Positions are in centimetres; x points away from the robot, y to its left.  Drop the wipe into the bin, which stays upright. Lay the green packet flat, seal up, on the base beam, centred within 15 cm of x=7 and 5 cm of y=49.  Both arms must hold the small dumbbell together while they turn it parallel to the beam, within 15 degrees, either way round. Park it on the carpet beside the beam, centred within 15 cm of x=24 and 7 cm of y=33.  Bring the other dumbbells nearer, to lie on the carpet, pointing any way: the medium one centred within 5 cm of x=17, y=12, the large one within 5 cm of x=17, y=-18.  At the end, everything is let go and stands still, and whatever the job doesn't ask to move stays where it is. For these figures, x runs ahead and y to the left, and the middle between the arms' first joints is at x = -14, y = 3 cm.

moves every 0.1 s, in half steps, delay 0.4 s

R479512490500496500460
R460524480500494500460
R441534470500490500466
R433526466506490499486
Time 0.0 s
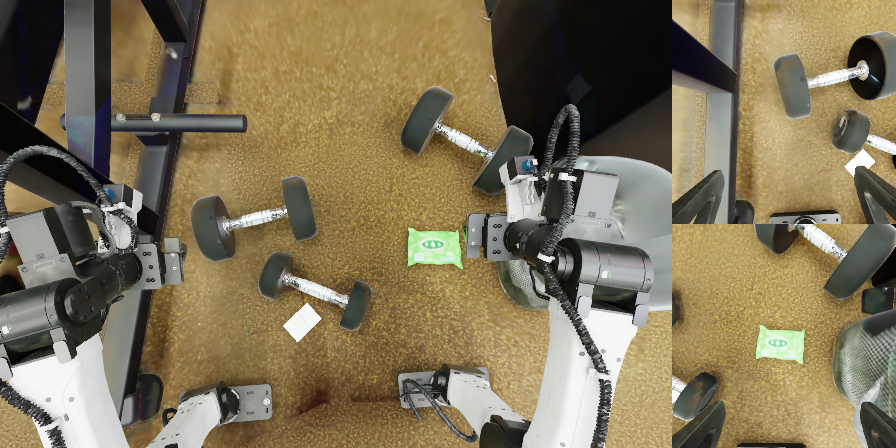C572 R567647297498588547600500506094 L426647287498588548600500503094

R435522468510494499493
R458512480510500499500
R461514484510502499500
R457518484510500499500
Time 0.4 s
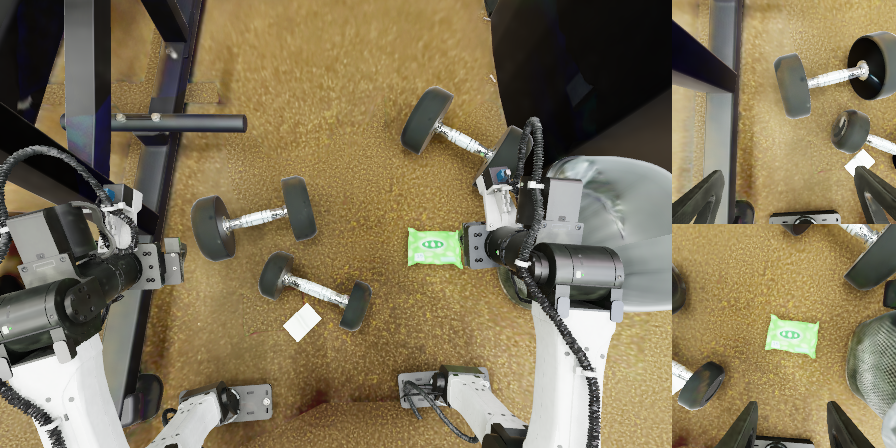C572 R559654294493590542599502512045 L426647287498588548600500503094

R440528474508496499500
R461514482510500499500
R463512487510502499500
R459516486512502499500
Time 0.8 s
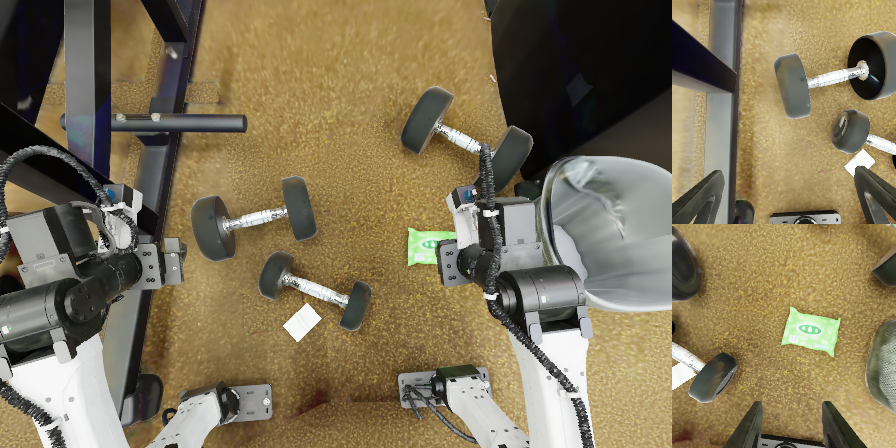C572 R549659289490590542598502519042 L426647287498588548600500503094

R444526477510498499500
R442528474510498501500
R444526479510502501500
R444524481510502503500
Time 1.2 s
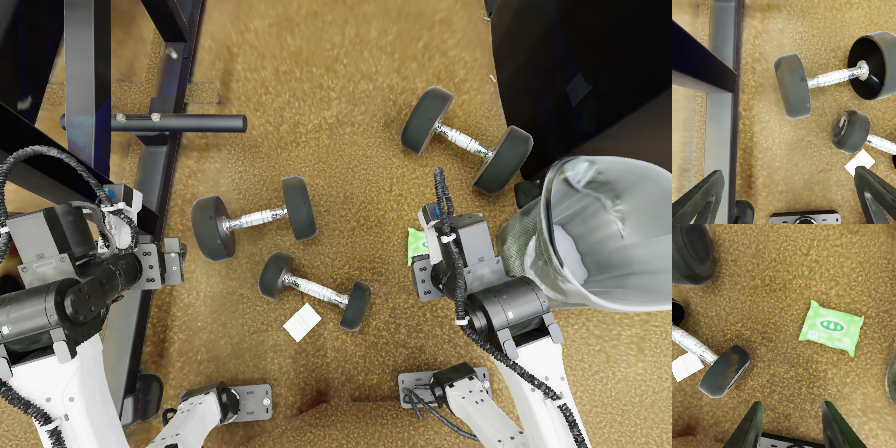C572 R540664284488591540597501525042 L426647287498588548600500503094

R442524480512502503500
R440528480510502503500
R438530480510502503500
R456520494510506503500
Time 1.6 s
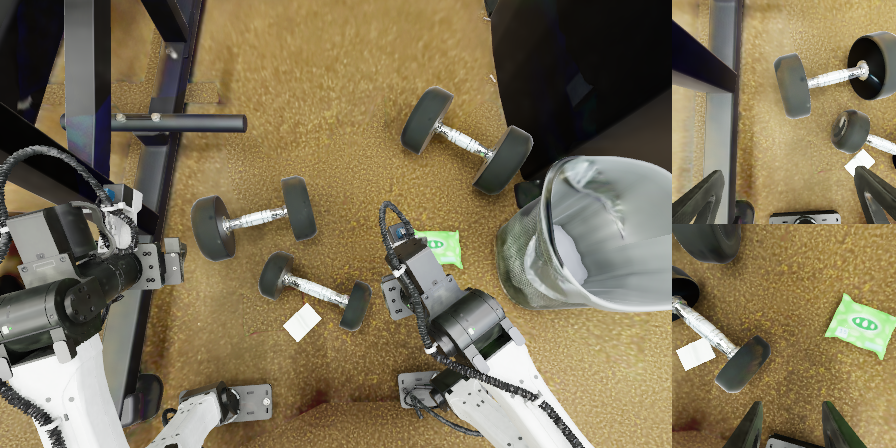C572 R529671278486591538594500533041 L426647287498588548600500503094

R456526494508504503500
R451528491508502501500
R437538482508498501500
R451528489508500501500
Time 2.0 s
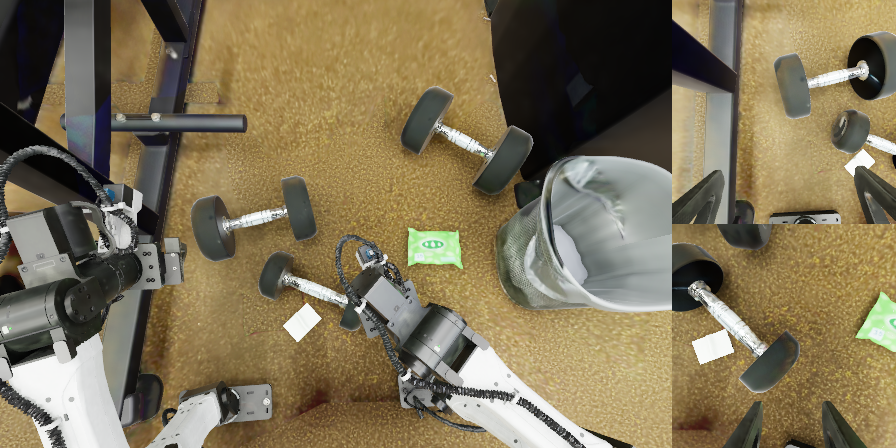C572 R518677272483591538592501539041 L426647287498588548600500503094

R453528492508502503500
R447528491508500503500
R435540482508496503500
R453532490508498501500
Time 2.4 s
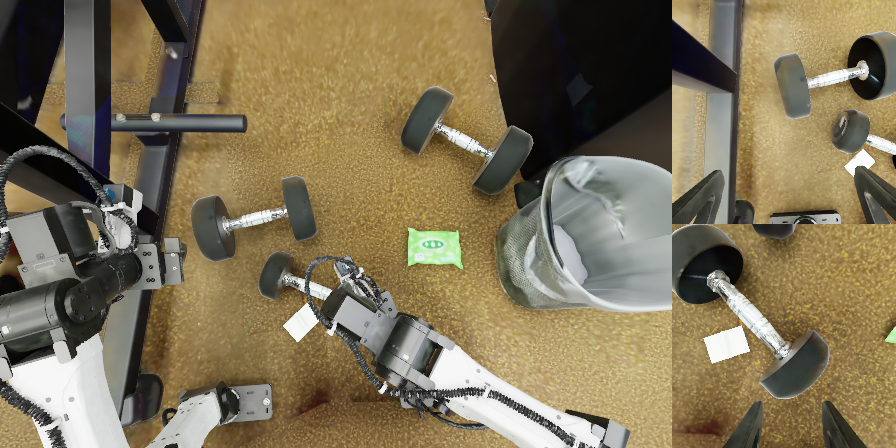C572 R509683268482591537590500543041 L426647287498588548600500503094

R453532492508498503500
R446534493508498503500
R437546486508494503500
R453538492506496501500
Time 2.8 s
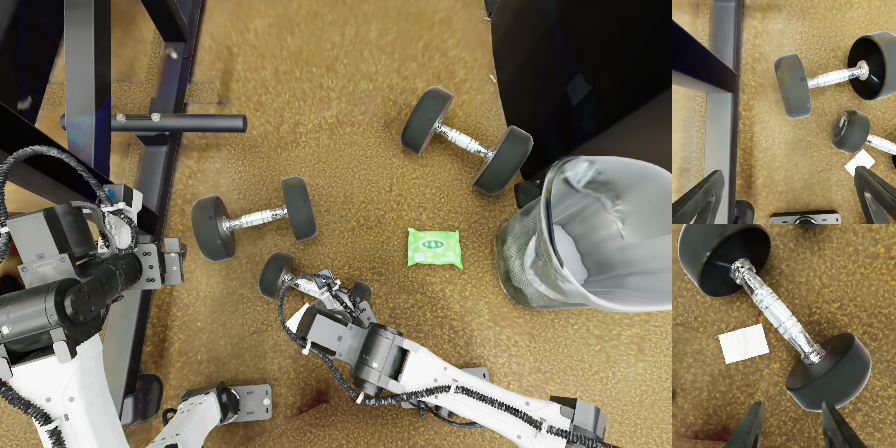C572 R500689264480591535588500548042 L426647287498588548600500503094

R456542496508494503500
R456544502508494505500
R456552498508490503500
R460548500506490501500
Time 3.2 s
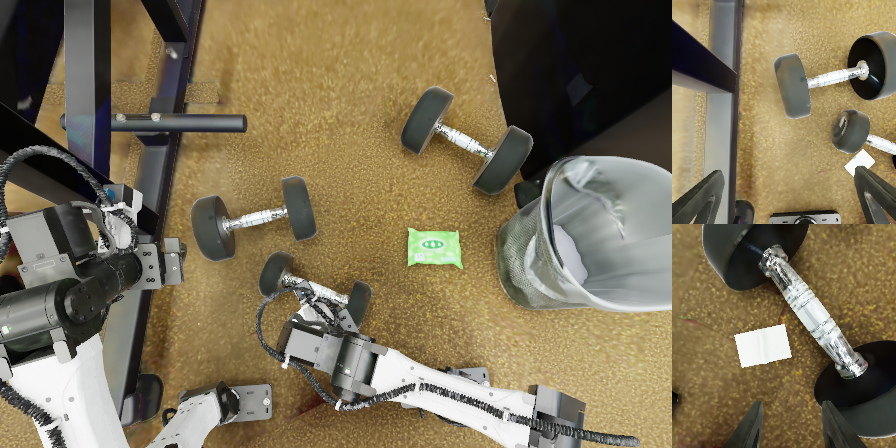C572 R492696260479592534585500552041 L426647287498588548600500503094

R470524501508492503500
R477520506508494503500
R487522507506494503500
R493530507506494499500
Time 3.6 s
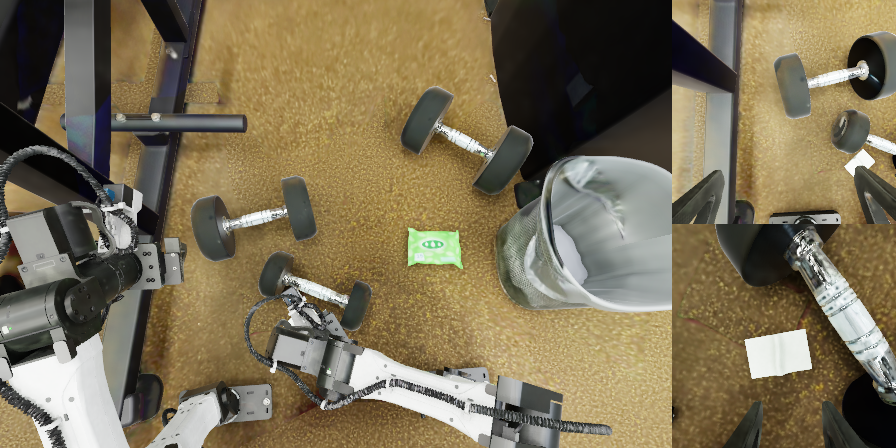C572 R486704259478592533584500555041 L426647287498588548600500503094

R495528508504494498500
R493522509504496498500
R493520509504496500500
R495522508
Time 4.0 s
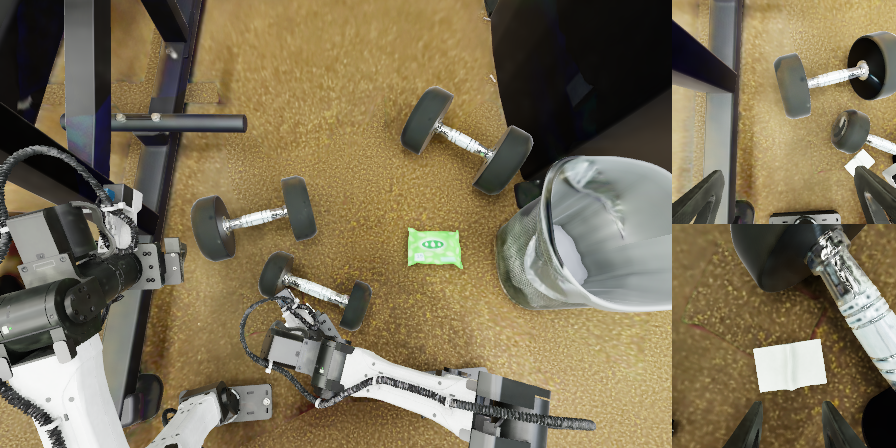C572 R483708259475591534582501557041 L426647287498588548600500503094

R497522508
R497518508
R499512508
R501508506
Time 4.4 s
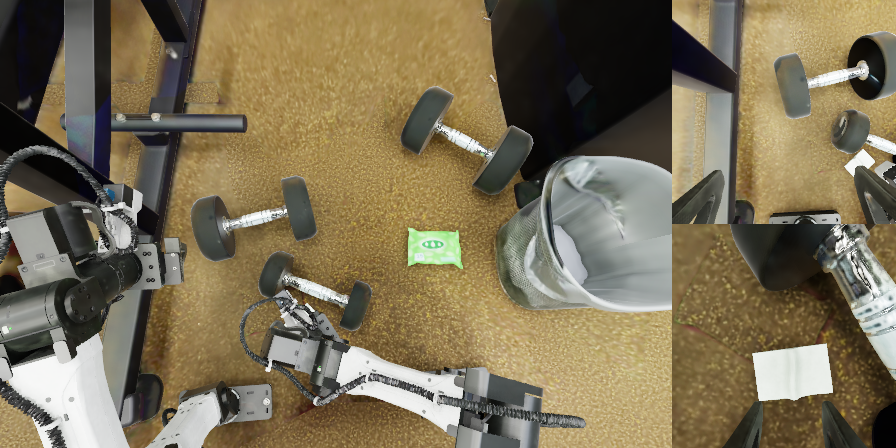C572 R482711259475591534581501558041 L426647287498588548600500503094

R503506506
R505506507
R505508507
R506508505
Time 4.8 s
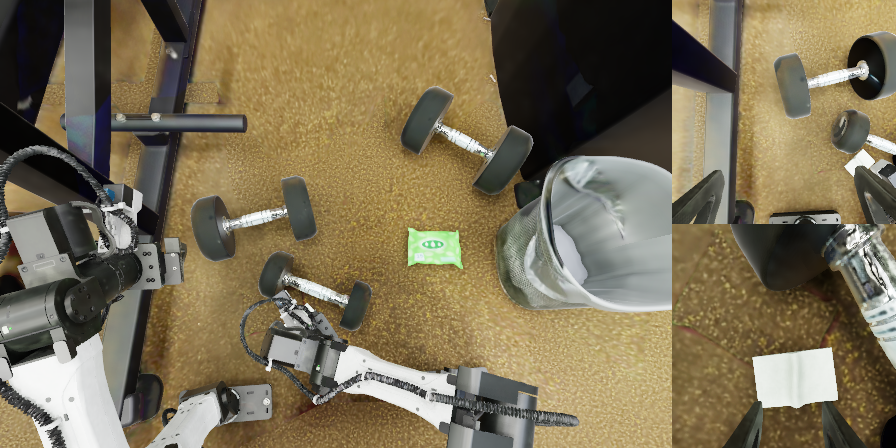C572 R481713260474590534581501559041 L426647287498588548600500503094

R504504502
hold
hold
hold
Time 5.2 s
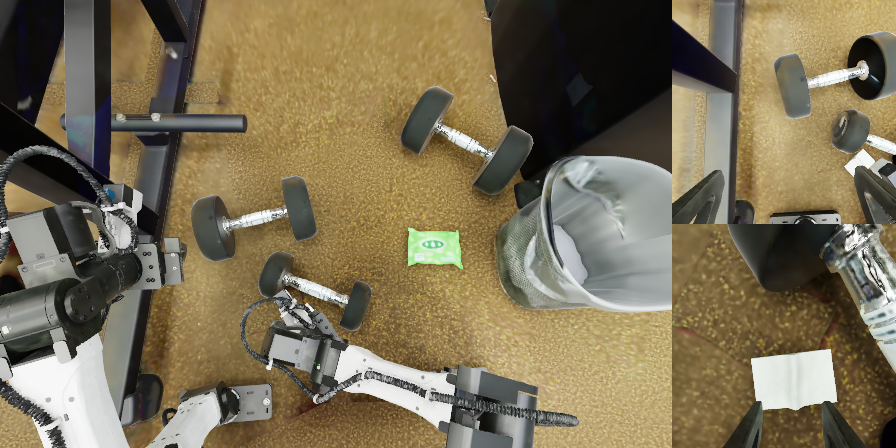C572 R482713260474590534581501559041 L426647287498588548600500503094

R499512506
R501524508
R501532510500502498500
R497534510
R491524509
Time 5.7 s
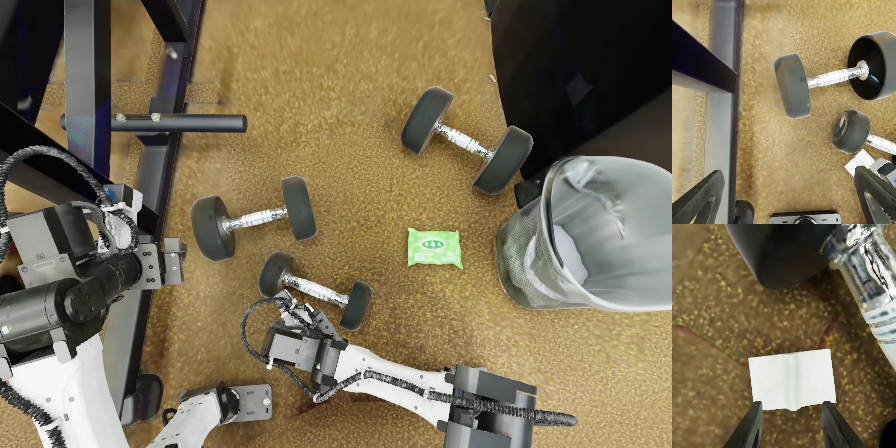C572 R482714260474590534581500559041 L426647287498588548600500503094

R491516507
R494508503
R494502501
hold
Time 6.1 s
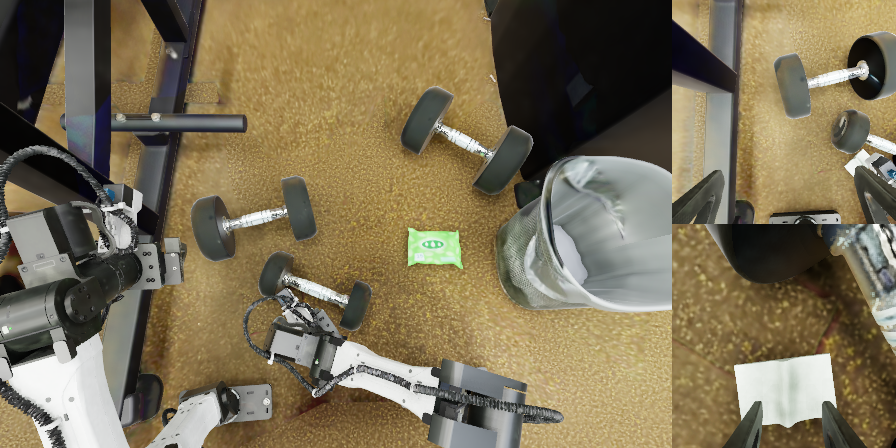C572 R482719261477591534581499559041 L426647287498588548600500503094

hold
hold
hold
R500502498500500500465
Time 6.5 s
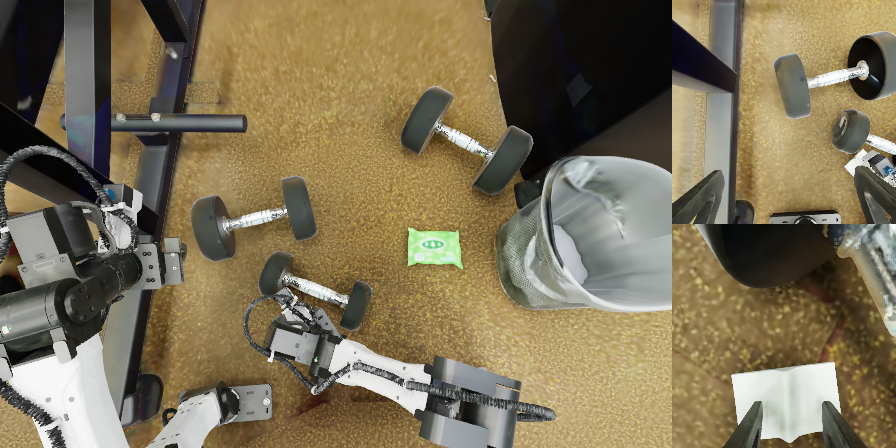C572 R482720262476591535581500559041 L426647287498588548600500503094

R500502500500500500465
R500500500500500500484
R502500498
R502500498
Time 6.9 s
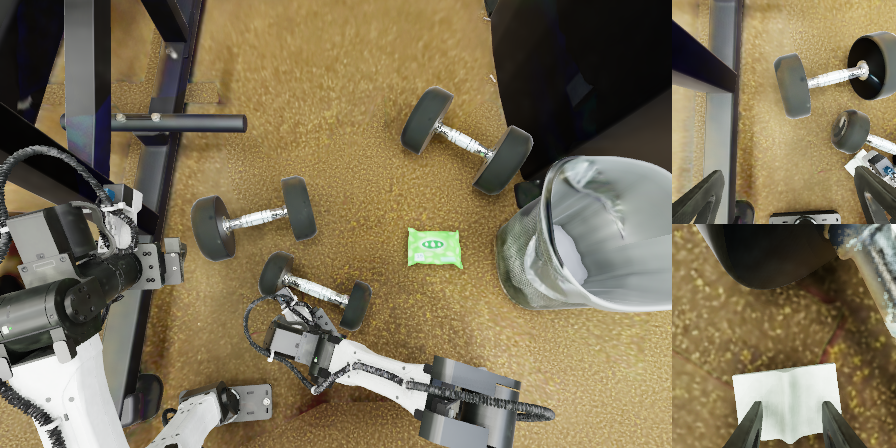C572 R481721262475591535581500559032 L426647287498588548600500503094

R502500498
R502484500500500500506
R502468500
R502444498
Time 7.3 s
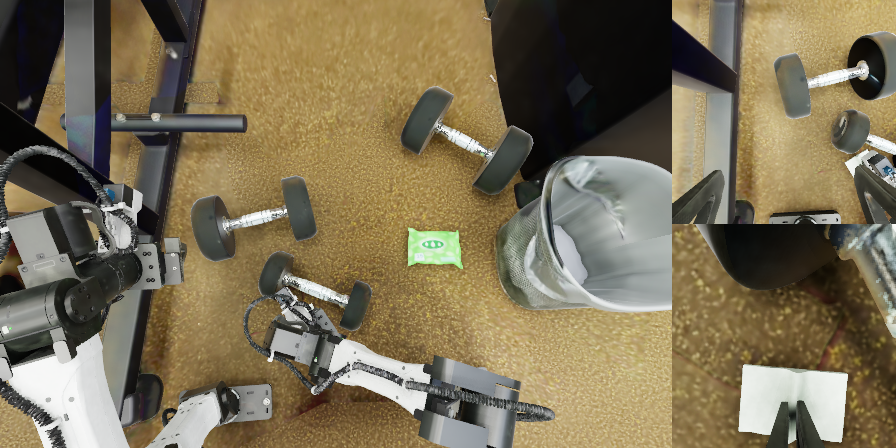C572 R481721262475591535581500559006 L426647287498588548600500503094

R502420498
R498398500
R498390500
R504420498
R513450495
R516472496
R513474495
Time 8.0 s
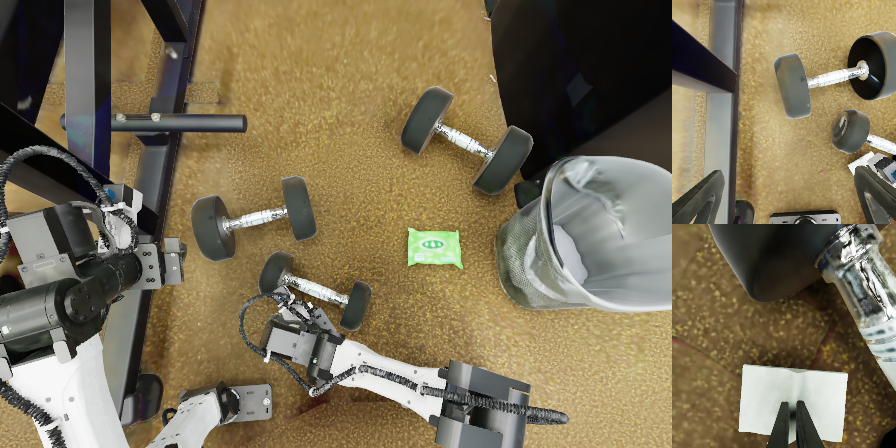C572 R480713262475590535581500559006 L426647287498588548600500503094

R506472499
R502470498
R500472500
R498478500
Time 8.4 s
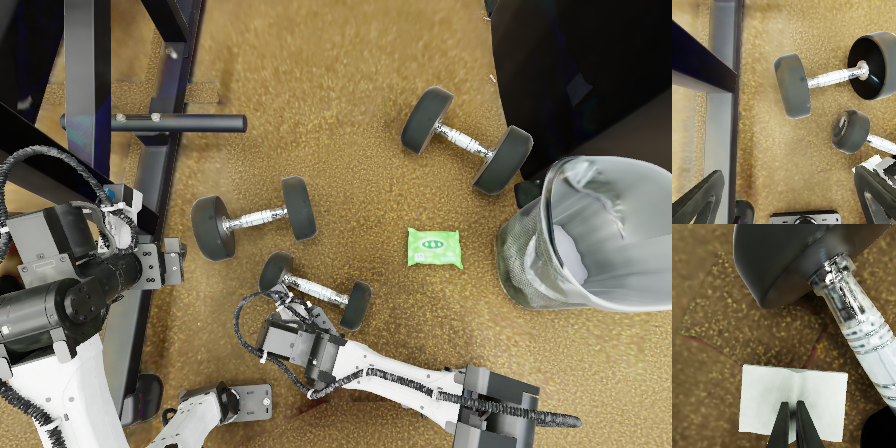C572 R481708262476591534581499559006 L426647287498588548600500503094

R498490500
hold
hold
hold
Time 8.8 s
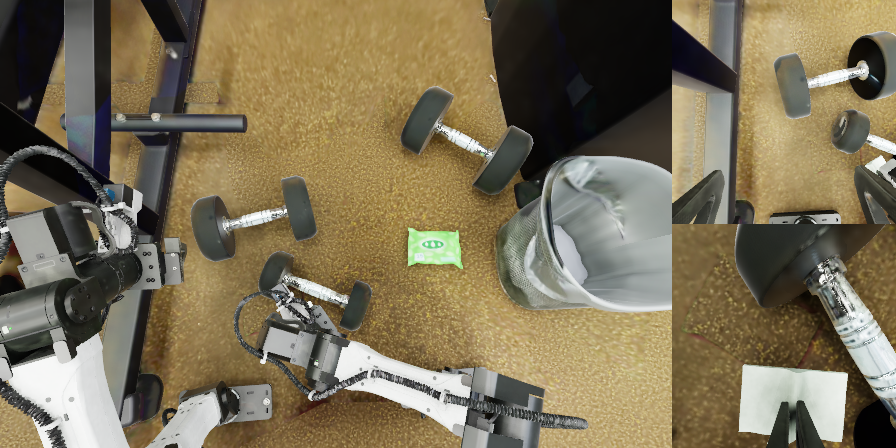C572 R481705262475591535581500559006 L426647287498588548600500503094

hold
R507478507502502500500 L516506503502508500500
R519456512504506502500 L531510507502516500500
R532434519506508503500 L547516512504526500500
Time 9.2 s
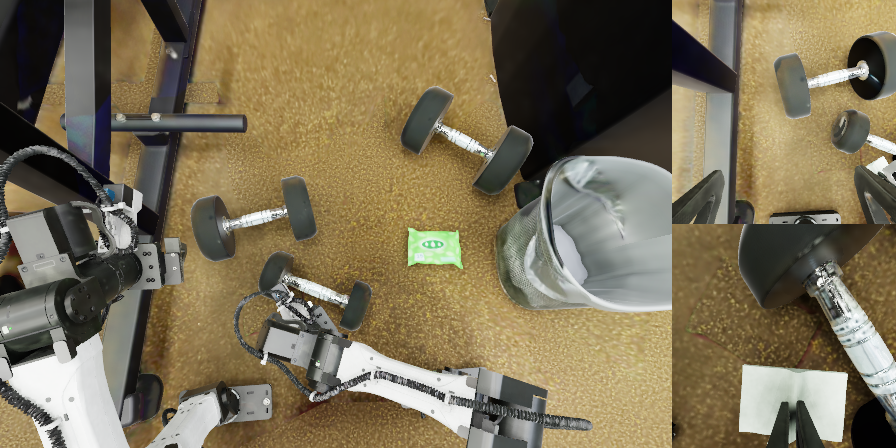C572 R482704262475591535581500559006 L426647287498588548600500503094

R546422526506510505500 L555512515508532501500
R554422529508510501500 L559510516512534499500
R546450520506508497500 L545498512512526499500
R551456517507508495500 L549498515514526497500
R556456519507508495500 L555500517514528497500
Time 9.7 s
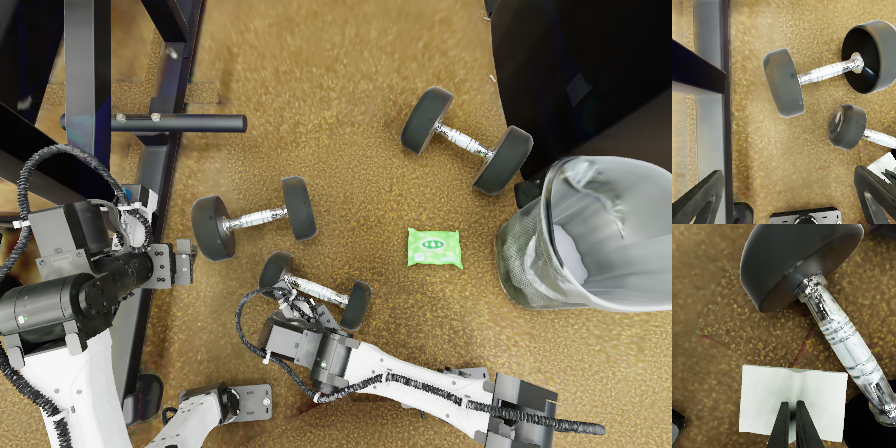C572 R483698263474590536582501557006 L430651288502589545600500496094

R566440526506510497500 L567508516512534497500
R550448523508508499500 L551502513512528497500
R552452521508508497500 L551502515513528495500
R560458520507506495500 L557504515513530495500
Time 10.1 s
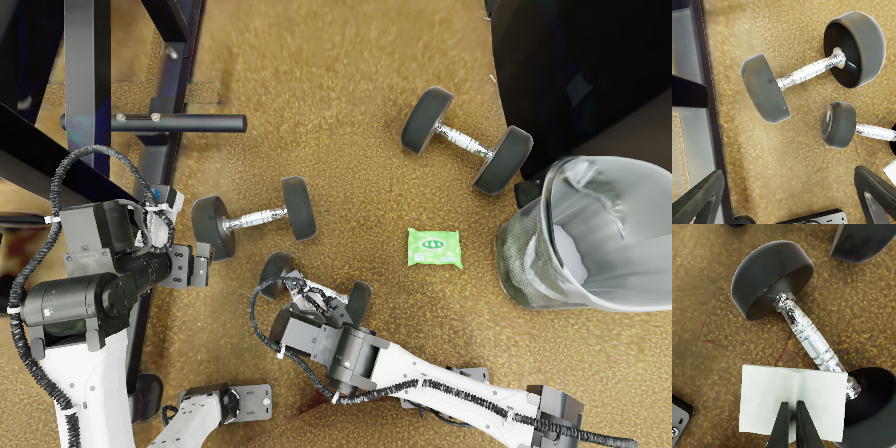C572 R489688266473588539584502553006 L437654289508588546599500483094

R572450525507510495500 L573508517513534495500
R554456519506506497500 L557502513513528495500
R555458515506506499500 L557502515513526495500
R561462516506506497500 L563504516513528495500
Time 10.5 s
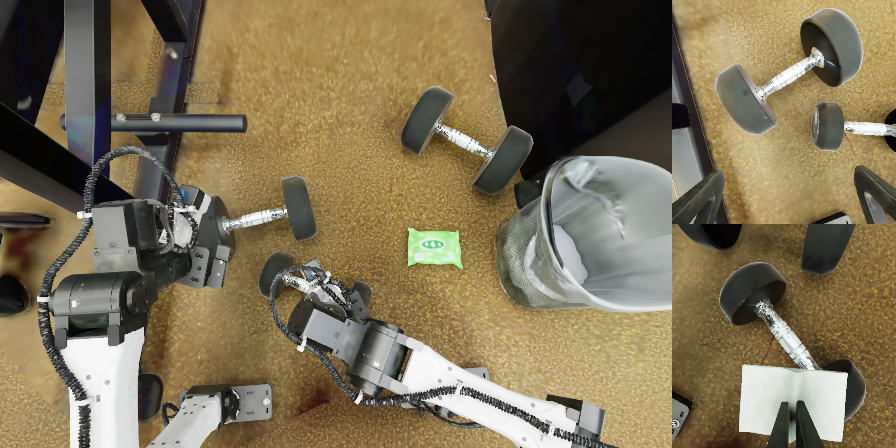C572 R497679269473587542587502550006 L444657291514588545595500470094

R572456521506508497500 L579512517511534493500
R553462513506504499500 L561508514509528493500
R553464511504502498500 L563510518509528493500
R557470511502502498500 L572516521507530495500
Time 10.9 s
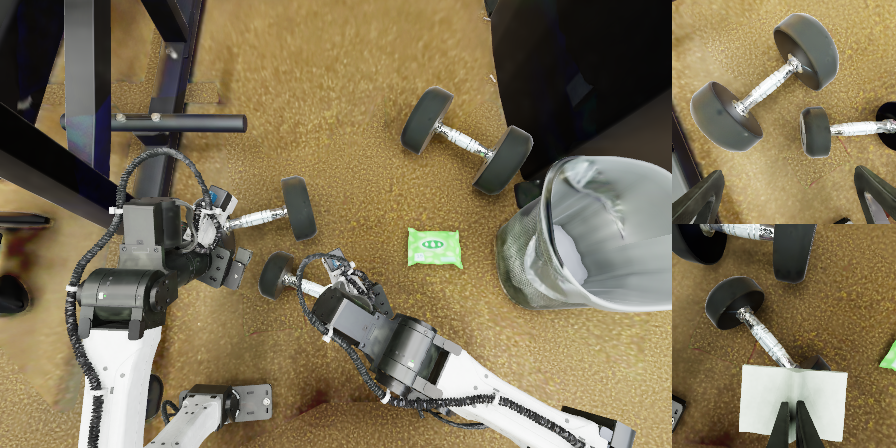C572 R506671272475585546589502545006 L453660292521587545591500458094

R569462516502506498500 L588526522507534495500
R547470508 L569520518505526494500
R544472504502498500500 L569518518507526493500
R548476506502498500500 L576516521507528493500
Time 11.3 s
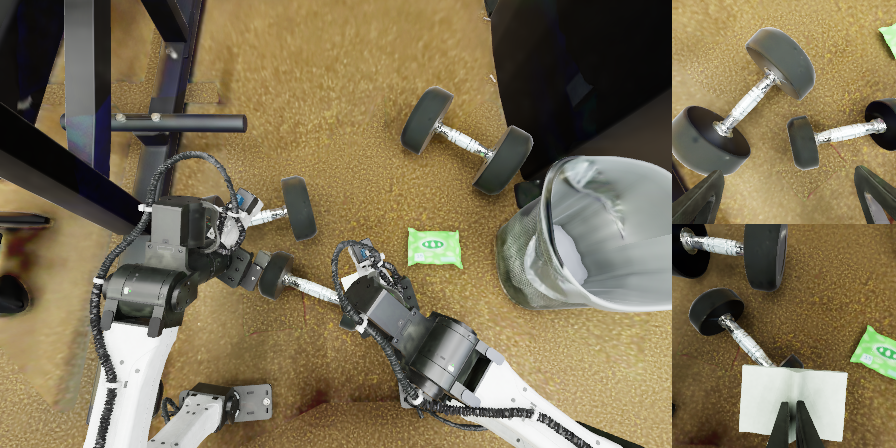C572 R516663276478583551592500540006 L462662294528585544584501446094

R561470512502500502500 L594524521507534493500
R540474506 L575520517505526492500
R532478503502494504500 L573518517505524492500
R530482505500492502500 L577516517505524492500
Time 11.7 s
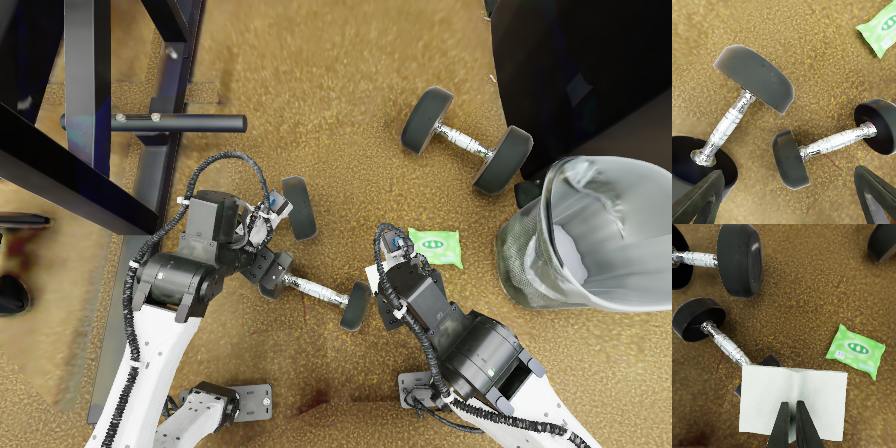C572 R526658278481582554594499535006 L472666296534585541576501435094

R541478510502496502500 L595522517505530492500
R525480508504494504500 L575514515505524492500
R520484506504492504500 L575506517507522491500
R522484506502492504500 L581500520509524491500
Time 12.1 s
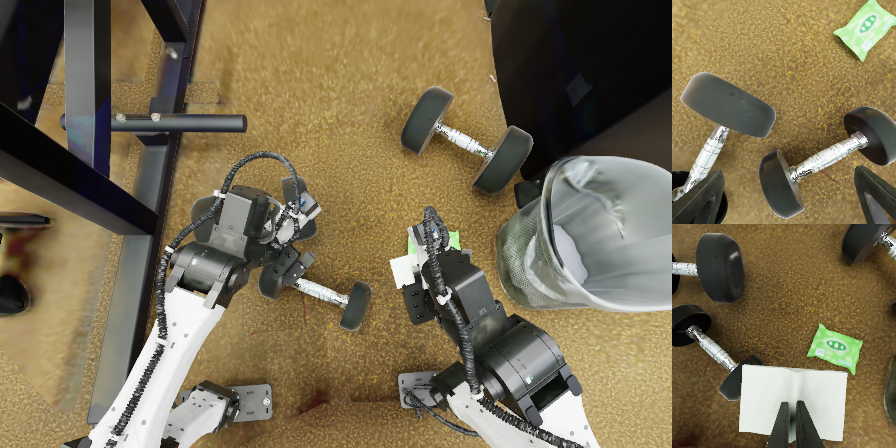C572 R536653280483581557595498531006 L483670298540584536567500426094

R535480511504494504500 L598506521507528491500
R519482510504492504500 L581498520507522491500
R515488509504490504500 L578494521509522489500
R517488512502490504500 L583492520509522487500
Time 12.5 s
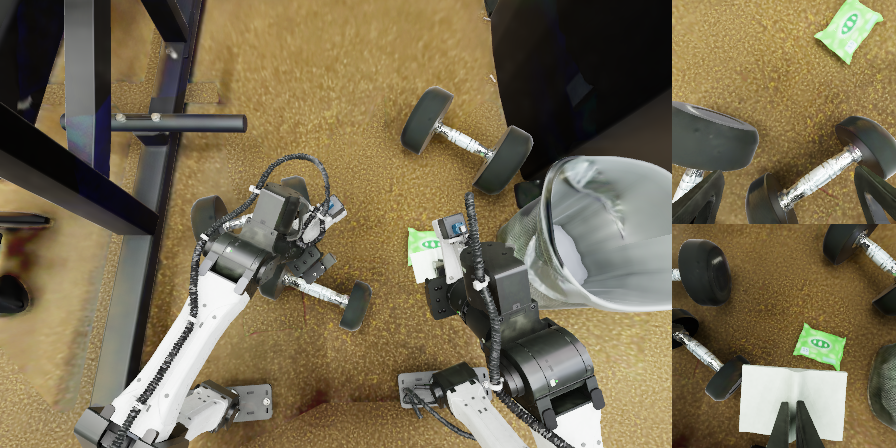C572 R544650282486580558596498527006 L493675299543585531559499419094

R531484517503494506500 L600496523509526487500
R517488516504492504500 L583496518507522489500
R515490515501488506500 L581498518507522489500
R520494518501490506500 L585498516507522489500
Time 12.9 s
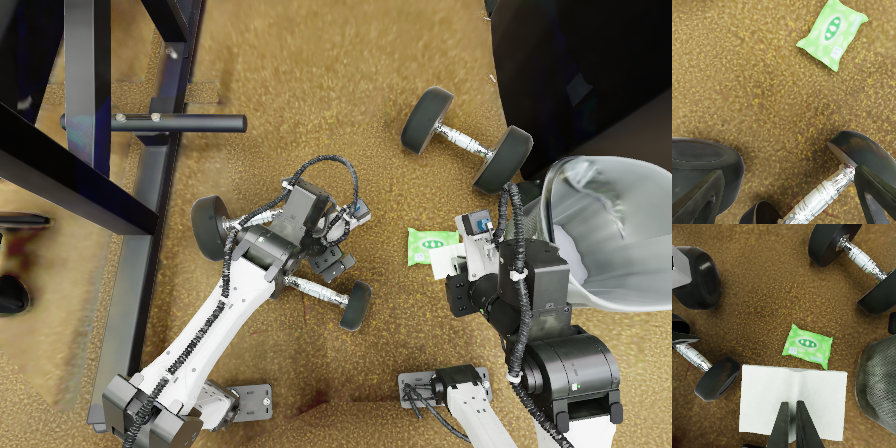C572 R551647282487579560597497524006 L503680300546585526550499413094

R536488523503494506500 L601502519507526489500
R518494520503490506500 L581500514507522489500
R518490520503488506500 L579504511505522488500
R526490521503490506500 L581506512505524488500
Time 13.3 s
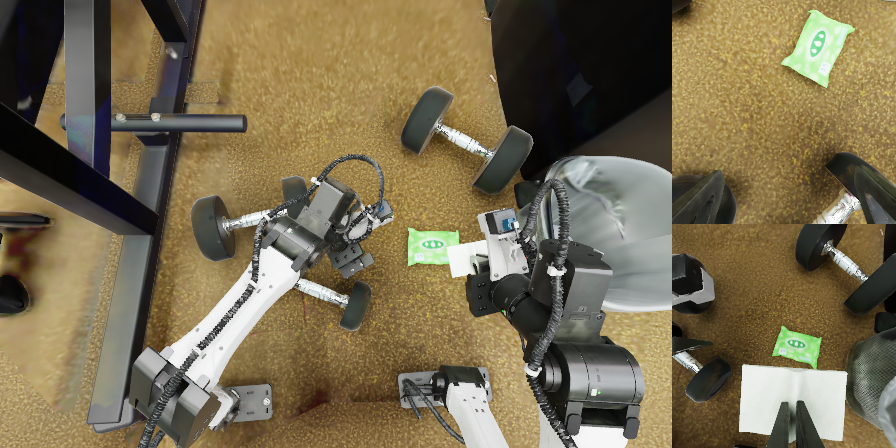C572 R558644283489578562598497522006 L514684302550584522542499409094

R544488524505494507500 L601512515505526488500
R524492520505492507500 L582508508505522490500
R528494523505490507500 L578514505503524490500
R540492524505492507500 L578516507503524488500
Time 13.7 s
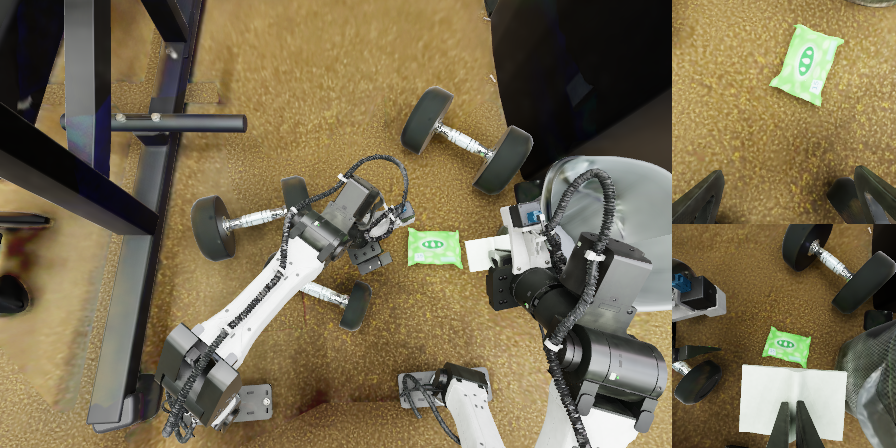C572 R565643284490578562598497519006 L524687304552583518533499406094

R564488528507496507500 L591524511503528488500
R542494526505492507500 L572522503503524490500
R540496526507490509500 L569526496501526490500
R548496525509492509500 L566528498503528490500
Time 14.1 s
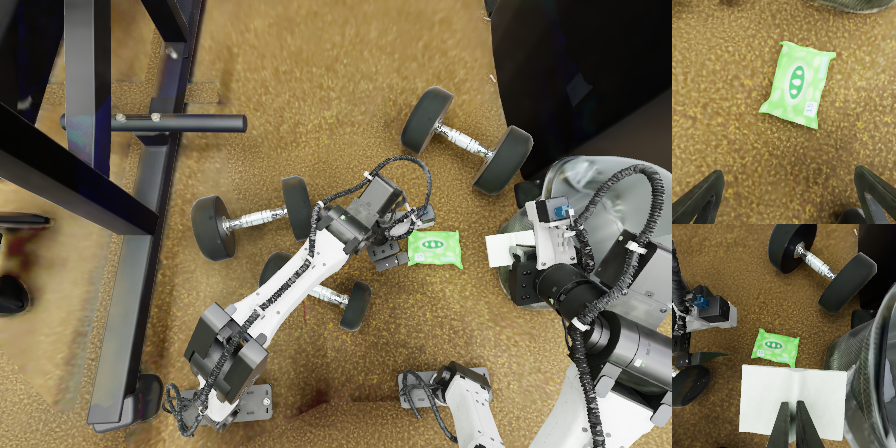C572 R573642286492577563599497516006 L535692305555583513524499403094

R570494527509496509500 L578536503503532488500
R550498527507494509500 L562532498501526490500
R548502529509492507500 L553536491499520492500
R552502527509494507500 L547532490501516492500
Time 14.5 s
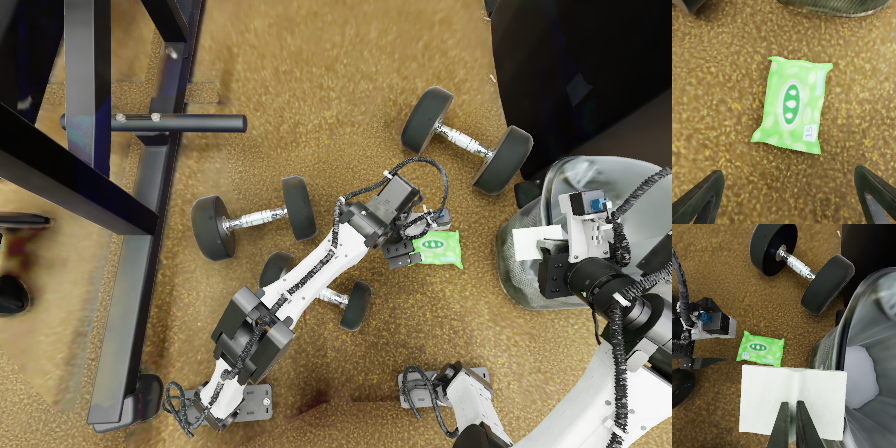C572 R583640288494576565599497513006 L544698306557582507514499401094

R574502529509498507500 L553532497503514490500
R556504527509496509500 L544524498501512490500
R556510527509494509500 L534512497501510490500
R556508527511494507500 L526496498501508490500
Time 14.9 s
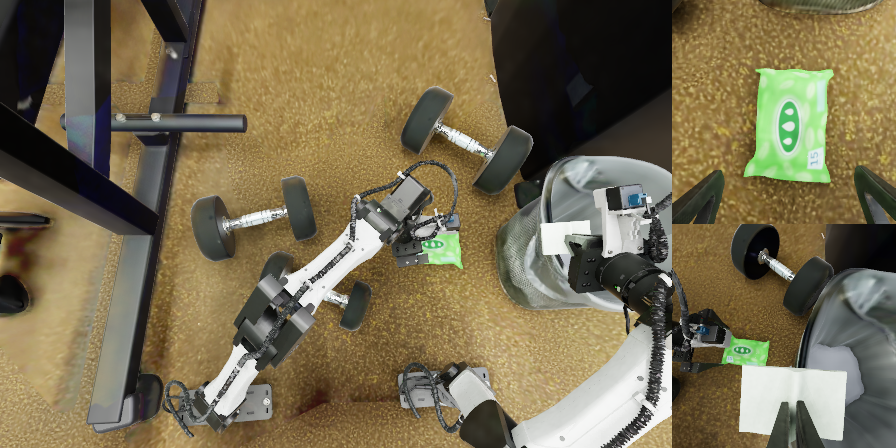C572 R594640289496575566599497510006 L550706306558582502505499400094

R564506528511496507500 L524486500501506490500
R559510530509496507500 L522488498501506490500
R550510529509496507500 L522488498501506492500
R540510526510496505500 L518494498501506494500
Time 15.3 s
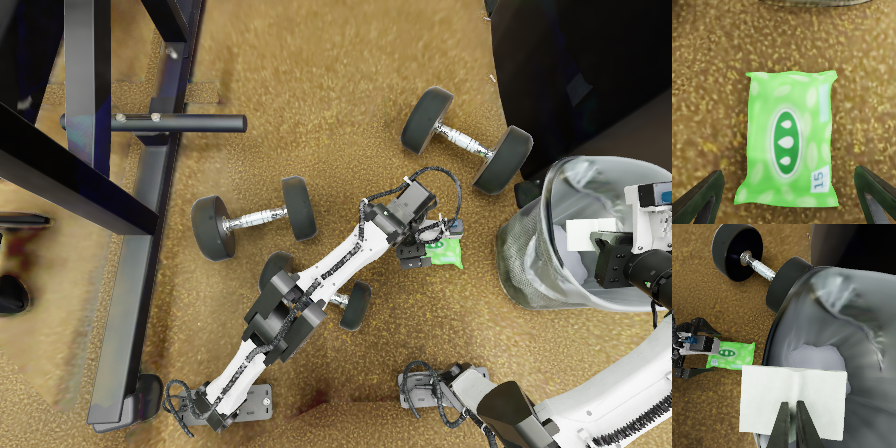C572 R605641291497575566600497508006 L554711306558582500502499400094

R534508523512496505500 L512498497500504496500
R532506523512496505500 L505504494
R532504525512496503500 L500506496
R532504525512496503500 L498508498
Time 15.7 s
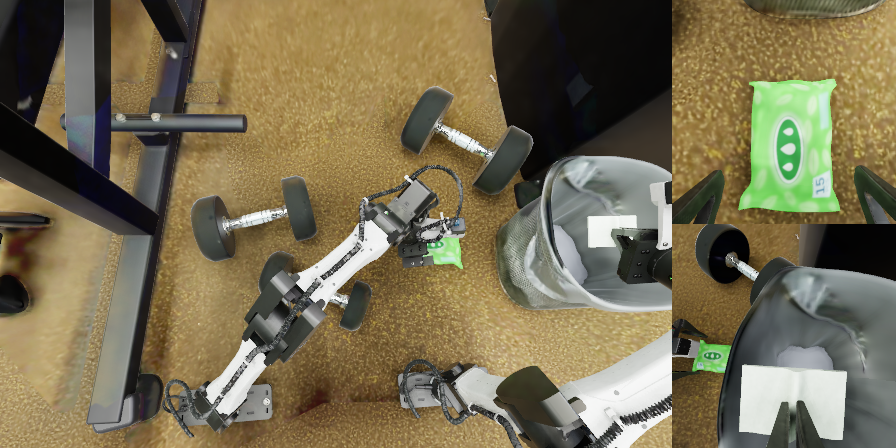C572 R614642293497574567600498506006 L555710307560580500500500400094

R530506525512496503500 L496508498
R532504525512496503500 L496508498
R530504525512496503500 L496508498
R526502525512496501500 L496508498
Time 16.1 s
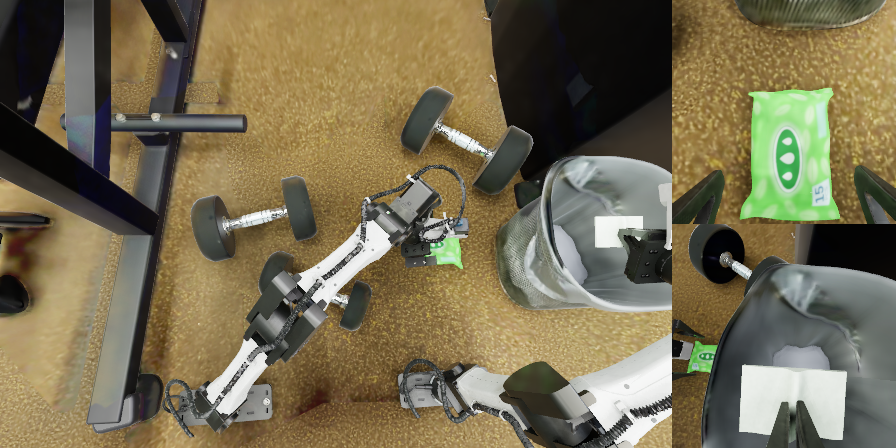C572 R617643293497574567600499505006 L557709306562579500499501400094

R518502524512494503500 L496508498
R516502524512494503500 L496508498
R516502524512494503500 L496508498
R514504521510496503500 L496506498
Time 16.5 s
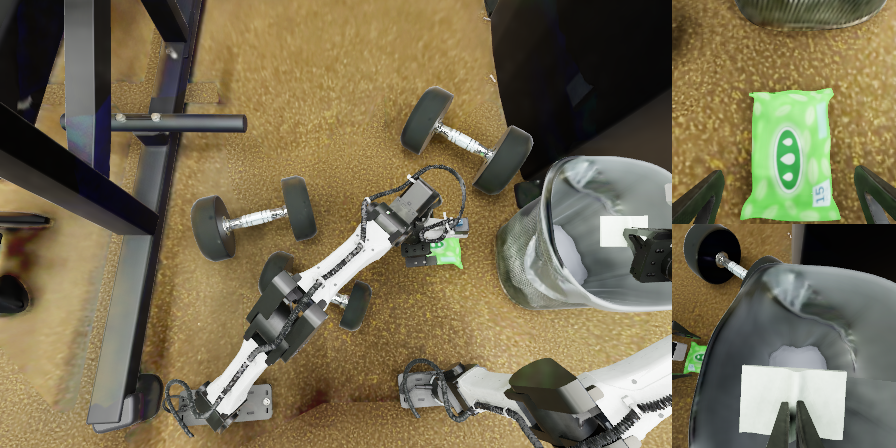C572 R620644293498574567600499504006 L557709306562579500499501400094

R514504521510496503500 L498504500
R512502519510496503500
R509502513508498501500
R503500506
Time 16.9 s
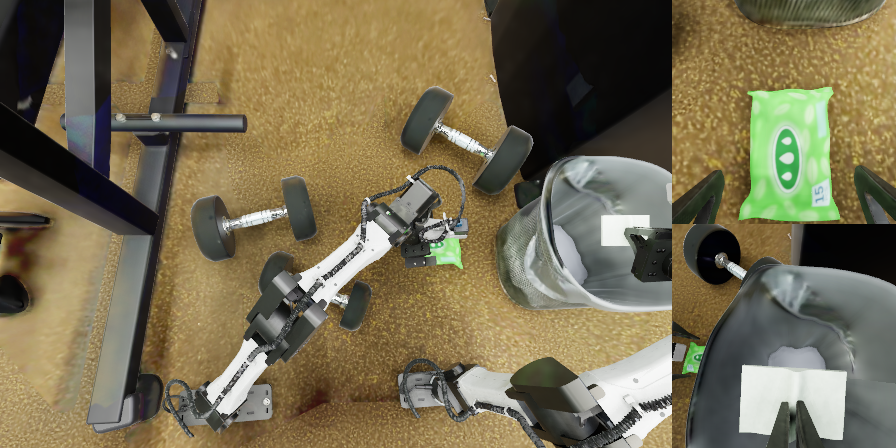C572 R620644294497574567600499505006 L557709306561579499499500400094

hold
R496504500
R496506498
R496504498
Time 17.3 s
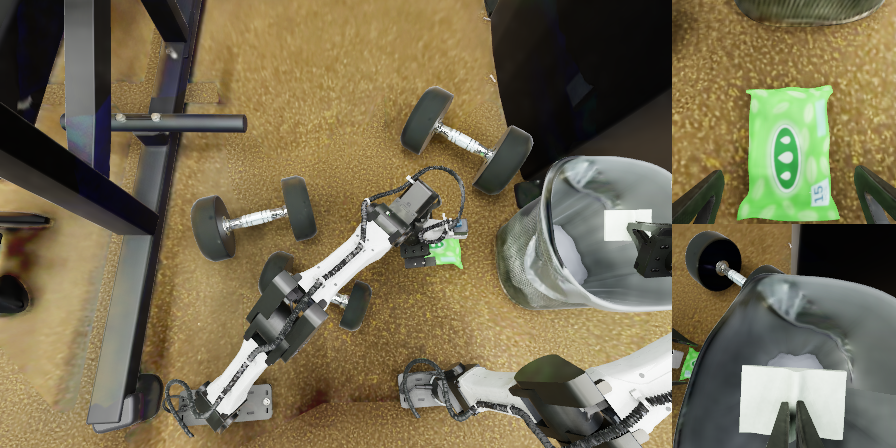C572 R622644296496571570600499506006 L557710306561579499499500400094

R496502498
R496498498
R496496498
R496496498
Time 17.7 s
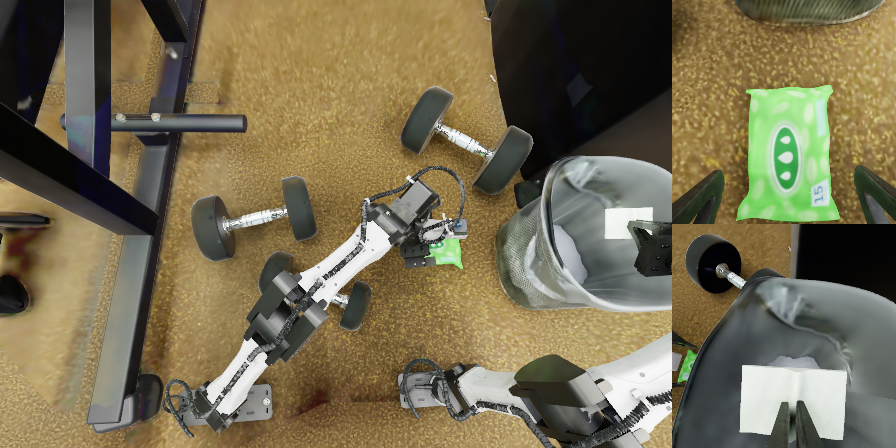C572 R623644297496570571600499507006 L557710306561579499499500400094

R496496498
R496496498
R496496498
R498496498
R498498498
R498498498
R498498498
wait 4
R500502498498500502540 L508516499
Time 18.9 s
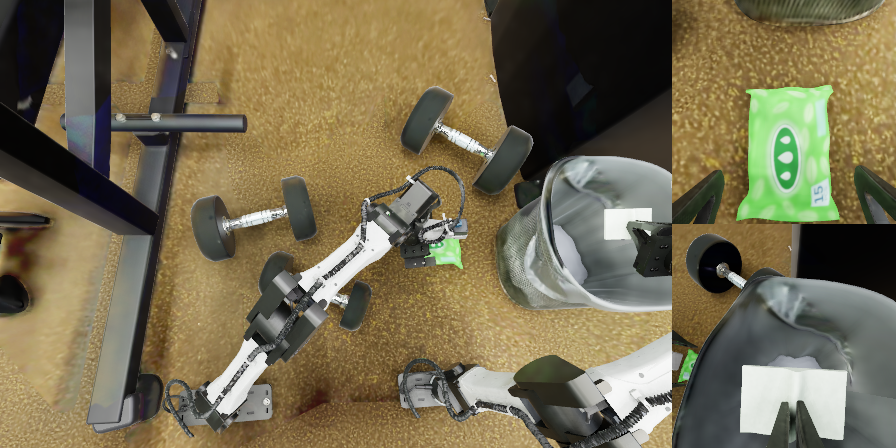C572 R622644296496570571600499507006 L557710306561579499499500400094

R500502498498500502540 L516534498
R500502500498500502540 L524548496
R500502498498500502536 L526552498
R500502498498500502527 L522540502
R500502498498500502509 L517524508
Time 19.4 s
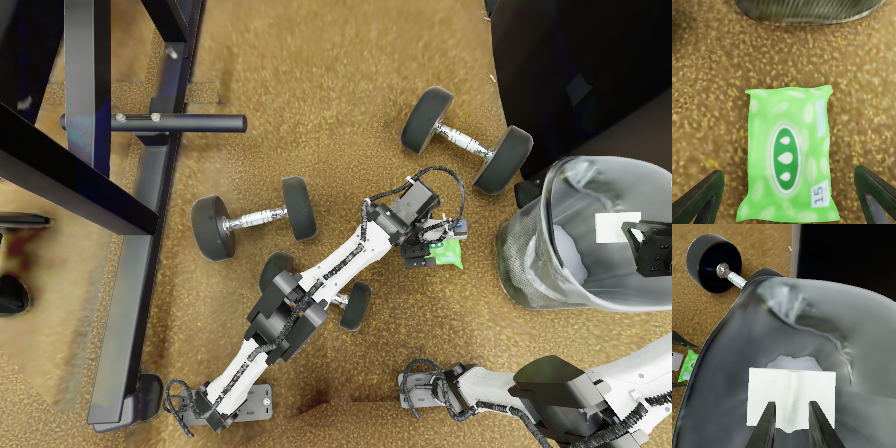C572 R622644296496570571600499507034 L557711306561579499499500400094

L513506513
L509496515
R502504500 L507492513
R502506500 L507488513
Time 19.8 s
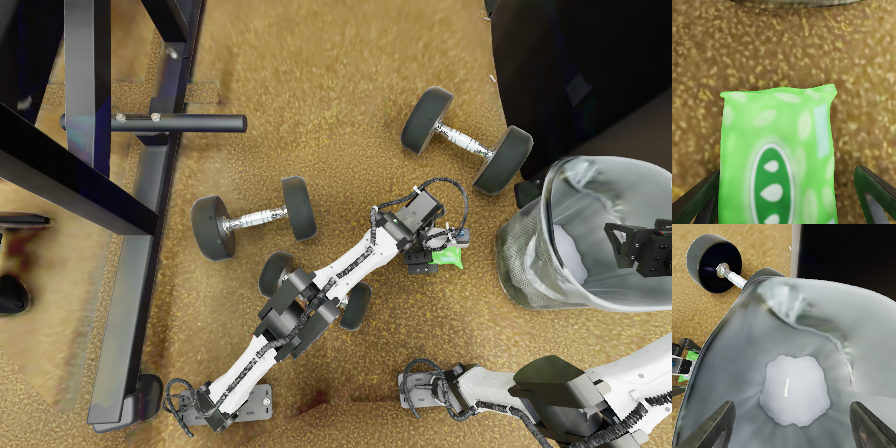C572 R622644296496570571600499507080 L560720304560580497497499400094

R504506502 L505490513502498496460
R504506502 L505490511502498498460
R504506502 L503492508502498498480
R502504502 L501492506500498498494
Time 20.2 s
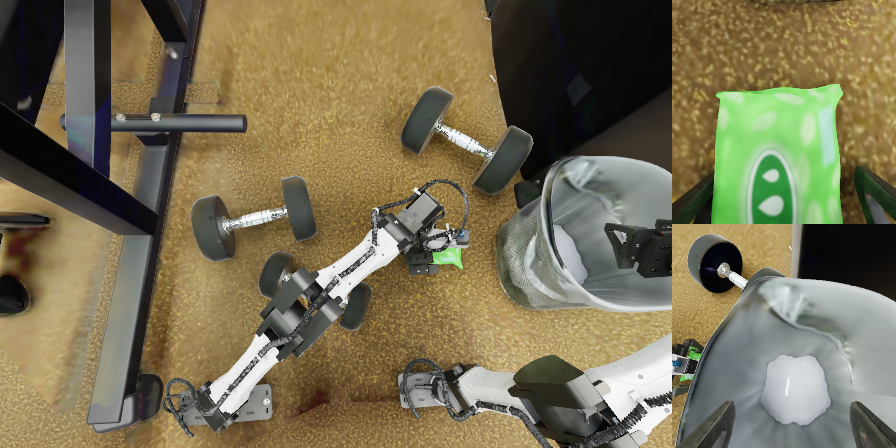C572 R622643296496570571600499506080 L561721304560580497497499400094

L500492504500500498494
L500492504500500498494
L502478502500500498504
L502462500
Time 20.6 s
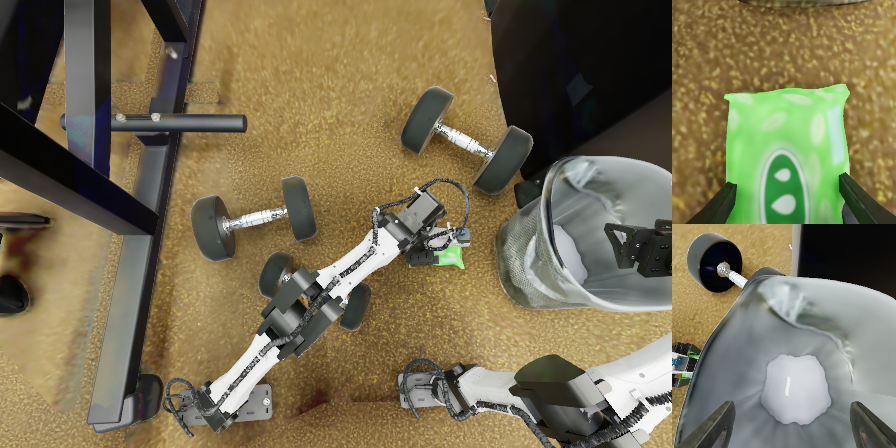C572 R622644296495571570600500506080 L562721305561580498498500400060

L500444500
L494436495
L493434493
L491444491
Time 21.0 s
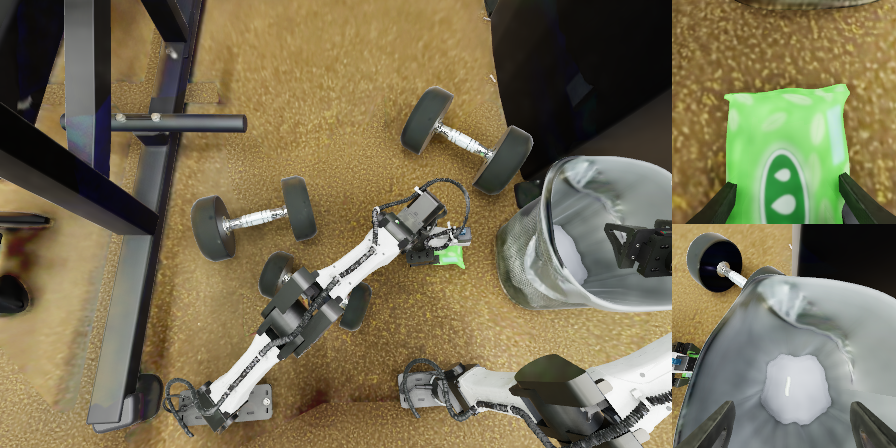C572 R622644296495571570600500506080 L562720305561579499498500400060

L489446489
L489448489
L489446489
L493440493
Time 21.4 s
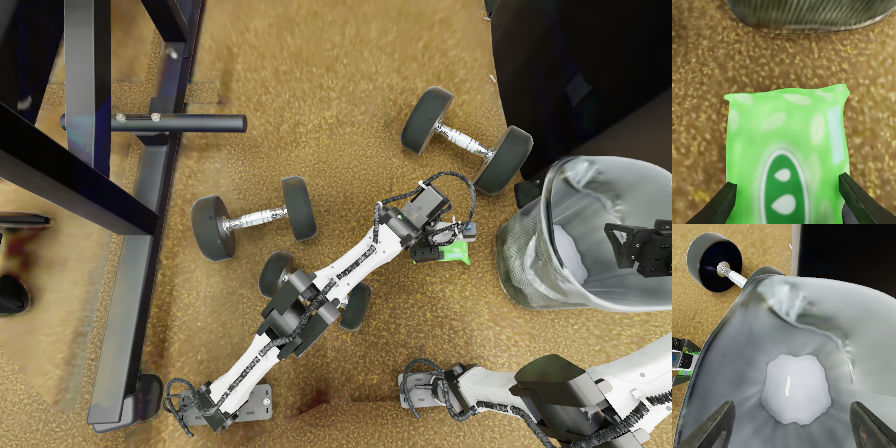C572 R622644296495571570600500506080 L563714306562579500498501400060

L493442493
L493440493
L493442491
L493448491
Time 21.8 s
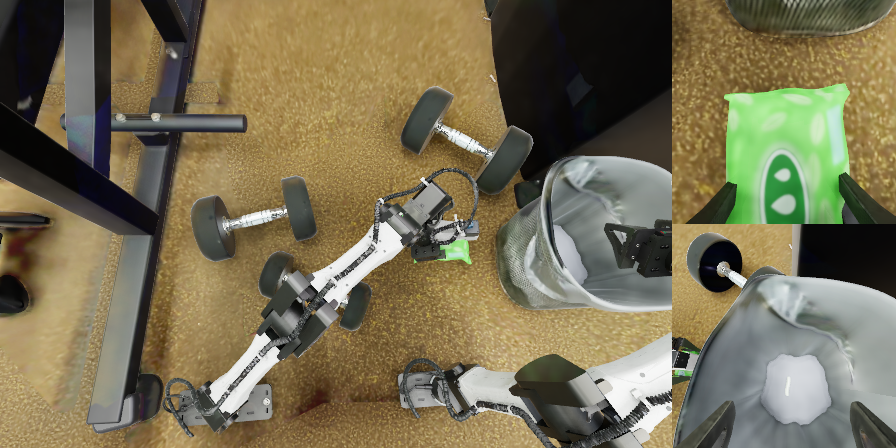C572 R622644296495571570600500506080 L563711306561580498498499400060

L493452491
L493456491
L493460493
L493460493
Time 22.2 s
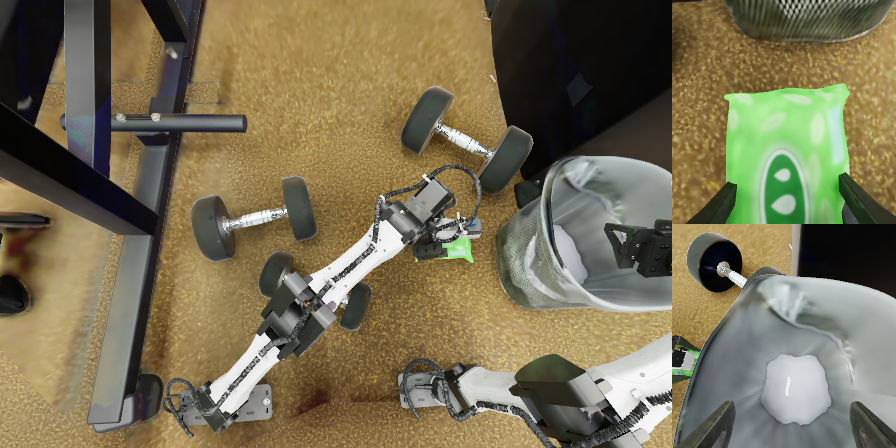C572 R622644296495571570600500506080 L563708306561580498498499400060

L493458493
L495458493
L496462496
L500472498
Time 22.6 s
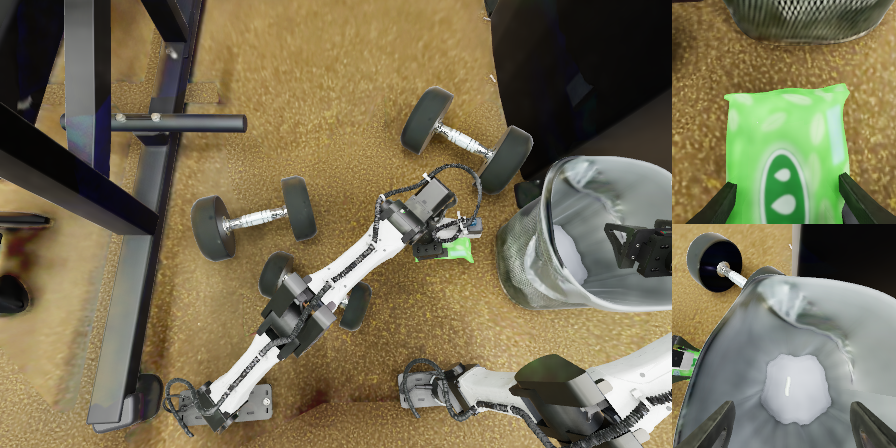C572 R622644296495571570600500506080 L563708306560580498498499400060

L500490498
L500506498
L500510498
L500510498
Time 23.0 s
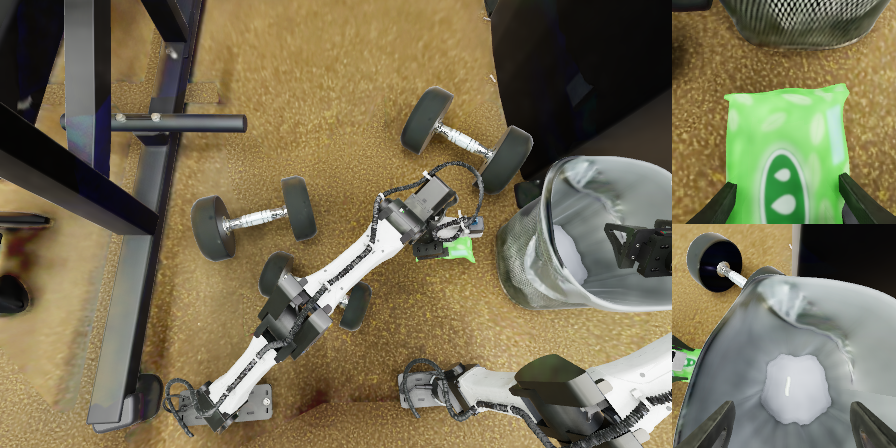C572 R622644296495571570600500506080 L562703305561579499498500400060

L500508498
L502508498
L500508500
L500508500
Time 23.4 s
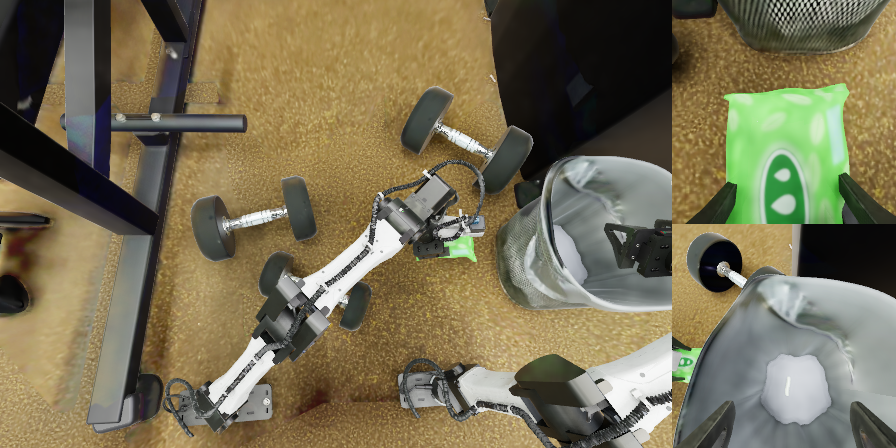C572 R622644296495571570600500506080 L562702305561579499498500400060

L500508500
L502508498
L502508498
L502508498
L502508498
L500508500
L500508500
L500508500
L502508498
L476502494500496502500
L451496491500492502500
L425484485500486502500
L418444496506482497500
L421416511515478491500
L446420519517480490500
L443440513515480493500
L433458508510478497500
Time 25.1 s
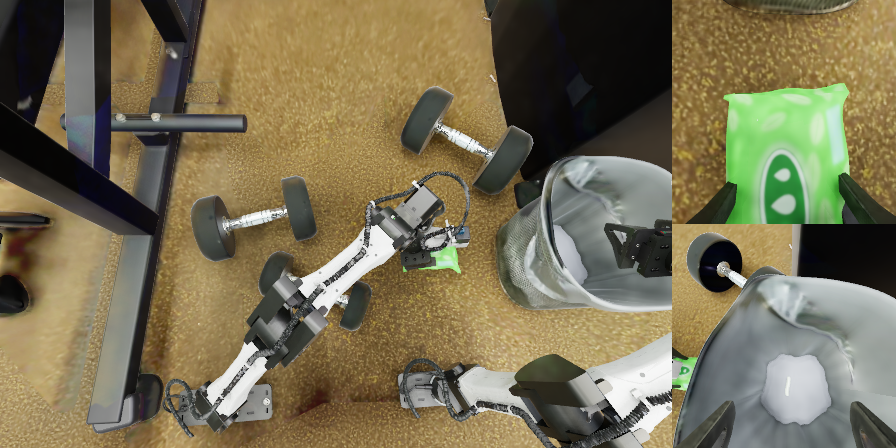C572 R622644296495571570600500506080 L553709299556583494500493400060

L411468502508474503500
L429462509510478501500
L430454514512476499500
L427456509512476499500
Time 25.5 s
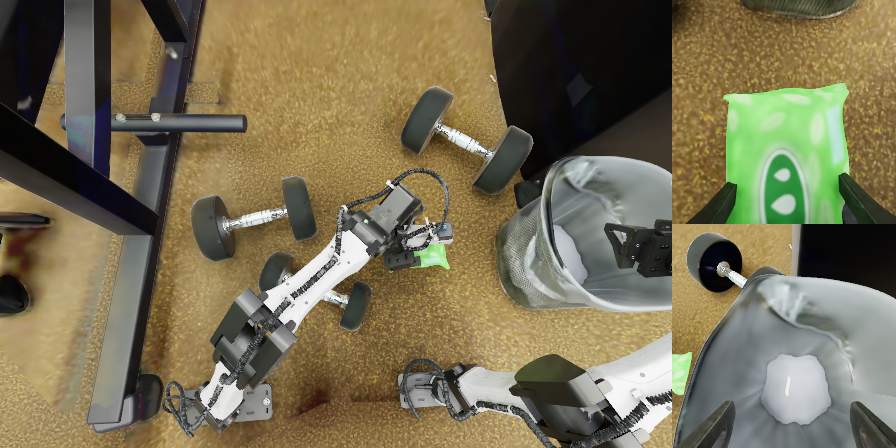C572 R622644296495571570600500506080 L544700299559580500507496400060

L410462500510474503500
L427466505510478503500
L427466505512478503500
L422470501510476503500
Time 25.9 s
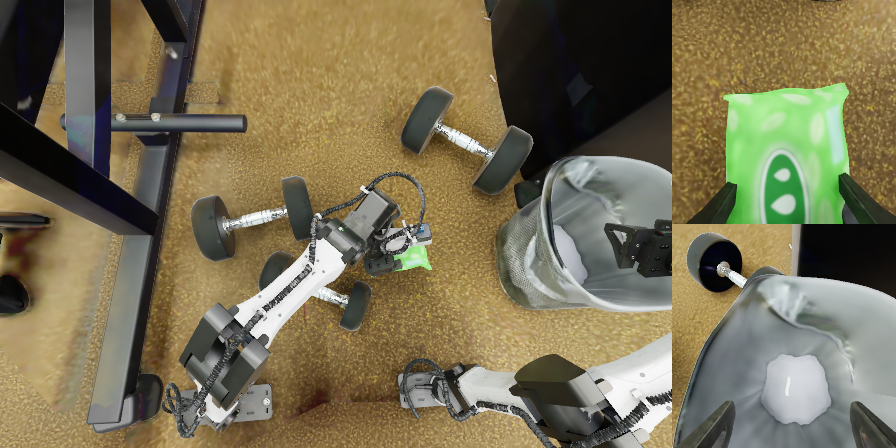C572 R622644296495571570600500506080 L533698297558581505515495401060

L404474495508474505500
L421474503508476503500
L422474501508476505500
L416482492505476507500
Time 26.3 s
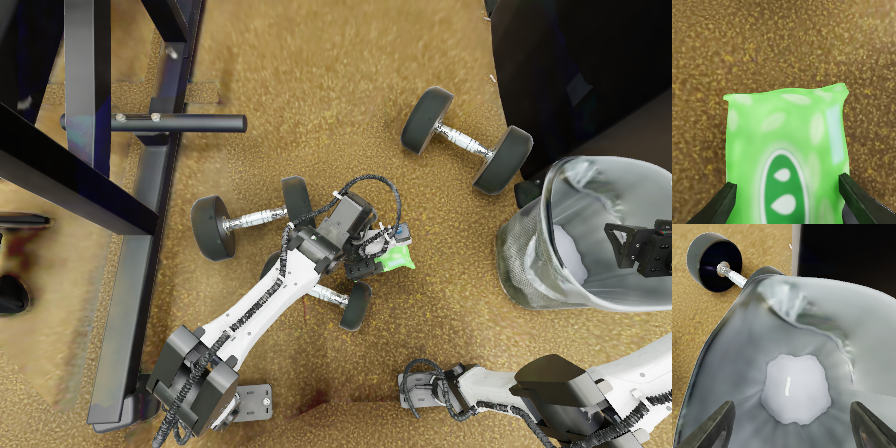C572 R622644296495571570600500506080 L522694295558581510523496403060

L401484487503474506500
L417484490503478506500
L417486486501478508500
L413492482499478508500
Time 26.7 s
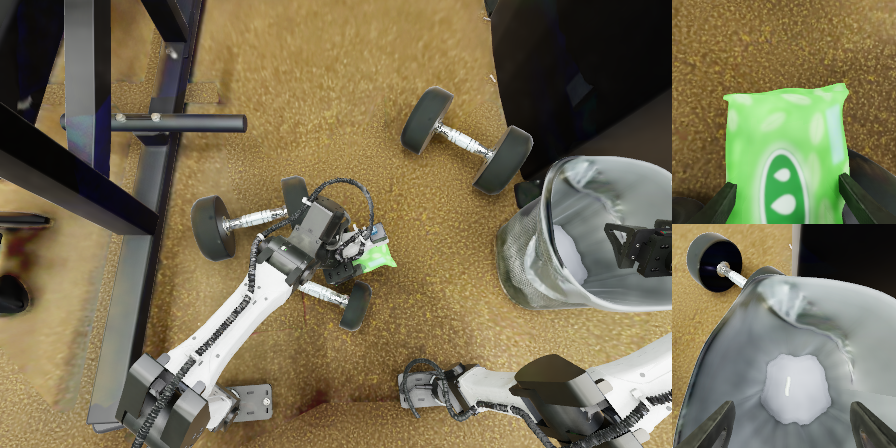C572 R622644296495571570600500506080 L511691294557580517531497405060

L398496474497476510500
L414496478499480508500
L418496476499482508500
L414500472499482508500
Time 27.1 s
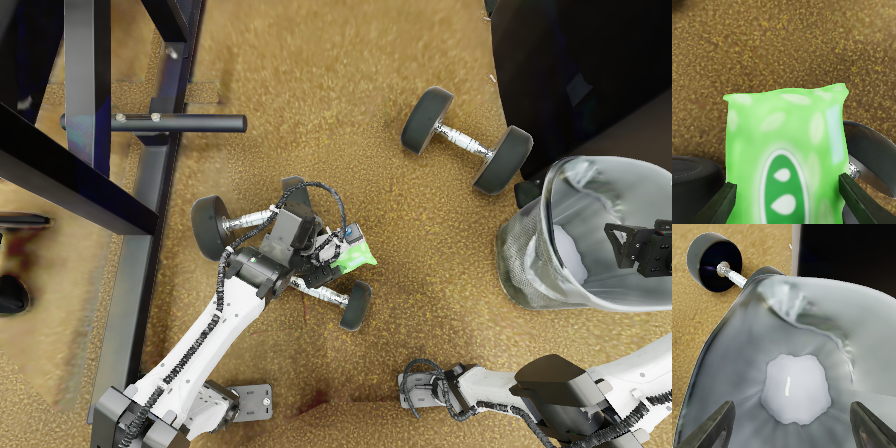C572 R622644296495571570600500506080 L500687293556580523540499408060

L400502469497480508500
L422500471499486508500
L427500469499488506500
L423504465497488506500
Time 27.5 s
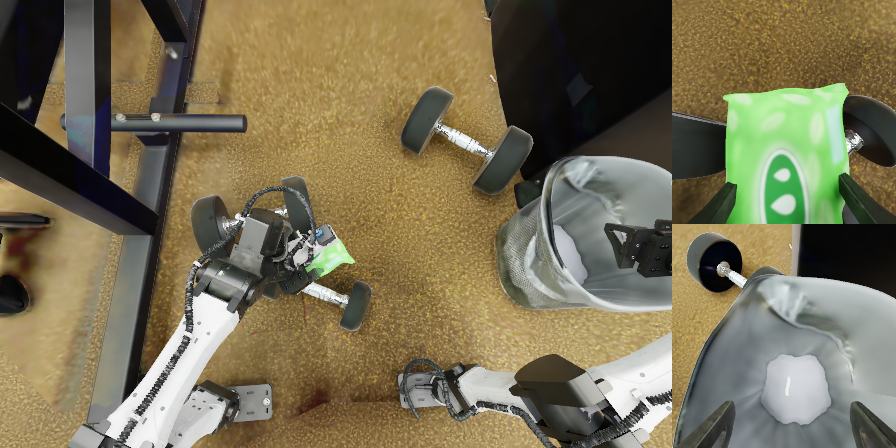C572 R622644296495571570600500506080 L488686291552580529550498413060

L409504461495484506500
L429502465496488504500
L435504462496492502500
L432510457494492501500
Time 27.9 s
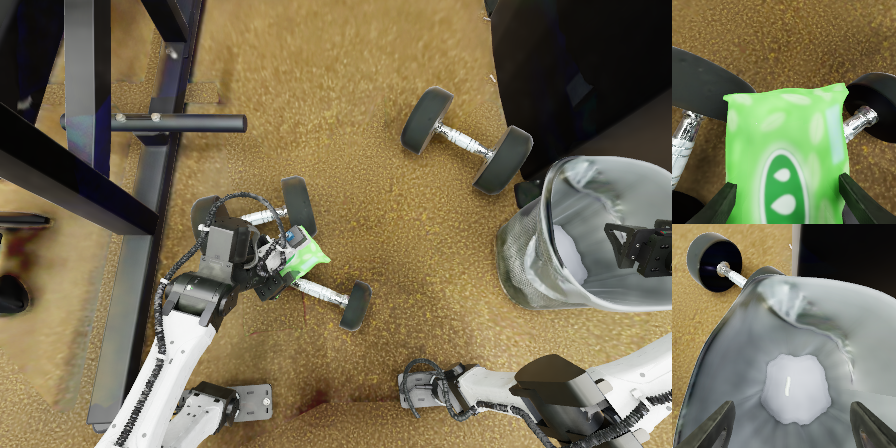C572 R622644296495571570600500506080 L475684289548581535559500419060

L418510454494488501500
L442508458496492502500
L448508457496494502500
L442510454494494499500
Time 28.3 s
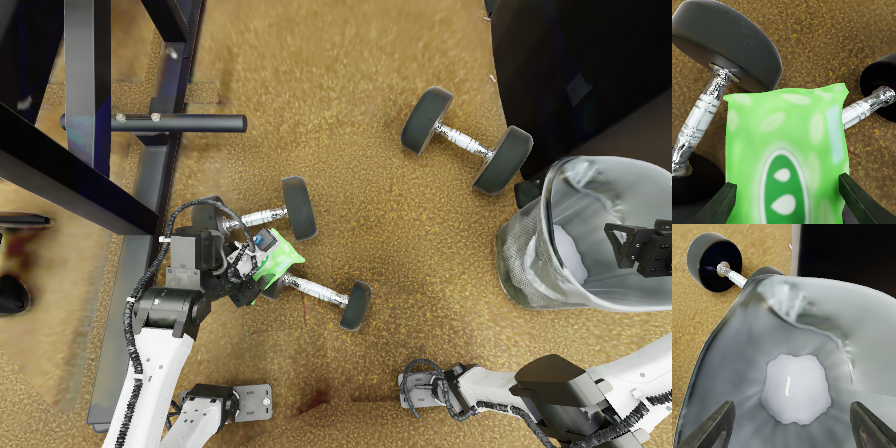C572 R622644296495571570600500506080 L462683287544581540566501425060

L432510455494490499500
L428512453494490499500
L434510452494492497500
L440508454496494498500
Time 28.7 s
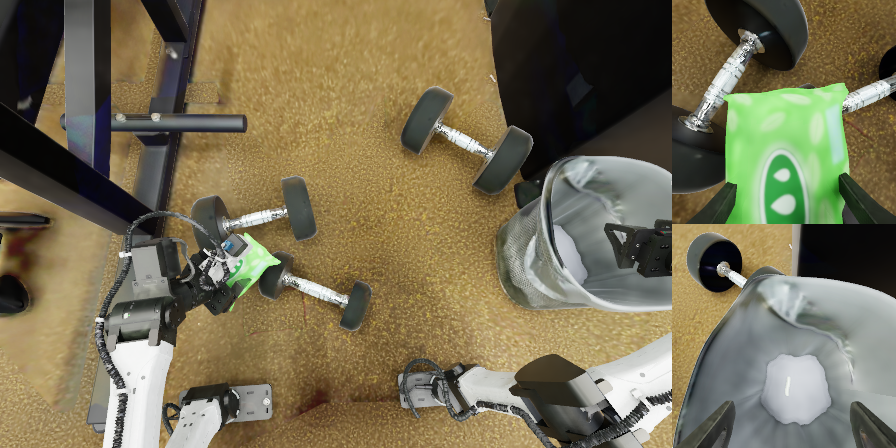C572 R622644296495571570600500506080 L450683285539581544573501432060

L442510456496492498500
L441510460496492496500
L439510462494492495500
L437508464497490494500
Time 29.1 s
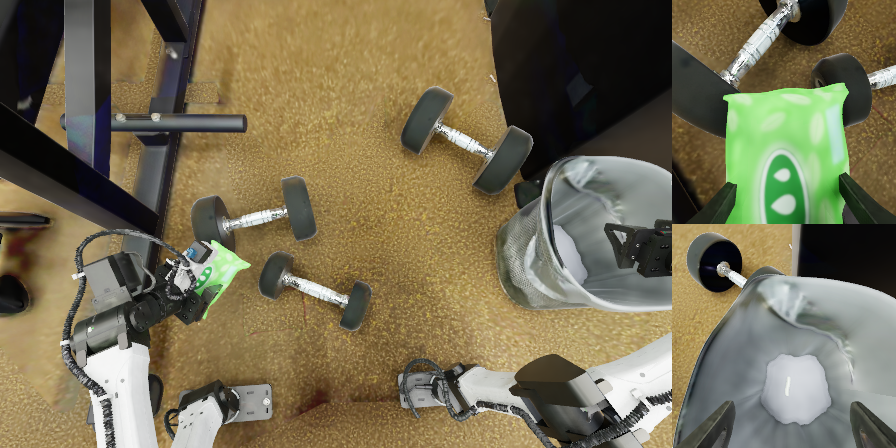C572 R622644296495571570600500506080 L435684281533581548581502441060

L437504466498490496500
L433500468500488496500
L458496476500494496500
L458500476500494496500
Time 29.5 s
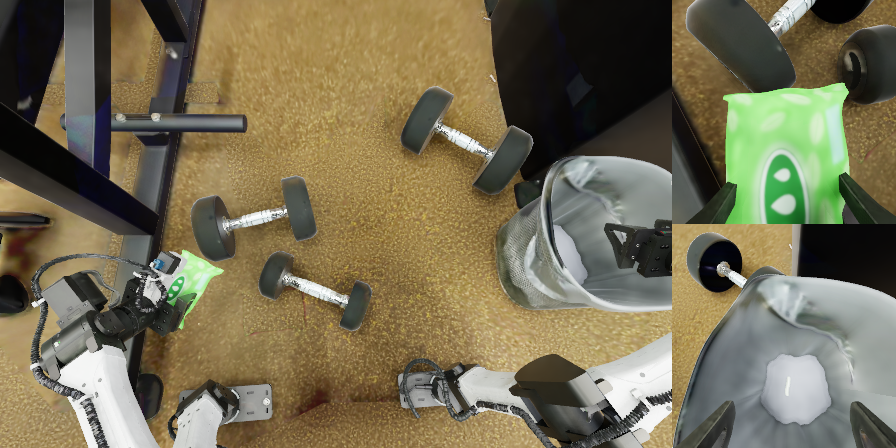C572 R622644296495571570600500506080 L422686276528582550586501449060

L452502475501490494500
L436504472501484492500
L454502478501486494500
L454504480502486496500
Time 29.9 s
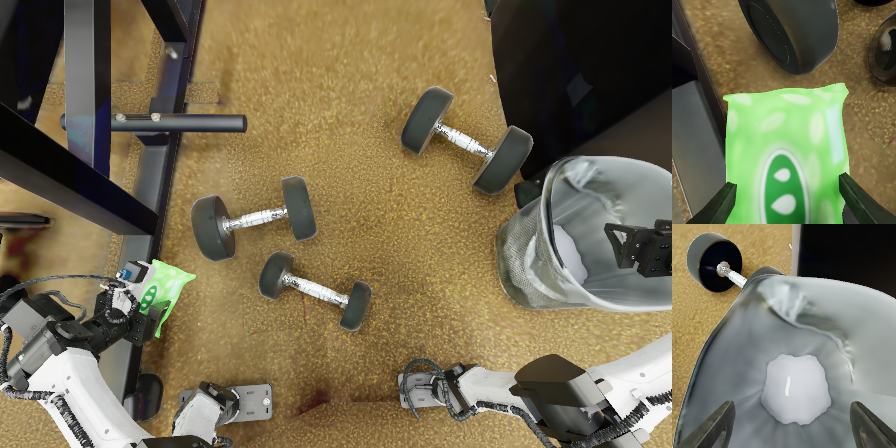C572 R622644296495571570600500506080 L410687273523582553591502458060

L448506481504482496500
L426512479504474496500
L445508487504482498500
L451510491506476501500
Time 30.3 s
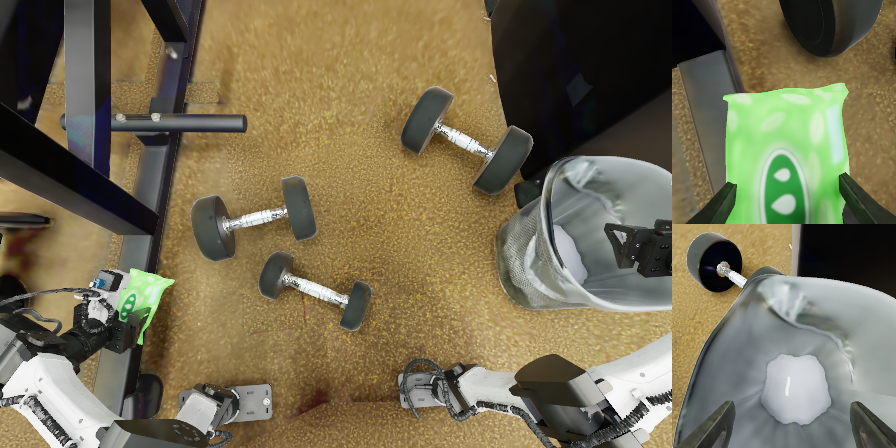C572 R622644296495571570600500506080 L400690269519582555594500467060

L454510494506472501500
L457516492506470499500
L477532492503472492500
L494542495503478490500
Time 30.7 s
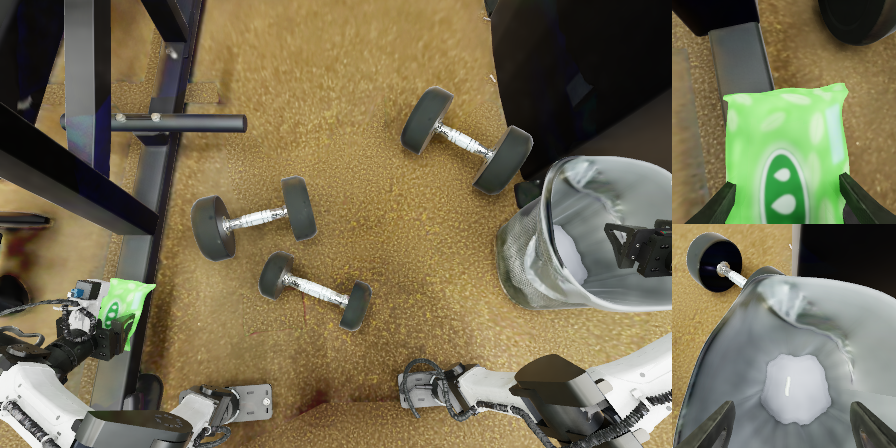C572 R622644296495571570600500506080 L390693265513581557597500478061

L502542496501480490500
L502534496501486492500
L500526498501490494500
L502524496501494494500
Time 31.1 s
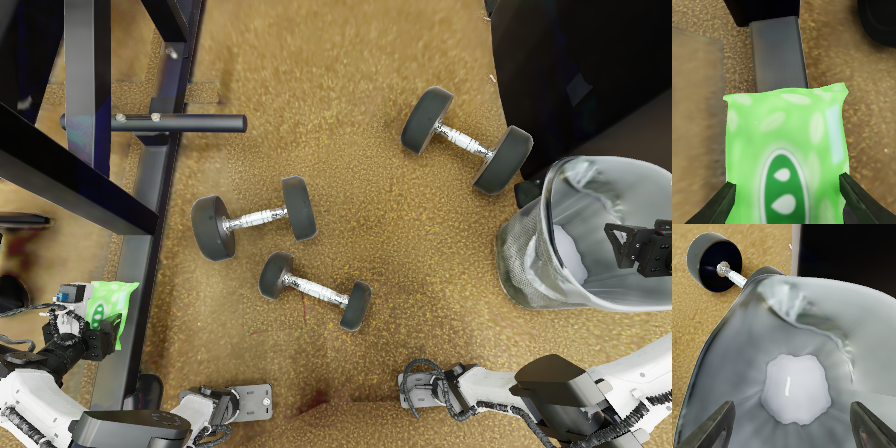C572 R622644296495571570600500506080 L383694265503580560599504490061

L507530495499494492500
L511532495499496492500
L511532493499496492500
L511524493499496492500
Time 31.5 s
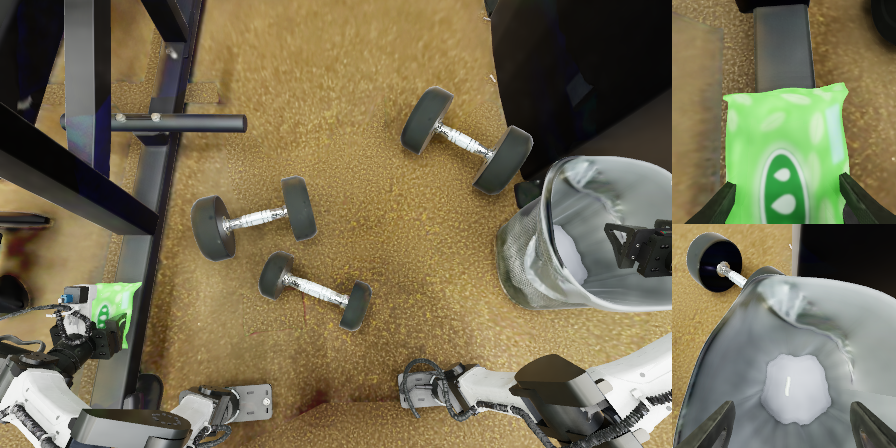C572 R622644296495571570600500506080 L383698265501579561600503495061

L511518495499496492500
L511514495499496492500
L513514493499496492500
L515514493499496490500
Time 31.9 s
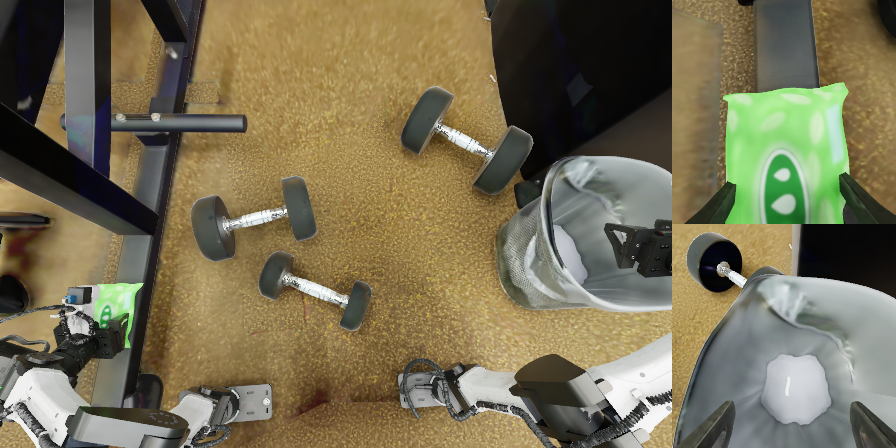C572 R622644296495571570600500506080 L382701265501579561600503495061

L515514493499496490500
L513512493499498492500
L508508497499498494500
L506504499
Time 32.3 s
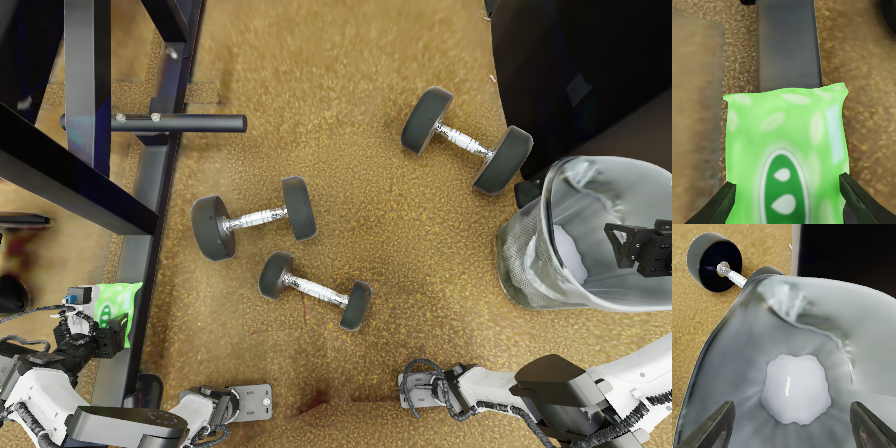C572 R622644296495571570600500506080 L382701265500579561600503496061

L506502499
L504500500
hold
hold
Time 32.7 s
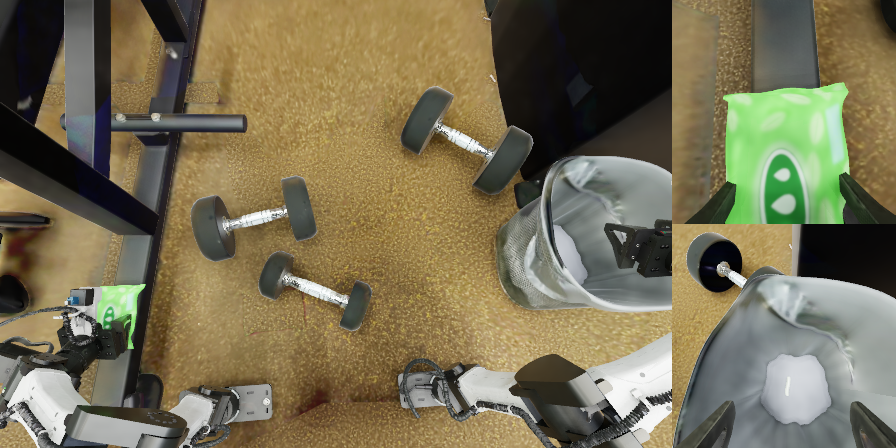C572 R622644296495571570600500506080 L383703264501579561600501497061

hold
L502500500500500500534
L502500500500500500534
L502500500500500500520
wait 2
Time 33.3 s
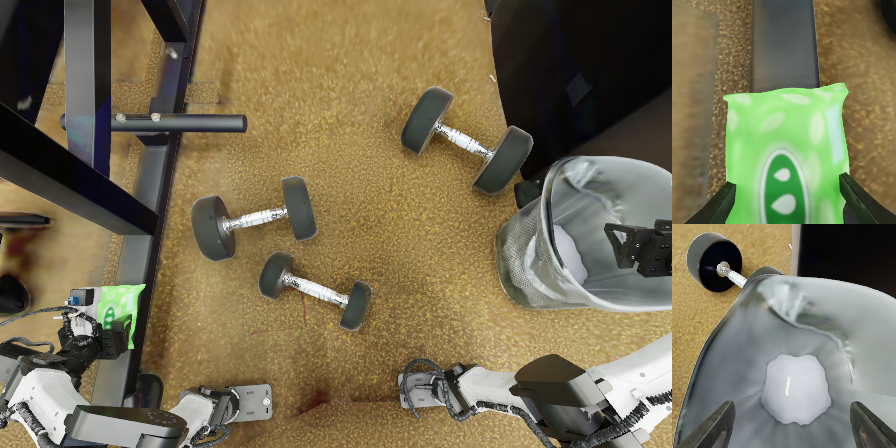C572 R622644296495571570600500506080 L383703264501579561600500497067

hold
L500478498
L500456500
L506434503506498501493
L507412509512494503493
L532422523518490506500
L555442533522488502500
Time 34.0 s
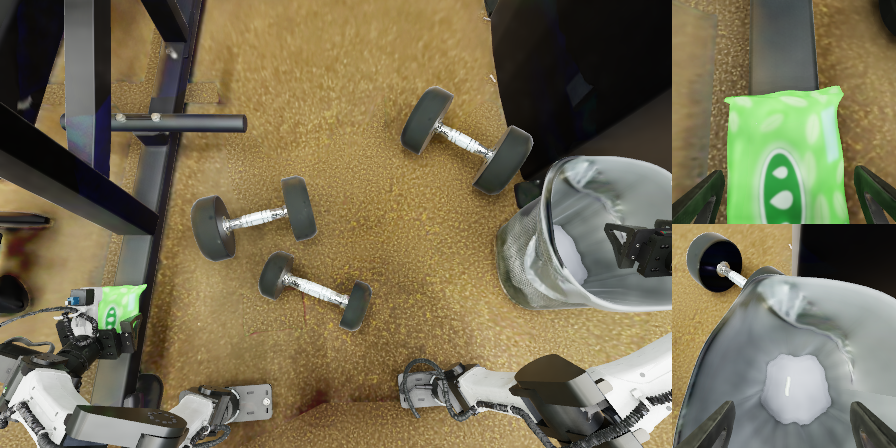C572 R622644296495571570600500506080 L384703264502579561600499497094

L573464541524488500500
L576482545524486498500
L566484548524484502500
L550482547524484506500
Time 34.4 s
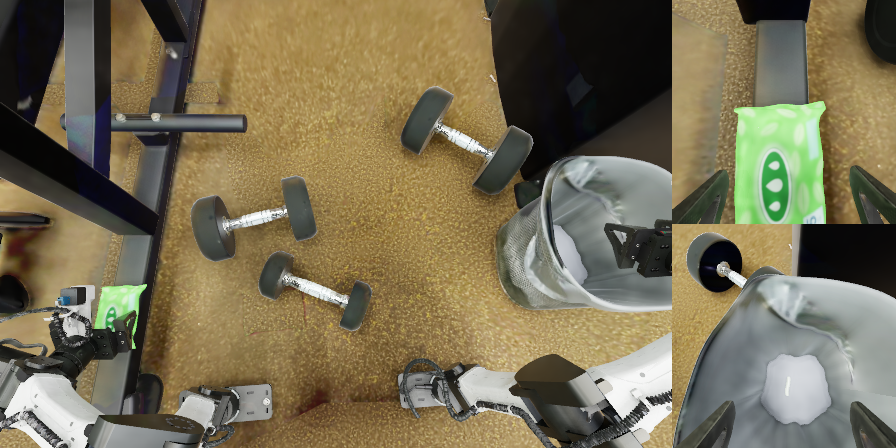C572 R622644296495571570600500506080 L387694266499576565600500501087

L544480546523482508500
L538484546521478510500
L521484538517476510500
L513482537519472512500
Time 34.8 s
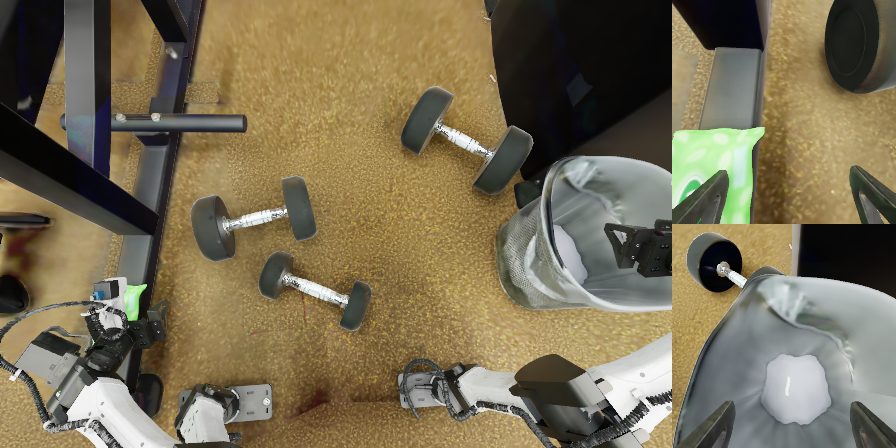C572 R622644296495571570600500506080 L403693271500569572600496503087

L510480539519470512500
L520480542521472514500
L516474544525468514500
L506472545527464515500
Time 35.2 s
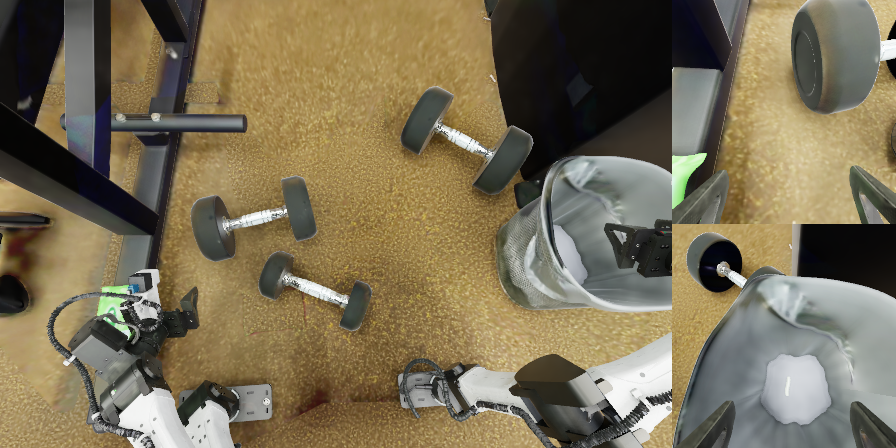C572 R622644296495571570600500506080 L416694277500563577600495504087

L502470544529462513500
L481462536527464513500
L477458536529464511500
L476456538529464511500
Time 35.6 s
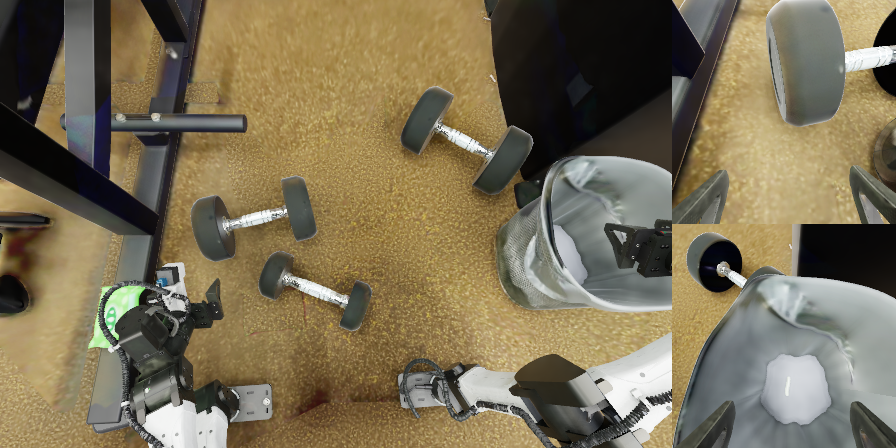C572 R622644296495571570600500506080 L428697282499560580600495504087

L490462539527470511500
L485460535527472511500
L477460530525472510500
L477458528525474508500
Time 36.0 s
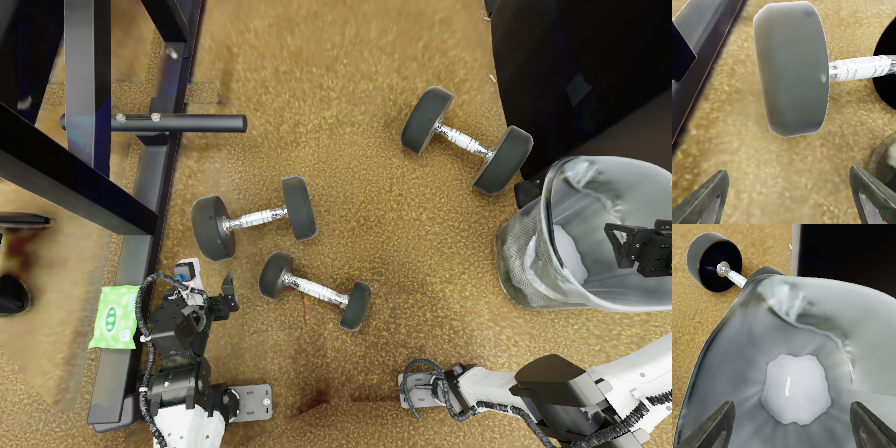C572 R622644296495571570600500506080 L433698285493557582599496511087

L481458528525478508500
L483460529525480508500
L485462527523480508500
L487460527524480506500
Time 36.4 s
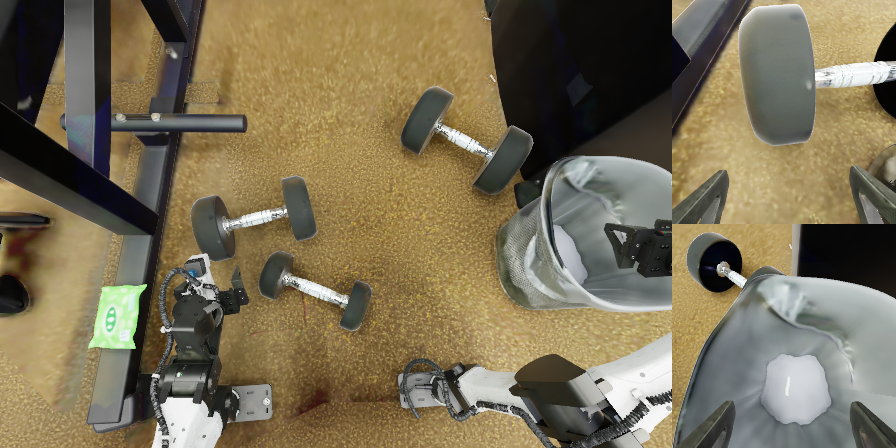C572 R622644296495571570600500506080 L436699288489555583599498515087

L484458523524482506500
L478456520524482506500
L474458516522482506500
L476460516520484506500
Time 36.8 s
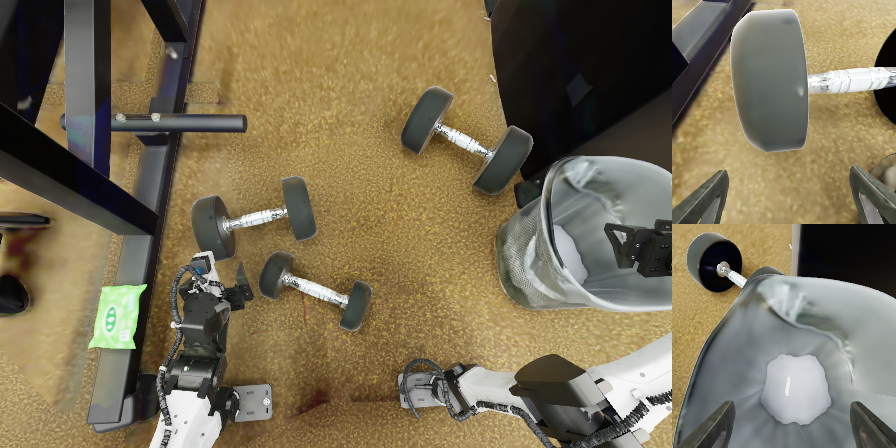C572 R622644296495571570600500506080 L437700290486553584599499517087

L479462514518486506500
L481464514518486506500
L483468512516488505500
L485474509512490503500
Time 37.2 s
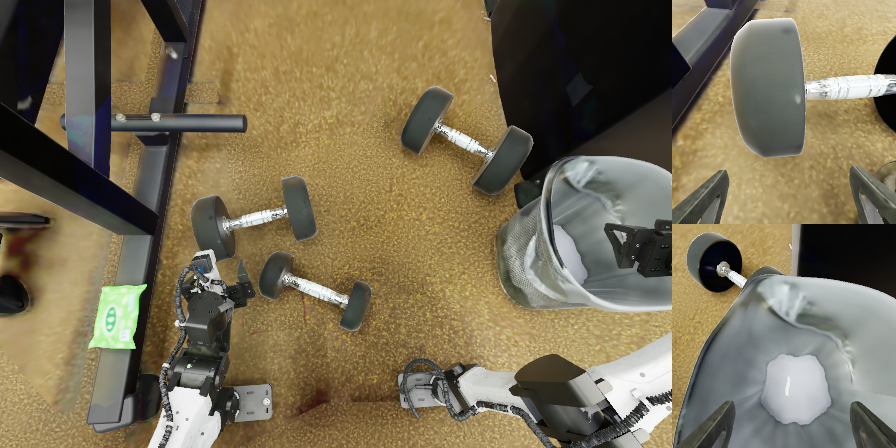C572 R622644296495571570600500506080 L437699291484551585598499519087

L489482505508494503500
L494490503
L498494502
hold
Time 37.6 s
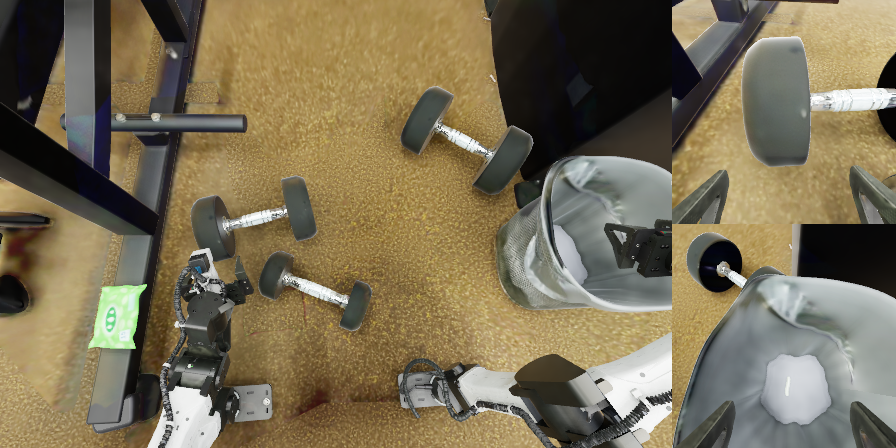C572 R622644296495571570600500506080 L436696292480546586597499522087

hold
hold
L499506512
L498512524500502500500
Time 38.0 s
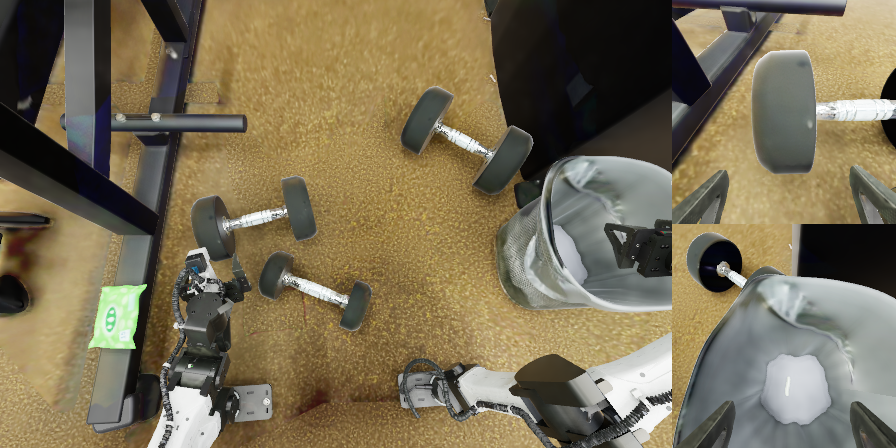C572 R622644296495571570600500506080 L435695293478544587597499525087

L497518536
L494520540502506500500
L498510544506508501500
L502500548512510499500
L505500551510510499500
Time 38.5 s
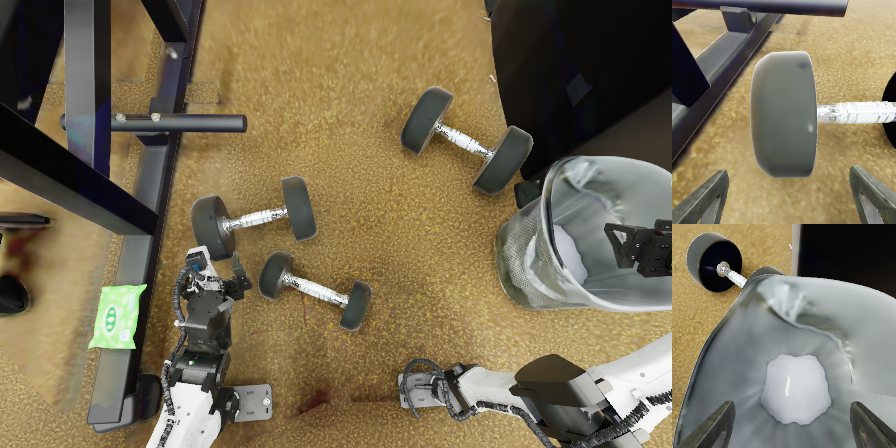C572 R622644296495571570600500506080 L434696294477544587597500526087

L503498553510510499500
L505486553514510499500
L507474553516510499500
L510466543516510499500
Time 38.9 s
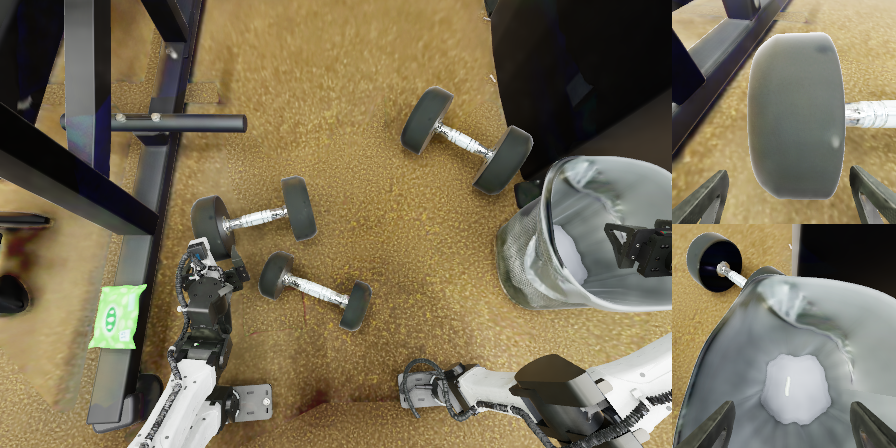C572 R622644296495571570600500506080 L432702299475547585596501528087

L511470531512510499500
L509484515506508499500
L508496505500506498500
L508498505498506498463
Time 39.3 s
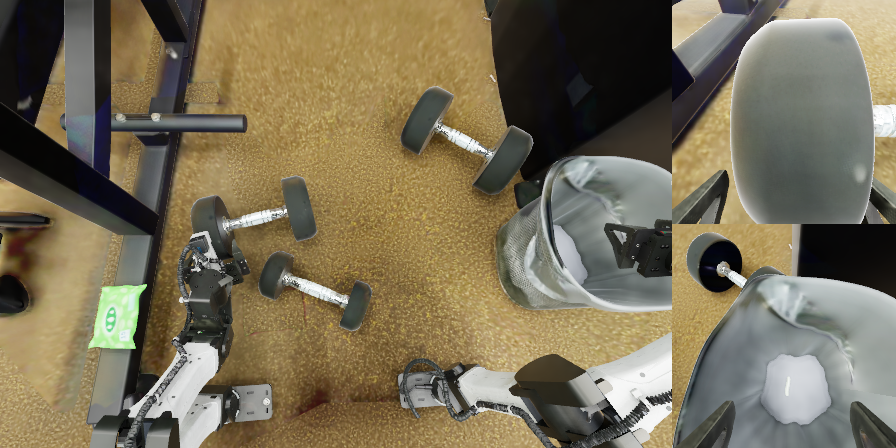C572 R622644296495571570600500506080 L431705304475546585596501527087

L508498505498506498463
L508498505498506498482
L508498505
L508498505
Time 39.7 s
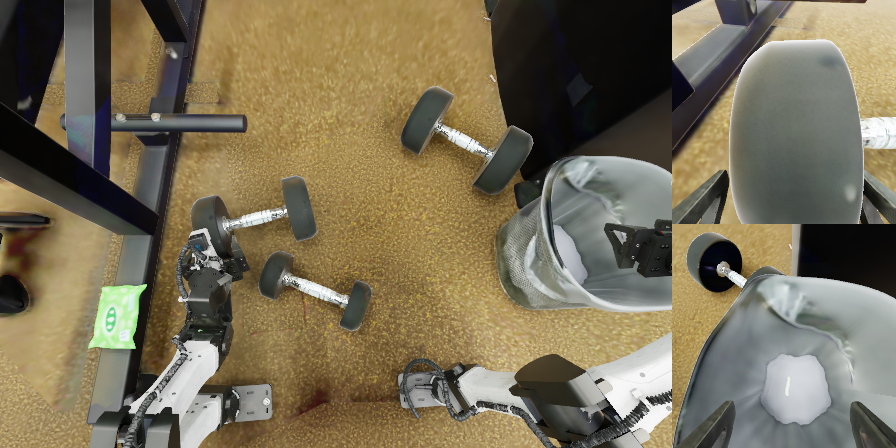C572 R622644296495571570600500506080 L431703305476544587596500527078

L506498505
L503496506498504500506
L499494508496504498500
L499492516492504497500
L496488522490502497500
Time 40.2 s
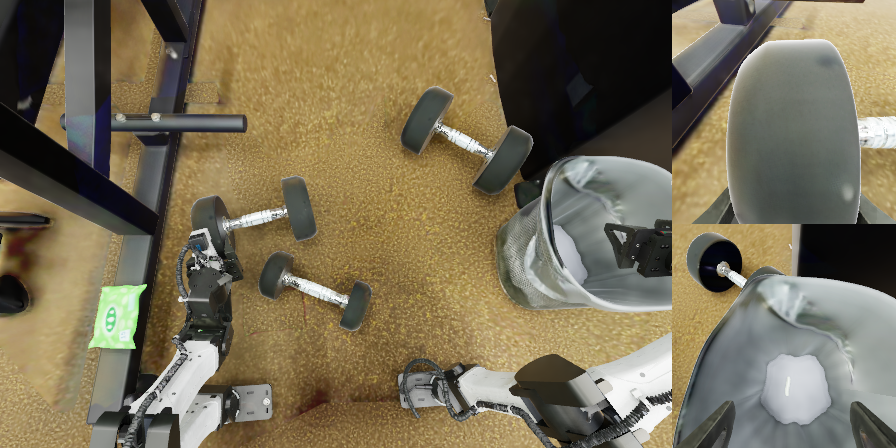C572 R622644296495571570600500506080 L431703305476544587596500526055

L493484531488502497500
L492482537486502497500
L490480545484500495500
L489480551482500494500
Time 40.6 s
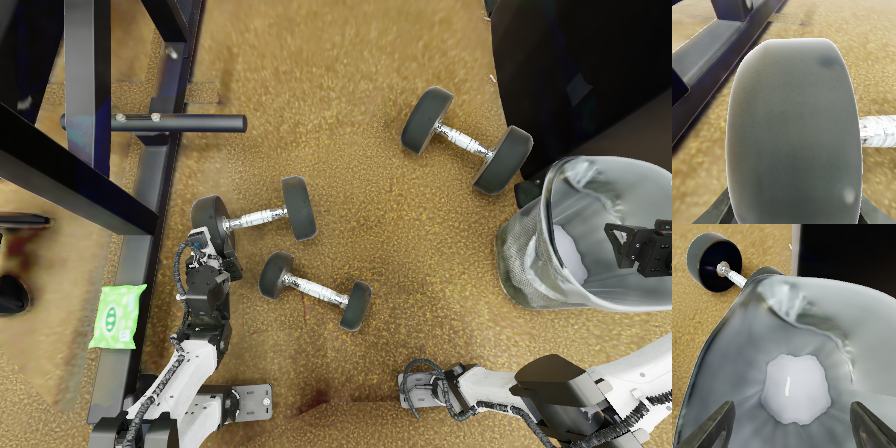C572 R622644296495571570600500506080 L431703305478547586597500525055

L489480553482500494500
L487480557482500496500
L487482557482500496500
L487484557482500494500
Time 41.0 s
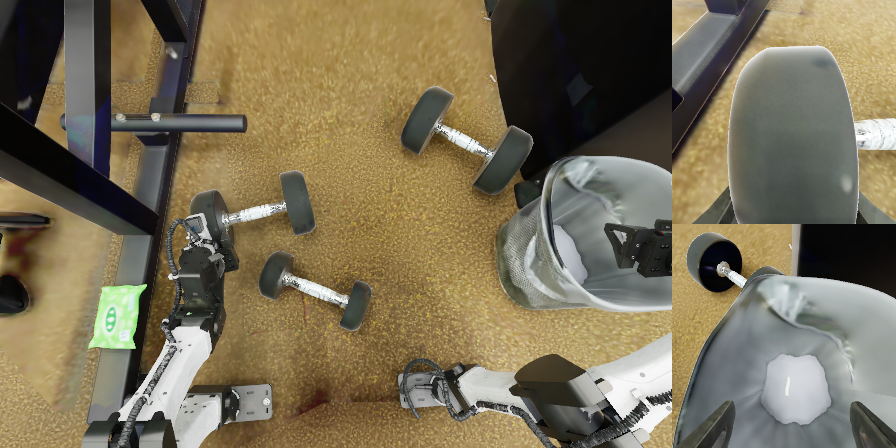C572 R622644296495571570600500506080 L430701310480556581597500524055

L486486559482500494500
L486488559482500494500
L484490563484500497500
L484490565484500497500
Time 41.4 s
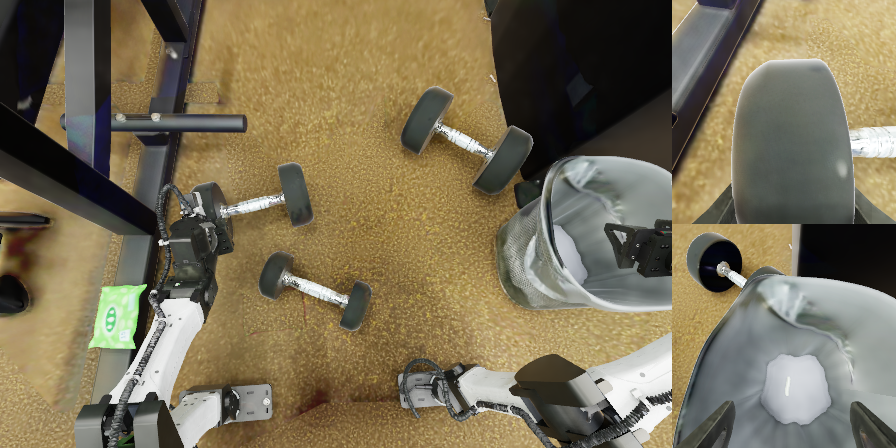C572 R622644296495571570600500506080 L428699317482566573597500524055

L484492565484500497500
L484494569484500497500
L484498567484500495500
L484500569484500497500
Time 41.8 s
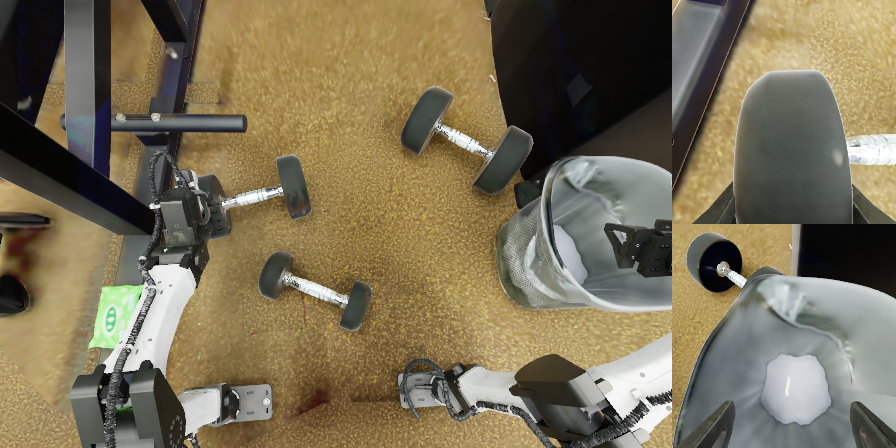C572 R622644296495571570600500506080 L426697325484575564597500524055

L484500569484500497500
L482504565486500497500
L487504553492500497500
L488504545494500499500
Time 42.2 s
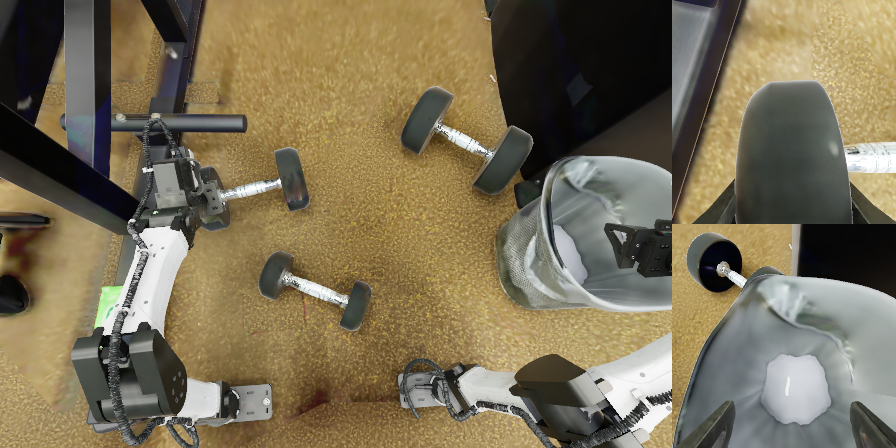C572 R622644296495571570600500506080 L424696333487583554597500524055

L488506543496498500500
L488506545496498500500
L488506539
L491506535502500500500
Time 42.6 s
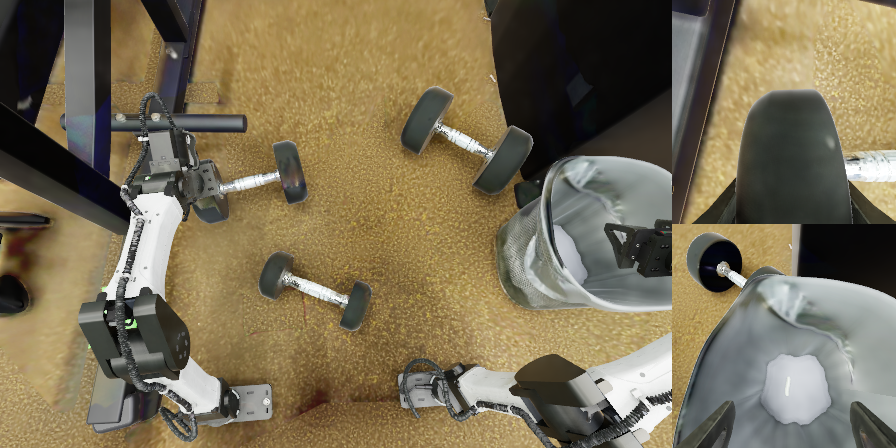C572 R622644296495571570600500506080 L422696340489589545597500524055

L490506537502500500500
L488506541500498500500
L488508543
L488508541504498502500
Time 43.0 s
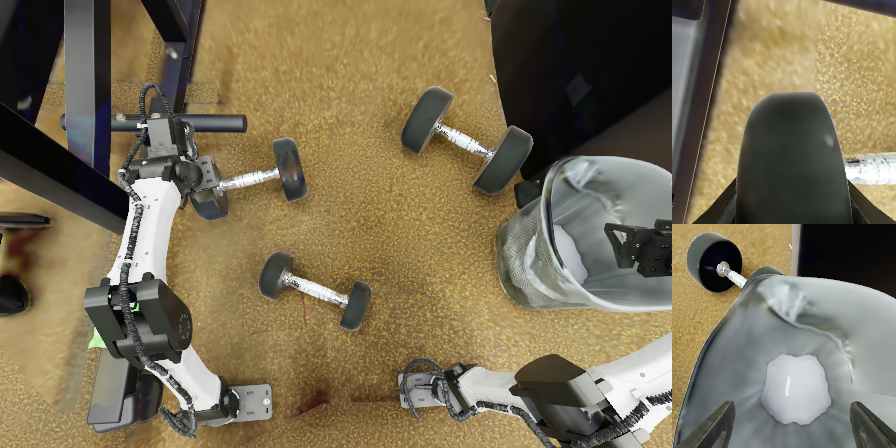C572 R622644296495571570600500506080 L422696343490591540597500524055

L488508539506500503500
L490506537508500503500
L493506535510498503500
L493506535512498503500
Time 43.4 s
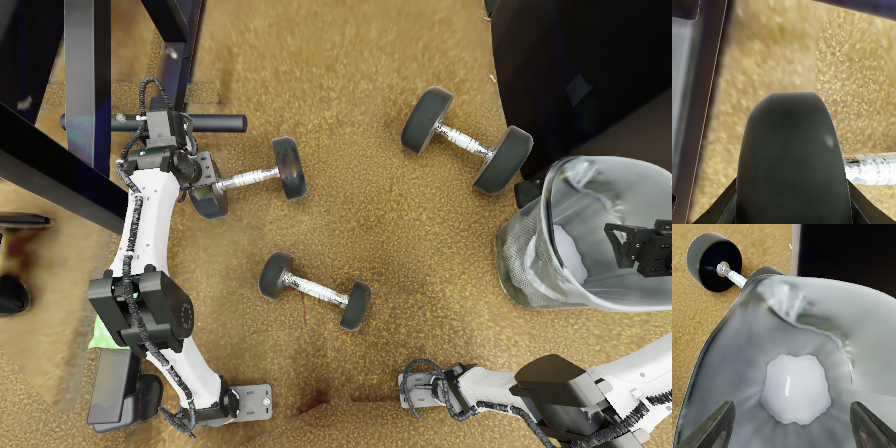C572 R622644296495571570600500506080 L421696344491593536597500524055

L493506535512498503500
L493506535510498503500
L493506535510498503500
L493506535512498503500
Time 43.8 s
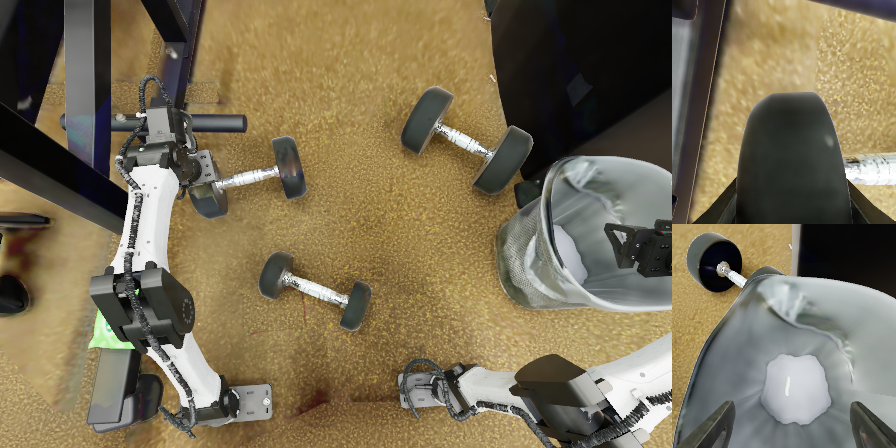C572 R622644296495571570600500506080 L421697344492594534597500524055

L495506534512500503500
L495506530510500503500
L498506526510500503500
L499504516
L501502506
L499502506
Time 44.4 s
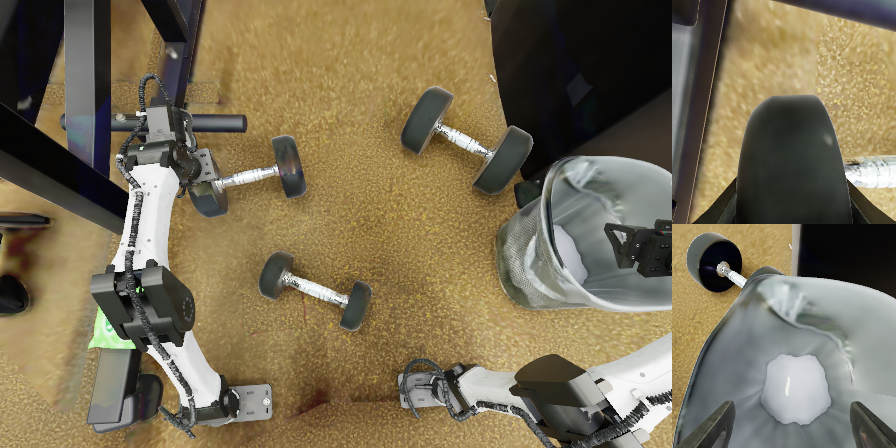C572 R622644296495571570600500506080 L421697346491593536597500524055

R475498492498502500500 L499502506502498500532
R451496485498506500500 L499502506502498500532
R426492475496508498500 L503506492496500500518
R410476472497510492500 L504510476488500499500
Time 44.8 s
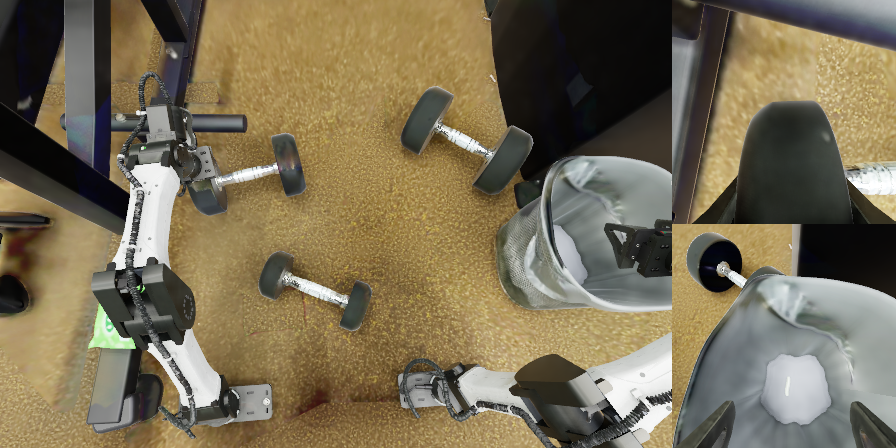C572 R622644296495571570600500506080 L420697348491592538597500524055

R408470469499512490500 L505510472486500499500
R438478476499512492500 L503510472486500499500
R444492477496514496500 L502496474488500499500
R442500476494516497500 L502480478490500499500
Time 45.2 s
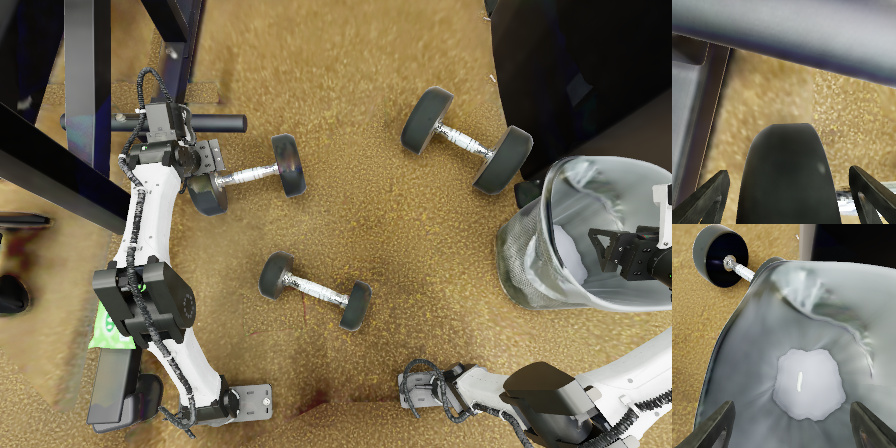C572 R615647294494573568600504505080 L420696353490589544597499525086

R426504473494516497500 L501466486492500499500
R444492475497514494500 L501472490494500499500
R446494475499516494500 L501474488492500499500
R446504475496518496500 L501478484490500499500
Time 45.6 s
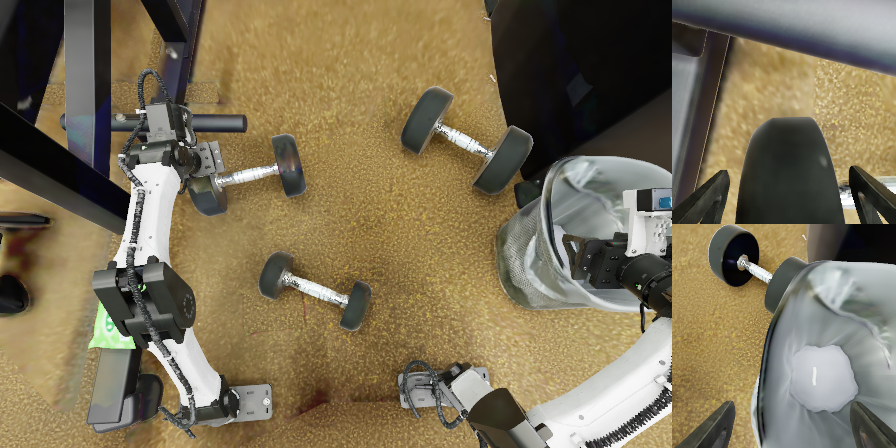C572 R602644291497574567600502502080 L420696351490591541597499525086

R432514472494518497500 L501468486490500499500
R456502476499518494500 L501476484490500499500
R460502476499520494500 L511476469486510499494
R456510478499522494500 L521478450478518498494
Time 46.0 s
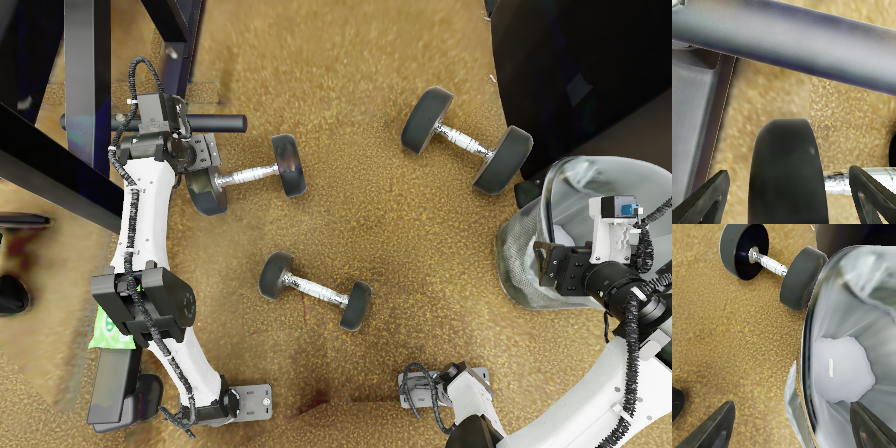C572 R590645288499576565600502499080 L420689352490590543597499525086

R458512480498520496500 L523482452478522498500
R470506479501522494500 L534488437480526498500
R482502482503526494500 L548502420478528496500
R477508486503524494500 L561504401478530496500
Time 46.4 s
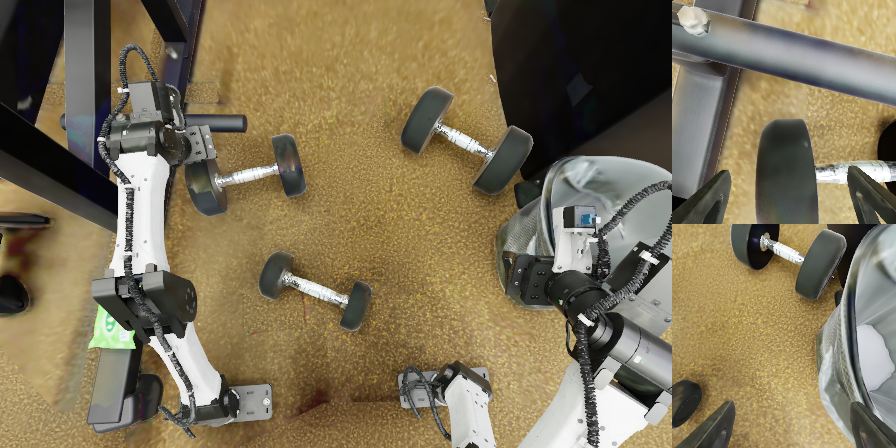C572 R578648284500578562600502497080 L420682352490590542597499524082

R477510486503522494500 L570480398486530495500
R483506486505524494500 L573466402494530495500
R487504489507524495500 L569468406496530496500
R503498494507524495500 L550480436498522496500
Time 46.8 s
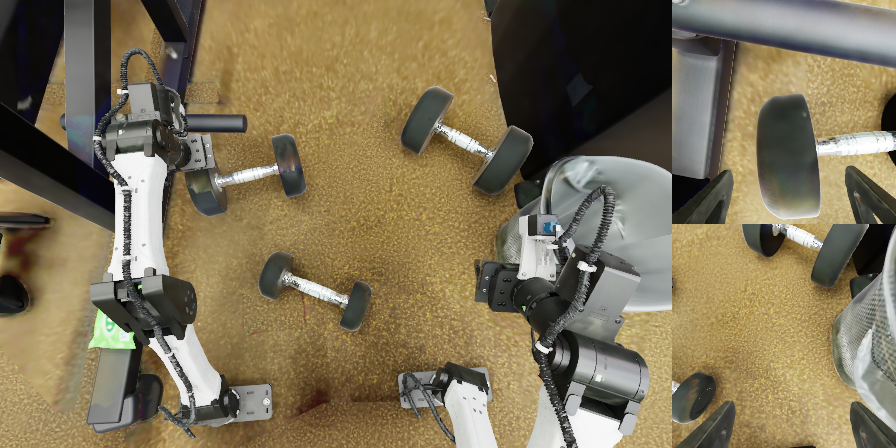C572 R568651281501580559600502495080 L422683344493594534599502516081

R503500492507524495500 L548490440496522496500
R499502492507522495500 L552498437496522496500
R485508489507518495500 L562504417494524497500
R499502490507518495500 L552490439500520496500
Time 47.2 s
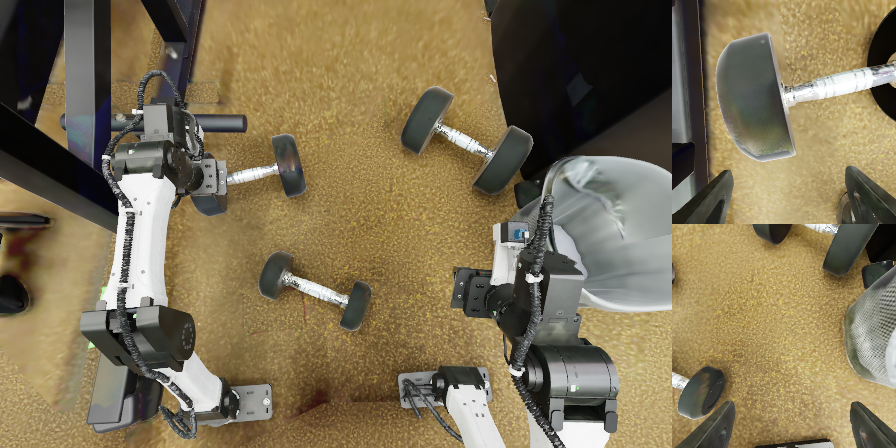C572 R561655279502582557600502493080 L431681330497596528600502505081

R501504490507522495500 L550488442502520496500
R499506488507522495500 L550496438500520496500
R488514483505518494500 L558508419494524497500
R503508486505520494500 L548502438496520496500
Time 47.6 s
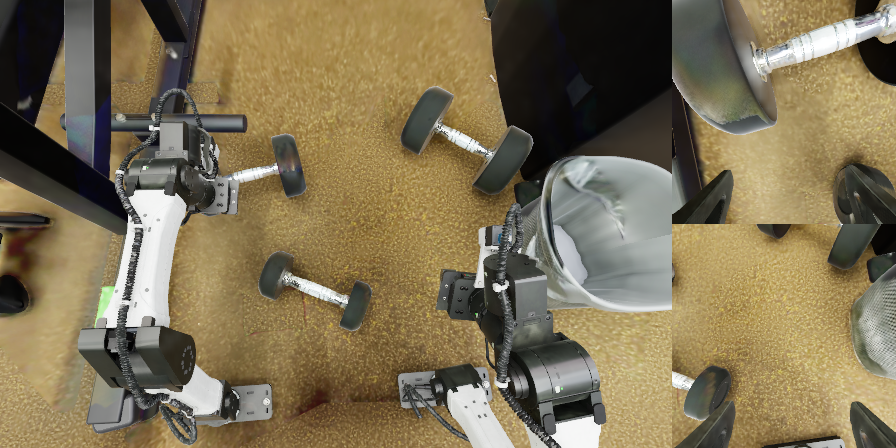C572 R556657278504583556600502491080 L438684321499597523600502497081

R507510485503522494500 L546500440498520496500
R502516482501522494500 L548506434496520498500
R490524479499518492500 L558514417494522497500
R504518482501518492500 L546506436496520498500
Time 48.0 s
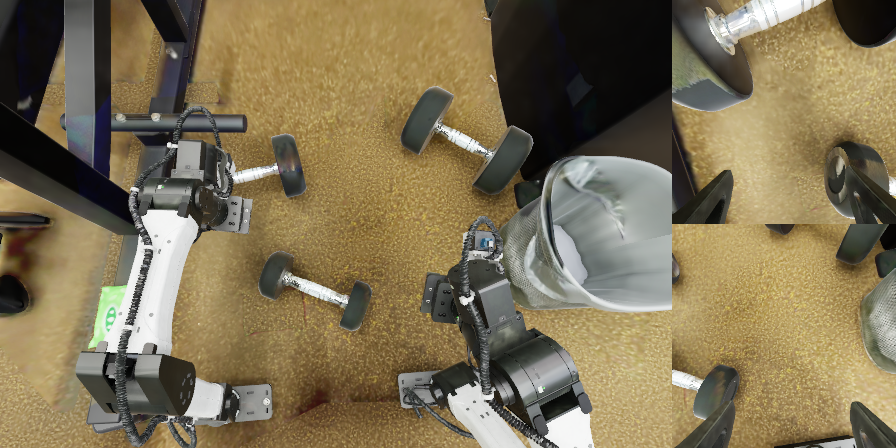C572 R550659277504582557599502489080 L445685312501598521599501489081

R503520486501522490500 L542506438498518498500
R496526484499522490500 L542510434496518498500
R482532480499518490500 L552518414492520499500
R499524486501520490500 L540510433494514499500
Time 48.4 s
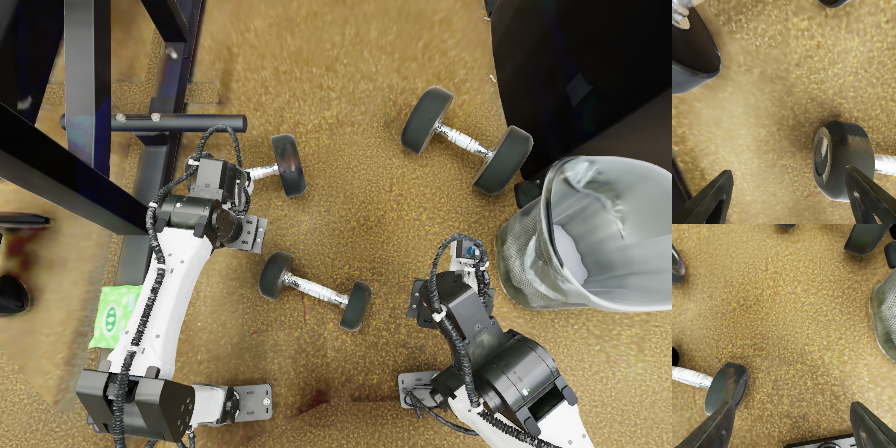C572 R545661274504582557599504487080 L452687304502598518598501480081

R497526486503522490500 L532506441496510500500
R485532485503522490500 L528508440496508500500
R470542479501520490500 L531512429494510499500
R468546481501522490500 L523506444496508500500
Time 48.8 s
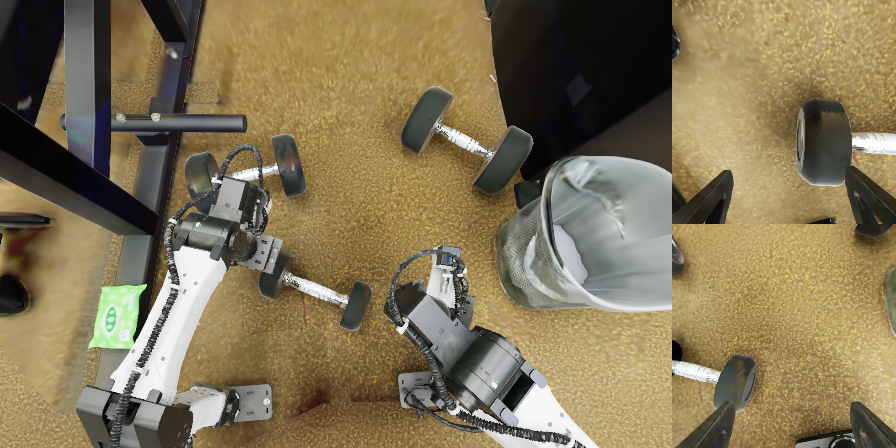C572 R539666272505584554599504484080 L459689295504599515595501470081

R467548483503524490500 L508502463
R463544485505522492500 L496500476
R476526496510520497500 L494502477
R470526497510518499500 L494500477
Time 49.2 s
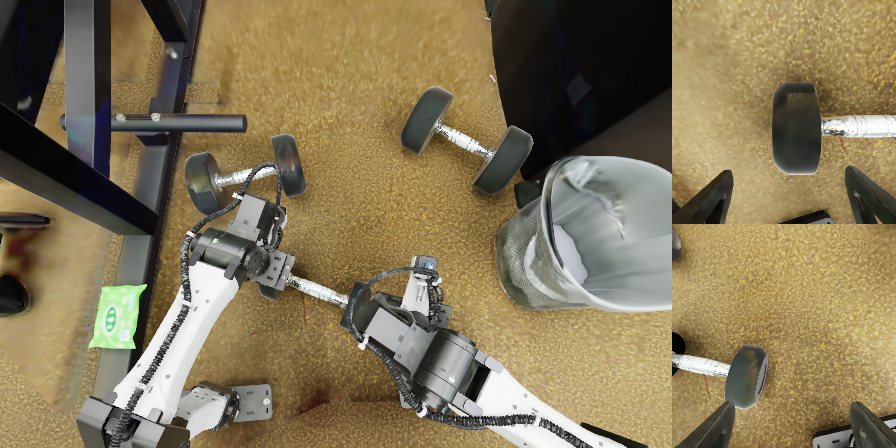C572 R531673269508586550598503480080 L465691288504599512594500465081

R464528497510518499500 L494500477
R458534494508514497500 L496500482
R462530496508514499500 L499500488
R470520499508512501500 L501502492
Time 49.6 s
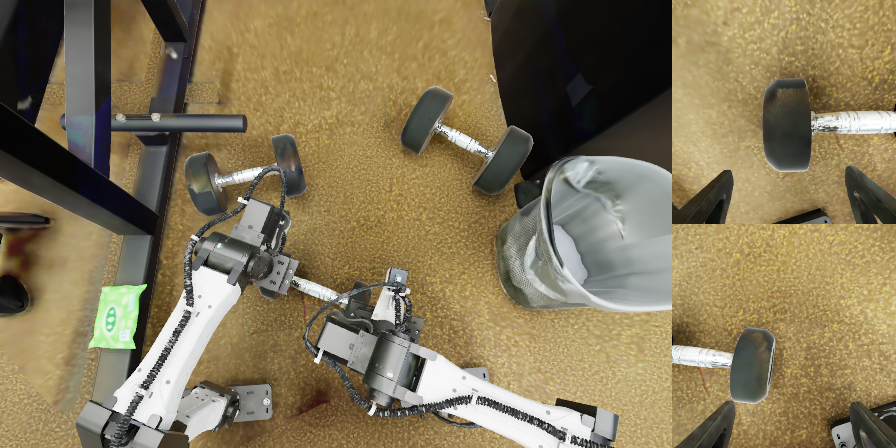C572 R522681264513588545596499473080 L466691287505599512593500464081

R476514498508510501500 L500502496
R480510498506508499500
R482506498506506499500
R486502501506506499500
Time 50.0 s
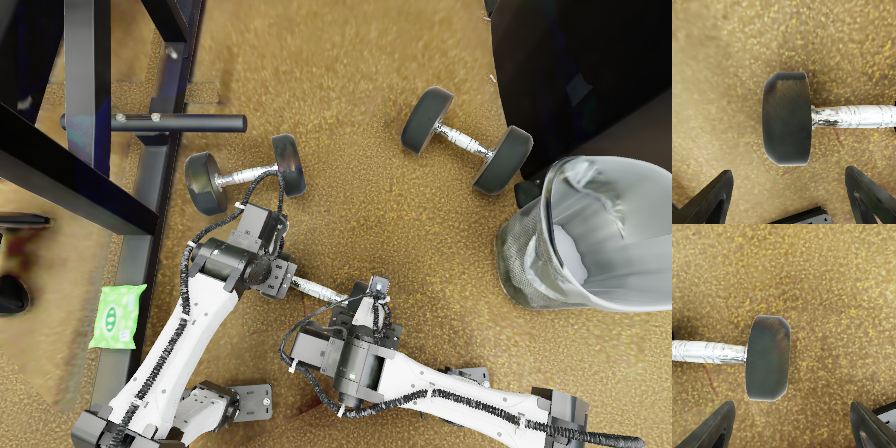C572 R515688262516588544595499468080 L465691285505599513594500465081

R486498501506504499500
R486496501506504499500
R486494501
R486494501504502500500
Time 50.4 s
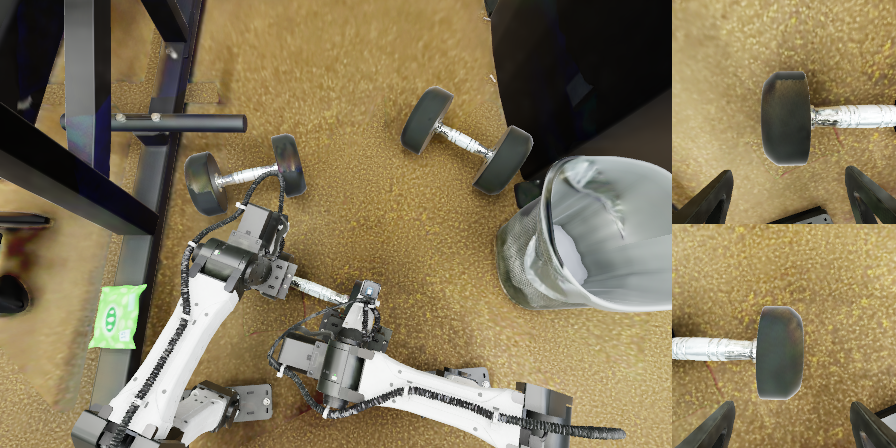C572 R511692261517588544594499465080 L465691285505599513593500464081

R492492501
R496490502
R500488502
R502486504504500496500
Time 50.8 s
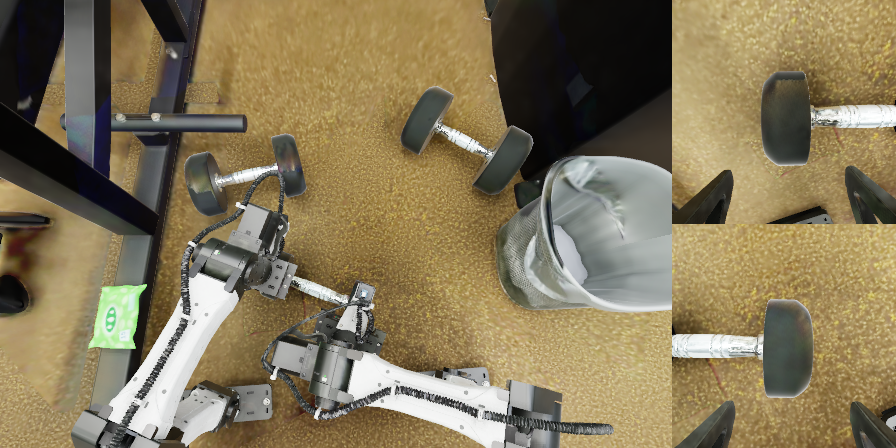C572 R509693260518588544593499464080 L465691285505599513593500464081

R502486504506500497500
R502486504506500497500
R506488505505500494500
R510492505505500494500
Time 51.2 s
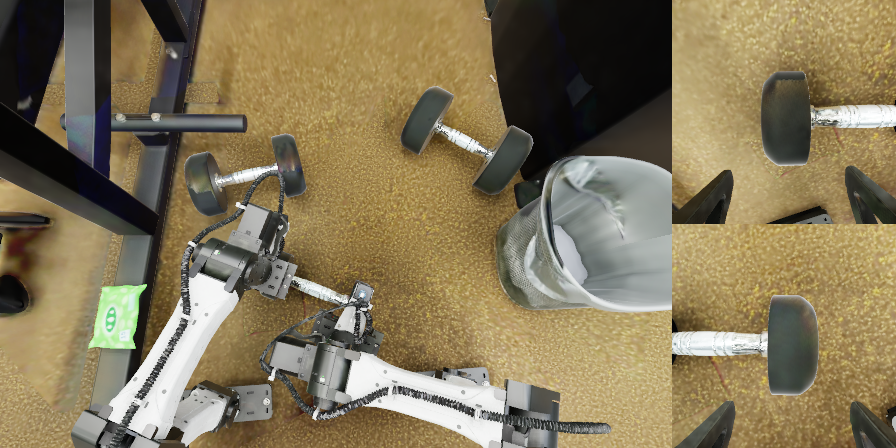C572 R508694260517589543593500463080 L465691285505599513593500464081

R514494505505500492500
R516496505505500492500
R514496503503500492500
R510498501
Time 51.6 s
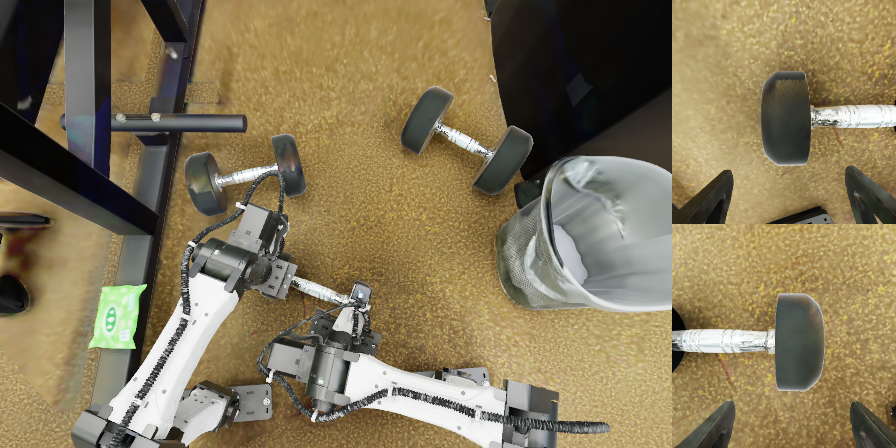C572 R506693260515589544593502464080 L465691285505599513593500464081

R506498501
hold
hold
hold
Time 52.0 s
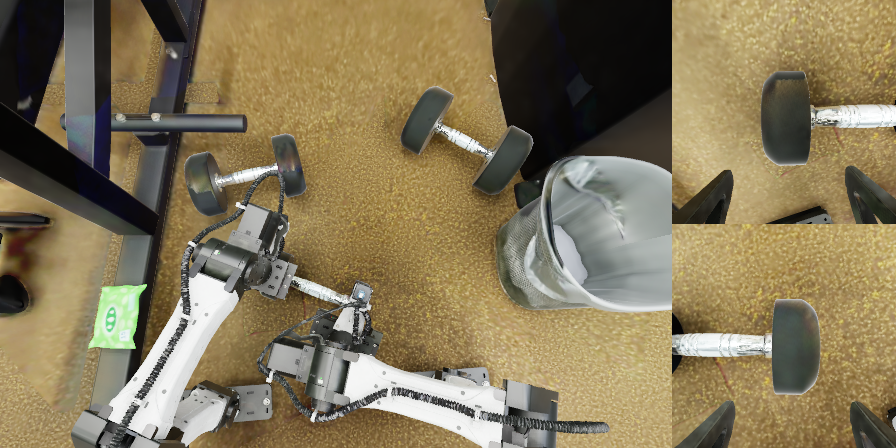C572 R507692261517588545593500463080 L465691285505599513593500464081

hold
R501516508 L502518502
R504532516 L502538502
R508552525 L503558506
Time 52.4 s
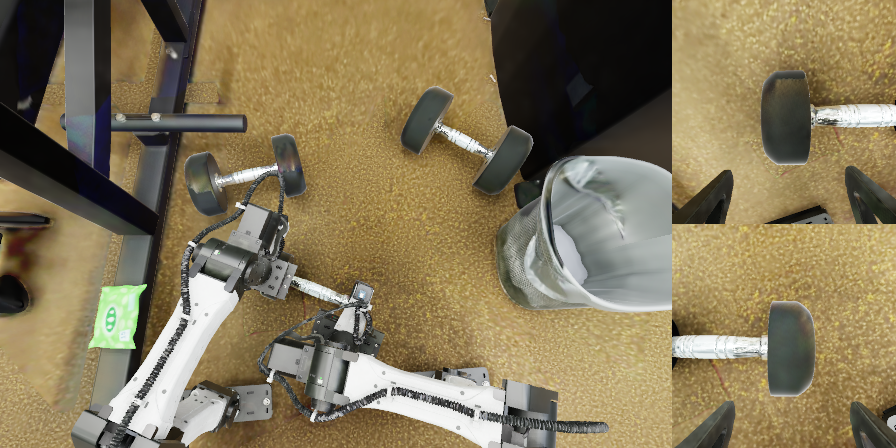C572 R508692261519587545593499463080 L465691285505599512593500464081

R507566533500496502500 L507566515
R501564534501496506500 L512558527506498497500
R493558533501494508500 L513552531508498497500
R487544529503494508500 L513538531511498495500
R486536525503494508500 L512530527511498495500
R486526517503494508500 L510518523508498497500
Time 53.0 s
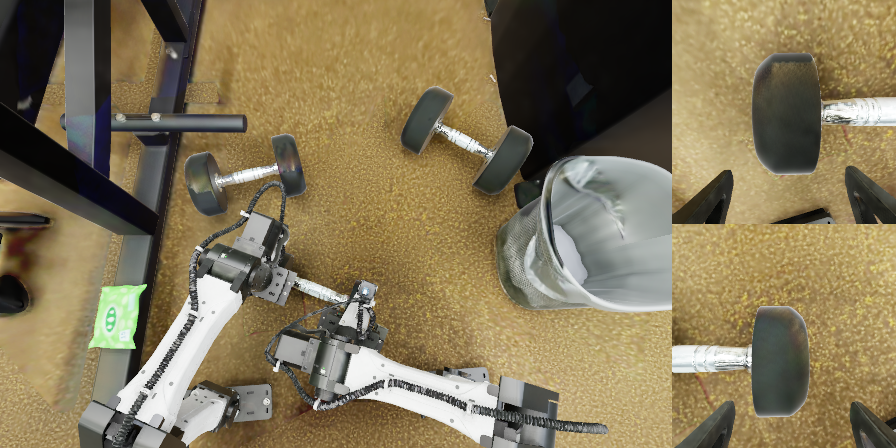C572 R511698263522587544593496462080 L464699282503600508593500464081

R489520513501496506500 L508512521506498497500
R491514511501498506500 L506508519
R493512509 L507508515
R493512509501498506460 L507508515504498498460
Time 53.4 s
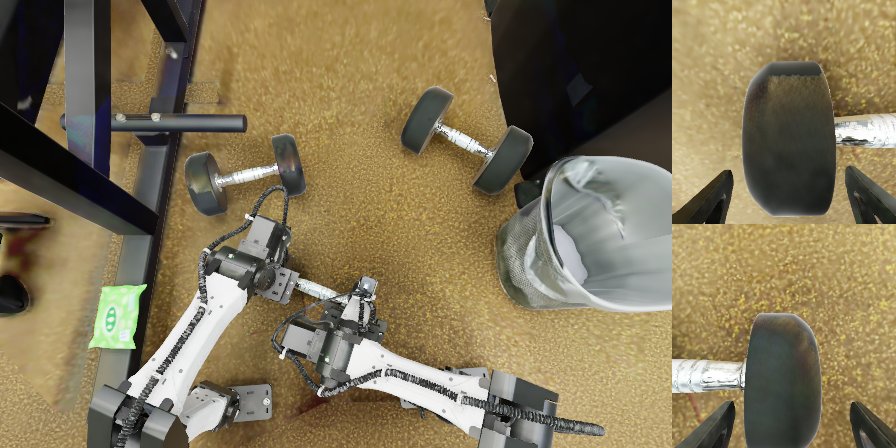C572 R512704266520587544593497464080 L465705283504600509593500464081

R493512509502498504460 L505508513504498498460
R495510508502498504460 L505506511502498498460
R497508506502498502460 L507504507502500496460
R497508506502498502460 L507504507502500496460
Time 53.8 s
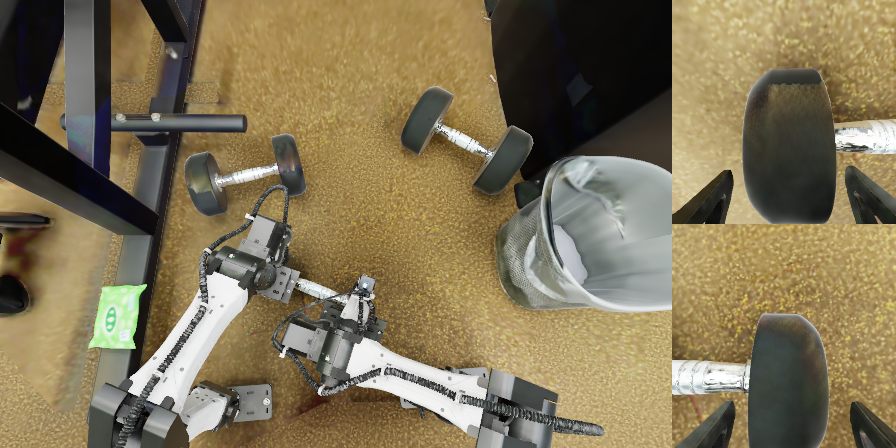C572 R511704266519587545593498464071 L465705284504599510593500464071

R497508506502498502460 L507504507502500496460
R497498506 L507494507
R497486506 L507484507
R497468506 L507466507
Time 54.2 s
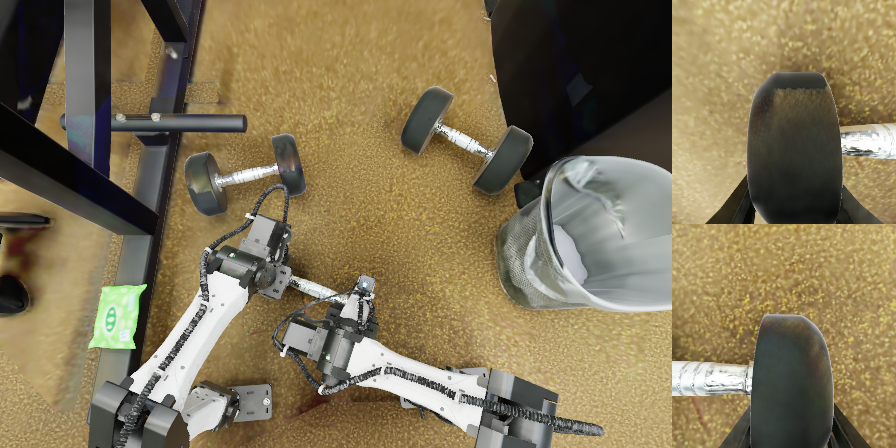C572 R511705267519587545593498464045 L464705285503599511594501465044

R497450506 L507446509
R497438506 L509434511
R497426506 L509422509504498496490
R499430510506498501490 L511424515509498495490
R504436516512498501490 L516430522513498493490
R506444521514498499490 L518438524515498491490
R506448521514496499490 L518442524517498492490
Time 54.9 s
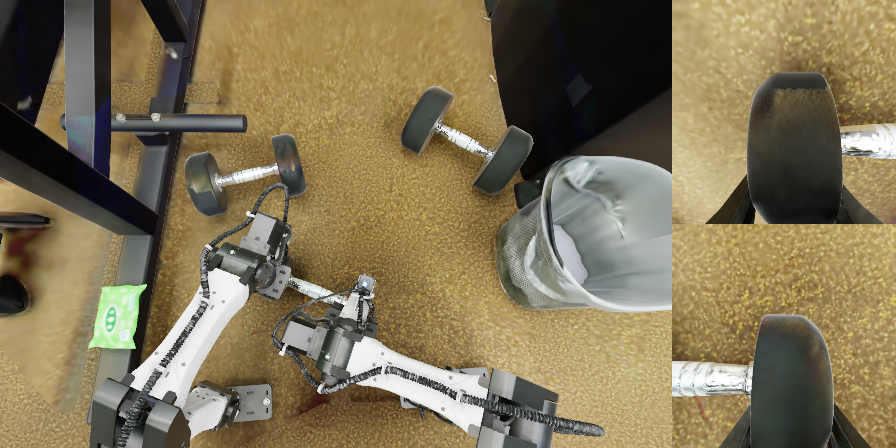C572 R510704265518589541593498464045 L464705284502600507593501464044

R506448521516496499490 L518442524517498492490
R506448521516496499490 L518442524517498492490
R506452521516496499490 L518444524517498494490
R504460520514496499490 L516452524517498494490
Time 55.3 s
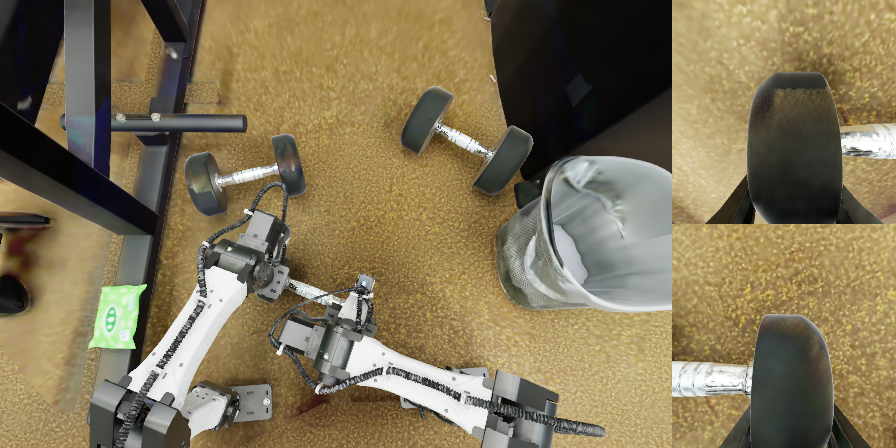C572 R510702265518590539593498463045 L463703283501600505593501464044

R502470518514496499490 L512464521515496493490
R497484516512496501490 L506476517513498495490
R493494509508498503490 L505488513508498497490
R491500505 L503494510506500497490
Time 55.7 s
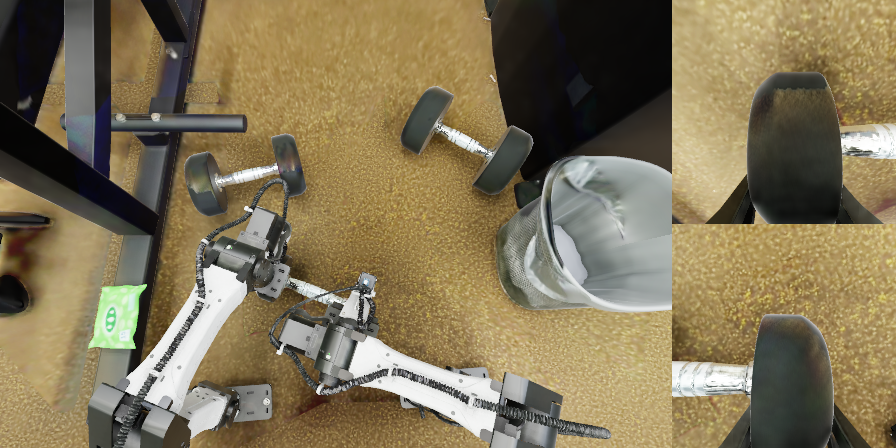C572 R511698265518590540593497463045 L464700283502600505593500464044

R491502505 L503496510
R491502505 L503496510
R487502507504498504490 L499496508504498498490
R483502508504496504490 L494496503504496498490
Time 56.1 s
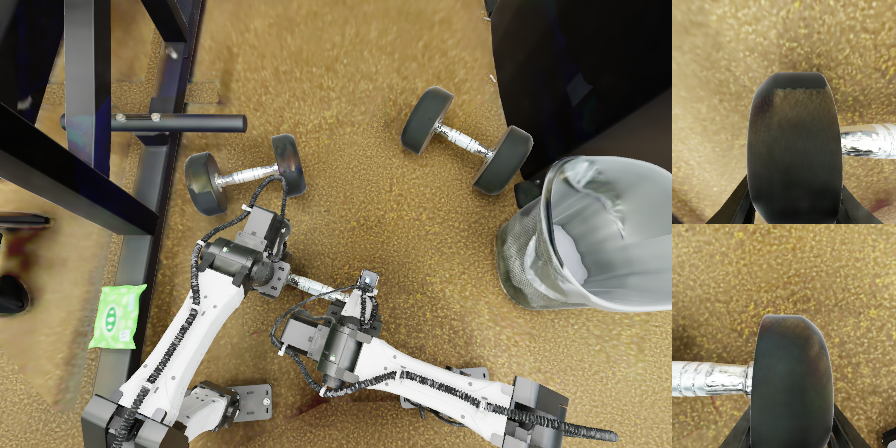C572 R512695267519588544594498465045 L465696284503600509594500466044

R475500514503490506490 L482496498506488499490
R464498519505482507490 L472498493506482499490
R452496524505474509490 L461500482504474496490
R441498525505466509490 L454508474503468494490
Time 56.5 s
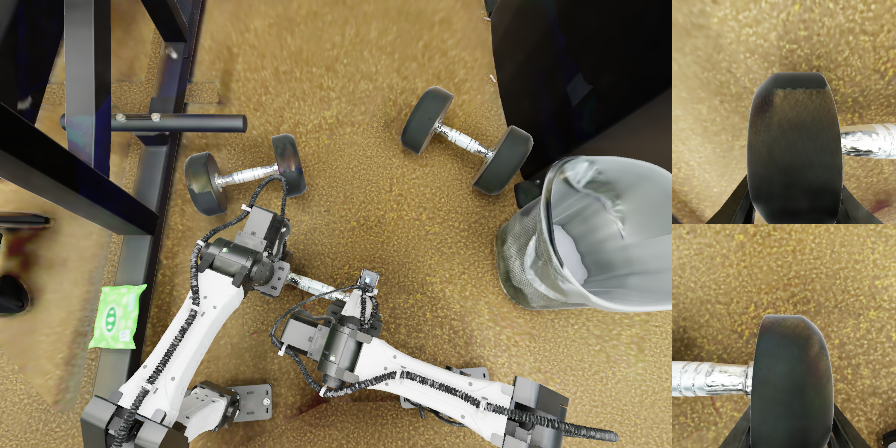C572 R512695267519587545594498465045 L465696285503599510594500466044

R429496530505460511490 L447512465503462494490
R418494535507456513490 L443512463505458494490
R408488540509452515490 L441510464504454496490
R399484545510452519490 L441510466506454499490
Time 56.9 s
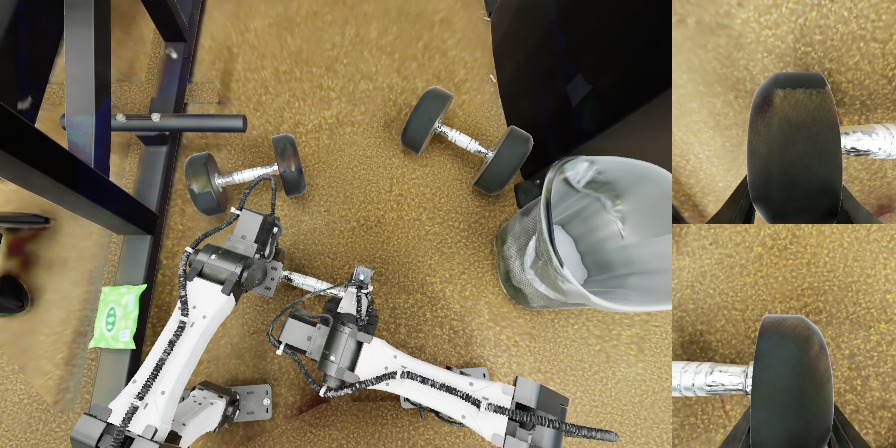C572 R509694270515585550596500472045 L461694284502599515596502473044

R391480546510450523490 L441512468506452499490
R381478547512450525490 L441516466506452499490
R371474546511448529490 L439518466504452500490
R361472547511448533490 L439520468504452502490
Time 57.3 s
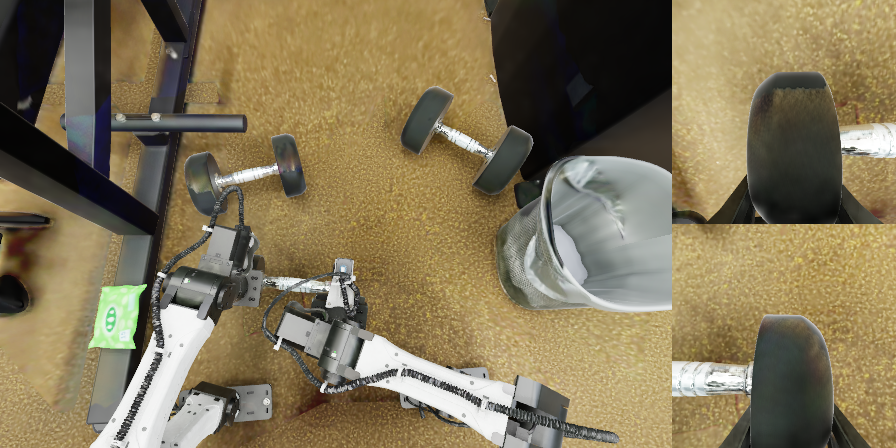C572 R502692274504583555600500493045 L452692278500598518600502493044

R353468549511446537490 L441520470504450504490
R349462548512444539490 L442522473505450507490
R343454550514442543490 L442520473505450507490
R362454537512456543490 L457520486503464506490
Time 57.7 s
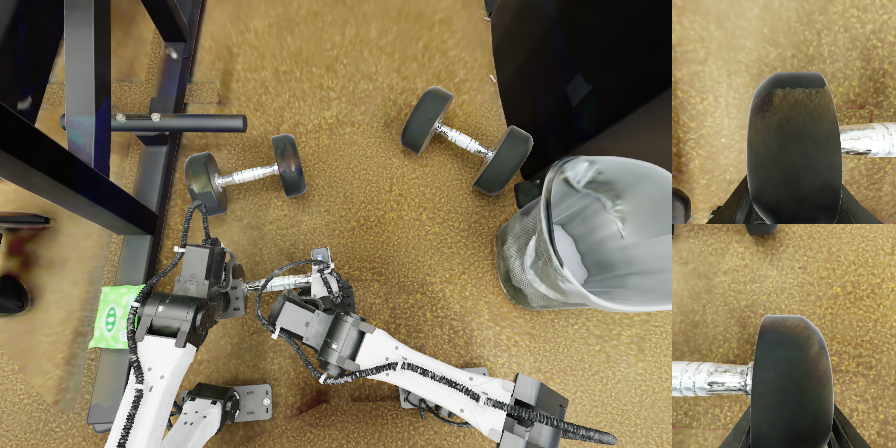C572 R494690280492580559599498516045 L444691273497597522599499516044

R356444537514454547490 L455518488503464508490
R350436538515452550490 L455518488505460511490
R362438533516458548490 L461520492505468509490
R348430534517452552490 L455518490505464511490
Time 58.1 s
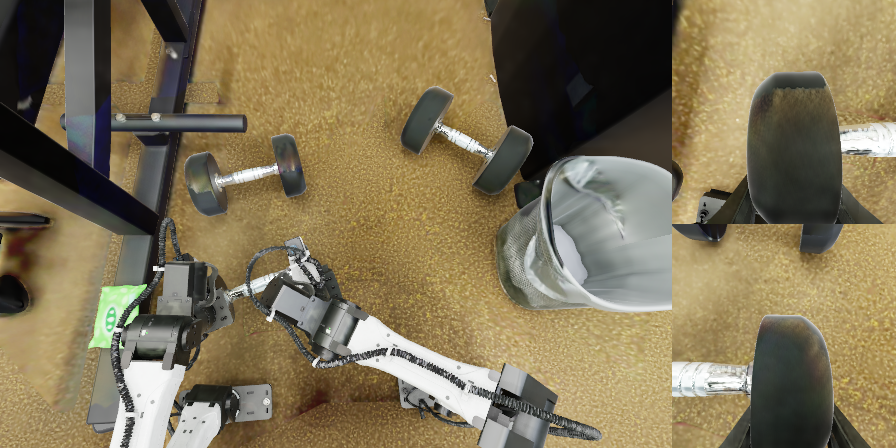C572 R484690286478579557592498538045 L437691267491597523592499539044

R367428528515462552490 L464518497503474510490
R352420532517454554490 L458518494503466510490
R367420526515462554490 L464516501503474510490
R378422521515468554490 L469516505501480510490
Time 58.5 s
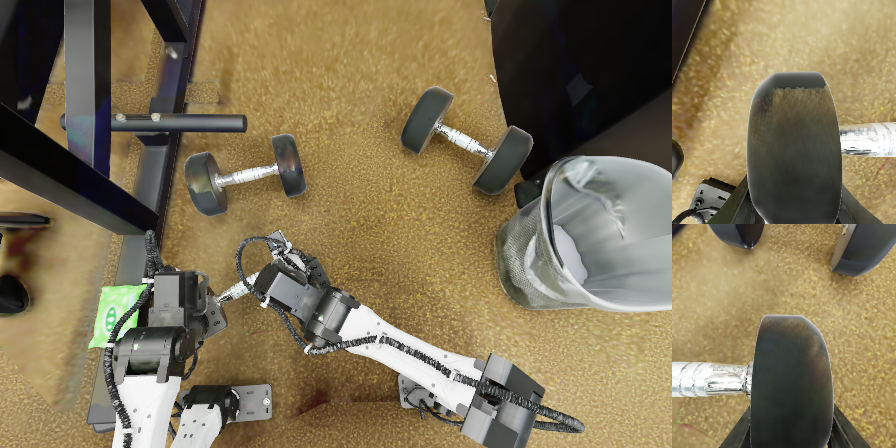C572 R476690289469578554585498552045 L433691263487596523585499552044

R363414523517460556490 L462516500503474514490
R371414522517464556490 L466518503503478512490
R376414520515466556490 L467516505503482512490
R361406521519460558490 L460514500503474514490
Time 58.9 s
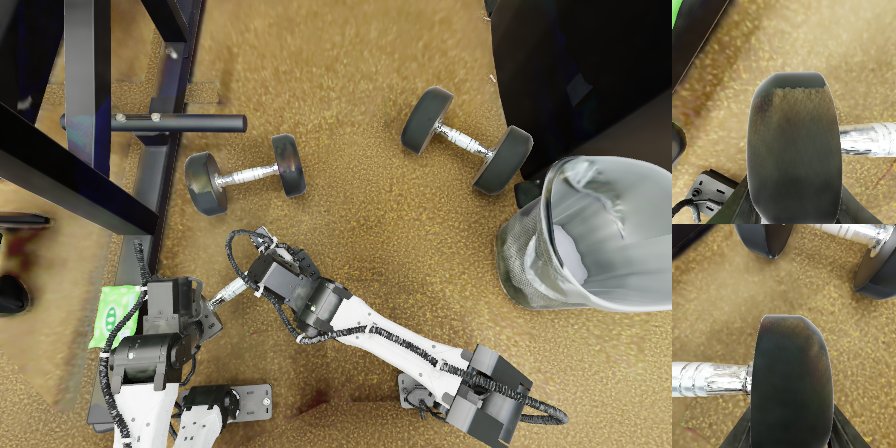C572 R471690291463578551579498562045 L431691261484596522578499562044

R370406520517462558490 L463516505501478514490
R374408516515466558490 L465516507501482514490
R360402517518458560490 L460516500501474516490
R368400516517460560490 L462516502501478514490
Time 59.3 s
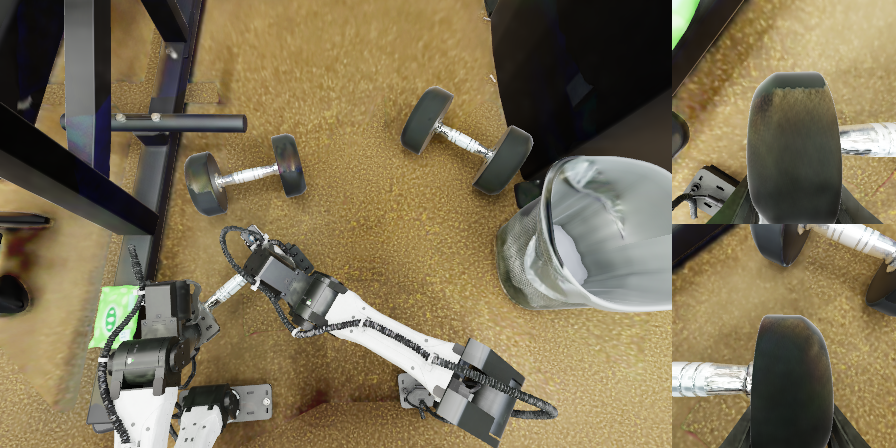C572 R467690293458577548574498567045 L429692259482596522573499568044

R372400514517464560490 L463516505501480514490
R387400509515472560490 L467514507499488514490
R393400508515474558490 L471516509499490514490
R368394514518460560490 L462516502501478516490
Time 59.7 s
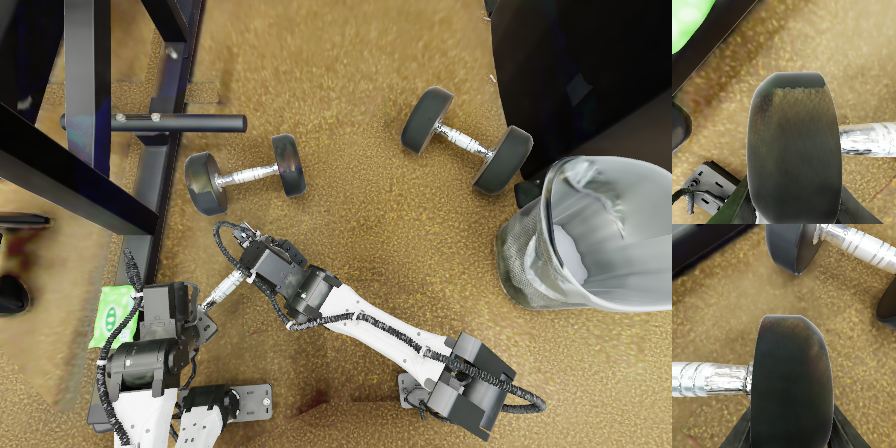C572 R463690295454577545568498573045 L428692258480596521568499573044

R368394514518460560490 L462516502501478516490
R376392511516464562490 L464514503501482516490
R393390506516472562490 L469510507499490516490
R401386505517476560490 L471508509501492516490
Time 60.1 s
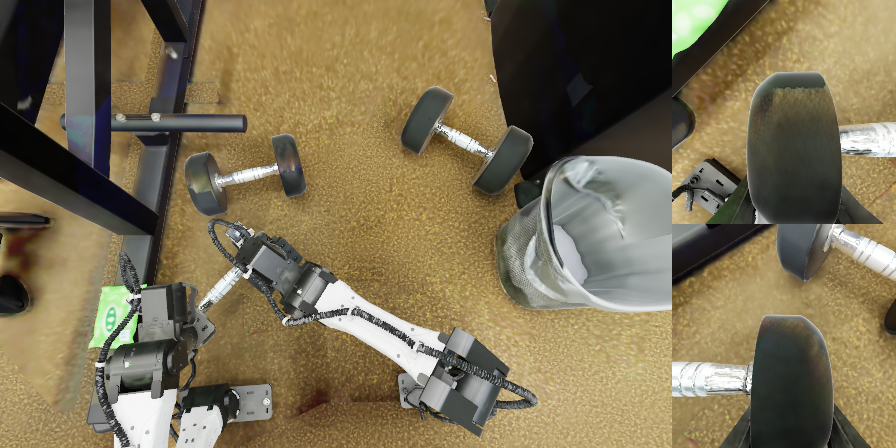C572 R460690295452576543565498576045 L427692258478596520565499576044

R401386505517476560490 L471508509499494516490
R401386505516476562490 L471508509499494516490
R403388505515478560490 L473508510499494516490
R405388503515478560490 L473506506499494514490
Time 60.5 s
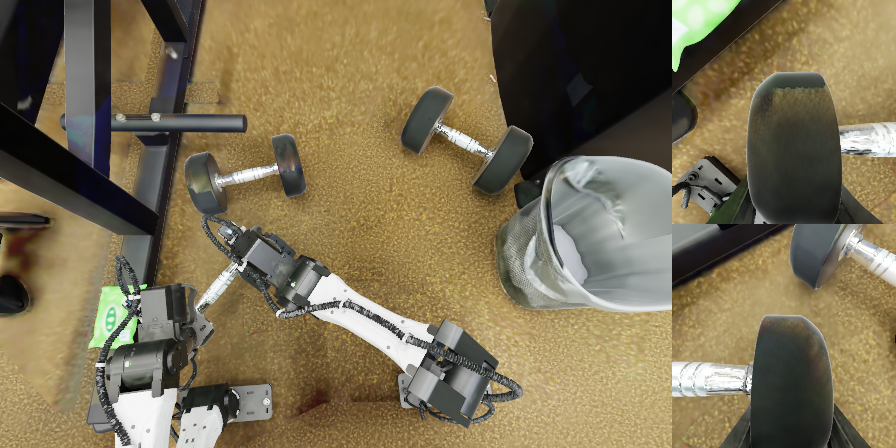C572 R457691296449576540560498580045 L426693257477595519560499580044

R381382505517464560490 L466506495497480516490
R383384501517464560490 L467506491497482516490
R392386496515468558490 L471504489495484514490
R409386487513474557490 L477504488493492511490
R390380490515462556490 L474506479493480511490
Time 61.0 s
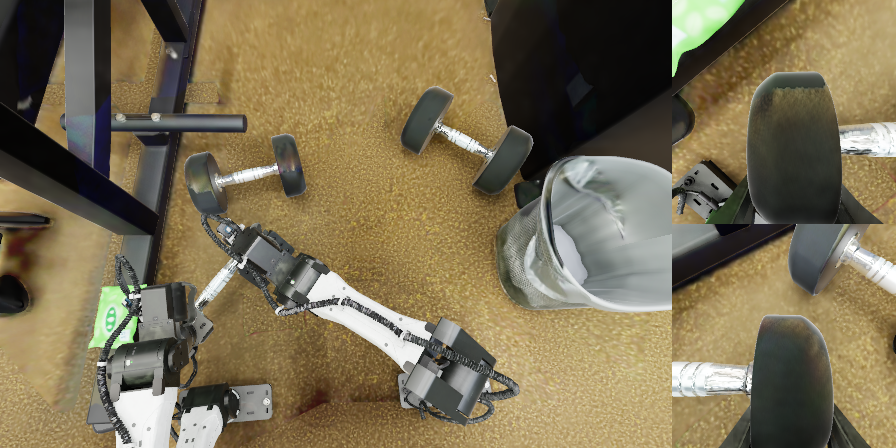C572 R455691298448575541559497580045 L425693258476595520559498581044

R390380490515462556490 L474506479493480511490
R395380488513464555490 L476504480493482511490
R413384482511472555490 L482506480491490511490
R393378482513460555490 L474506473491480513490
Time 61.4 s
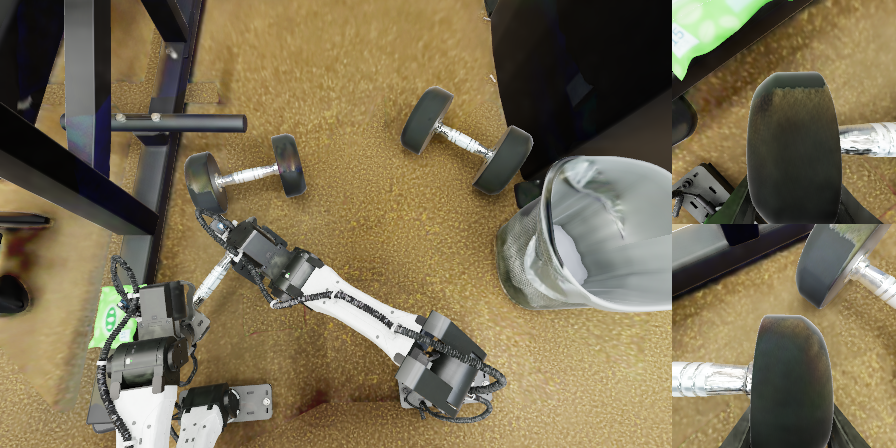C572 R451691300445573539555497583045 L423693259473594520555498584044

R393378482513460555490 L476506474491480511490
R399380481513464555490 L476506476489482513490
R418382476509470555490 L482506476487492511490
R396378476511458555490 L477508472487480513490
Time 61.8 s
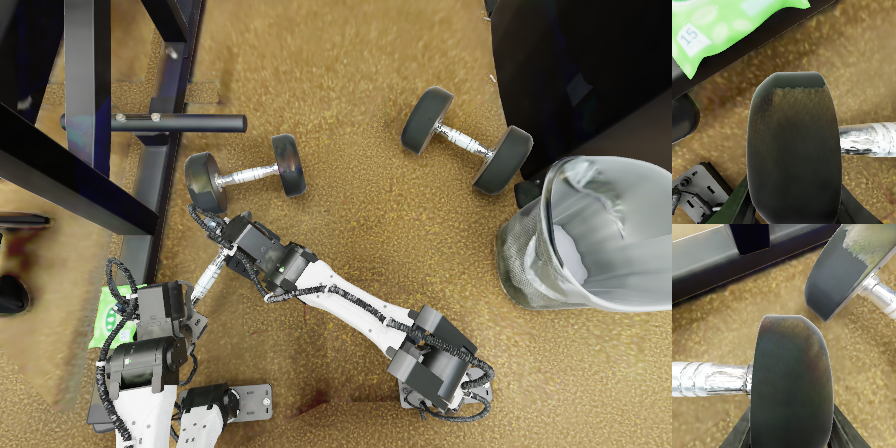C572 R448691301441572537550496587045 L422693258470593520549497587044

R396378476511458555490 L477508472487480513490
R402378475511462555490 L477506472487482513490
R421380468509470553490 L483506472485492511490
R398374470511458555490 L477506466485480511490
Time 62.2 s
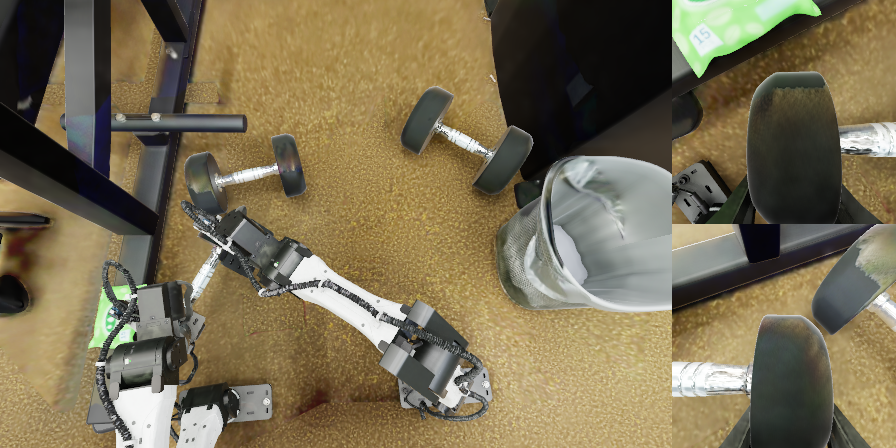C572 R444690303439571534545496589045 L421693258468593519544497590044

R398374470511458555490 L477508466485480511490
R404374469509460555490 L477506466485482511490
R423376465507468553490 L483508468483490510490
R429378465507470553490 L487508469483494508490
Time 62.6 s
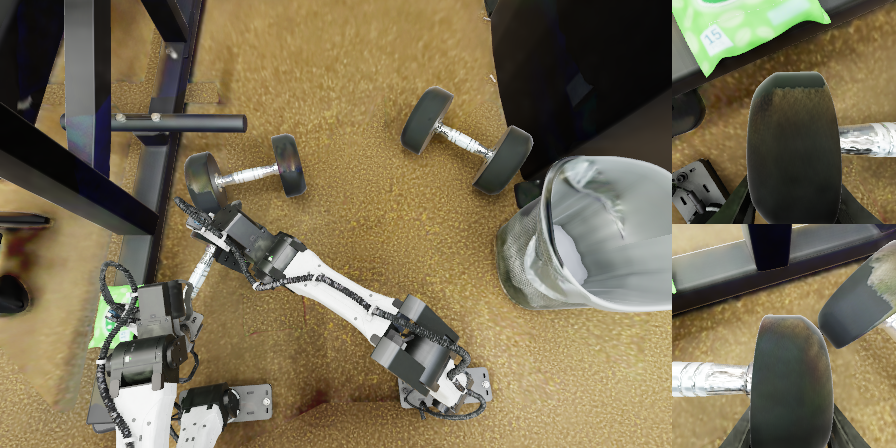C572 R440690304436570531539496592044 L420693258466592518539497592044

R429378465507470553490 L485508468483494508490
R429378465507470553490 L487508469483494508490
R429376465507470553490 L487508469483494508490
R429376465507470553490 L485508468483494508490
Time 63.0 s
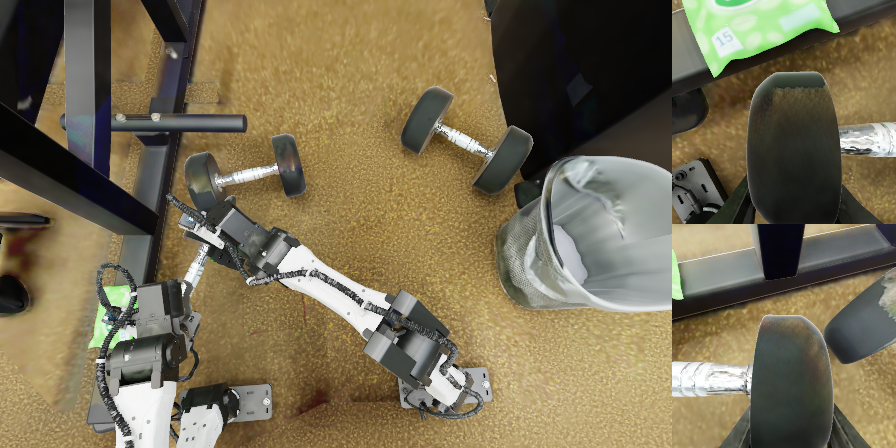C572 R437690304434569528535496594044 L419693258464592517534496594044

R429376465507470553490 L485508468483494508490
R429376465507470553490 L487508469483494508490
R429376465507470553490 L487508469483494508490
R429378465507470553490 L487508469483494508490
R429378465507470553490 L487508469483494508490
R500500500500500500490 L500500500500500500490
hold
R496496498
R490494497499498506490 L494496499
R486490497501496510490 L490492499499498506490
R484490499501496510490 L490492499501498506490
R486490499501496510490 L490492499501498506490
R478492498501492510490 L488494497499494506490
R470496497499488510490 L487496493497490508490
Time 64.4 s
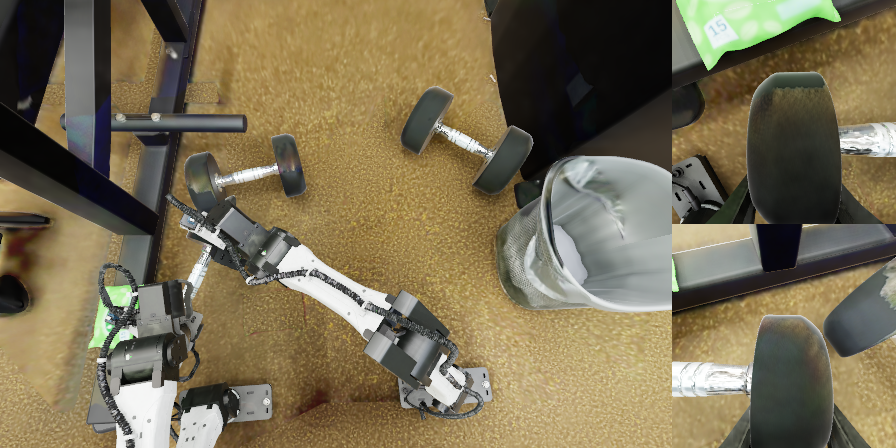C572 R438691304436572528535495594044 L420694257467593516535496594044

R452504496497480510490 L483502486495482508490
R438508492497470510490 L480506478493474507490
R431514488495466510490 L481510472491468507490
R433518482493464507490 L485514468489468505490
R438522478491462505490 L489518465488468503490
R440526472490462503490 L492520461486466501490
R452528471490466501490 L496522461486472501490
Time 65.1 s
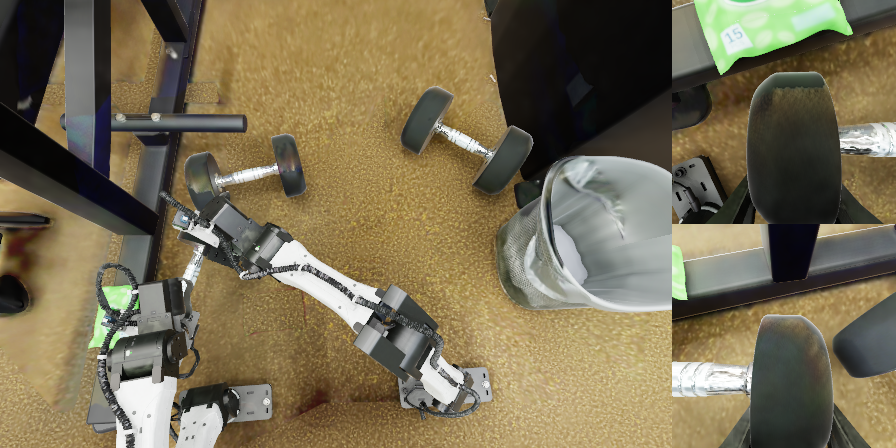C572 R432692305432570522528497596044 L417694257462592513527498596044

R465530469490470501490 L498524462486478501490
R483538470490478499490 L501528464488486499490
R492544473490484499490 L503532468488490499490
R496554476492488499490 L503536470488494499490
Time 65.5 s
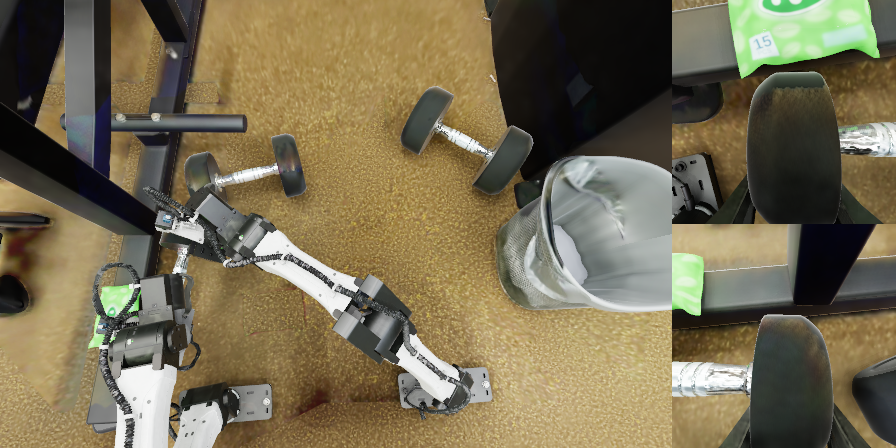C572 R422695305427568510513499599044 L414695255458591505512500599044

R498558478492488501490 L503538472488494499490
R500560480492490501490 L501536472488496499490
R500550480492490501490 L501528472488496499490
R500546480492490501490 L500522474488496499490
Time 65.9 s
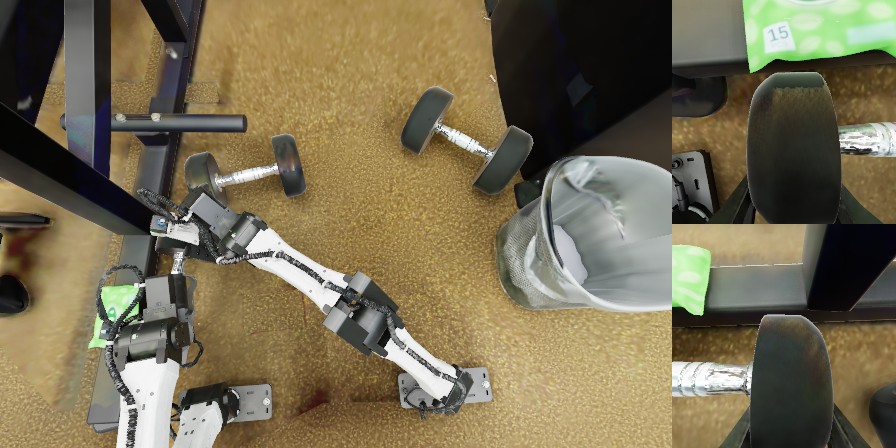C572 R419699304427568505507500600044 L414699254458591502506501600044

R500546480492490501490 L500520474488496501490
R500548480492490501490 L500520474488496499490
R500550480492490501490 L500520474488496499490
R500548480492490501490 L500518474488496499490
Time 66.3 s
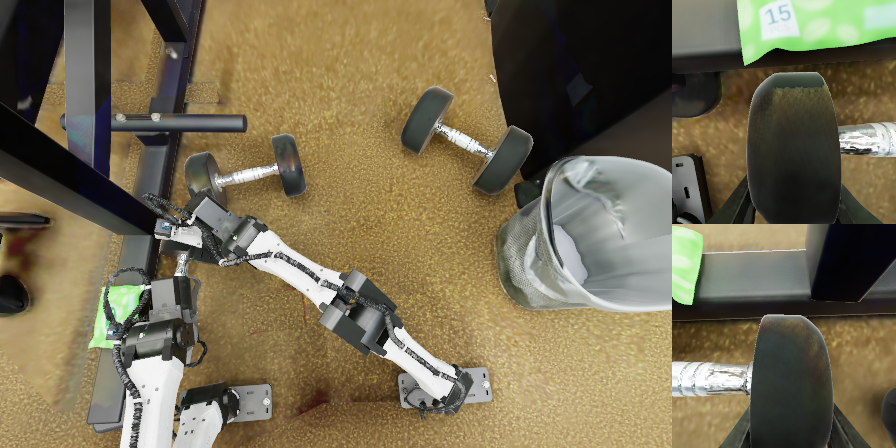C572 R419703304427568505507500600044 L414704254458591502506501600044

R500548482492490501490 L500516474490496501490
R500550482492490501490 L500518474490496501490
R500550480492490501490 L502518474488496499490
R502550480492490501490 L503516472488496499490
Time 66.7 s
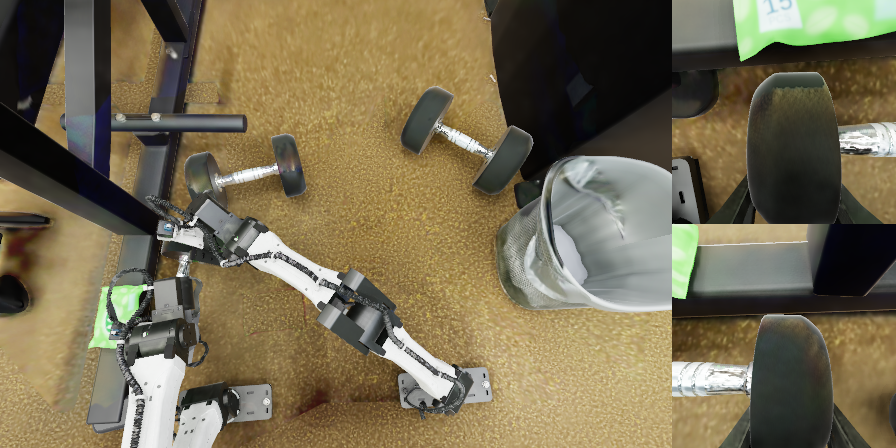C572 R419706304427568504506500600044 L414706254459591501506501600044

R502550478490490499490 L503514472488496499490
R504550478490490499490 L503514472486496499490
R504550478490492499490 L503514470486496499490
R504550478490492499490 L503514470486496499490
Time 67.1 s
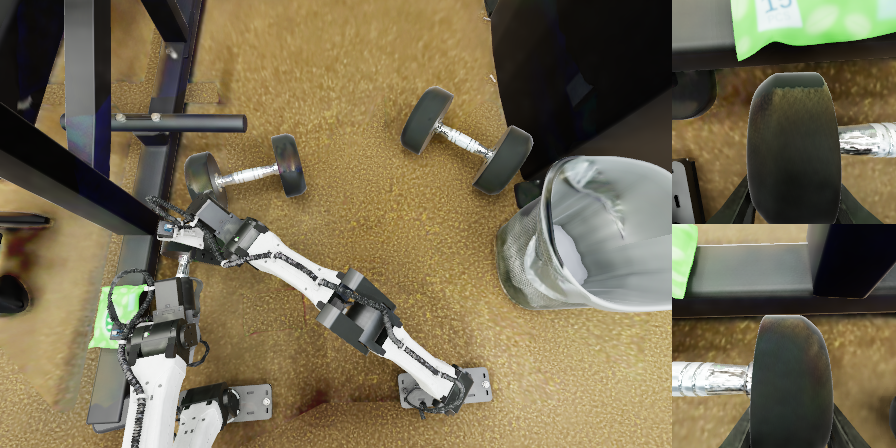C572 R418706304427568505506500600044 L414706254458591502506500600044

R506550478492492495490 L505514470486498499490
R506550478492492495490 L505514470486498499490
R508550479491494493490 L505514470486498499490
R508548479491494493490 L505514470486498499490
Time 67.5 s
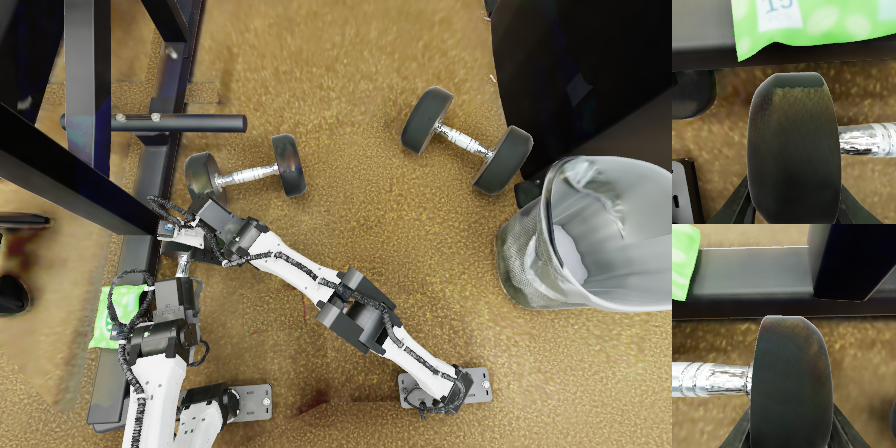C572 R418706304425566504505500600044 L414707254458591502505500600044

R508548479491494491490 L505514470486500499490
R508548479491494493490 L505514470486500499490
R508548479491494491537 L505514470486500497537
R510548479491494491537 L505514470486500497537
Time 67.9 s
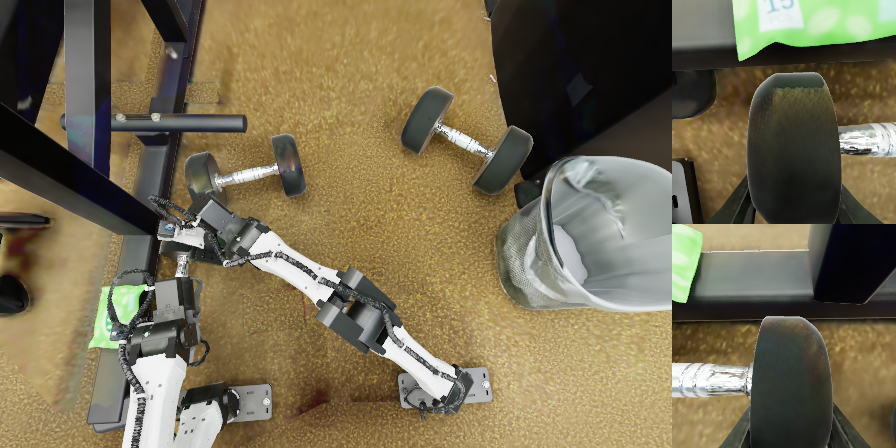C572 R417706304424565504505500600044 L414707254458591502504500600044

R512550479491496489531 L507516469484500495531
R530572477484500476500 L528526458478504482500
R542582482481504470500 L534530459478506478500
R542578486481504470500 L534530459478506478500
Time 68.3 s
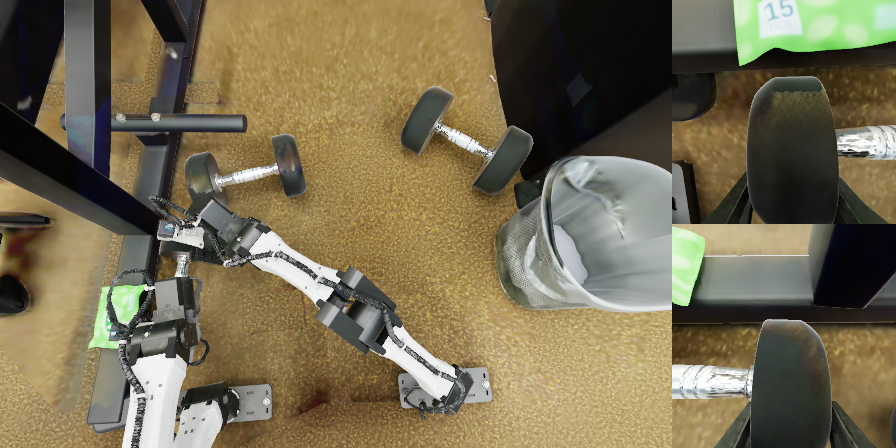C572 R415704304421562504503498600064 L412706255454589504503498600064

R539570488483504472500 L534530459478506478500
R547544488483504472500 L538512463480504480500
R557516489484504474500 L537488473486504483500
R563480490486504479500 L532470483489502487500
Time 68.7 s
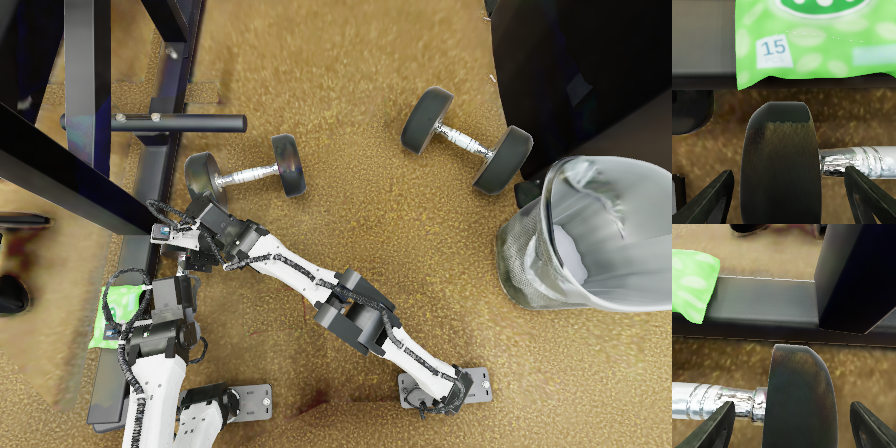C572 R413703303418558502500496600080 L410705256449586504502496600080

R567442494490504483500 L528454497497502490500
R568400500495504489500 L526448500501500490500
R554390501 L522462498499498492500
R555378497 L525454494499498492500
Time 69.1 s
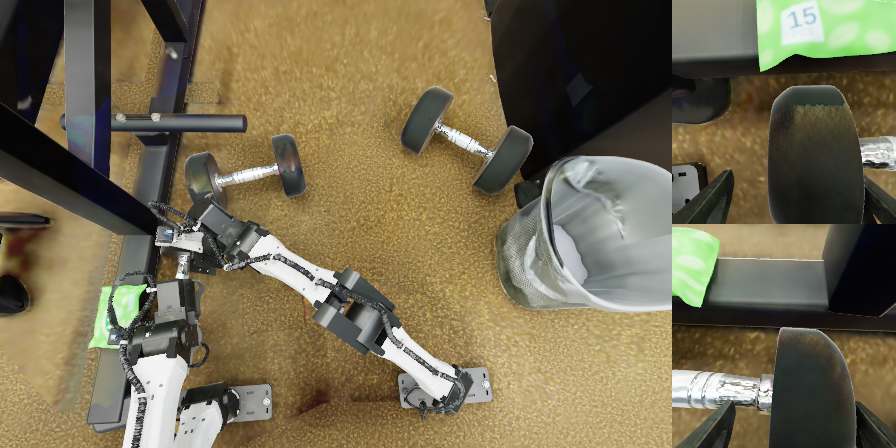C572 R416708302422563500500500600080 L413706251454589497503505600080

R559388493496500496500 L529442495499498492500
R553418491493500491500 L526440496501498492500
R545436492495500493500 L525452494499498492500
R533446491496500496500 L521470488497498492500
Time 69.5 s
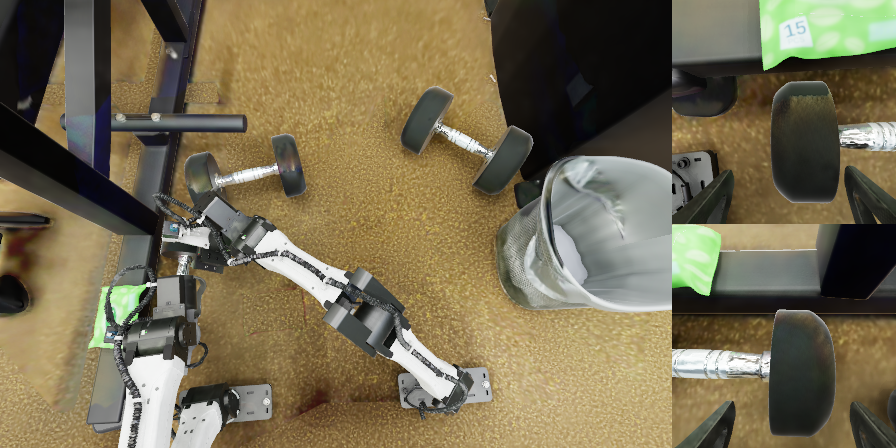C572 R421701303424565500502501600080 L414700252454589497504505600080

R527446488 L519474490497498492500
R525444490 L519474494497498492500
R525444490 L518474498499498492500
R521448492 L518476498499498492500
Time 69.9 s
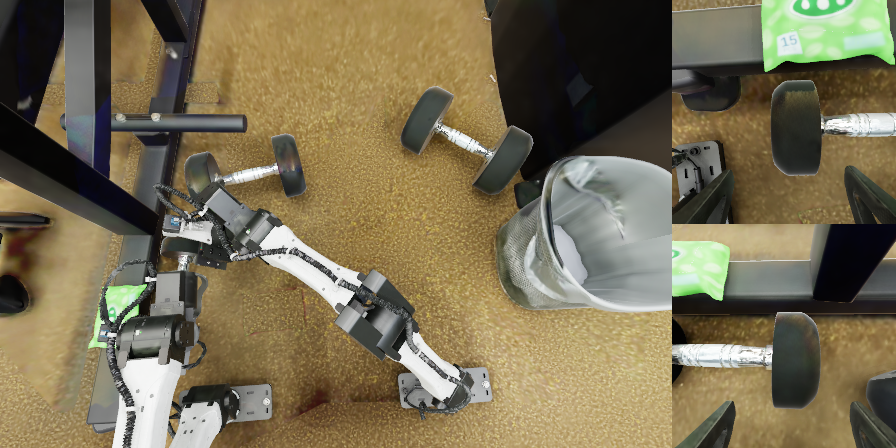C572 R425696303425566500502502600080 L416692252454589499504504600080

R516462496 L516482496499498492500
R510482497 L516486496499500492500
R506504497 L514490497499500492500
R504514496496500496500 L514490499499500492500
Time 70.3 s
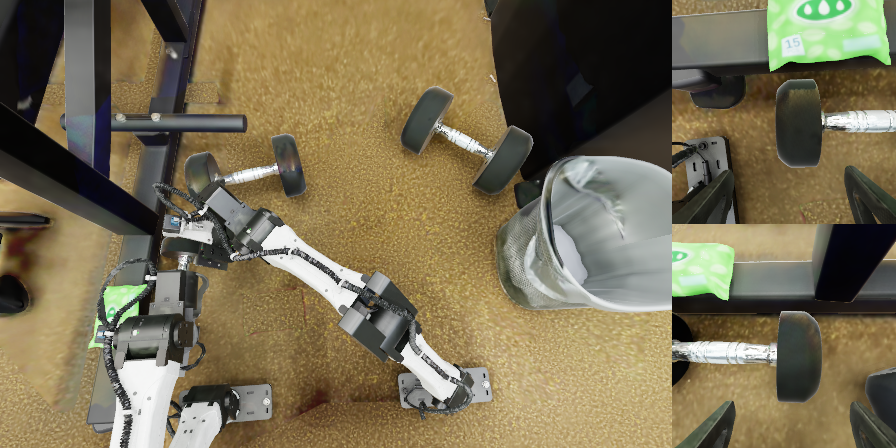C572 R427692302426567500502502600080 L417689252455589498504504600080

R500512500 L514490499499500492500
R498508500 L514492499499500492500
R498508502 L512494499
R498508502 L508498497
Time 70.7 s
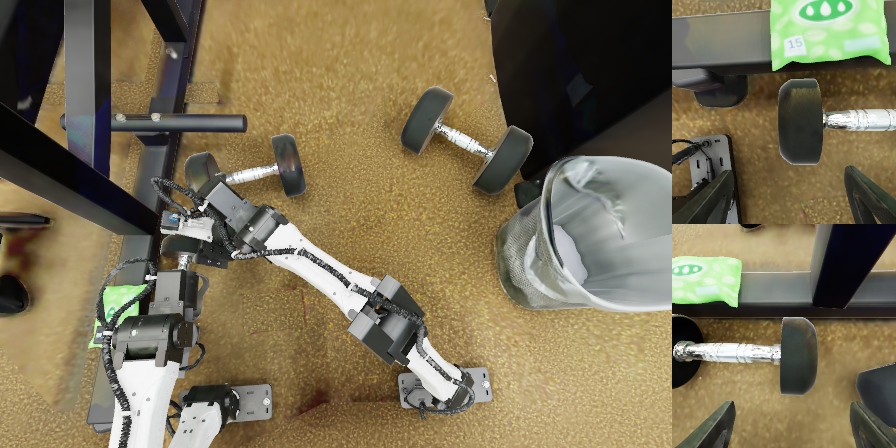C572 R428687302425567499502503600080 L417689251455589497503505600080

R498508502 L504500498
R498508502
R498508502
R498506502
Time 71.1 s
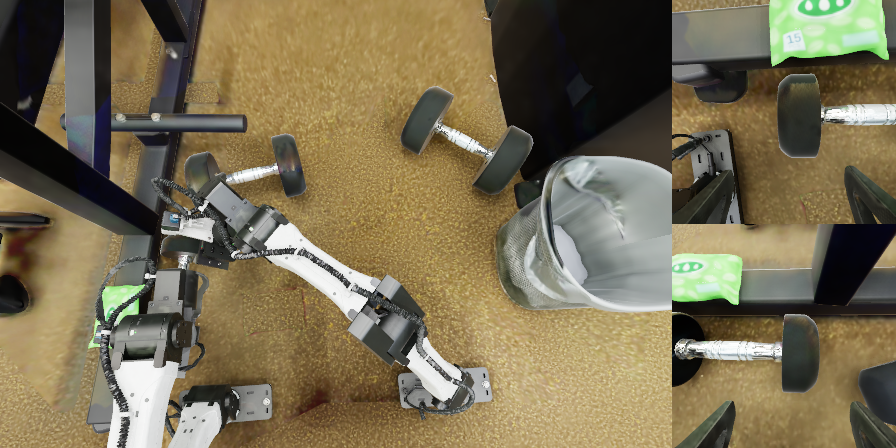C572 R429688301426567499502503600080 L419688252457590497503505600080

R498506502
R498506502
R498506502
R498506502
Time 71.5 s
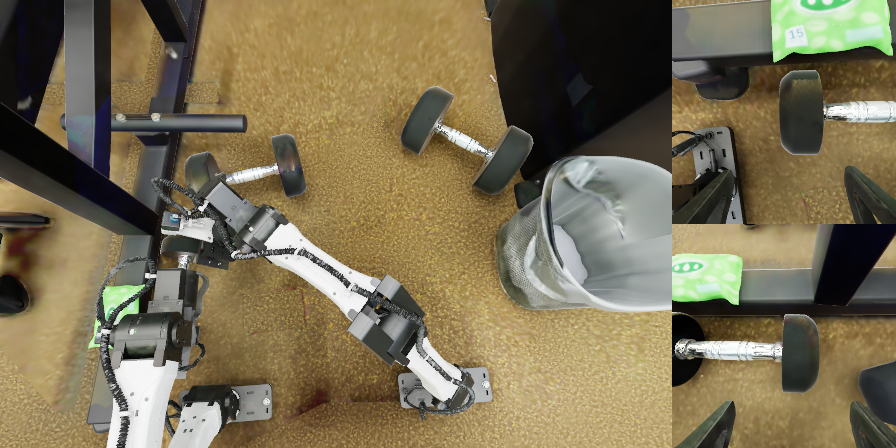C572 R429688301426567499502503600080 L419688251458591496503506600080

R498506502
R498506502
R498506502
R498506502
R498506502
R498506502
R498506502
R498506502
R498504502
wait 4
R523496508500508500514
R546494518500516498514
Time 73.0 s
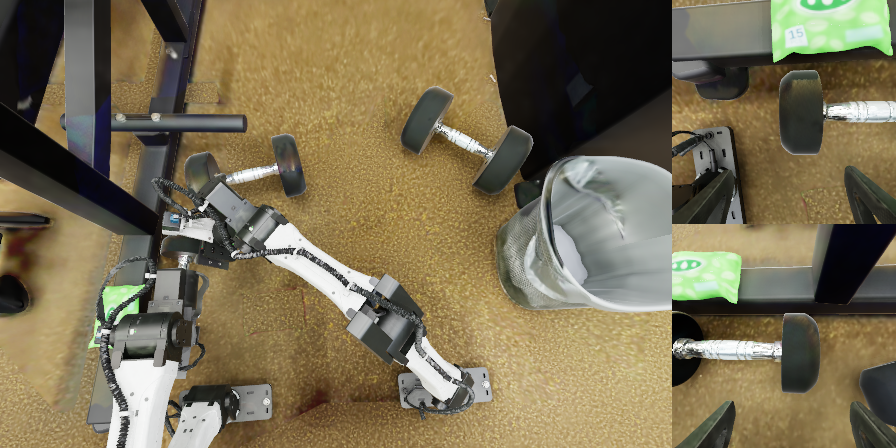C572 R428689301426567499502503600080 L419688251458591496503506600080

R574492525498526498508
R592466531502532500500
R591432537510538505500
R559420532513530509500
R559428532511530507500
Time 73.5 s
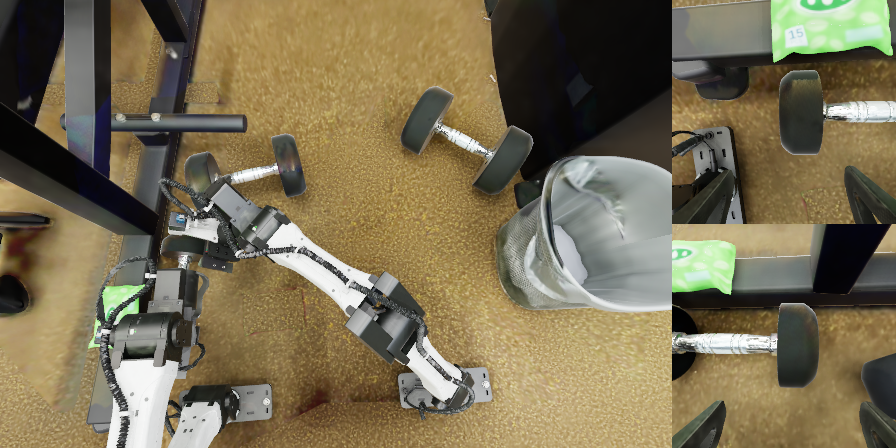C572 R432694302428569499504506600093 L419688251458591496503506600080

R569448531510532505500
R591464533504538498500
R574462527506532501500
R569452531508532503500
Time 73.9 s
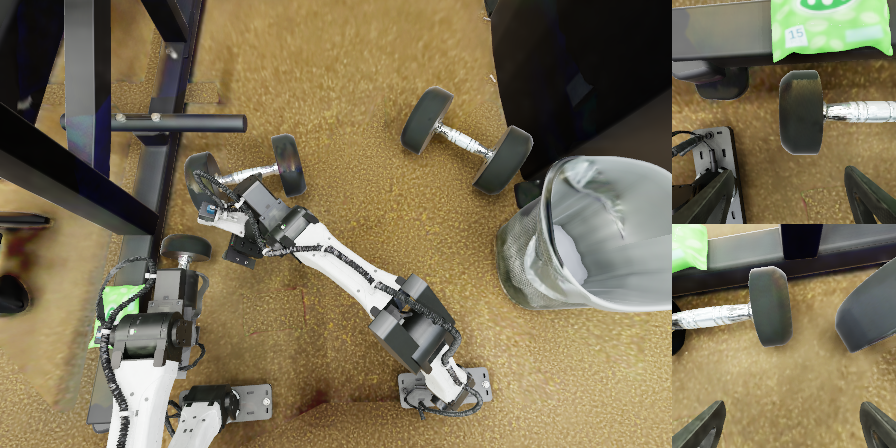C572 R444692307429570508517506598094 L419688251458591496503506600080

R576454527508534503500
R592458531506538501500
R574458527508532501500
R574456529508532501500
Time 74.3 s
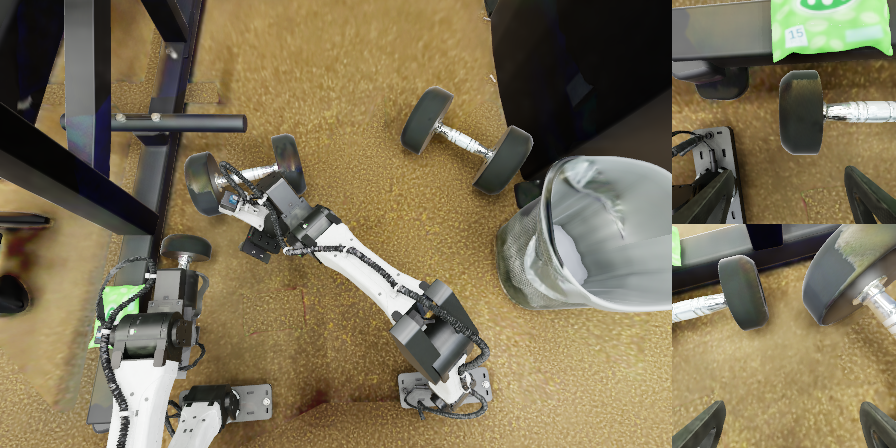C572 R454691311431570517530506595094 L419688251458591496503506600080

R578460525508534501500
R594464527506538499500
R578464523506532499500
R578462525506532499500
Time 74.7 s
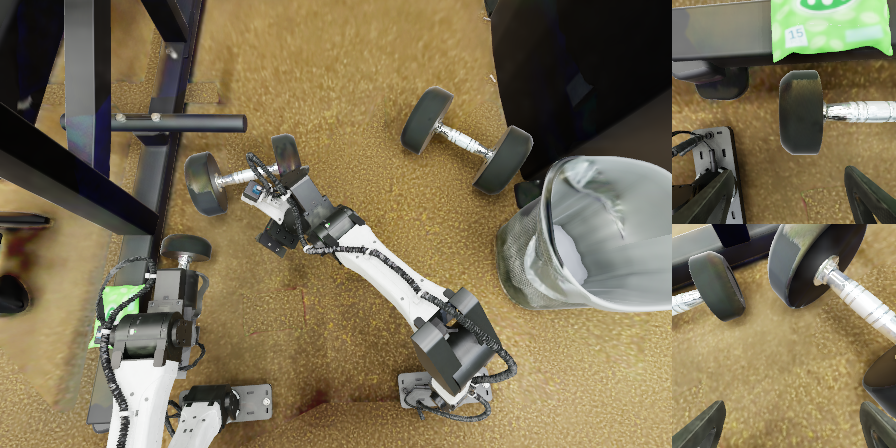C572 R465689315434570526542506591094 L419688251458591496503506600080

R582466522506534499500
R598470523504538496500
R579470517504532498500
R579468517504532498500
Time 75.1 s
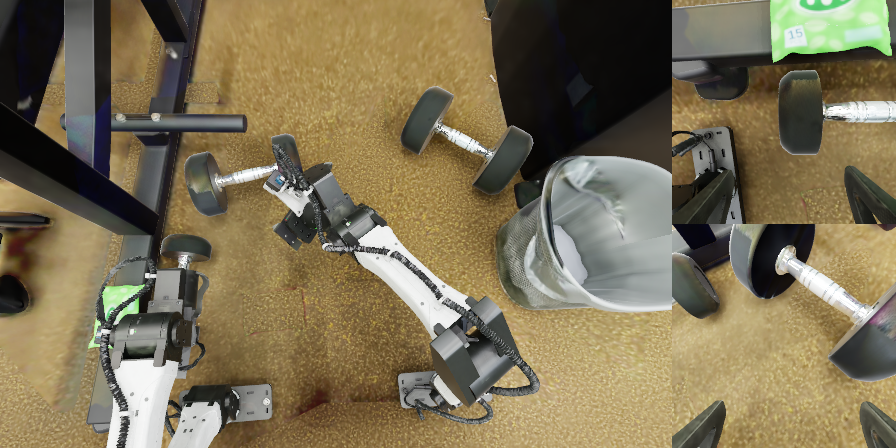C572 R475687319438571535554505584094 L419688251458591497503505600080

R585474514504534496500
R601476517502538496500
R583476514502534496500
R583474512502534496500
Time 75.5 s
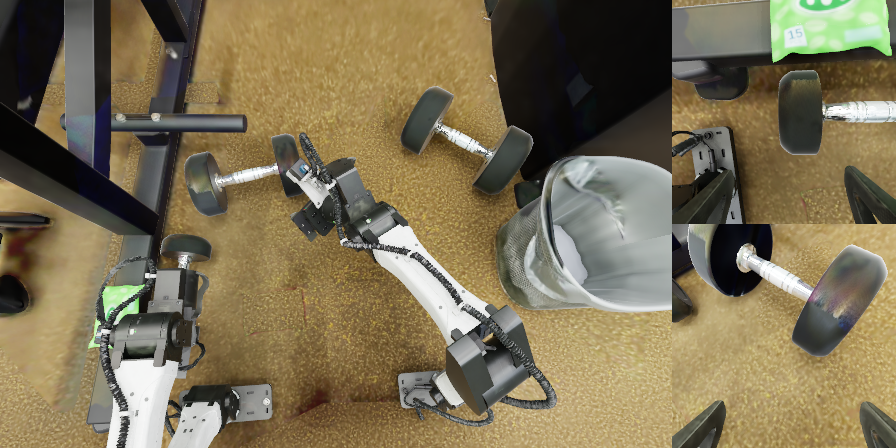C572 R486685324444571543564505576094 L419688251458591497503505600080

R585478510501534494500
R603478512501538494500
R588482506499532494500
R586484500497532494500 L501498510500506502507
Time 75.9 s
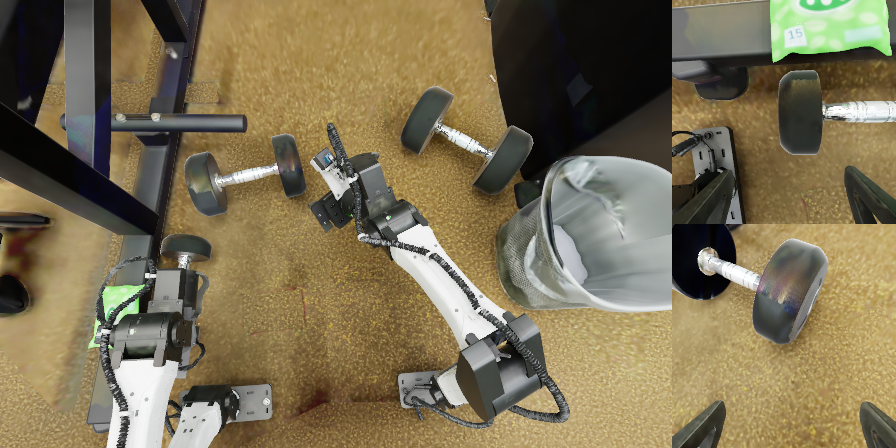C572 R497683328450571551574504567094 L419688251458591497503505600080

R589486498497534494500 L504498522502510502507
R604484504495538493500 L505498533502516502500
R587482498497534494500 L504498526502512500500
R585482496497534494500 L503498536502518502500
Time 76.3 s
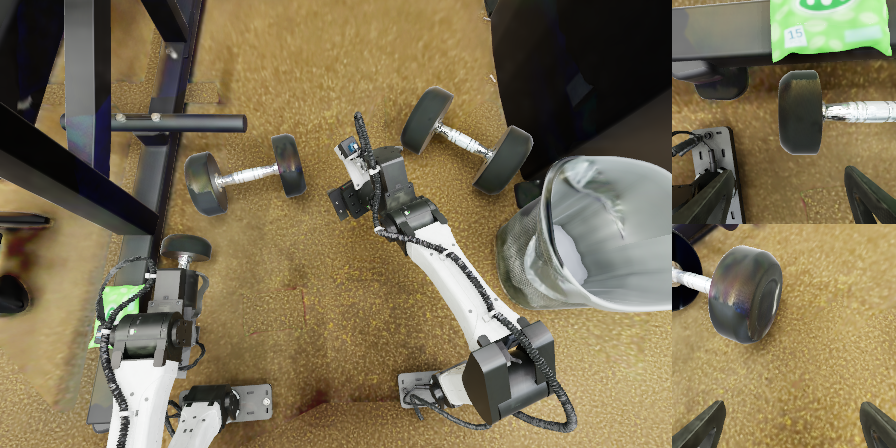C572 R508681333458570558582503557094 L419688251458591497503505600081

R587478498497534494500 L505500549502526502500
R600474505497538494500 L506500561502532502500
R586470502499532494500 L505500549502526500500
R582466504500532496500 L505498551504526500500
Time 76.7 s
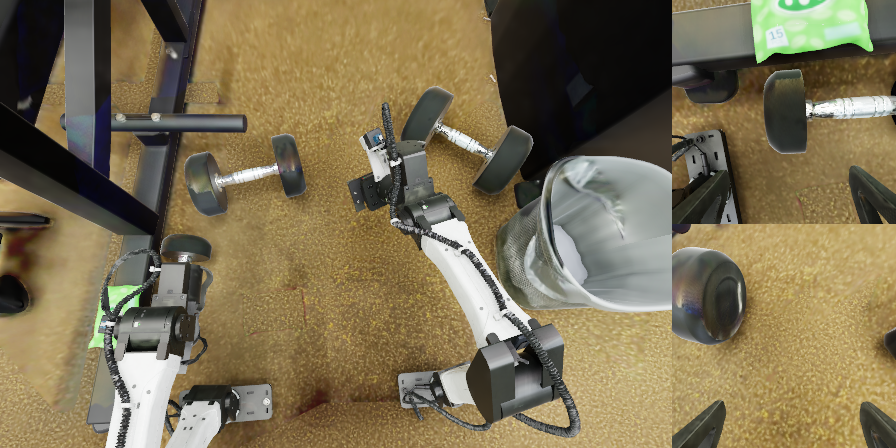C572 R519681337466571562589503545094 L420687255458591499509505599086

R582468504500534496500 L507498557504530500500
R598468509498538496500 L510498567504534500500
R580470503499532494500 L509500553504528500500
R578476505497532494500 L511500555504528500500
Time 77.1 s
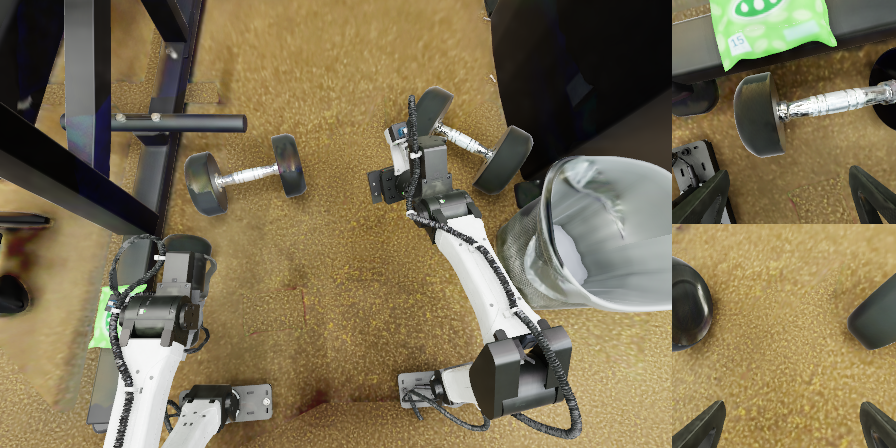C572 R531681340475573564594503533094 L421688262457590505521505598086

R580486503495534493500 L513498559504532498500
R598490509492540495500 L514498570504536498500
R582498504490534495500 L513500557504528498500
R580502503490534495500 L515500560504530496500
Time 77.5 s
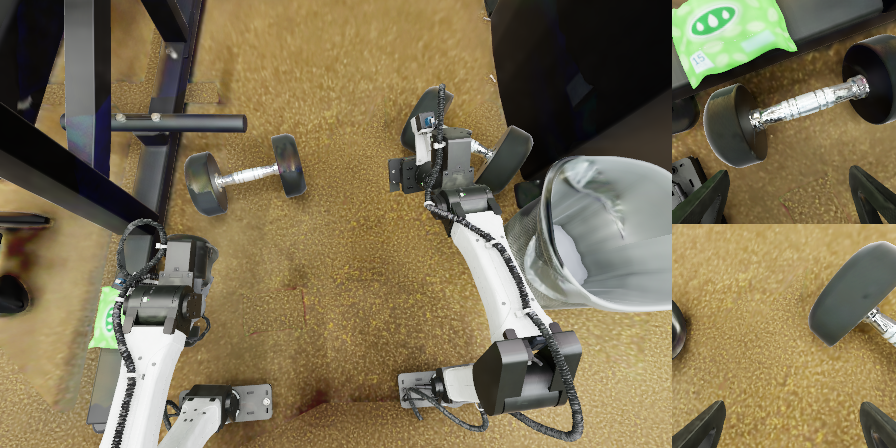C572 R542677344484571568598503520094 L421687270457590511534505594086

R580502501488534495500 L516500564505532494500
R596496507490540495500 L519498574507536495500
R580498499490534495500 L518500560507528493500
R579498497490534495500 L520500560507530493500
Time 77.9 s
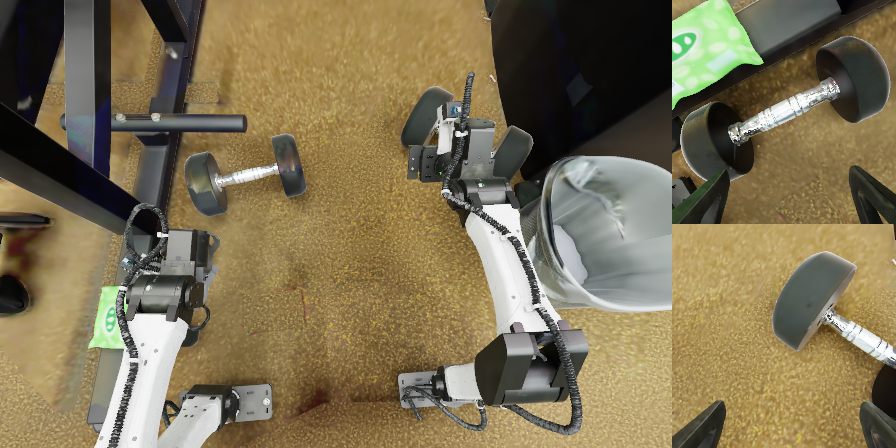C572 R553675347493571570600503507094 L422687277458589516546506589086

R581498497488534495500 L522500564507532491500
R594496505490538495500 L523500576507538491500
R579500497490534495500 L520500562507530491500
R577502493488534497500 L520500562507530491500
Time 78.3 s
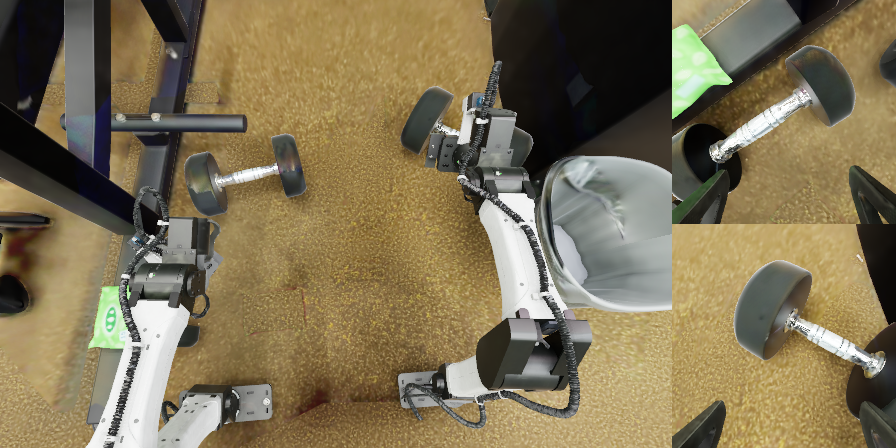C572 R564674351502572570600503493094 L423687285459589522558506581086

R579500495488536497500 L518500566507532491500
R594496501488540497500 L519500576507536491500
R577500491488534497500 L516502562507530491500
R578502487488534497500 L518502564509532491500
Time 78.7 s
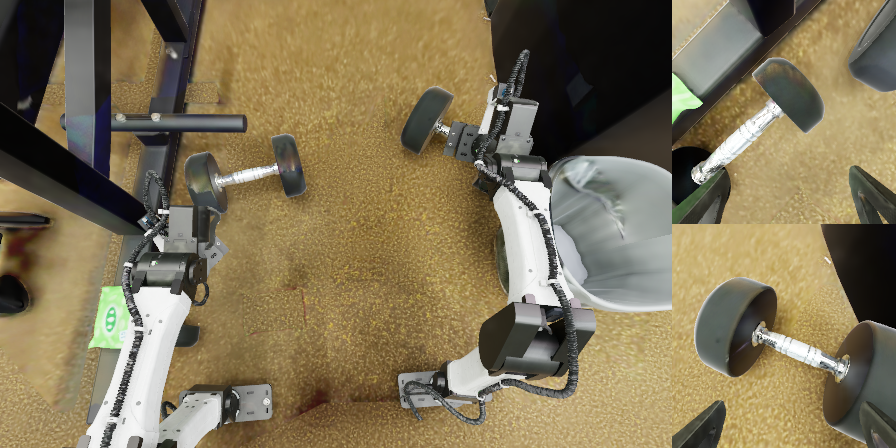C572 R575673355511572568598503481094 L425687293463589528569506572086

R578502487486534497500 L520502568509536491500
R583500492488536497500 L519504576509538491500
R584502488488536497500 L519508576511540491500
R570506480486532497500 L518510570511538491500
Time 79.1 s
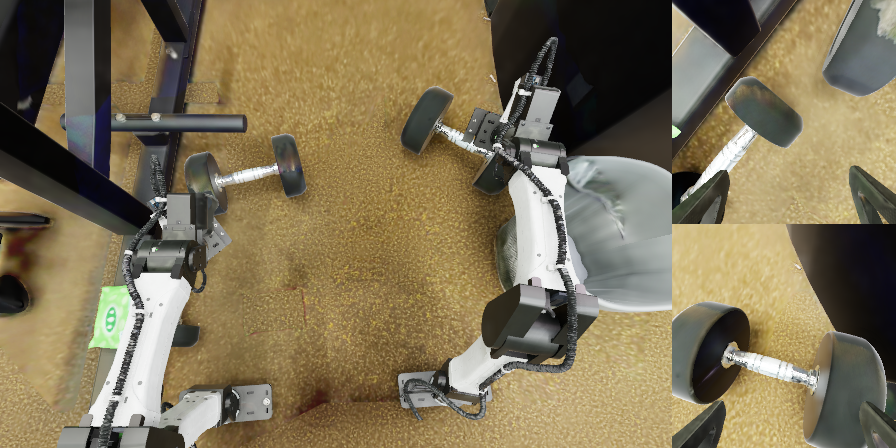C572 R587671359520573566595504468094 L426688300468589532578506562086

R558506479486528497500 L518510564511536491500
R548504480486526497500 L518506560511532491500
R534506475486520499500 L516502548511524491500
R523508472488516497500 L514502543511522489500
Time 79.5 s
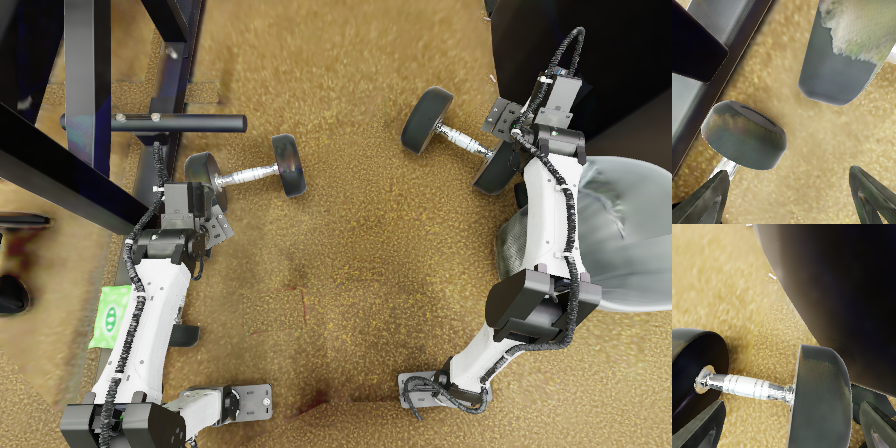C572 R598670362527573563590504456094 L426690308474589536587505550086

R513510469488514497500 L512504539511520489500
R511510471488512497500 L512506539509520489500
R511510471488512497500 L513508537509520491500
R509510473488512497500 L513508537509520491500
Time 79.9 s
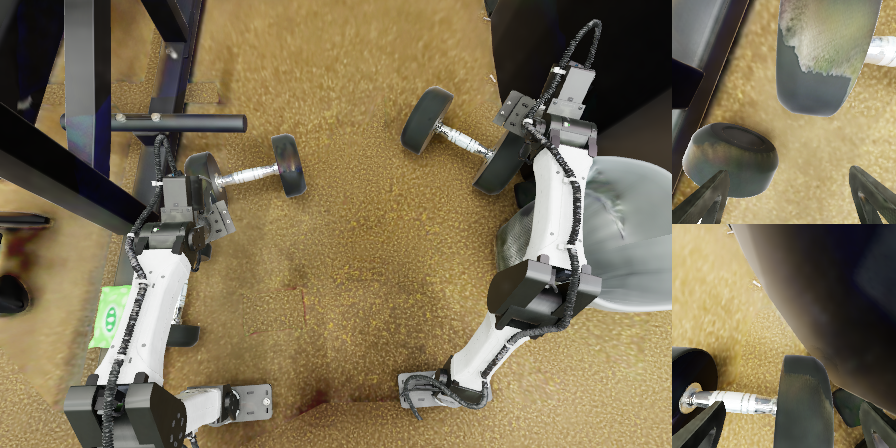C572 R603669363531573560587504450094 L427692313479590539592505539086

R508506477490510497500 L513508537511518491500
R506502482494506497500 L513504533511516491500
R503498490 L512502527511512489500
R500496496 L512500523509510489500
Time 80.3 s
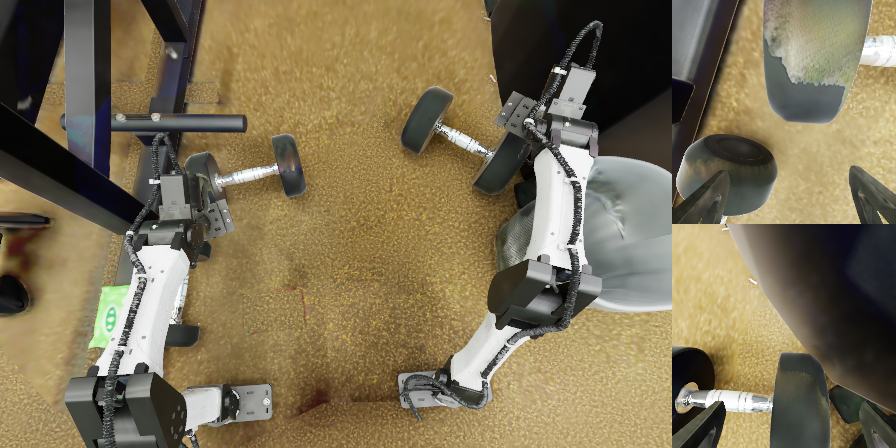C572 R604670362533575558586503448094 L427694315481590540594505533086

R498496498 L510502519507506489500
R498496500 L512502517507506491500
R496496500 L512502517507506491500
R496496500 L511500515507506493500
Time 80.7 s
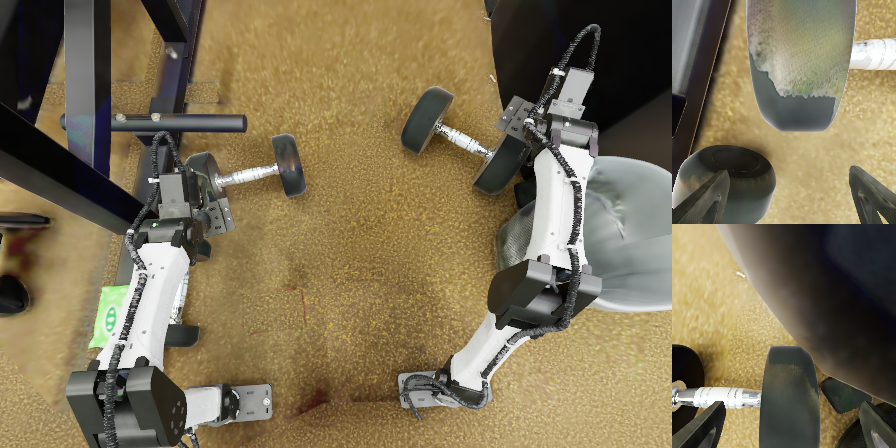C572 R605671360535576554584500445094 L427694317483589542596505528086

R496496500 L507502511505504494500
R498494500 L504502504
R498492500 L502504500
R498490502 L500504498
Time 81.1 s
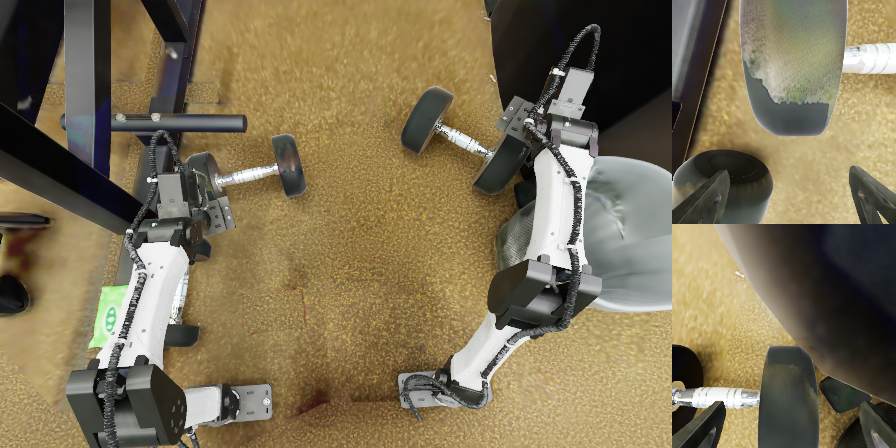C572 R605671359536576554584500445094 L428694318486589544596502527086

R498490502 L500504496
R498490502 L500504496
R498490500 L498504496
R498490502 L498504496
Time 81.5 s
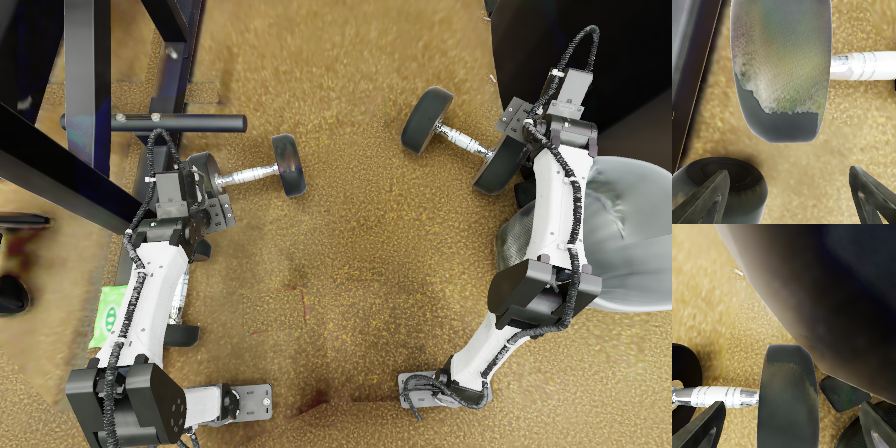C572 R605672359536577553584499445094 L429694320489588546597499525086

R498490500 L498504496
R500492500 L498504496
R500494502 L500504496
L498504496
L500504496
L500504496
L500504496
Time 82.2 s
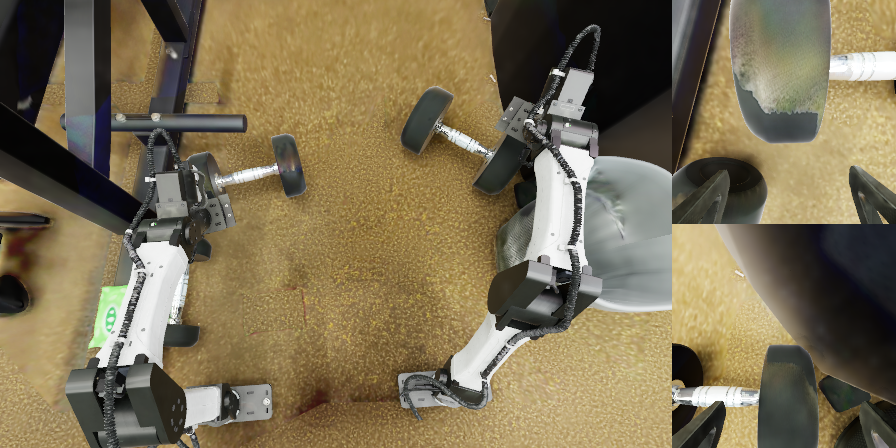C572 R605671359536576554584500445094 L429694320489588546597499525086

L500504496
hold
hold
hold
hold
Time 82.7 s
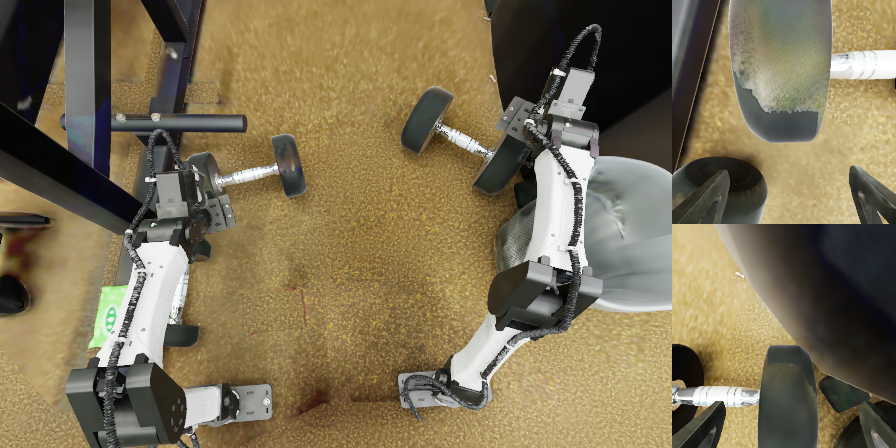C572 R605671359536576554584500445094 L429694320489588546597499525086

R499520506502500500500 L496512518502500500500
R499540508504500498500 L490524537
R499566508 L485536553504500500500
R501572510506500499500 L482534565508500501500
R502536516510500497500 L485504557514500501500
R504524518512500497500 L486486561518500502500
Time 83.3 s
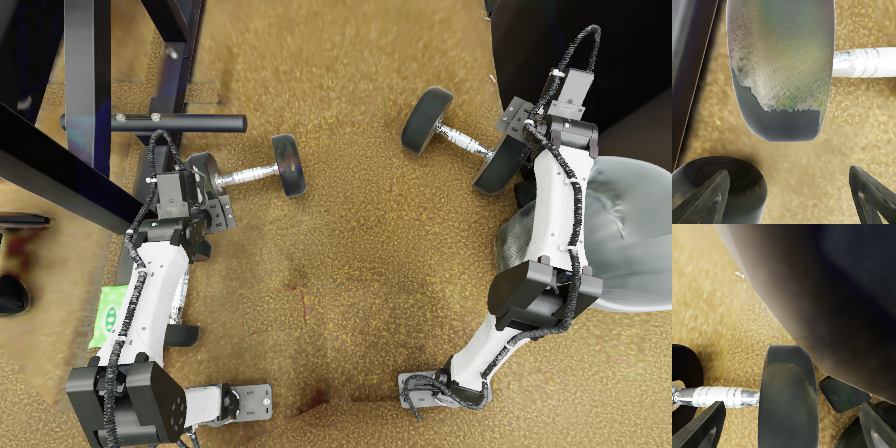C572 R605673359536576554584500445094 L429696320489589545597499525086

R504522522514500497500 L488480563518502502500
R502534516510500497500 L488482565518502502500
R503536514508500499500 L490486559516500501500
R502516516508500499500 L494480546514500501500
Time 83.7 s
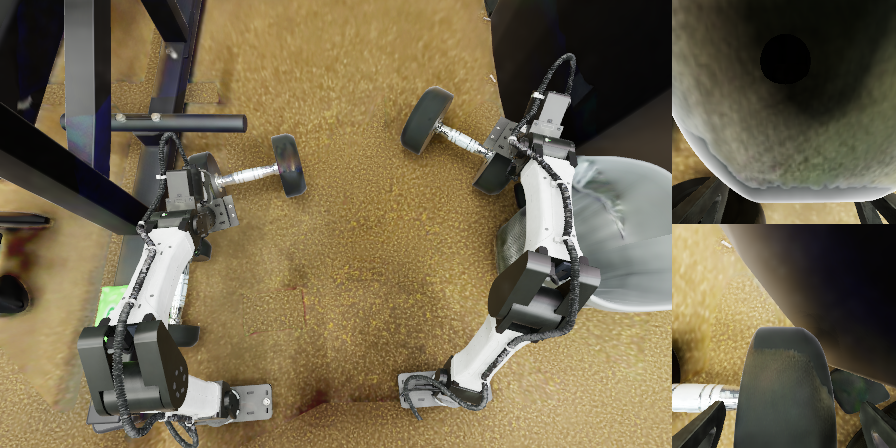C572 R605686358535579551584498445094 L427706323489591540597500526086

R503502514508500499500 L496474538514500501500
R501498508504500498500 L498472522510500499500
R498500500500500500500 L499476510506500499500
R498502498498500500465 L499476510506500499460
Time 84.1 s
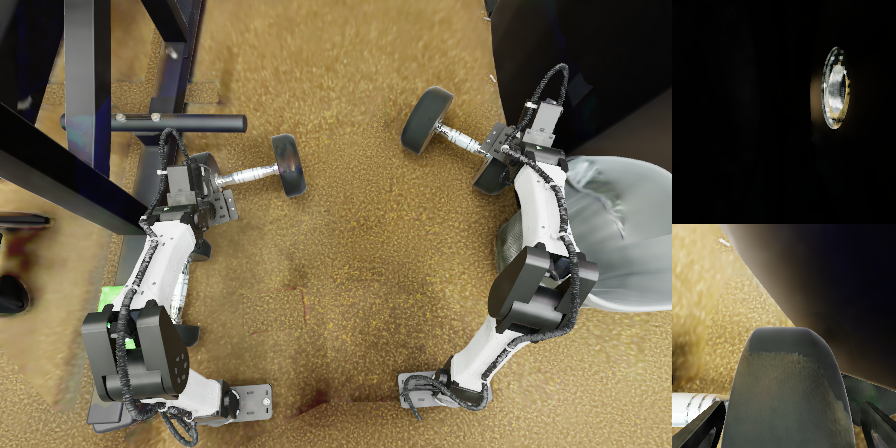C572 R605692359535577553584499445094 L426709328488590543597500526086

R498502498498500500465 L499476510506500499460
R498502498498500500483 L499476510506500499460
L503476512506500499460
L503476512506500499460
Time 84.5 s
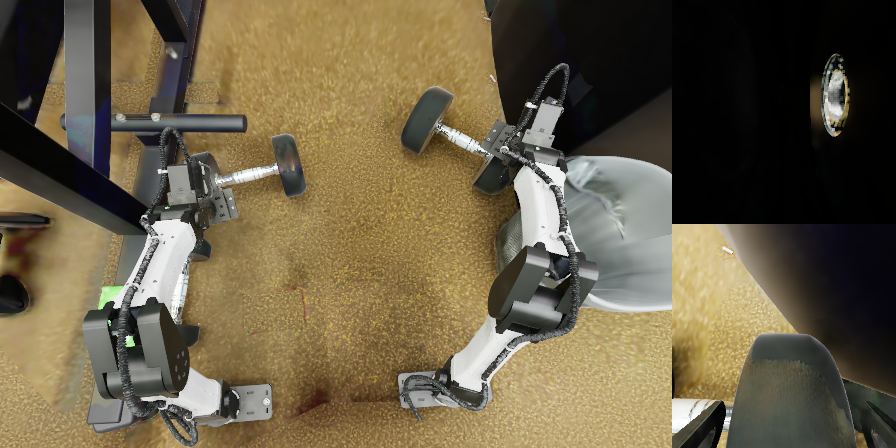C572 R605691360536576555584500445085 L426709329488589543597500526077

L503476512506500499460
R495502489500500500506 L497466512508494499490
R490500481502500498500 L489454513510486499490
R475502464506500497500 L487444509512476499490
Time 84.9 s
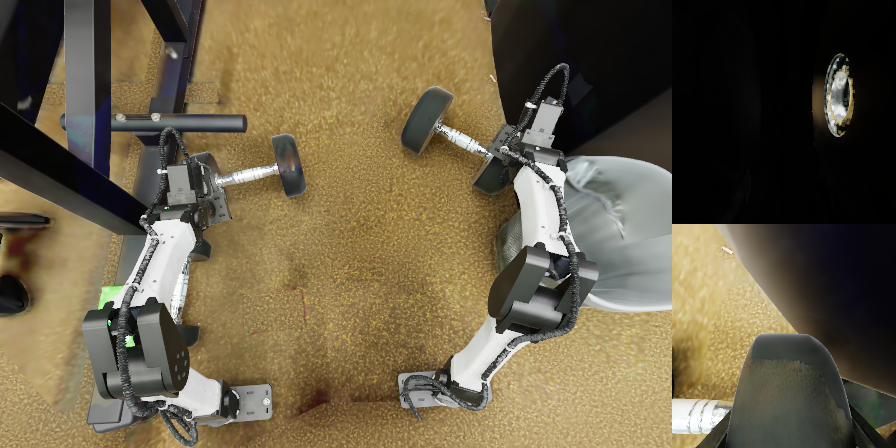C572 R605691360536576555584500445063 L425709329488589543597501526055

R463502446507500495500 L485436507514466499490
R450506429509500495500 L486428499516458501490
R441508418509500495500 L485422493518448502490
R452508433506500497500 L483420492520444502490
R454514435509500495500 L487422485520440502490
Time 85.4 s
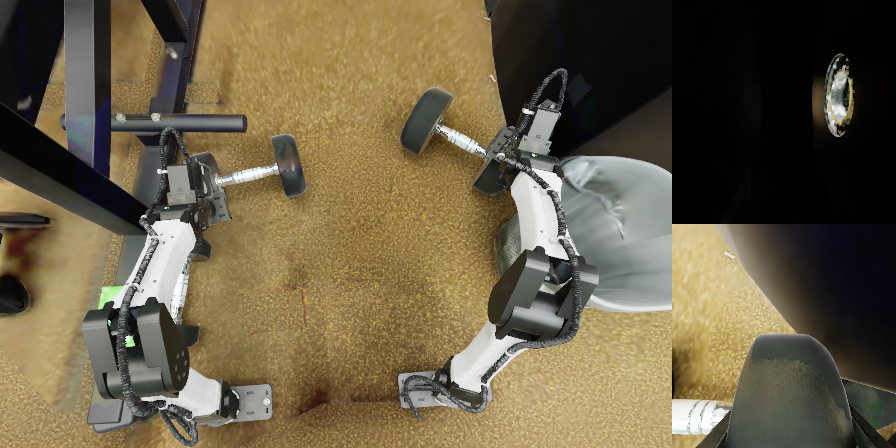C572 R604691358538572558583500445063 L425709329488589543597501526055

R455518440511500493500 L492424477520440504490
R464516452511500493500 L490424481522444504490
R461522446509500495500 L494426477524442506490
R458528438511500493500 L497426472523442508490
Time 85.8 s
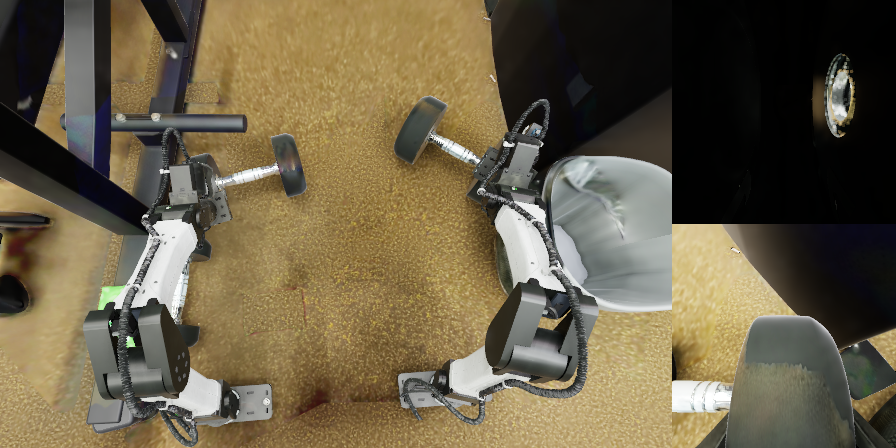C572 R597691346541567562583500445063 L426709327486590541595501530055

R466524451509500495500 L492426477523446508490
R461532444509500495500 L496428474523446508490
R459538440511500493500 L499428470523446508490
R456544434515500491500 L503430464523442508490
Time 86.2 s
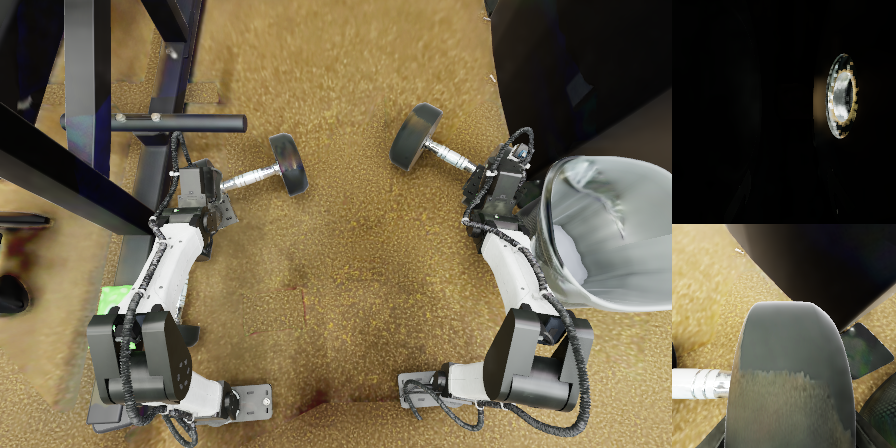C572 R591693338545560567583500445063 L428709324483591539592501539056

R453550425513500491500 L508430461521442508490
R456554432513500491500 L510430461521444508490
R462554436515500491500 L510430461521446510490
R471550449513500491500 L510430459521448510490
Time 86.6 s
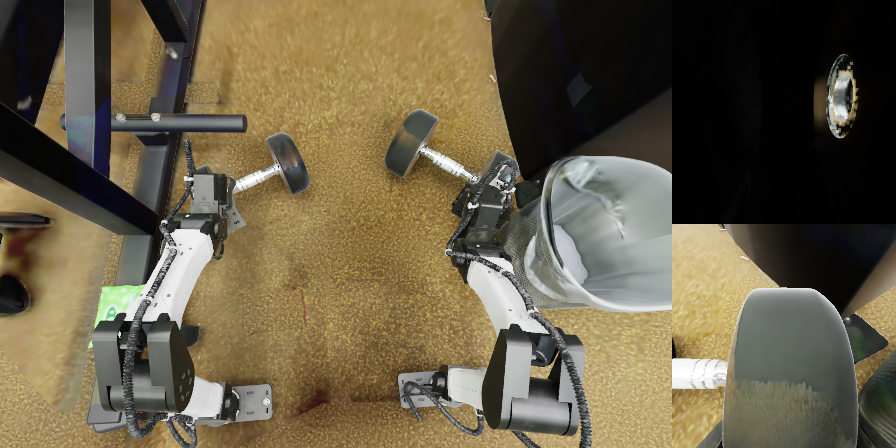C572 R586696330548551572583500445063 L432709320477590537587501550056

R474546457513500493500 L510432457519448510490
R483540470509502495500 L512432457519450510490
R490532477506502497500 L512432455519452510490
R494528483 L512432455517454512490
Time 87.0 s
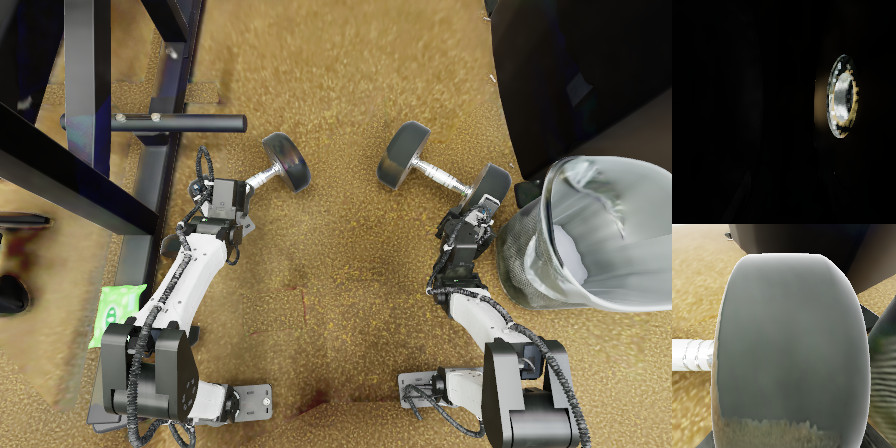C572 R579702320550541576583500445064 L436709316471590534579502562056

R495526487 L512434455515454511490
R499522492 L512434453513456511490
R501522492 L514436453513456511490
R501522492 L516436453511456511490
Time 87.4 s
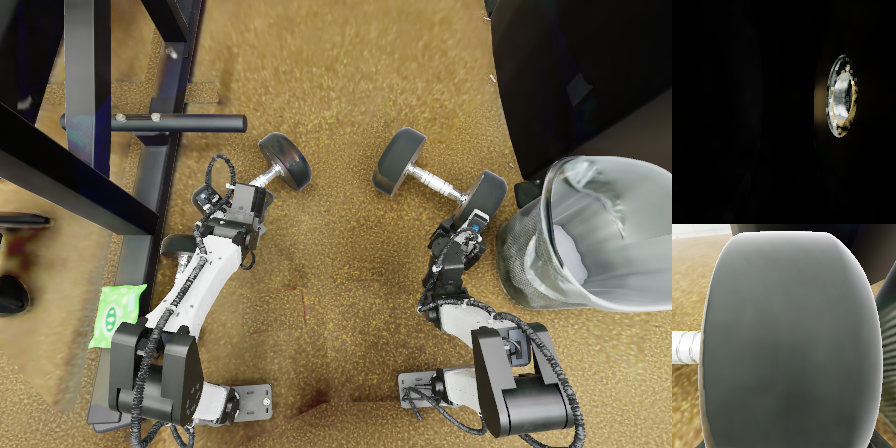C572 R576705316552534578583500445063 L441709312466589531570501572056

R501522492 L517436451509456509490
R501522492 L517438451507456509490
R501522492 L519440452507458511490
R501522492494500503500 L519442450505458511490
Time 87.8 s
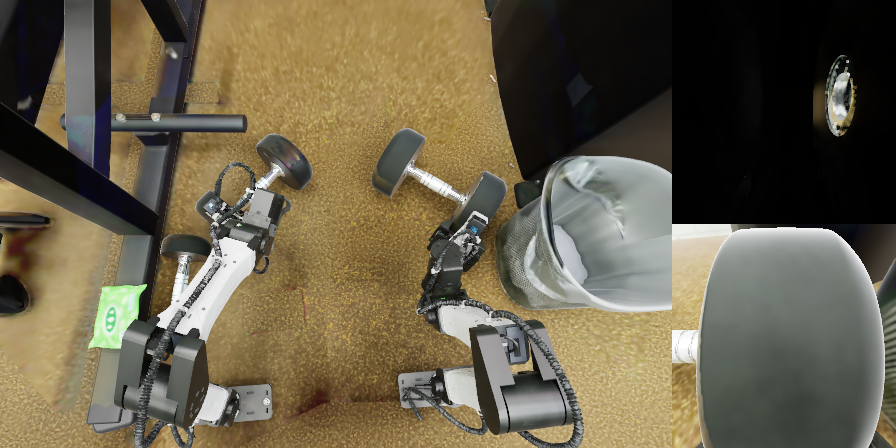C572 R576705315552534578583500445063 L446709309462588530562500579056

R501522492494500503500 L519444450505458511490
R501522492494500503500 L519444450505460511490
R499522492494500503500 L517446449503462510490
R499522492494500503500 L508446453503468510490
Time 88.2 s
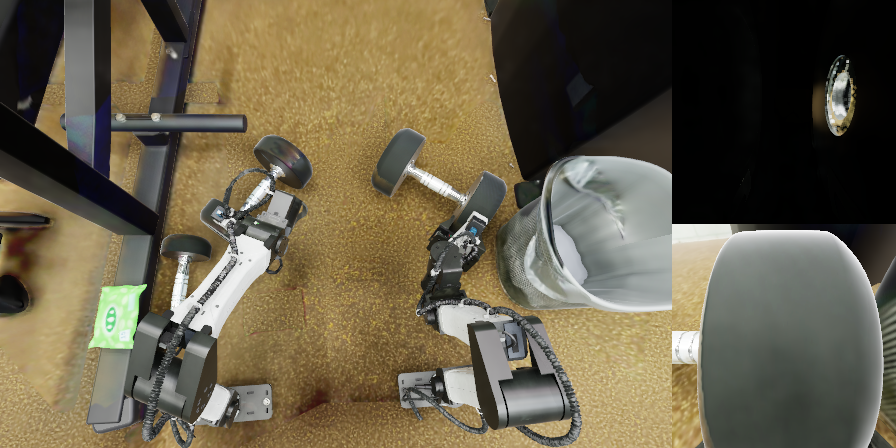C572 R576705315552532579583500445063 L451709307459587526552499585056

R499520492494500503500 L500444456503472508490
R501522492494500503500 L497452464501484506490
R501522492494500503500 L499456468500490504490
R501522492494500503500 L501460472500494502490
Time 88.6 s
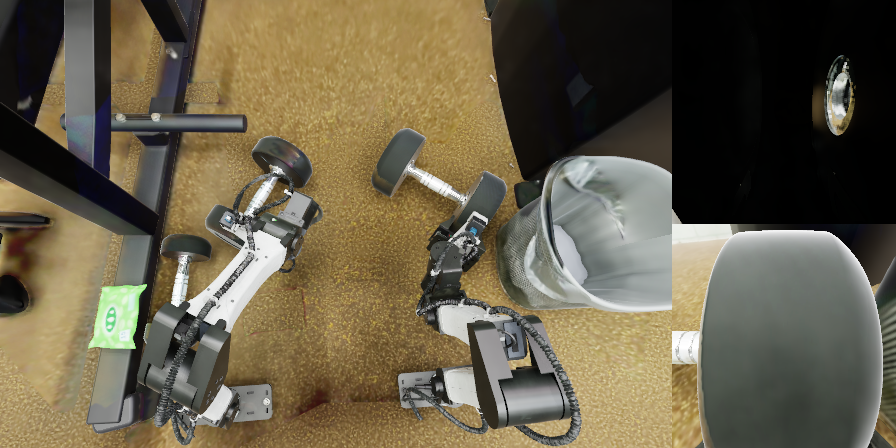C572 R576705315552532579583500445063 L455709305455586523544499590056

R499522492494498503500 L501460472
R499522492494500503500 L504466476500500502490
R499522492494500503500 L506470478498504500490
R501520492494500503500 L508474483498508500490
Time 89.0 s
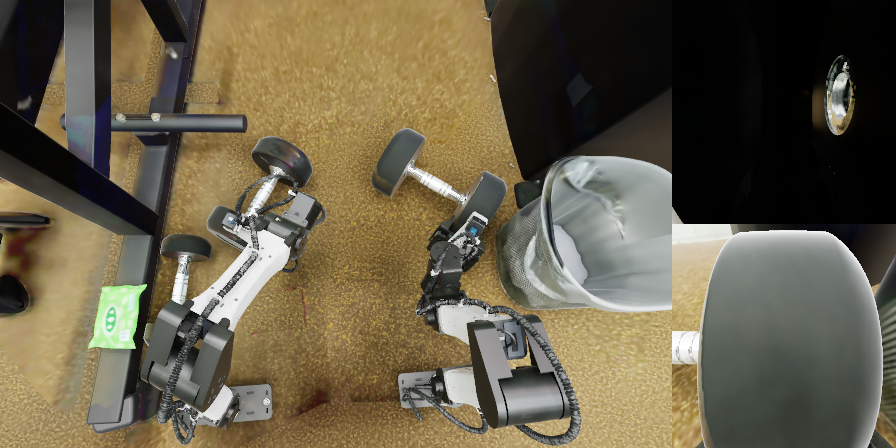C572 R576705315552532579583500445063 L456709305454586522543499590056

R501520492494500503500 L509478487498512498490
R501522492494500503500 L509478485498512498490
R499522492494500503500 L509478485498512498490
R499522492494500503500 L509476485498512500490
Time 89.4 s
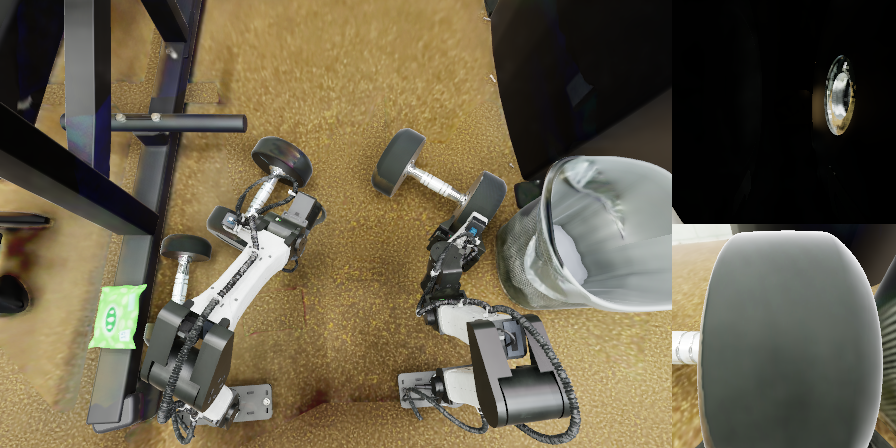C572 R576705315552532579583500445063 L456709305454586522543499590056

R499522492494500503500 L509476487498510500490
R501522492494500503500 L509476487498510500490
R501522492492500503500 L509476487498510500490
R501522492492500503500 L507476487498510500490
R499520492492500503500 L507476487498510500490
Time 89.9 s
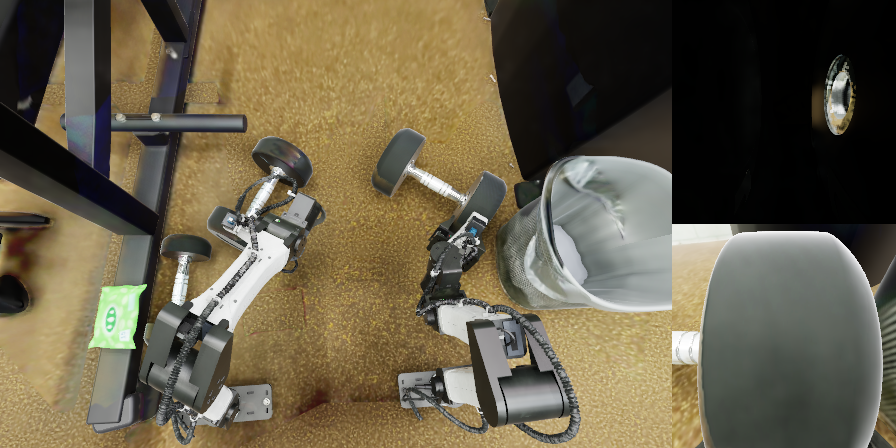C572 R576705315552532579583500445064 L456709305455586523543499590056

R499522492492500503531 L507476487498510500532
R499522492492500503531 L507476487498508502532
R501518494492500501518 L505476488498506502527
R502510498 L493492493
R502504500 L486506499496494504500
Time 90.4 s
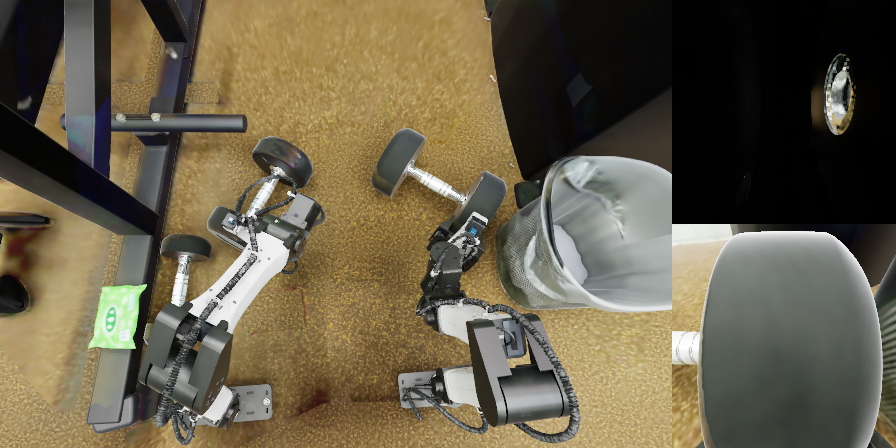C572 R576705315552532579583501445070 L456709305456587523544498590057

L490508503498494504500
R491494487 L508492497
R482490474 L523478492
R476484460 L542460482
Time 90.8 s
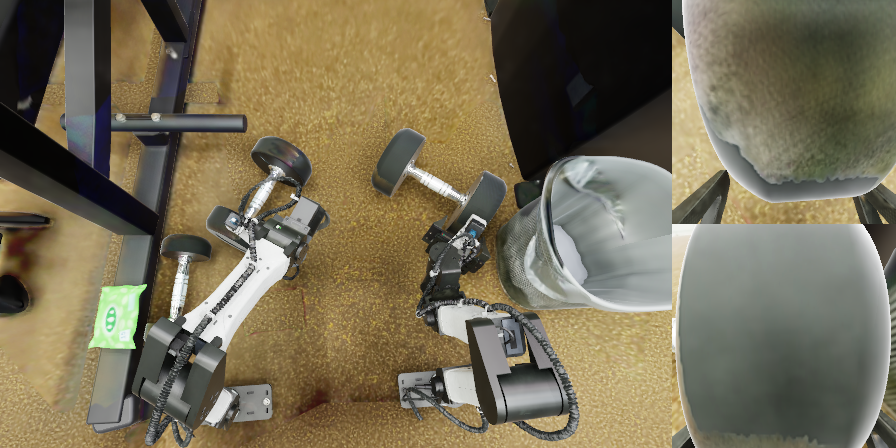C572 R576708314552535578583501445094 L459705303458587526550499587086

R478474456506504499500 L555450473502498502500
R491472467506508499500 L540464476
R495478463504510498500 L501456484505508509500
R494480459502510498500 L469448493509520515500
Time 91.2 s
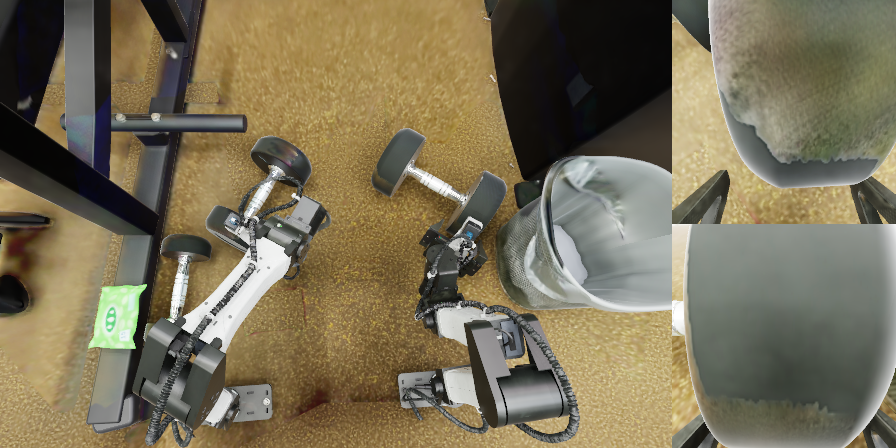C572 R574710312549538578585499447094 L460703302457587524549500587086

R492482461498508500500 L443434505512526517500
R495484469494510503500 L422428513516528520500
R500490476490510503500 L413432524516528520500
R503490486492510501500 L439458524512522517500
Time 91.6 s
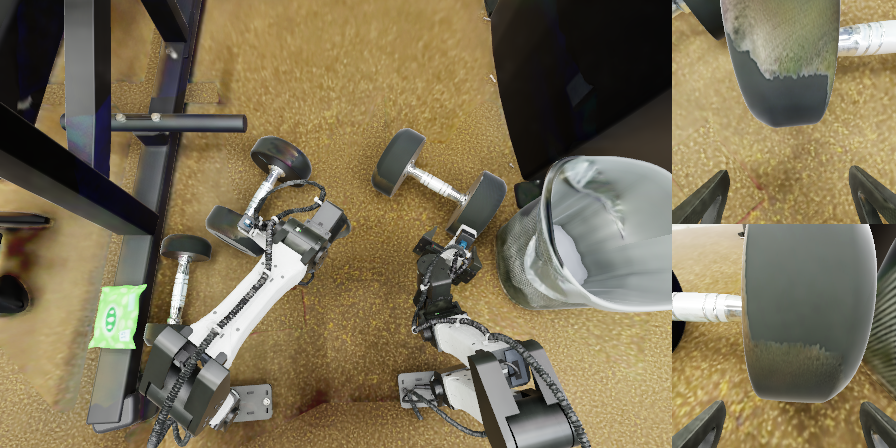C572 R569707307548537580586500449094 L467697299458587526553500585086

R492482499492508503500 L445460531515524515500
R481476506489506507500 L443458535517526516500
R473470512489506509500 L433452534519526514500
R460468522485504511500 L428442537523528514500
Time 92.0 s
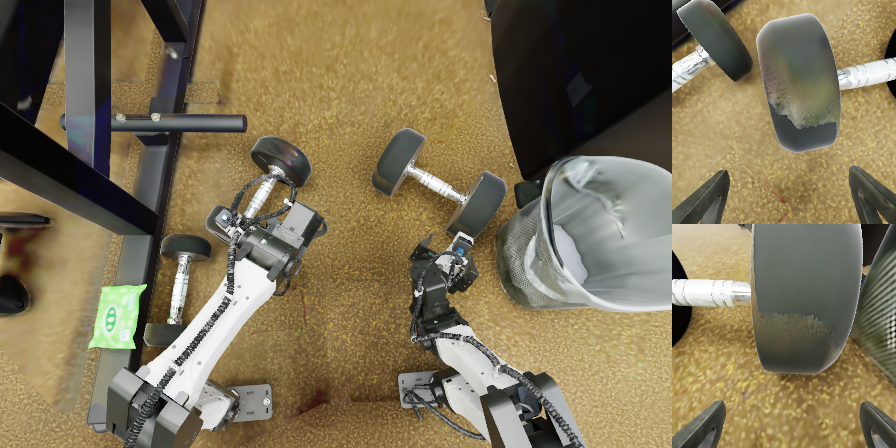C572 R566707303547542578586500448094 L456687298457584534562500578086

R445474529479504512500 L432440542525532514500
R445482531477502512500 L442448541523530512500
R441490531475502512500 L454454540521528510500
R443494527473502510500 L464458541520528506500
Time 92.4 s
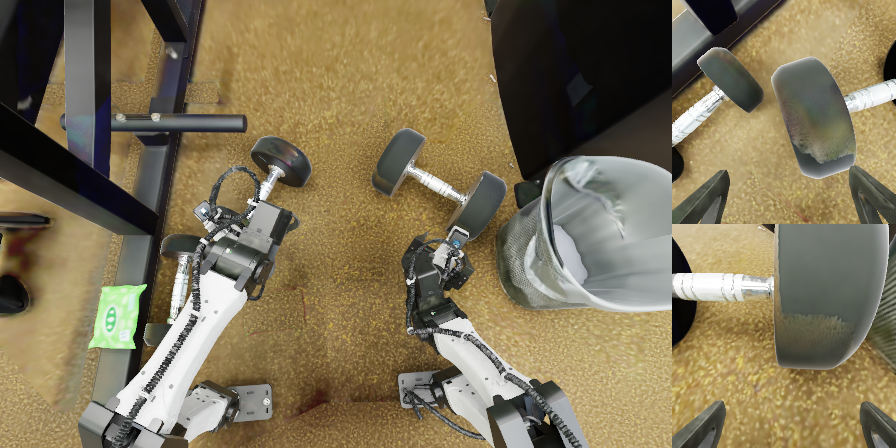C572 R563705304545549574585500448094 L446682299457581540571502571086

R435490532475502510500 L466460541520528504500
R432484536477502510500 L481468536518522502500
R435482534477504510500 L497476532518516500500
R437482534477504508500 L509482529516512499500
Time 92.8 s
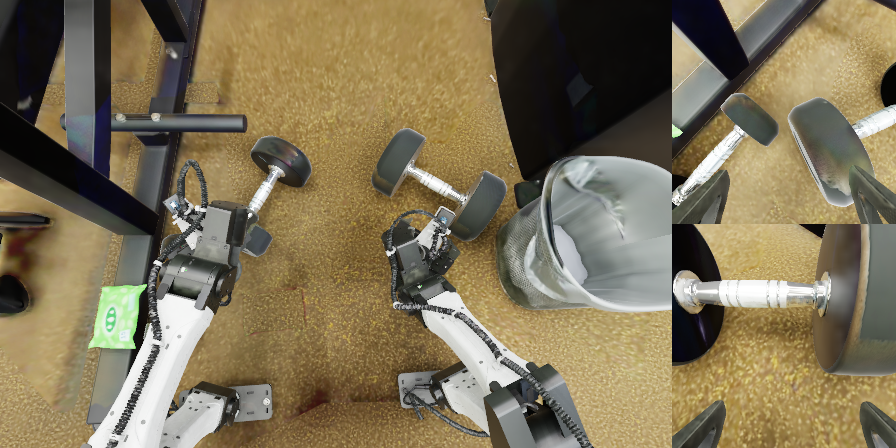C572 R553702312541559569585501448094 L435675301457576549578503562086

R437482534479504508500 L510486527516508498500
R441486531479504506500 L510484525516506498500
R449488525482506504500 L510484525518504496500
R460490516484504502500 L508484523516502496500
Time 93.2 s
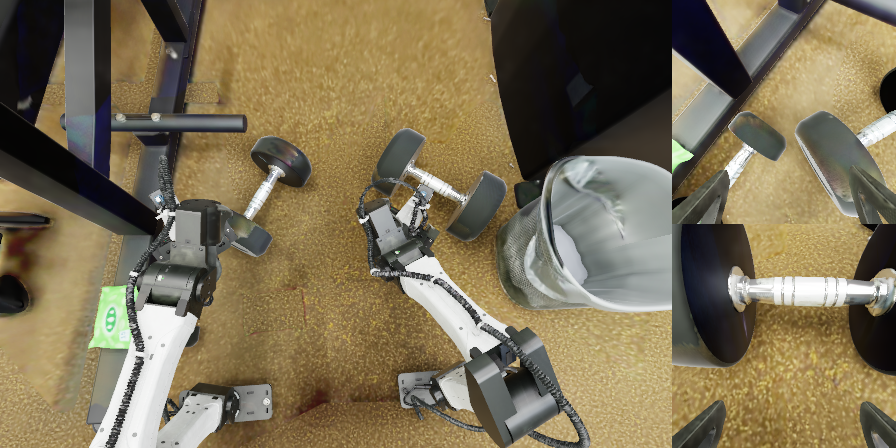C572 R541699320537569563585502448094 L430673303460574553583504556086

R473492512484504501500 L504482520514500497500
R481494508486504499500 L502486516510500499500
R483494510488502499500 L501490510508500499500
R487496507490502497500 L500494504
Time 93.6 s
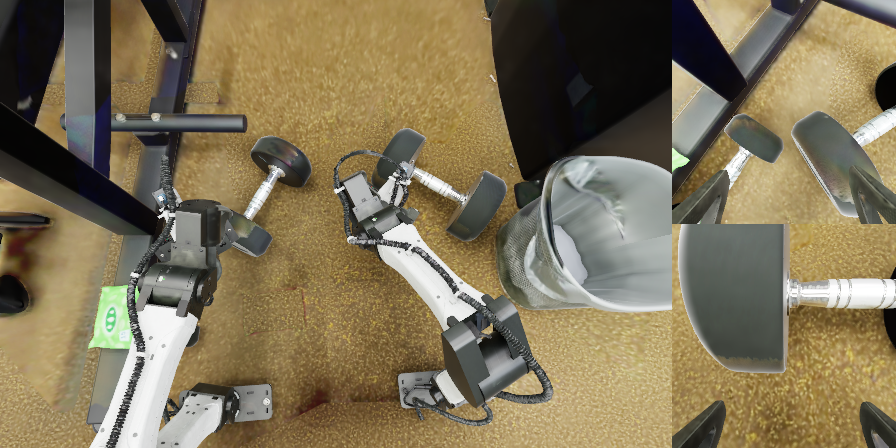C572 R530696329534575557584503446094 L431673304462574556584503554086

R487494505492502497500
R489494505494502497500
R487492507494500497500 L500504498
R487492509494500497500 L500504498
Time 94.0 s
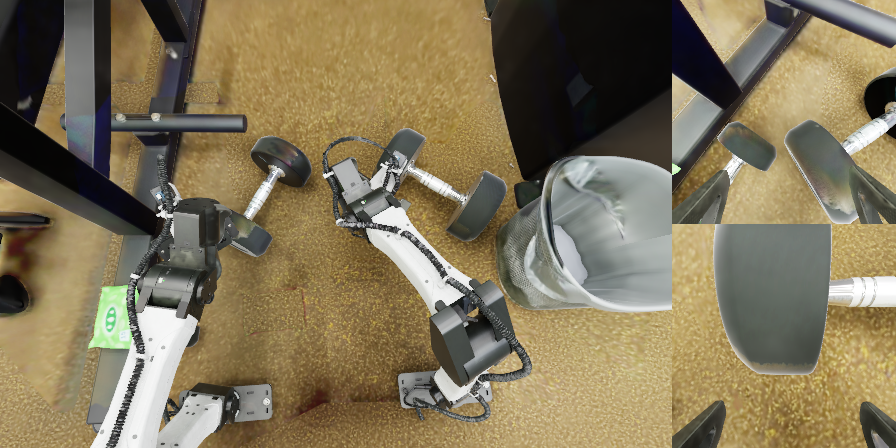C572 R526695332533578553583503445094 L431671306463571560584499554086

R489492507 L500504498
R494496501
R498498496
R498496496
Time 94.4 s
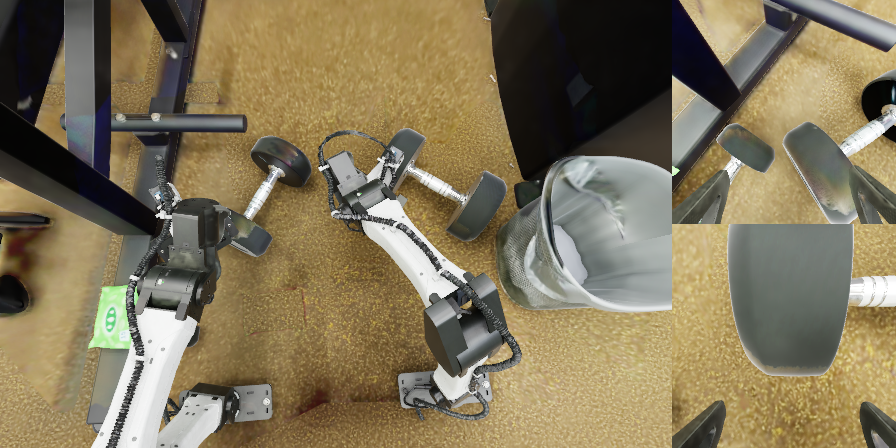C572 R524695334533580551583502444094 L431671306463570561584498554086

R498496498
R498496498
R498496500
hold
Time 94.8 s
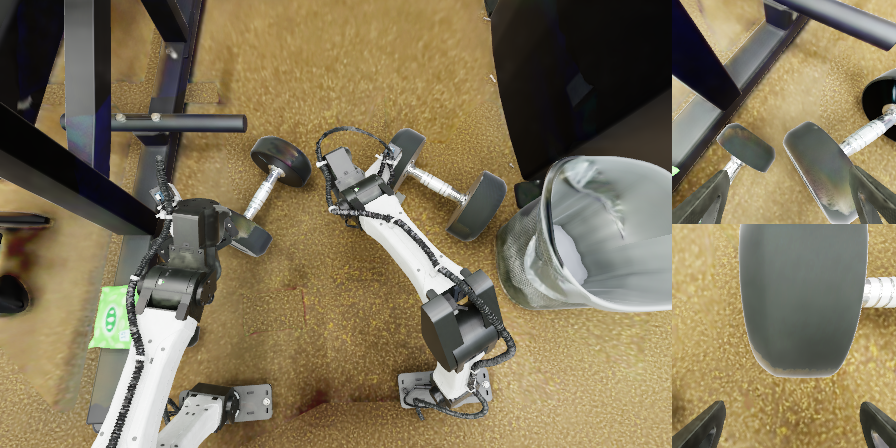C572 R524695335532580550583502444094 L431671306463570560584499554086

R504498500
R504498500
R504498500
R504498500
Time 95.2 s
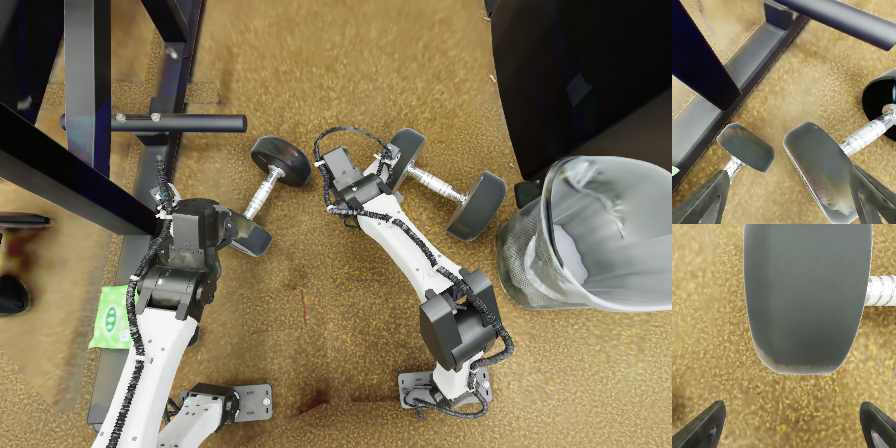C572 R523695334533581549583501444094 L431671306463570560584499554086

R504498502
R502498502
R502498502
hold
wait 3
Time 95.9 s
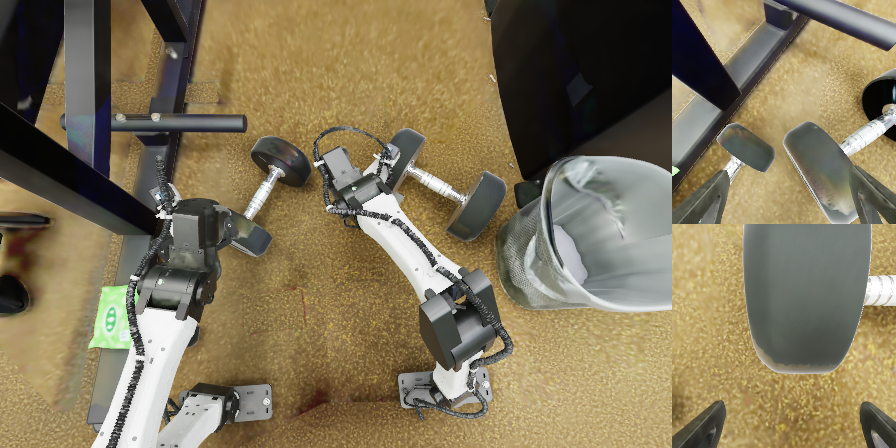C572 R523695334533581549583500444094 L431671306463570560584499554086

R509514515500498502500
R515530530
R526546541498496502500
R534556549498494504500
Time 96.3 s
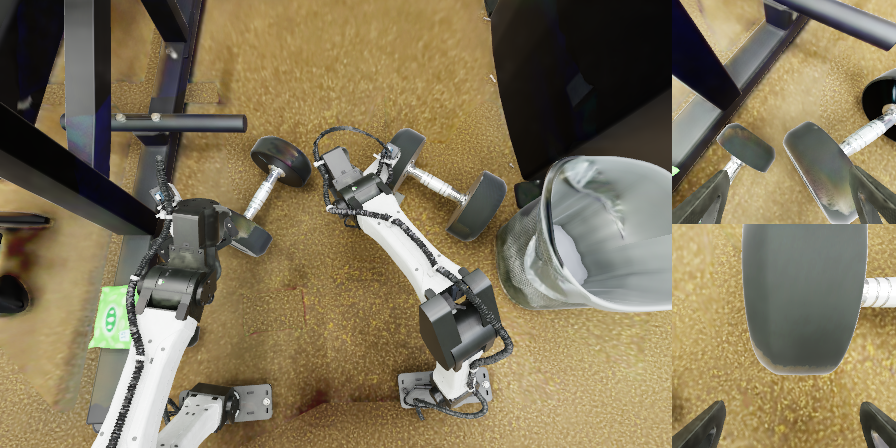C572 R523695334534580549583500444094 L431671306463570560584499554086

R532548549499494506500
R522542544501492506500
R506532541503490508500
R500528538505490509500
R499522528503492508500
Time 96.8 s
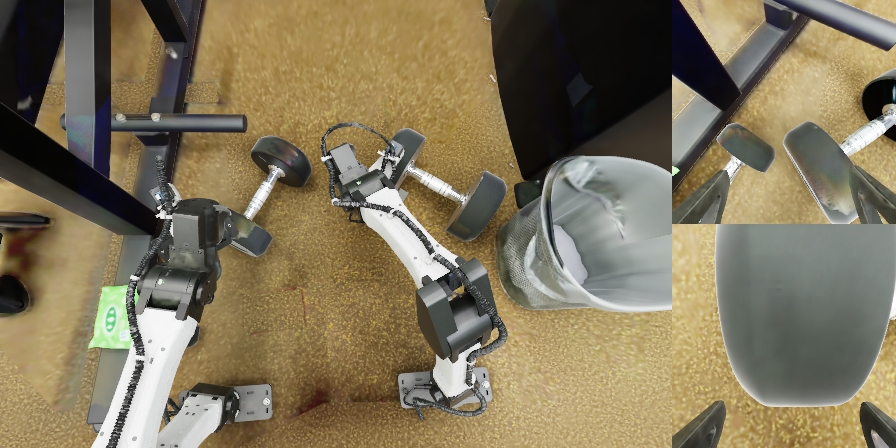C572 R528700339536580548582497443094 L431671306463570560584499554086

R498514518501494506500
R500508504499496506500
R498504496
R500504496499498506460
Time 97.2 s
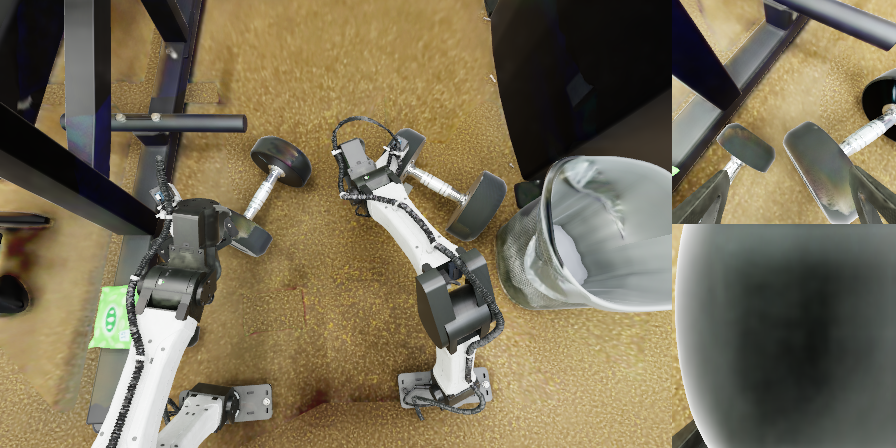C572 R530703343535580549583498444094 L431671306463570560584499554086

R500504498499498506460
R500504498499498506460
R500504498500498504460
R500504498500498504460
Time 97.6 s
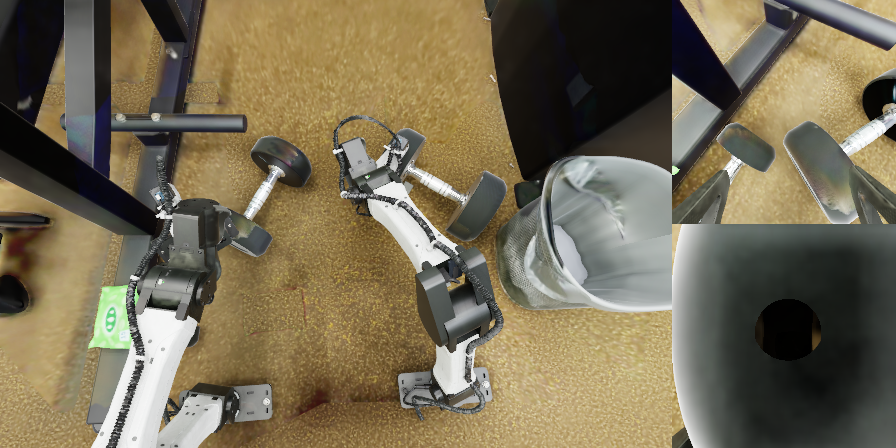C572 R530704344535580549583498444084 L431671306463570560584499554086

R500504498500498504460
R484490501500488504490
R469474505500480504490
R455460504500470504490
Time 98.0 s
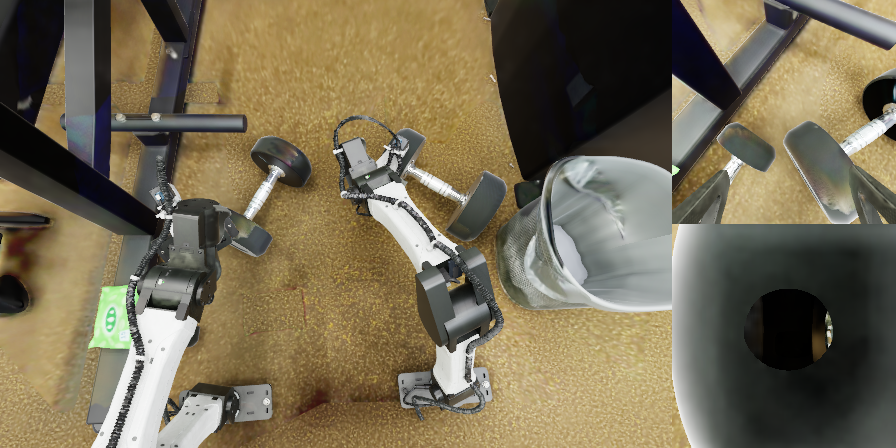C572 R530704344535580549583498444064 L431671306463570560584499554086

R442446503500460504490
R428436499500450504490
R412424496500440504490
R405426487500438504490
R400428479500434504490
R398430470500430504490
R399432460500426504490
R400436450500422502490
R399436442498418504490
R400440432491416505490
R401442424487414505490
R403444421486412503490
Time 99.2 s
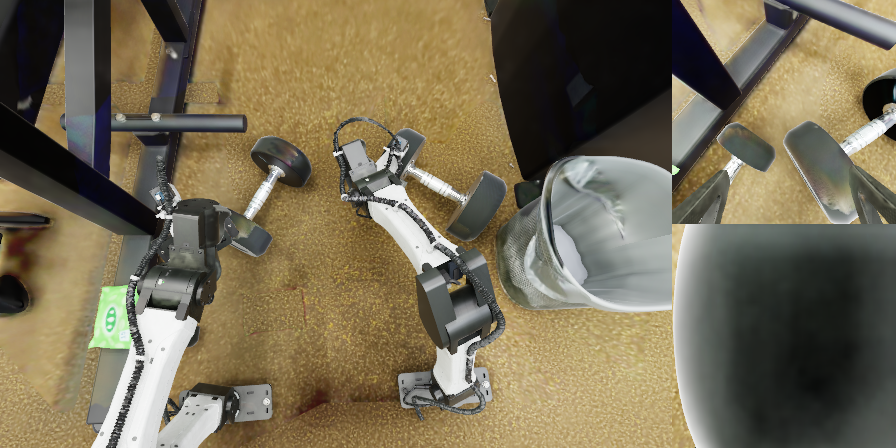C572 R530704344535578552584499445064 L431671306463570560584499554086

R405446417486412503490
R410448415486412503490
R412450413486412503490
R416452414486414503490
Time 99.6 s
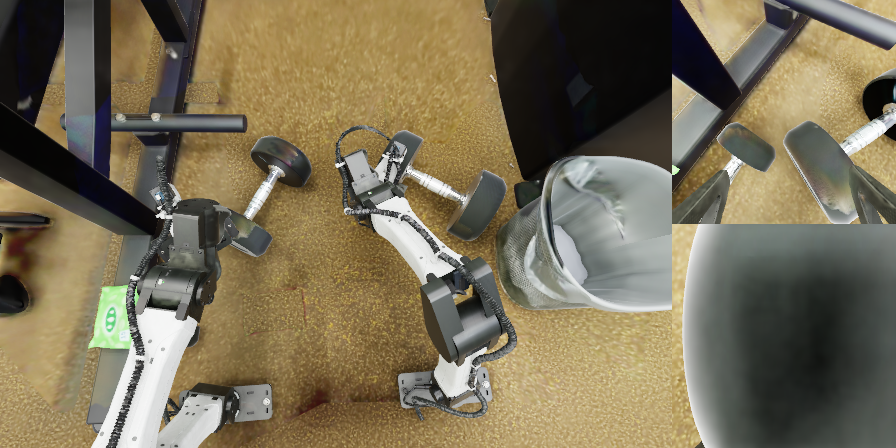C572 R530704341531576557588500452064 L431671306463570560584499554086

R418454412488416501490
R422456412488416501490
R424456411488418501490
R428458415488420501490
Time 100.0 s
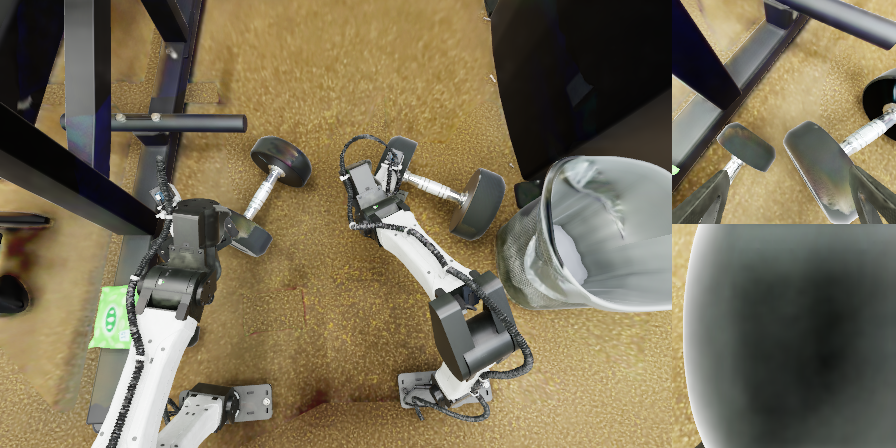C572 R529704337525576559592500462064 L431671306463570560584499554086

R429458419488424501490
R430458427488428501490
R430458433488432501490
R443468440490446501490
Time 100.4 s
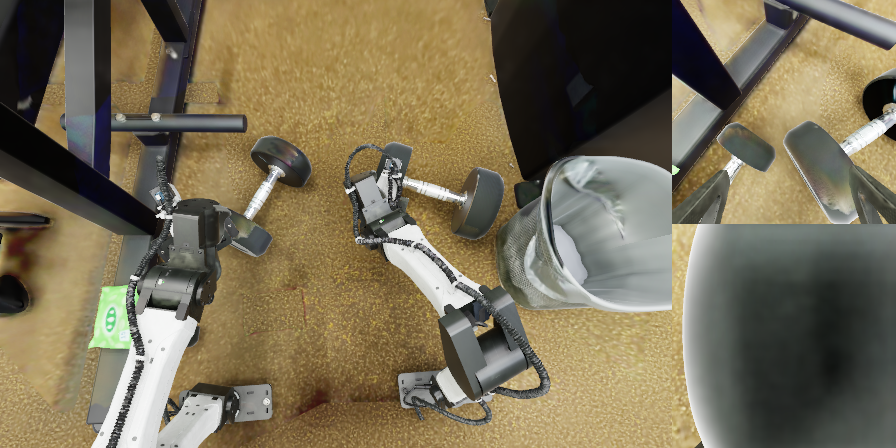C572 R528704332519577561596500471064 L431671306463570560584499554086

R455476444490456501490
R463480446490464501490
R465480446488464501490
R471486447488470501490
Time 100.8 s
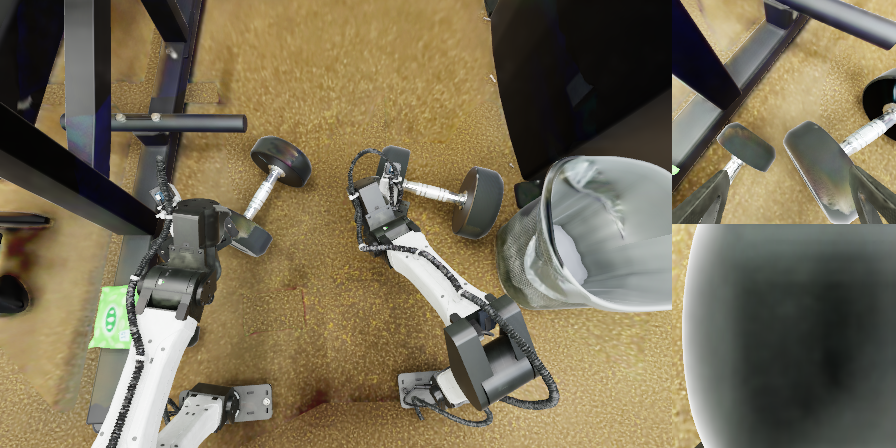C572 R528704330516577562597500476064 L431671306463570560584499554086

R475490449488474503490
R481492450488478503490
R485496450488482503490
R489500451488486503490
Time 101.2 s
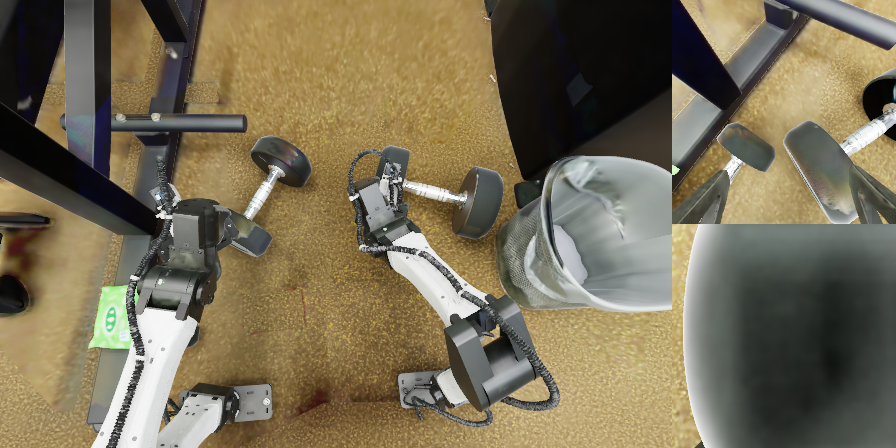C572 R528704330516577562597500476064 L431671306463570560584499554086

R492502453488488503490
R494504453488490503490
R494504453488490503490
R494504453488490503490
R494504453488490503490
R494504453488490503490
R494504453488490503490
R494504453488490503490
R494504453488490503490
R494504453488490503490
R494504453488490503531
R494504453488490503531
R494504455488490503526
R492494475495492508500
R493488489499494508500
R492490497501496506500
R492482481
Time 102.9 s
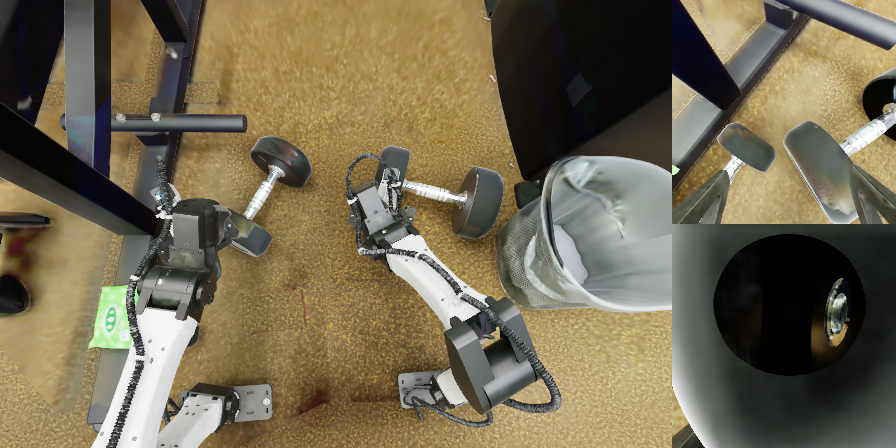C572 R528705325517580558597496477093 L431671306463571560584499554086

R491474463
R487456443500496500493
R484446432502494500493
R479456448500480500500
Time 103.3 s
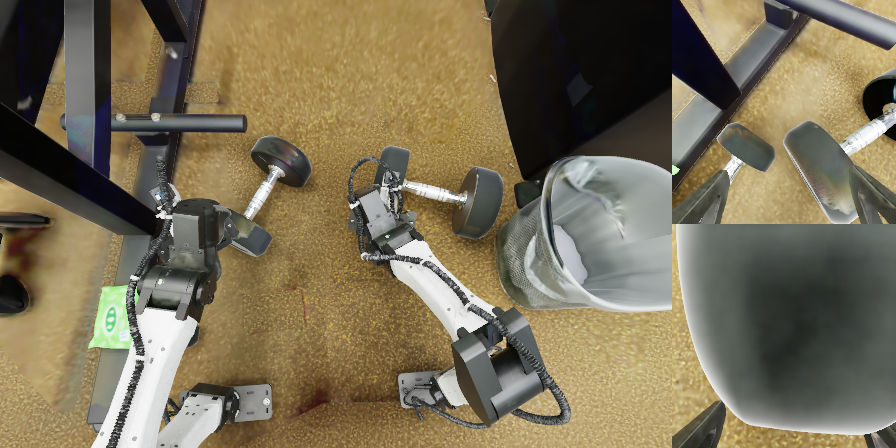C572 R528704323513581557598499480093 L431671306463571560584499554086

R475470466498468498500
R457484490496458496500
R438488500495448493500
R418486514497444494500
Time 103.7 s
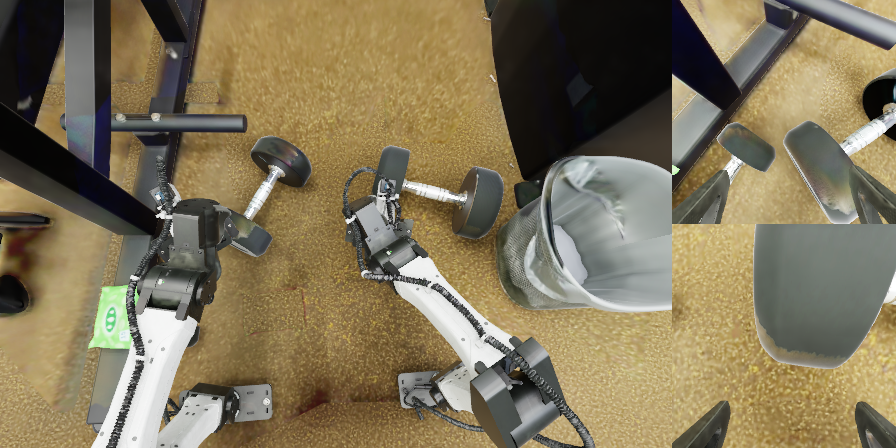C572 R524696314507580559599501486087 L431671306463571560584499554086

R407478531500442496500
R403484549500440498500
R405494553500440496500
R410498562502438498500
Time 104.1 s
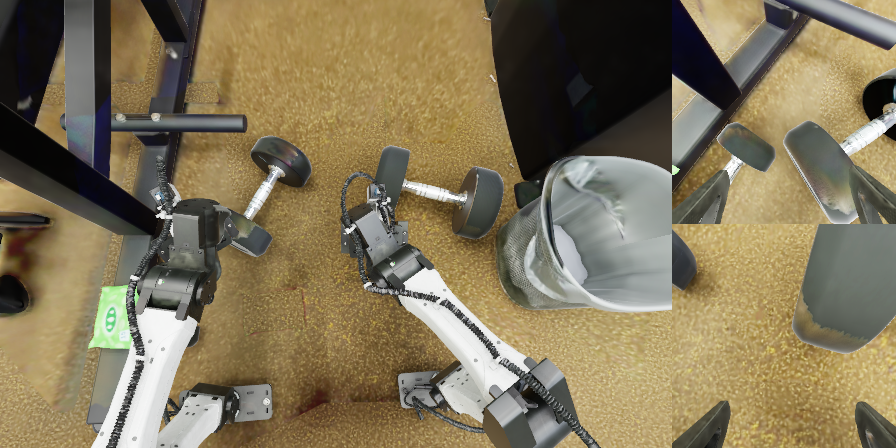C572 R518693311497581558600501504087 L431671306463571560584499554086

R417500567502438498500
R427504575504438500500
R438508583504440500500
R450518586504440500500
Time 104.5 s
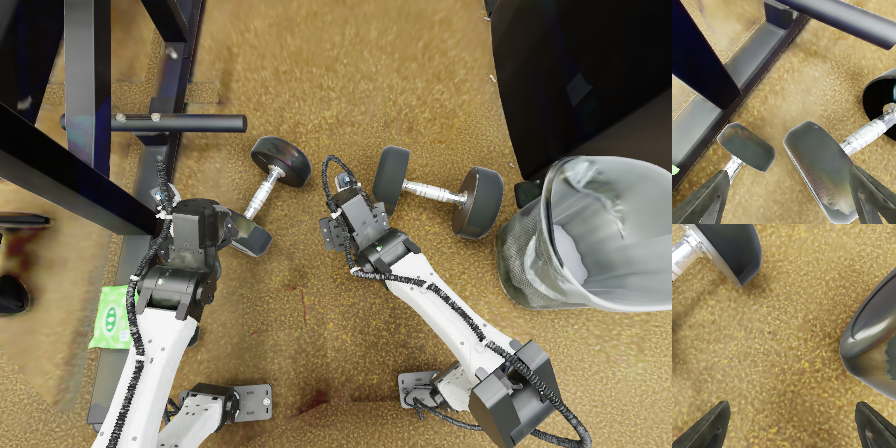C572 R506690316482582554595500532087 L431671306463571560584499554086

R456522582504438500500
R469522557502452500500
R477524548502456500500
R480524542500460500500
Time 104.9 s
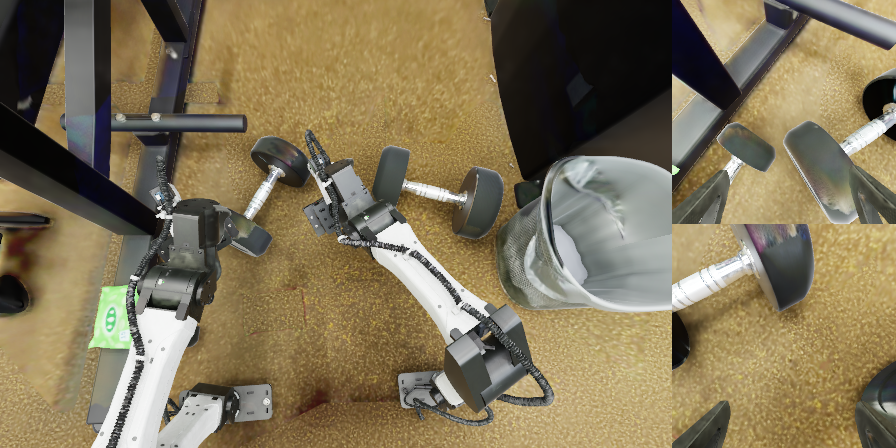C572 R496690327468582547582500557087 L431671306463571560584499554086

R479526548502462502500
R486528545500470502500
R491530535498474502500
R489526531498476502500
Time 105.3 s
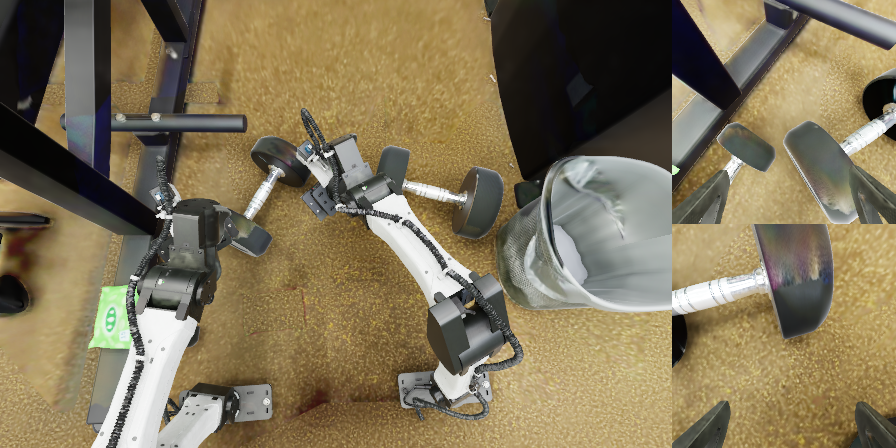C572 R492691335458581540568499574087 L431671306463571560584499554086

R491526529500480502500
R493528528500482502500
R495530528498482502500
R493528531498484502500
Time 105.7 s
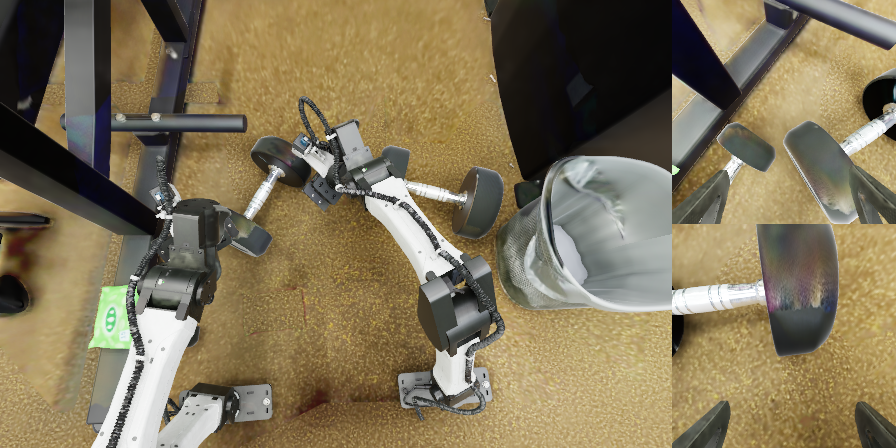C572 R490693341453581534557498582087 L431671306463571560584499554086

R495526528498486502500
R498526520498490502500
R499526514496492502500
R499526514496496502500
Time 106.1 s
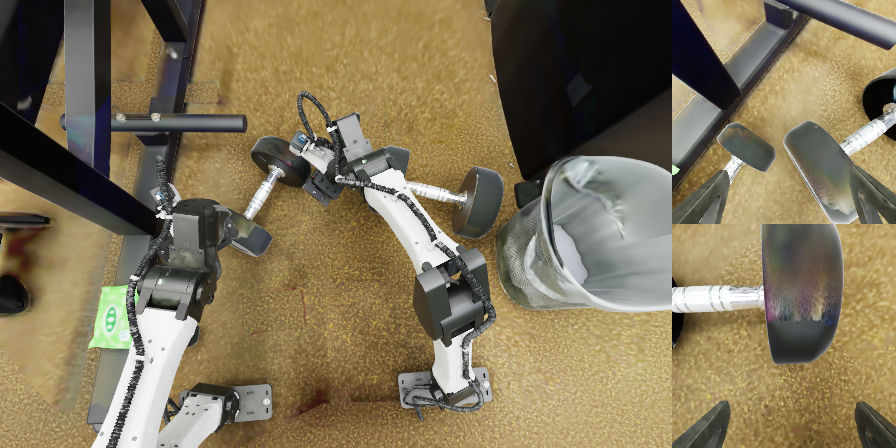C572 R489694343450581531550498586087 L431671306463571560584499554086

R499524516
R499524516
R501522512
R501514508
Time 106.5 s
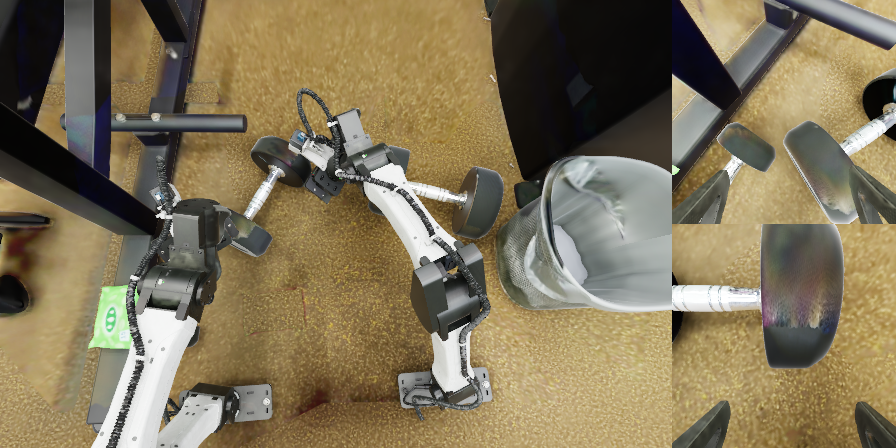C572 R489694344449581529547498588087 L431671306463571560584499554086

R498502504
R496494504
R496494502
hold
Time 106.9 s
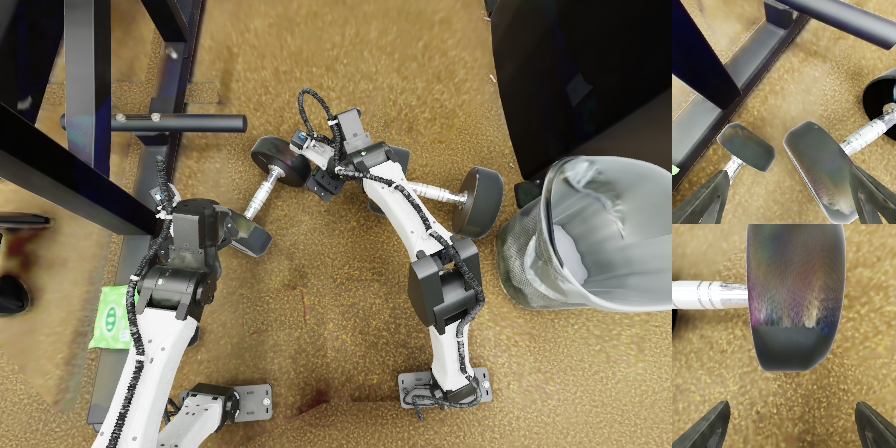C572 R489697346448581527546500589087 L431671306463571560584499554086

hold
hold
R483512510
R466522521504502500500
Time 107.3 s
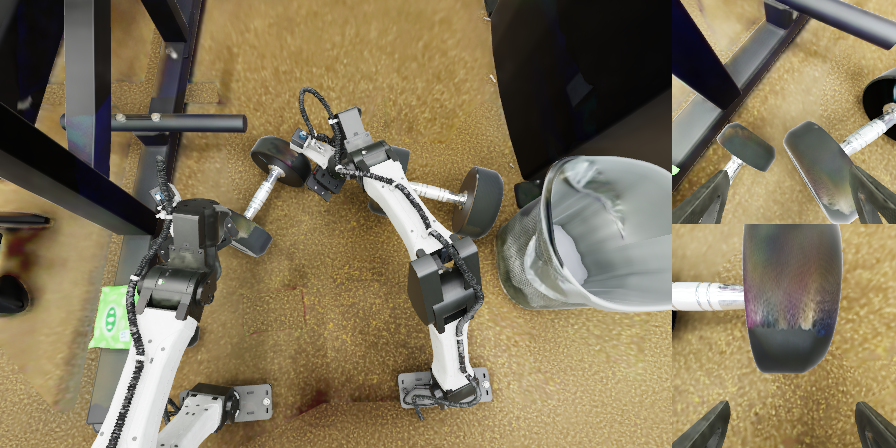C572 R489697346448581527546500589087 L431671306463571560584499554086

R453534526
R450538523
R452526524506506501500
R462516525508508501500
R470508525508508501500
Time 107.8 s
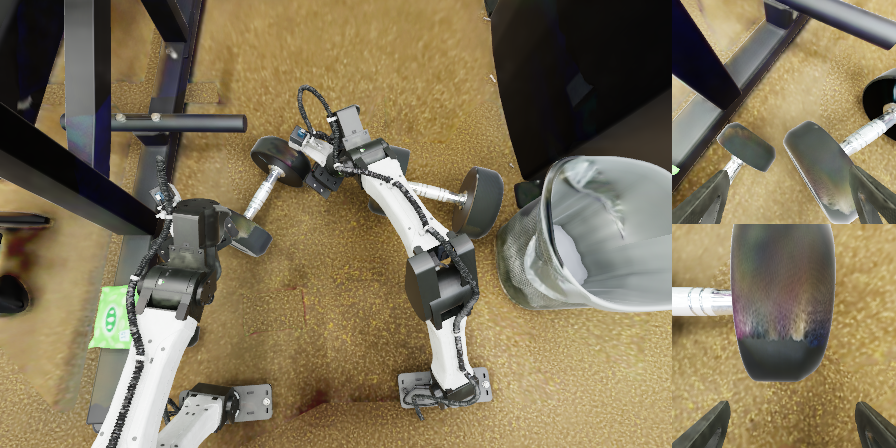C572 R488698348448581527546500589087 L431671306463571560584499554086

R475506528508508501500
R480506524508508501500
R482510518506508499500
R482510516504508498500
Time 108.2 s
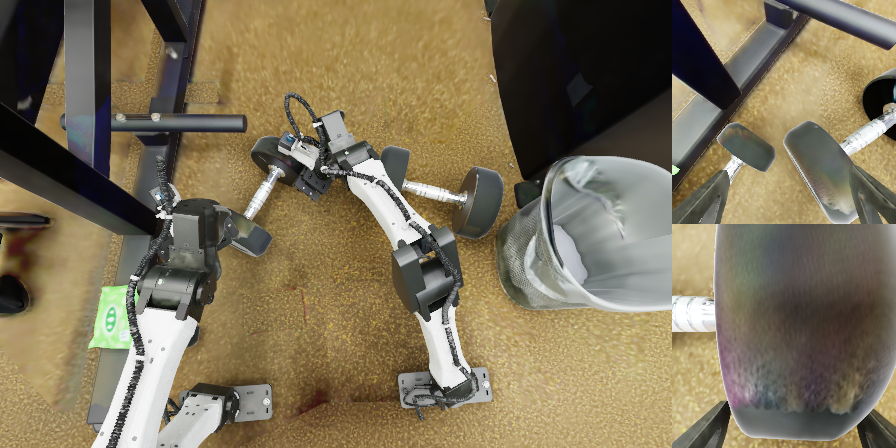C572 R481704349447581525545502589087 L431671306463571560584499554086

R480510516504506498500
R487508513504506498500
R491506509504506498500
R497500506504504498500
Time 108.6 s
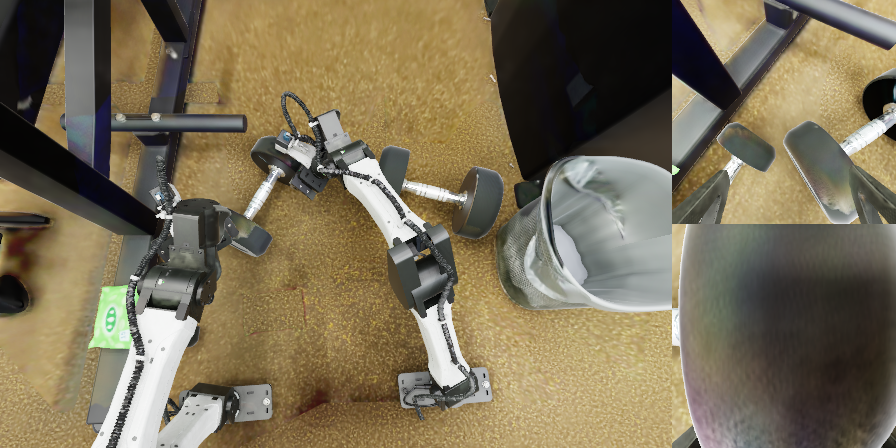C572 R479706351447581526545502589087 L431671306463571560584499554086

R500498504
R500498504504504498460
R500498504504504498460
R500498504504504498460
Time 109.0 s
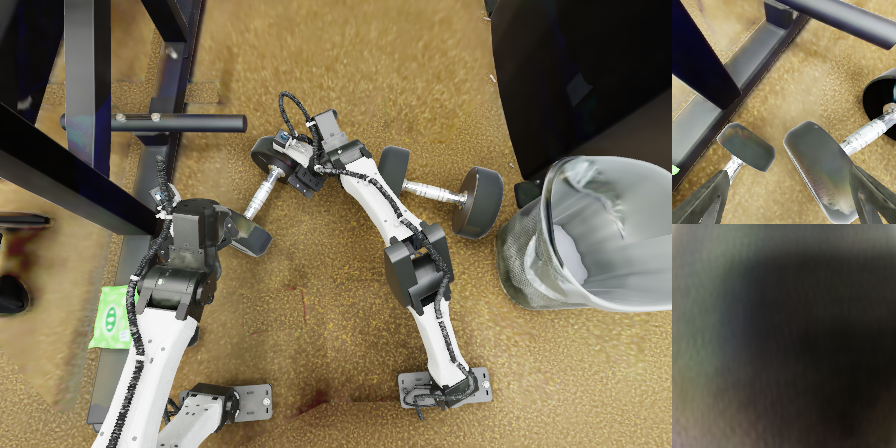C572 R478707352447581526545502589087 L431671306463571560584499554086

R498498500502502498460
R498498500502502498460
R498498502502502498460
hold
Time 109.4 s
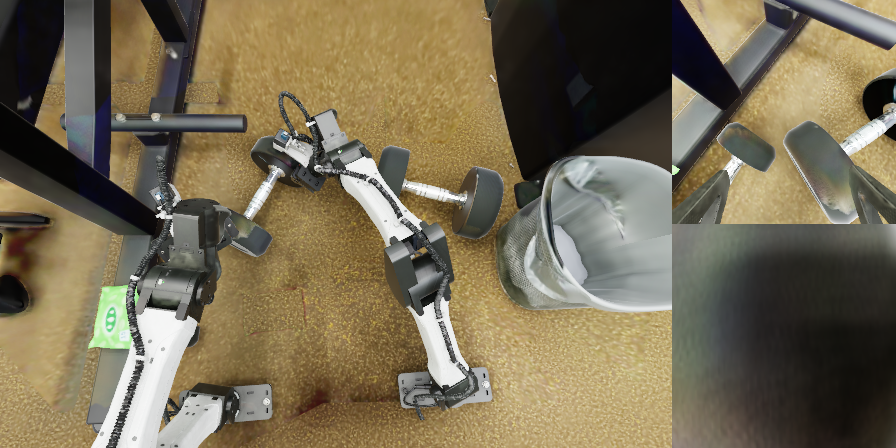C572 R478707352447581526546501589055 L431671306463571560584499554086

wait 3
R507484511502510498490
R514468521502518500490
R526454527502526500490
R537440532502536500490
R547430531502546502490
R558422529502554502490
R568426522502558502490
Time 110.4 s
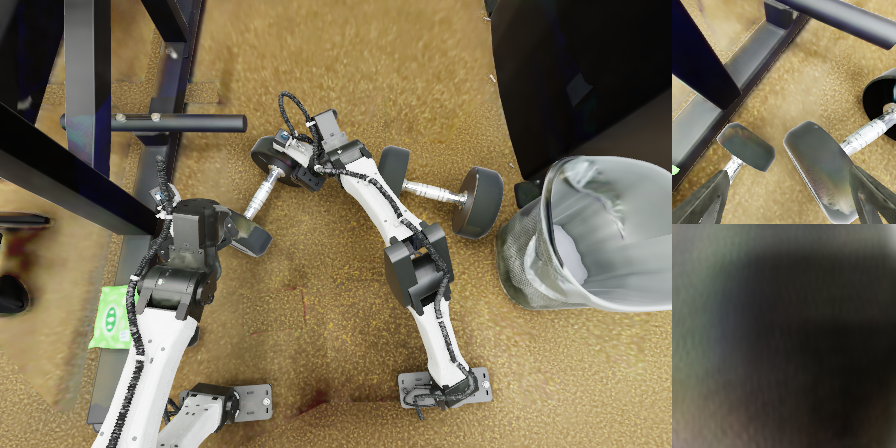C572 R478707352448581527546501589055 L431671306463571560584499554086

R579428515502564502490
R588432506500570502490
R592434503500572502490
R593436497500574502490
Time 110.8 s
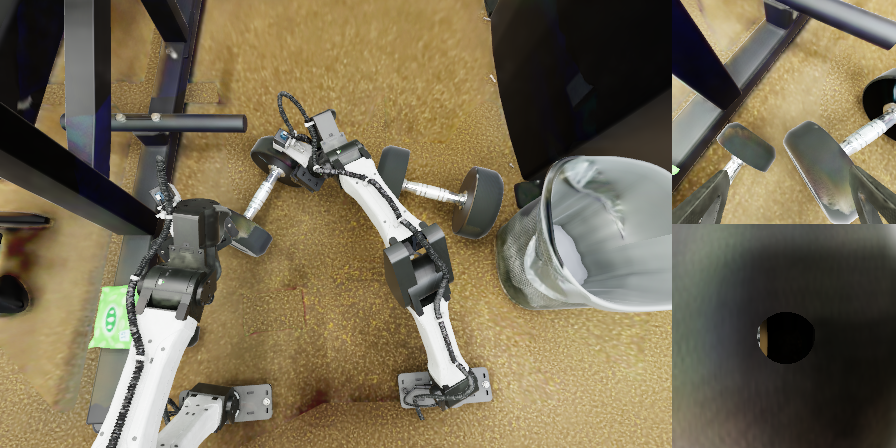C572 R478707352448581528547500588055 L431671306463571560584499554086

R591438490500574502490
R590440486500574502490
R588442482498574500490
R582444478500572500490
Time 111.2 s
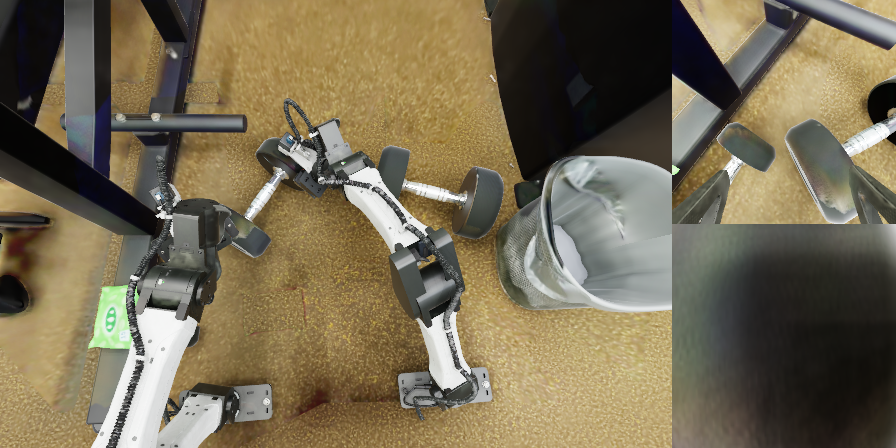C572 R482707349451580534556500583055 L431671306463571560584499554086

R581446471500570502490
R577448467500570502490
R574450465500568502490
R570452460500566502490
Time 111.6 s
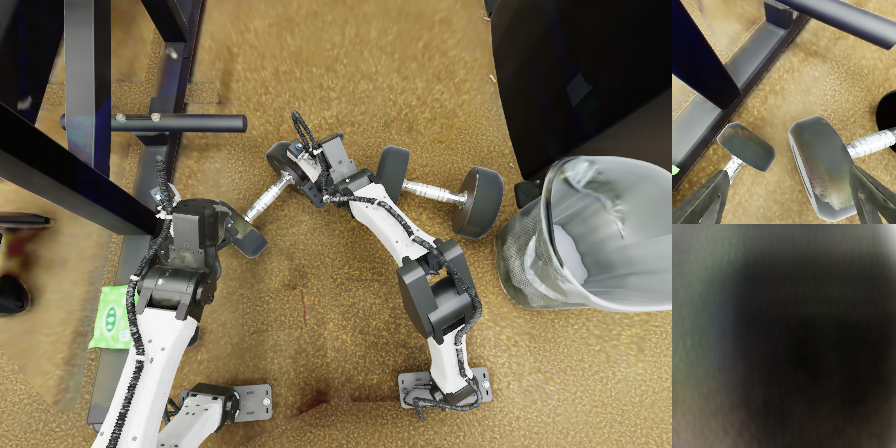C572 R486707344456580541568500573055 L431671306463571560584499554086

R566454456500566502490
R563456452500564502490
R563456450500564502490
R561458447500564502490
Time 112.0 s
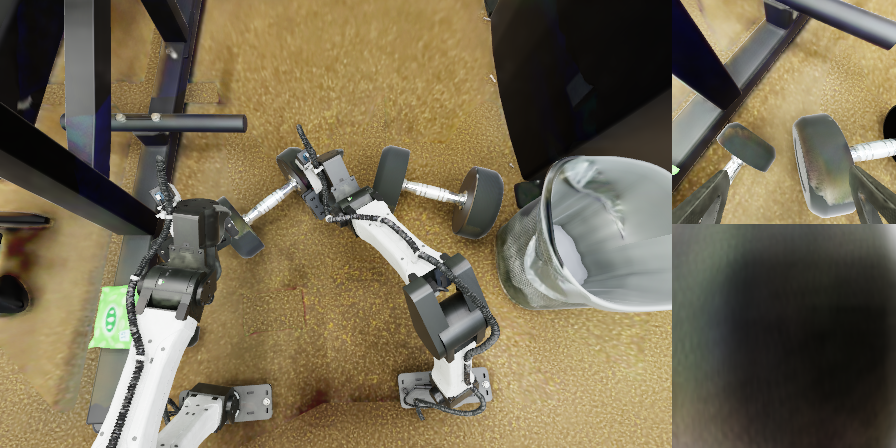C572 R489707337464580547579500562055 L431671306463571560584499554086

R558460443500562502490
R554460441500560502490
R552462439500560502490
R550462436500558502490
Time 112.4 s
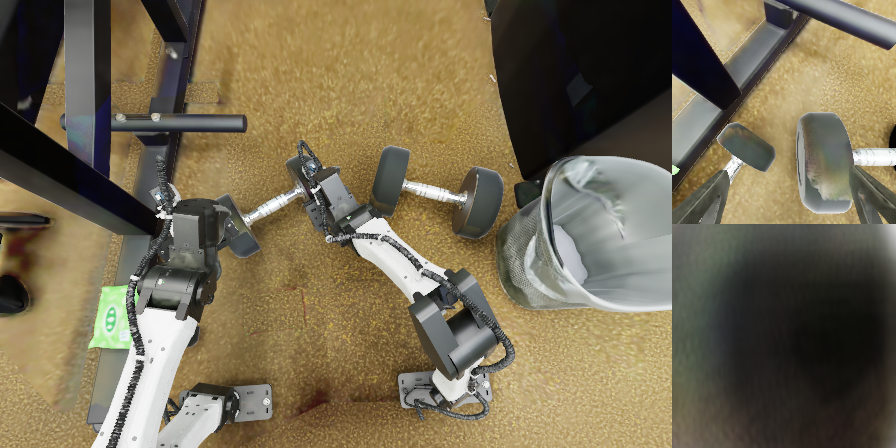C572 R492707331472581552587500548055 L431671306463571560584499554086

R548462434500556502490
R547464430500556502490
R545464428500554502490
R543464426500554502490
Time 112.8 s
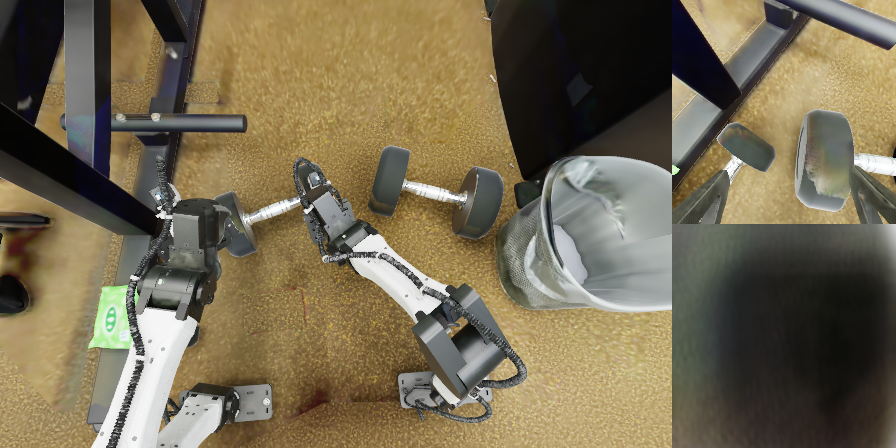C572 R494707324480581556594500534055 L431671306463571560584499554086

R543464426500552502490
R541464426500550500490
R541464424500548500490
R539464423500548500490
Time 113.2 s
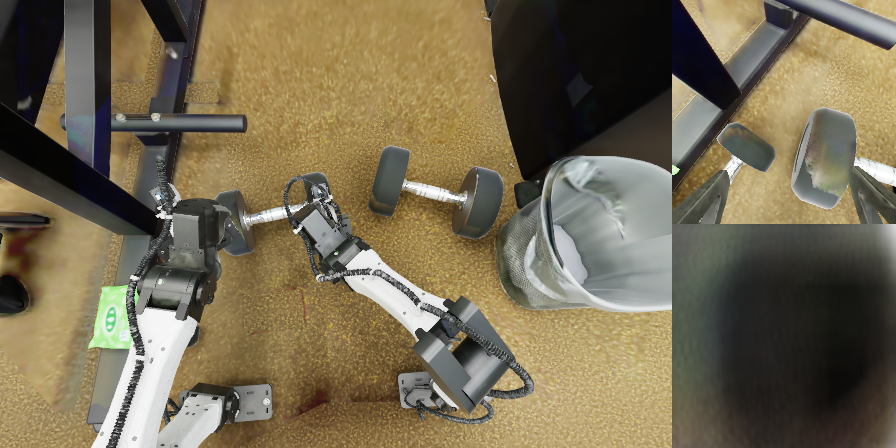C572 R494707316489581558598500519055 L431671306463571560584499554086

R539464421500546500490
R539462423498544500490
R539460423498542498490
R537458425498542498490
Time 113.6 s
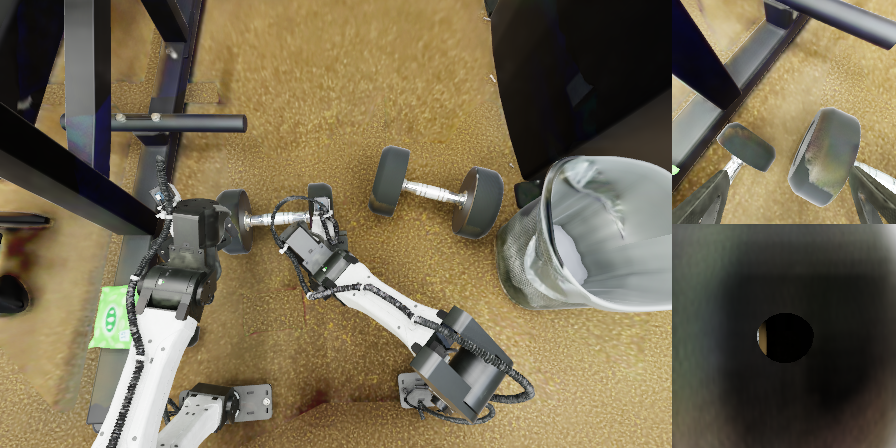C572 R493707309498581559600500503055 L431671306463571560584499554086

R537456425498544496490
R537454427498544496490
R537454427498544496490
R537456427498544496490
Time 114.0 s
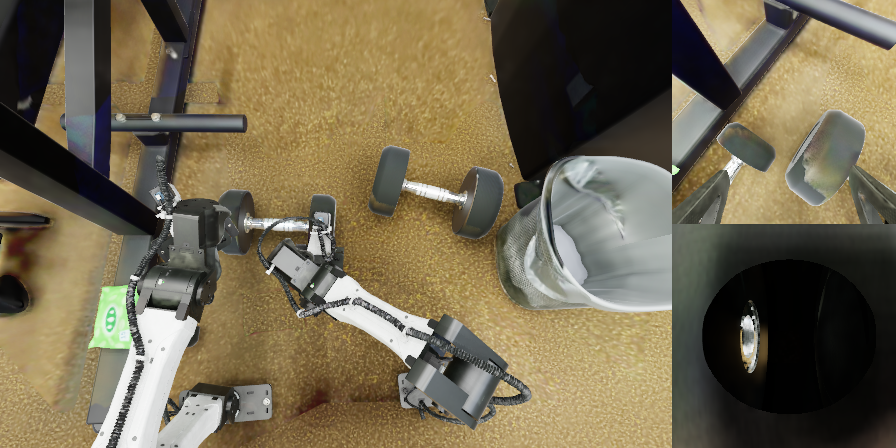C572 R492707301504580559600501491055 L431671306463571560584499554086

R535456425498544496490
R535458423498544496490
R534458421496544496490
R534460421496544496490
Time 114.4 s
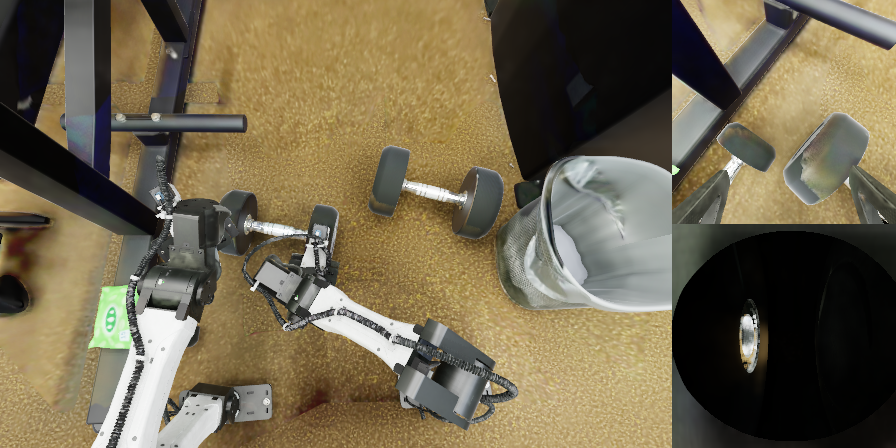C572 R490708295511581558598502479055 L431671306463571560584499554086

R532460419494544495490
R532462419494544497490
R532462417494544497490
R530462414494544497490
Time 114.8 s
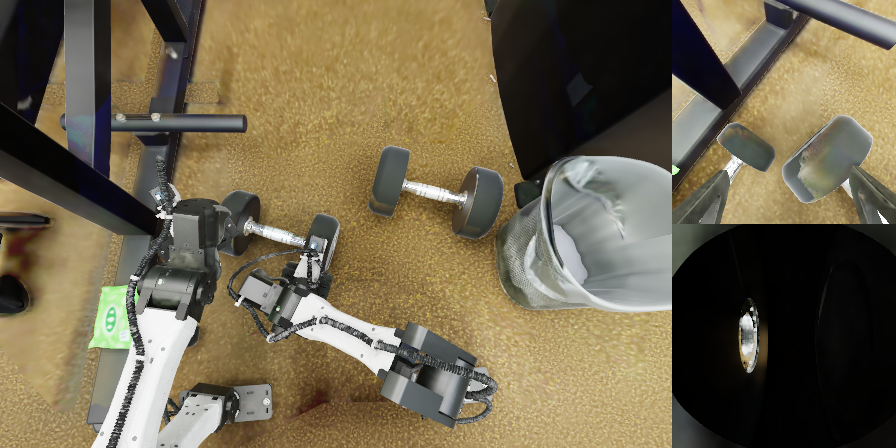C572 R488708290518580557595501468055 L431671306463571560584499554086

R526462410492544497490
R532462417492540499490
R535462425492534499490
R539462431490528501490
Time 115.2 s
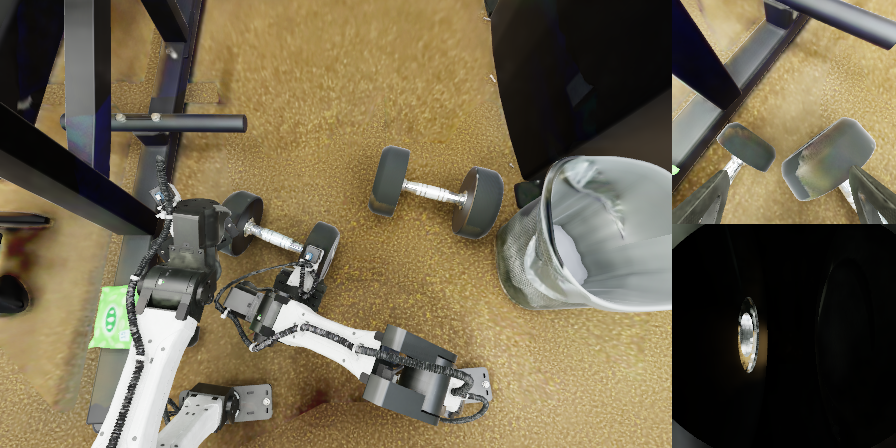C572 R485708286524579556591501459055 L431671306463571560584499554086

R534466441490520501490
R529470446490514501490
R527474450490510501490
R527474450490510501490
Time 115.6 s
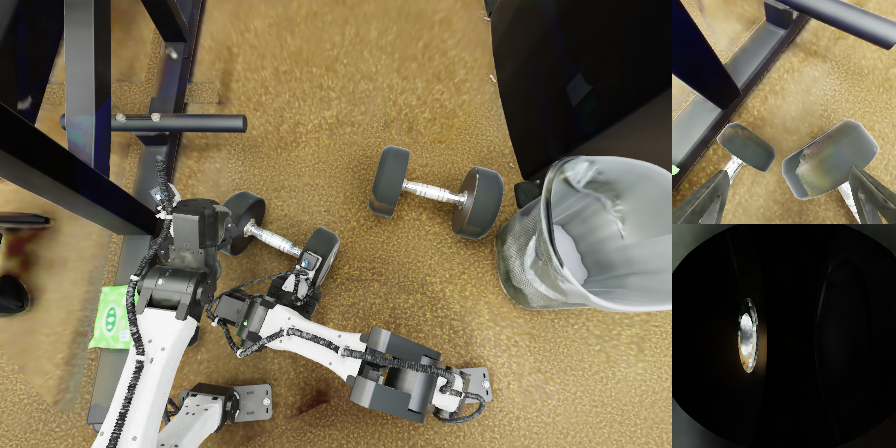C572 R484708283529578556588501453055 L431671306463571560584499554086

R522476454490504501490
R520480460490500501490
R515482463490496501490
R513484467490492501490
R513486467490492499490
R513486467490494499490
R513484467492494499490
R513484467492494499490
R513484467492494499490
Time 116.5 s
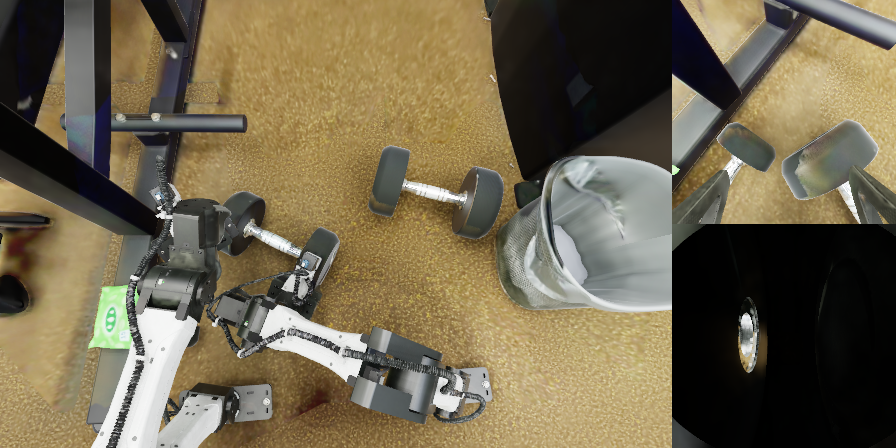C572 R484709283528578556589501454055 L431671306463571560584499554086

R513484467492496499490
R513484467492496499490
R513484467492494499490
R513484467492494499490
R511486465494494497490
R507488465498496496490
R504492462507496491490
R498494460515496487490
R494498457522496484490
R492498459526496482490
R491496463519496486490
R491492465515496487490
R493488469507496493540
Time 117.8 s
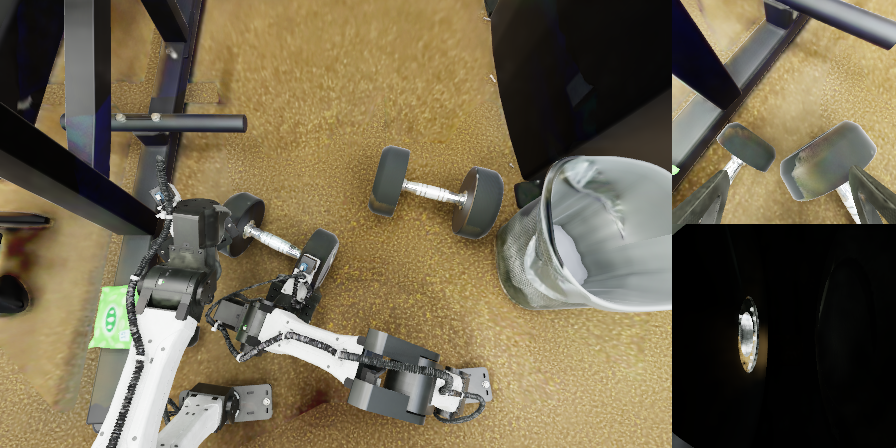C572 R483709282529575559589501455055 L431671306463571560584499554086

R495488471503496494540
R496486474499496494533
R517490492499502490500
R526490502499504488500
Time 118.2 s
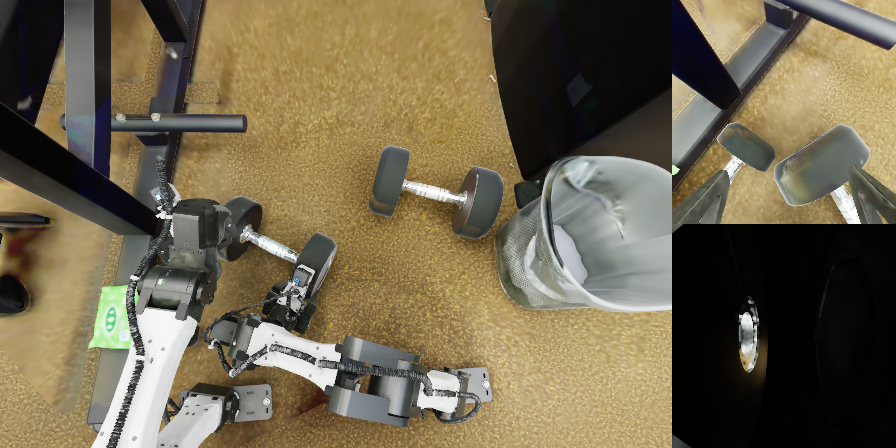C572 R482711280533566568589501455058 L431671306463571560584499554086

R528492505499504486500
R526494504499502488500
R520472502499502490500
R514450497499500492500
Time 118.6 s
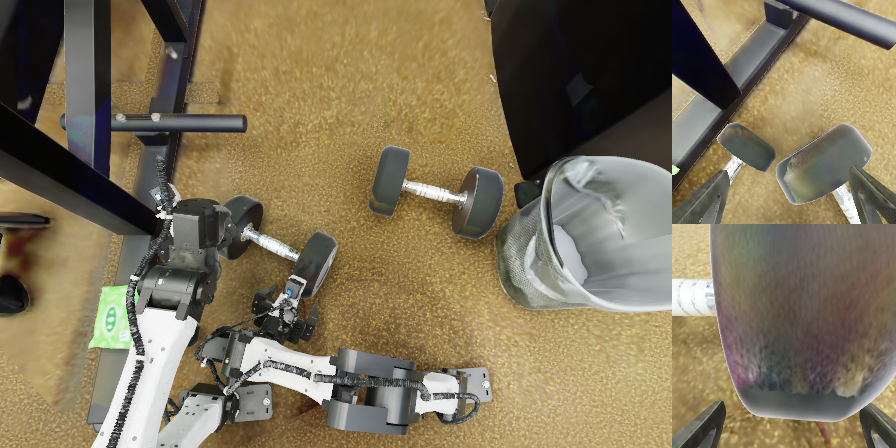C572 R478710276528566569591505458094 L431671306463571560584499554086

R507424495
R507408493500496498500
R513402491500486500500
R517402492500476502500
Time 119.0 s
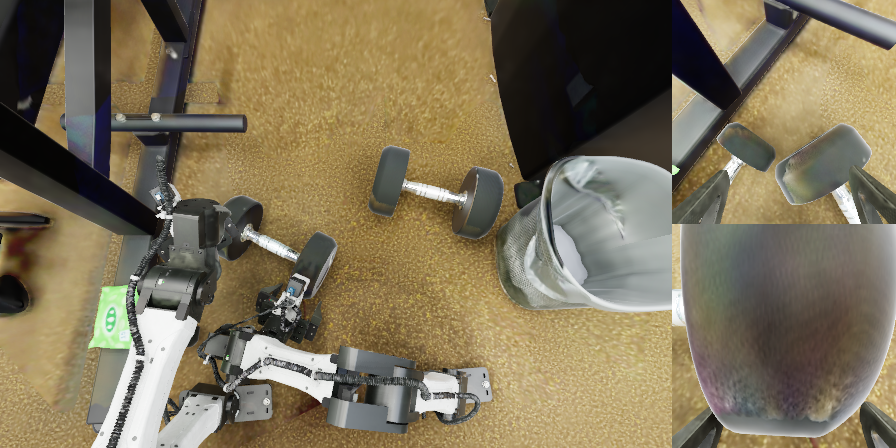C572 R480709276533565568590500457094 L431671306463571560584499554086

R536396499500464502500
R558398507500456498500
R562416524500460500500
R552432543502466504500
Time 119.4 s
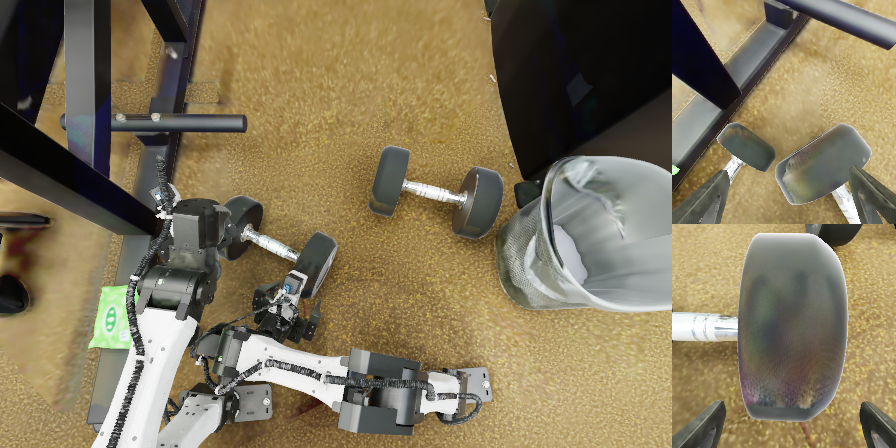C572 R481699276532565569591500458094 L431671306463571560584499554086

R547450553502472504500
R523472538502478504500
R516476542499480506500
R517478550497482510500
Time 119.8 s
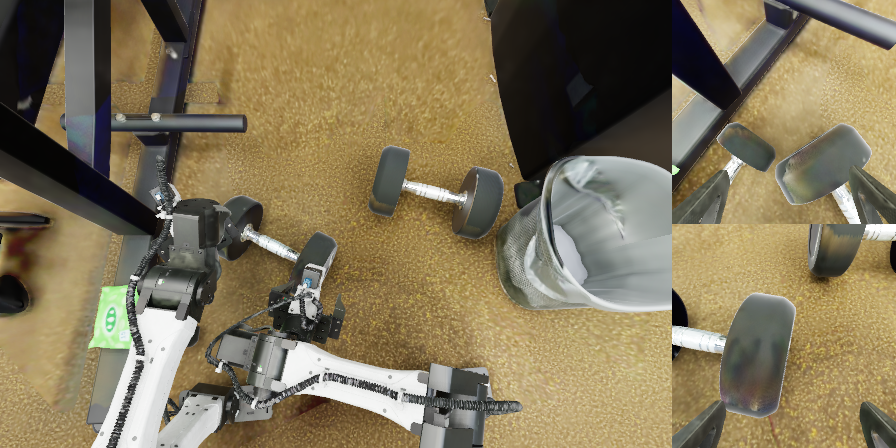C572 R492684276522567570596498472094 L431671306463571560584499554086

R534478561495486512500
R518476548499486512500
R509478549499486514500
R507484559499486514500
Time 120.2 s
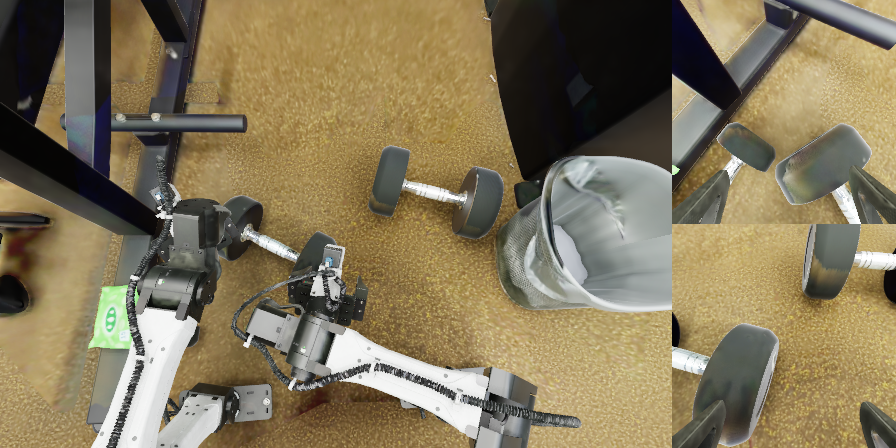C572 R501679283519568570598495478094 L431671306463571560584499554086

R519484572497490514500
R509480559501488514500
R500478560501486516500
R497474570502488518500
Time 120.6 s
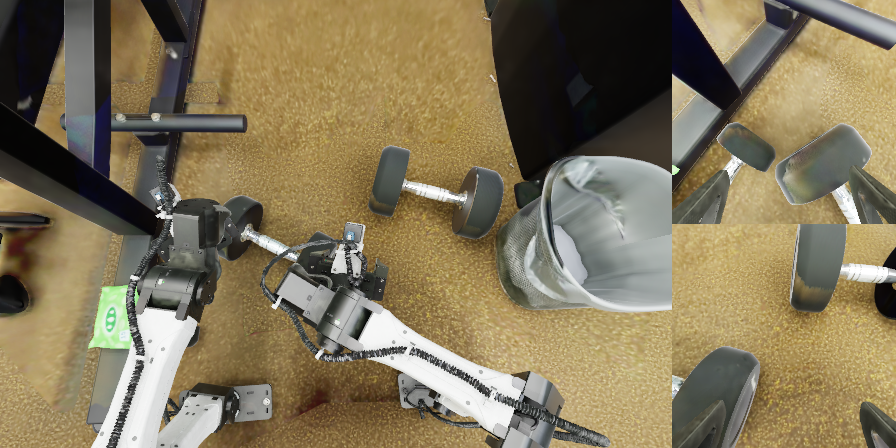C572 R509677291519572566597493479094 L431671306463571560584499554086

R504468587502490518500
R491466575506490519500
R485476579504488516500
R486486585501488514500
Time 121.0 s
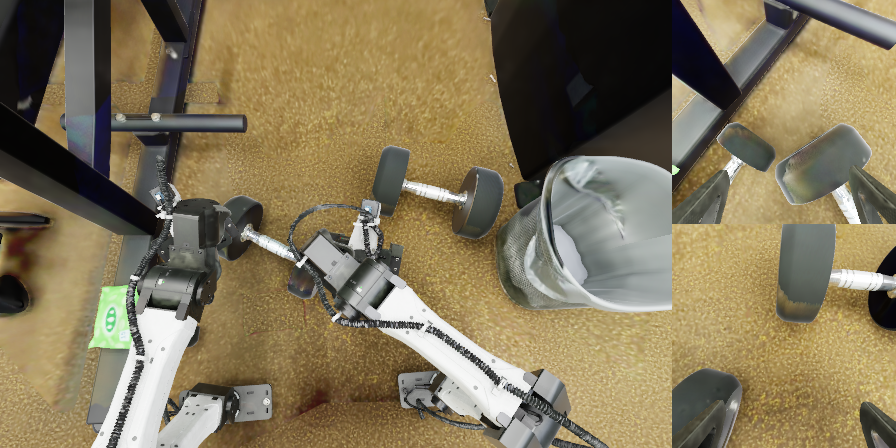C572 R517678300521577560597491478094 L431671306463571560584499554086

R494484602501492514500
R492482586505492514500
R490484581503490512500
R492484586501490512500
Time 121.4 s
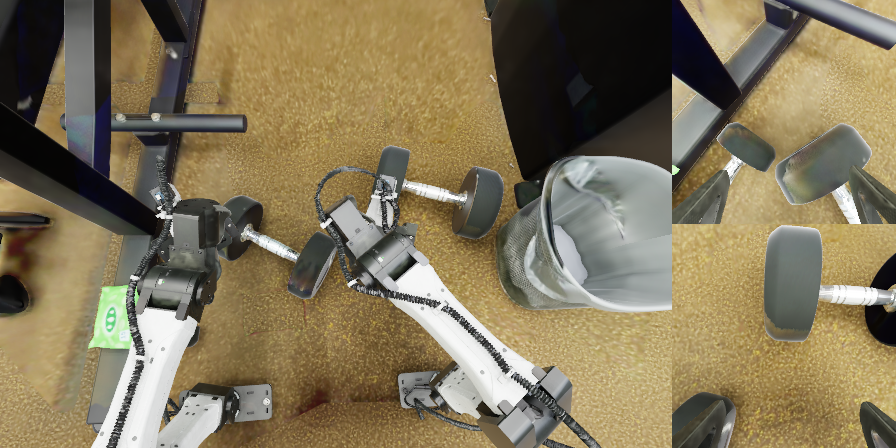C572 R523676309519580556597493476094 L431671306463571560584499554086

R501486600499494512500
R499492574499494510500
R500498568497492508500
R499498570495492508500
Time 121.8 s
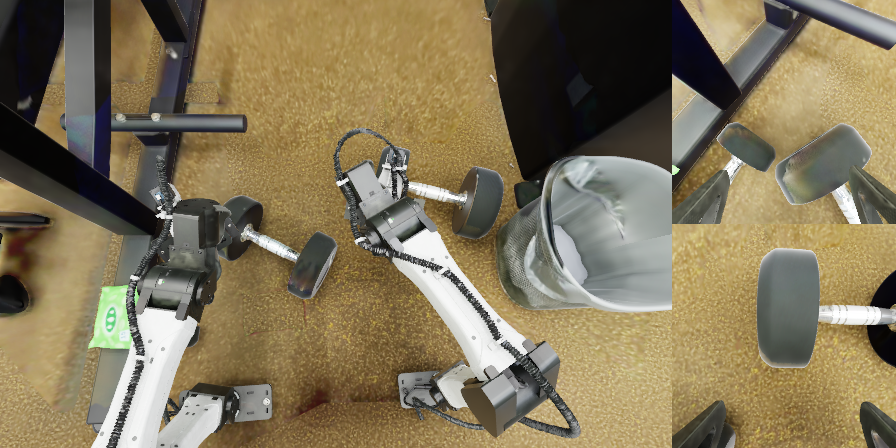C572 R526676320518583552596495474094 L431671306463571560584499554086

R503496581495492510500
R505500575497494508500
R501504556497492508500
R494502548497490506500
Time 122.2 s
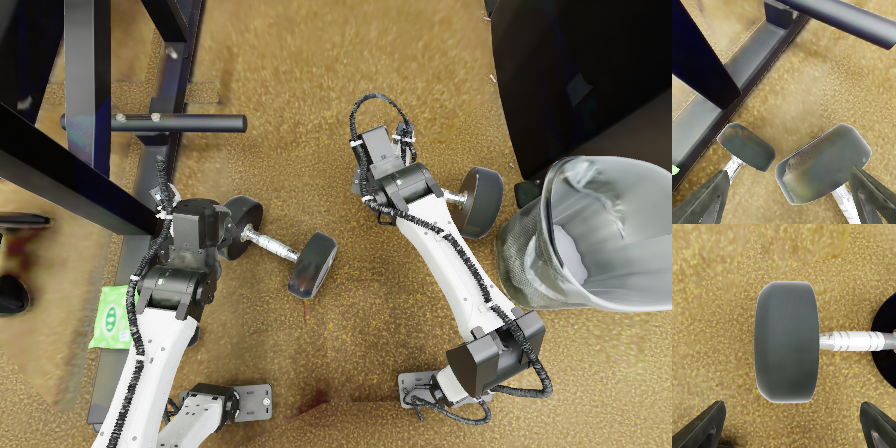C572 R529676332517586548596497472094 L431671306463571560584499554086

R492500543499492506500
R492498539501492506500
R493500533501492506500
R493500533504492504500
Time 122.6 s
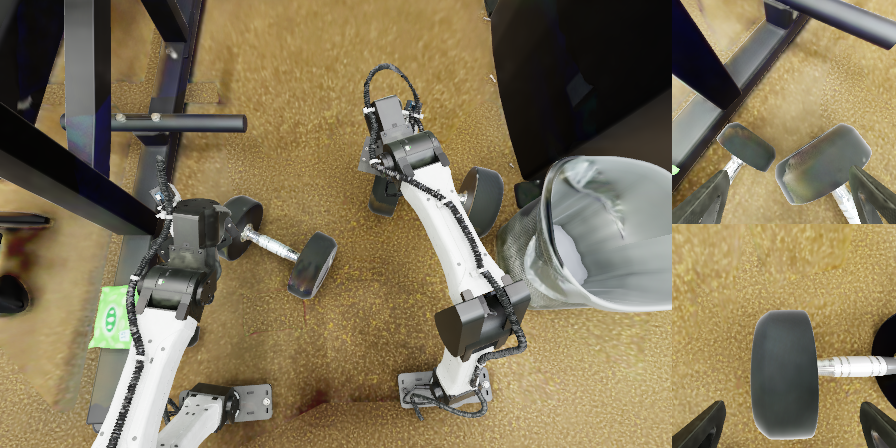C572 R533676342516588544595497470094 L431671306463571560584499554086

R491500535504492504500
R491502535504492504500
R491500535503492506500
R489500529506492505500
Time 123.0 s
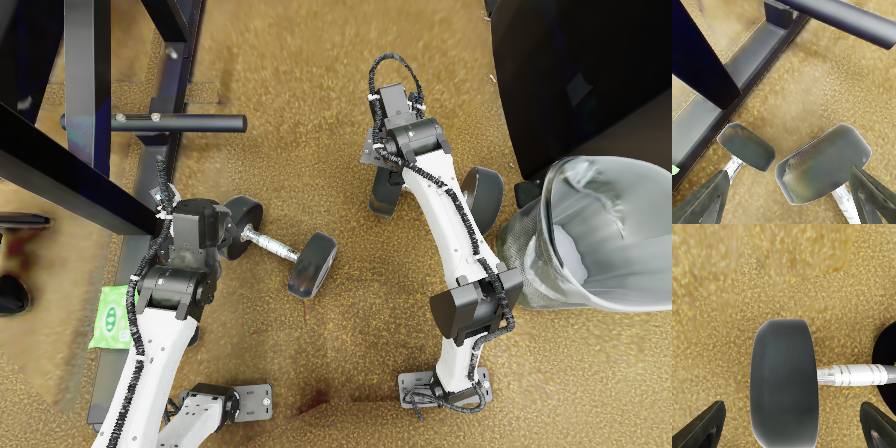C572 R534677345516590541595497470094 L431671306463571560584499554086

R488498525506492505500
R484498521508492505500
R484498523508492505500
R484498523508492505500
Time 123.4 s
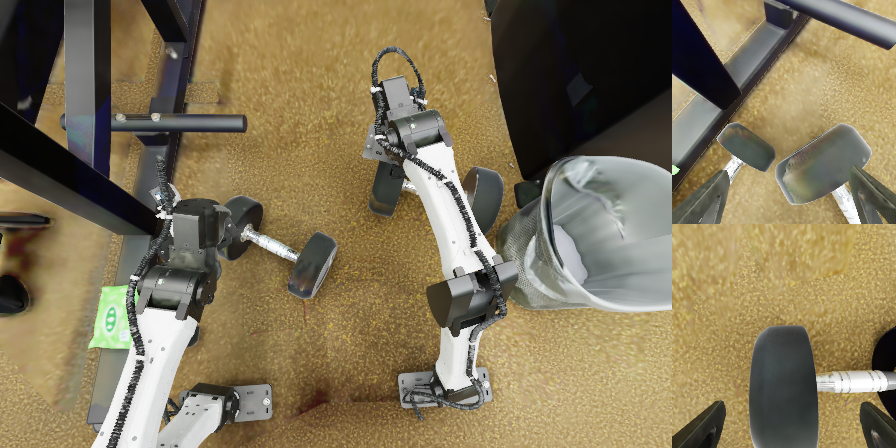C572 R535677348515591540595497470094 L431671306463571560584499554086

R484498523508492505500
R486498523508494505500
R488496523510496505500
R490492521510498503500
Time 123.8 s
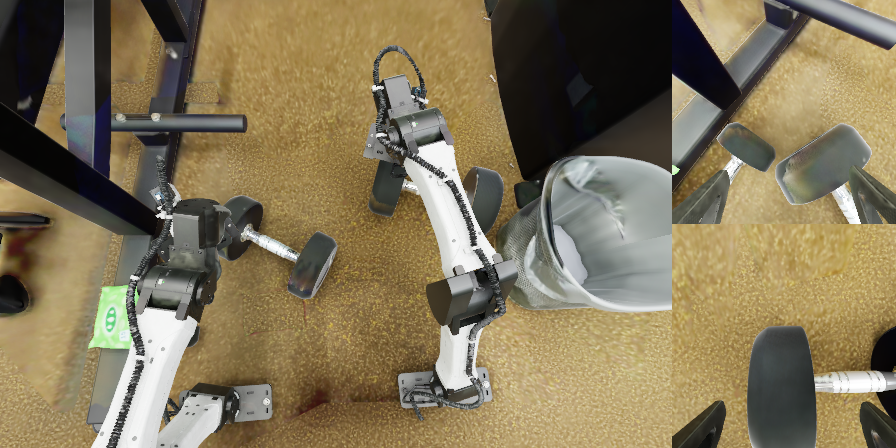C572 R536677348515591539595497470094 L431671306463571560584499554086

R492492517508500503500
R495494510
R497496506
hold
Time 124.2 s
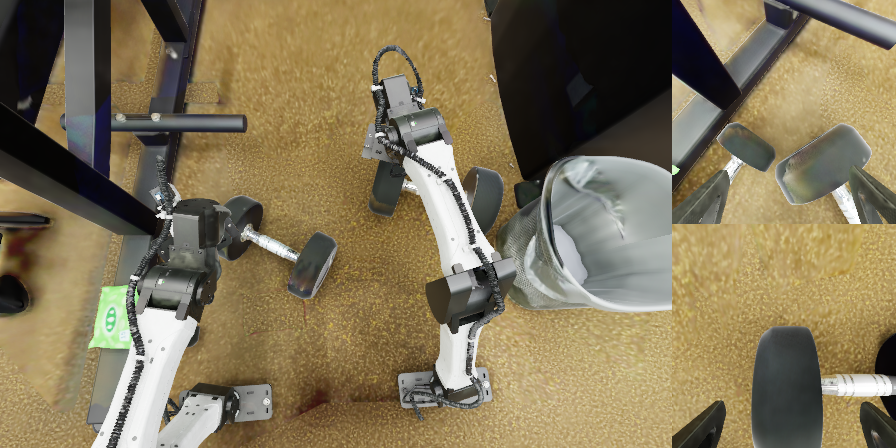C572 R534678349513591539596498472094 L431671306463571560584499554086

hold
hold
hold
R498516500502500500500
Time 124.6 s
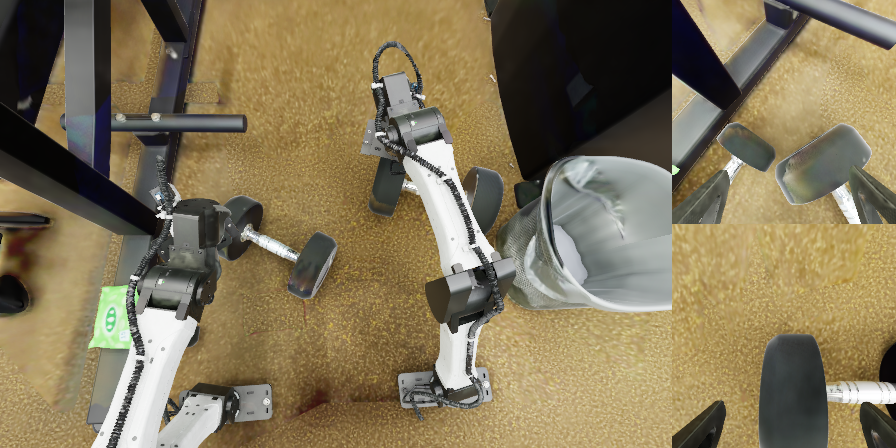C572 R534677351512590542596500473094 L431671306463571560584499554086

R498532502506500501500
R500554500
R502548496506500503500
R500516502514500503500
R498498504518500506500
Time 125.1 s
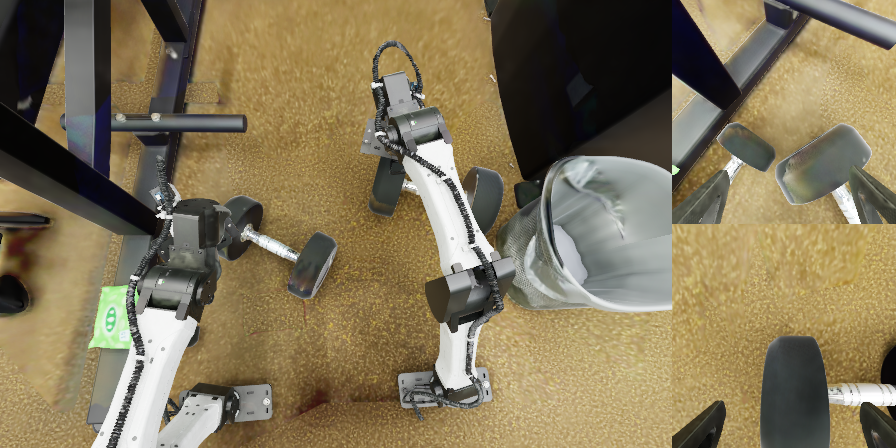C572 R534679351512590542596500473094 L431671306463571560584499554086

R497484506520500506500
R497478506518500506500
R498470502516500503500
R500466498512500503500
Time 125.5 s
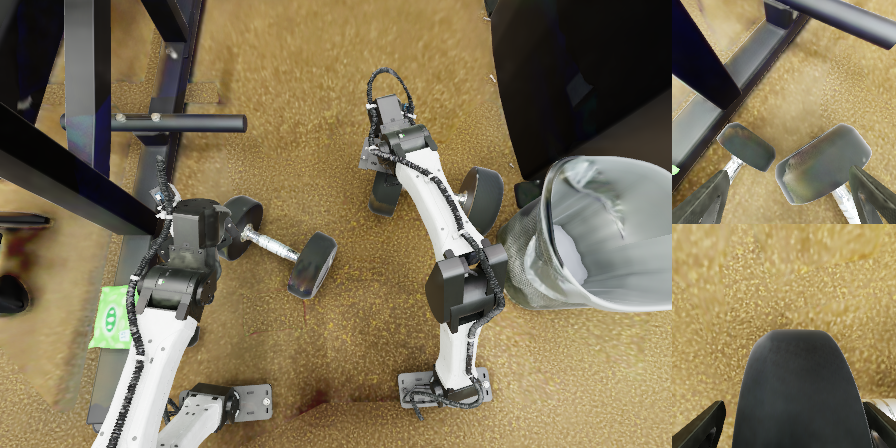C572 R534695350514592537596497473094 L431671306463571560584499554086

R501466492508500503500
R503470486504500500500
R503468486504500500465
R503468488504500500465
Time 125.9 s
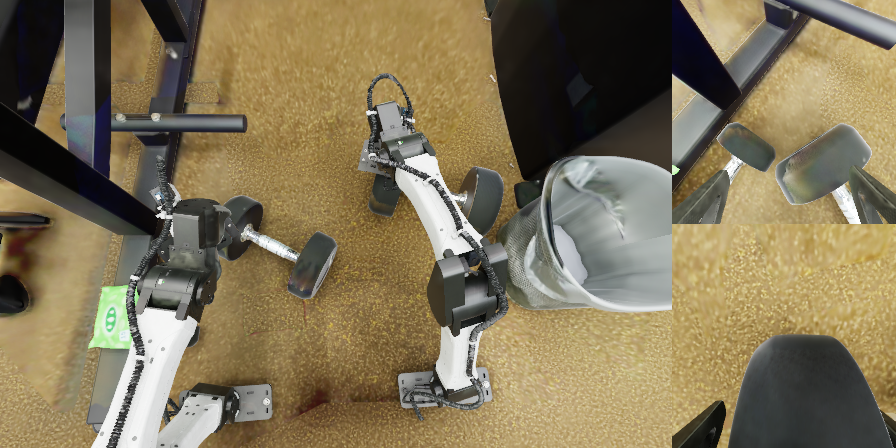C572 R534697351513591540596499473094 L431671306463571560584499554086

R497468494506500505482
R495468493508502501486
R495470493508502501486
R495470493508502499487
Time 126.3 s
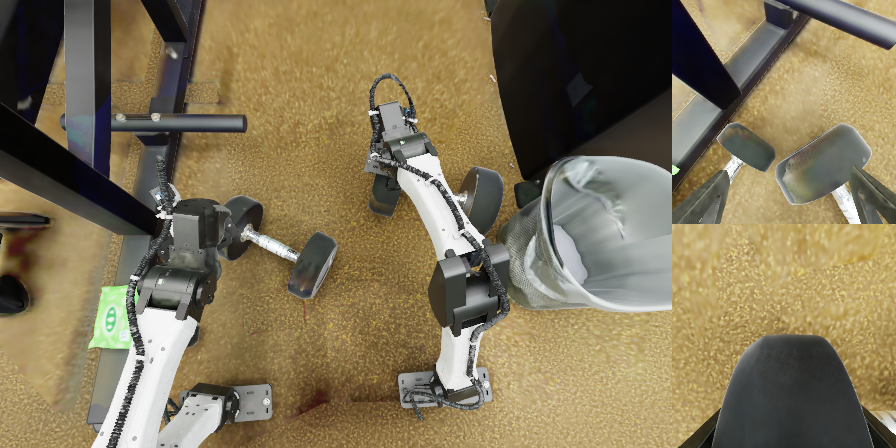C572 R535697351514591539596497473076 L431671306463571560584499554086

R489468485512502499490
R484466476514502497490
R476464456520504496490
R470464435525506494490
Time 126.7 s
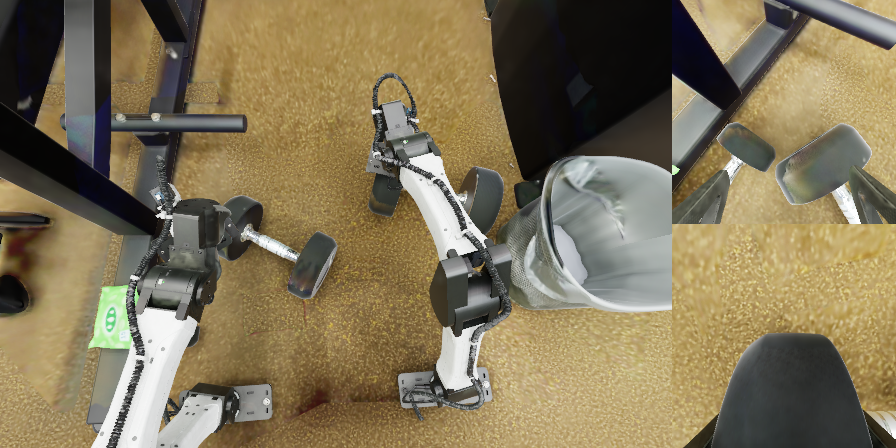C572 R535697350512591539596499473073 L431671306463571560584499554086

R462466412529506493490
R455466399531506493490
R458468408523504494489
R468476409525504492500
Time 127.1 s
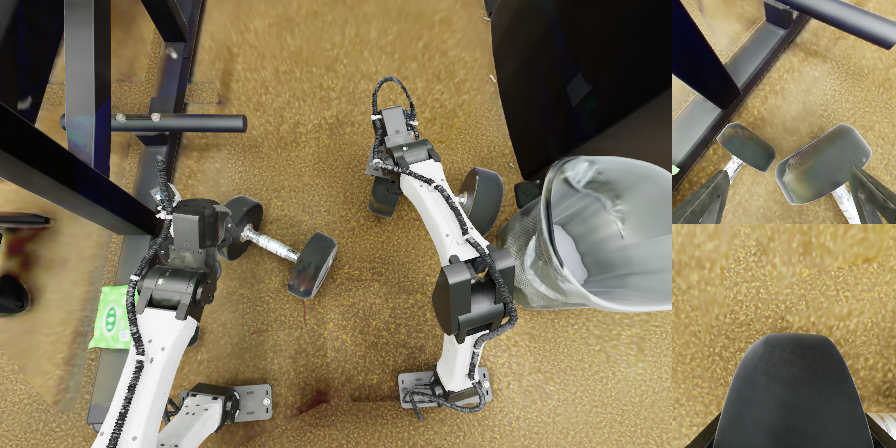C572 R535696349512589544597499475072 L431671306463571560584499554086

R468482409527500494500
R473484425527500494500
R471488419527500494506
R468494409527500492500
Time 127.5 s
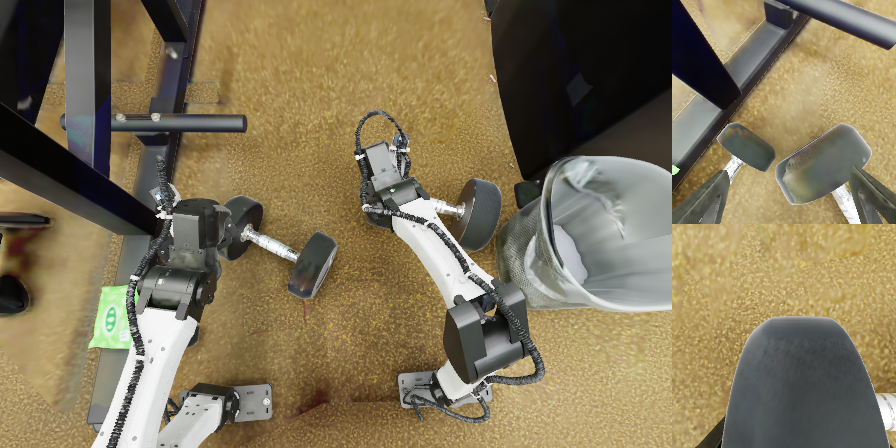C572 R530695337517582555596499472064 L431671306463571560584499554086

R473492423523500494500
R472498417522500496500
R472506413526498496500
R477504428522498496500
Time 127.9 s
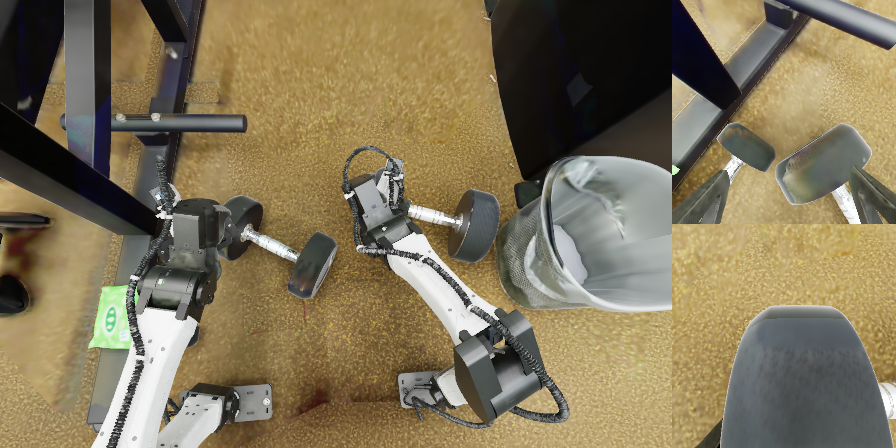C572 R528695327520573565596499471064 L431671306463571560584499554086

R475510423524498496500
R475516419527498494500
R474524415533496495500
R473532407531496495500
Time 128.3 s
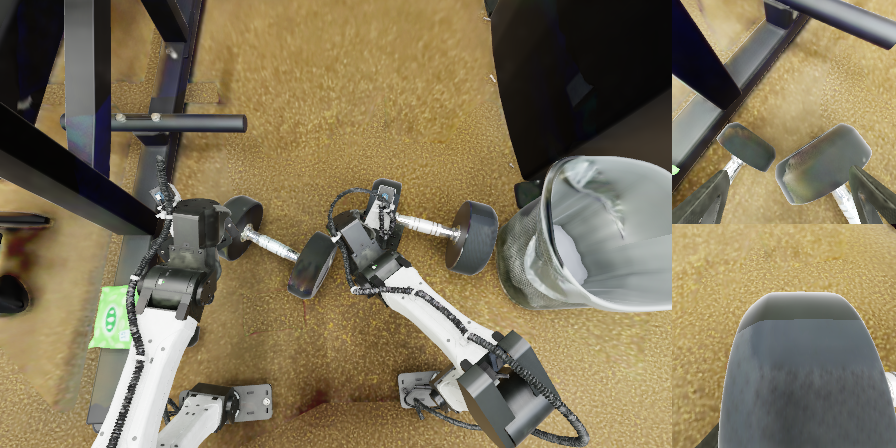C572 R525697317524563574596498470064 L431671306463571560584499554086

R478532418527496494500
R482532430523496494500
R486526453518496496500
R491520465514496497500
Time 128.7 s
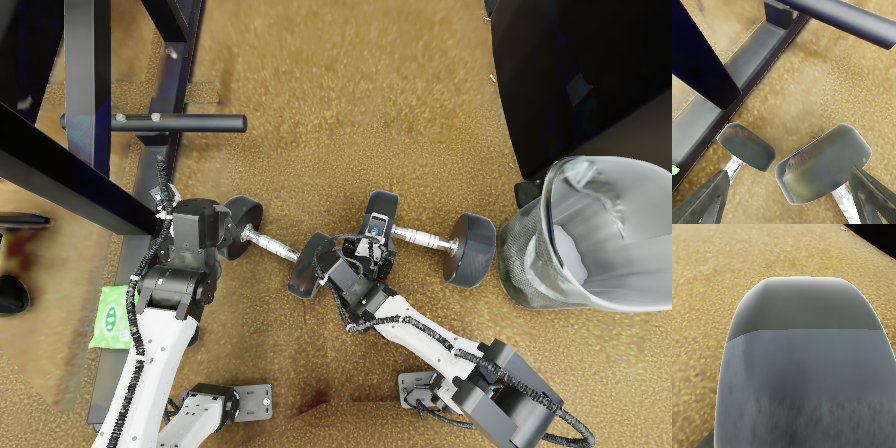C572 R522699307527549583595498469064 L431671306463571560584499554086

R494516477506496499500
R496514484
R497514486
R499514486
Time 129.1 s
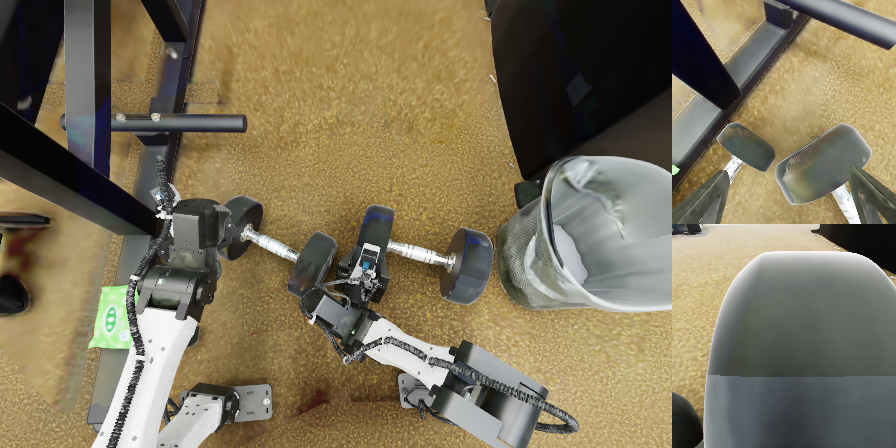C572 R519703298528537589595499470064 L431671306463571560584499554086

R499512486498496500531
R499514486498496500531
R503510488498496500518
R511506491
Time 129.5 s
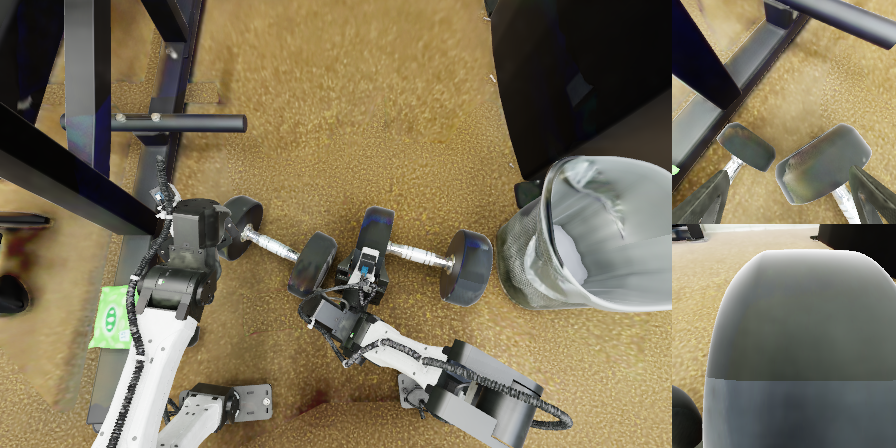C572 R519703297529535589595499470064 L431671306463571560584499554086

R513504491
R513502491
R503494484
R498486478
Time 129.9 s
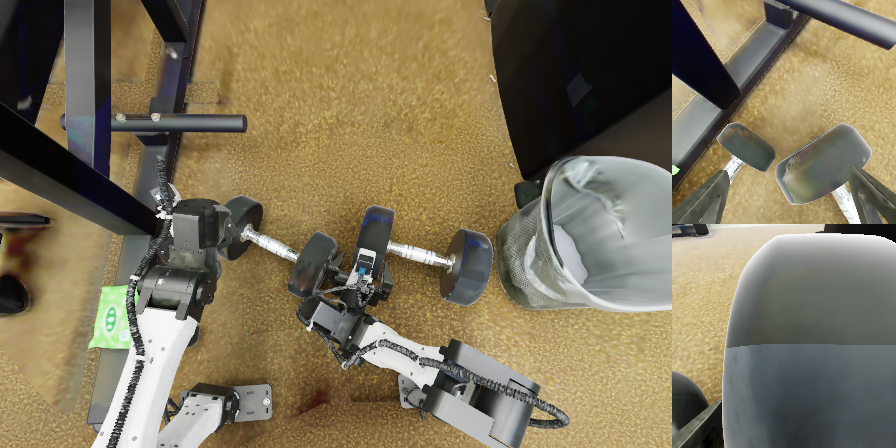C572 R517705296526536590596500472094 L431671306463571560584499554086

R499482472
R503478470
R505472472504506496500
R505468472506508497500
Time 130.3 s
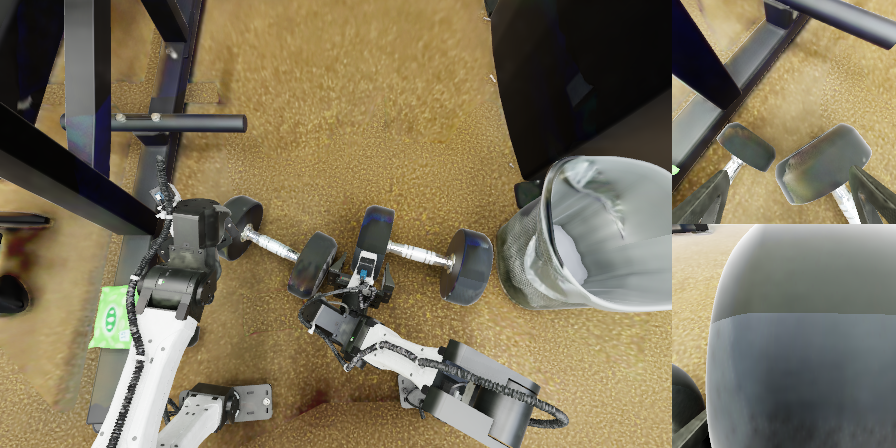C572 R517706295525537590596500473094 L431671306463571560584499554086

R508466475507508495500
R512466475507508493500
R515468471505506490500
R515470471505506488500
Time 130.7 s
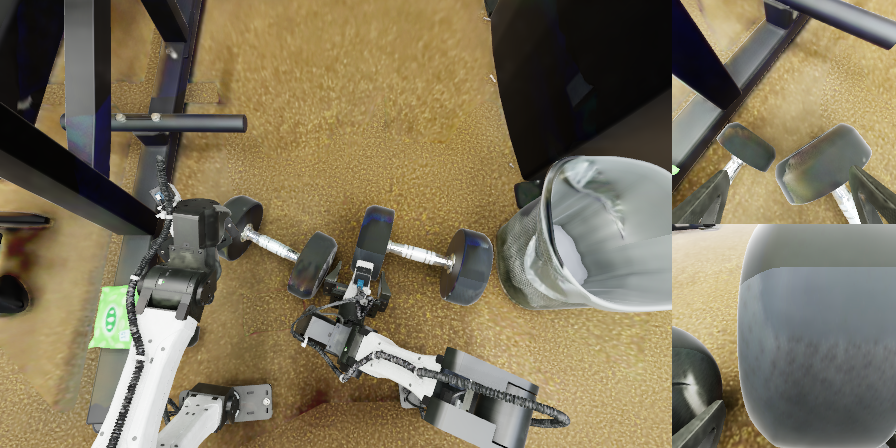C572 R515706290522539590597502475094 L431671306463571560584499554086

R516472479505506488500
R518474484507506487500
R517478486505506484500
R513478485506504482500
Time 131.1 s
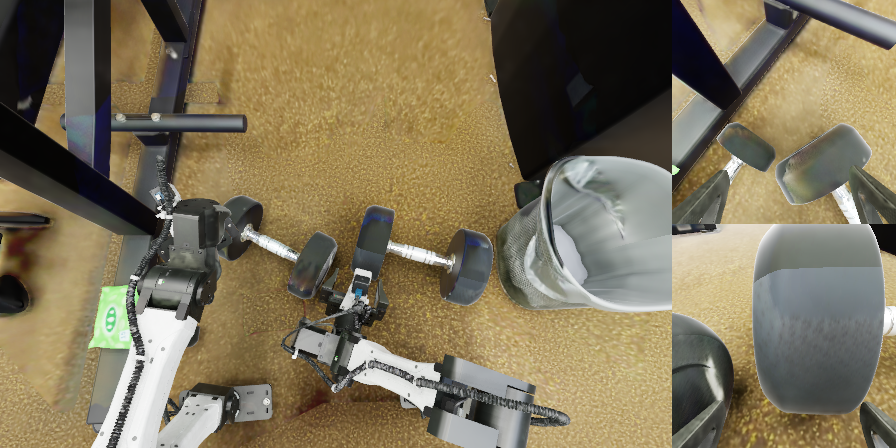C572 R513704285522539589597504474094 L431671306463571560584499554086

R513478487505502484500
R513476485505502484500
R513476485506502482500
R513478491505502484500
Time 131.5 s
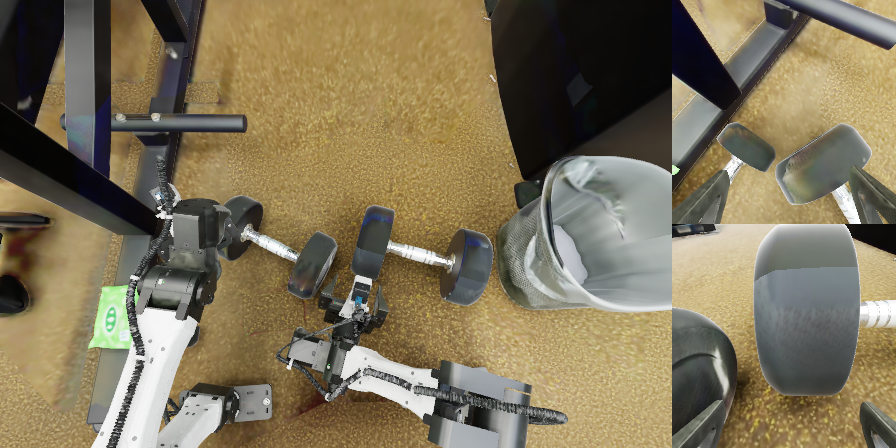C572 R512702282523539589596505473094 L431671306463571560584499554086

R516482498506502482500
R518482502506502482500
R516484501506500482500
R514484503506500482500
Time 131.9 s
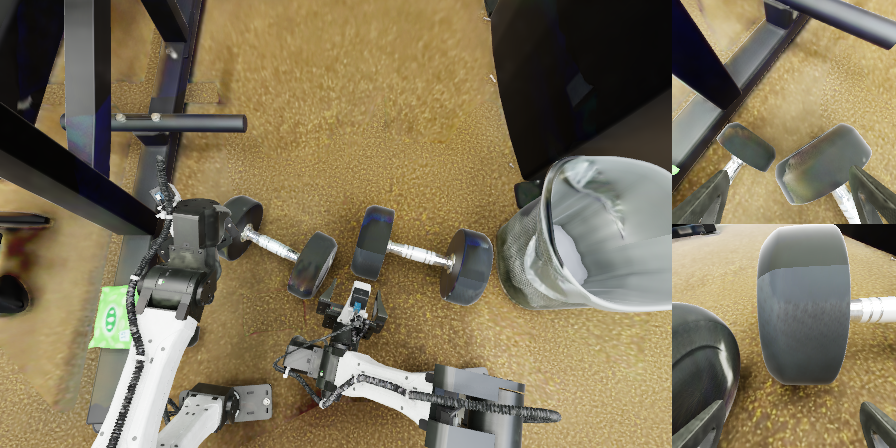C572 R512701279523539589596506473094 L431671306463571560584499554086

R512484503506500482500
R510484503505500484500
R510486501503500488500
R510492501501500490500
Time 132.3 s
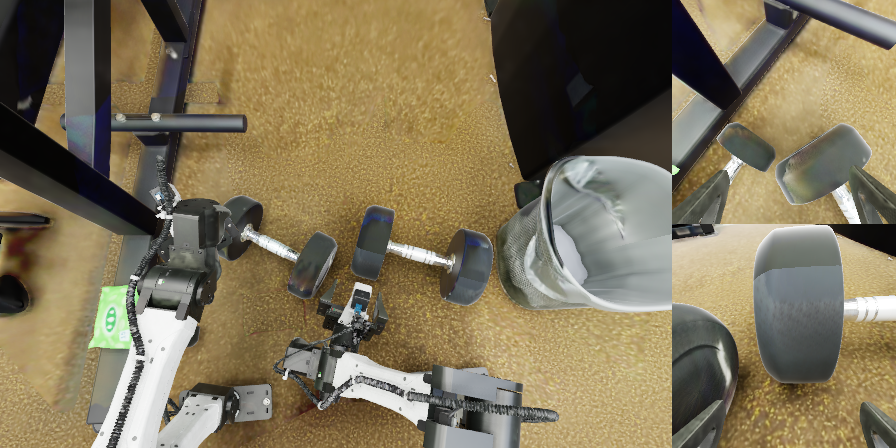C572 R512701279524539589596506472094 L431671306463571560584499554086

R506496501501500494500
hold
hold
hold
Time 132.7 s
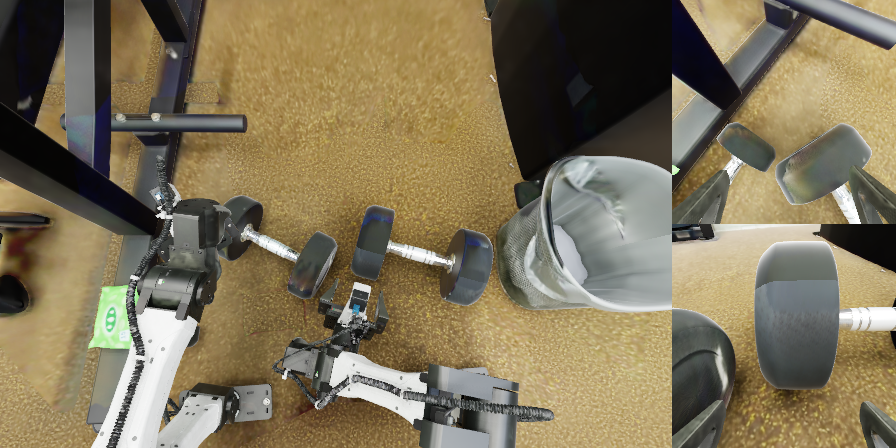C572 R513699279526536590596501472094 L431671306463571560584499554086

hold
hold
hold
hold
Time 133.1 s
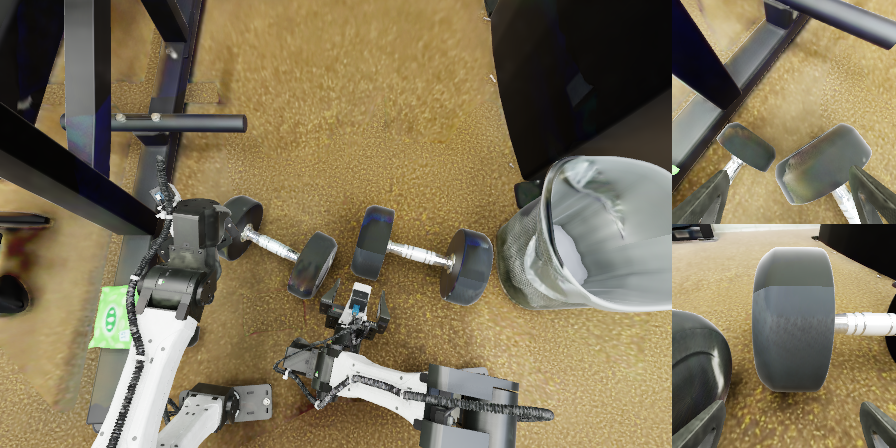C572 R514699279527535590596499472094 L431671306463571560584499554086

hold
hold
hold
hold
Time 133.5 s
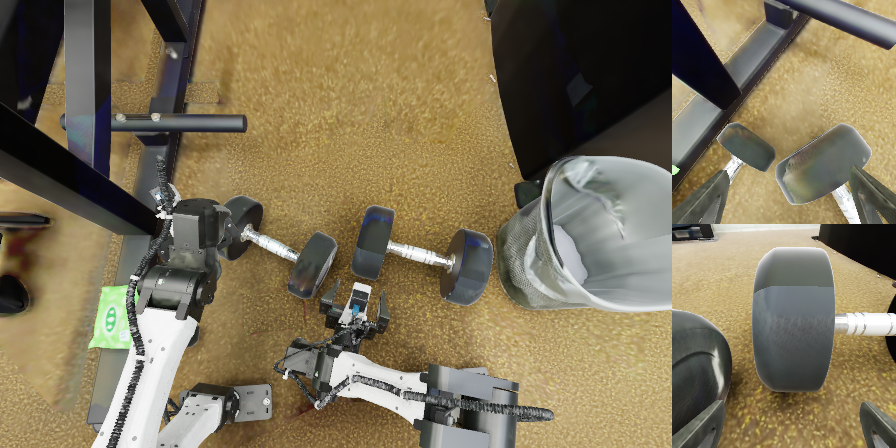C572 R514699279527535590596499472094 L431671306463571560584499554086

hold
hold
hold
hold
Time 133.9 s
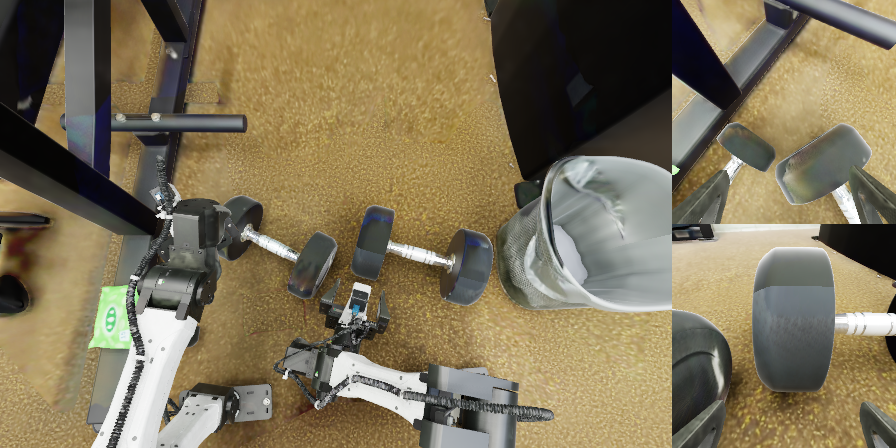C572 R514699279527535590596499472094 L431671306463571560584499554086

done
